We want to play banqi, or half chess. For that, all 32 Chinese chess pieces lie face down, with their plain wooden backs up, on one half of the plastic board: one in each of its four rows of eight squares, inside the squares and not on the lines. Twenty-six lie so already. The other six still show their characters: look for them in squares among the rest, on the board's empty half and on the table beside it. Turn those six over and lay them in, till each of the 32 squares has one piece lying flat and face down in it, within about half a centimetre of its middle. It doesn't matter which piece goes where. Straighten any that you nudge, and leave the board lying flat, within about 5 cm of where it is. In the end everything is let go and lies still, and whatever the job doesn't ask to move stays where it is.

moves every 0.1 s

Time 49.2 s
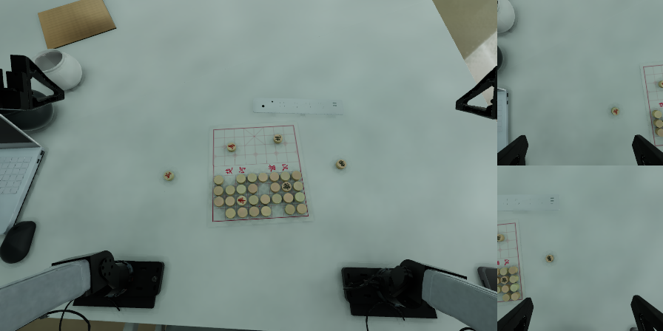C568 R592564302502589545600500496094 L416563307500587549600503495095

R496507501498502501491
R491515502496504501491
R485527504493507503487
R481535507493509503491
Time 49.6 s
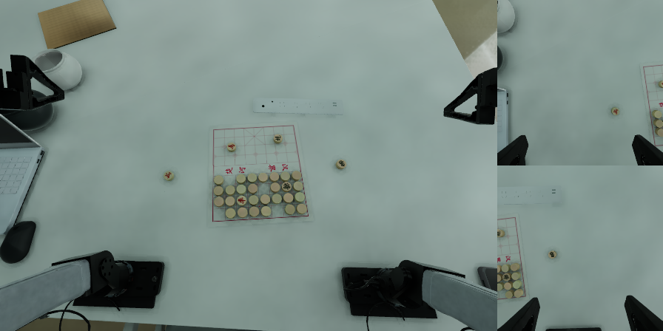C568 R590569302501591541600501495082 L416563307500587549600503495095

R486528508495510502495
R487529510497511502491
R487529512497511502491
R484535512496511502495
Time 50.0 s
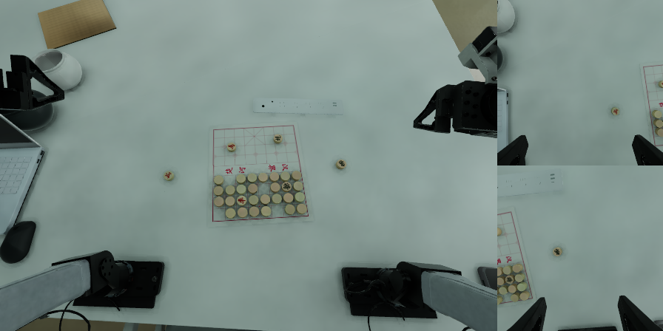C568 R583581303501595532599503488069 L416563307500587549600503495095

R483536513496511502490
R483538513497512502490
R484537513497511502495
R483538513497511502491
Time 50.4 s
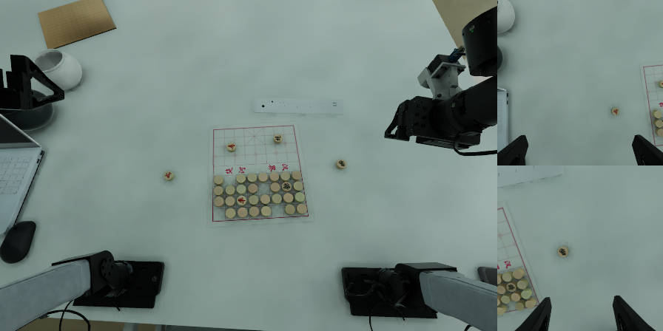C568 R577593305501597524598504480058 L416563307500587549600503495095

R483538514497511502491
R483538513496511502495
R484539512496511502491
R484540511496511502491
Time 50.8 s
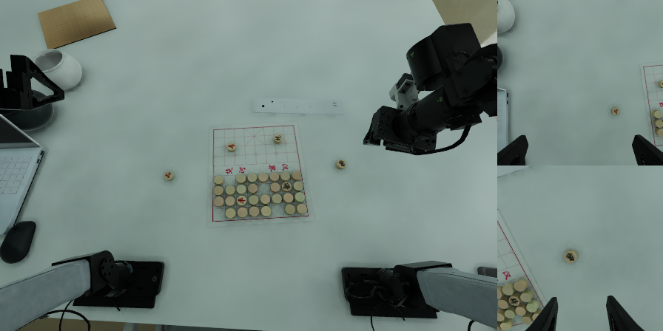C568 R571605307501598518596504472045 L416563307500587549600503495095

R484540509496511502495
R486539509496510502500
R488536508497509502500
R490532507497508502500
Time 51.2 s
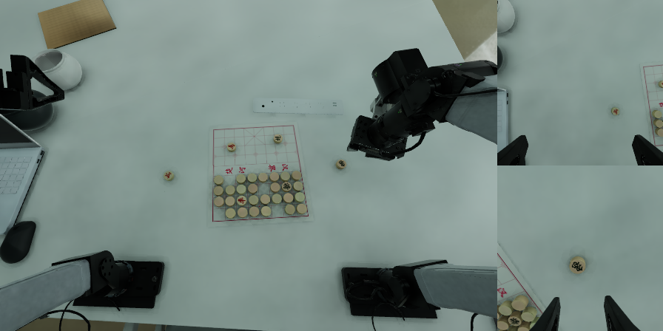C568 R567617309501599512593503464043 L416563307500587549600503495095

R491527505498507502500
R491522504498506502500
R493519502498505502500
R494517501498504502500
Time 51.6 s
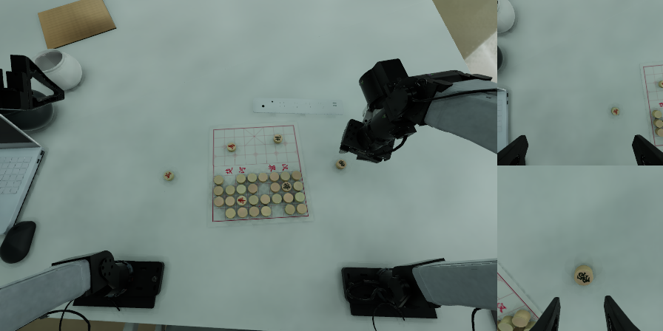C568 R566623311500599510591504459043 L416563307500587549600503495095

R495515499497503502500
R496514498497503501500
R496514498497503501500
R496515497497503501500
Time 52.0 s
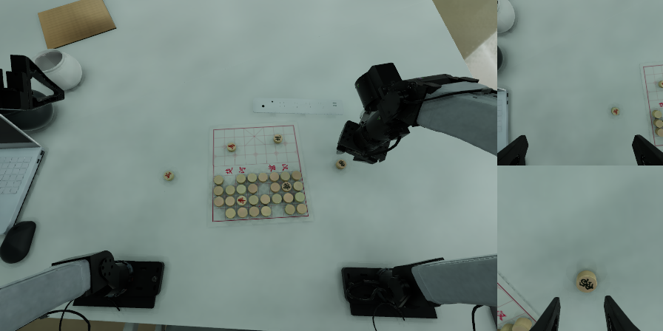C568 R565626312500600509590504456043 L416563307500587549600503496095

R496514496496502501500
R497511496497501501500
R497507496
R498505496
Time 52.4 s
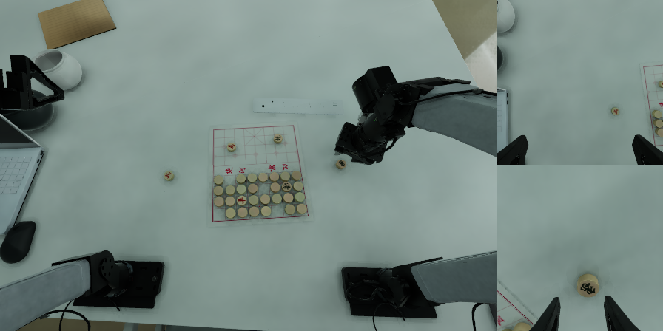C568 R565628312499600508589504455043 L416563307500587549600503496095

R498505496
R498505496
R498504496
R499504497
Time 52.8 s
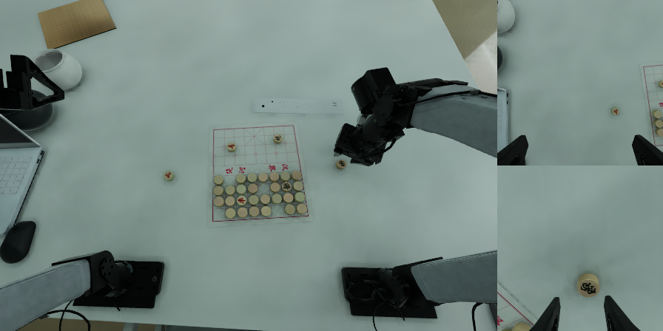C568 R564629311499600507589504455043 L416563307500587549600503496095

R499502498
hold
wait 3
R502504499498501500500
R504508499497502499500
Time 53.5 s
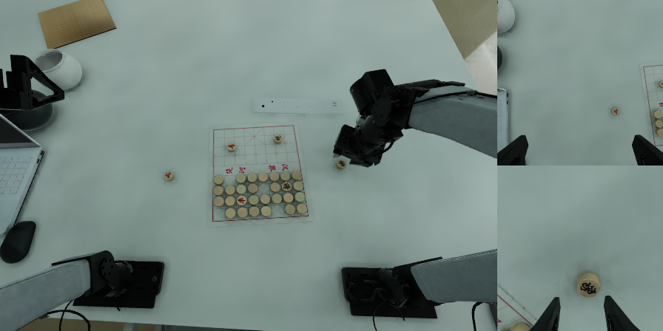C568 R564630310499600505589503455043 L416563307500587549600503496095

R504511498496501499500
R504510498496501499500
R503507498497501499500
R503507498497501499500
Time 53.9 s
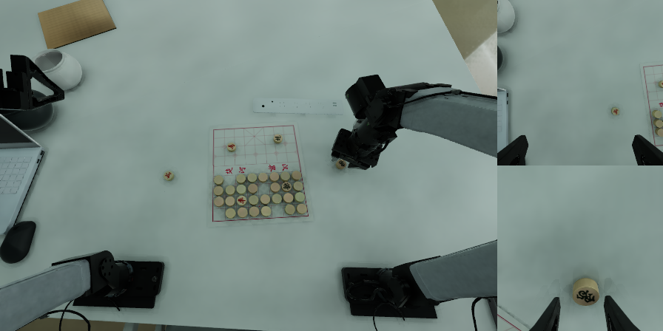C568 R564633309500600501589501455043 L416563307500587549600503496095

R503507498497501499500
R503505499
R503504499
R503503500499501500500
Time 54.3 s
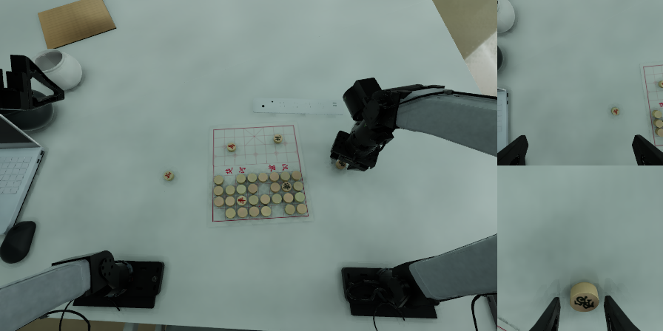C568 R565636309500600498589499454043 L416563307500587549600503496095

R503502500
R503502499
R503500500
R503500500
R503500500
R503500500
R502500500
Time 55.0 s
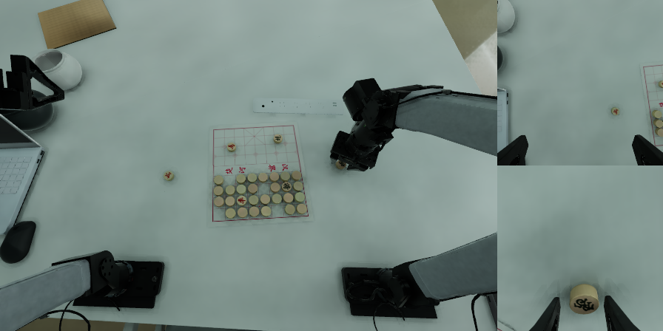C568 R565636309500600498589499454043 L416563307500587549600503495095

hold
hold
hold
R501499500500500500475
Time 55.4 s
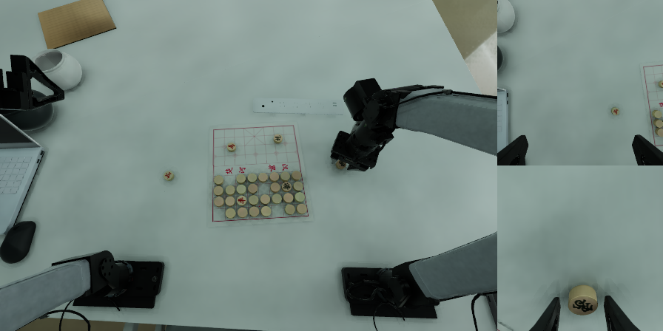C568 R565636309500600498589499454037 L416563307500587549600503495095

R501499500500500500475
R500499500500499500487
R500499500500499500494
R499500500500499500494
R499499501500499500494
R499490504504499500504 L505502499502504498493
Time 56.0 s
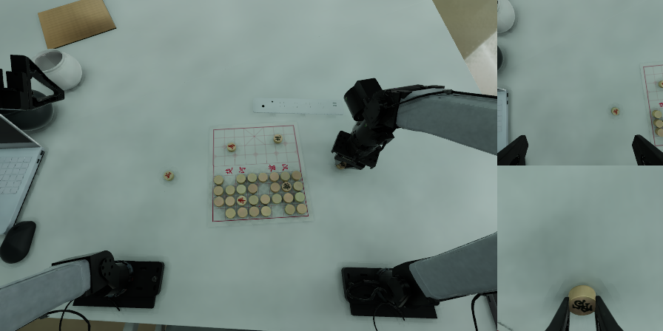C568 R565636309500600498588499453024 L416563308500587549600503495093

R498482507507499501500 L510505499504507496493
R498468510512500502500 L520510498507513492489
R497456513517500503500 L528510497510517490493
R497447513520499503500 L535510498512519488490
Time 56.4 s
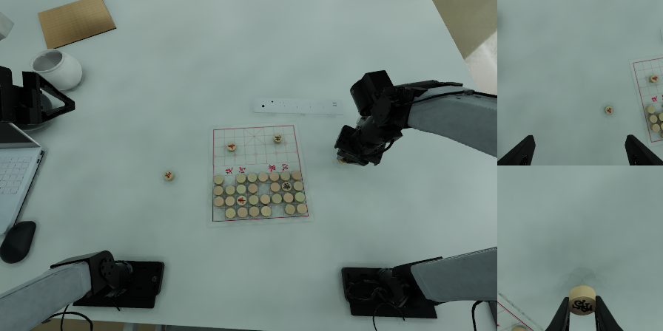C568 R565629311498600508588505454024 L421568306510585552599497486081

R498446511520499503500 L539510500513521487493
R499463506514500502500 L531505502511516490500
R489476500509498506500 L533505503511517490492
R478485495505496509500 L537505502513518489493
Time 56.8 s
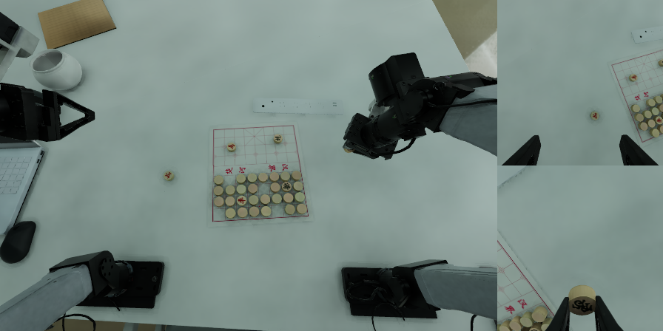C568 R564618313495598521588514455024 L429573305525579556595489472071

R470487492504494516500 L543510499513521487489
R464485490505493521500 L545510498514522486493
R462483491506492524500 L546508500515522486489
R460482492507491526500 L547507500516522486493
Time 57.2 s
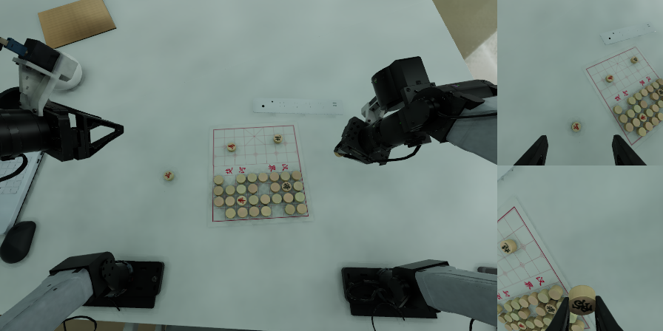C568 R557616309480596520587527459024 L439579303542571556588483456059

R458482494508491527500 L546506500516522486500
R457481494508490528500 L546504499516522485500
R457480495509490528500 L545504499516522485500
R456478496509489529500 L545503498516522485500
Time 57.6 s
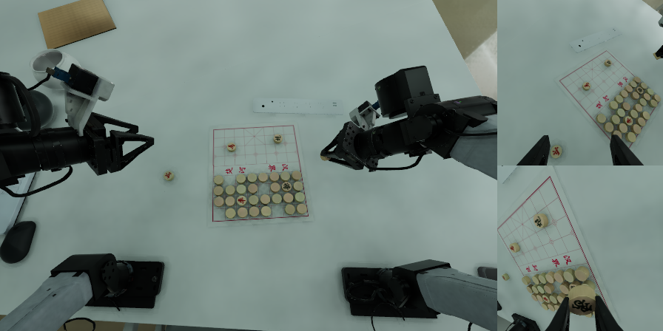C568 R546614305453586520579551467024 L453587302563558552573478436056

R456477495510489529500 L545502498516522485500
R455476495510490529500 L545501498516522484500
R455474495510490530500 L544500497516522484500
R455473496510490530500 L544501497516521484500
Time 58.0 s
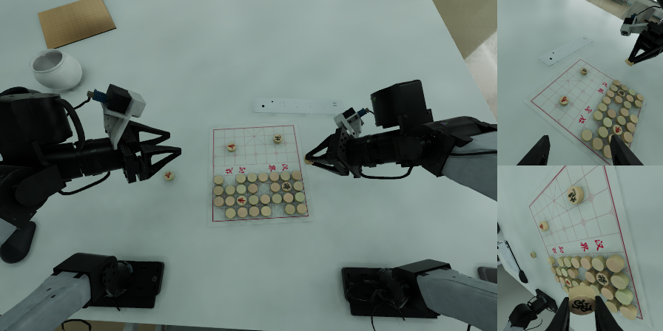C568 R535612302432571518567570474024 L465593300579544543556478420056

R456471497510490530500 L543500496516521484500
R457471496510490531500 L543499495516521484500
R457469497511490531500 L542497496517521483500
R458469497511490531500 L542496495517521483500
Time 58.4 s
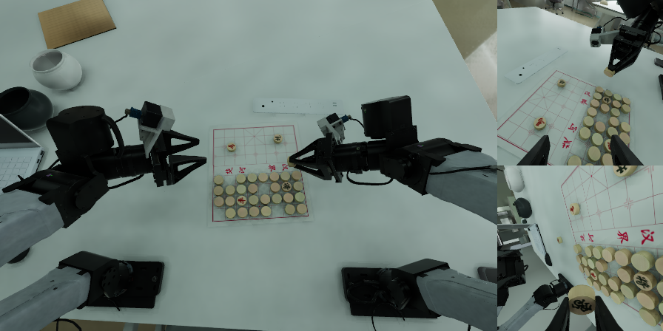C568 R526610300417554516551584480024 L476598299589532532540479411056

R457469497511489531500 L542495494518521483500
R458470497511489531500 L542493493518521483500
R470472499510492524500 L529487494516516486500
R473469500511493523500 L525485493516515487500
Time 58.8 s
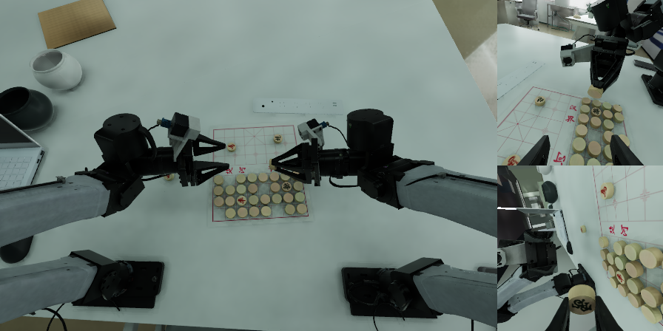C568 R514608298405530510529595485024 L489603299597517517519485403056

R475467501512493522500 L523484492515514487500
R474472498511493521500 L525492490512515489500
R482475496510494516500 L518491492509511491500
R485473497511495516500 L515485495511510491500
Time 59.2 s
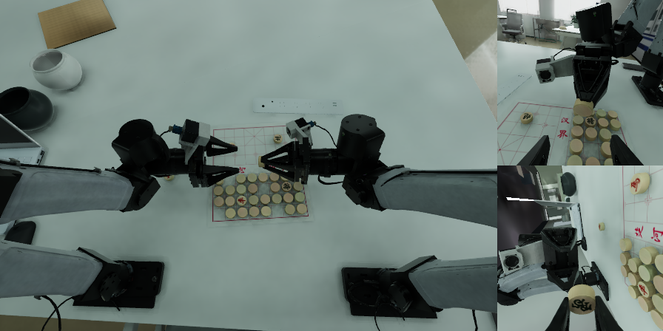C568 R508606298402516507515598488024 L495605297599509507508490401056

R487473497511495516500 L515483497511510491500
R487480496509495514500 L515488497509510492500
R491482494508496511500 L511491495506508494500
R494479494509497509500 L509491495505506496500
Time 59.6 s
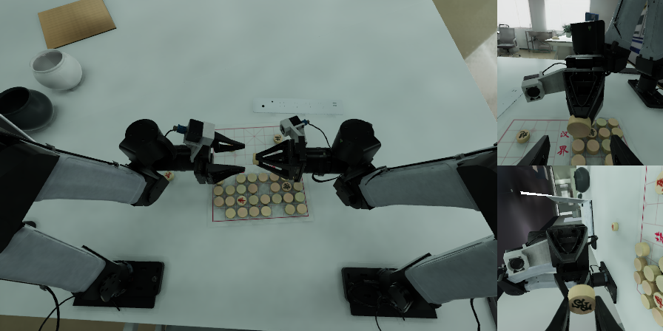C568 R505604299400507505506599491024 L498603298600503502502496400056

R497481494508497507500 L510491496504504497500
R498486494507498505500 L510493497503503498500
R498490495505498504500 L510496498
R498491495505498503500 L510498500
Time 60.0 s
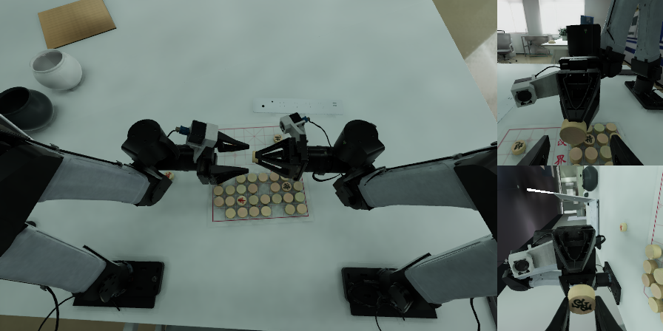C568 R505602299400503505503600494024 L500602296600501499499499400056

R498493496504498502500 L508498501
R499495497503499501500 L505499502
R500497498 L503499502
R500498499 L503499502
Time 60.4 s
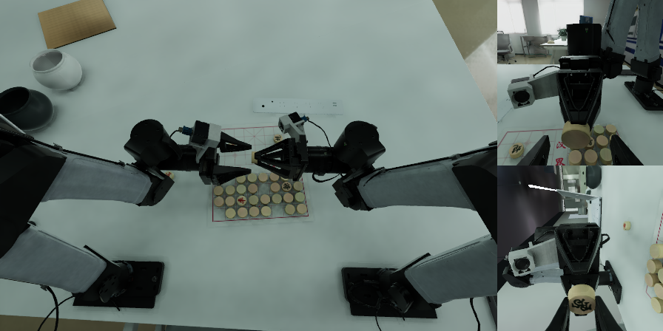C568 R504601297400502503502600497025 L502601296600501498498499400056

R500498500 L503499502
R500498500 L503499502
R500498500 L502499501
R500498500 L501499501
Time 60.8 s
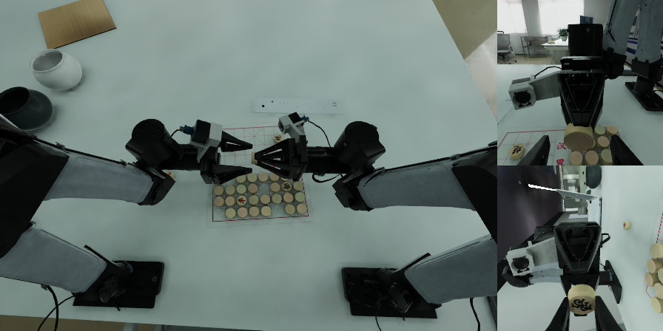C568 R504601297400502503502600497025 L502601296600501498498499400056

R500498500
R500498501
R500498501
hold
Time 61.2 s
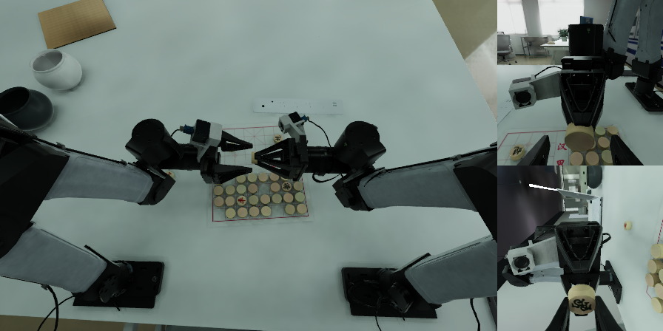C568 R504600297400501503501600498025 L502601296600501498498500400056

hold
hold
hold
hold
L501500500
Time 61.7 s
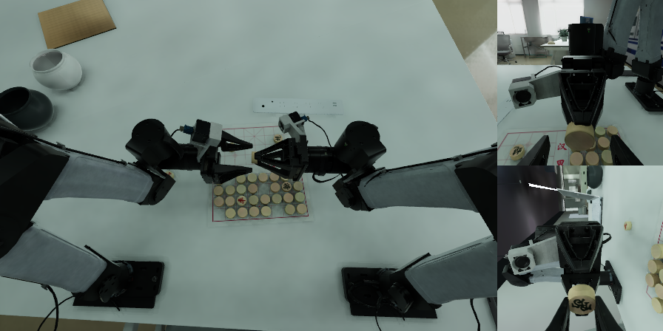C568 R504600297400502503501600498025 L502601296600501498498500400056

hold
L501500500
hold
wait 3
L500501500499501500464
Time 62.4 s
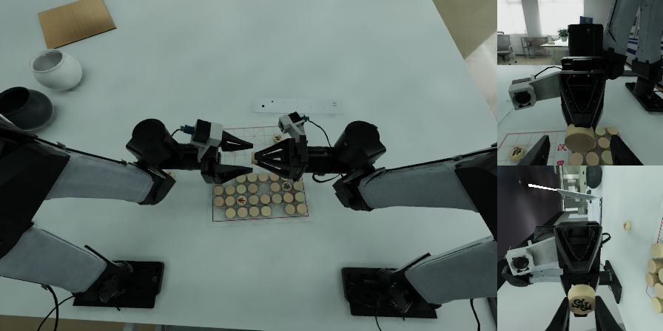C568 R504600297400502503502600497025 L503601296600501498498500400056

L500501500499501500464
L500501500499501500481
L500500499500501500495
L500500500500500500495
L500500500500500500495
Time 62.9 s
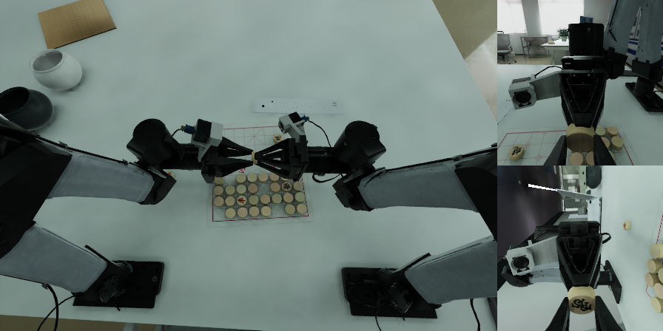C568 R504600297400502503502600497025 L503602297600501498498499400025

R503499500500500501518 L500499500500500500505
R506499500500500501518
R512500500499502496512 L497500499502502505500
R518502499496503491500 L493501499504503510500
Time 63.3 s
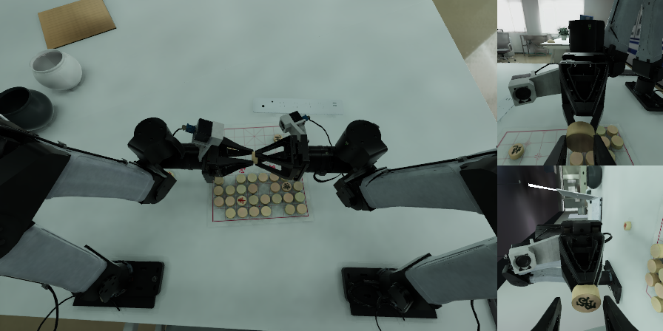C568 R505599297400503504503600498041 L503602297600503497497499400025

R522506498493506484500 L487501496507505516500
R523515496489508479500 L482505492509507521500
R522528495485509475500 L477516486507507525500
R522536497482511472500 L475525478505509528500
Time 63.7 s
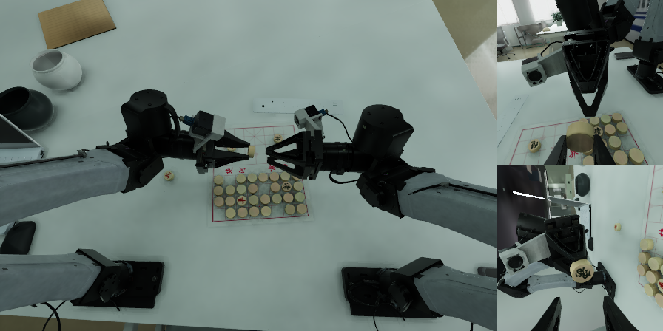C568 R511595296402517510517598496041 L500598298598518495493512401025

R522541497481512470500 L473530471504509530500
R523541495481512470500 L471528469506509531500
R522540494482512470500 L471526467507509530500
R522539493483512470500 L473525466508509530500
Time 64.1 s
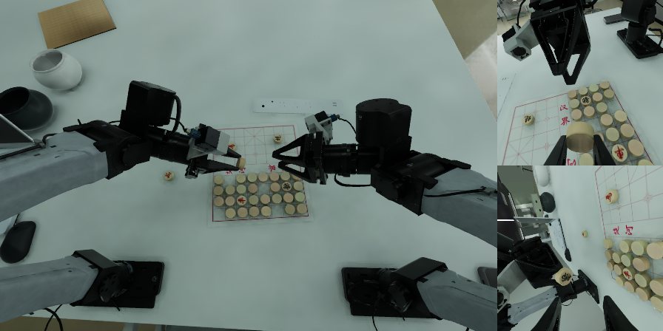C568 R515601297410540517537591482041 L495602294591541492484516403025

R519537491484511470500 L475525465507509529500
R519535491485511471500 L478522467508510529500
R518534492485512471500 L479520470509509528500
R519534494486512471500 L479519473510508528500
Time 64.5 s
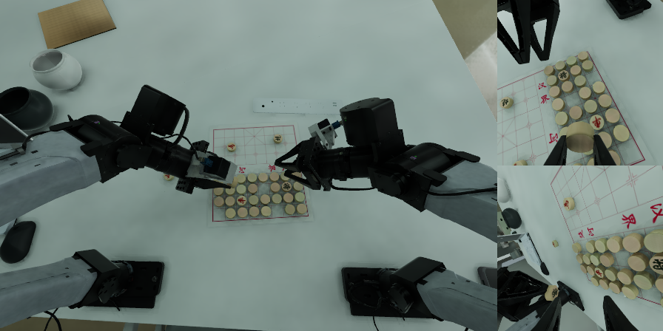C568 R518608295425564519557576469041 L490608286576564489471519406025

R518534495485513471500 L479520475510508527500
R518537495484514471500 L480520478510508527500
R518537494484515471500 L481521481511507527500
R518536494485515470500 L481521483511507527500
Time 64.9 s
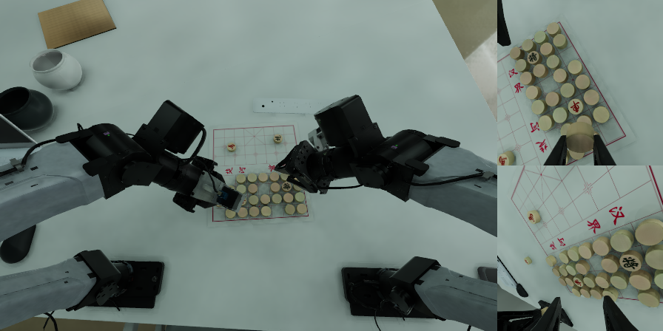C568 R520615295445581517570557457041 L487614279556582491458519411025

R518534495485516470500 L482521486511506527500
R518532495486515472500 L482520490511505525500
R518527494489513477500 L485516495508503520500
R518524493490512479500 L485515497506502518500
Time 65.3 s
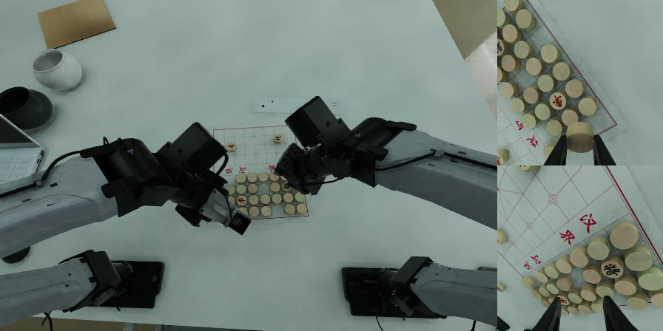C568 R521622294468594513576534445041 L485620275534594498445518418025

R517521494491511481500 L487513499505501516500
R514519495491510483500 L489511497505501514500
R514519494492509484500 L490510497504501513500
R514517493492508486500 L490508497503501511500
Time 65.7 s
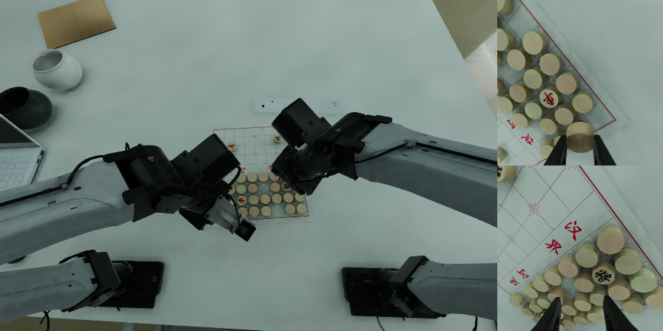C568 R522625295479597510576523439041 L484624275523597503441517421025

R513517493492508485500 L490508498503501512500
R513517494492508484500 L490508497503501512500
R513516493492508484500 L491507497503501512500
R514514492493506486500 L490505497502501509500
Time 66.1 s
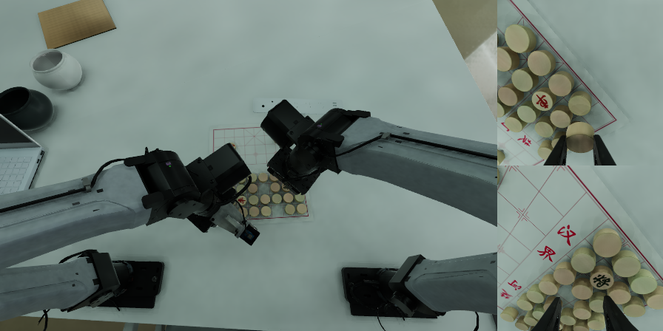C568 R522628295488599507575514435041 L484626275515599507438515423025

R515512492494505489500 L490502498500500507500
R514510492495504491500 L490500497499499505500
R513510493495504492500 L491500496499499504500
R512510493496504492500 L492500496499500504500
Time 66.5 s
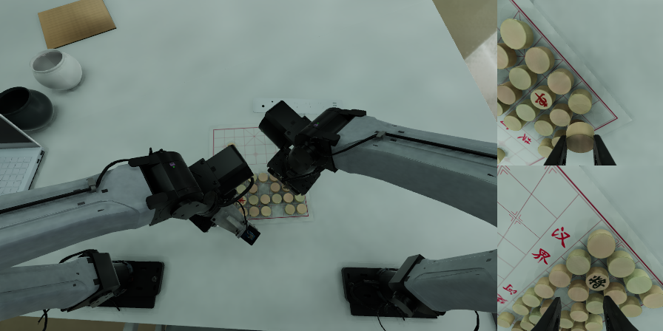C568 R522628295490599507575512434041 L484627275513599508438514423025

R511510493496503493500 L492500495498500504500
R509508494496503494500 L493500495498500503500
R507505496497502496500 L495500497
R504502498 L498499498
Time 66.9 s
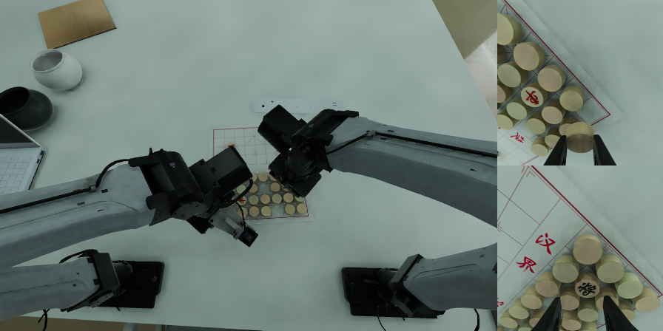C568 R525630293496600503573505432041 L482627274509599507438511423025

hold
hold
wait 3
R500505500499499499500 L501506500499502502500
R500508500498499498500 L501511500498503504500
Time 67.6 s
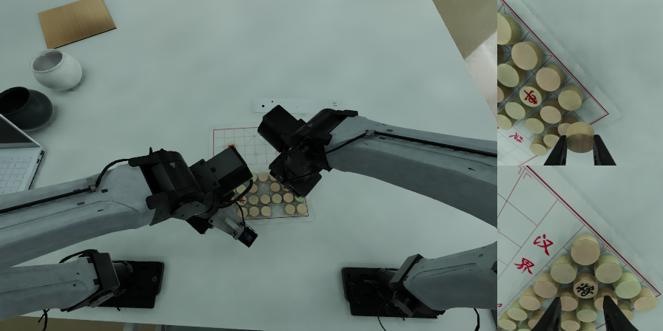C568 R525631293497600503573504432041 L482627274509599506438510423025

R501508499 L501512500498503504500
R501507499 L499513499497503505500
R501505499499499499500 L498511499498503504500
R501506499 L498510499498503504500
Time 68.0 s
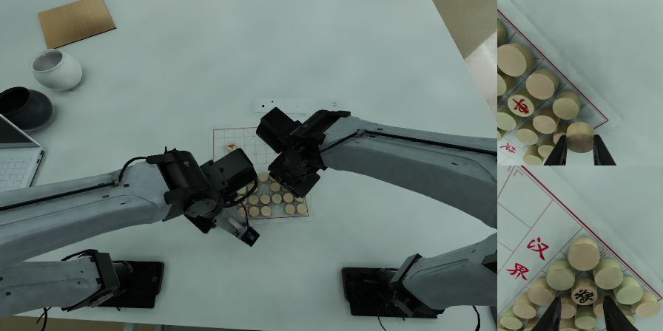C568 R525633293499600501573501432041 L481630274504600504437506423025

R501507498498499498500 L497511498498502504500
R501507498 L497511498498502504500
R501505499 L497509499498502503500
R500502499 L497508499498502503500
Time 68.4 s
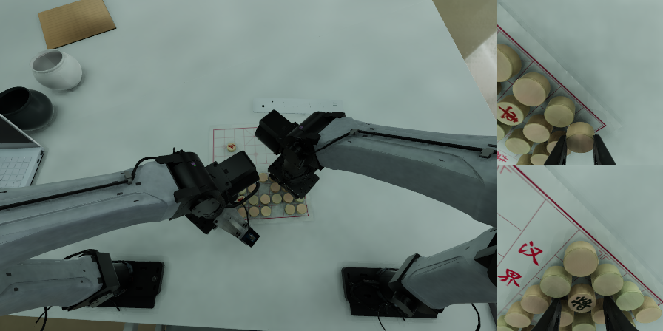C568 R526635292500600499573499432041 L481632273501600502436502423025

L497507499499502502500
L498507500499502502500
L498506500
L498505500
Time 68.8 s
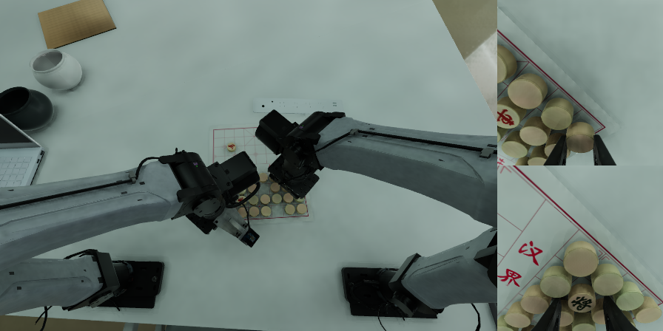C568 R526635292500600499573499432041 L481633273500600501436501423025

L498504500
L498504500
L499504500
L499503500
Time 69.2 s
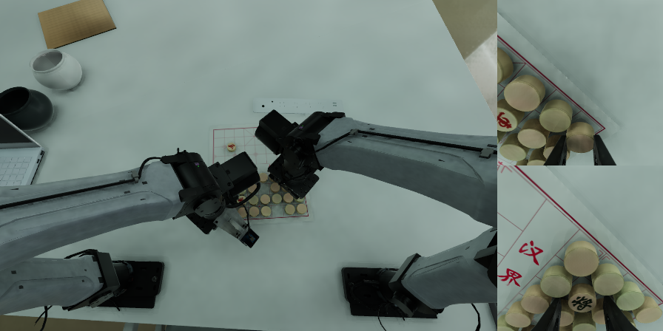C568 R525635293500600499573499432041 L481634273500600501435500424025

L499502500
hold
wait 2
R502501499
R501501499 L498501499
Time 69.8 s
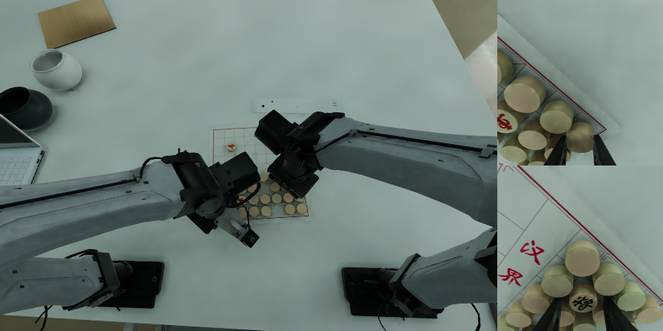C568 R525635293500600500573500432041 L481634273500600501435501424025

hold
hold
hold
hold
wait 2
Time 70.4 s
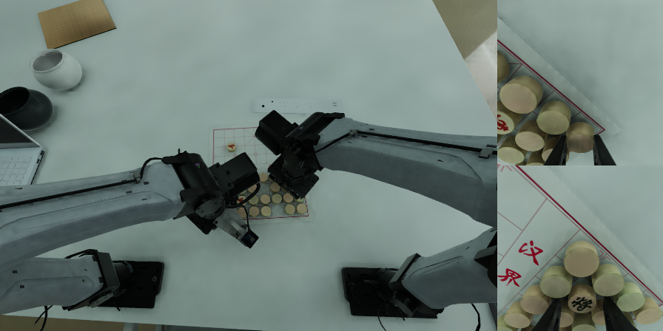C568 R525635292500600499573499432041 L480634273499600501435500424025

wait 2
L500500500500497500500
L500501500499495501500
R501500500500501500477 L500501500499495501514
R501500500500501500477 L500501500499496501508
R500500500500501500487
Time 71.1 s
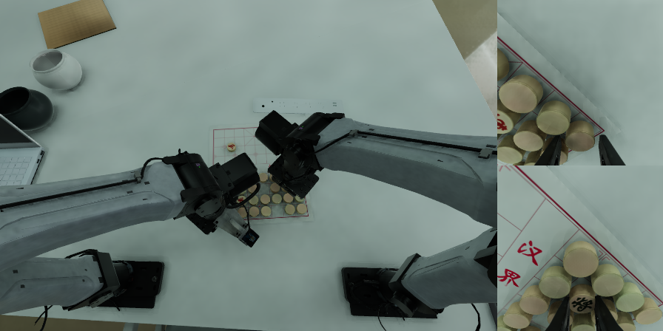C568 R526635292500600499573499432025 L480634273499600501437500423035

R500500500500500500494
R500500500500500500494
R500500500500501500494
R500500500500501500504
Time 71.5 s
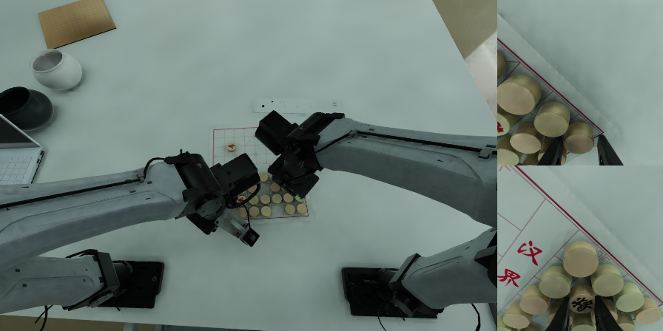C568 R526635292500600499573499432025 L480635273498600500438499422033

R498491502502500502500 L504490502502500496500
R496482505505500505500 L507480504505500492500
R494469507509500508500 L511467506508500487500
R492456509512500511500 L513457507510500484500
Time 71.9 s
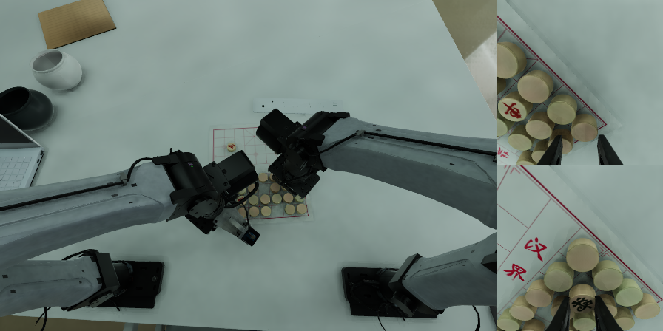C568 R525631293497600503573504432024 L482630274505600504438507422033

R492447509514500513500 L511452507511500482500
R493446508515500514500 L509451506511500482500
R493458506512498514500 L508462509506499482500
R494470504509496514500 L507474512500498483500
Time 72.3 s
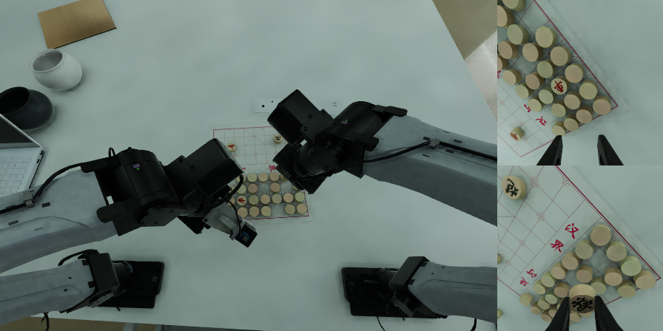C568 R523617295485598516572522434024 L483617275522597514442524422033

R491480504508493518500 L507484515494497481507
R488482505508490522500 L509486515490498477507
R484478507510488526500 L514484513490499472508
R479474509513486529500 L516483511490500470500
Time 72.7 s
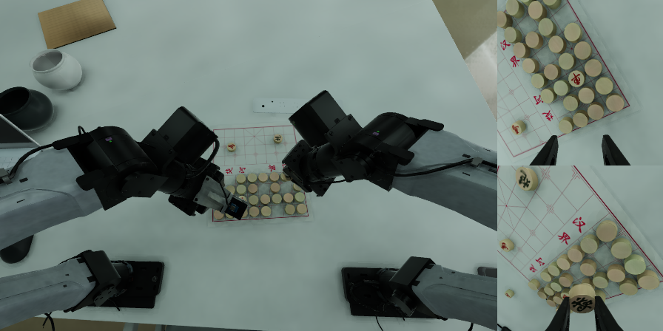C568 R524616294469593518571536439024 L482615282537593507455524414042

R476472509514484530500 L517483509490500469506
R475472509515484531500 L518482509490500468500
R474470510515484531500 L519481510490500468506
R473468509516484532500 L519480510490500468505
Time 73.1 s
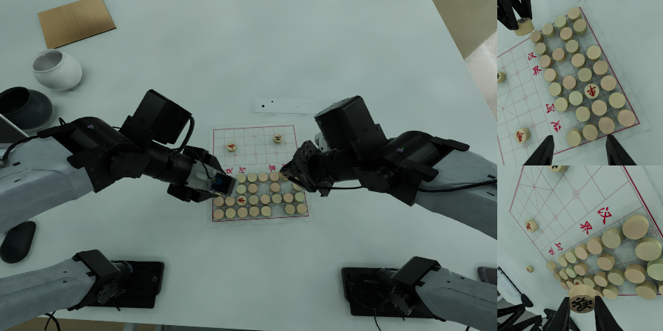C568 R521614294447582521566556450024 L484612286559581500467523409049

R472466509517483532500 L520480510490500468506
R473464509518483533500 L519481510490500468500
R473463509518483533500 L518481510490499468500
R473461508519483533500 L518479511490498467500
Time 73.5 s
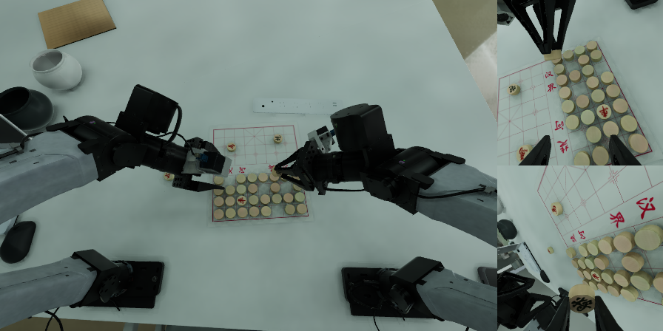C568 R518612295429567520556572459024 L487610289575566495476520405053

R473460507520483533500 L518478512490498467500
R474462507520483533500 L519476512490497467500
R475465506519483532500 L519475513491497467500
R477465505519484533500 L519473513492497467500
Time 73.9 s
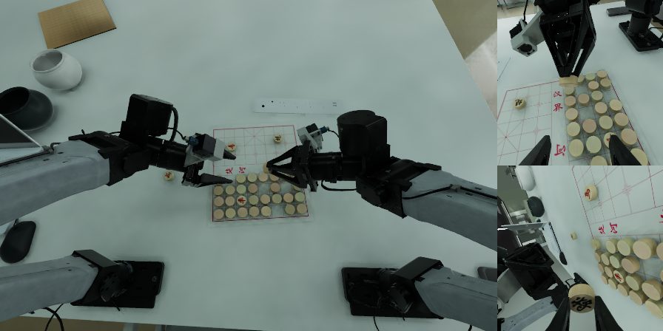C568 R512610296411542515537589473024 L492609293591540494490508401053

R477463504520484533500 L520472512493497467500
R480462503520485532500 L520471511495497469500
R485460502519487527500 L516470508499498474500
R489460501519489524500 L514469505501499476500
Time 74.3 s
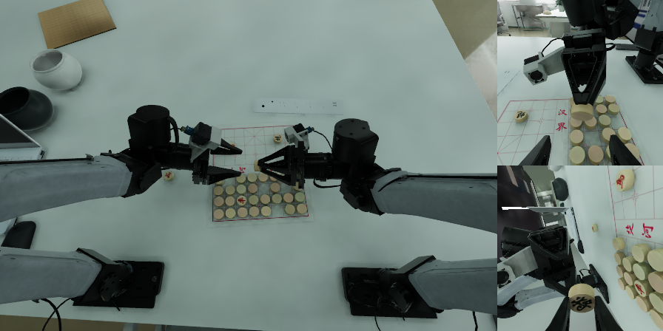C568 R507609297402520509518597482024 L497608297598519498498496400053

R491461499519489523500 L513470500502499476500
R494469498516491518500 L512471497504500481500
R497473497513493513500 L511473496507501486500
R500472496512495509500 L509473497509500490500
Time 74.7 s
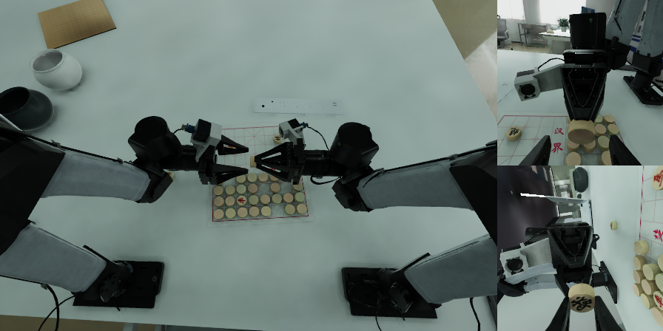C568 R505605298400507505506599489024 L500605297600506497498492400053

R500476496510496507500 L508479498509500493500
R501481497508497505500 L508486499507499495500
R501483497508497505500 L506489500507499496500
R501486498507498504500 L504490502506499497500
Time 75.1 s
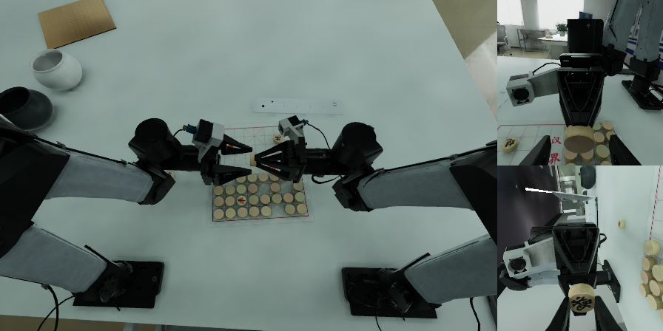C568 R505602297400503503503600493024 L502604296600503497497493400053

R501489499506498503500 L502490503507499497500
R501493500504499502500 L502490502507499497500
R500495500 L502490502506499497500
R500497501 L502490502506499497500
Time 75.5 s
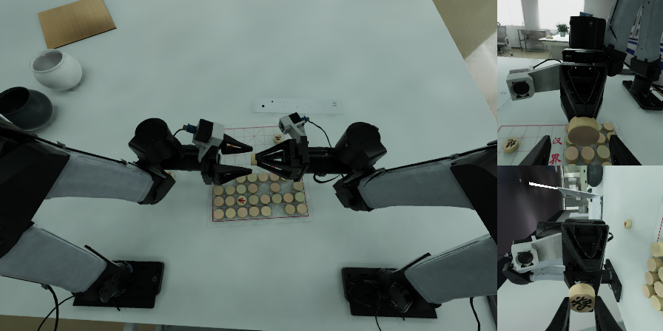C568 R505600297400501502501600498024 L502603296600503497497494400053

R499498501 L501491502506499497500
L501492501505500498500
L501495500504500498500
L501497500
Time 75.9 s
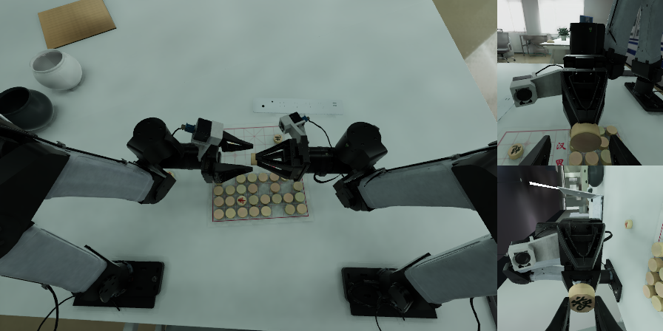C568 R505600297400501502501600498024 L503601297600501498498498400053

hold
hold
hold
L500502500
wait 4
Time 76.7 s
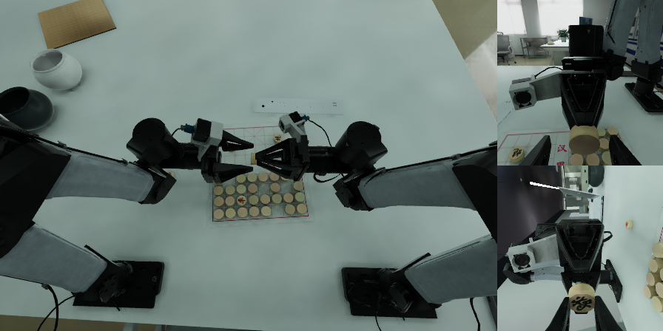C568 R505600297400501502501600498024 L503601297600500498498500400053

hold
hold
L499501500499500501466
L499501500499500501466
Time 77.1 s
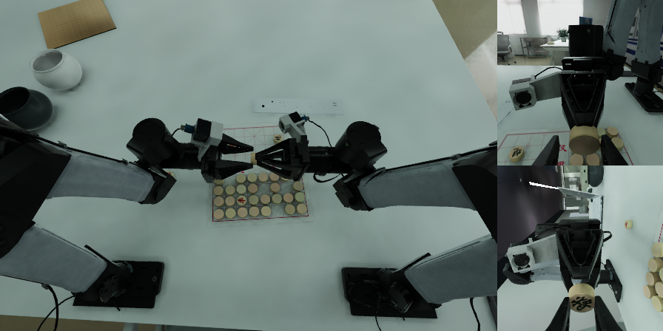C568 R505600297400501502501600498024 L503601297600500497497499400032

L500501500499500501481
L499500501500499500495
L499500501500499500495
L499500501500499500495
R503500499500500500519 L499500501500499500505
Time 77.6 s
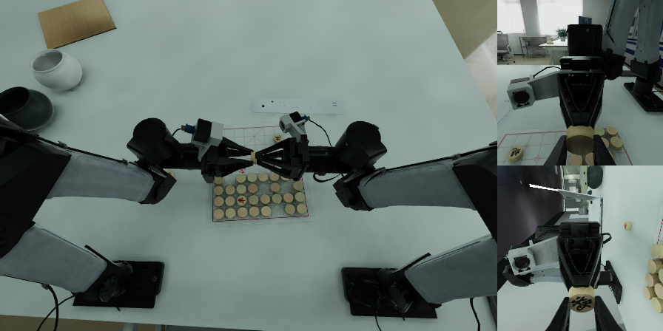C568 R505600297400501503501600497027 L503601296600501497497499400025

R506500499500500500519
R514501502499501495512 L497500500502501505500
R521504505497502490500 L495500499504503509500
R523510511495504483500 L491499498508506515500
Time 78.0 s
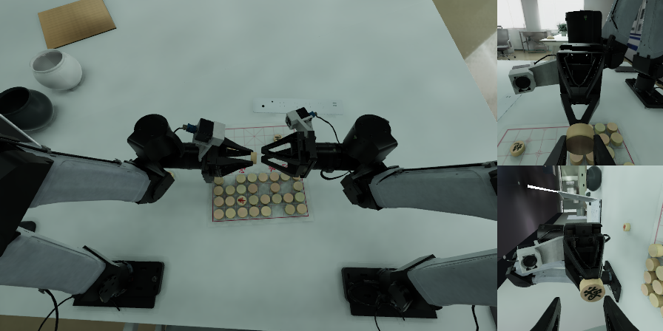C568 R509597299400504505504600499042 L503601297600506498498501400025

R520518514493504477500 L487502499510508520500
R516528517489505473500 L482512496508510524500
R516537516486506470500 L479523490505511527500
R516543514484507469500 L477532485503512529500
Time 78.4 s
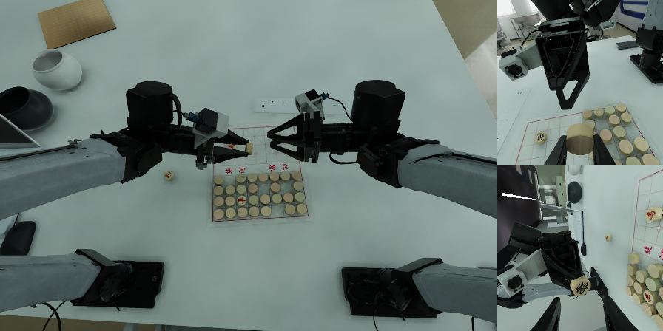C568 R512596307404524510524597497042 L499599300596526496491515401025

R517543513485507468500 L476532483503512530500
R517542514486507468500 L478529483505512530500
R516544515486507467500 L479530484505511529500
R516546514486507467500 L482533485504510529500
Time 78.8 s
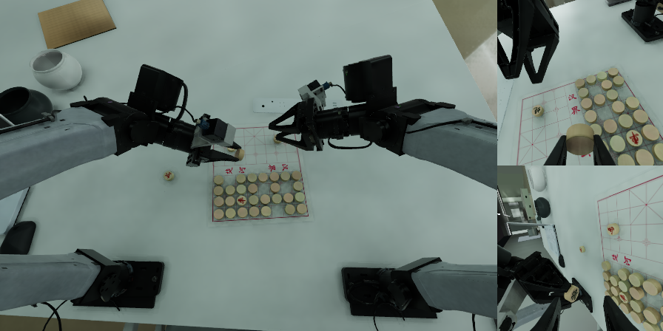C568 R514600314412546514545589488042 L495604300587550492480520404025

R516545513486507467500 L484533487505510528500
R514543511486507468500 L488530489506510527500
R514541511487506468500 L489527492507510527500
R514542511487507468500 L490525494507509526500
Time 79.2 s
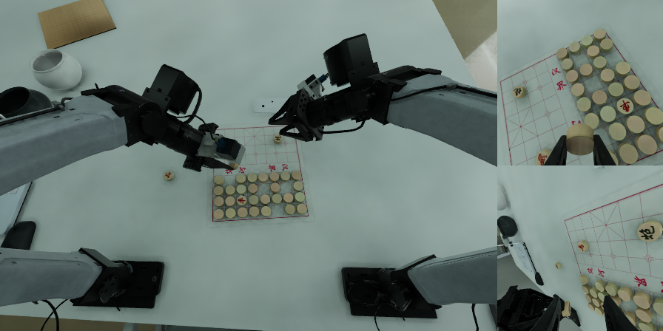C568 R516607322431571515567570476042 L491613298566574491464521409025

R515542511487507468500 L491525495507509526500
R516543509487507467500 L492525496507508526500
R516543507487508467500 L492524497507508527500
R517543505487508467500 L492523498508507527500
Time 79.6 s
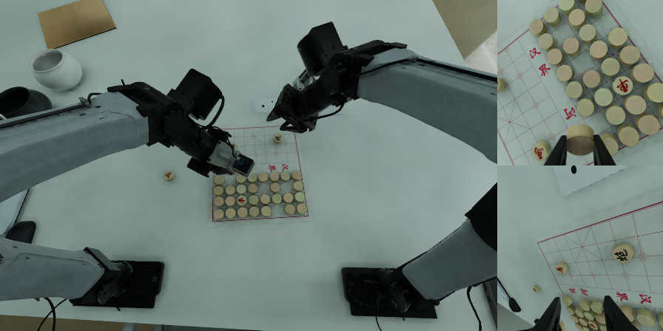C568 R517614329453587514582549469042 L490619298544589494451519415025

R517542502487508469500 L492521499508506525500
R517536497488507475500 L492517499505504519500
R517534493489507477500 L492515499504503516500
R517531492490506479500 L494512500503503514500
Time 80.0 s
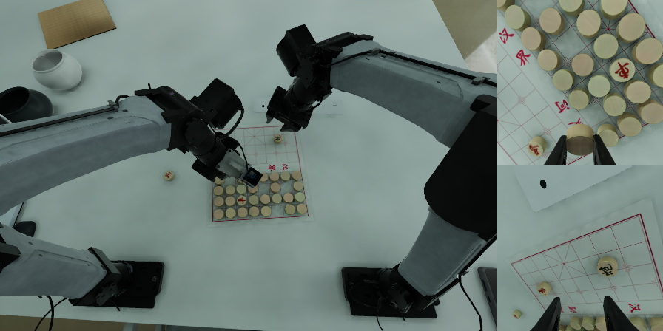C568 R518620332472595511588530462042 L488624298526597500443516419025

R513530493491505480500 L496511498503503513500
R512529493491505482500 L498510498502503512500
R513527491491504484500 L497508497501502510500
R513525491491504484500 L498508497501502510500
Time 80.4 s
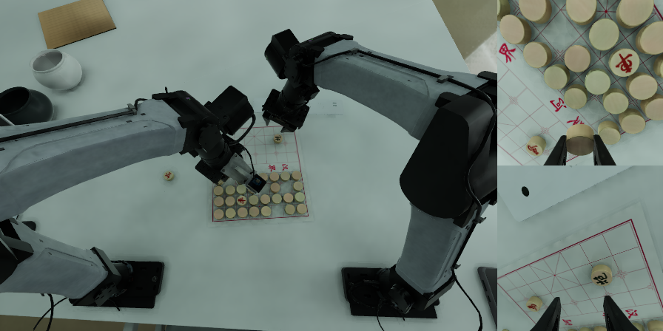C568 R518624333482598509589520459042 L488626298516599504439513422025

R513525490492504483500 L498508497501502510500
R511525490492504483500 L498508496501503511500
R511524488492503485500 L498507496500502508500
R512521488492503488500 L497505496498501505500
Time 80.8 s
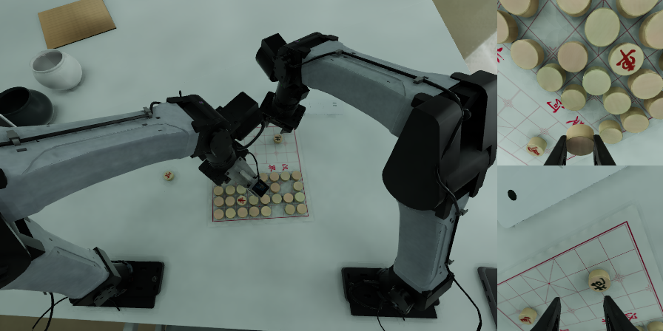C568 R518627333491599507589511457042 L488628299507599508435511425025

R513518489493502491500 L498503496497500503500
R512516490494502492500 L499503495497499502500
R510516491494502492500 L499503495497500502500
R510516491494502492500 L499503495497500501500
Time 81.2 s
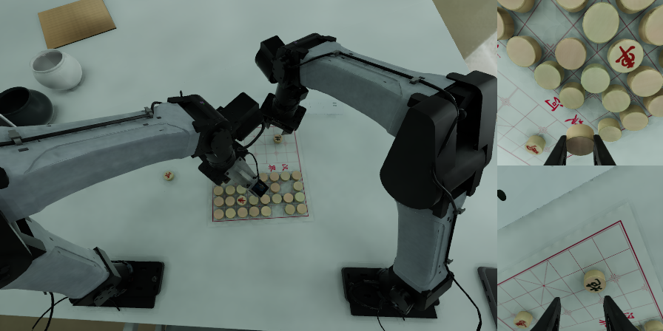C568 R520628332494600505589507455042 L487628299506599508435510425025

R509514492495501494500 L500503495497500501500
R506510493497500496500 L501501496
R503504496 L501501497
R502503497 L502500497
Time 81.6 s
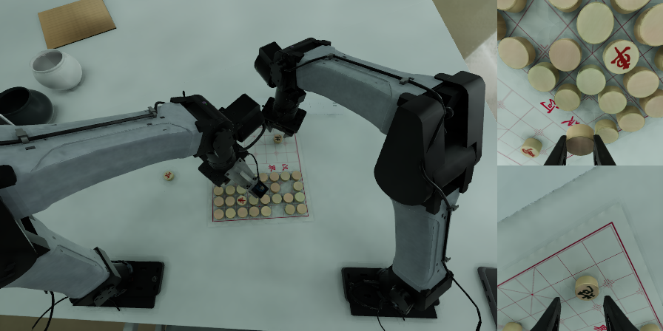C568 R521630331498600503589503454042 L487628298504600507435508425025

R501502497 L502500498
R500502497 L502500498
R500501498
hold
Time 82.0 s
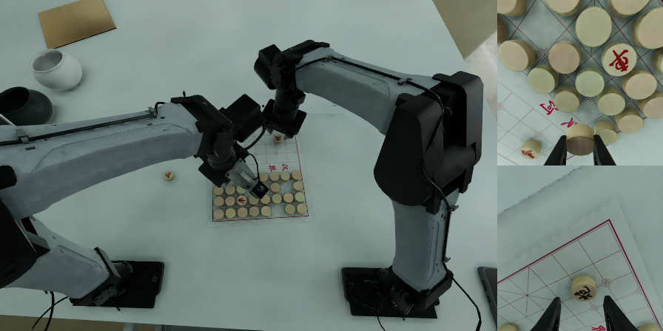C568 R521631330499600502589502455042 L487628298505600506435508425025

hold
R499498501
R499498501
R499498501
R499498501
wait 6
R499503500499500500500 L500503501499500501500
R498508499498500499500 L500506501
R498507499 L500506501
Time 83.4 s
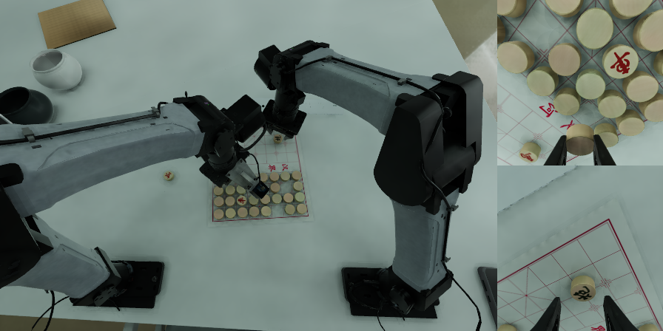C568 R521631330499600502589502455042 L488629298504600505435507424025

R498510499 L499507499498500502500
R499511498497500499500 L498508499
R500512499497500499500 L498509499498500502500
R500513498497500499500 L498509499498500502500
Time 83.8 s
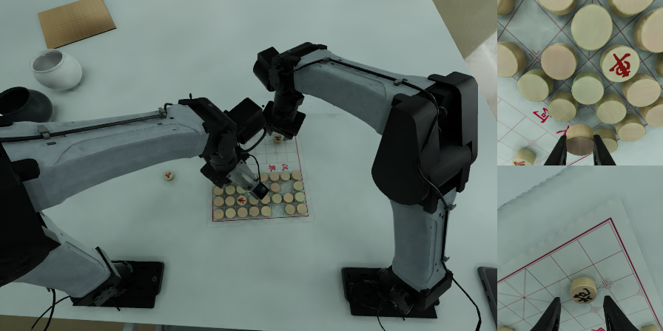C568 R521632330500600501589501455042 L487631297503600504435505424025

R500512499497500499500 L498510499498500503500
R500510499 L498508499
R500509499 L499506500
R499507500 L499504500499500501500
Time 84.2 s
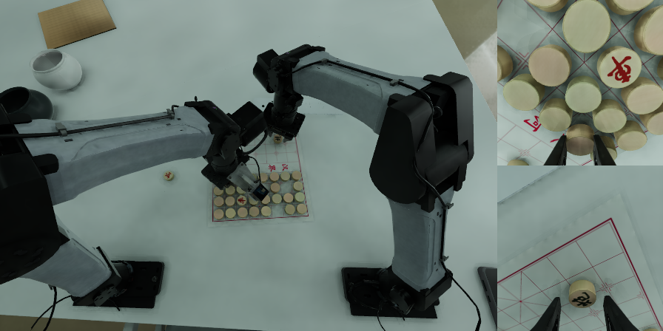C568 R521634330500600500589500455042 L487634297500600501435501424025

R499507500 L499503500
R499507500 L499502500
R499507500
R500505499
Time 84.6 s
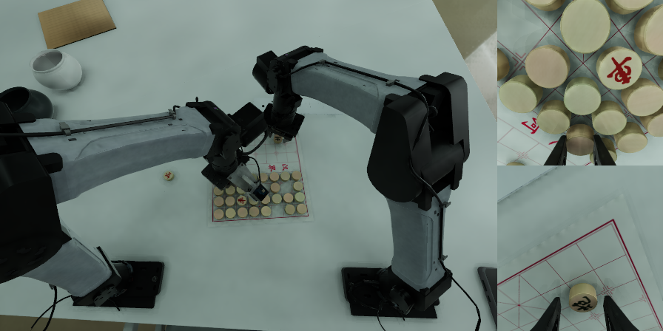C568 R521635330501600499589499455042 L487634297500600501435501424025

R500503499
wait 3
L499502500
L498503500
R500500500500500500476 L499503500499500501514
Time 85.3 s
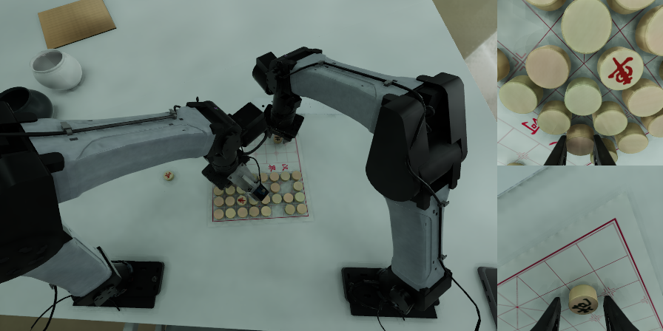C568 R521636330500600498589499455037 L487635297500600501435500424027

R500500500500500500476 L499502500499500501508
R500500500500500500487
R500500500500500500495
R500500500500500500495
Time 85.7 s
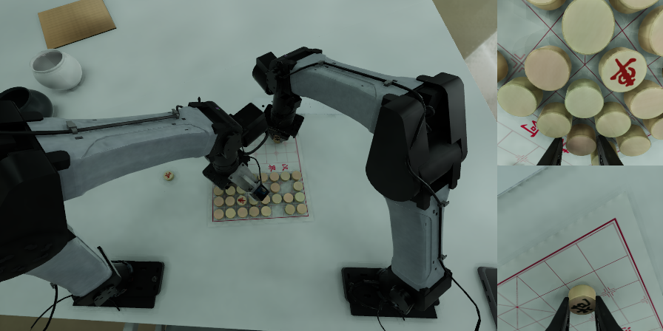C568 R521636330500600498589499455024 L487635297499600500435500424033

R500500500500500500494
R500500500500500500504
R499491502502500501500 L501491501502500497500
R498482504504500502500 L503482503505500495500
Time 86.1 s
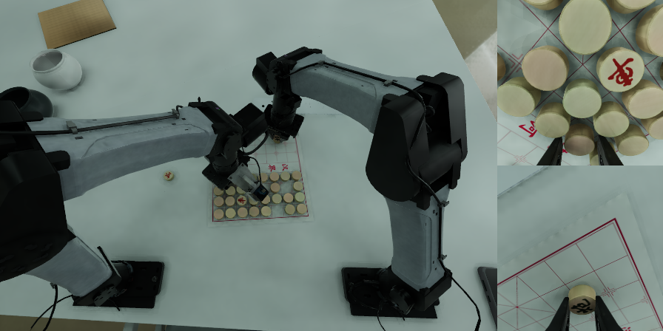C568 R521635330500600498589499455024 L487635297499600500435499424033

R497468506507500504500 L506469505508500492500
R496456507510500506500 L508457507511500489500
R496443508513500507500 L507450507512500487500
R495433508515500509500 L505449506513500487500
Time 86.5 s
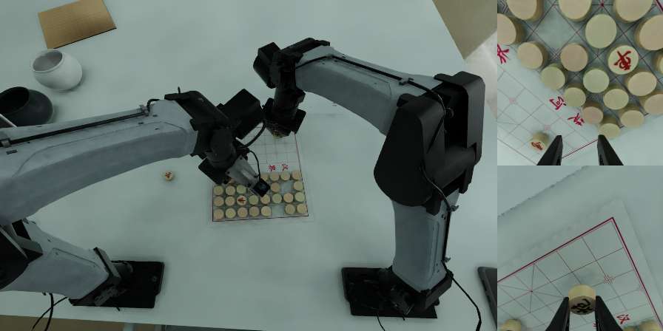C568 R520628331497600504589505455024 L489623299509599510436513425033

R496445499513499511500 L503461503507498487500
R496460490510498514500 L501474500501497486500
R496475482507496518500 L499485498494496483507
R493482482507494522500 L498489498490495480507
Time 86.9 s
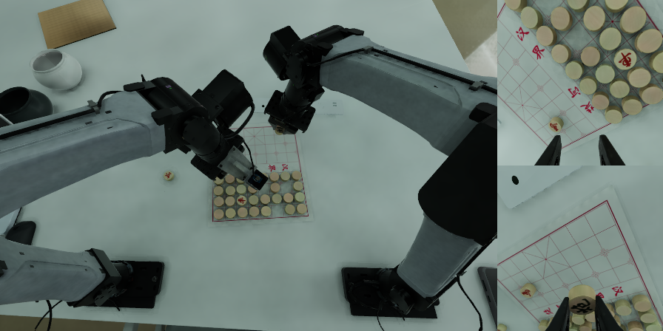C568 R520618325486599509589517457024 L489615299522597510440521423037

R489481487509492526500 L501489497489494476508
R488476491512492529500 L506486496490495474505
R486473493513492530500 L509484495490495472506
R483472492514492530500 L510482496490495471500
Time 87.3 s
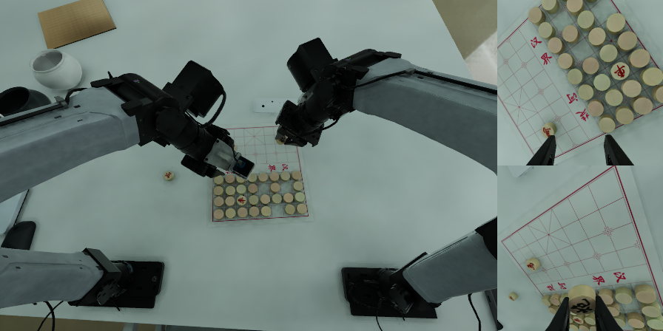C568 R521617318467594510585534460024 L487614298538592501450522417045

R482472492514491531500 L511481497490494471506
R482473491513491531500 L512481497490494471505
R483472491513491531500 L513480497490495471507
R482471491514491531500 L513480497490495470500
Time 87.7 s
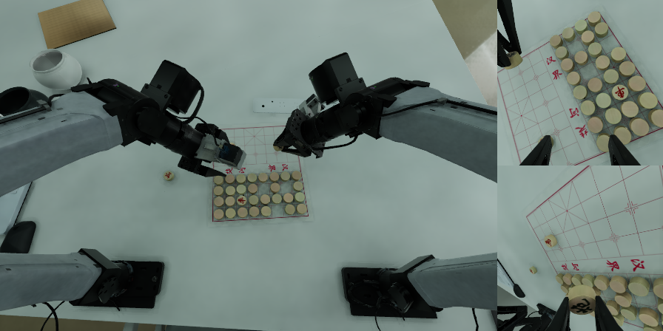C568 R518614312442580512574559467024 L489611297562578494463521409053

R482469490514490531500 L513479498490494470500
R482468489515490531500 L513478498491494470500
R482467489515491532500 L514476499491494470500
R483467488515491532500 L515475500492494470500
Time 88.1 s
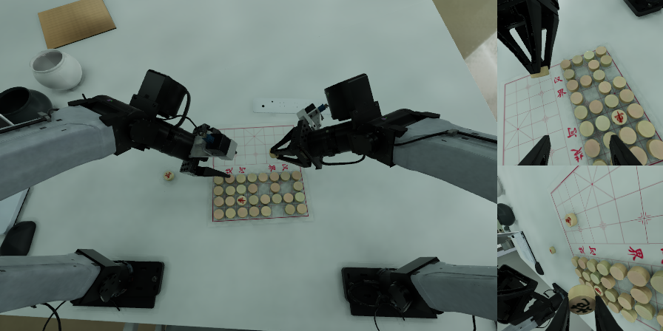C568 R515612306423563511559577475024 L491609296579560490476516404054

R483466488514491532500 L515476501492494470500
R483463489514491532500 L515476502492494470500
R482462488515491533500 L515476503492494469500
R481461488515492533500 L514474505493494469500
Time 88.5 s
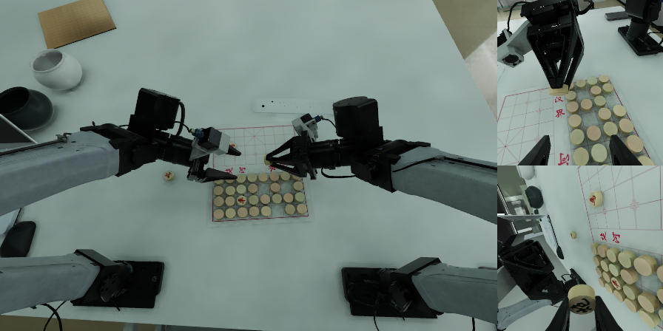C568 R512610300409541509539590480024 L495608295592538491487507401054

R480461489516492533500 L514474506494494469500
R479463491516492531500 L513474507496494471500
R482467492514492525500 L511475506499496476500
R485467493514493523500 L509475503500496477500
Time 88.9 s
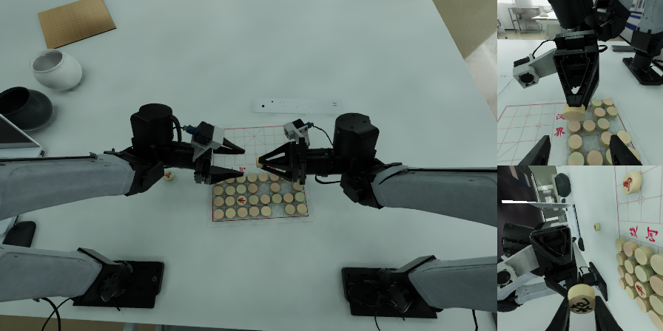C568 R507608299402519506518597485024 L498608297598518495496497400054

R488466495515494522500 L507474502501496478500
R492472495513495517500 L505474499503498483500
R497475493511496512500 L506474497506499487500
R500475493511498509500 L507475497508499491500
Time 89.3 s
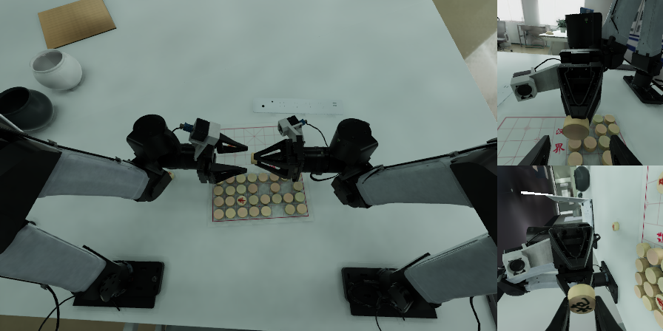C568 R504604299400506504506599490024 L500605297600505497497494400054

R501480493509498507500 L507482497507499494500
R501485493508498505500 L507489499505498496500
R501488493506498504500 L507491501504497496500
R501491494505499503500 L506492502505497497500
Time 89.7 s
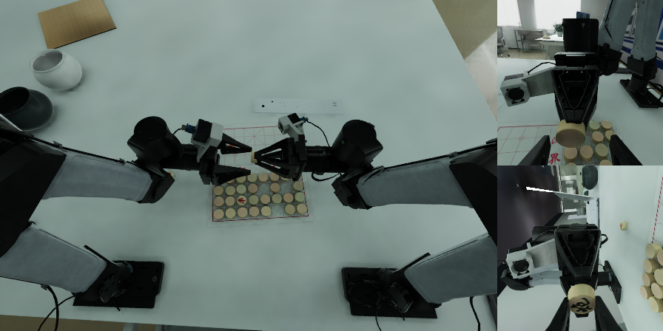C568 R504602298400503503503600494024 L502603296600503495495494400054

R500492496505499502500 L504492503505497497500
R500493498504500502500 L502490504505496497500
R500494499503500501500 L502490504505497497500
R500496500 L502490504505497497500
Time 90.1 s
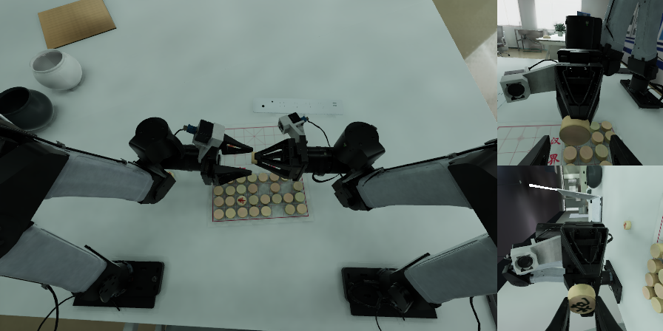C568 R504600297400501503501600497024 L502604296600503495495494400054

R500497500 L501490504505497497500
L501491503505497497500
L500492502504498497500
L500495501503499498500
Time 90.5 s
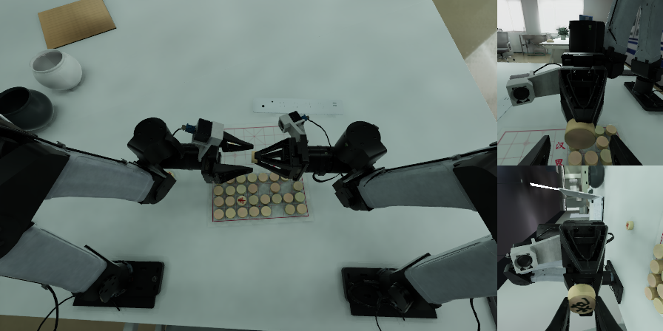C568 R504599297400501503501600498024 L503602297600502497497498400054

R500502501 L500498500
R500502501
R500502501
L500502499
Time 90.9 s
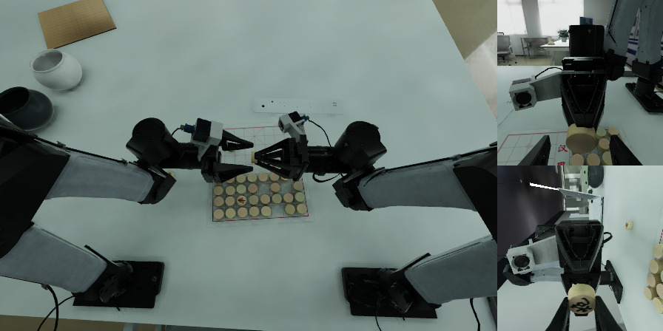C568 R504600297400501503501600498024 L503601297600500498498500400054

L500502499
L500502499
L500502499
L500502499
L499502499
L499502499
L499502499
L499502500
L499502499
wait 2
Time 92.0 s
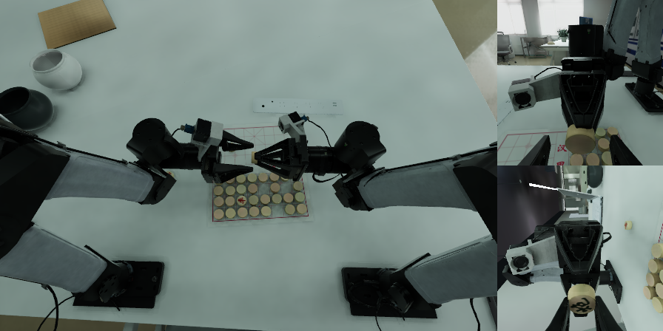C568 R504600297400501503501600497024 L503601297600500498498499400054

hold
hold
hold
L500500500500500500465
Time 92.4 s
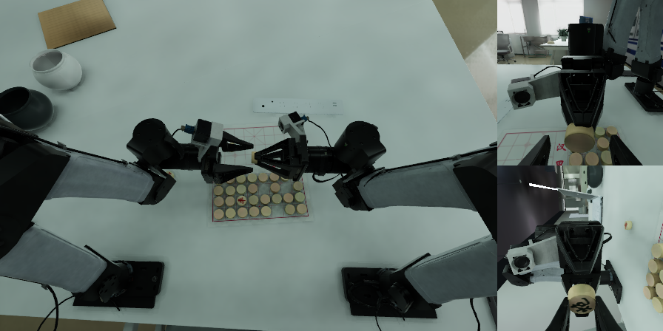C568 R504600297400501503501600497024 L503601296600501498498499400047

L500500501500500500465
L500500501500500500481
L500500501500500500495
L500500500500500500495
L500500500500500500495
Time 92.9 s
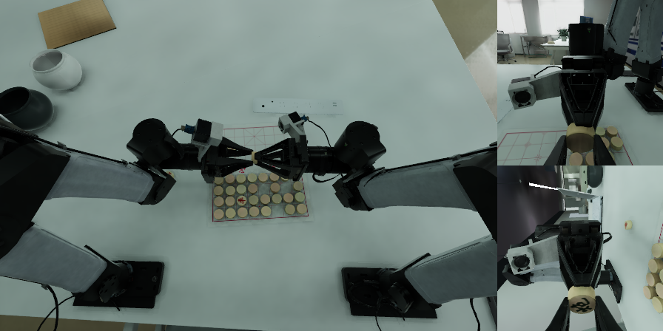C568 R504600297400501502501600497024 L503601297600501498498499400025

R503500500500500500519 L500500500500500500505
R506500500500500500519
R513500500500502500514 L498500500502502505500
R519499500 L495500500504503509500
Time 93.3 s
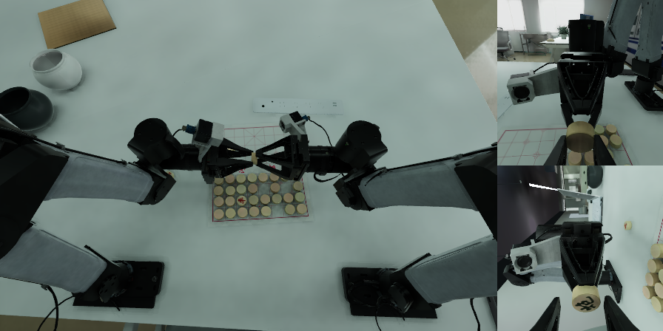C568 R505600297400501503501600497043 L503602296600502498498497400025

R524499500500505500500 L492501498508506515500
R525498499500505500500 L490501499512508519500
R524498498500506500500 L494512495511510523500
R524498499500506500500 L498524489509511526500
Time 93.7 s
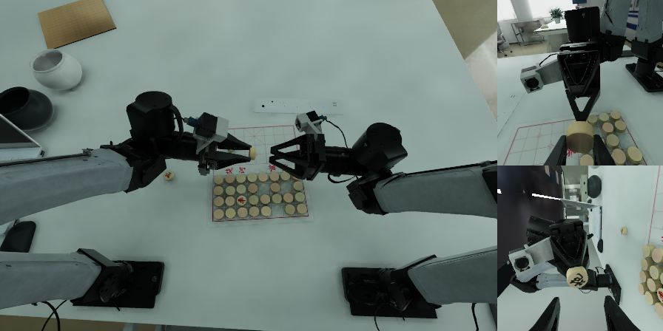C568 R513599299400501510501600497043 L501599298598517495493509401025

R523498500500506500506 L502532484507511529500
R523499501500506500506 L504532483508511529500
R523499501499506500505 L506528484509511529500
R523499501499506500500 L506527487510510529500
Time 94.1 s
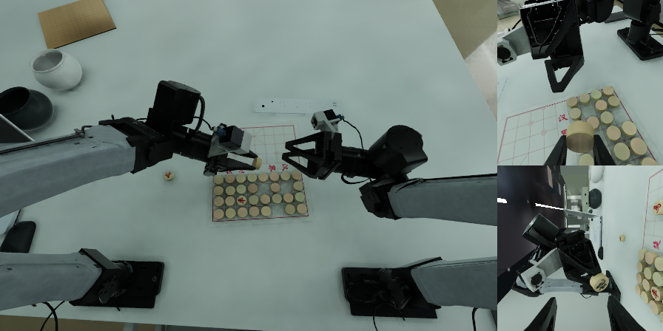C568 R521597301402500518500600499050 L504606295588545488479515404025

R523499501499506500500 L505527489510509529500
R523500501498505500500 L504526491510509529500
R523501500497505500500 L503524494511509528500
R522502500497505499500 L503523496511509528500
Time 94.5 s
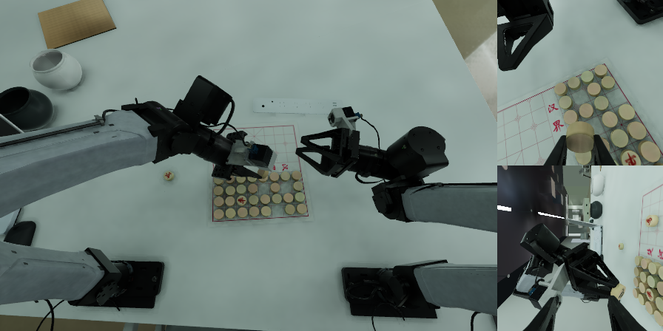C568 R528595303403500526500600501050 L508612292572568486465518408025

R522502500496506500500 L502522496511509528500
R522501500496506500500 L502521496511509528500
R522503501496506500500 L501521497511509528500
R521502501496506500500 L499521497511509528500
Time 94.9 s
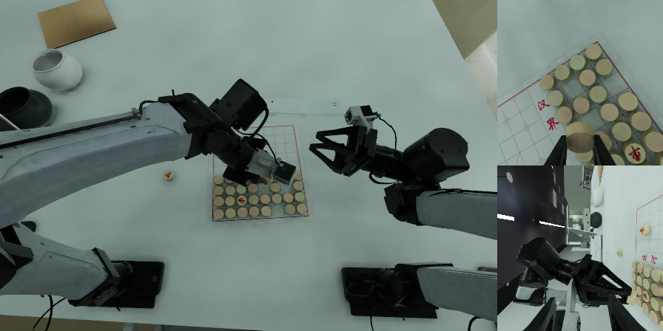C568 R536593304406500534500600501050 L511618291551585489452517414025

R521502501496505500500 L497522498511509528500
R520503500495505500500 L496520499511508526500
R514504499495503500500 L494515500508506520500
R511505498496503500500 L493512501507505518500
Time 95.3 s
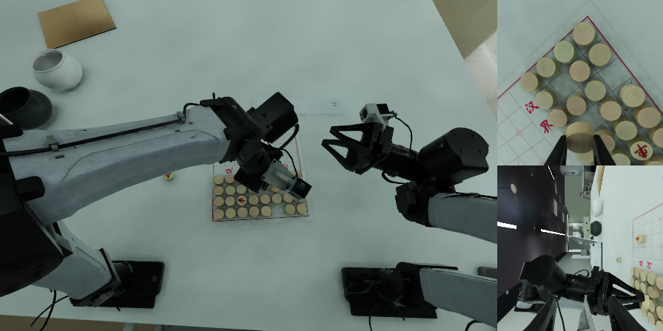C568 R542592306408500539500600501050 L512624290530595495442514420025

R509506498496502500500 L493509501506505516500
R510505499496503500500 L496508501506505514500
R510504499497502500500 L497508499505505513500
R507504498497502500500 L496506499504504511500
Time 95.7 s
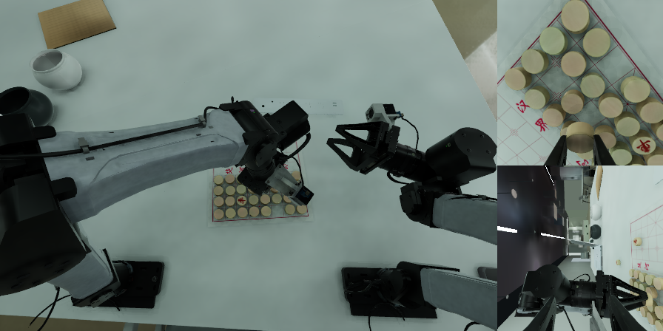C568 R545592307409500542500600500050 L512626291518598500438511422025

R507505498497502500500 L496506500504504511500
R508504499497502501500 L496506500504505512500
R508504499498502501500 L497505499504505512500
R505504498 L497503498502504509500
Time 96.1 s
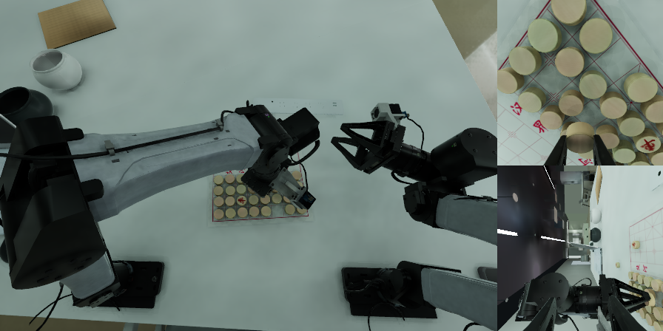C568 R547591307410500545500600500050 L512628291509600504435509425025

R502505497 L496501498501503506500
R501505497497500501500 L496500499500502504500
R501506497496500501500 L497499499500502503500
R501506497496500501500 L498499499499502503500
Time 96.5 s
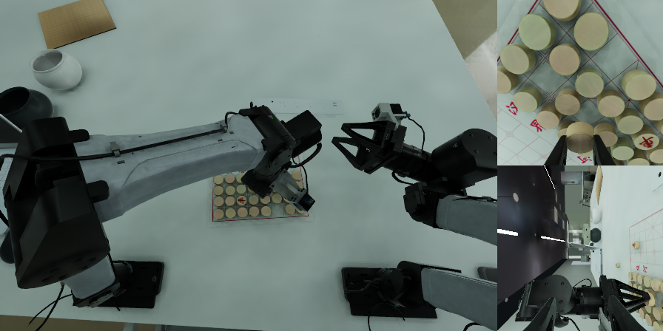C568 R547592307411500545500600500050 L511628291506600504434508426025

R501505497497500501500
R501504498 L499501498
R500502499 L498501498
L499501498
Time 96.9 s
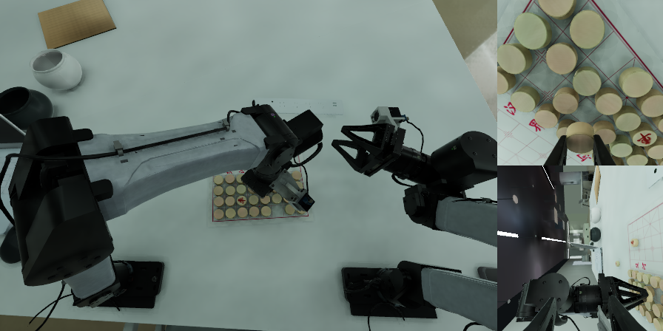C568 R547593306411500545499600498050 L511628291505600504433506426025

hold
hold
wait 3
L501505500
L501509499499500501500
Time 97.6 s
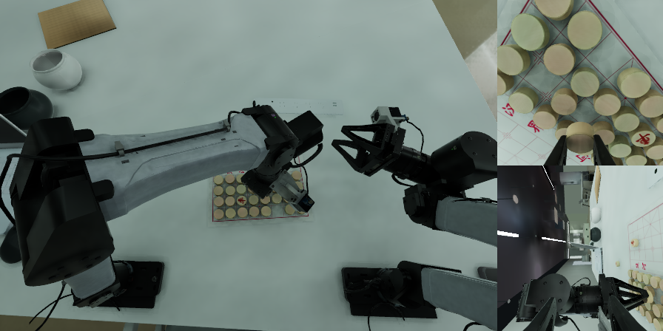C568 R547593306411500545499600498050 L511629291504600503432505427025

L500513499498500503500
L499516498498500503500
L499513499498500503500
L500509500
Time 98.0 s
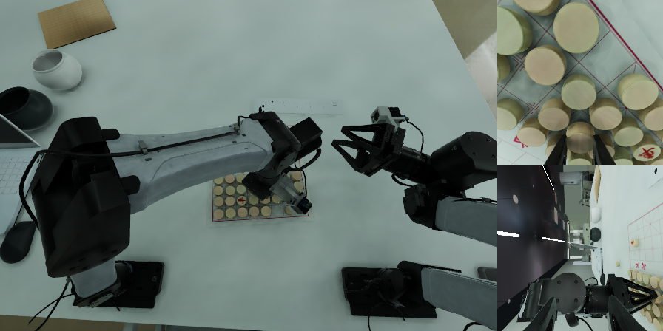C568 R547593306411500545499600498051 L510633290500600501432501427025

L500506500
L500504500500500500500
L501503500500500500514
L501503500500500500508
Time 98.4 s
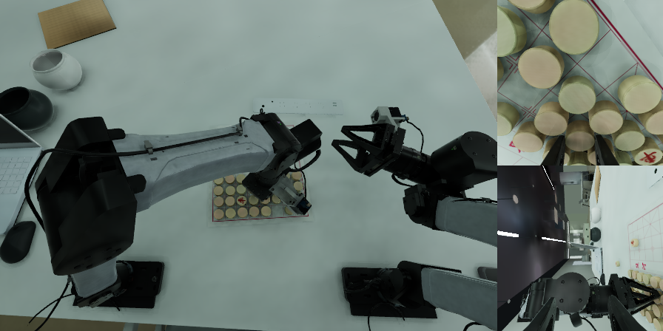C568 R547593306411500545499600498051 L510634290499600500432500427028

L500502500
L501501500
hold
hold
hold
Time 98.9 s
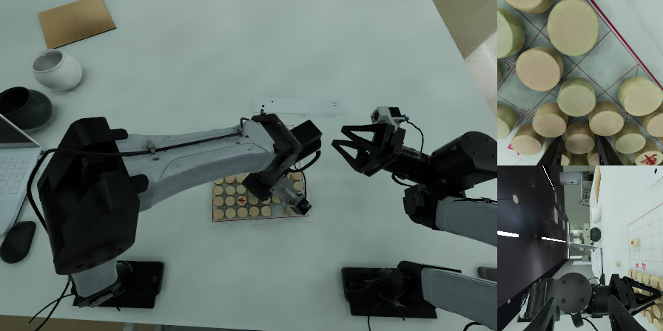C568 R547593306411500545499600498051 L510635290499600500432499427033

L502492502501499498500
L503485502503499496500
L505476503504500494500
L506467504505500492500
L492459497504500493507
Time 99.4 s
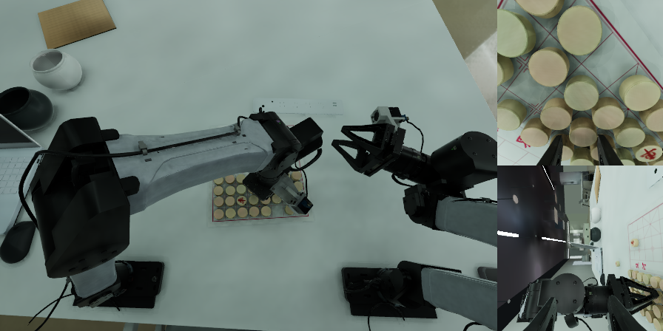C568 R547593306411500545499600498051 L511632290502600502432503427034

L478456490503499495507
L468472485
L466489484
L470503487
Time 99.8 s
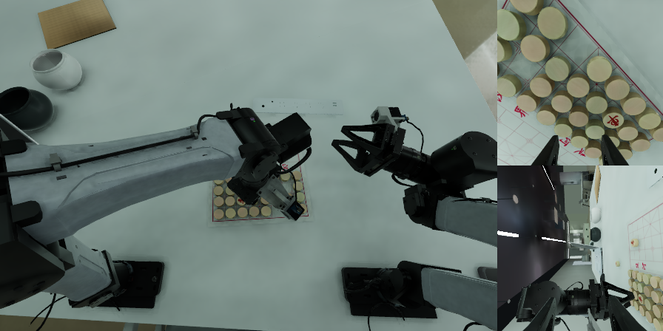C568 R547593306411500545499600498051 L503624285504600504432506427039

L478507491
L485502496
L491499500502500497500
L495499502502500497500
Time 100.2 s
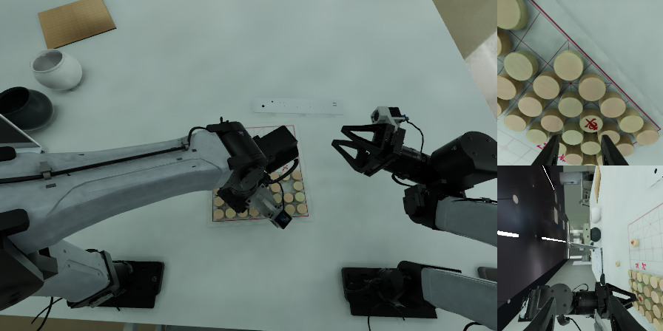C568 R547593306411500545499600498051 L498628283503600502431504427039

L496501503
L495503502
L495503502
L494503502
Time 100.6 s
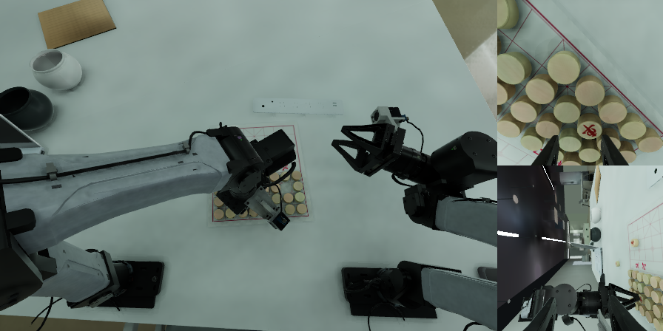C568 R547593306411500545499600498051 L498630282503600503431504428039

L495501503
L496498503
L497495504
L497495503
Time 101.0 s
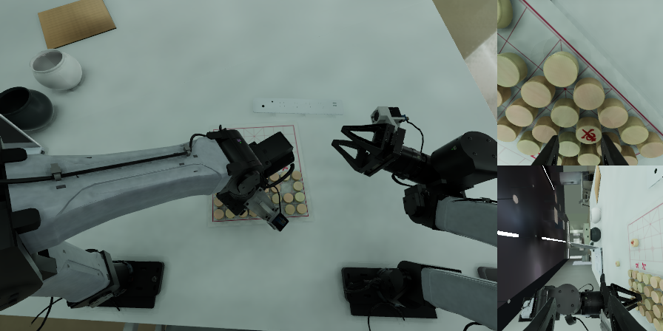C568 R547593306411500545499600498051 L497631282503600503431504428039

L496495503
L496495503
L497495503
L498496502
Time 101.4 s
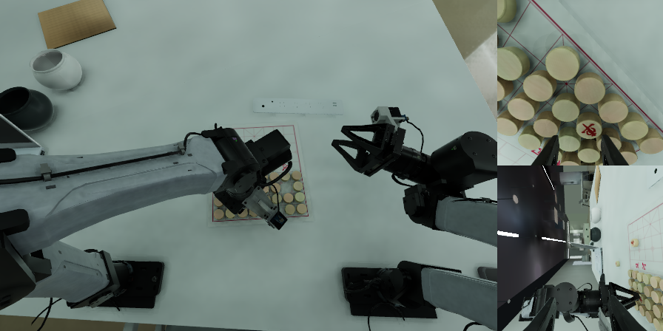C568 R547593306411500545499600498051 L497631283504600503432505427039

L499498500
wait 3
L498504499499500502500
L497507498498500503500
L496510497498500504500
L496510496497500504500
L495513496497500505500
L494516496496500506500
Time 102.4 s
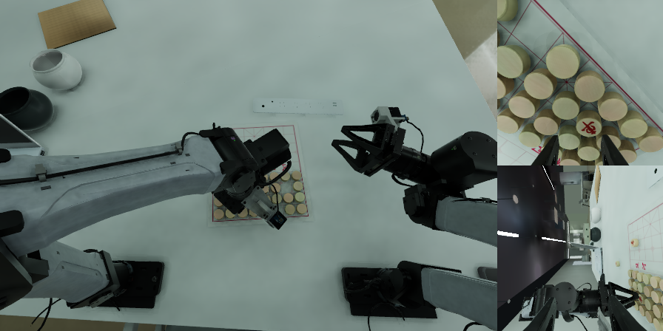C568 R547593306411500545499600498051 L496630283504600504432506427039

L495515496496500505500
L495514496497500505500
L495512496497500505500
L495512496497500504500
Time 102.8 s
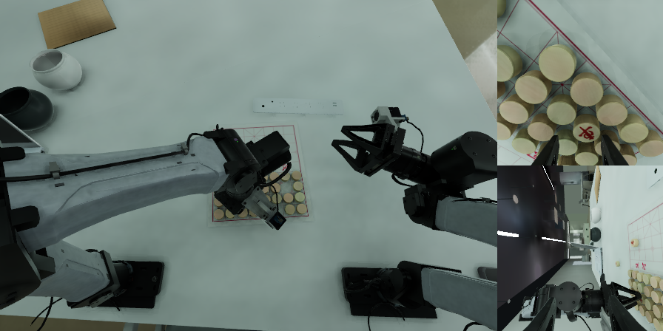C568 R547593306411500545499600498051 L496632283503600503432504427039

L496511496497500504500
L496510496497500504500
L497509497498500504500
L497509497498500503500
L497509497498500503500
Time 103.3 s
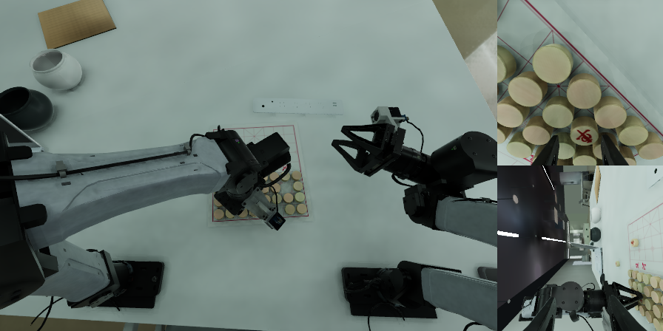C568 R547593306411500545499600498051 L495633282501600502432502427039

L497507497498500503500
L498505498
L499502498
hold
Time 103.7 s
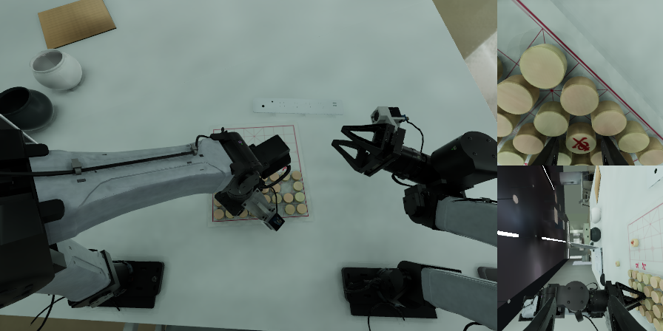C568 R547593306411500545499600498051 L495635282499600500432500427039

hold
hold
hold
hold
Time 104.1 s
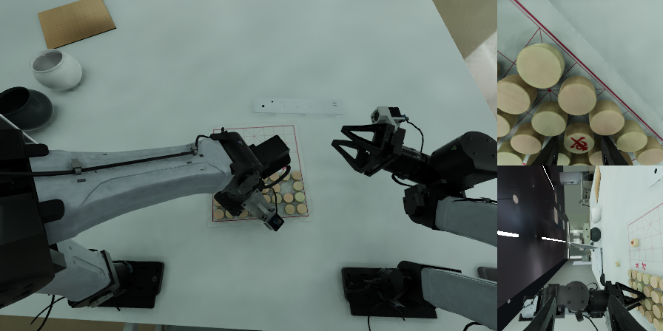C568 R547593306411500545499600498051 L495635282499600500432499427039

L501499501500500500480
L501499501500500499480
L501499501500500499489
L502499501500500499495
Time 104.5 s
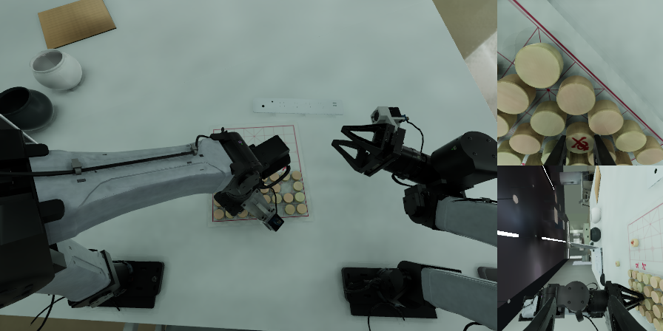C568 R547593306411500545499600498051 L494635282498600500432499427025

L502499500500500499495
L502499500500500499495
R498501500500499500505 L504490502502500497505
R496501499500498500505 L506481503504500494500
R492502497500496500506 L509468505506500490500
R488501496501495499500 L511456507509500486500
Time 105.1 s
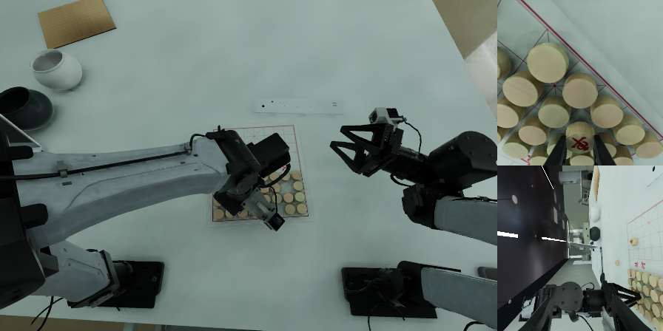C568 R547593306410501544499600497056 L495633282501600501432501427025

R484501495501494499505 L510448507510500484500
R482501494501494500500 L509446505510500484500
R488501497500496500500 L506463503507500489500
R488501498500496500500 L502476504502499489500
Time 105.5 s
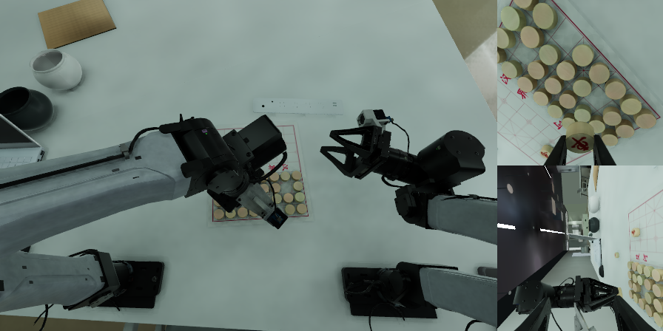C568 R541595304407501537500600496061 L497618283516598511433519428025

R487500498501496500500 L500486506497498488500
R483501497501495500506 L499487508493496483500
R483501497502496500506 L499487507491495478500
R483499498503496500506 L502486506490495475500
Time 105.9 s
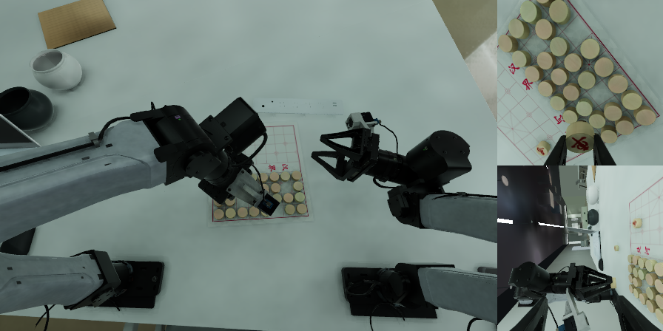C568 R536596302405502531500600495067 L494616286527596505441521422025

R484498499503496500500 L506485504489496473500
R483499499503496500500 L509483505489496471500
R483498500503496500500 L510482505489496470500
R483497501504496501500 L511481504489496470500
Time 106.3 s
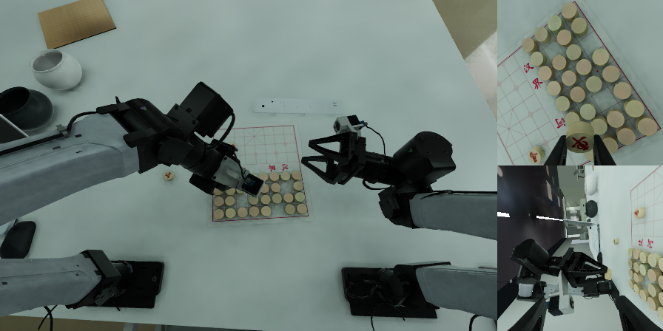C568 R531598300403502525501600494069 L493614289547588497453522414025

R483495502504496501500 L512479505490496470500
R482495502504496501500 L512478505490496470500
R482494501504496501500 L511477506490496469500
R482495501504496501500 L511476506490495469500
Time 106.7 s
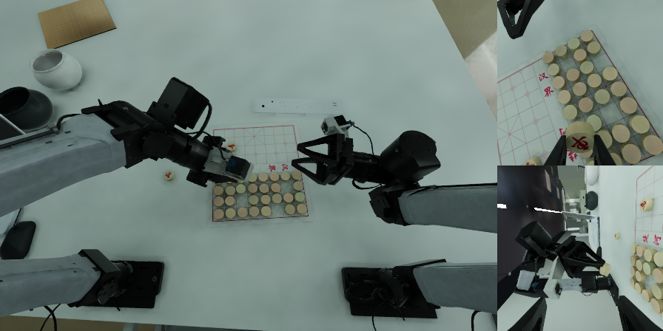C568 R525599298402502519501600495069 L493613291567574492465521409025

R482496501503496501500 L511475506490495469500
R482496502503496501500 L512473506490495469500
R482496502503496501500 L512471508490495469500
R481496502503496501500 L513471508491495469500
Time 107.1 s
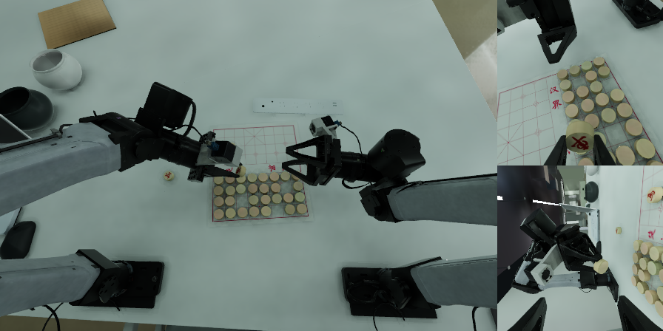C568 R520600297401502513502600495069 L495610293583555490478516404025

R481496502502496501500 L513471508491495469500
R481496502502496501500 L514473508491495469500
R481496503502496501500 L515473509491495469500
R481496503502496501500 L516474508491495470500
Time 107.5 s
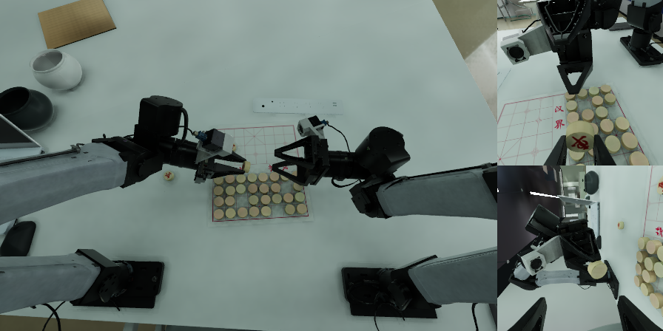C568 R514601296400502507502600496069 L498609294594532492490506401025

R481496503502496501500 L515473508493495471500
R486495503502498501500 L512471506498496476500
R489496504502498501500 L510470504500497477500
R490496504 L509471500500497478500
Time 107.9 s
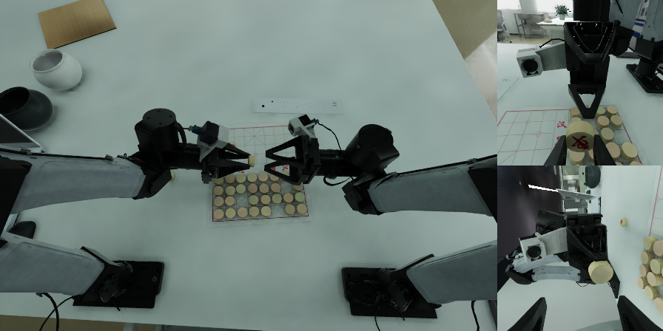C568 R510601296400502503502600496069 L501608297599514497498496400025

R489496505 L507474498502499483500
R488496504 L504475497505500487500
R490496505 L501476499507499491500
R490497505 L500482498506499494500
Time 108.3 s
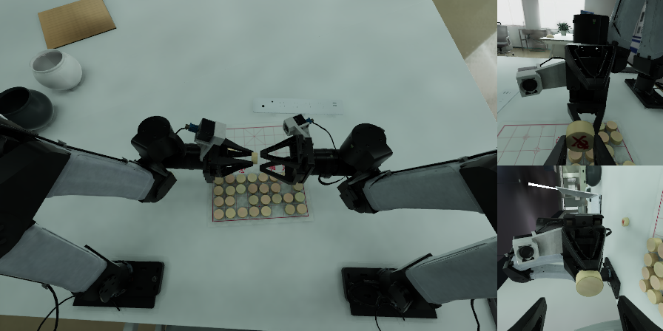C568 R507601296400502502502600497069 L503604297600504498498495400025

R490496505 L500489497505500496500
R492496505 L500491497504500497500
R494496505 L500492497504500497500
R496497505 L500494498503499498500
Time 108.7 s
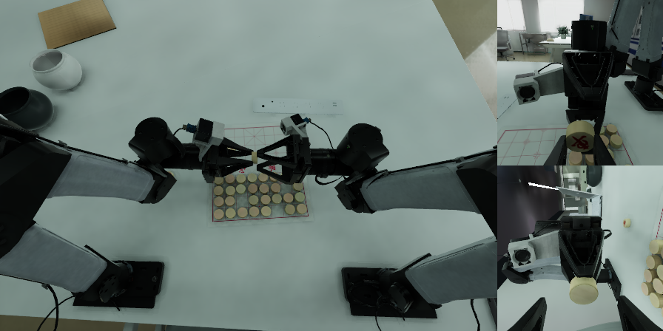C568 R506600296400502502502600497069 L503602297600502497497497400025

R497498505 L500496499
R497498504 L500497500
R497498504 L500498501
R497497503
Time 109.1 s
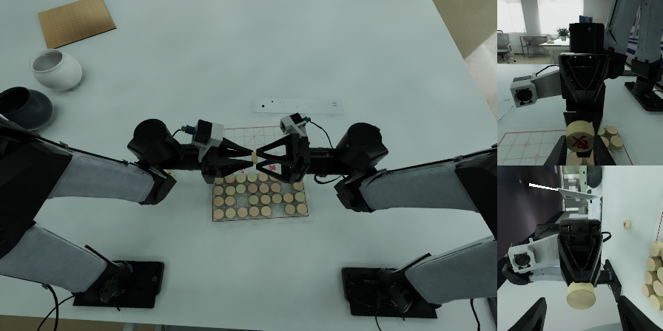C568 R505600297400501503501600498069 L503602296600501498498499400025

R498498502
hold
hold
hold
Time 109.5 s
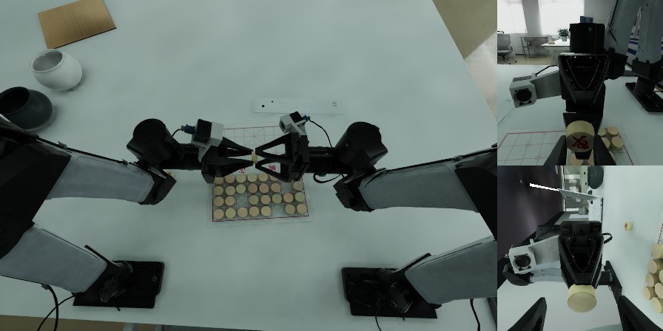C568 R505600297400501503501600498069 L503601297600501498498499400025

hold
R501500502
R502500503
R502501504
R503501504
R502501502
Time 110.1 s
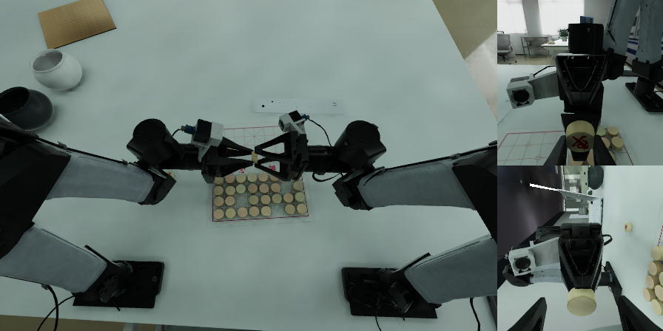C568 R504600298400501503501600499069 L503601297600501498498499400025

R503501501
R503501501
R503501501
R503501501
R503501501
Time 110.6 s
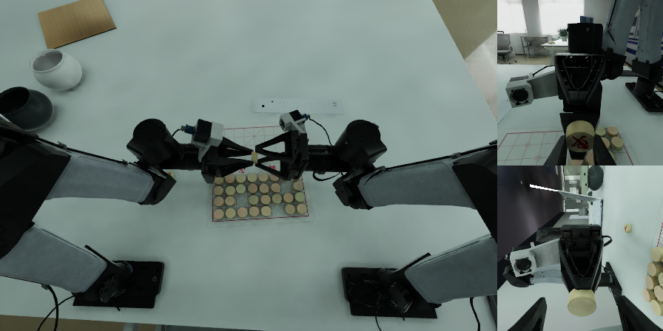C568 R505600298400501504501600498069 L503601297600501498498499400025

hold
hold
hold
hold
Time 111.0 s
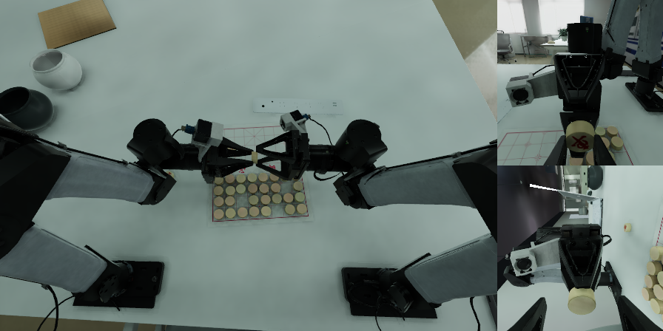C568 R505600298400501503501600498069 L503602297600501498498499400025

hold
hold
R500500500500501500460
R500500500500501500460
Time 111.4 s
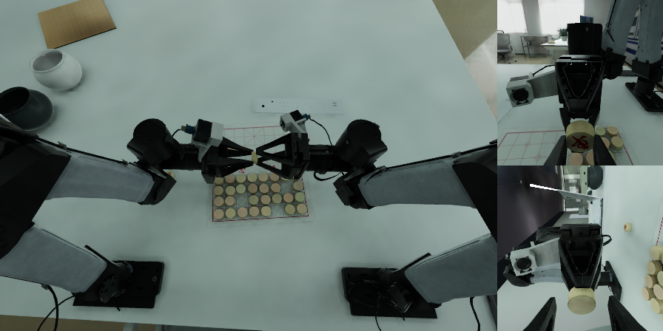C568 R505600298400501503501600498040 L503602297600501498498499400025

R500500500500501500468
R500500500500501500489
R500500499500500500494
R500500499500500500494
R500500499500500500494
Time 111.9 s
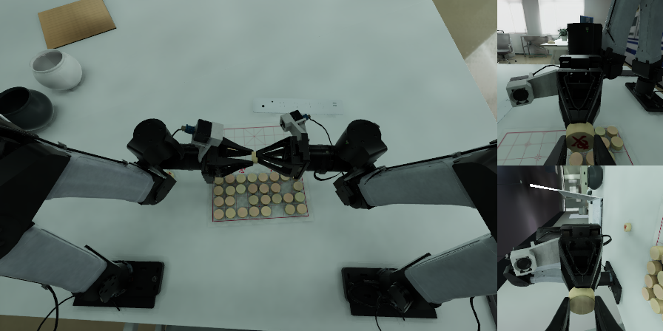C568 R505600298400501503501600498025 L503602297600501498498499400025

R500500499500500500504 L497500500500501500519
L494500500500501500519
R503500499498502496500 L483501501501501505513
R505501499496504491500 L473502501503502510500
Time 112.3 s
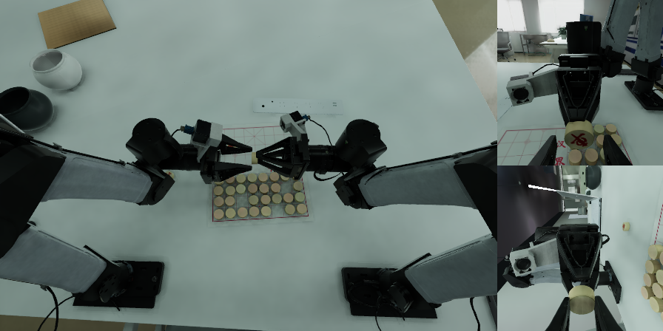C568 R505601298400503503503600495024 L501601297600503498498499400043

R510501499494507485500 L465504502505504516500
R514501500494508480500 L464512499505506522500
R518510500491510476500 L465520497503508526500
R521517501489510474500 L462526494501509529500
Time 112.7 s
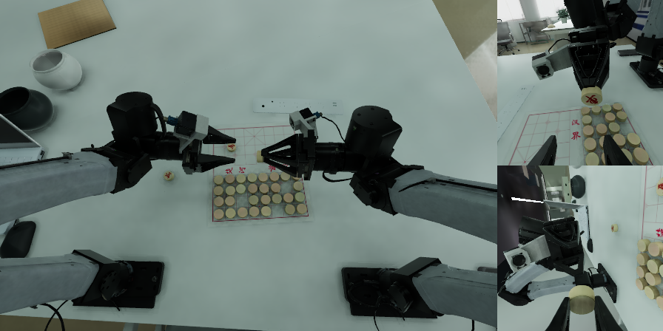C568 R508597298402516510515599492025 L493599300599516500498509400043

R523524498488510472500 L456527491501509532500
R524526495487510472500 L451523489503509533500
R523525493488510472500 L448521488504510535500
R522522493489510472500 L446522485504510536500
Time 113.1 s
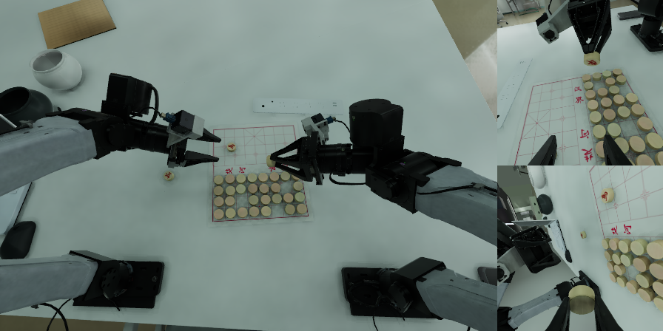C568 R515604298412545517540588475024 L482604303590544499491515402043

R520521493490510472500 L448525483502510535500
R518520492490509473500 L452528482500510533500
R517520492491509473500 L456528485499509531500
R517520493491509473500 L458524491501508530500
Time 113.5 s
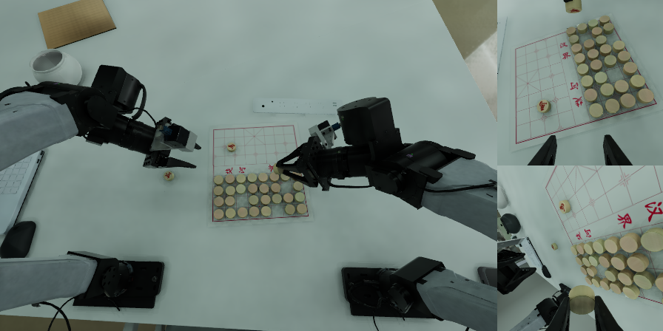C568 R519610296428567519558572462024 L469610301571570496478517404043

R515520495491510474500 L459521496502506529500
R515521496490511474500 L459521498503505528500
R515524496489512473500 L460521500503505528500
R514523497489512473500 L460521501504505528500
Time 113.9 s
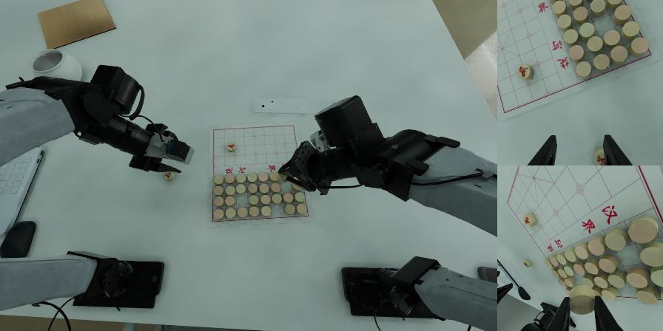C568 R521617294448584516570552451024 L458617301549587498469515406043

R513522497490512473500 L462522502504504528500
R513519498491512475500 L466522501504504526500
R512514497493510480500 L474518499503503520500
R512511498494509483500 L481519497502503517500
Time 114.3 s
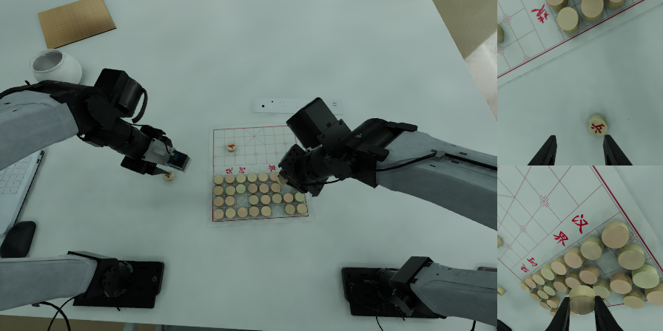C568 R522623294469594512575532442024 L449622302527596502462512408043

R510509498495508485500 L485517499502503515500
R508508498495507486500 L488515499502503513500
R507506498496506487500 L489513500502502512500
R507504498496505489500 L490512499501501510500
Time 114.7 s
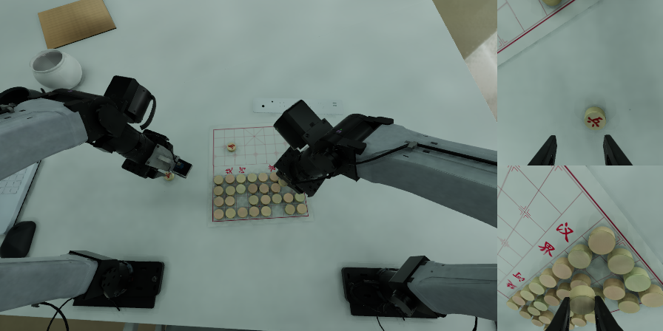C568 R523626294480598509574521436024 L446626302514599506458511410043

R506504498497504489500 L492512498500501509500
R506504497496504489500 L494512498500501509500
R506504497496504489500 L496513497500501509500
R506503497496504489500 L496513497499500509500
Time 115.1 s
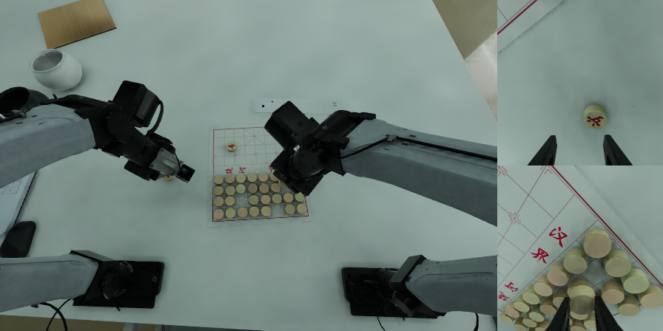C568 R523628294488599507573514433024 L445628303506599509454511412043

R506501497497503491500 L495511497498499506500
R506500497498502493500 L495508497497498504500
R506499496499501495500 L496507496496498502500
R506498497499501496500 L497506495496498502500
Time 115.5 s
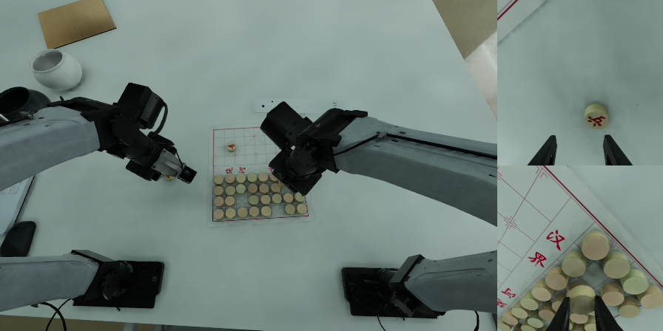C568 R524628294491599506572511432024 L445629303502599511453511412043

R505498497499501496500 L498506494496498501500
R505499497499500496500 L498506494496498501500
R504498498499500497500 L499505494496498501500
R502499499 L499504495497499500500
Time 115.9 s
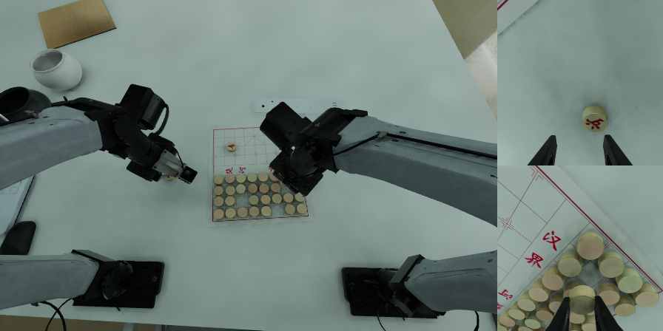C568 R524628294493600506572509432024 L444630303502600509454509411043

L499502496
L499500496
L499500497
L500500498
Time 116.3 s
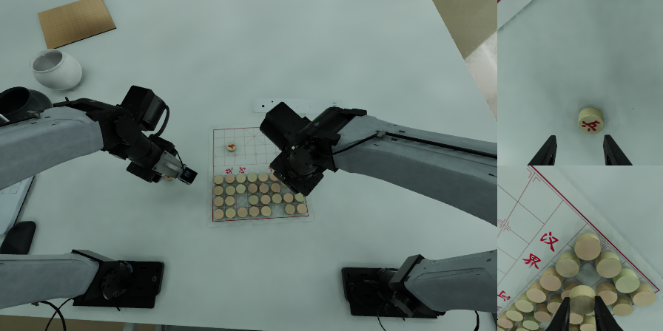C568 R525628294495600505572508432024 L444631302501600508455507411043

hold
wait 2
R499504500499500500500 L500505498497500500500
R498507500498500499500 L499509496495500501500
R498507500 L500510495495500501500
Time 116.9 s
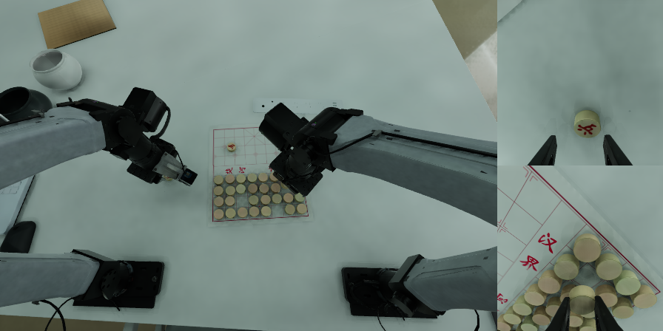C568 R525629294496600504573506431024 L444632301500600505455504411043

R499507499498500498500 L500509496496500501500
R500507499 L500507498497500501500
R500507499498500498500 L500507498497500501500
R502509498 L500507497497500501500
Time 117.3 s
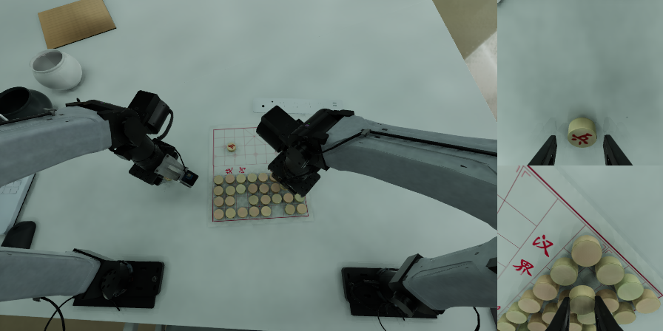C568 R525632293497600502573503432024 L443634300499600501455501411043

R502509498497500498500 L500506498
R502507498 L500504499
R502509497498500498500 L500503499
R503510496497500498500 L500503501
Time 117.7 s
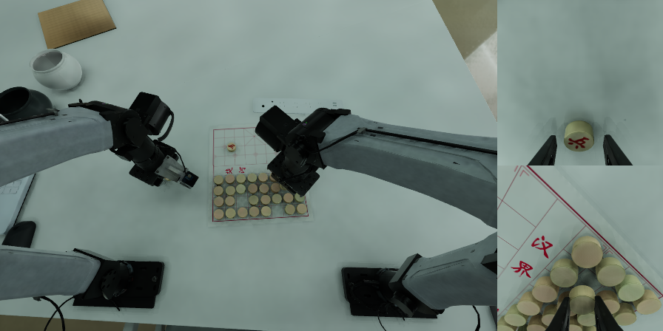C568 R525632293498600501573502432024 L443635299499600500455500411043

R504510496497500498500 L500502501
R504510496497500498500 L501502501
R504510496498500498500
R504510496498500498500
R504510496498500498500
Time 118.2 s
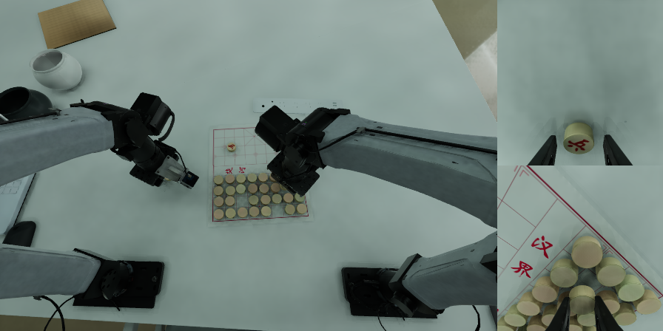C568 R525632293498600501573502432025 L443636299499600500455499411043

R504510496498500498500
R504510496498500498500
R504510496498500498500
R504510496498500498500
R505512495497500497500
R506515494496500497500
R506517494496500496500
R507520493495500495500
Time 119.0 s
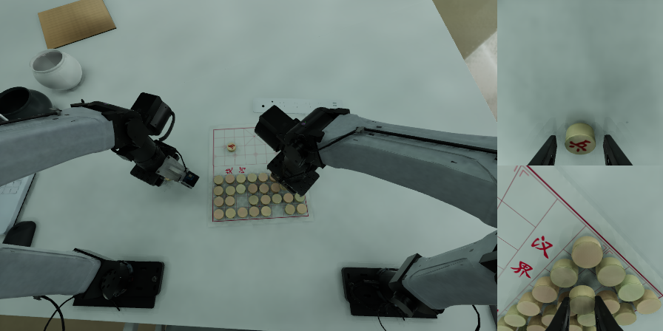C568 R525632293499600501573501431025 L443636300499600500455499411043

R507522492495500495500
R508523492495500495500
R508523492495500496514 L499500500499500500476
R508523492495500496507 L499500500499500500476
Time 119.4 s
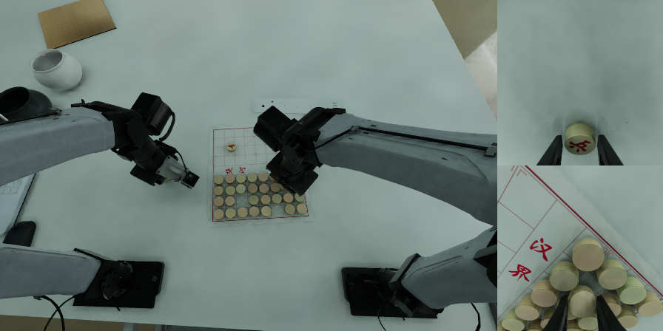C568 R525634293501600499573499432031 L443636300499600500455499411029

R508520491495500496500 L500500500499500500487
R505507495 L500499500499500500495
R504503496 L500499500499500500495
R504503496 L500499500499500500495
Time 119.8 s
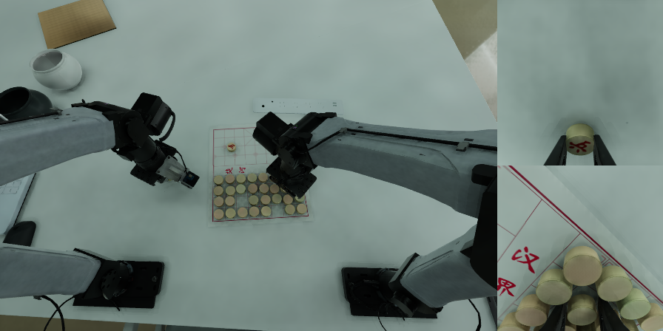C568 R525637293502600497573496432032 L443636300499600500455499411025

R504503496 L500499500500500500505
R501494498501500502500 L501490504504500498500
R499485500504500504500 L502481507508500497500
R497472503507500507500 L503468511514500495500
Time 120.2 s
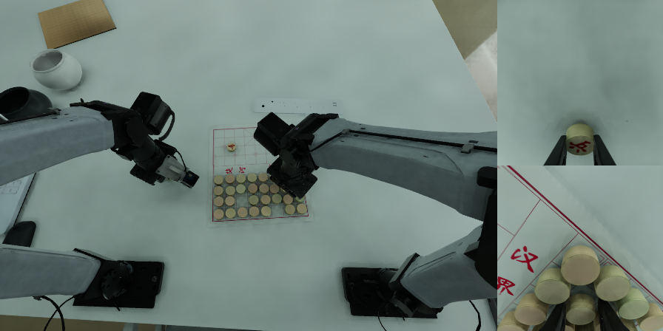C568 R526636292501600498573498432032 L444634300499600502455501411025

R495459506510500510500 L505457514518500494500
R493449508513500513500 L504451513521500493500
R494447506514500513500 L504450511521500493500
R496460503511498513506 L513462506513500490500
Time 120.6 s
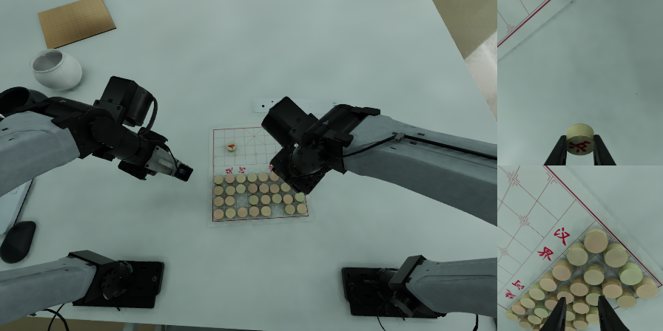C568 R524622295489599511572516432033 L445620304506597521456522413025

R497473502508496513506 L522474501505499487500
R497483502506493516510 L529483499497498482500
R493484504508490520507 L534484498494498477500
R489480507510488524510 L537484498493498474500
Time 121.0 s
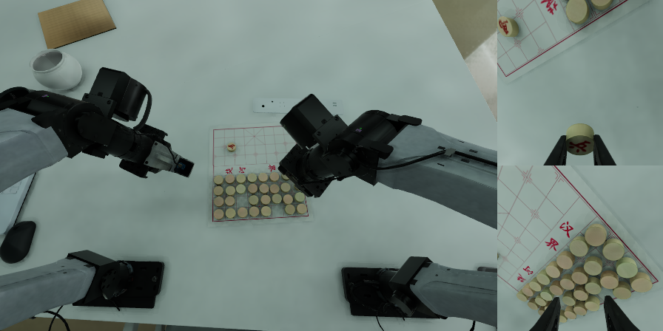C568 R525619293480597514572525435043 L450617303517596520459525412025

R484476508512487526507 L538483497493497472500
R481475510513486527511 L538482498492497471500
R481475509513485527507 L538480499492496470500
R480474509514485528510 L539480501492496470500
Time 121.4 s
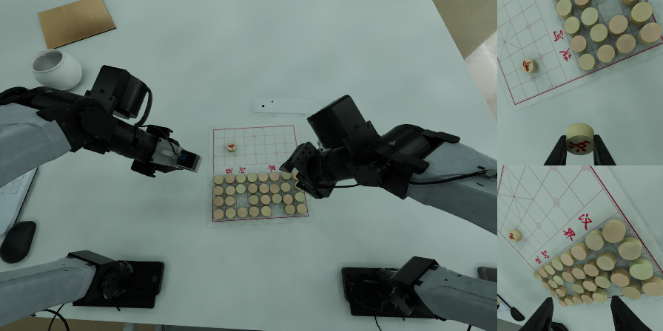C568 R524617294457588518569546444057 L461615300543590508469523408025

R479472509515485528507 L540479501493496469500
R478471509516484529510 L540478502493497469500
R478469509516484529507 L539478502493497469500
R478468509517484529500 L538481500492497469500
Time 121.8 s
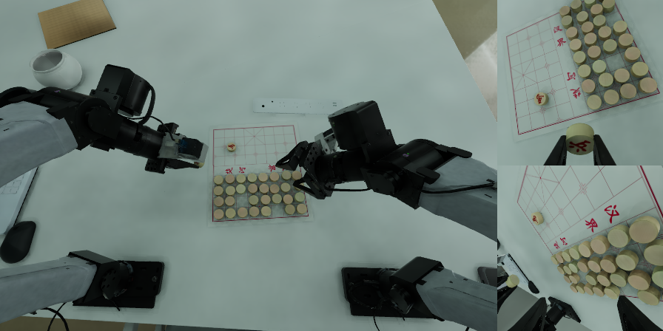C568 R522615294437575519562564454069 L472611299564577502478521405025

R478467508518484529500 L538482498492497469500
R478466508518484530500 L538482498492497469500
R478465508519484530500 L539480499492497468500
R478465508519485530500 L540478500493498468500
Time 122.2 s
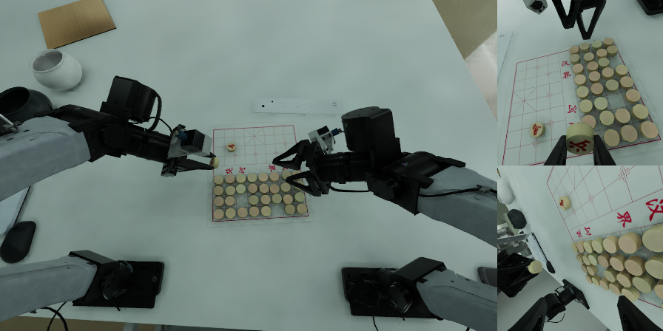C568 R519612295421559518551578464069 L480609297580561499487515402025

R478468506519485530500 L540477500493498468500
R479470505519485530500 L539475502494498468500
R480469505519485530500 L538473502495499467500
R482467505519486529500 L536471504497499468500
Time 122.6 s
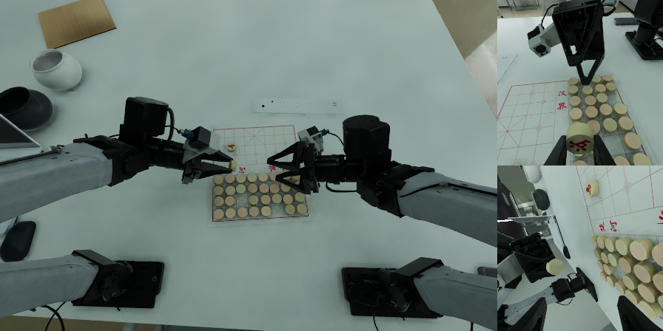C568 R514612296407536512532592476069 L492610295593535496495502400025

R484465505519487527500 L533468505499499470500
R487465503518488524500 L529466505501499473500
R490466502518489522500 L525466503502499474500
R493469500517491520500 L520467502503499476500
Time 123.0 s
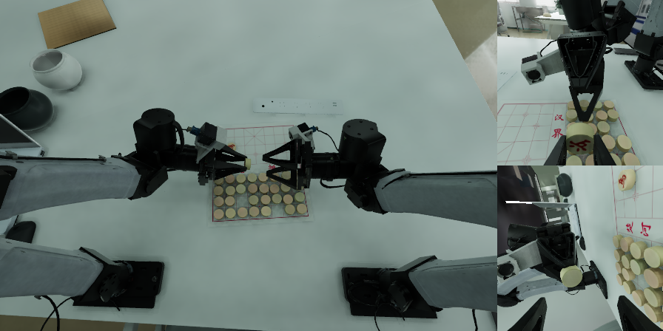C568 R510609297402517507516598485069 L500609296598517496498493400025

R495473499515492517500 L514468501505499479500
R495474499514494512500 L508468500508499484500
R493475498513495509500 L503470500510499488500
R493478498511496507500 L501475500510498492500
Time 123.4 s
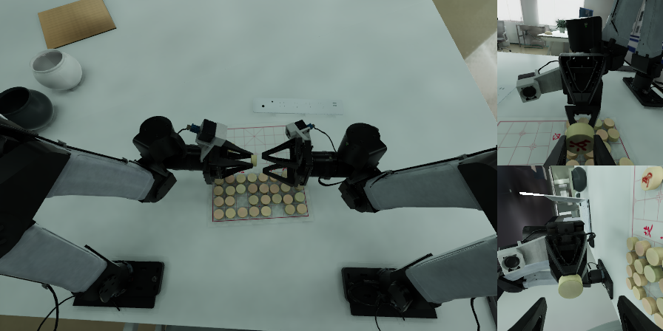C568 R509607297400508505508599489069 L503606297600506496497492400025

R492482499509497505500 L500482499508498494500
R490485499508497504500 L500486499506498495500
R492486501508498504500 L500487499506498496500
R494486503508498504500 L500489500506499497500
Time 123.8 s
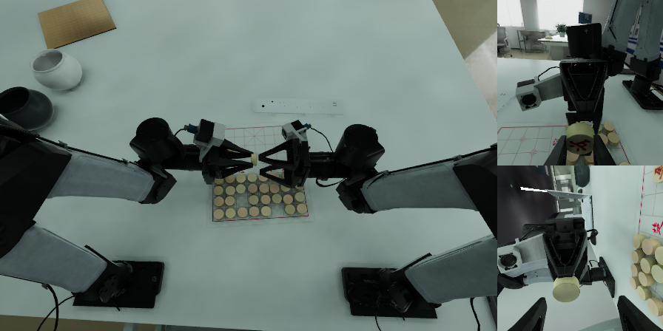C568 R507606296400507502506599491069 L503603296600503497497495400025

R497487504507499503500 L500491501505499497500
R497487503507499503500 L500492501504499498500
R497487503507499503500 L500494500503499499500
R497487503507499503500 L499497500
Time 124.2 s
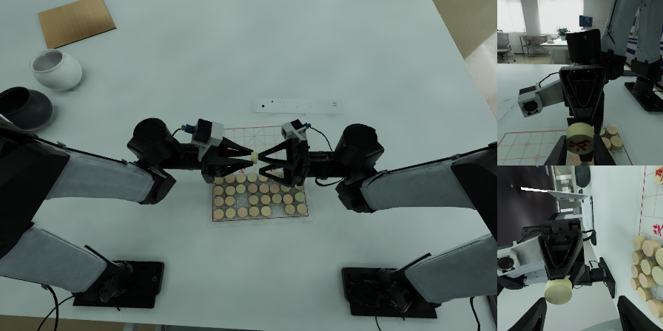C568 R507605296400506503506599492069 L503601296600501498498499400025

R498487502507499503500
R498490501506499503500
R499493499504499502500 L500503500
R499496499 L500503500
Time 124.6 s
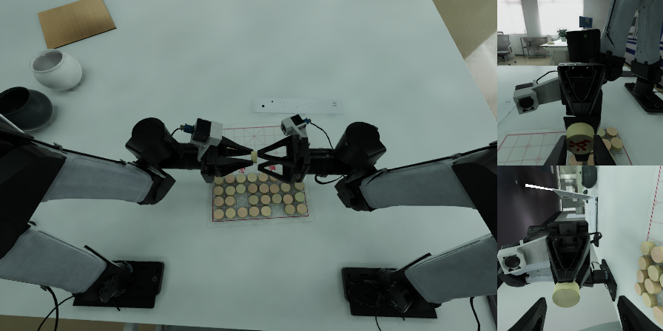C568 R506603297400504503504600497069 L503601296600501498498500400025

L500503500
L500502500
hold
hold
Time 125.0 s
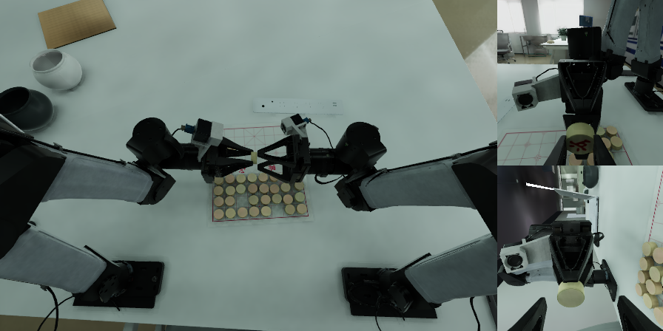C568 R506602297400503503503600498069 L503601296600501498498499400025

hold
hold
R499498501500500500500
R498495502502500501500
R498493502
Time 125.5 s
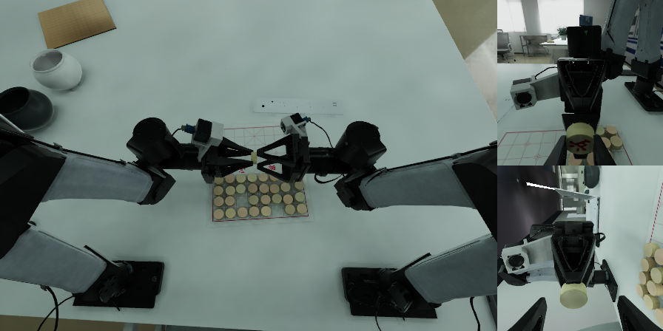C568 R506602297400503502503600499069 L503601296600502498498499400025

R498493502502499501500
R499495501
R499496500
R500498499
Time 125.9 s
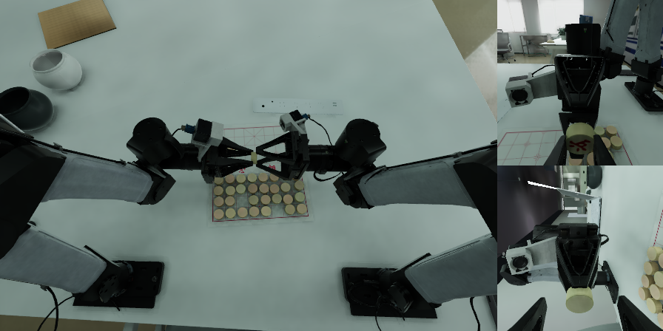C568 R505601298400502502502600500069 L503601296600502498498499400025

R500498498
R500498499
R500498498
R500498499
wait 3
R500501500500500500460
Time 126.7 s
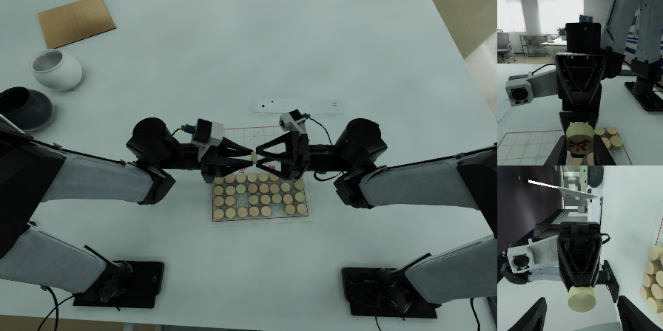C568 R505600298400502502502600501060 L503601296600501498498499400025

R500501500500501500460
R500501500500501500468
R500501500500501500489
R501501500500501500494
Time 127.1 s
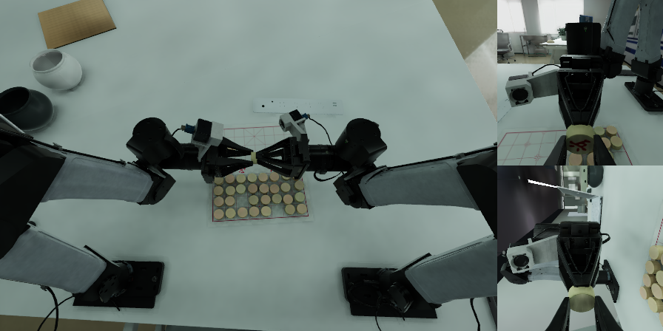C568 R505600298400502501502600501024 L503601296600501498498499400025

R501501500500500500494
R501501500500500500494
R501501500500500500504 L497500500500500499519
L494500500500500499519
R504501500498502495500 L487501502501501504513
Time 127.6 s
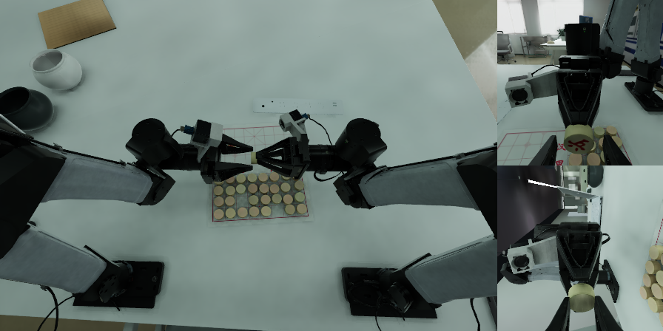C568 R505600298400502501502600500024 L502601296600501498498499400043

R506502500496504491500 L482503504502502510500
R511503498493507485500 L479506509504504517500
R515509497491510479500 L481511511504507522500
R518520494487511475500 L484521513502508526500
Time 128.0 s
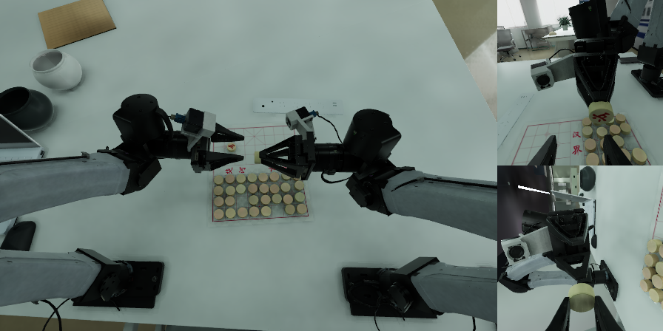C568 R507595296401512507512599498024 L498598301599514499498510401043

R519527491485512472500 L483531510499508530500
R518533488483512471500 L482534508498509532500
R518534485483512470500 L482533509500508533500
R516533482484511471500 L482536509499508534500
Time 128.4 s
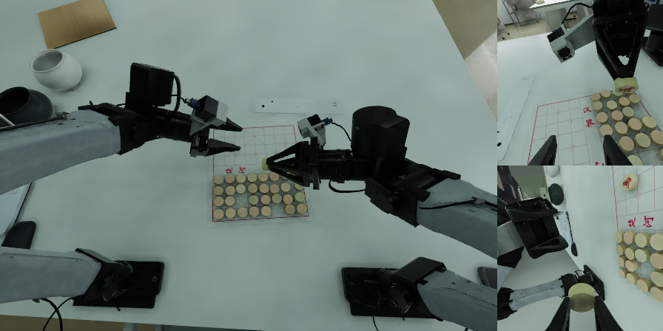C568 R512600293408537515534593484024 L496601309592538497490516402043

R515531481485512471500 L481538505498507534500
R515530482486512471500 L482538503498507533500
R515528483486513471500 L484534504499507531500
R515527485486514471500 L487531506500507530500
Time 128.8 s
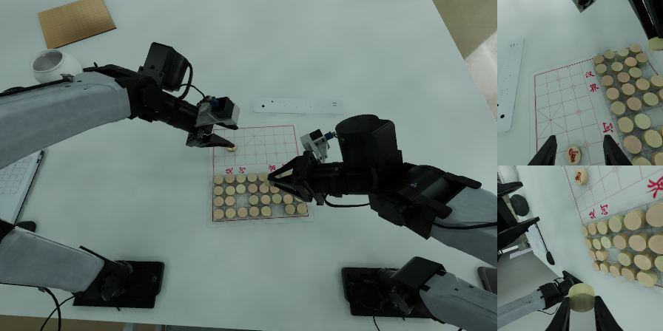C568 R513606286422560517554579471024 L492609314576564495481516403043

R515526485486515472500 L489529506501506530500
R515526486487515472500 L490529506501506530500
R516527488487515472500 L490529508501505530500
R515529490487516471500 L490530508501505529500
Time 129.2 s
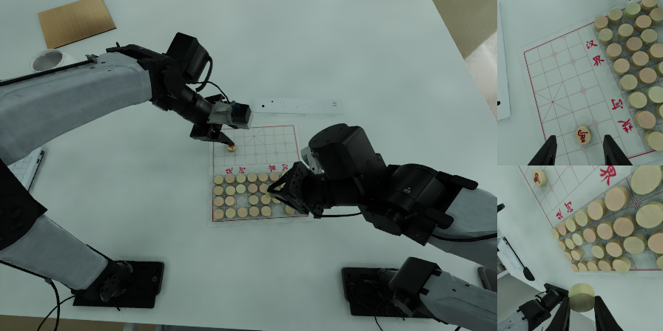C568 R514612281440578516567561458024 L491615318556583497471516406043

R516531490487516471500 L489531507501505529500
R516530490487516471500 L488531505501505530500
R516528492488515472500 L489529504501504528500
R516521495491512478500 L489523501500503522500
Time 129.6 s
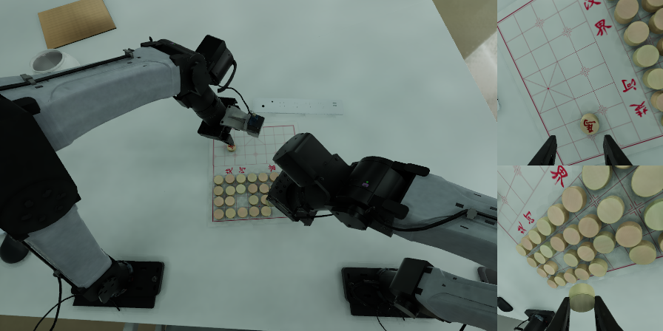C568 R514619279460591513574540446024 L490621322535594500463514408043

R516518496493511480500 L489520499500502519500
R516516496493510482500 L490518499499502517500
R513516496493508483500 L493517500499502516500
R512515495494507484500 L495517499499502515500
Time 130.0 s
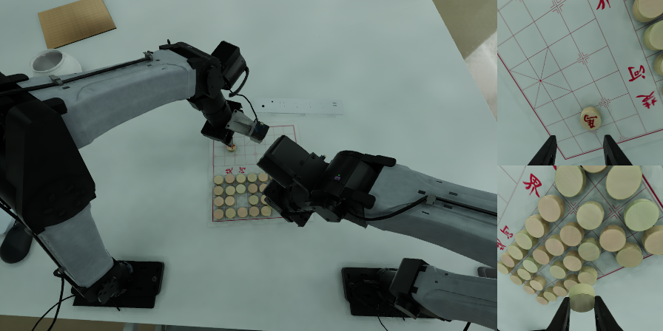C568 R515623279475596510573526437024 L489625323519598504458511410043

R512512495495506486500 L494515496498501512500
R512511496495506486500 L494514496498501512500
R512511497494507484500 L494514496498501513500
R512511497494506484500 L495515496498501513500
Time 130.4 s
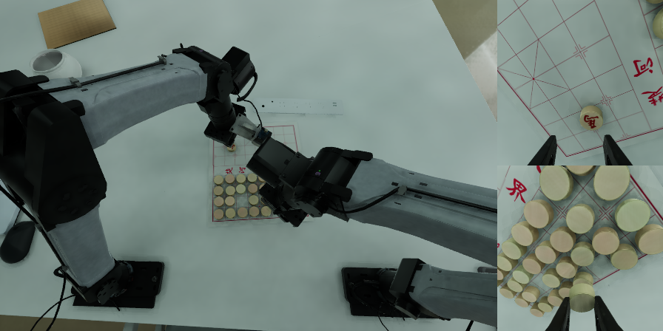C568 R515626279483598507572517433024 L489628324509599507455510411043

R513509496495504487500 L495513495497500510500
R514507495496503490500 L495510494496499507500
R514505495497502491500 L495507495495498504500
R513504496498502492500 L496506496495498503500
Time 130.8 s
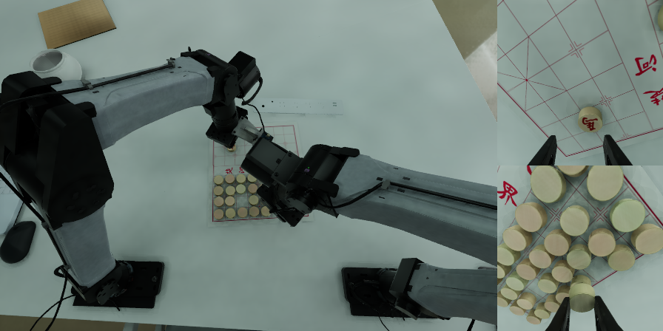C568 R515627278487599506572513432024 L488629323504600508454509412043

R512504496498502493500 L497506495495498503500
R511504496498502493500 L497507495495498503500
R509504496498501494500 L497507495495498503500
R507503497498500495500 L497505495496499502500
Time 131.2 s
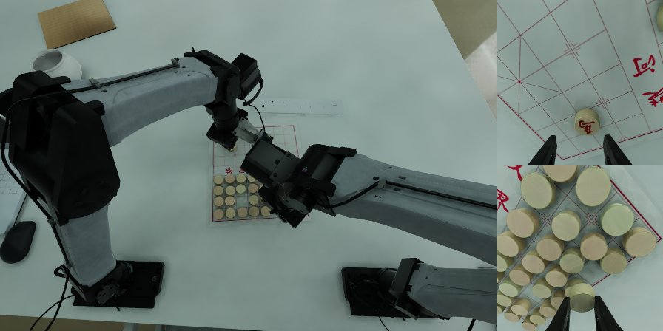C568 R517628278491600505571510430024 L488630323502600504455505411043

R504501499 L498501497
hold
hold
L501499501
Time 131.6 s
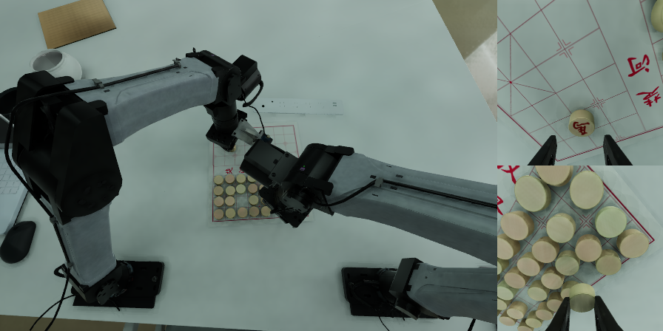C568 R518628278493600504571508430024 L487631322500600503455503411043

L502499501
L502499501
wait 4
R499504500 L501505500
R498507500499500498500 L501510500498500501500
R499510499498500497500 L500512499
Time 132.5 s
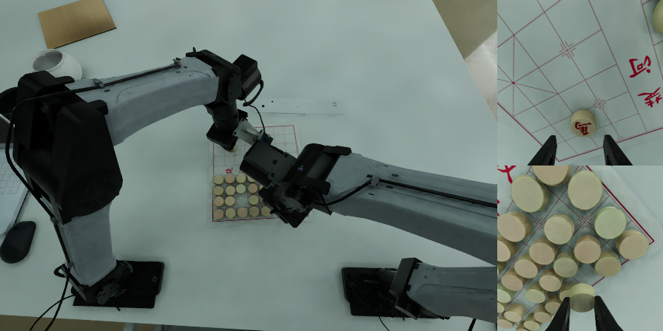C568 R518629277495600503572506430024 L487631322501600502455503411043

R501511499498500497500 L500513499
R501509499498500498500 L499510499498500501500
R501508499499500498500 L499509499
R501509498498500498500 L499510498
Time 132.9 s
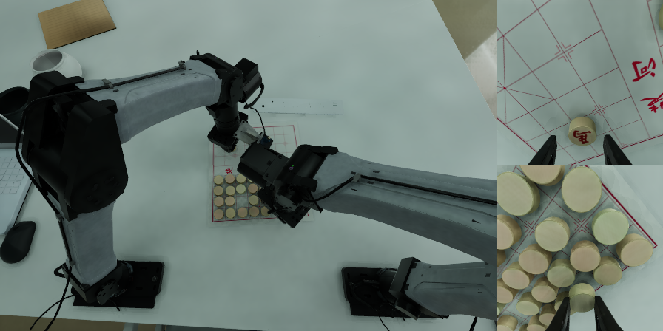C568 R518632277498600501572502430024 L487633322500600501455501411043

R501506499 L499508498
R500505499499500499500 L499507498
R500504499 L499507498
R500504499 L498507498
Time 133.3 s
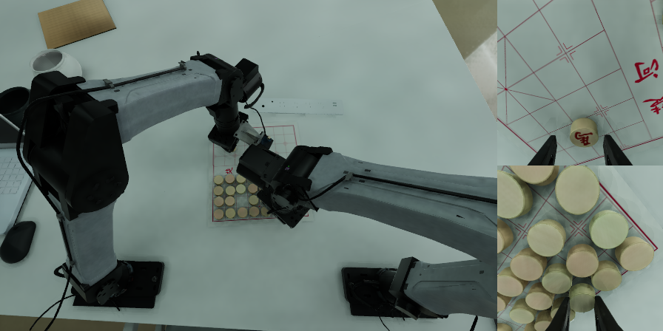C568 R519634277500600499572500430024 L488633322500600501455501411043

R500503499 L498507497
R500502499 L498507497
R500502499 L498506497
R501502499 L499504498
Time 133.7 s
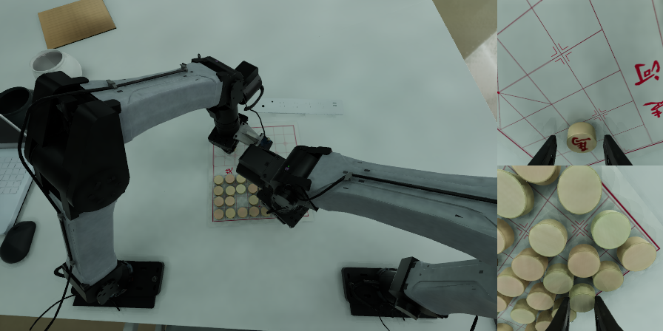C568 R519634277499600500572500430024 L487635322500600501455500411043

R501502499
R501502499
R501502498
R501502498
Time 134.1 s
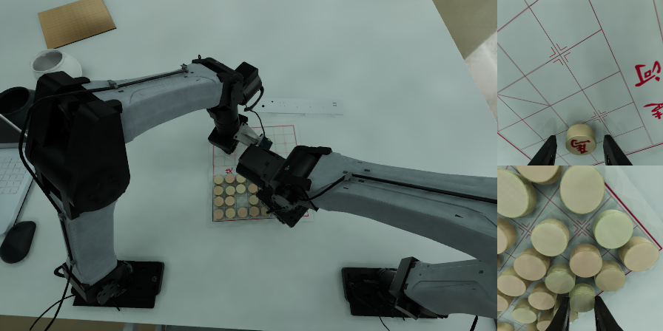C568 R518634277499600500572501430024 L487635322500600500455500411043

R502502498
R502502498
R502501498
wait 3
R501501499499500499500
R501502498
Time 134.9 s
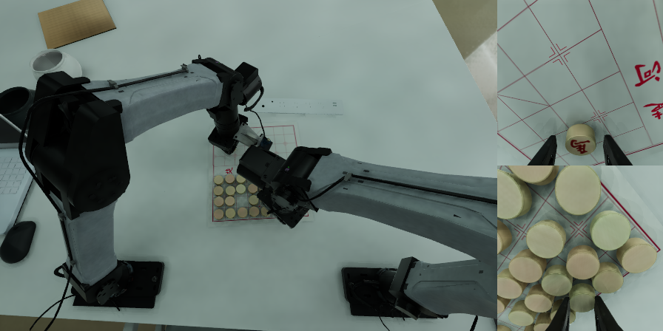C568 R519634277500600500572500430024 L487635322500600500455500411043

R501502498499500499514 L500499500499500501476
R501501499499500499508 L500499500500500501476
L500499500500500501487
L499499501500500501495
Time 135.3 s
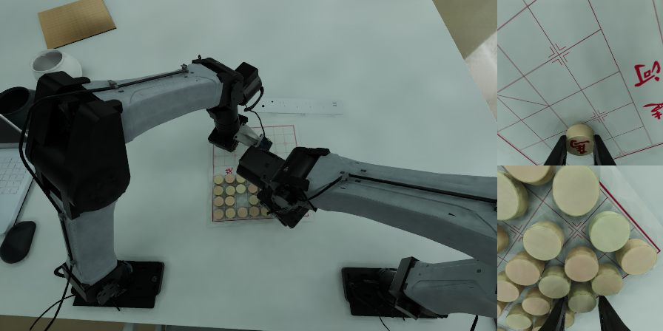C568 R519635277500600499572499430033 L487635322499600500455500411025

L499499501500500501495
L499499501500500501495
L500499501500500500505
R497490501502500503500 L501490503502500499500
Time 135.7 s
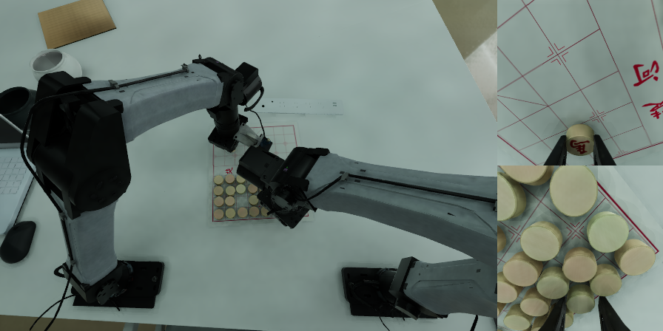C568 R519635277501600499572499430032 L487635321499600500455499411025

R494481503504500506500 L502481505504500497500
R491468505507500511500 L504468507507500495500
R489456507510500515500 L506456509511500493500
R488448507512500517500 L507442509514500490500
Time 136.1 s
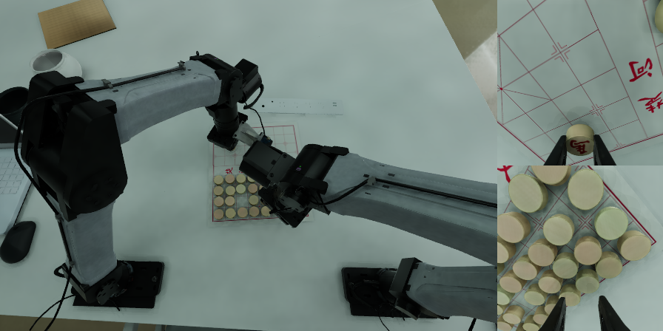C568 R518627278492600505571509430032 L487631322501600502455502411025

R490447506512500517500 L507434510516500489500
R494461508510498516505 L505446502511499487500
R496472511509496516505 L504463494505498485500
R497482513509493518510 L504478486498497481500
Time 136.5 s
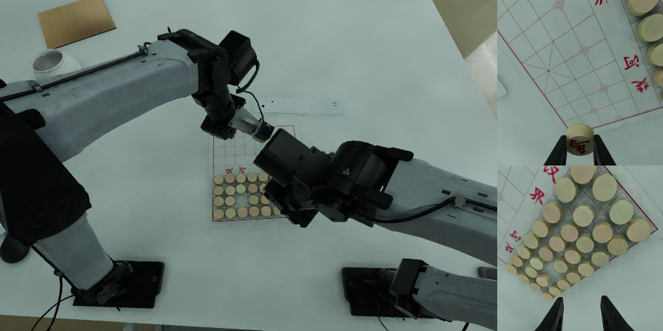C568 R517616279478597513570524433038 L489617321512599511456515411025

R497486516510491520507 L505485484495497477500
R493483518512489524510 L507483486494496473500
R488479519513488526507 L510479487496496470500
R485477520514487527510 L514476487496496468500
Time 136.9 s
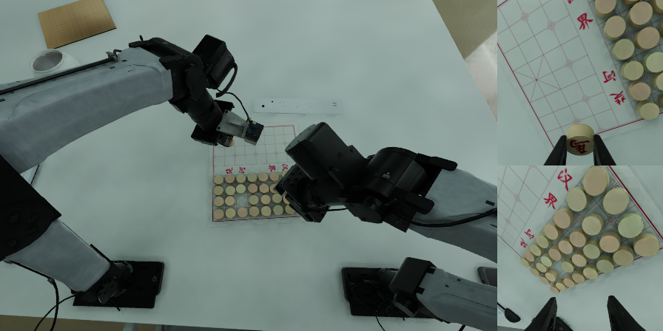C568 R520615282462591516569539439051 L487617315530595502464513408025

R484476520515486528507 L516475487496496467500
R483475520516486528510 L517475488496496467500
R483473520517485528507 L517475488496496467500
R482471520518485529511 L517474487496496467500
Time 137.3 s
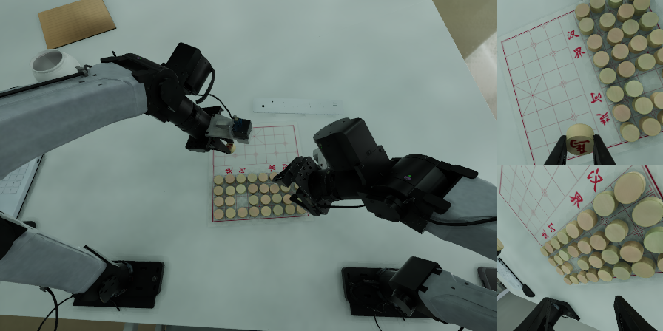C568 R520614286443580518564557448064 L488615310553585496473513405025

R483469520518485529507 L517472487497497467500
R483468519519485530500 L517471488497497467500
R482466518520485530500 L517470488497497467500
R482465518520485530500 L517470489497497466500
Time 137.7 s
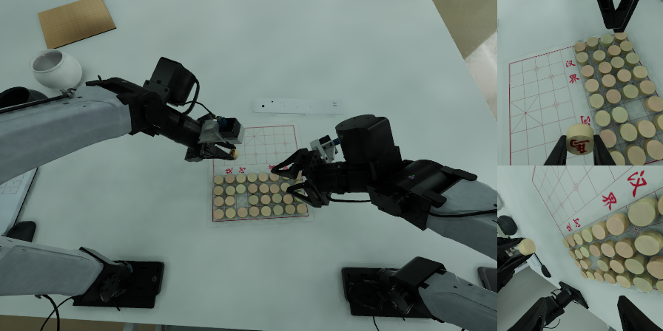C568 R518612290425563518553574458069 L491612304573568493481510402025

R482466517520485529500 L517469489497497466500
R482467517520485529500 L517468490498497466500
R483467515521485529500 L517466491498497466500
R483466514522485529500 L518465492499497466500
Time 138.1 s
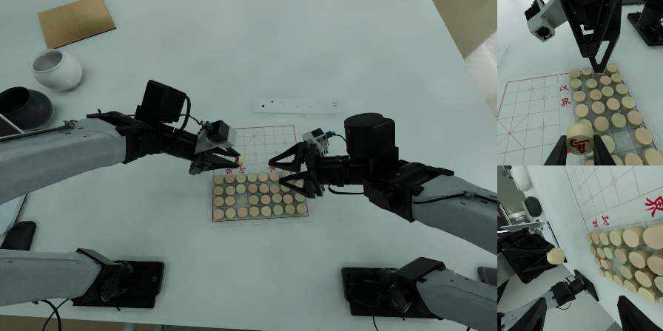C568 R515610294411544514538587469069 L494611299588547492490503401025

R483465513522486529500 L518464493499497466500
R482464510522486529500 L520463495500497466500
R483464508522487529500 L521461496502497467500
R487465505520490523500 L519463498504499473500
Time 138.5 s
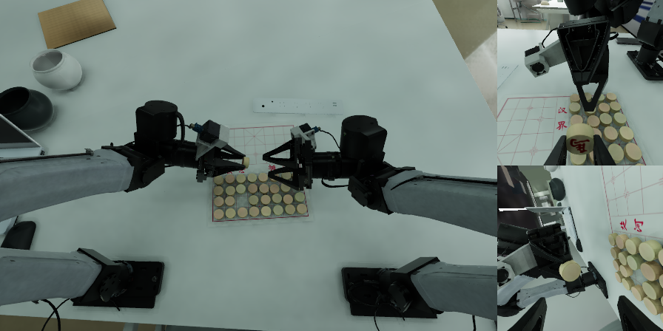C568 R510609297403523508520596479069 L499609297597525497497496400025

R490464503520492521500 L516468496504499475500
R492464500520492520500 L513469496504499475500
R492471499516494516500 L508469497507500480500
R492476497513495512500 L504469497509500485500
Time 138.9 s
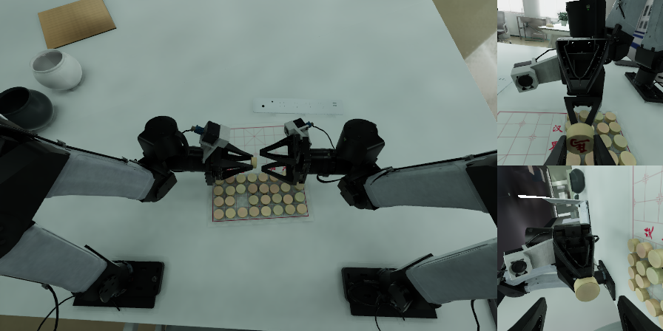C568 R508606299401509505508599487069 L503608297600509498499490400025

R493474496512497509500 L501468497511500489500
R492477496511497507500 L500475496509500492500
R492482498509498505500 L499482495508500494500
R494484500509499504500 L499485495507500495500
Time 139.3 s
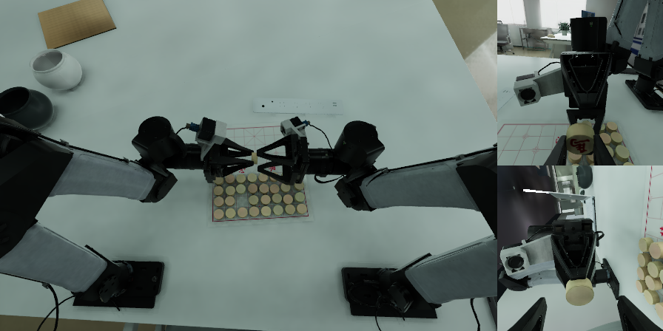C568 R506604297400505503505599490069 L503604298600504498499493400025

R496485501508499504500 L499487495507500496500
R497485503508500504500 L500488497506500497500
R498485503508500504500 L500490499505500498500
R498485503508500504500 L500495500503500499500
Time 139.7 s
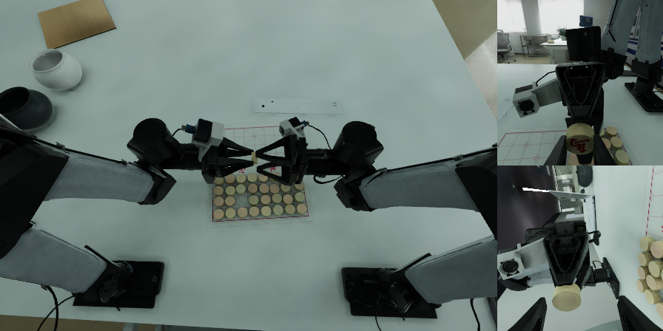C568 R505604297400505502505599490069 L503601296600501498498498400025

R498485503508500504500
R498486502508500504500
R499489501506500503500 L500502501
R499493500504500502500 L500502501
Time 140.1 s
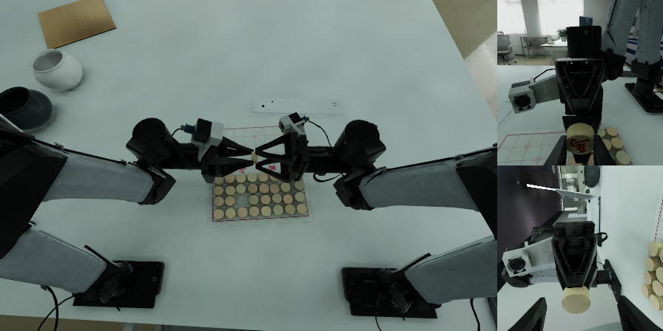C568 R505601297400502502502600496069 L503601296600501498498499400025

R500496500 L500502501
L500502501
L500502501
L500502501
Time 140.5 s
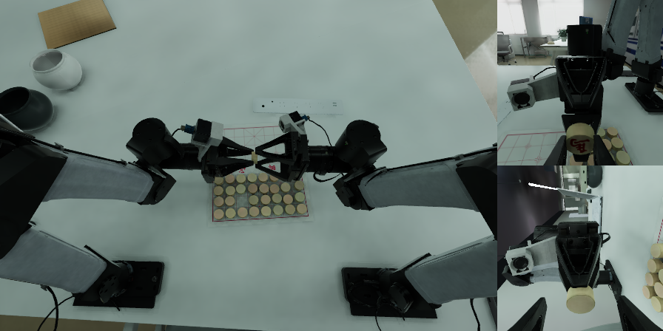C568 R505600297400502502502600498069 L503601296600501498498500400025

hold
hold
hold
hold
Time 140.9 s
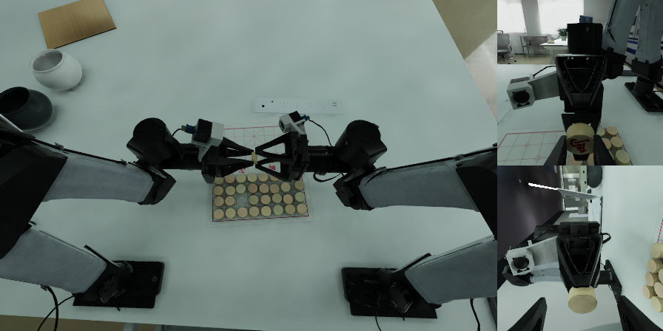C568 R505600297400502502502600498069 L503601296600501498498499400025

R501500502
R502500503
R502500503
R503500503500501500500
R502501502
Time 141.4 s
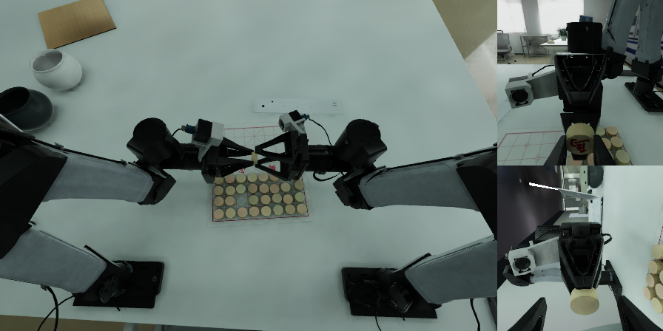C568 R505599298400501502501600498069 L503601296600501498498499400025

R502501502
R502501502
R502502502
R502501502
R502501502
R502501502
R502501501
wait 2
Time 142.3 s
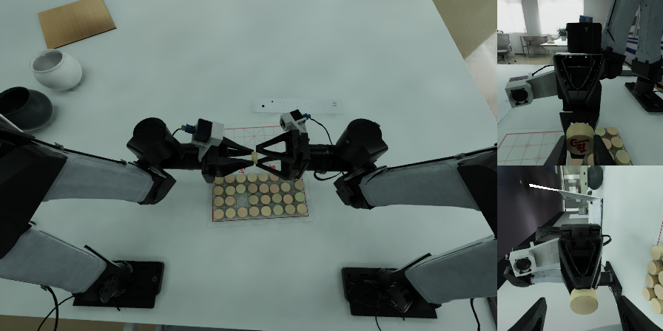C568 R505599298400501503501600498069 L503601296600501498498499400025

hold
hold
R500501499499500500460
R500501499499500500460
R500501499499500500468
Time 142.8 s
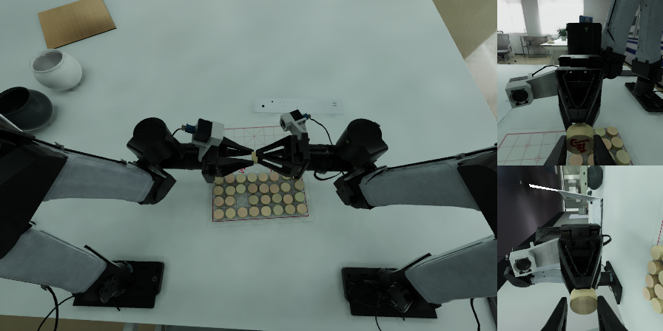C568 R505600298400501503501600497027 L503601297600501498498500400025

R500501499500500500489
R500501499500500500494
R500501499500500500494
R500501499500500500494
R500501499500500500504 L497502499499500500519
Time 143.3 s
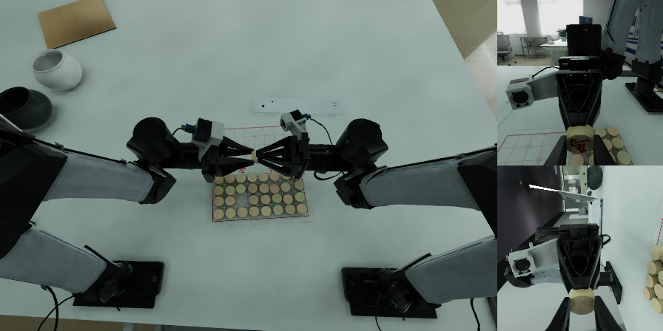C568 R505600298400501503501600497024 L503601297600501498498500400025

L494502499499500500519
R503501499498501495500 L483502499499500505515
R505503499496503491500 L473502499500500510500
R509504496493506484500 L465501498500500517500
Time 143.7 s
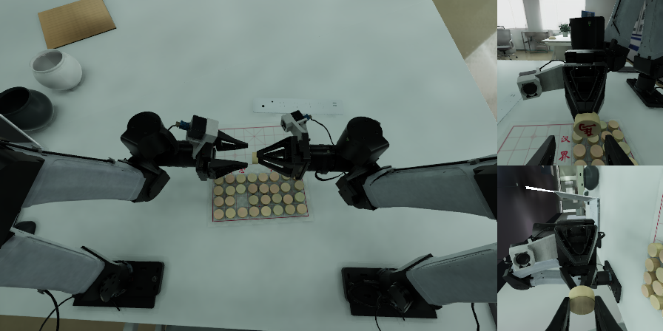C568 R506599298400505504505600496024 L498600298600506500500500400045

R511507494492508479500 L465502494500502522500
R506517490489510475500 L466509492498503526500
R500526487486510473500 L463517490495503530500
R494531486485510471500 L458519487493502533506
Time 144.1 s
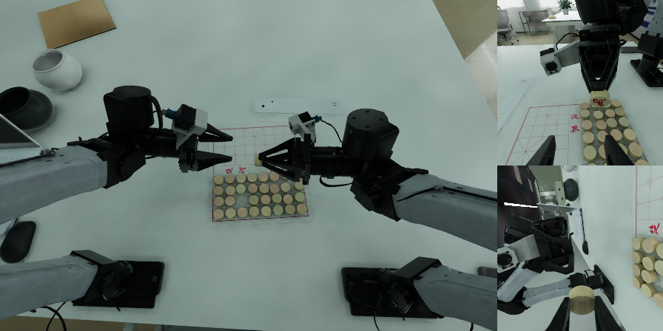C568 R506600295404525513523596487024 L490599301597525501500504400047

R493530486485510470500 L453516485494502534506
R494525489487511470500 L451512483496502535505
R496522490488512471500 L450511480496503536500
R497522490489513471500 L452512477495503535500
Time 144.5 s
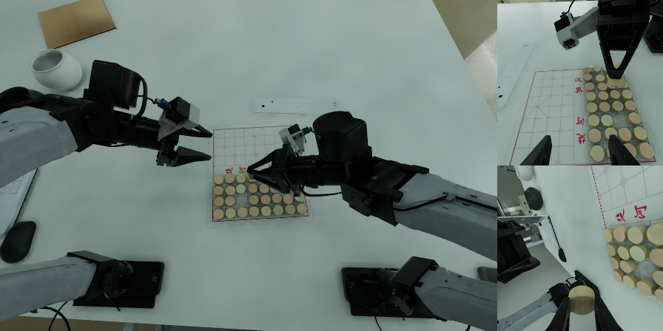C568 R501606291415550515546585474024 L478600302585553502500504400052

R498521490488513471500 L455512477495503533500
R499521491488514471500 L456510480495503531500
R500524492488514471500 L456506485496502530500
R502527491487514470500 L456504488497501530500
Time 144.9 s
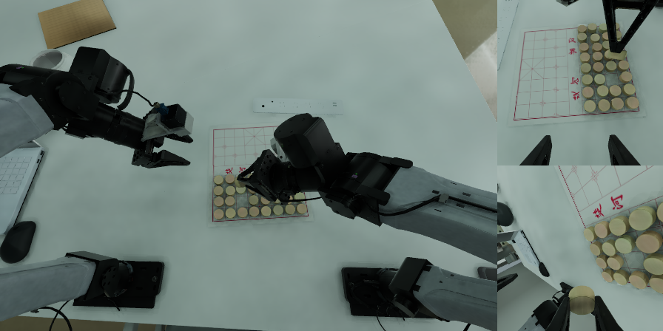C568 R496610288431571517562569462024 L467601300566575501498503400052

R503528491487514470500 L456505489497501530500
R504526491487514470500 L455506489496500530500
R506525491488514471500 L455505490496500530500
R509525490488513470500 L455504491496500530500
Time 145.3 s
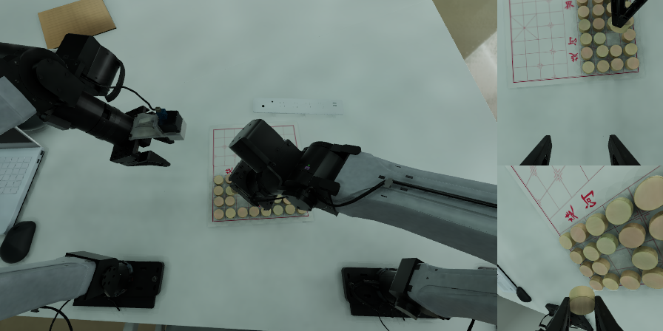C568 R493617286449585515571550450024 L457602300546589501497503400052

R512524490488513471500 L457503492497500528500
R514518491491510477500 L466502492497500522500
R517515492492509479500 L470501491497500519500
R517512492493507481500 L474500492497500517500
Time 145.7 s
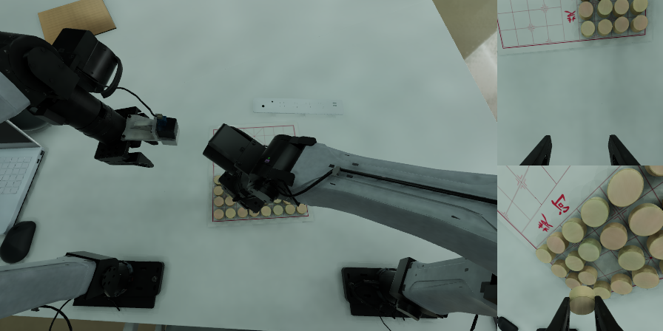C568 R492623285470595510573530439024 L446603299523597501496502400052

R513511493493506482500 L477499493497500515500
R513510492494505484500 L480498494498500513500
R514509491494505485500 L483498494498500511500
R514507492495504485500 L484498493498500511500
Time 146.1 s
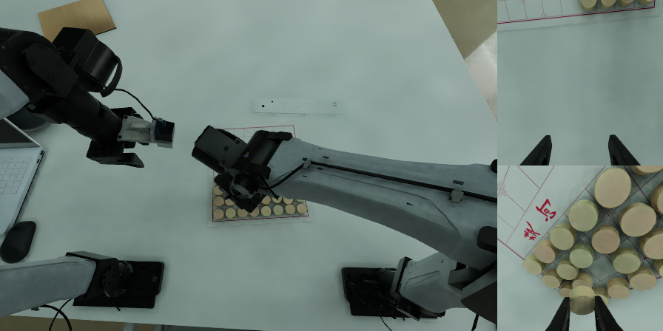C568 R492626285480598507573520434024 L441603300511599501497501400052

R513506493495504485500 L485497494498500511500
R513506493495504485500 L486497494498499511500
R515506493495504486500 L488497494498500510500
R515504492495503488500 L491498493498499507500
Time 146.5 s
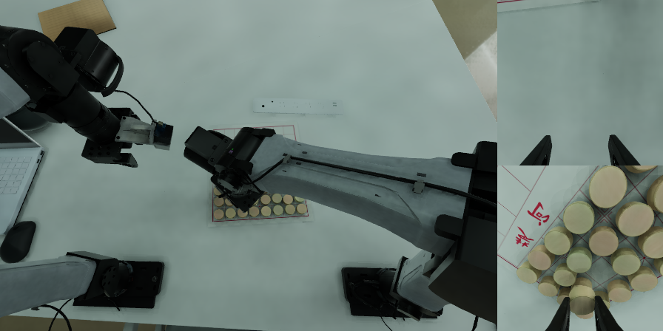C568 R491628285487599505572513432024 L438603300503600501496502400052

R515501493496501490500 L494497493498499505500
R514500493497501492500 L496497493497499503500
R513499493498500492500 L498497493497499502500
R512500494498500493500 L498497493497499502500
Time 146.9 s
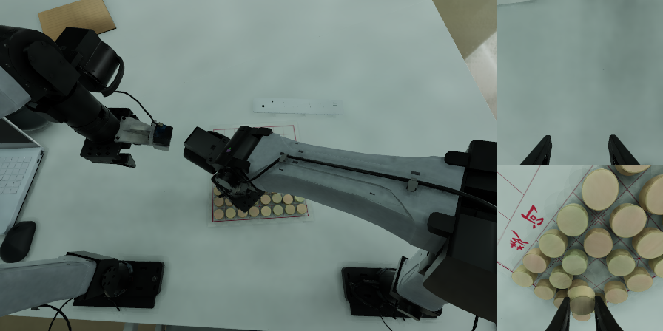C568 R492628285490599504572510431024 L437603300500600501496501400052

R511500494498500494500 L499497493
R509500495498500495500 L499498494
R507501496499500496500 L499498496
R503501498 L499499498
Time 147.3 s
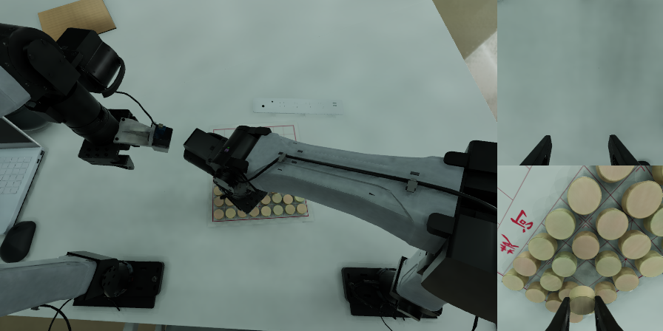C568 R495628284495600502572506431024 L437602298499600499497499400052

hold
hold
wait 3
R498504501499500500500
R498509501499500499500
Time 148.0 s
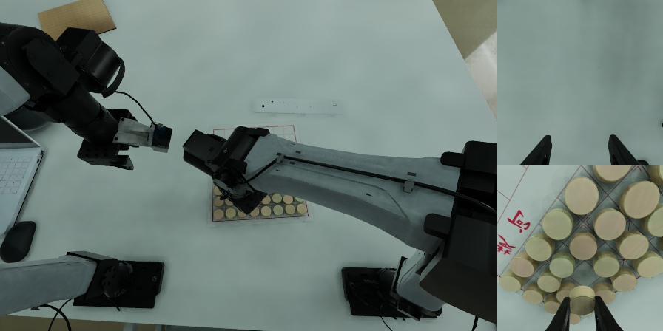C568 R495629284496600502572505431024 L437602298499600499497499400052

R500513501498500497500
R501514500498500497500
R501512500498500497500
R502510499
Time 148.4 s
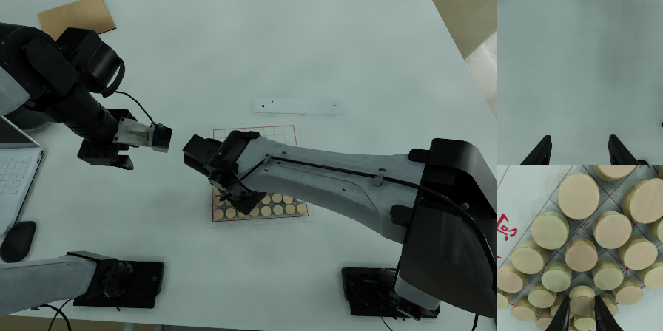C568 R495633283500600500572500431024 L437602298499600499497499400052

R501507499499500499500
R502506499499500499500
R501505499499500499514
R501504500499500499507
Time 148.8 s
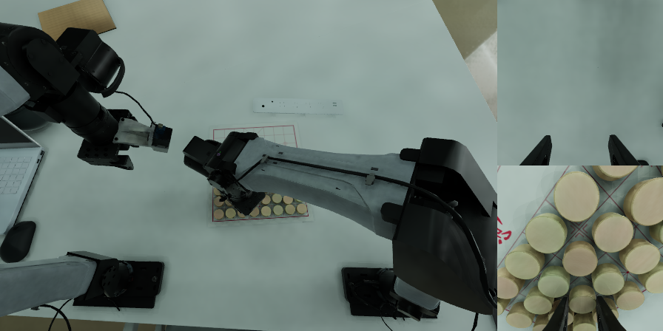C568 R495635283501600499572499431031 L437602298499600499497499400052

R501503500
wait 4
R499492501501500503500
R497483502502500505500
R494470503504500508500
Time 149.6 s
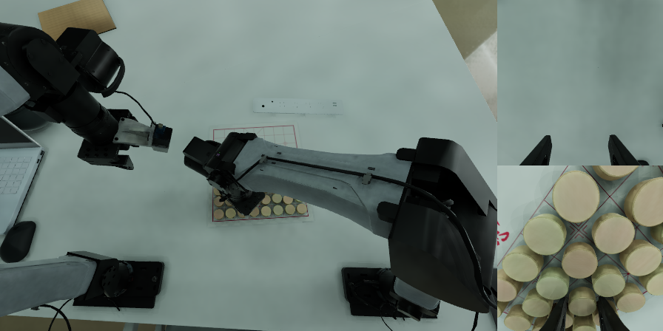C568 R495635283501600499572499431032 L437602298499600499497499400052

R492456504506500512500
R491444505508500515500
R492438504509500516500
R509453505506498511505
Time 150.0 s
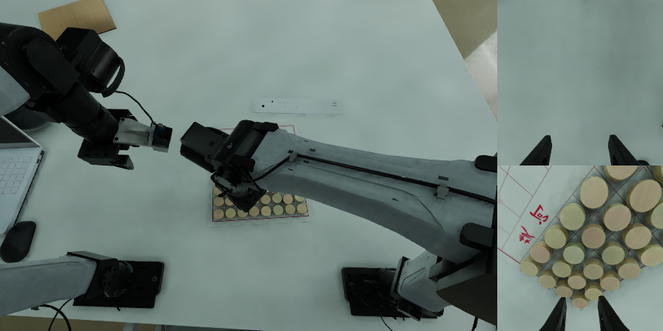C568 R493621285488599506571513431032 L437602298499600499497499400052

R527469506503496506505
R542483507501494501500
R537491504499494499500
R535491503499491499507
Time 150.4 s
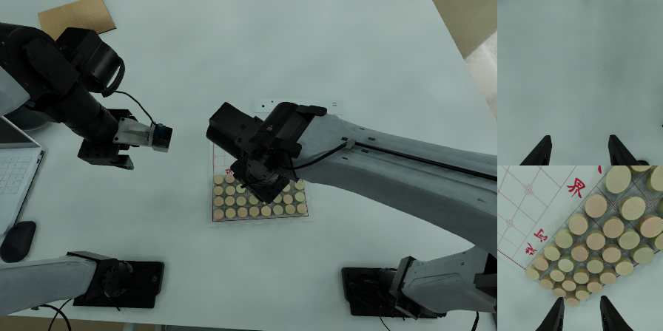C568 R504616288488599507572513432037 L437602298499600499497499400052

R535489502499488499507
R543488502499486499500
R535488502499488500500
R535488501499487499506
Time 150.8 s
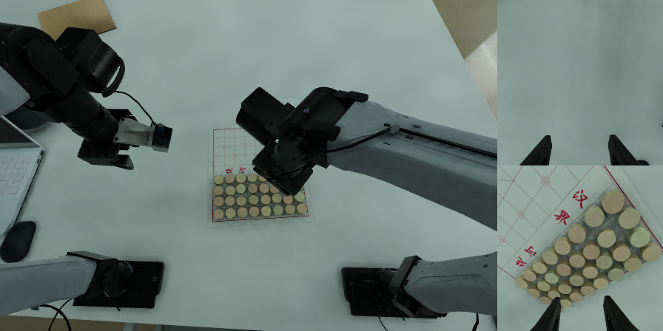C568 R515614291491599505577511438043 L437602298499600499497499400052

R537490500499486499506
R543490500498485498500
R536490500499488499500
R535489500499487499506
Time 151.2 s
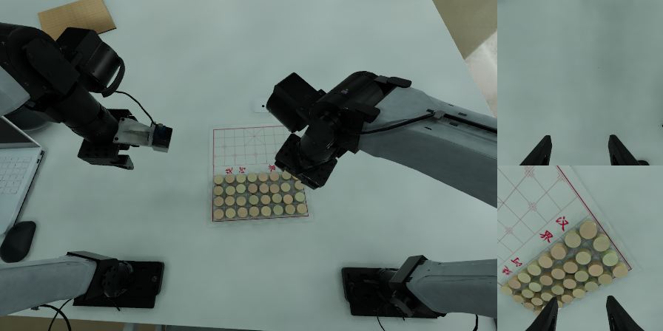C568 R527613293493600503583507444049 L437602298499600499497499400052

R537491499499485498506
R543491500499485498500
R536492499499487498500
R534491499499487498500
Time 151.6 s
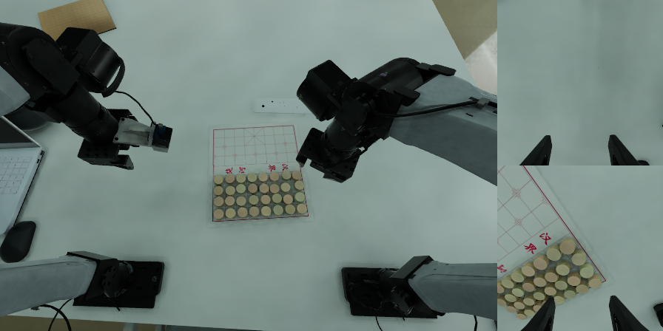C568 R538611295496600501588504452053 L437602298499600499497499400052

R533492499499486498500
R534492499500487498500
R532491500500488498500
R526492498501489499500
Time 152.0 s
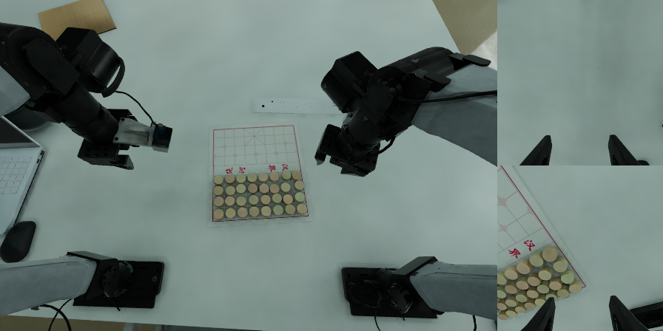C568 R546610296498600499591502459053 L437602298499600499497499400052

R521494497500490499500
R517494498501491499500
R514494497501492499500
R513494498501493499500
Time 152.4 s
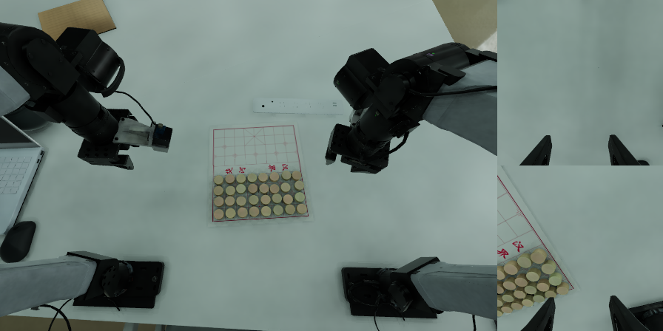C568 R552609297500600497594499465053 L437602298499600499497499400052

R512494498502494500500
R512493499502495500500
R511493499502495500500
R509493498502496500500
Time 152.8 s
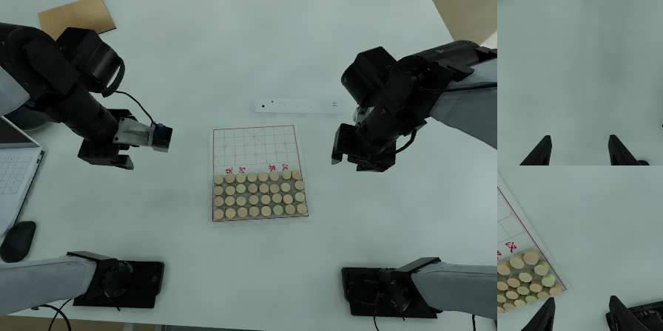C568 R555609297501600496595498468053 L437602298499600499497499400052

R506493498502496500500
R503494498502497501500
R502493499503498501500
R502494499503499501500
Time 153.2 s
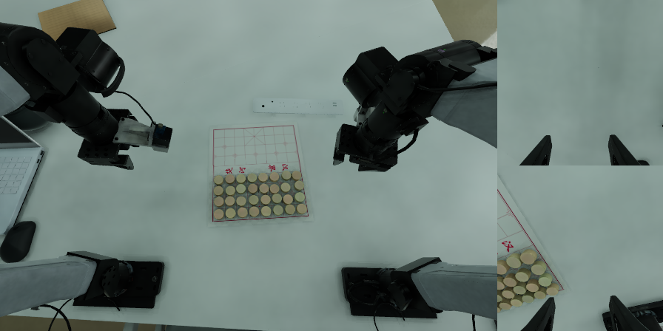C568 R556609297501600496595497470053 L437602298499600499497499400052

R502494499503499501500
R502495499
R502497499
hold
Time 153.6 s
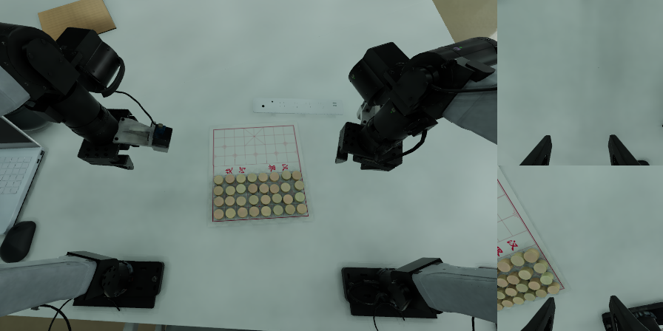C568 R556607297500600499596499471053 L437602298499600499497499400052

R500502499
R500502498
R500502499
hold
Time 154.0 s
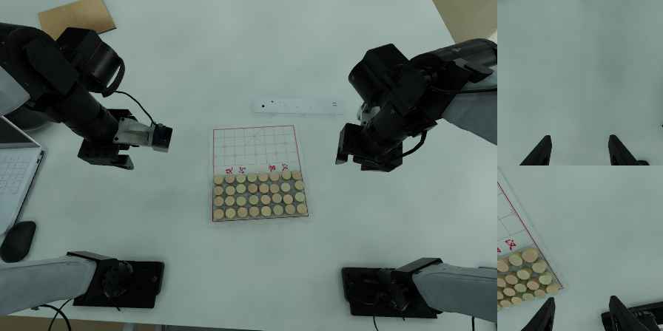C568 R556607296501600499596499471053 L437602298499600499497499400052

hold
hold
R501500500 L509501499501503500500
R502500500 L519502498501506499500
R503500500 L532504497501509499500
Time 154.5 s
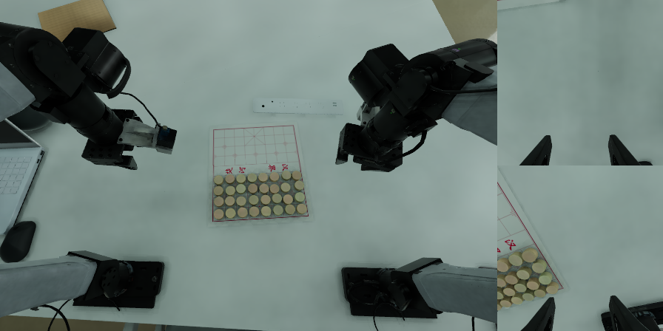C568 R556607296501600499596499471053 L440602298499600500492500400052

R505500500 L540506496500510499500
R505500500 L536507496500508499500
R505500500 L537508497500507499500
R505499500 L539507498501506499500
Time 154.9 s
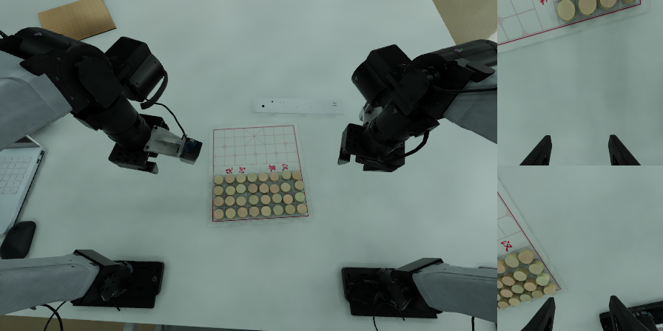C568 R558608296501600498596499470053 L450604296499600500481499402052

R505499500 L545507498501507499500
R504498500 L533505501501504499500
R504498500 L533504501502503498494
R504498500 L535505500502504498494
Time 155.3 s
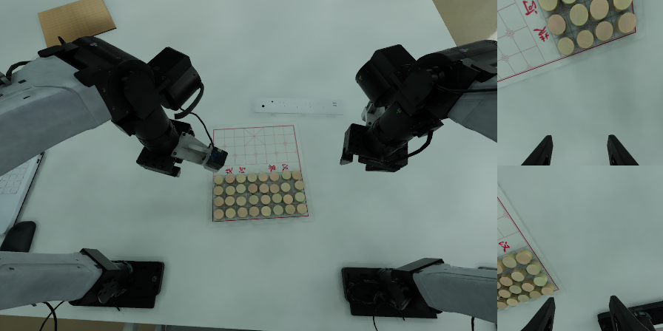C568 R559608296501600498596499470053 L463607295499600500471499404049

R505499500 L544506499502506498500
R504499500 L535505500501504498500
R504499500 L534506501501504498500
R505498500 L536506499501504498500
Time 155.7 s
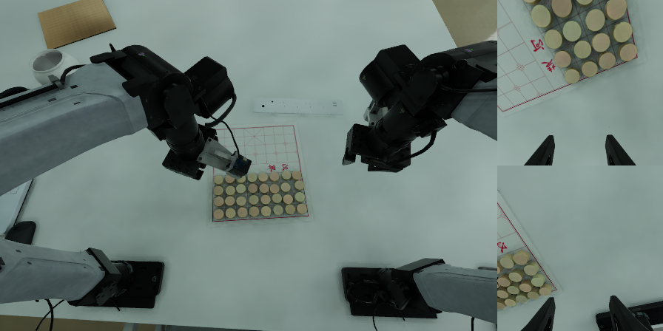C568 R560608296501600498596499470053 L474609295499600500464500407047

R505498500 L543508499501506498500
R504498501 L535507498501505499500
R504499500 L534508499501505499495
R504499500 L535508498501505498495
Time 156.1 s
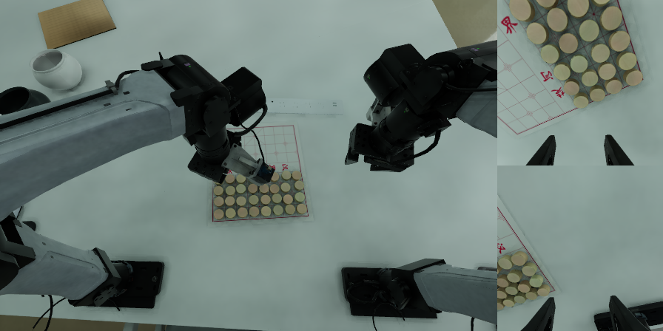C568 R562608296501600498596499470053 L486612294500600501456501410044

R505499500 L543510498501507498500
R504499500 L534509498501505499500
R504499500 L533510498501505499500
R504498500 L534511498501506499500
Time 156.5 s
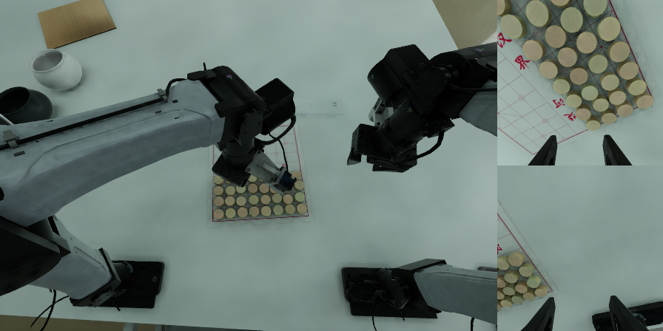C568 R563608296501600498596499470053 L497615293500600501449501414043

R505498500 L542514498501507498500
R504498500 L533512498501506499500
R504499500 L530515498501506499500
R504499500 L527515498501506499500
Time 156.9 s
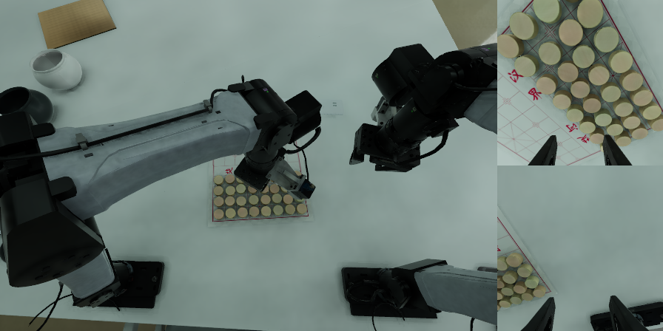C568 R564608296501600498596499470053 L506619292501600501444502417043

R504499500 L529516499501506499500
R503498500 L527516498501506499500
R502498500 L522514499501506499500
R502499500 L516512500501505499500
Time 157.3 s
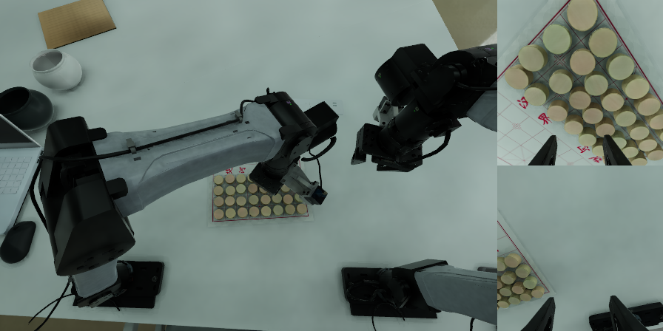C568 R565608296501600498596499471053 L515624291502600502439502421043

R502499500 L512511500501505499500
R502499500 L509511500501505499500
R502498500 L508511499501505499500
R502498500 L508512499500504500500
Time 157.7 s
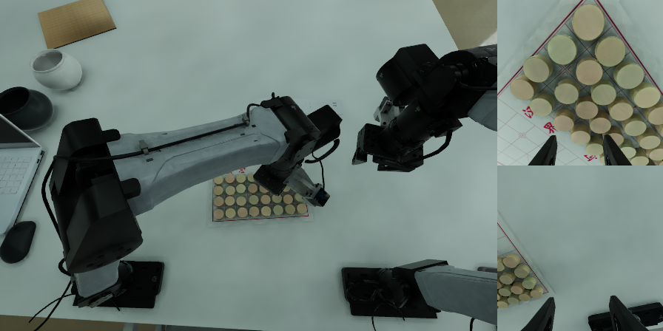C568 R566608296501600498596499471053 L517626292503600503437504423043

R502498500 L506514498500504501500
L506515498500504501500
L505510498500504500500
L504506499
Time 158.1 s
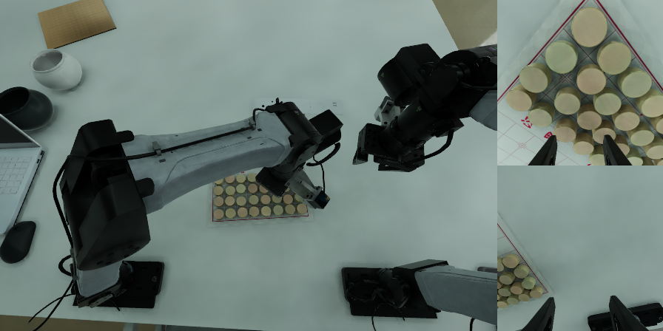C568 R566608296501600498596499471053 L518629292503600502435504424043

L502505498
L501505498
L501505498
L501505498
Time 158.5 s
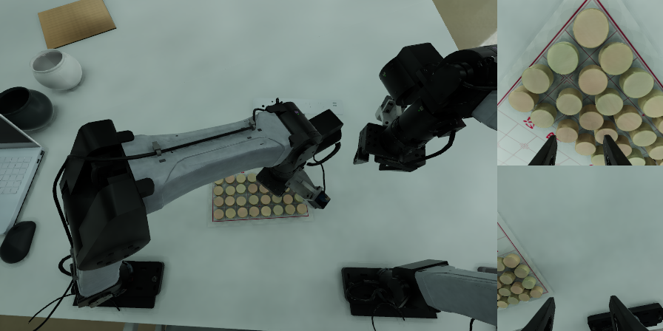C568 R566607296501600499596499471053 L518629292503600503434504425043

L501505497
L500504498
L500503498
hold
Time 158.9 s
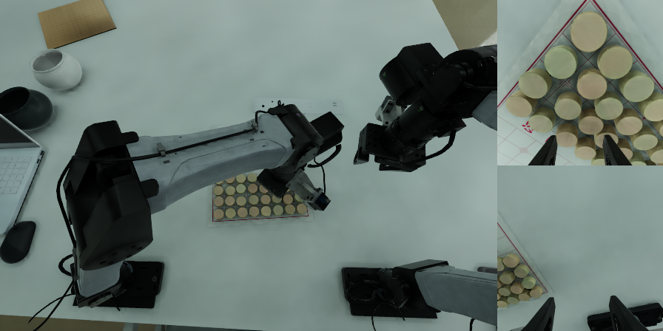C568 R566607296501600499596499471053 L519630291503600502433504426043

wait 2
L498505499499499502500
L497508498
L496510498498499503500
L496507498
L497507499
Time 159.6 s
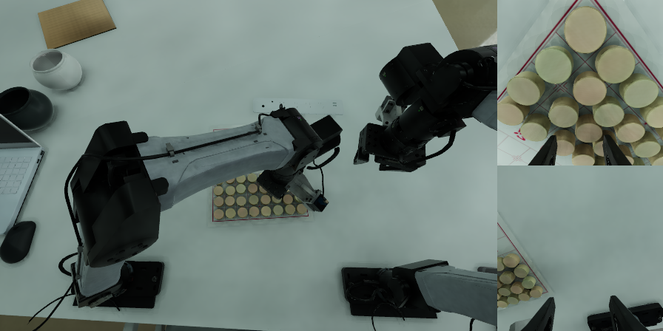C568 R566607296501600499596499471053 L518632291501600501433502426043

L497508499499500502500
L497506499
L497506499
L497505499499499502500
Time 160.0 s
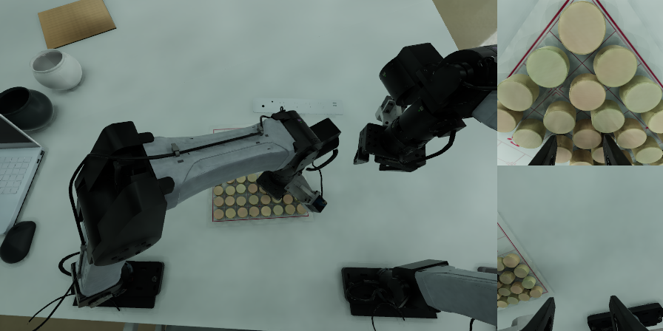C568 R566607296501600499596499471053 L518634291500600501433500426043

L498503499
L498502499
hold
L499498500
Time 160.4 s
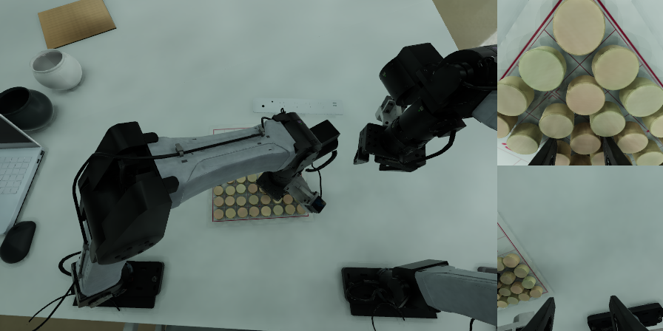C568 R566607296501600499596499471053 L517635290499600500433499426043

L499498500
L499498500
hold
hold
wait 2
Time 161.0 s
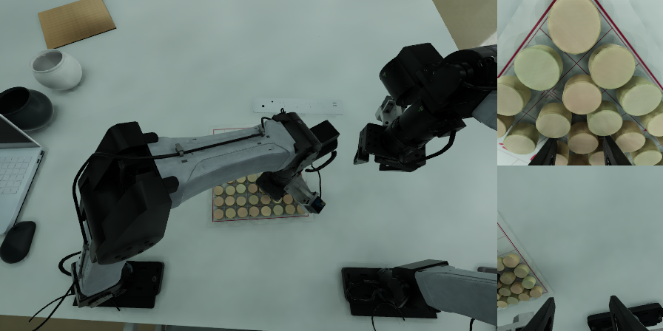C568 R566607296501600499596499471053 L517635290498600500433498426043

L501498501
L501499501
hold
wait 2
L501499501500500500483
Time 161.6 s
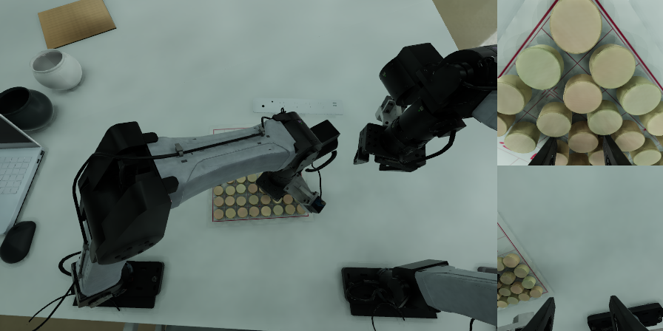C568 R566607296501600499596499471053 L517635290498600500434498425039

L501499501500500500483
L501500501500500500490
hold
L498502499
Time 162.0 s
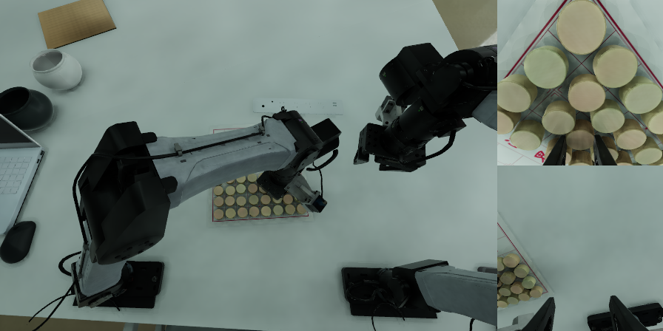C568 R566607296501600499596499471053 L518634291499600500434499425026

L498502499
L498502499500500500507
L498502500500500500507
L498502500
L498502499
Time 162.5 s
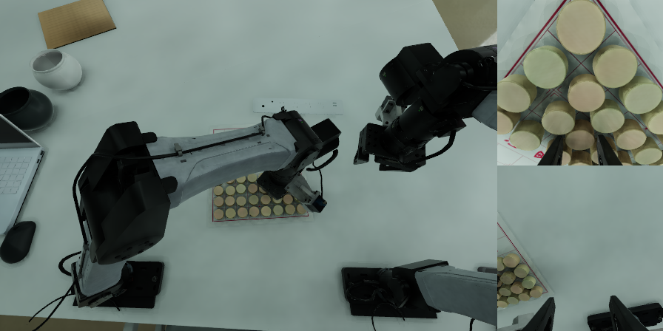C568 R566607296501600499596499471053 L517634290498600500434499425032

L499502500
hold
L503491502502500497500
L504483503503501496500
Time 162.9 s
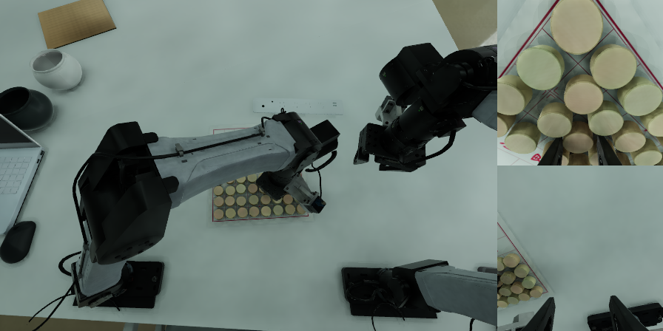C568 R566607296501600499596499471053 L517635290498600500434499425032

L505474503504501494500
L507465504505500492500
L513457498504500492509
L519454490503500494509
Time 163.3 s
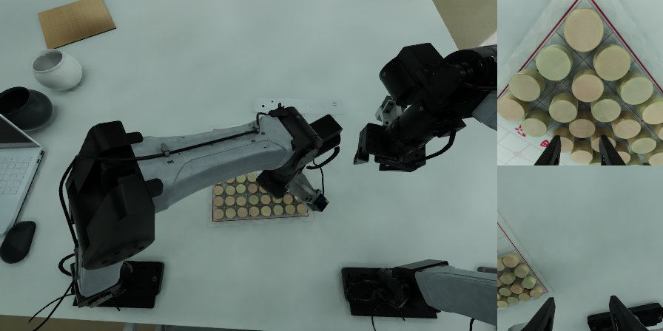C568 R566607296501600499596499471053 L519630291502600502434503425038

L522468485502500497505
L520483483
L512500485
L507508490499498503500
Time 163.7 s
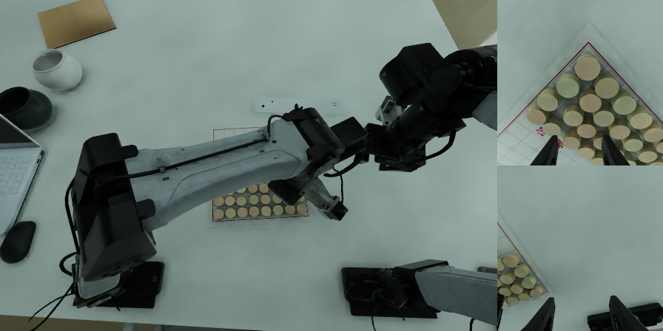C568 R566607296501600499596499471053 L525625286505600503433506426040

L507508494
L507506497
L506503498
L506503499
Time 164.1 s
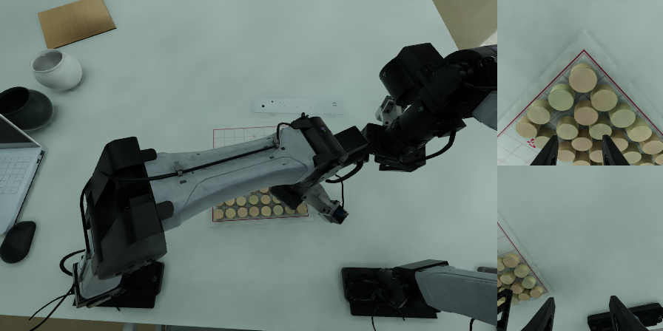C568 R566607296501600499596499471053 L525628284503600502434503425040

L506505500500500499500
L506508499
L504508499
L504505499
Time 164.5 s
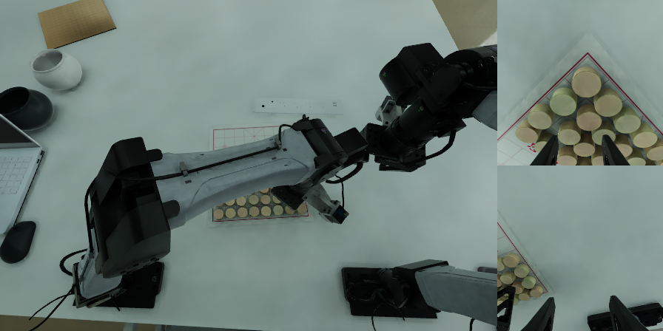C568 R566607296501600499596499471053 L526629284503600502434503425040

L503503498
L503502498
L502502498
L502502498
L502502498
L501502498
hold
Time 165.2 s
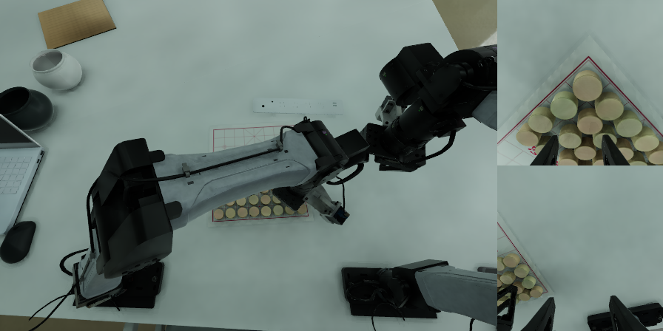C568 R566607296501600499596499471053 L527630284503600502434504425040

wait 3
L499504499500500501500
L498507499499500502500
L497509499499500503500
L498508499
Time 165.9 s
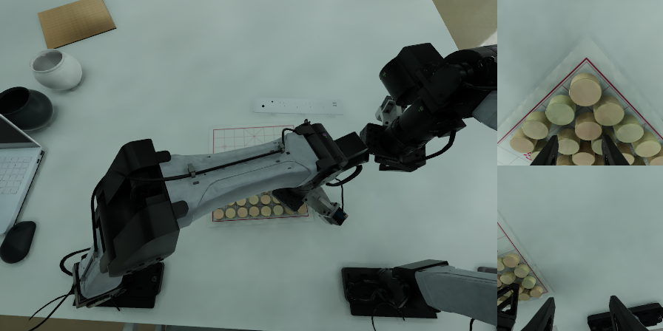C568 R566607296501600499596499471053 L526632284501600501434502425040

L498507499
L498506499499500502500
L498504499
L499503500
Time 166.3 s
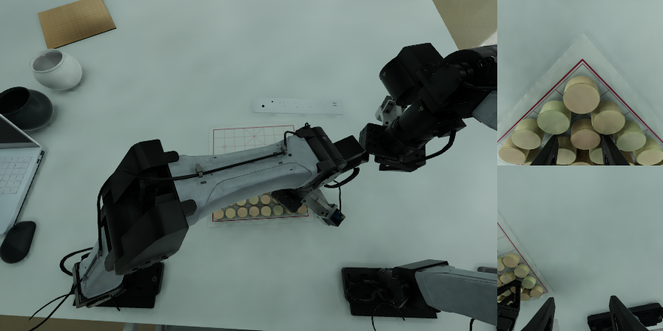C568 R566607296501600499596499471053 L526634283499600501434500425040

L499502500
hold
hold
hold
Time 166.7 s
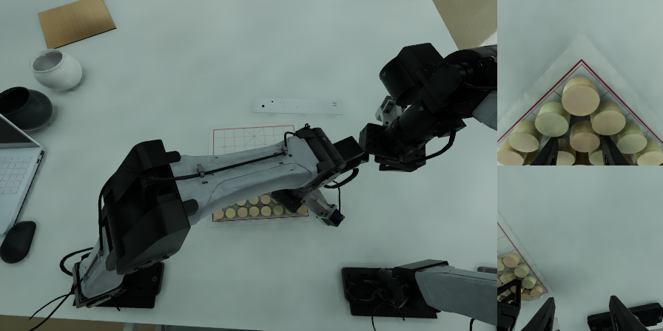C568 R566607296501600499596499471053 L526635283499600500434500425040

hold
L500500500500500501485
L500500500500500501485
L500499500500500501491
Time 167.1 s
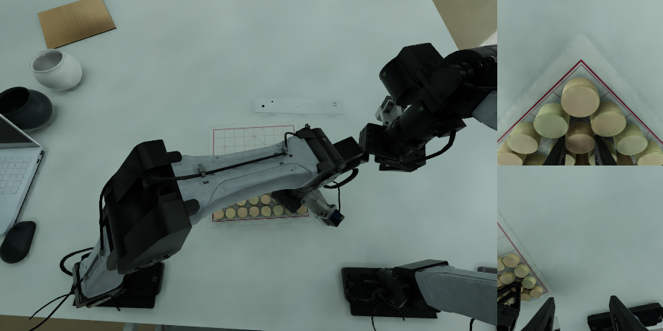C568 R566607296501600499596499471053 L526635283499600500434499425026

hold
L501497500
L501497500
L501497500500500500507
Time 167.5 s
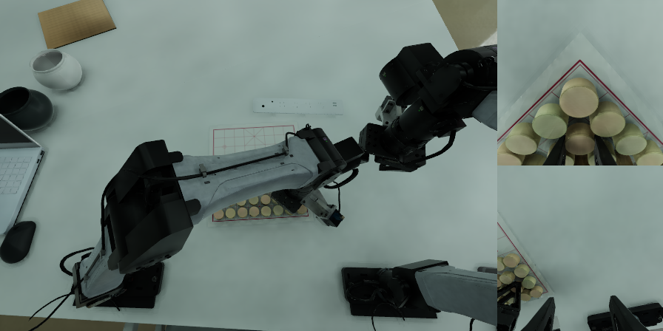C568 R566607296501600499596499471053 L526635283498600500434499425027

L501498501500500500507
hold
hold
hold
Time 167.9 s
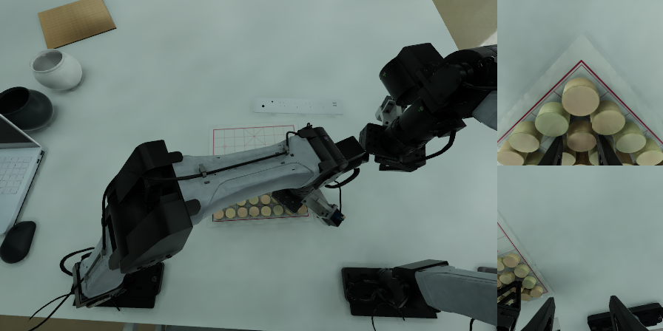C568 R566607296501600499596499471053 L526635283498600500434499425032

hold
L501492501501500498500
L503484502502500496500
L504475502503500494500
L506467503504500492500
R504498499 L504459515504500492510
R508496499 L502454527503500493510
R509496499 L501460527503501495506
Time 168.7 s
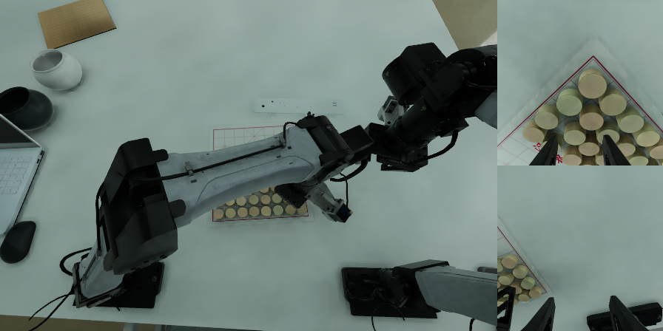C568 R567607296501600498595499470053 L528628285502600502434503425041

R511493499 L495478531
R512491499 L489499526499502502500
R512489500 L489510523499502504500
R511489501 L493512521499502503500
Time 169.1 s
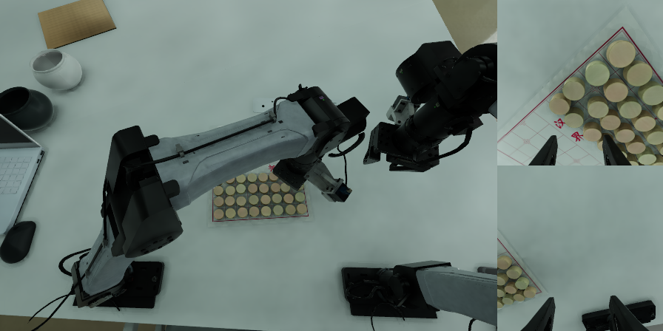C568 R572606296501600497595499469053 L527624295504600503435505424042

R508490501501497500500 L494509517
R507491500501497500500 L496506513
R506492500 L498505510
R506492500 L499507509
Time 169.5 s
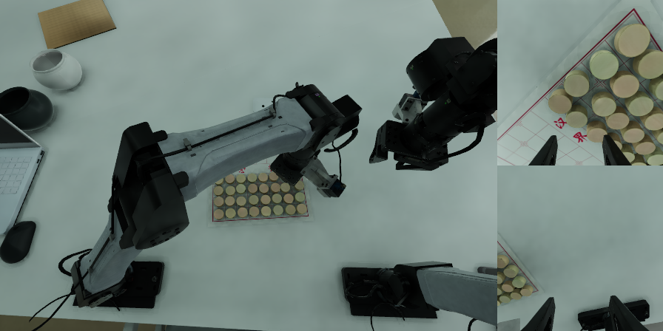C568 R574605296501600497595499470053 L526626297503600502434503425042

R506492501 L499510509500502500500
R506491501 L499512509
R506491501 L499512510
R504493501 L500507509
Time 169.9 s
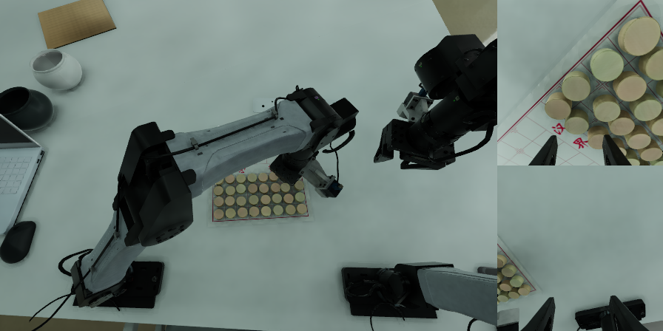C568 R576604296500600497595499470053 L526629298501600501433502425042

R502494501 L500504508
R500495501 L500502507
R500495501 L500502506
R500495501 L499502506
R500495501 L499502506
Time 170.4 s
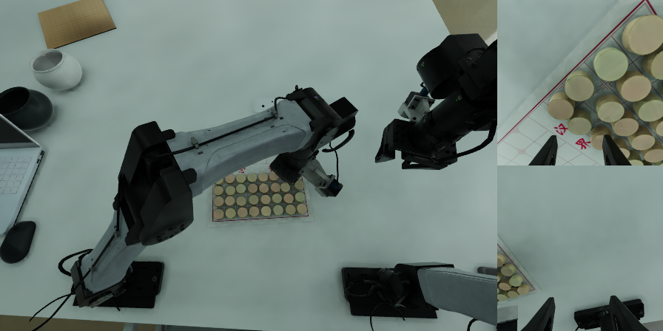C568 R576604296500600497596499470053 L526629299502600502433503426042

R500495501 L499502505
R500497501 L499502503
L499502500
L499502498
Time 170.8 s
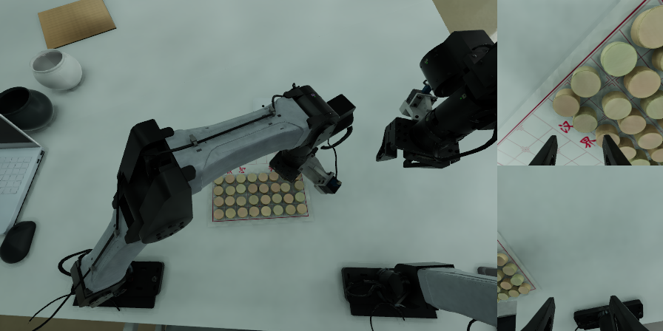C568 R576602296500600499596499471053 L526630300503600503433504426042

L499502498
hold
hold
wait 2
L500501497
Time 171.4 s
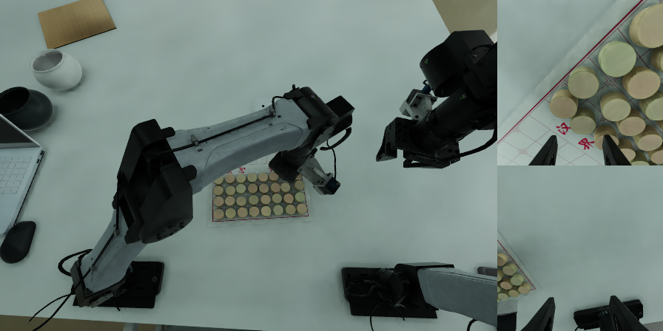C568 R576602296500600499596499471053 L526630300502600502433503426042

L500503495499501501500
L501503494
L502501496
L501503497499500501500
L501503497
L501503497
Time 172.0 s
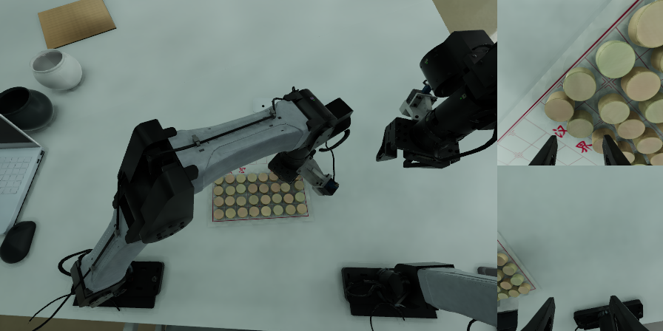C568 R576602296500600499596499471053 L525632300501600502433502426042

L501502497
L501501497
L501501497
L501501497
L501501497
L501500497
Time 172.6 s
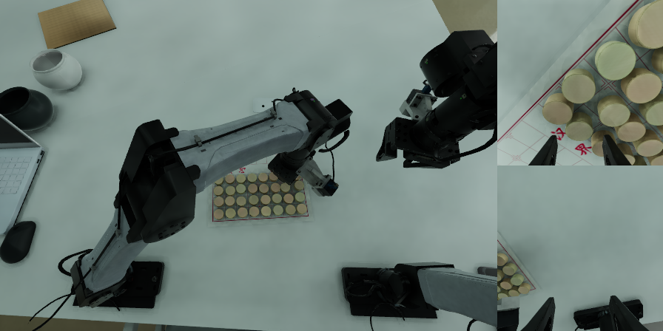C568 R576602296500600499596499471053 L525632299501600501433501426042

L501499498
L501498499
L501498500
L501498501
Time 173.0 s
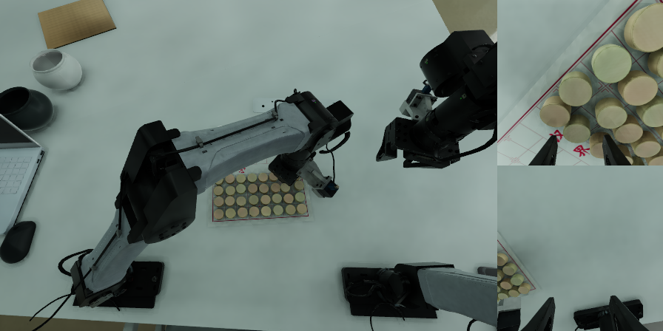C568 R576602296500600499596499471053 L525632299501600501432501426042

hold
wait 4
L499502501
L498505502500499501500
L497507503
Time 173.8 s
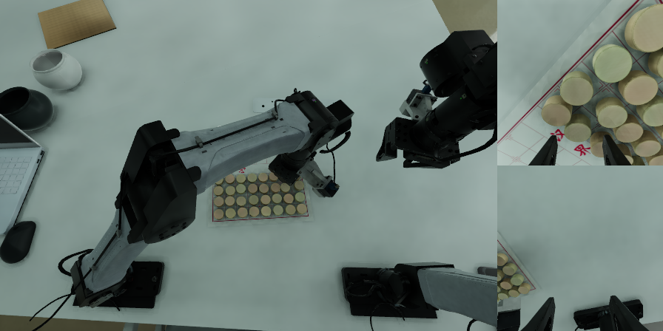C568 R576602296500600499596499471053 L525632299501600501432501426042

L497508502499499502500
L497508502
L497506502
L497503502
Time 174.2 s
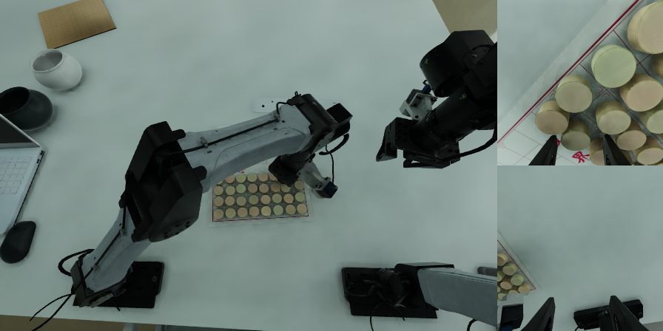C568 R576602296500600499596499471053 L525634299499600500433499426042

L498501503
L498501503
L498501502
L498501502
L498501502
L499501501
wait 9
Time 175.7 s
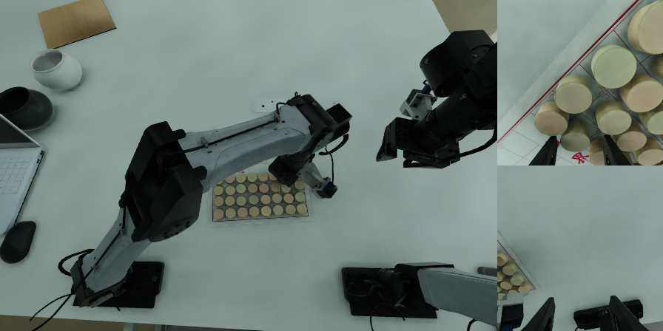C568 R576602296500600499596499471053 L525635299499600500433499426042

hold
hold
L499500501500500500483
L499500501500500501483
L499500501500500501490
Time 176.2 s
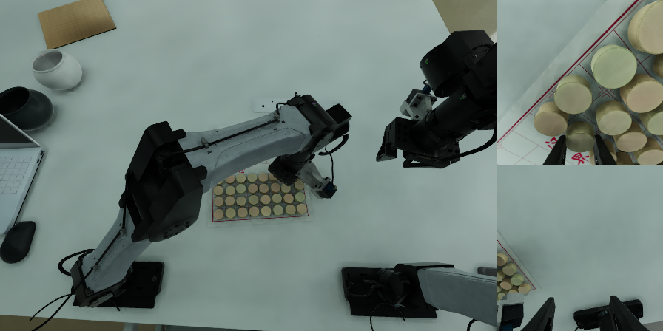C568 R576602296500600499596499471053 L525635299499600500433499426026

hold
hold
hold
L500499501500500500507
L500499501500500500507
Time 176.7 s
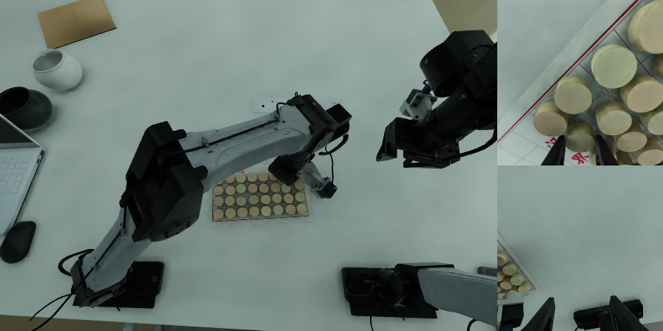C568 R576602296500600499596499471053 L525635299499600500433499426030

hold
hold
hold
hold
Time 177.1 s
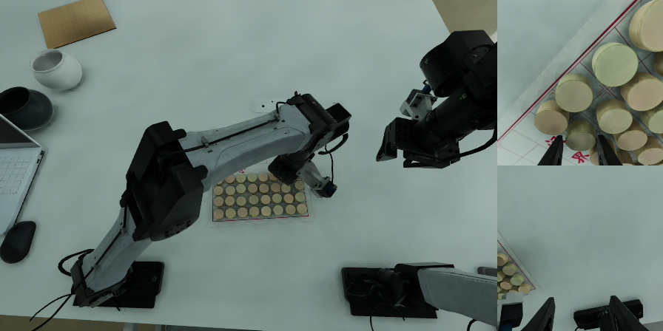C568 R576602296500600499596499471053 L525635299499600500433499426032

L502492501502501498500
L503484501503501497500
L504475502504500495500
L506466503505500493500
L491451502505497493500
L477437501504494494500
L462441500503490496508
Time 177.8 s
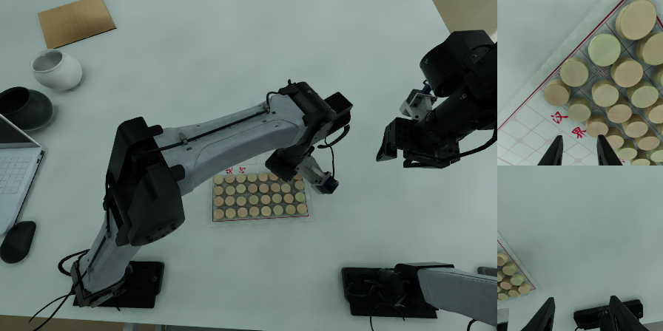C568 R576602296500600499596499471053 L522624300503600503435504424034

L455454500501488498508
L452472497500487500500
L467486496499491501500
L469488496500491500500
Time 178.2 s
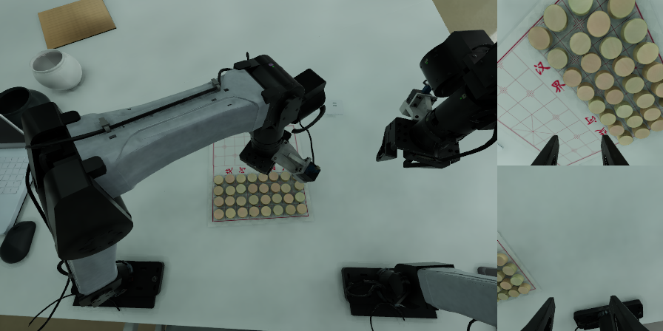C568 R576602296500600499596499471053 L508616300501600502444502417039

L467486498501491498500
L458483497501489498500
L471481501503491497500
L473483501503491496508
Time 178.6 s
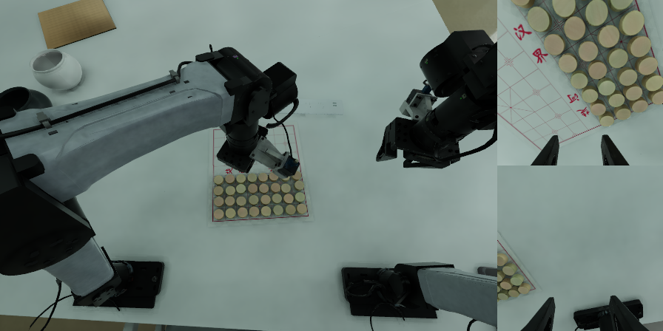C568 R576602296500600499596499471053 L497613300500600501453501412041

L469488499502491497508
L459491496501489499500
L470489499502491498500
L472488500503491497500
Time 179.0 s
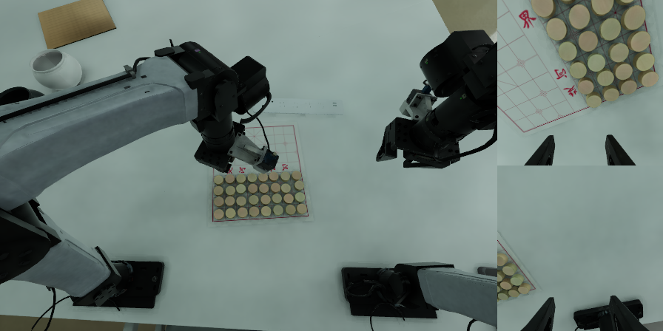C568 R576602296500600499596499471053 L486611299499600500462500408047

L468490498502491498500
L458492497501490499500
L469491499502492498500
L470492497502492498508
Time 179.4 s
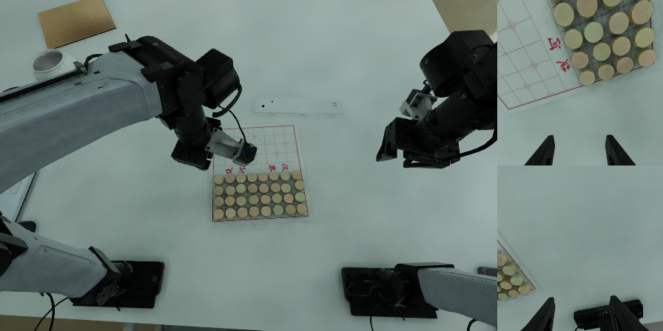C568 R576602296500600499596499471053 L475610300499600500472500404049

L467494495501492499508
L458495494500491499500
L468494496501493499500
L470494495501494499500
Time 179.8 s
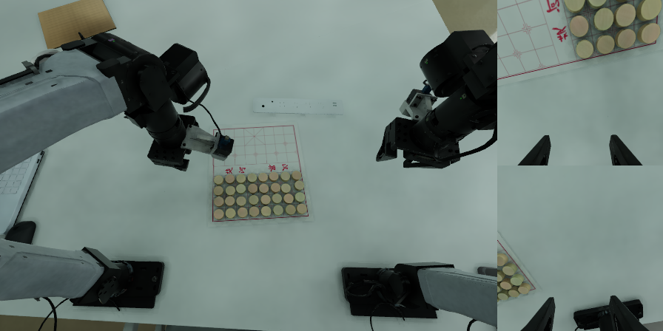C568 R576602296500600499596499471053 L464609300499600500483500401054

L472496493501495499500
L469497492500495500500
L471496494500495500500
L478496494500497500500
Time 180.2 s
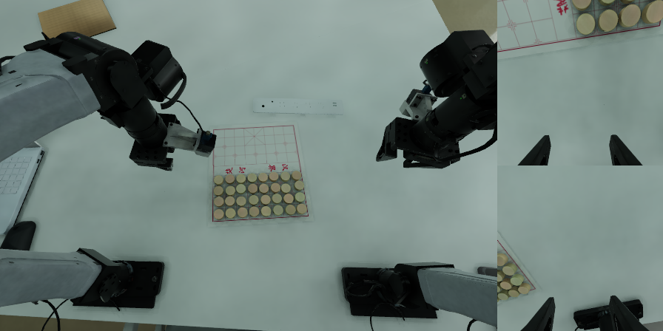C568 R576602296500600499596499471053 L455608300499600500491500400054

L481498493500498500500
L484499492
L486498492501499500500
L488498493
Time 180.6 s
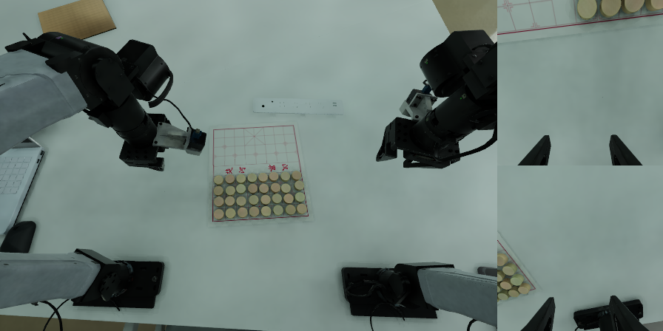C568 R576602296500600499596499471053 L450608300499600499495499400054

L488498493501499500500
L488499494
L489499493500499500500
L492499493
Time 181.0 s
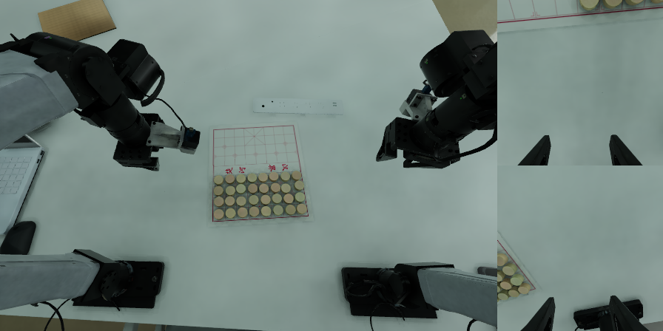C568 R576602296500600499596499471053 L448608300499600499497499400054

L495499493
L497499493
L497499493
L497499493
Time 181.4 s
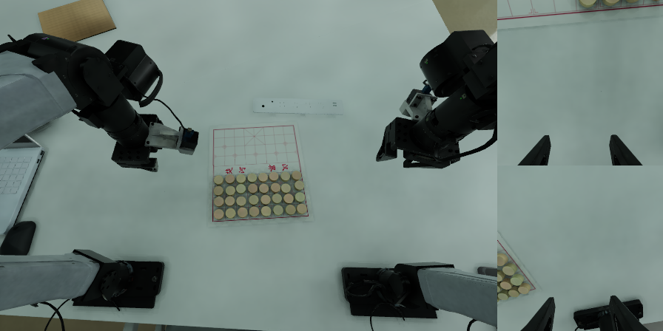C568 R576602296500600499596499471053 L447608299499600499497499400054

L498498495
L499499498
hold
hold
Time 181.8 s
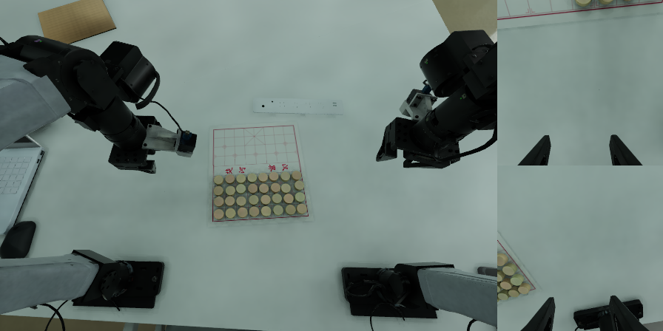C568 R576602296500600499596499471053 L447607298499600499496499400054

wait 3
L509500500501503500500
L518501499501506500500
L532502498501509499500
L543503498501512499500
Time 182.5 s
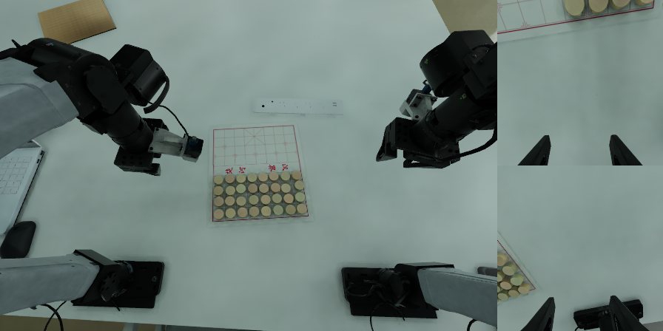C568 R576602296500600499596499471053 L451608296498600499489499401054

L539504501501509499500
L542503504502508498494
L545501505503507498494
L551501505503508497500
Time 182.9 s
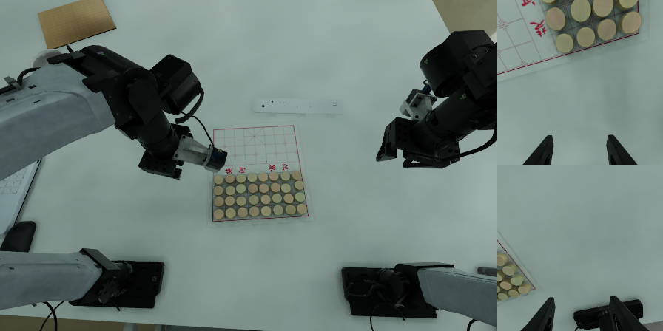C568 R576602296500600499596499471053 L463609295498600498477498403049

L539501505503504498500
L538502505502504498500
L541502503502505498500
L550503503502507497500
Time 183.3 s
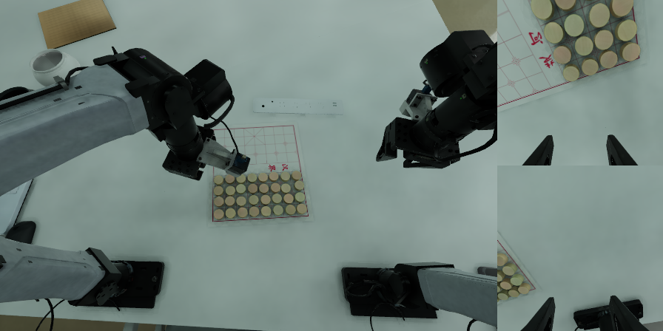C568 R576602296500600499596499471053 L474611294498600499469499405049

L554505501502508497500
L553506501502508497500
L554506501502508497500
L540504501502505497500
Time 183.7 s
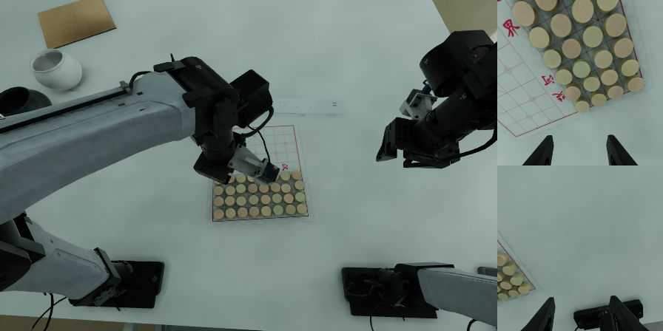C568 R576602296500600499596499471053 L488613293499600500459500409049

L540505501502505497494
L542507500501506498494
L551509500501508498500
L539508498501506499500
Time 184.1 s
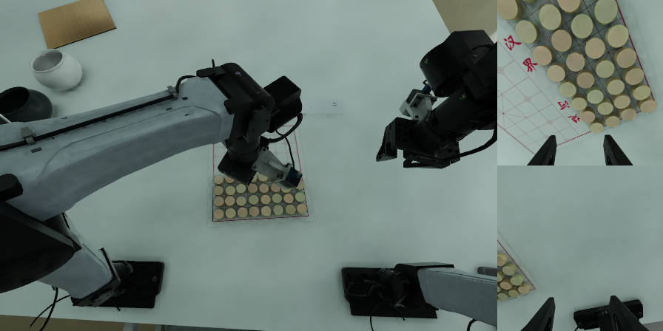C568 R576602296500600499596499471053 L500615293500600501451501413044

L536509496501506499500
L538509497501507499500
L548512498501509498500
L537512496500507499500
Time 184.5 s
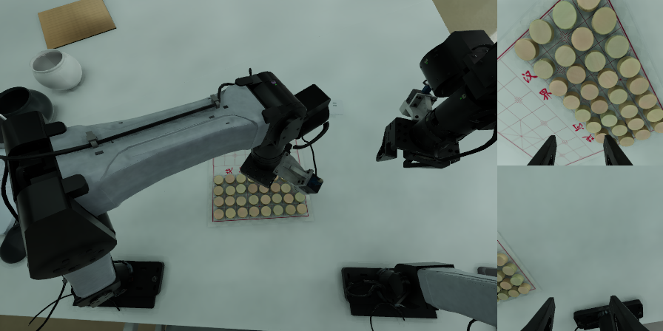C568 R576602296500600499596499471053 L511618293501600502445503416044

L532515495500507500500
L529515496500507500500
L533515497501508499500
L530516495500508499500
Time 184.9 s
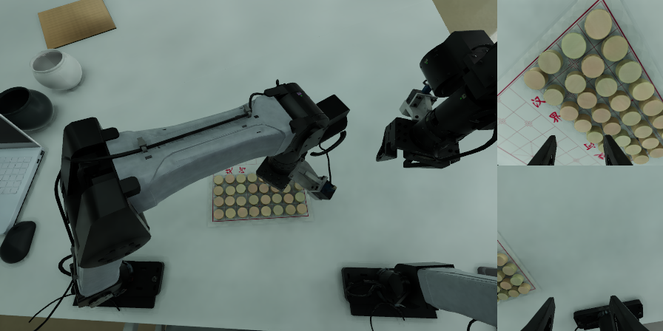C568 R576602296500600499596499471053 L518622292501600502440502420044

L526515495500507500500
L521513497501506499500
L517513498500505499500
L513513497500505499500
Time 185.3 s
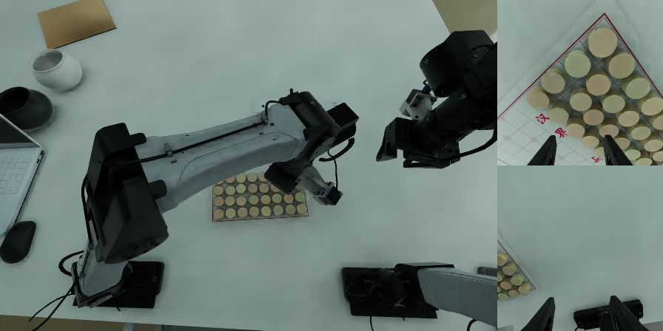C568 R576602296500600499596499471053 L522625292501600502437502423044

L514514498500505499500
L515514498501505499500
L515515497501505499500
L515513497501504498500
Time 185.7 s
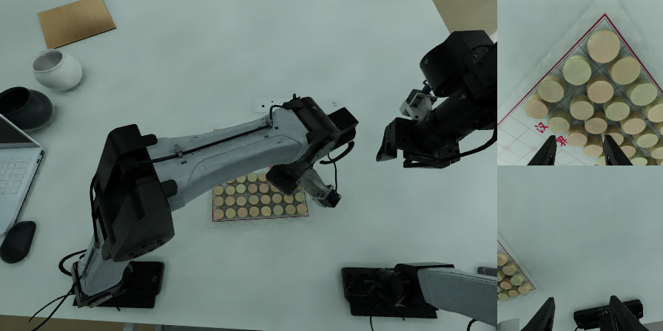C568 R576602296500600499596499471053 L523627292501600502434502425044

L514510498501503498500
L511509498
L509509498
L509509497
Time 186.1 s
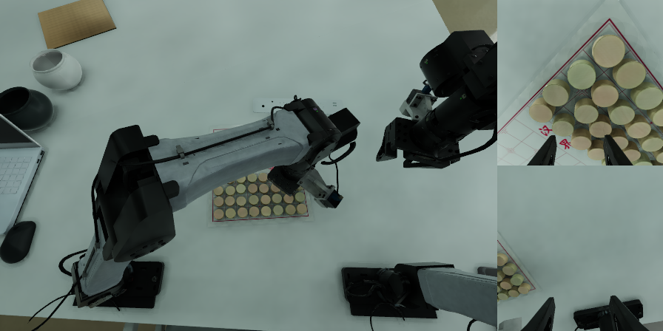C568 R576602296500600499596499471053 L524628292502600502434503425044

L508509497
L508509497
L507507497
L506503499
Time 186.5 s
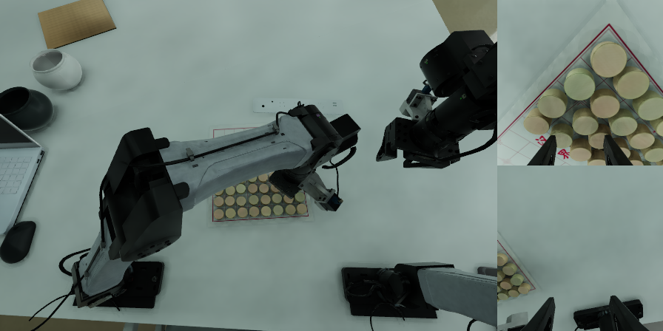C568 R576602296500600499596499471053 L525631291501600502433502426044

L505498501
L503496502
L502497501
hold
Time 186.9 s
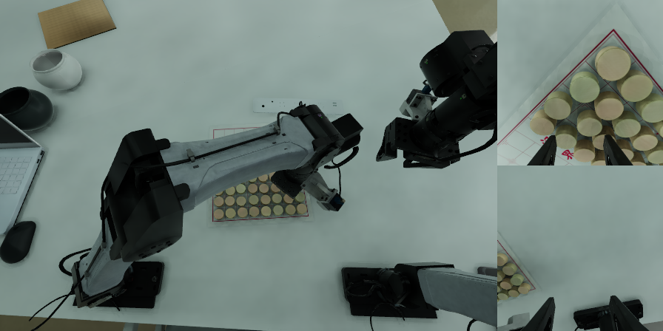C568 R576602296500600499596499471053 L526630291502600502433504426044

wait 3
L498504499499500501500
L497507499499500502500
L497510499498500503500
L496512499498500503500
L496512499498500503500
L496508498
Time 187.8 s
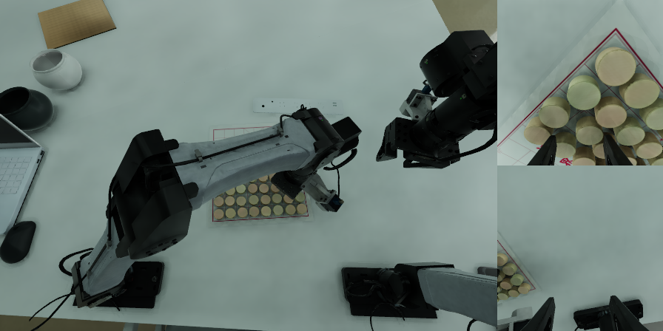C568 R576602296500600499596499471053 L526633291501600502432502426044

L496506499
L496507499
L496507499
L496507498
L495507498
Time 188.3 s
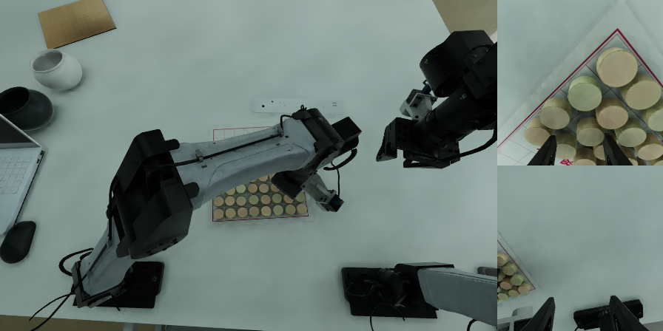C568 R576602296500600498596499471053 L526633291501600502432502426044

L495507498498500503500
L495507498498500503500
L495507498498500503500
L495503498
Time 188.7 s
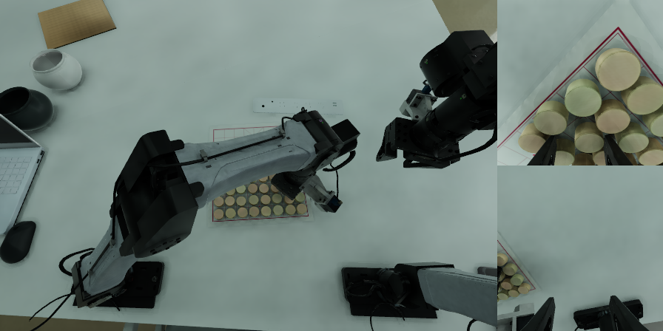C568 R576602296500600498596499471053 L526635291499600501432500426044

L496500499
L497500499
L498500499
hold
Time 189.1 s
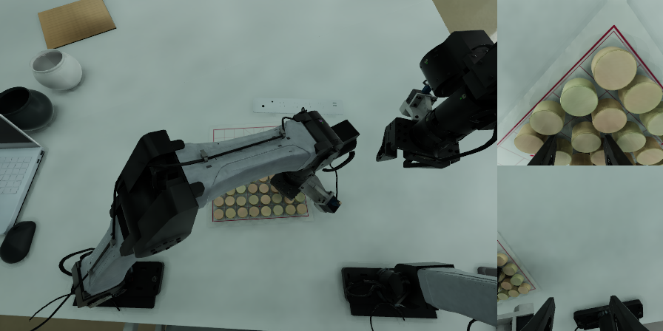C568 R576602296500600498596499471053 L525635291498600500432499427044

hold
hold
hold
L501500500500500500482
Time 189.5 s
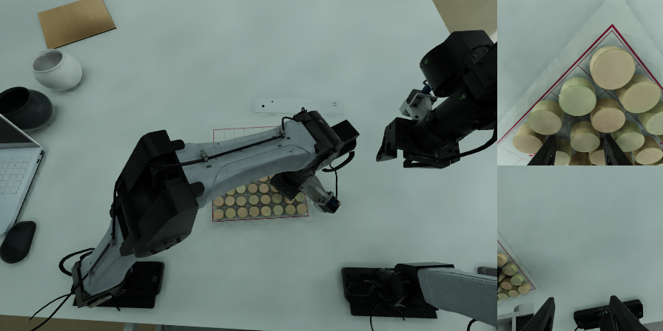C568 R576602296500600498596499471053 L525635291498600500432499427044

L501500500500500499482
L500500500500500499490
L501500500
hold
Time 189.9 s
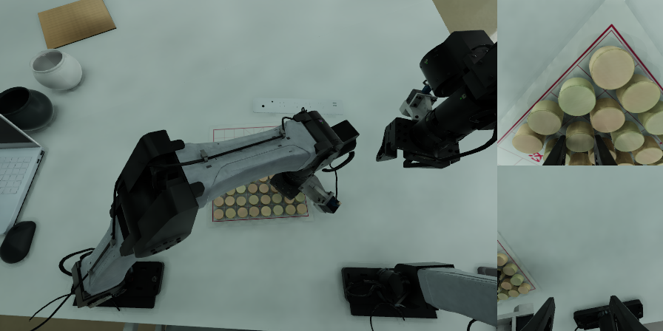C568 R576602296500600498596499471053 L525635291498600500432499427026

hold
L501500500500500500507
L501500500500500500507
L500499500
hold
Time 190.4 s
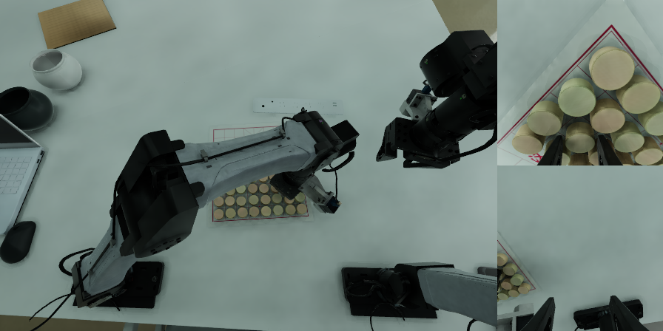C568 R576602296500600498596499471053 L525635291498600500432499427032

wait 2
L502491501501500498500
L503483502502500496500
L505475503503500494500
L506466503504500492500
L491451504504496493500
L475441505503493494500
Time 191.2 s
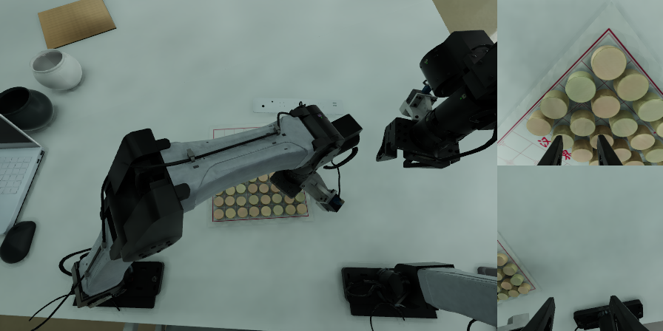C568 R576602296500600498596499471053 L525628291502600502432503426032

L461448505502490497508
L453459506500487499508
L452473505499486501500
L466485503499489501500
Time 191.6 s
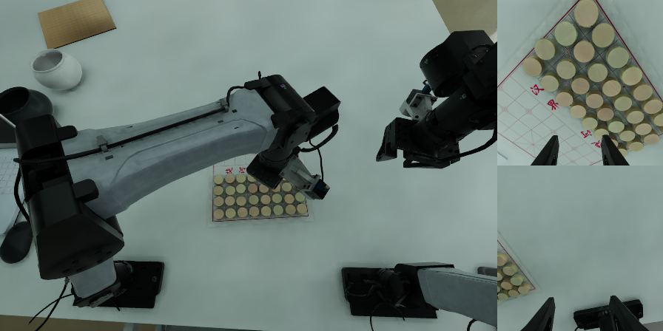C568 R576602296500600498596499471053 L512617293503600503440504420040

L467487502500489501500
L465486502500488500500
L457483504500487499500
L469482506502489498500
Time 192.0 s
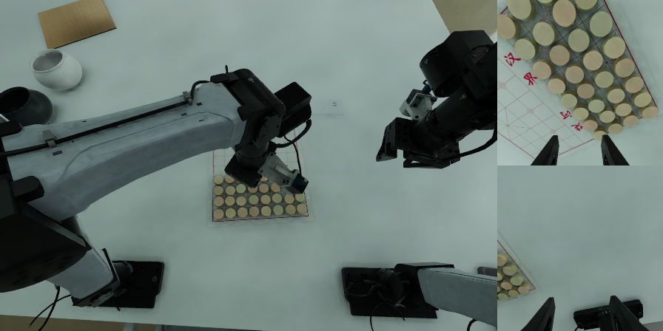C568 R576602296500600498596499471053 L500615293501600501449501414040

L469483507502489498507
L467486505501489499508
L458489503500488500500
L467488505501489499500
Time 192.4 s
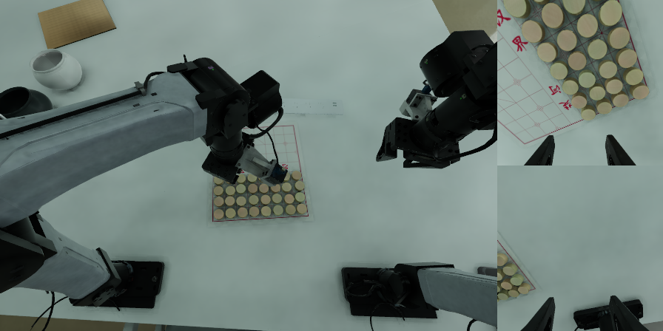C568 R576602296500600498596499471053 L489612294500600501458501409047

L468488504502489499500
L465489503501489499500
L457491503500488500500
L467490504501490499500
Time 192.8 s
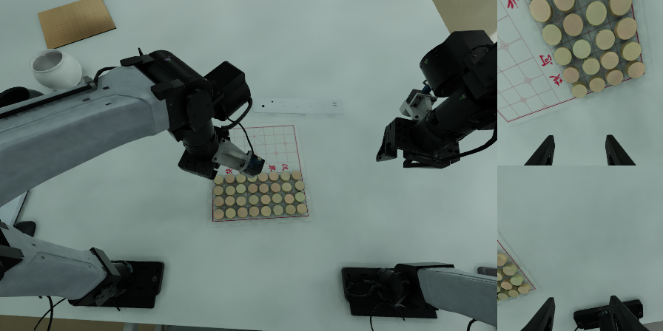C568 R576602296500600498596499471053 L478611296500600501468501405047

L467490503501491500507
L464492501500491500507
L456493501500489501500
L465493501500492501500
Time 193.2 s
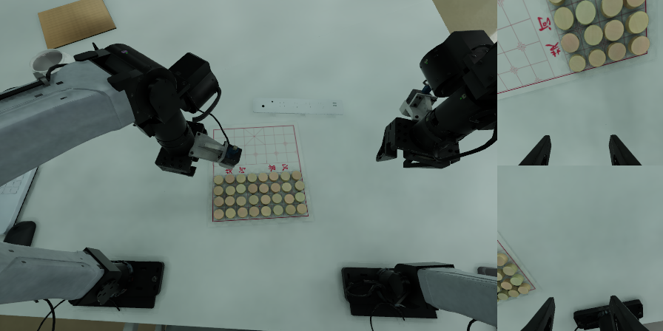C568 R576602296500600498596499471053 L468610297500600500478500403053

L467493500500493501500
L468494499500494501500
L465495499500493501500
L468494499500493501500
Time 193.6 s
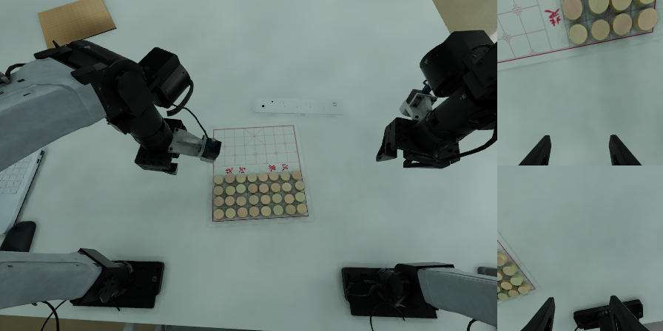C568 R576602296500600498596499471053 L458609298500600500487500401053

L475494499500495501500
L479495498500496501500
L482496497500497501500
L484496497500497501500
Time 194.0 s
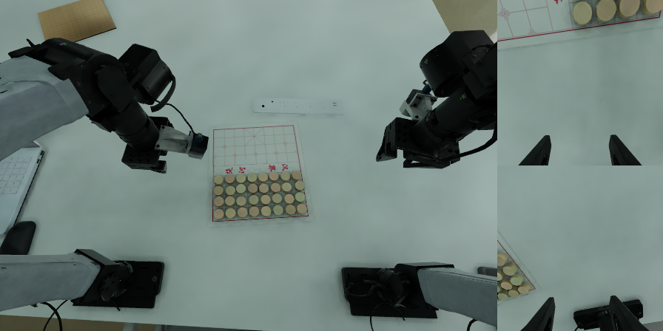C568 R576602296500600498596499471053 L452609299500600500492500400053

L486495497
L486496497500497501500
L486496497500497501500
L487496496500497501500
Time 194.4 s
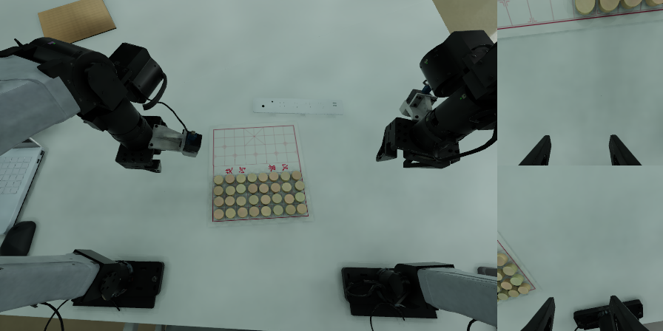C568 R576602296500600498596499471053 L449609299500600499495499400053

L490496496
L493496496
L494496496
L495496496
L495496496
L495496496
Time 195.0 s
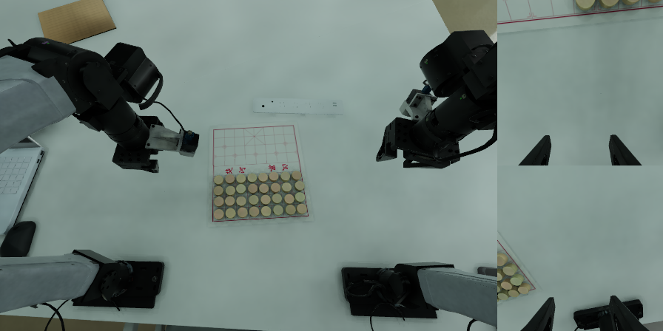C568 R576602296500600498596499471053 L448608299500600499496499400053

L495496497
L496498498
L498500499
hold
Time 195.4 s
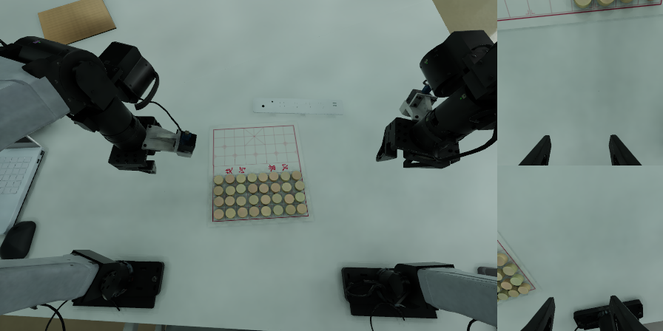C568 R576602296500600498596499471053 L447607298500600499497499400053

hold
hold
R492502500500497500487
R484504500501493501487
R471509500501489501479
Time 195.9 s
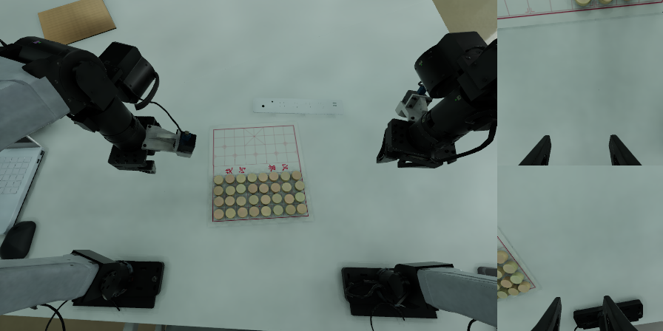C568 R574603295501600498597499475038 L446607298499600499497499400053

R462513500502487501486
R468511502503490501493
R468513504504492502486
R466515506504493502486
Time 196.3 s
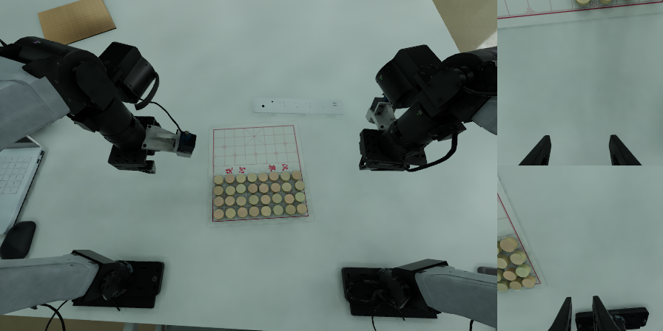C568 R563607294501600499599499489018 L446607298499600499497499400053

R462517505504492502493
R459520506503491502491
R460523506504492502491
R462523506504492502500
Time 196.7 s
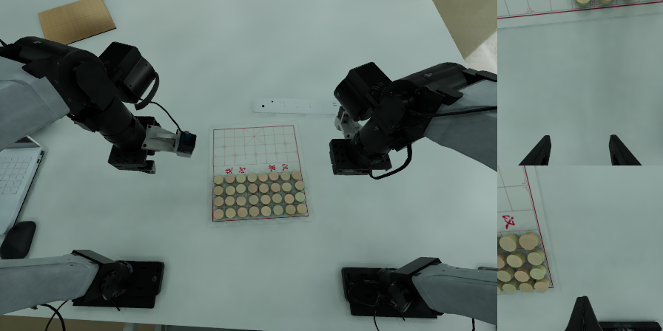C568 R551614294501600500600499502001 L446607298499600499497499400053

R466525506504492502500
R471525508504493503500
R476523508504494503500
R480520507504495502500
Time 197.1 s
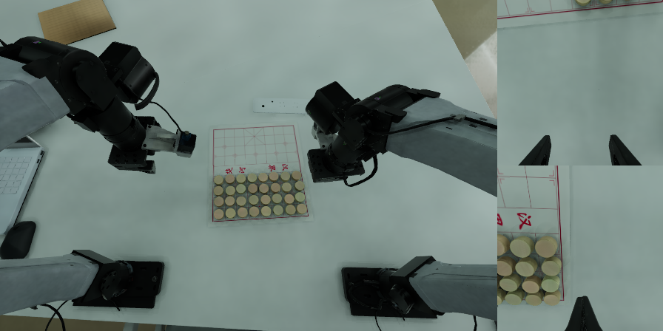C568 R543622294500600501599500511001 L446607298499600499497499400053

R482515507504496502500
R486513506503496502500
R490512505503497502500
R493512504502497502500
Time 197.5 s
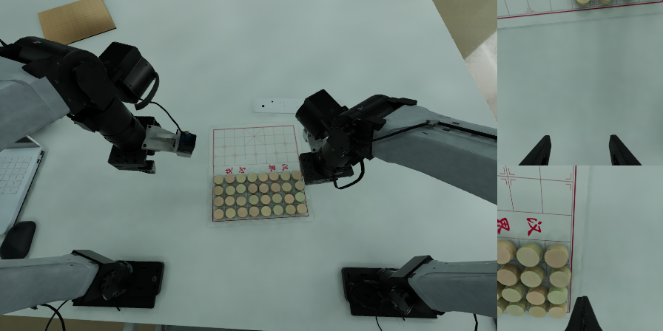C568 R540626294499600502599501514001 L446607298499600499497499400054

R494511503502496501500
R494511504502495501500
R493511503502495501500
R494509503502496501500
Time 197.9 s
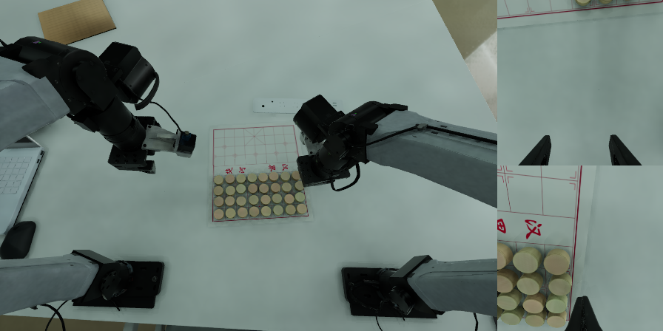C568 R540629294499600503599501516001 L446607298499600499497499400054

R495506503502496501500
R496503503502497501500
R496502502
R497502502
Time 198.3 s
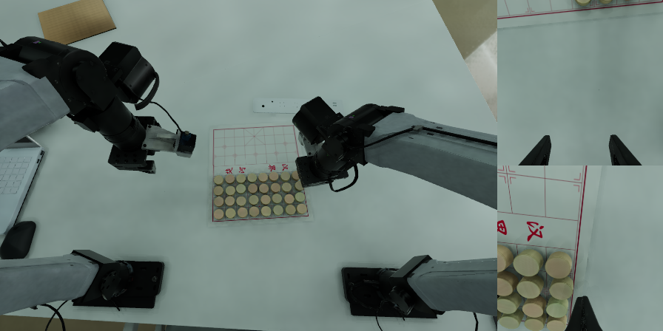C568 R539630295498600504598501518001 L446607298499600499497499400054

R497502501
R498501501
hold
hold
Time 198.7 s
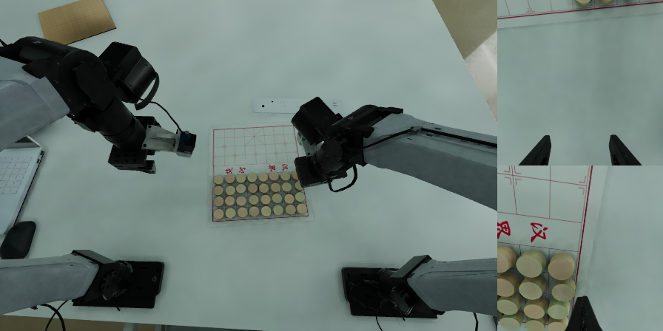C568 R538630295497600505598502519001 L446607298499600500497500400054

hold
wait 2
R500506499498500499500
R500511499496500498500
R500510499496500498500
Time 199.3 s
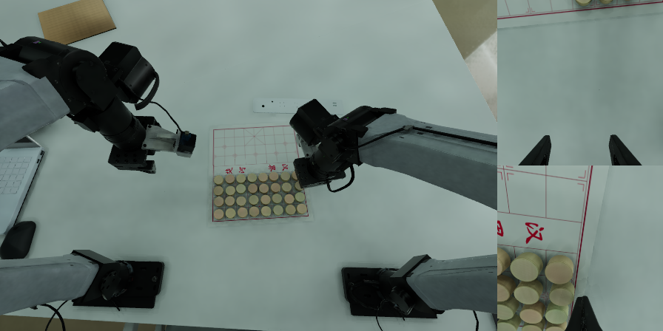C568 R539632295499600503598501519001 L446607298499600500497500400054

R500508499497500498500
R499504500498500499500
R499502501
R499501501
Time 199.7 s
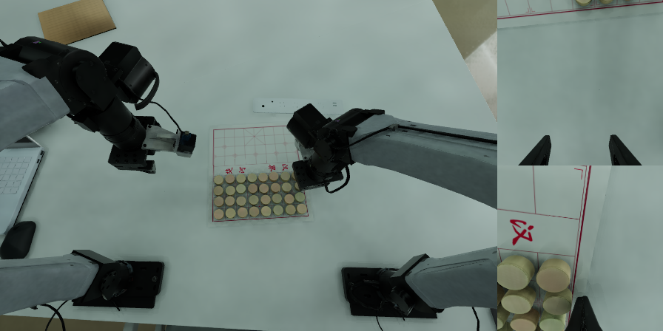C568 R539635294501600499598499520001 L446607298499600500497500400054

R499500501499500500500
R497500501
R496499501500499500500
R494498501
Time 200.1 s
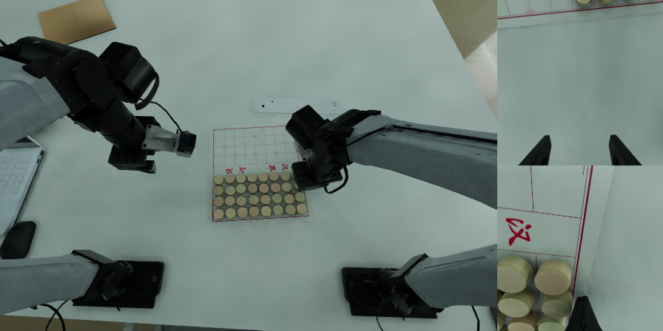C568 R539636293502600498598498520001 L446607298499600500497500400054

R493496501
R493496502501499501500
R494497503
R495496504
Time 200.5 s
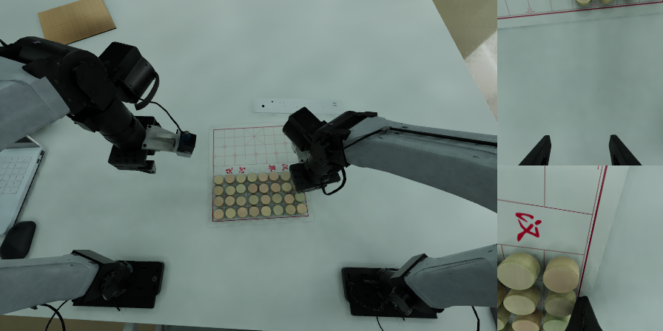C568 R538636292502600498597498522001 L446607298499600500497500400054

R496496504
R496495505
R496495505
R497495505
R497496504
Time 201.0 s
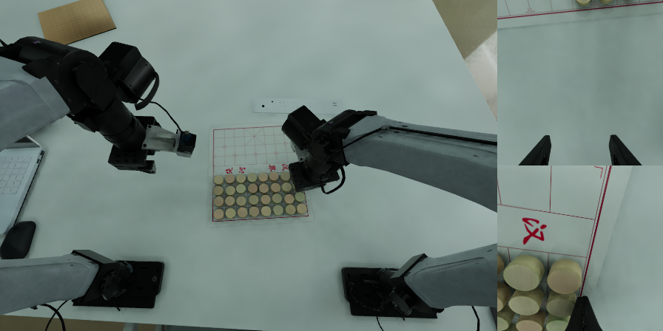C568 R537635293501600499597499522001 L446607298499600500497500400054

R499498501
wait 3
R501498501
R501496502501501501500
R499489504504501503500
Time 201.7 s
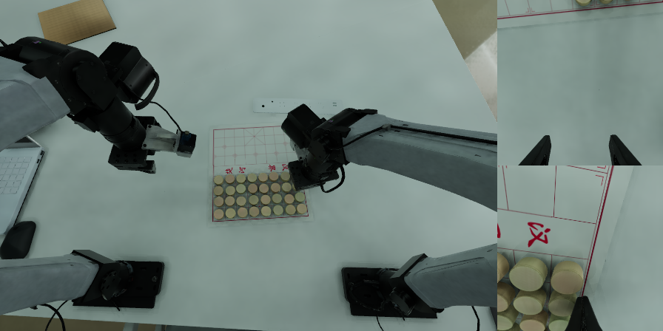C568 R537635294501600499597499522001 L446607298499600500497500400054

R498483505506501504500
R497475506508501506500
R497470507510501507500
R497471504507505506507
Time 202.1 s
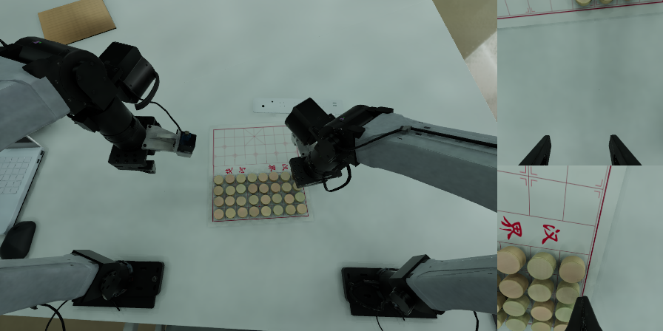C568 R536629295497600506598502522002 L446607298499600500497500400054

R497475500503510504507
R495480495500517502510
R492482491499521502507
R489486487499524502510
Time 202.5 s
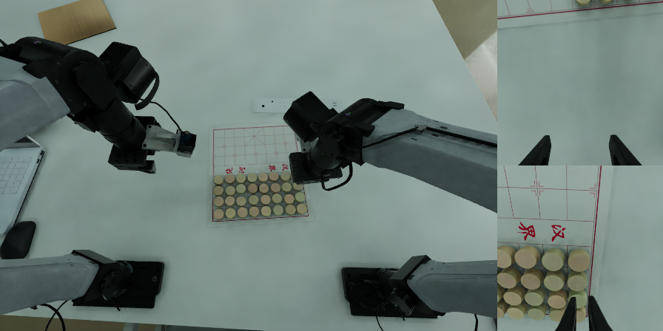C568 R533625294496600506600504508014 L446607298499600500497500400054

R489488487499527502507
R489491488499528502511
R489492489499529502507
R489496490499529502510
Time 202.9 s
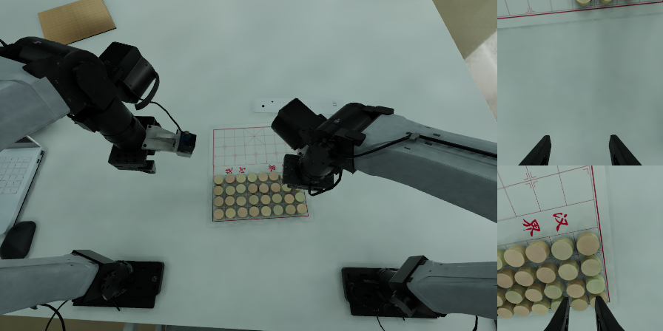C568 R530623291496600505599504487026 L446607298499600500497500400054

R490500490499529502507
R490504490499529502511
R492508492499528502507
R495508494499522501500
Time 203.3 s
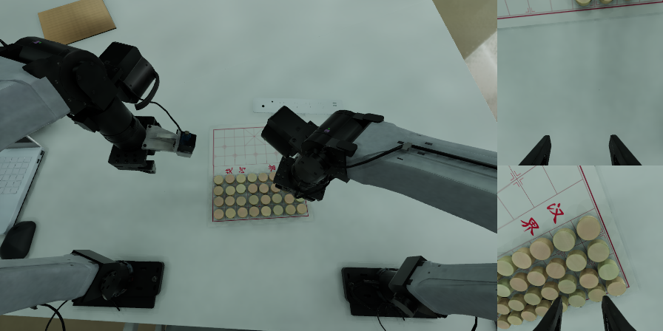C568 R525623288495600505591506459039 L446607298499600500497500400054

R498512496499519501500
R500513496498517500500
R500515495498516500500
R499514495498514500500
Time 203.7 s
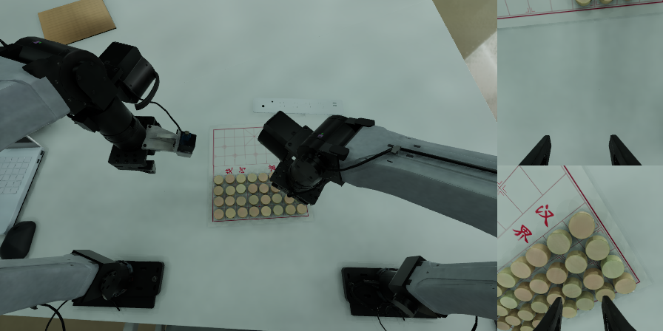C568 R525625287495600505584506446039 L446607298499600500497500400054

R500514496498514500500
R501514497498515500500
R502511497498512500500
R502509496498508500500
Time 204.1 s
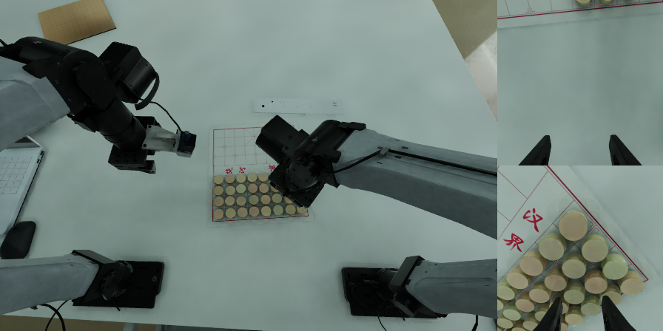C568 R524628287496600504576506435039 L446607298499600500497500400054

R502506497499504500500
R503506496
R504506496
R504506496
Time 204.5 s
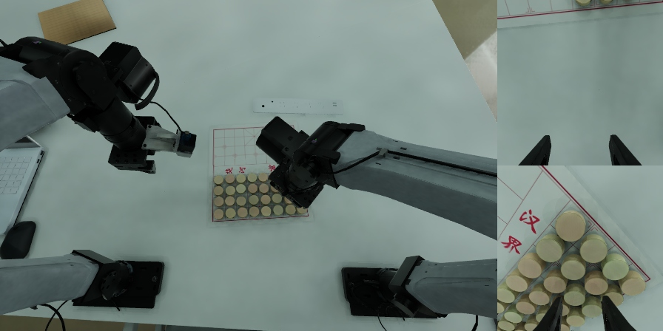C568 R524629287496600504574506433039 L446607298499600500497500400054

R503504497
hold
hold
hold
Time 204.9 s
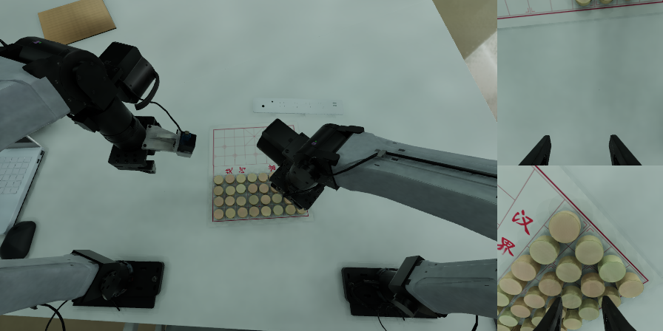C568 R525630286496600503574505433039 L446607298499600500497500400054

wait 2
R501503498499500499500
R501507497498500498500
R502509497497500497500
R502509497497500497500
R502509497497500497500
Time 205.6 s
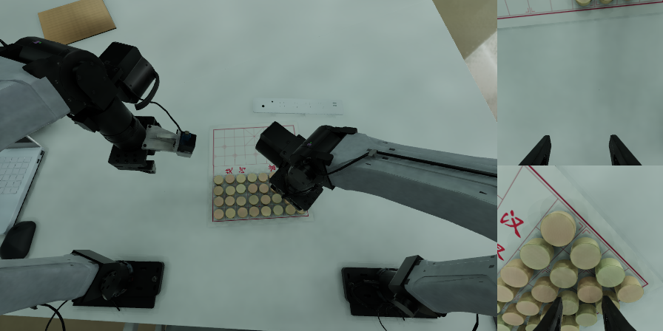C568 R525632286498600501574503433039 L446607298499600500497500400054

R502508497497500497500
R501507498498500498500
R501506498498500498500
R501505499
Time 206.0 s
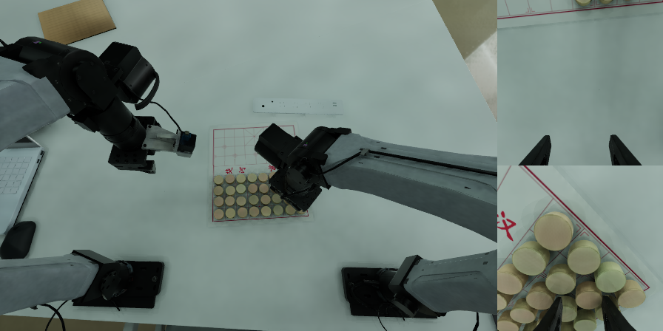C568 R526634285499600500574500433039 L446607298499600500497500400054

R501504499
R501503499
R501503499
R501503499
R501502499
R501502499
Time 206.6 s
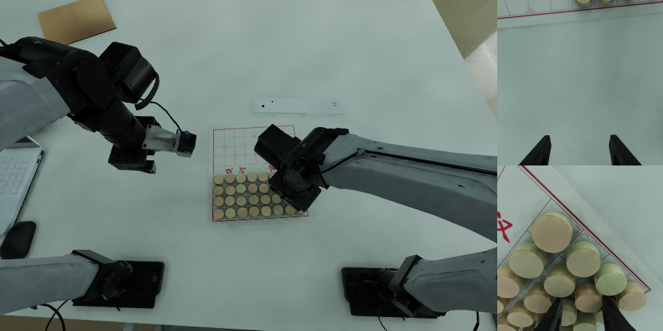C568 R526635285500600499574500433039 L446607298499600500497500400054

hold
hold
hold
R500500499499500499485
R500500499500500499485
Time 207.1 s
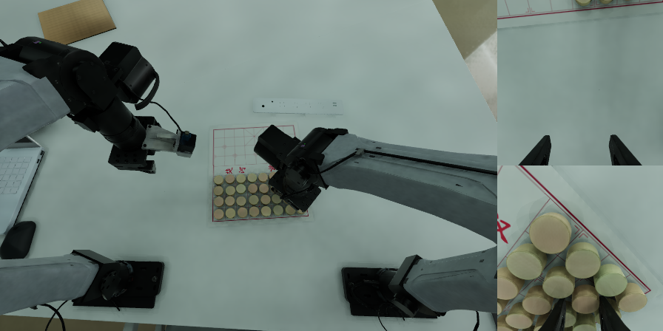C568 R526635285500600499574499433033 L446607298499600500497500400054

R500499499500500499491
R500499500
hold
hold
R500499500500499500506
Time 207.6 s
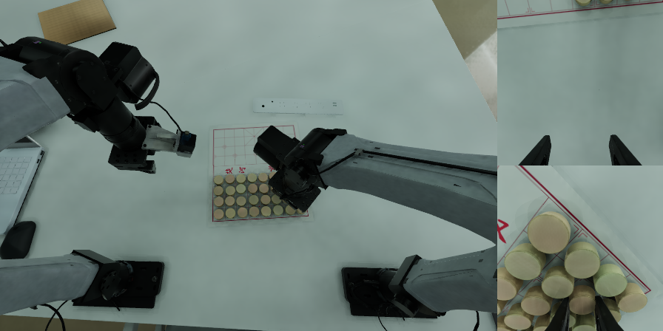C568 R526635285500600499574499433025 L446607298499600500497500400054

R500499500500499500507
R500499501500500500505
R500499502
R500499502
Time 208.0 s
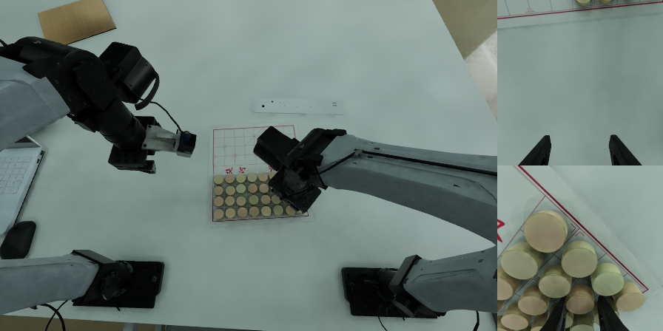C568 R526635284501600498574498433031 L446607298499600500497500400054

R499499502
R497491504503500503500
R495483506505500505500
R493474507507500508500
R492466509510500510500
R500454510508496508508
R509447510504492504508
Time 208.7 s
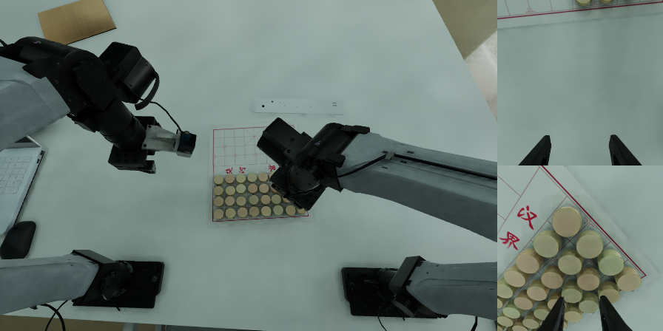C568 R525626286494600505575508434036 L446607298499600500497500400054

R525449511501487500511
R540456511499483497507
R549468507497481496512
R548476504496479496508
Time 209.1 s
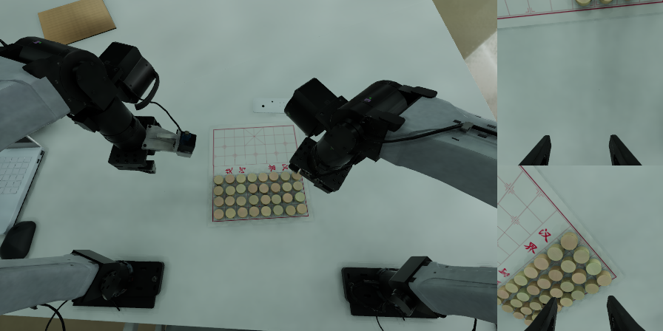C568 R536614292496600504582506443051 L446607298499600500497500400054

R538482503497480497500
R533485503498481498500
R528486504499482499500
R526487506500485500500
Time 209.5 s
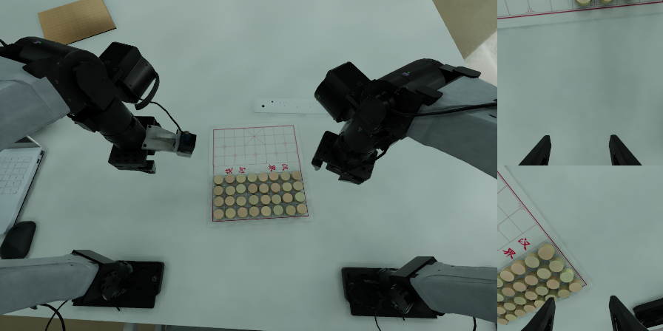C568 R547611294500600498589499455053 L446607298499600500497500400054

R521487506501487501500
R516489505502489501500
R513490504502490501500
R511491504502491501500
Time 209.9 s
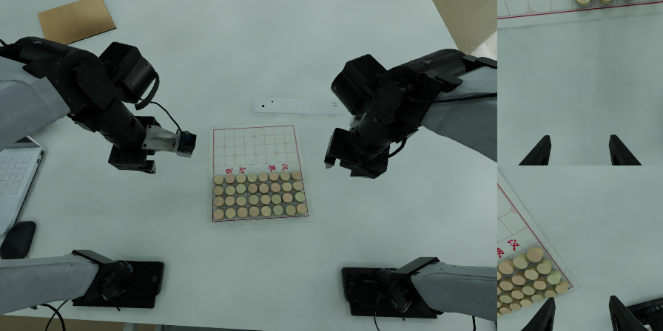C568 R552610295501600496593498463053 L446607298499600500497500400054

R510490505503492501500
R510491505503493501500
R510492505503494501500
R510492505503494500500
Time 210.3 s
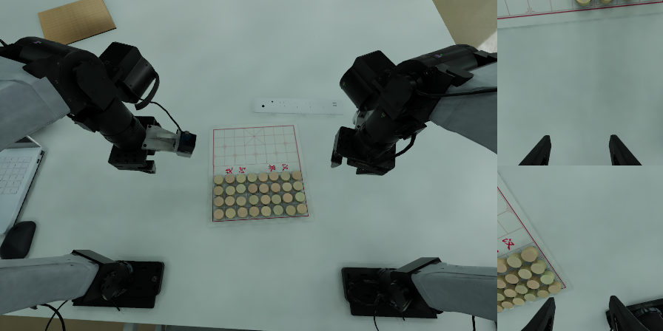C568 R555609295501600495595498468053 L446607298499600500497500400054

R507492505503496500500
R504492504504497501500
R503494504503498501500
R503494503503499501500
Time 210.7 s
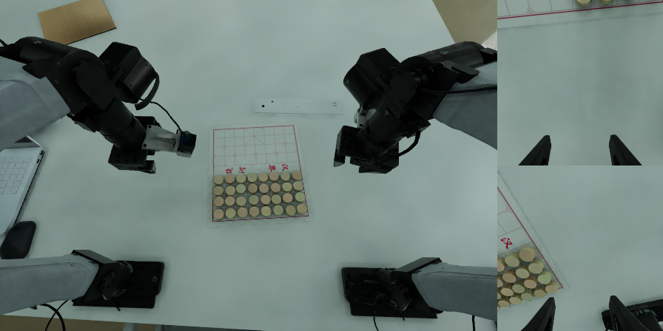C568 R556609296501600496596498471053 L446607298499600500497500400054

R502494503503499501500
R502494503503499501500
R501494503503499501500
R501495502503500501500
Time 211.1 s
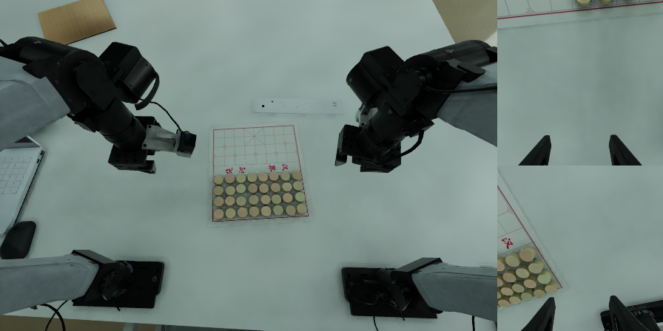C568 R556608296501600497596498471053 L446607298499600500497500400054

R500497502
hold
hold
hold
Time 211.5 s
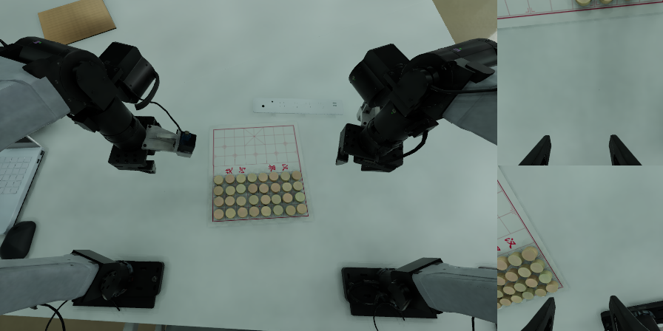C568 R556607296500600498596499471053 L446607298499600500497499400054

hold
hold
hold
hold
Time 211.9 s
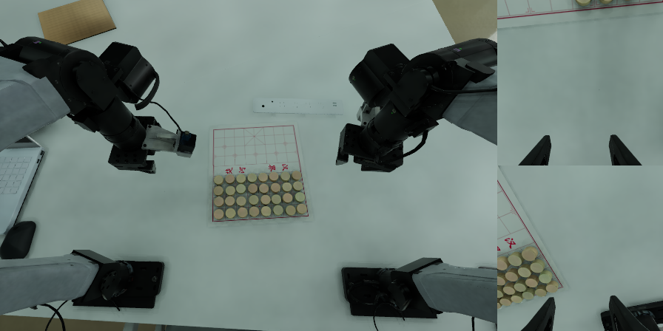C568 R556607296500600498596499471053 L446607298499600500497499400054

hold
hold
hold
hold
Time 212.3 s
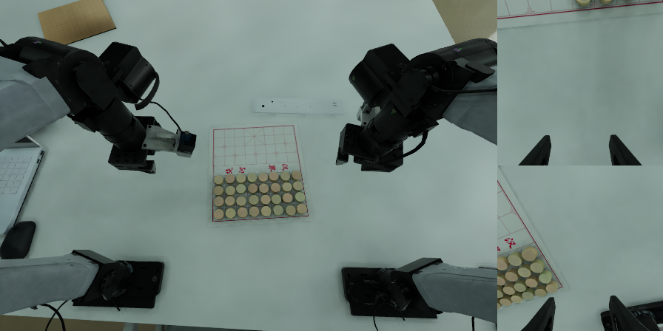C568 R556607296500600498596499471053 L446607298499600500497499400054

hold
hold
hold
hold
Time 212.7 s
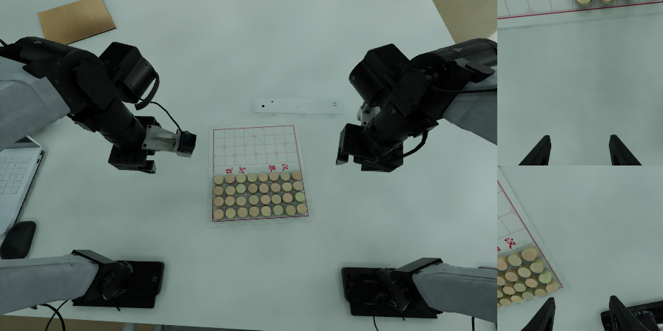C568 R556607296500600498596499471053 L446607298499600500497499400054

done
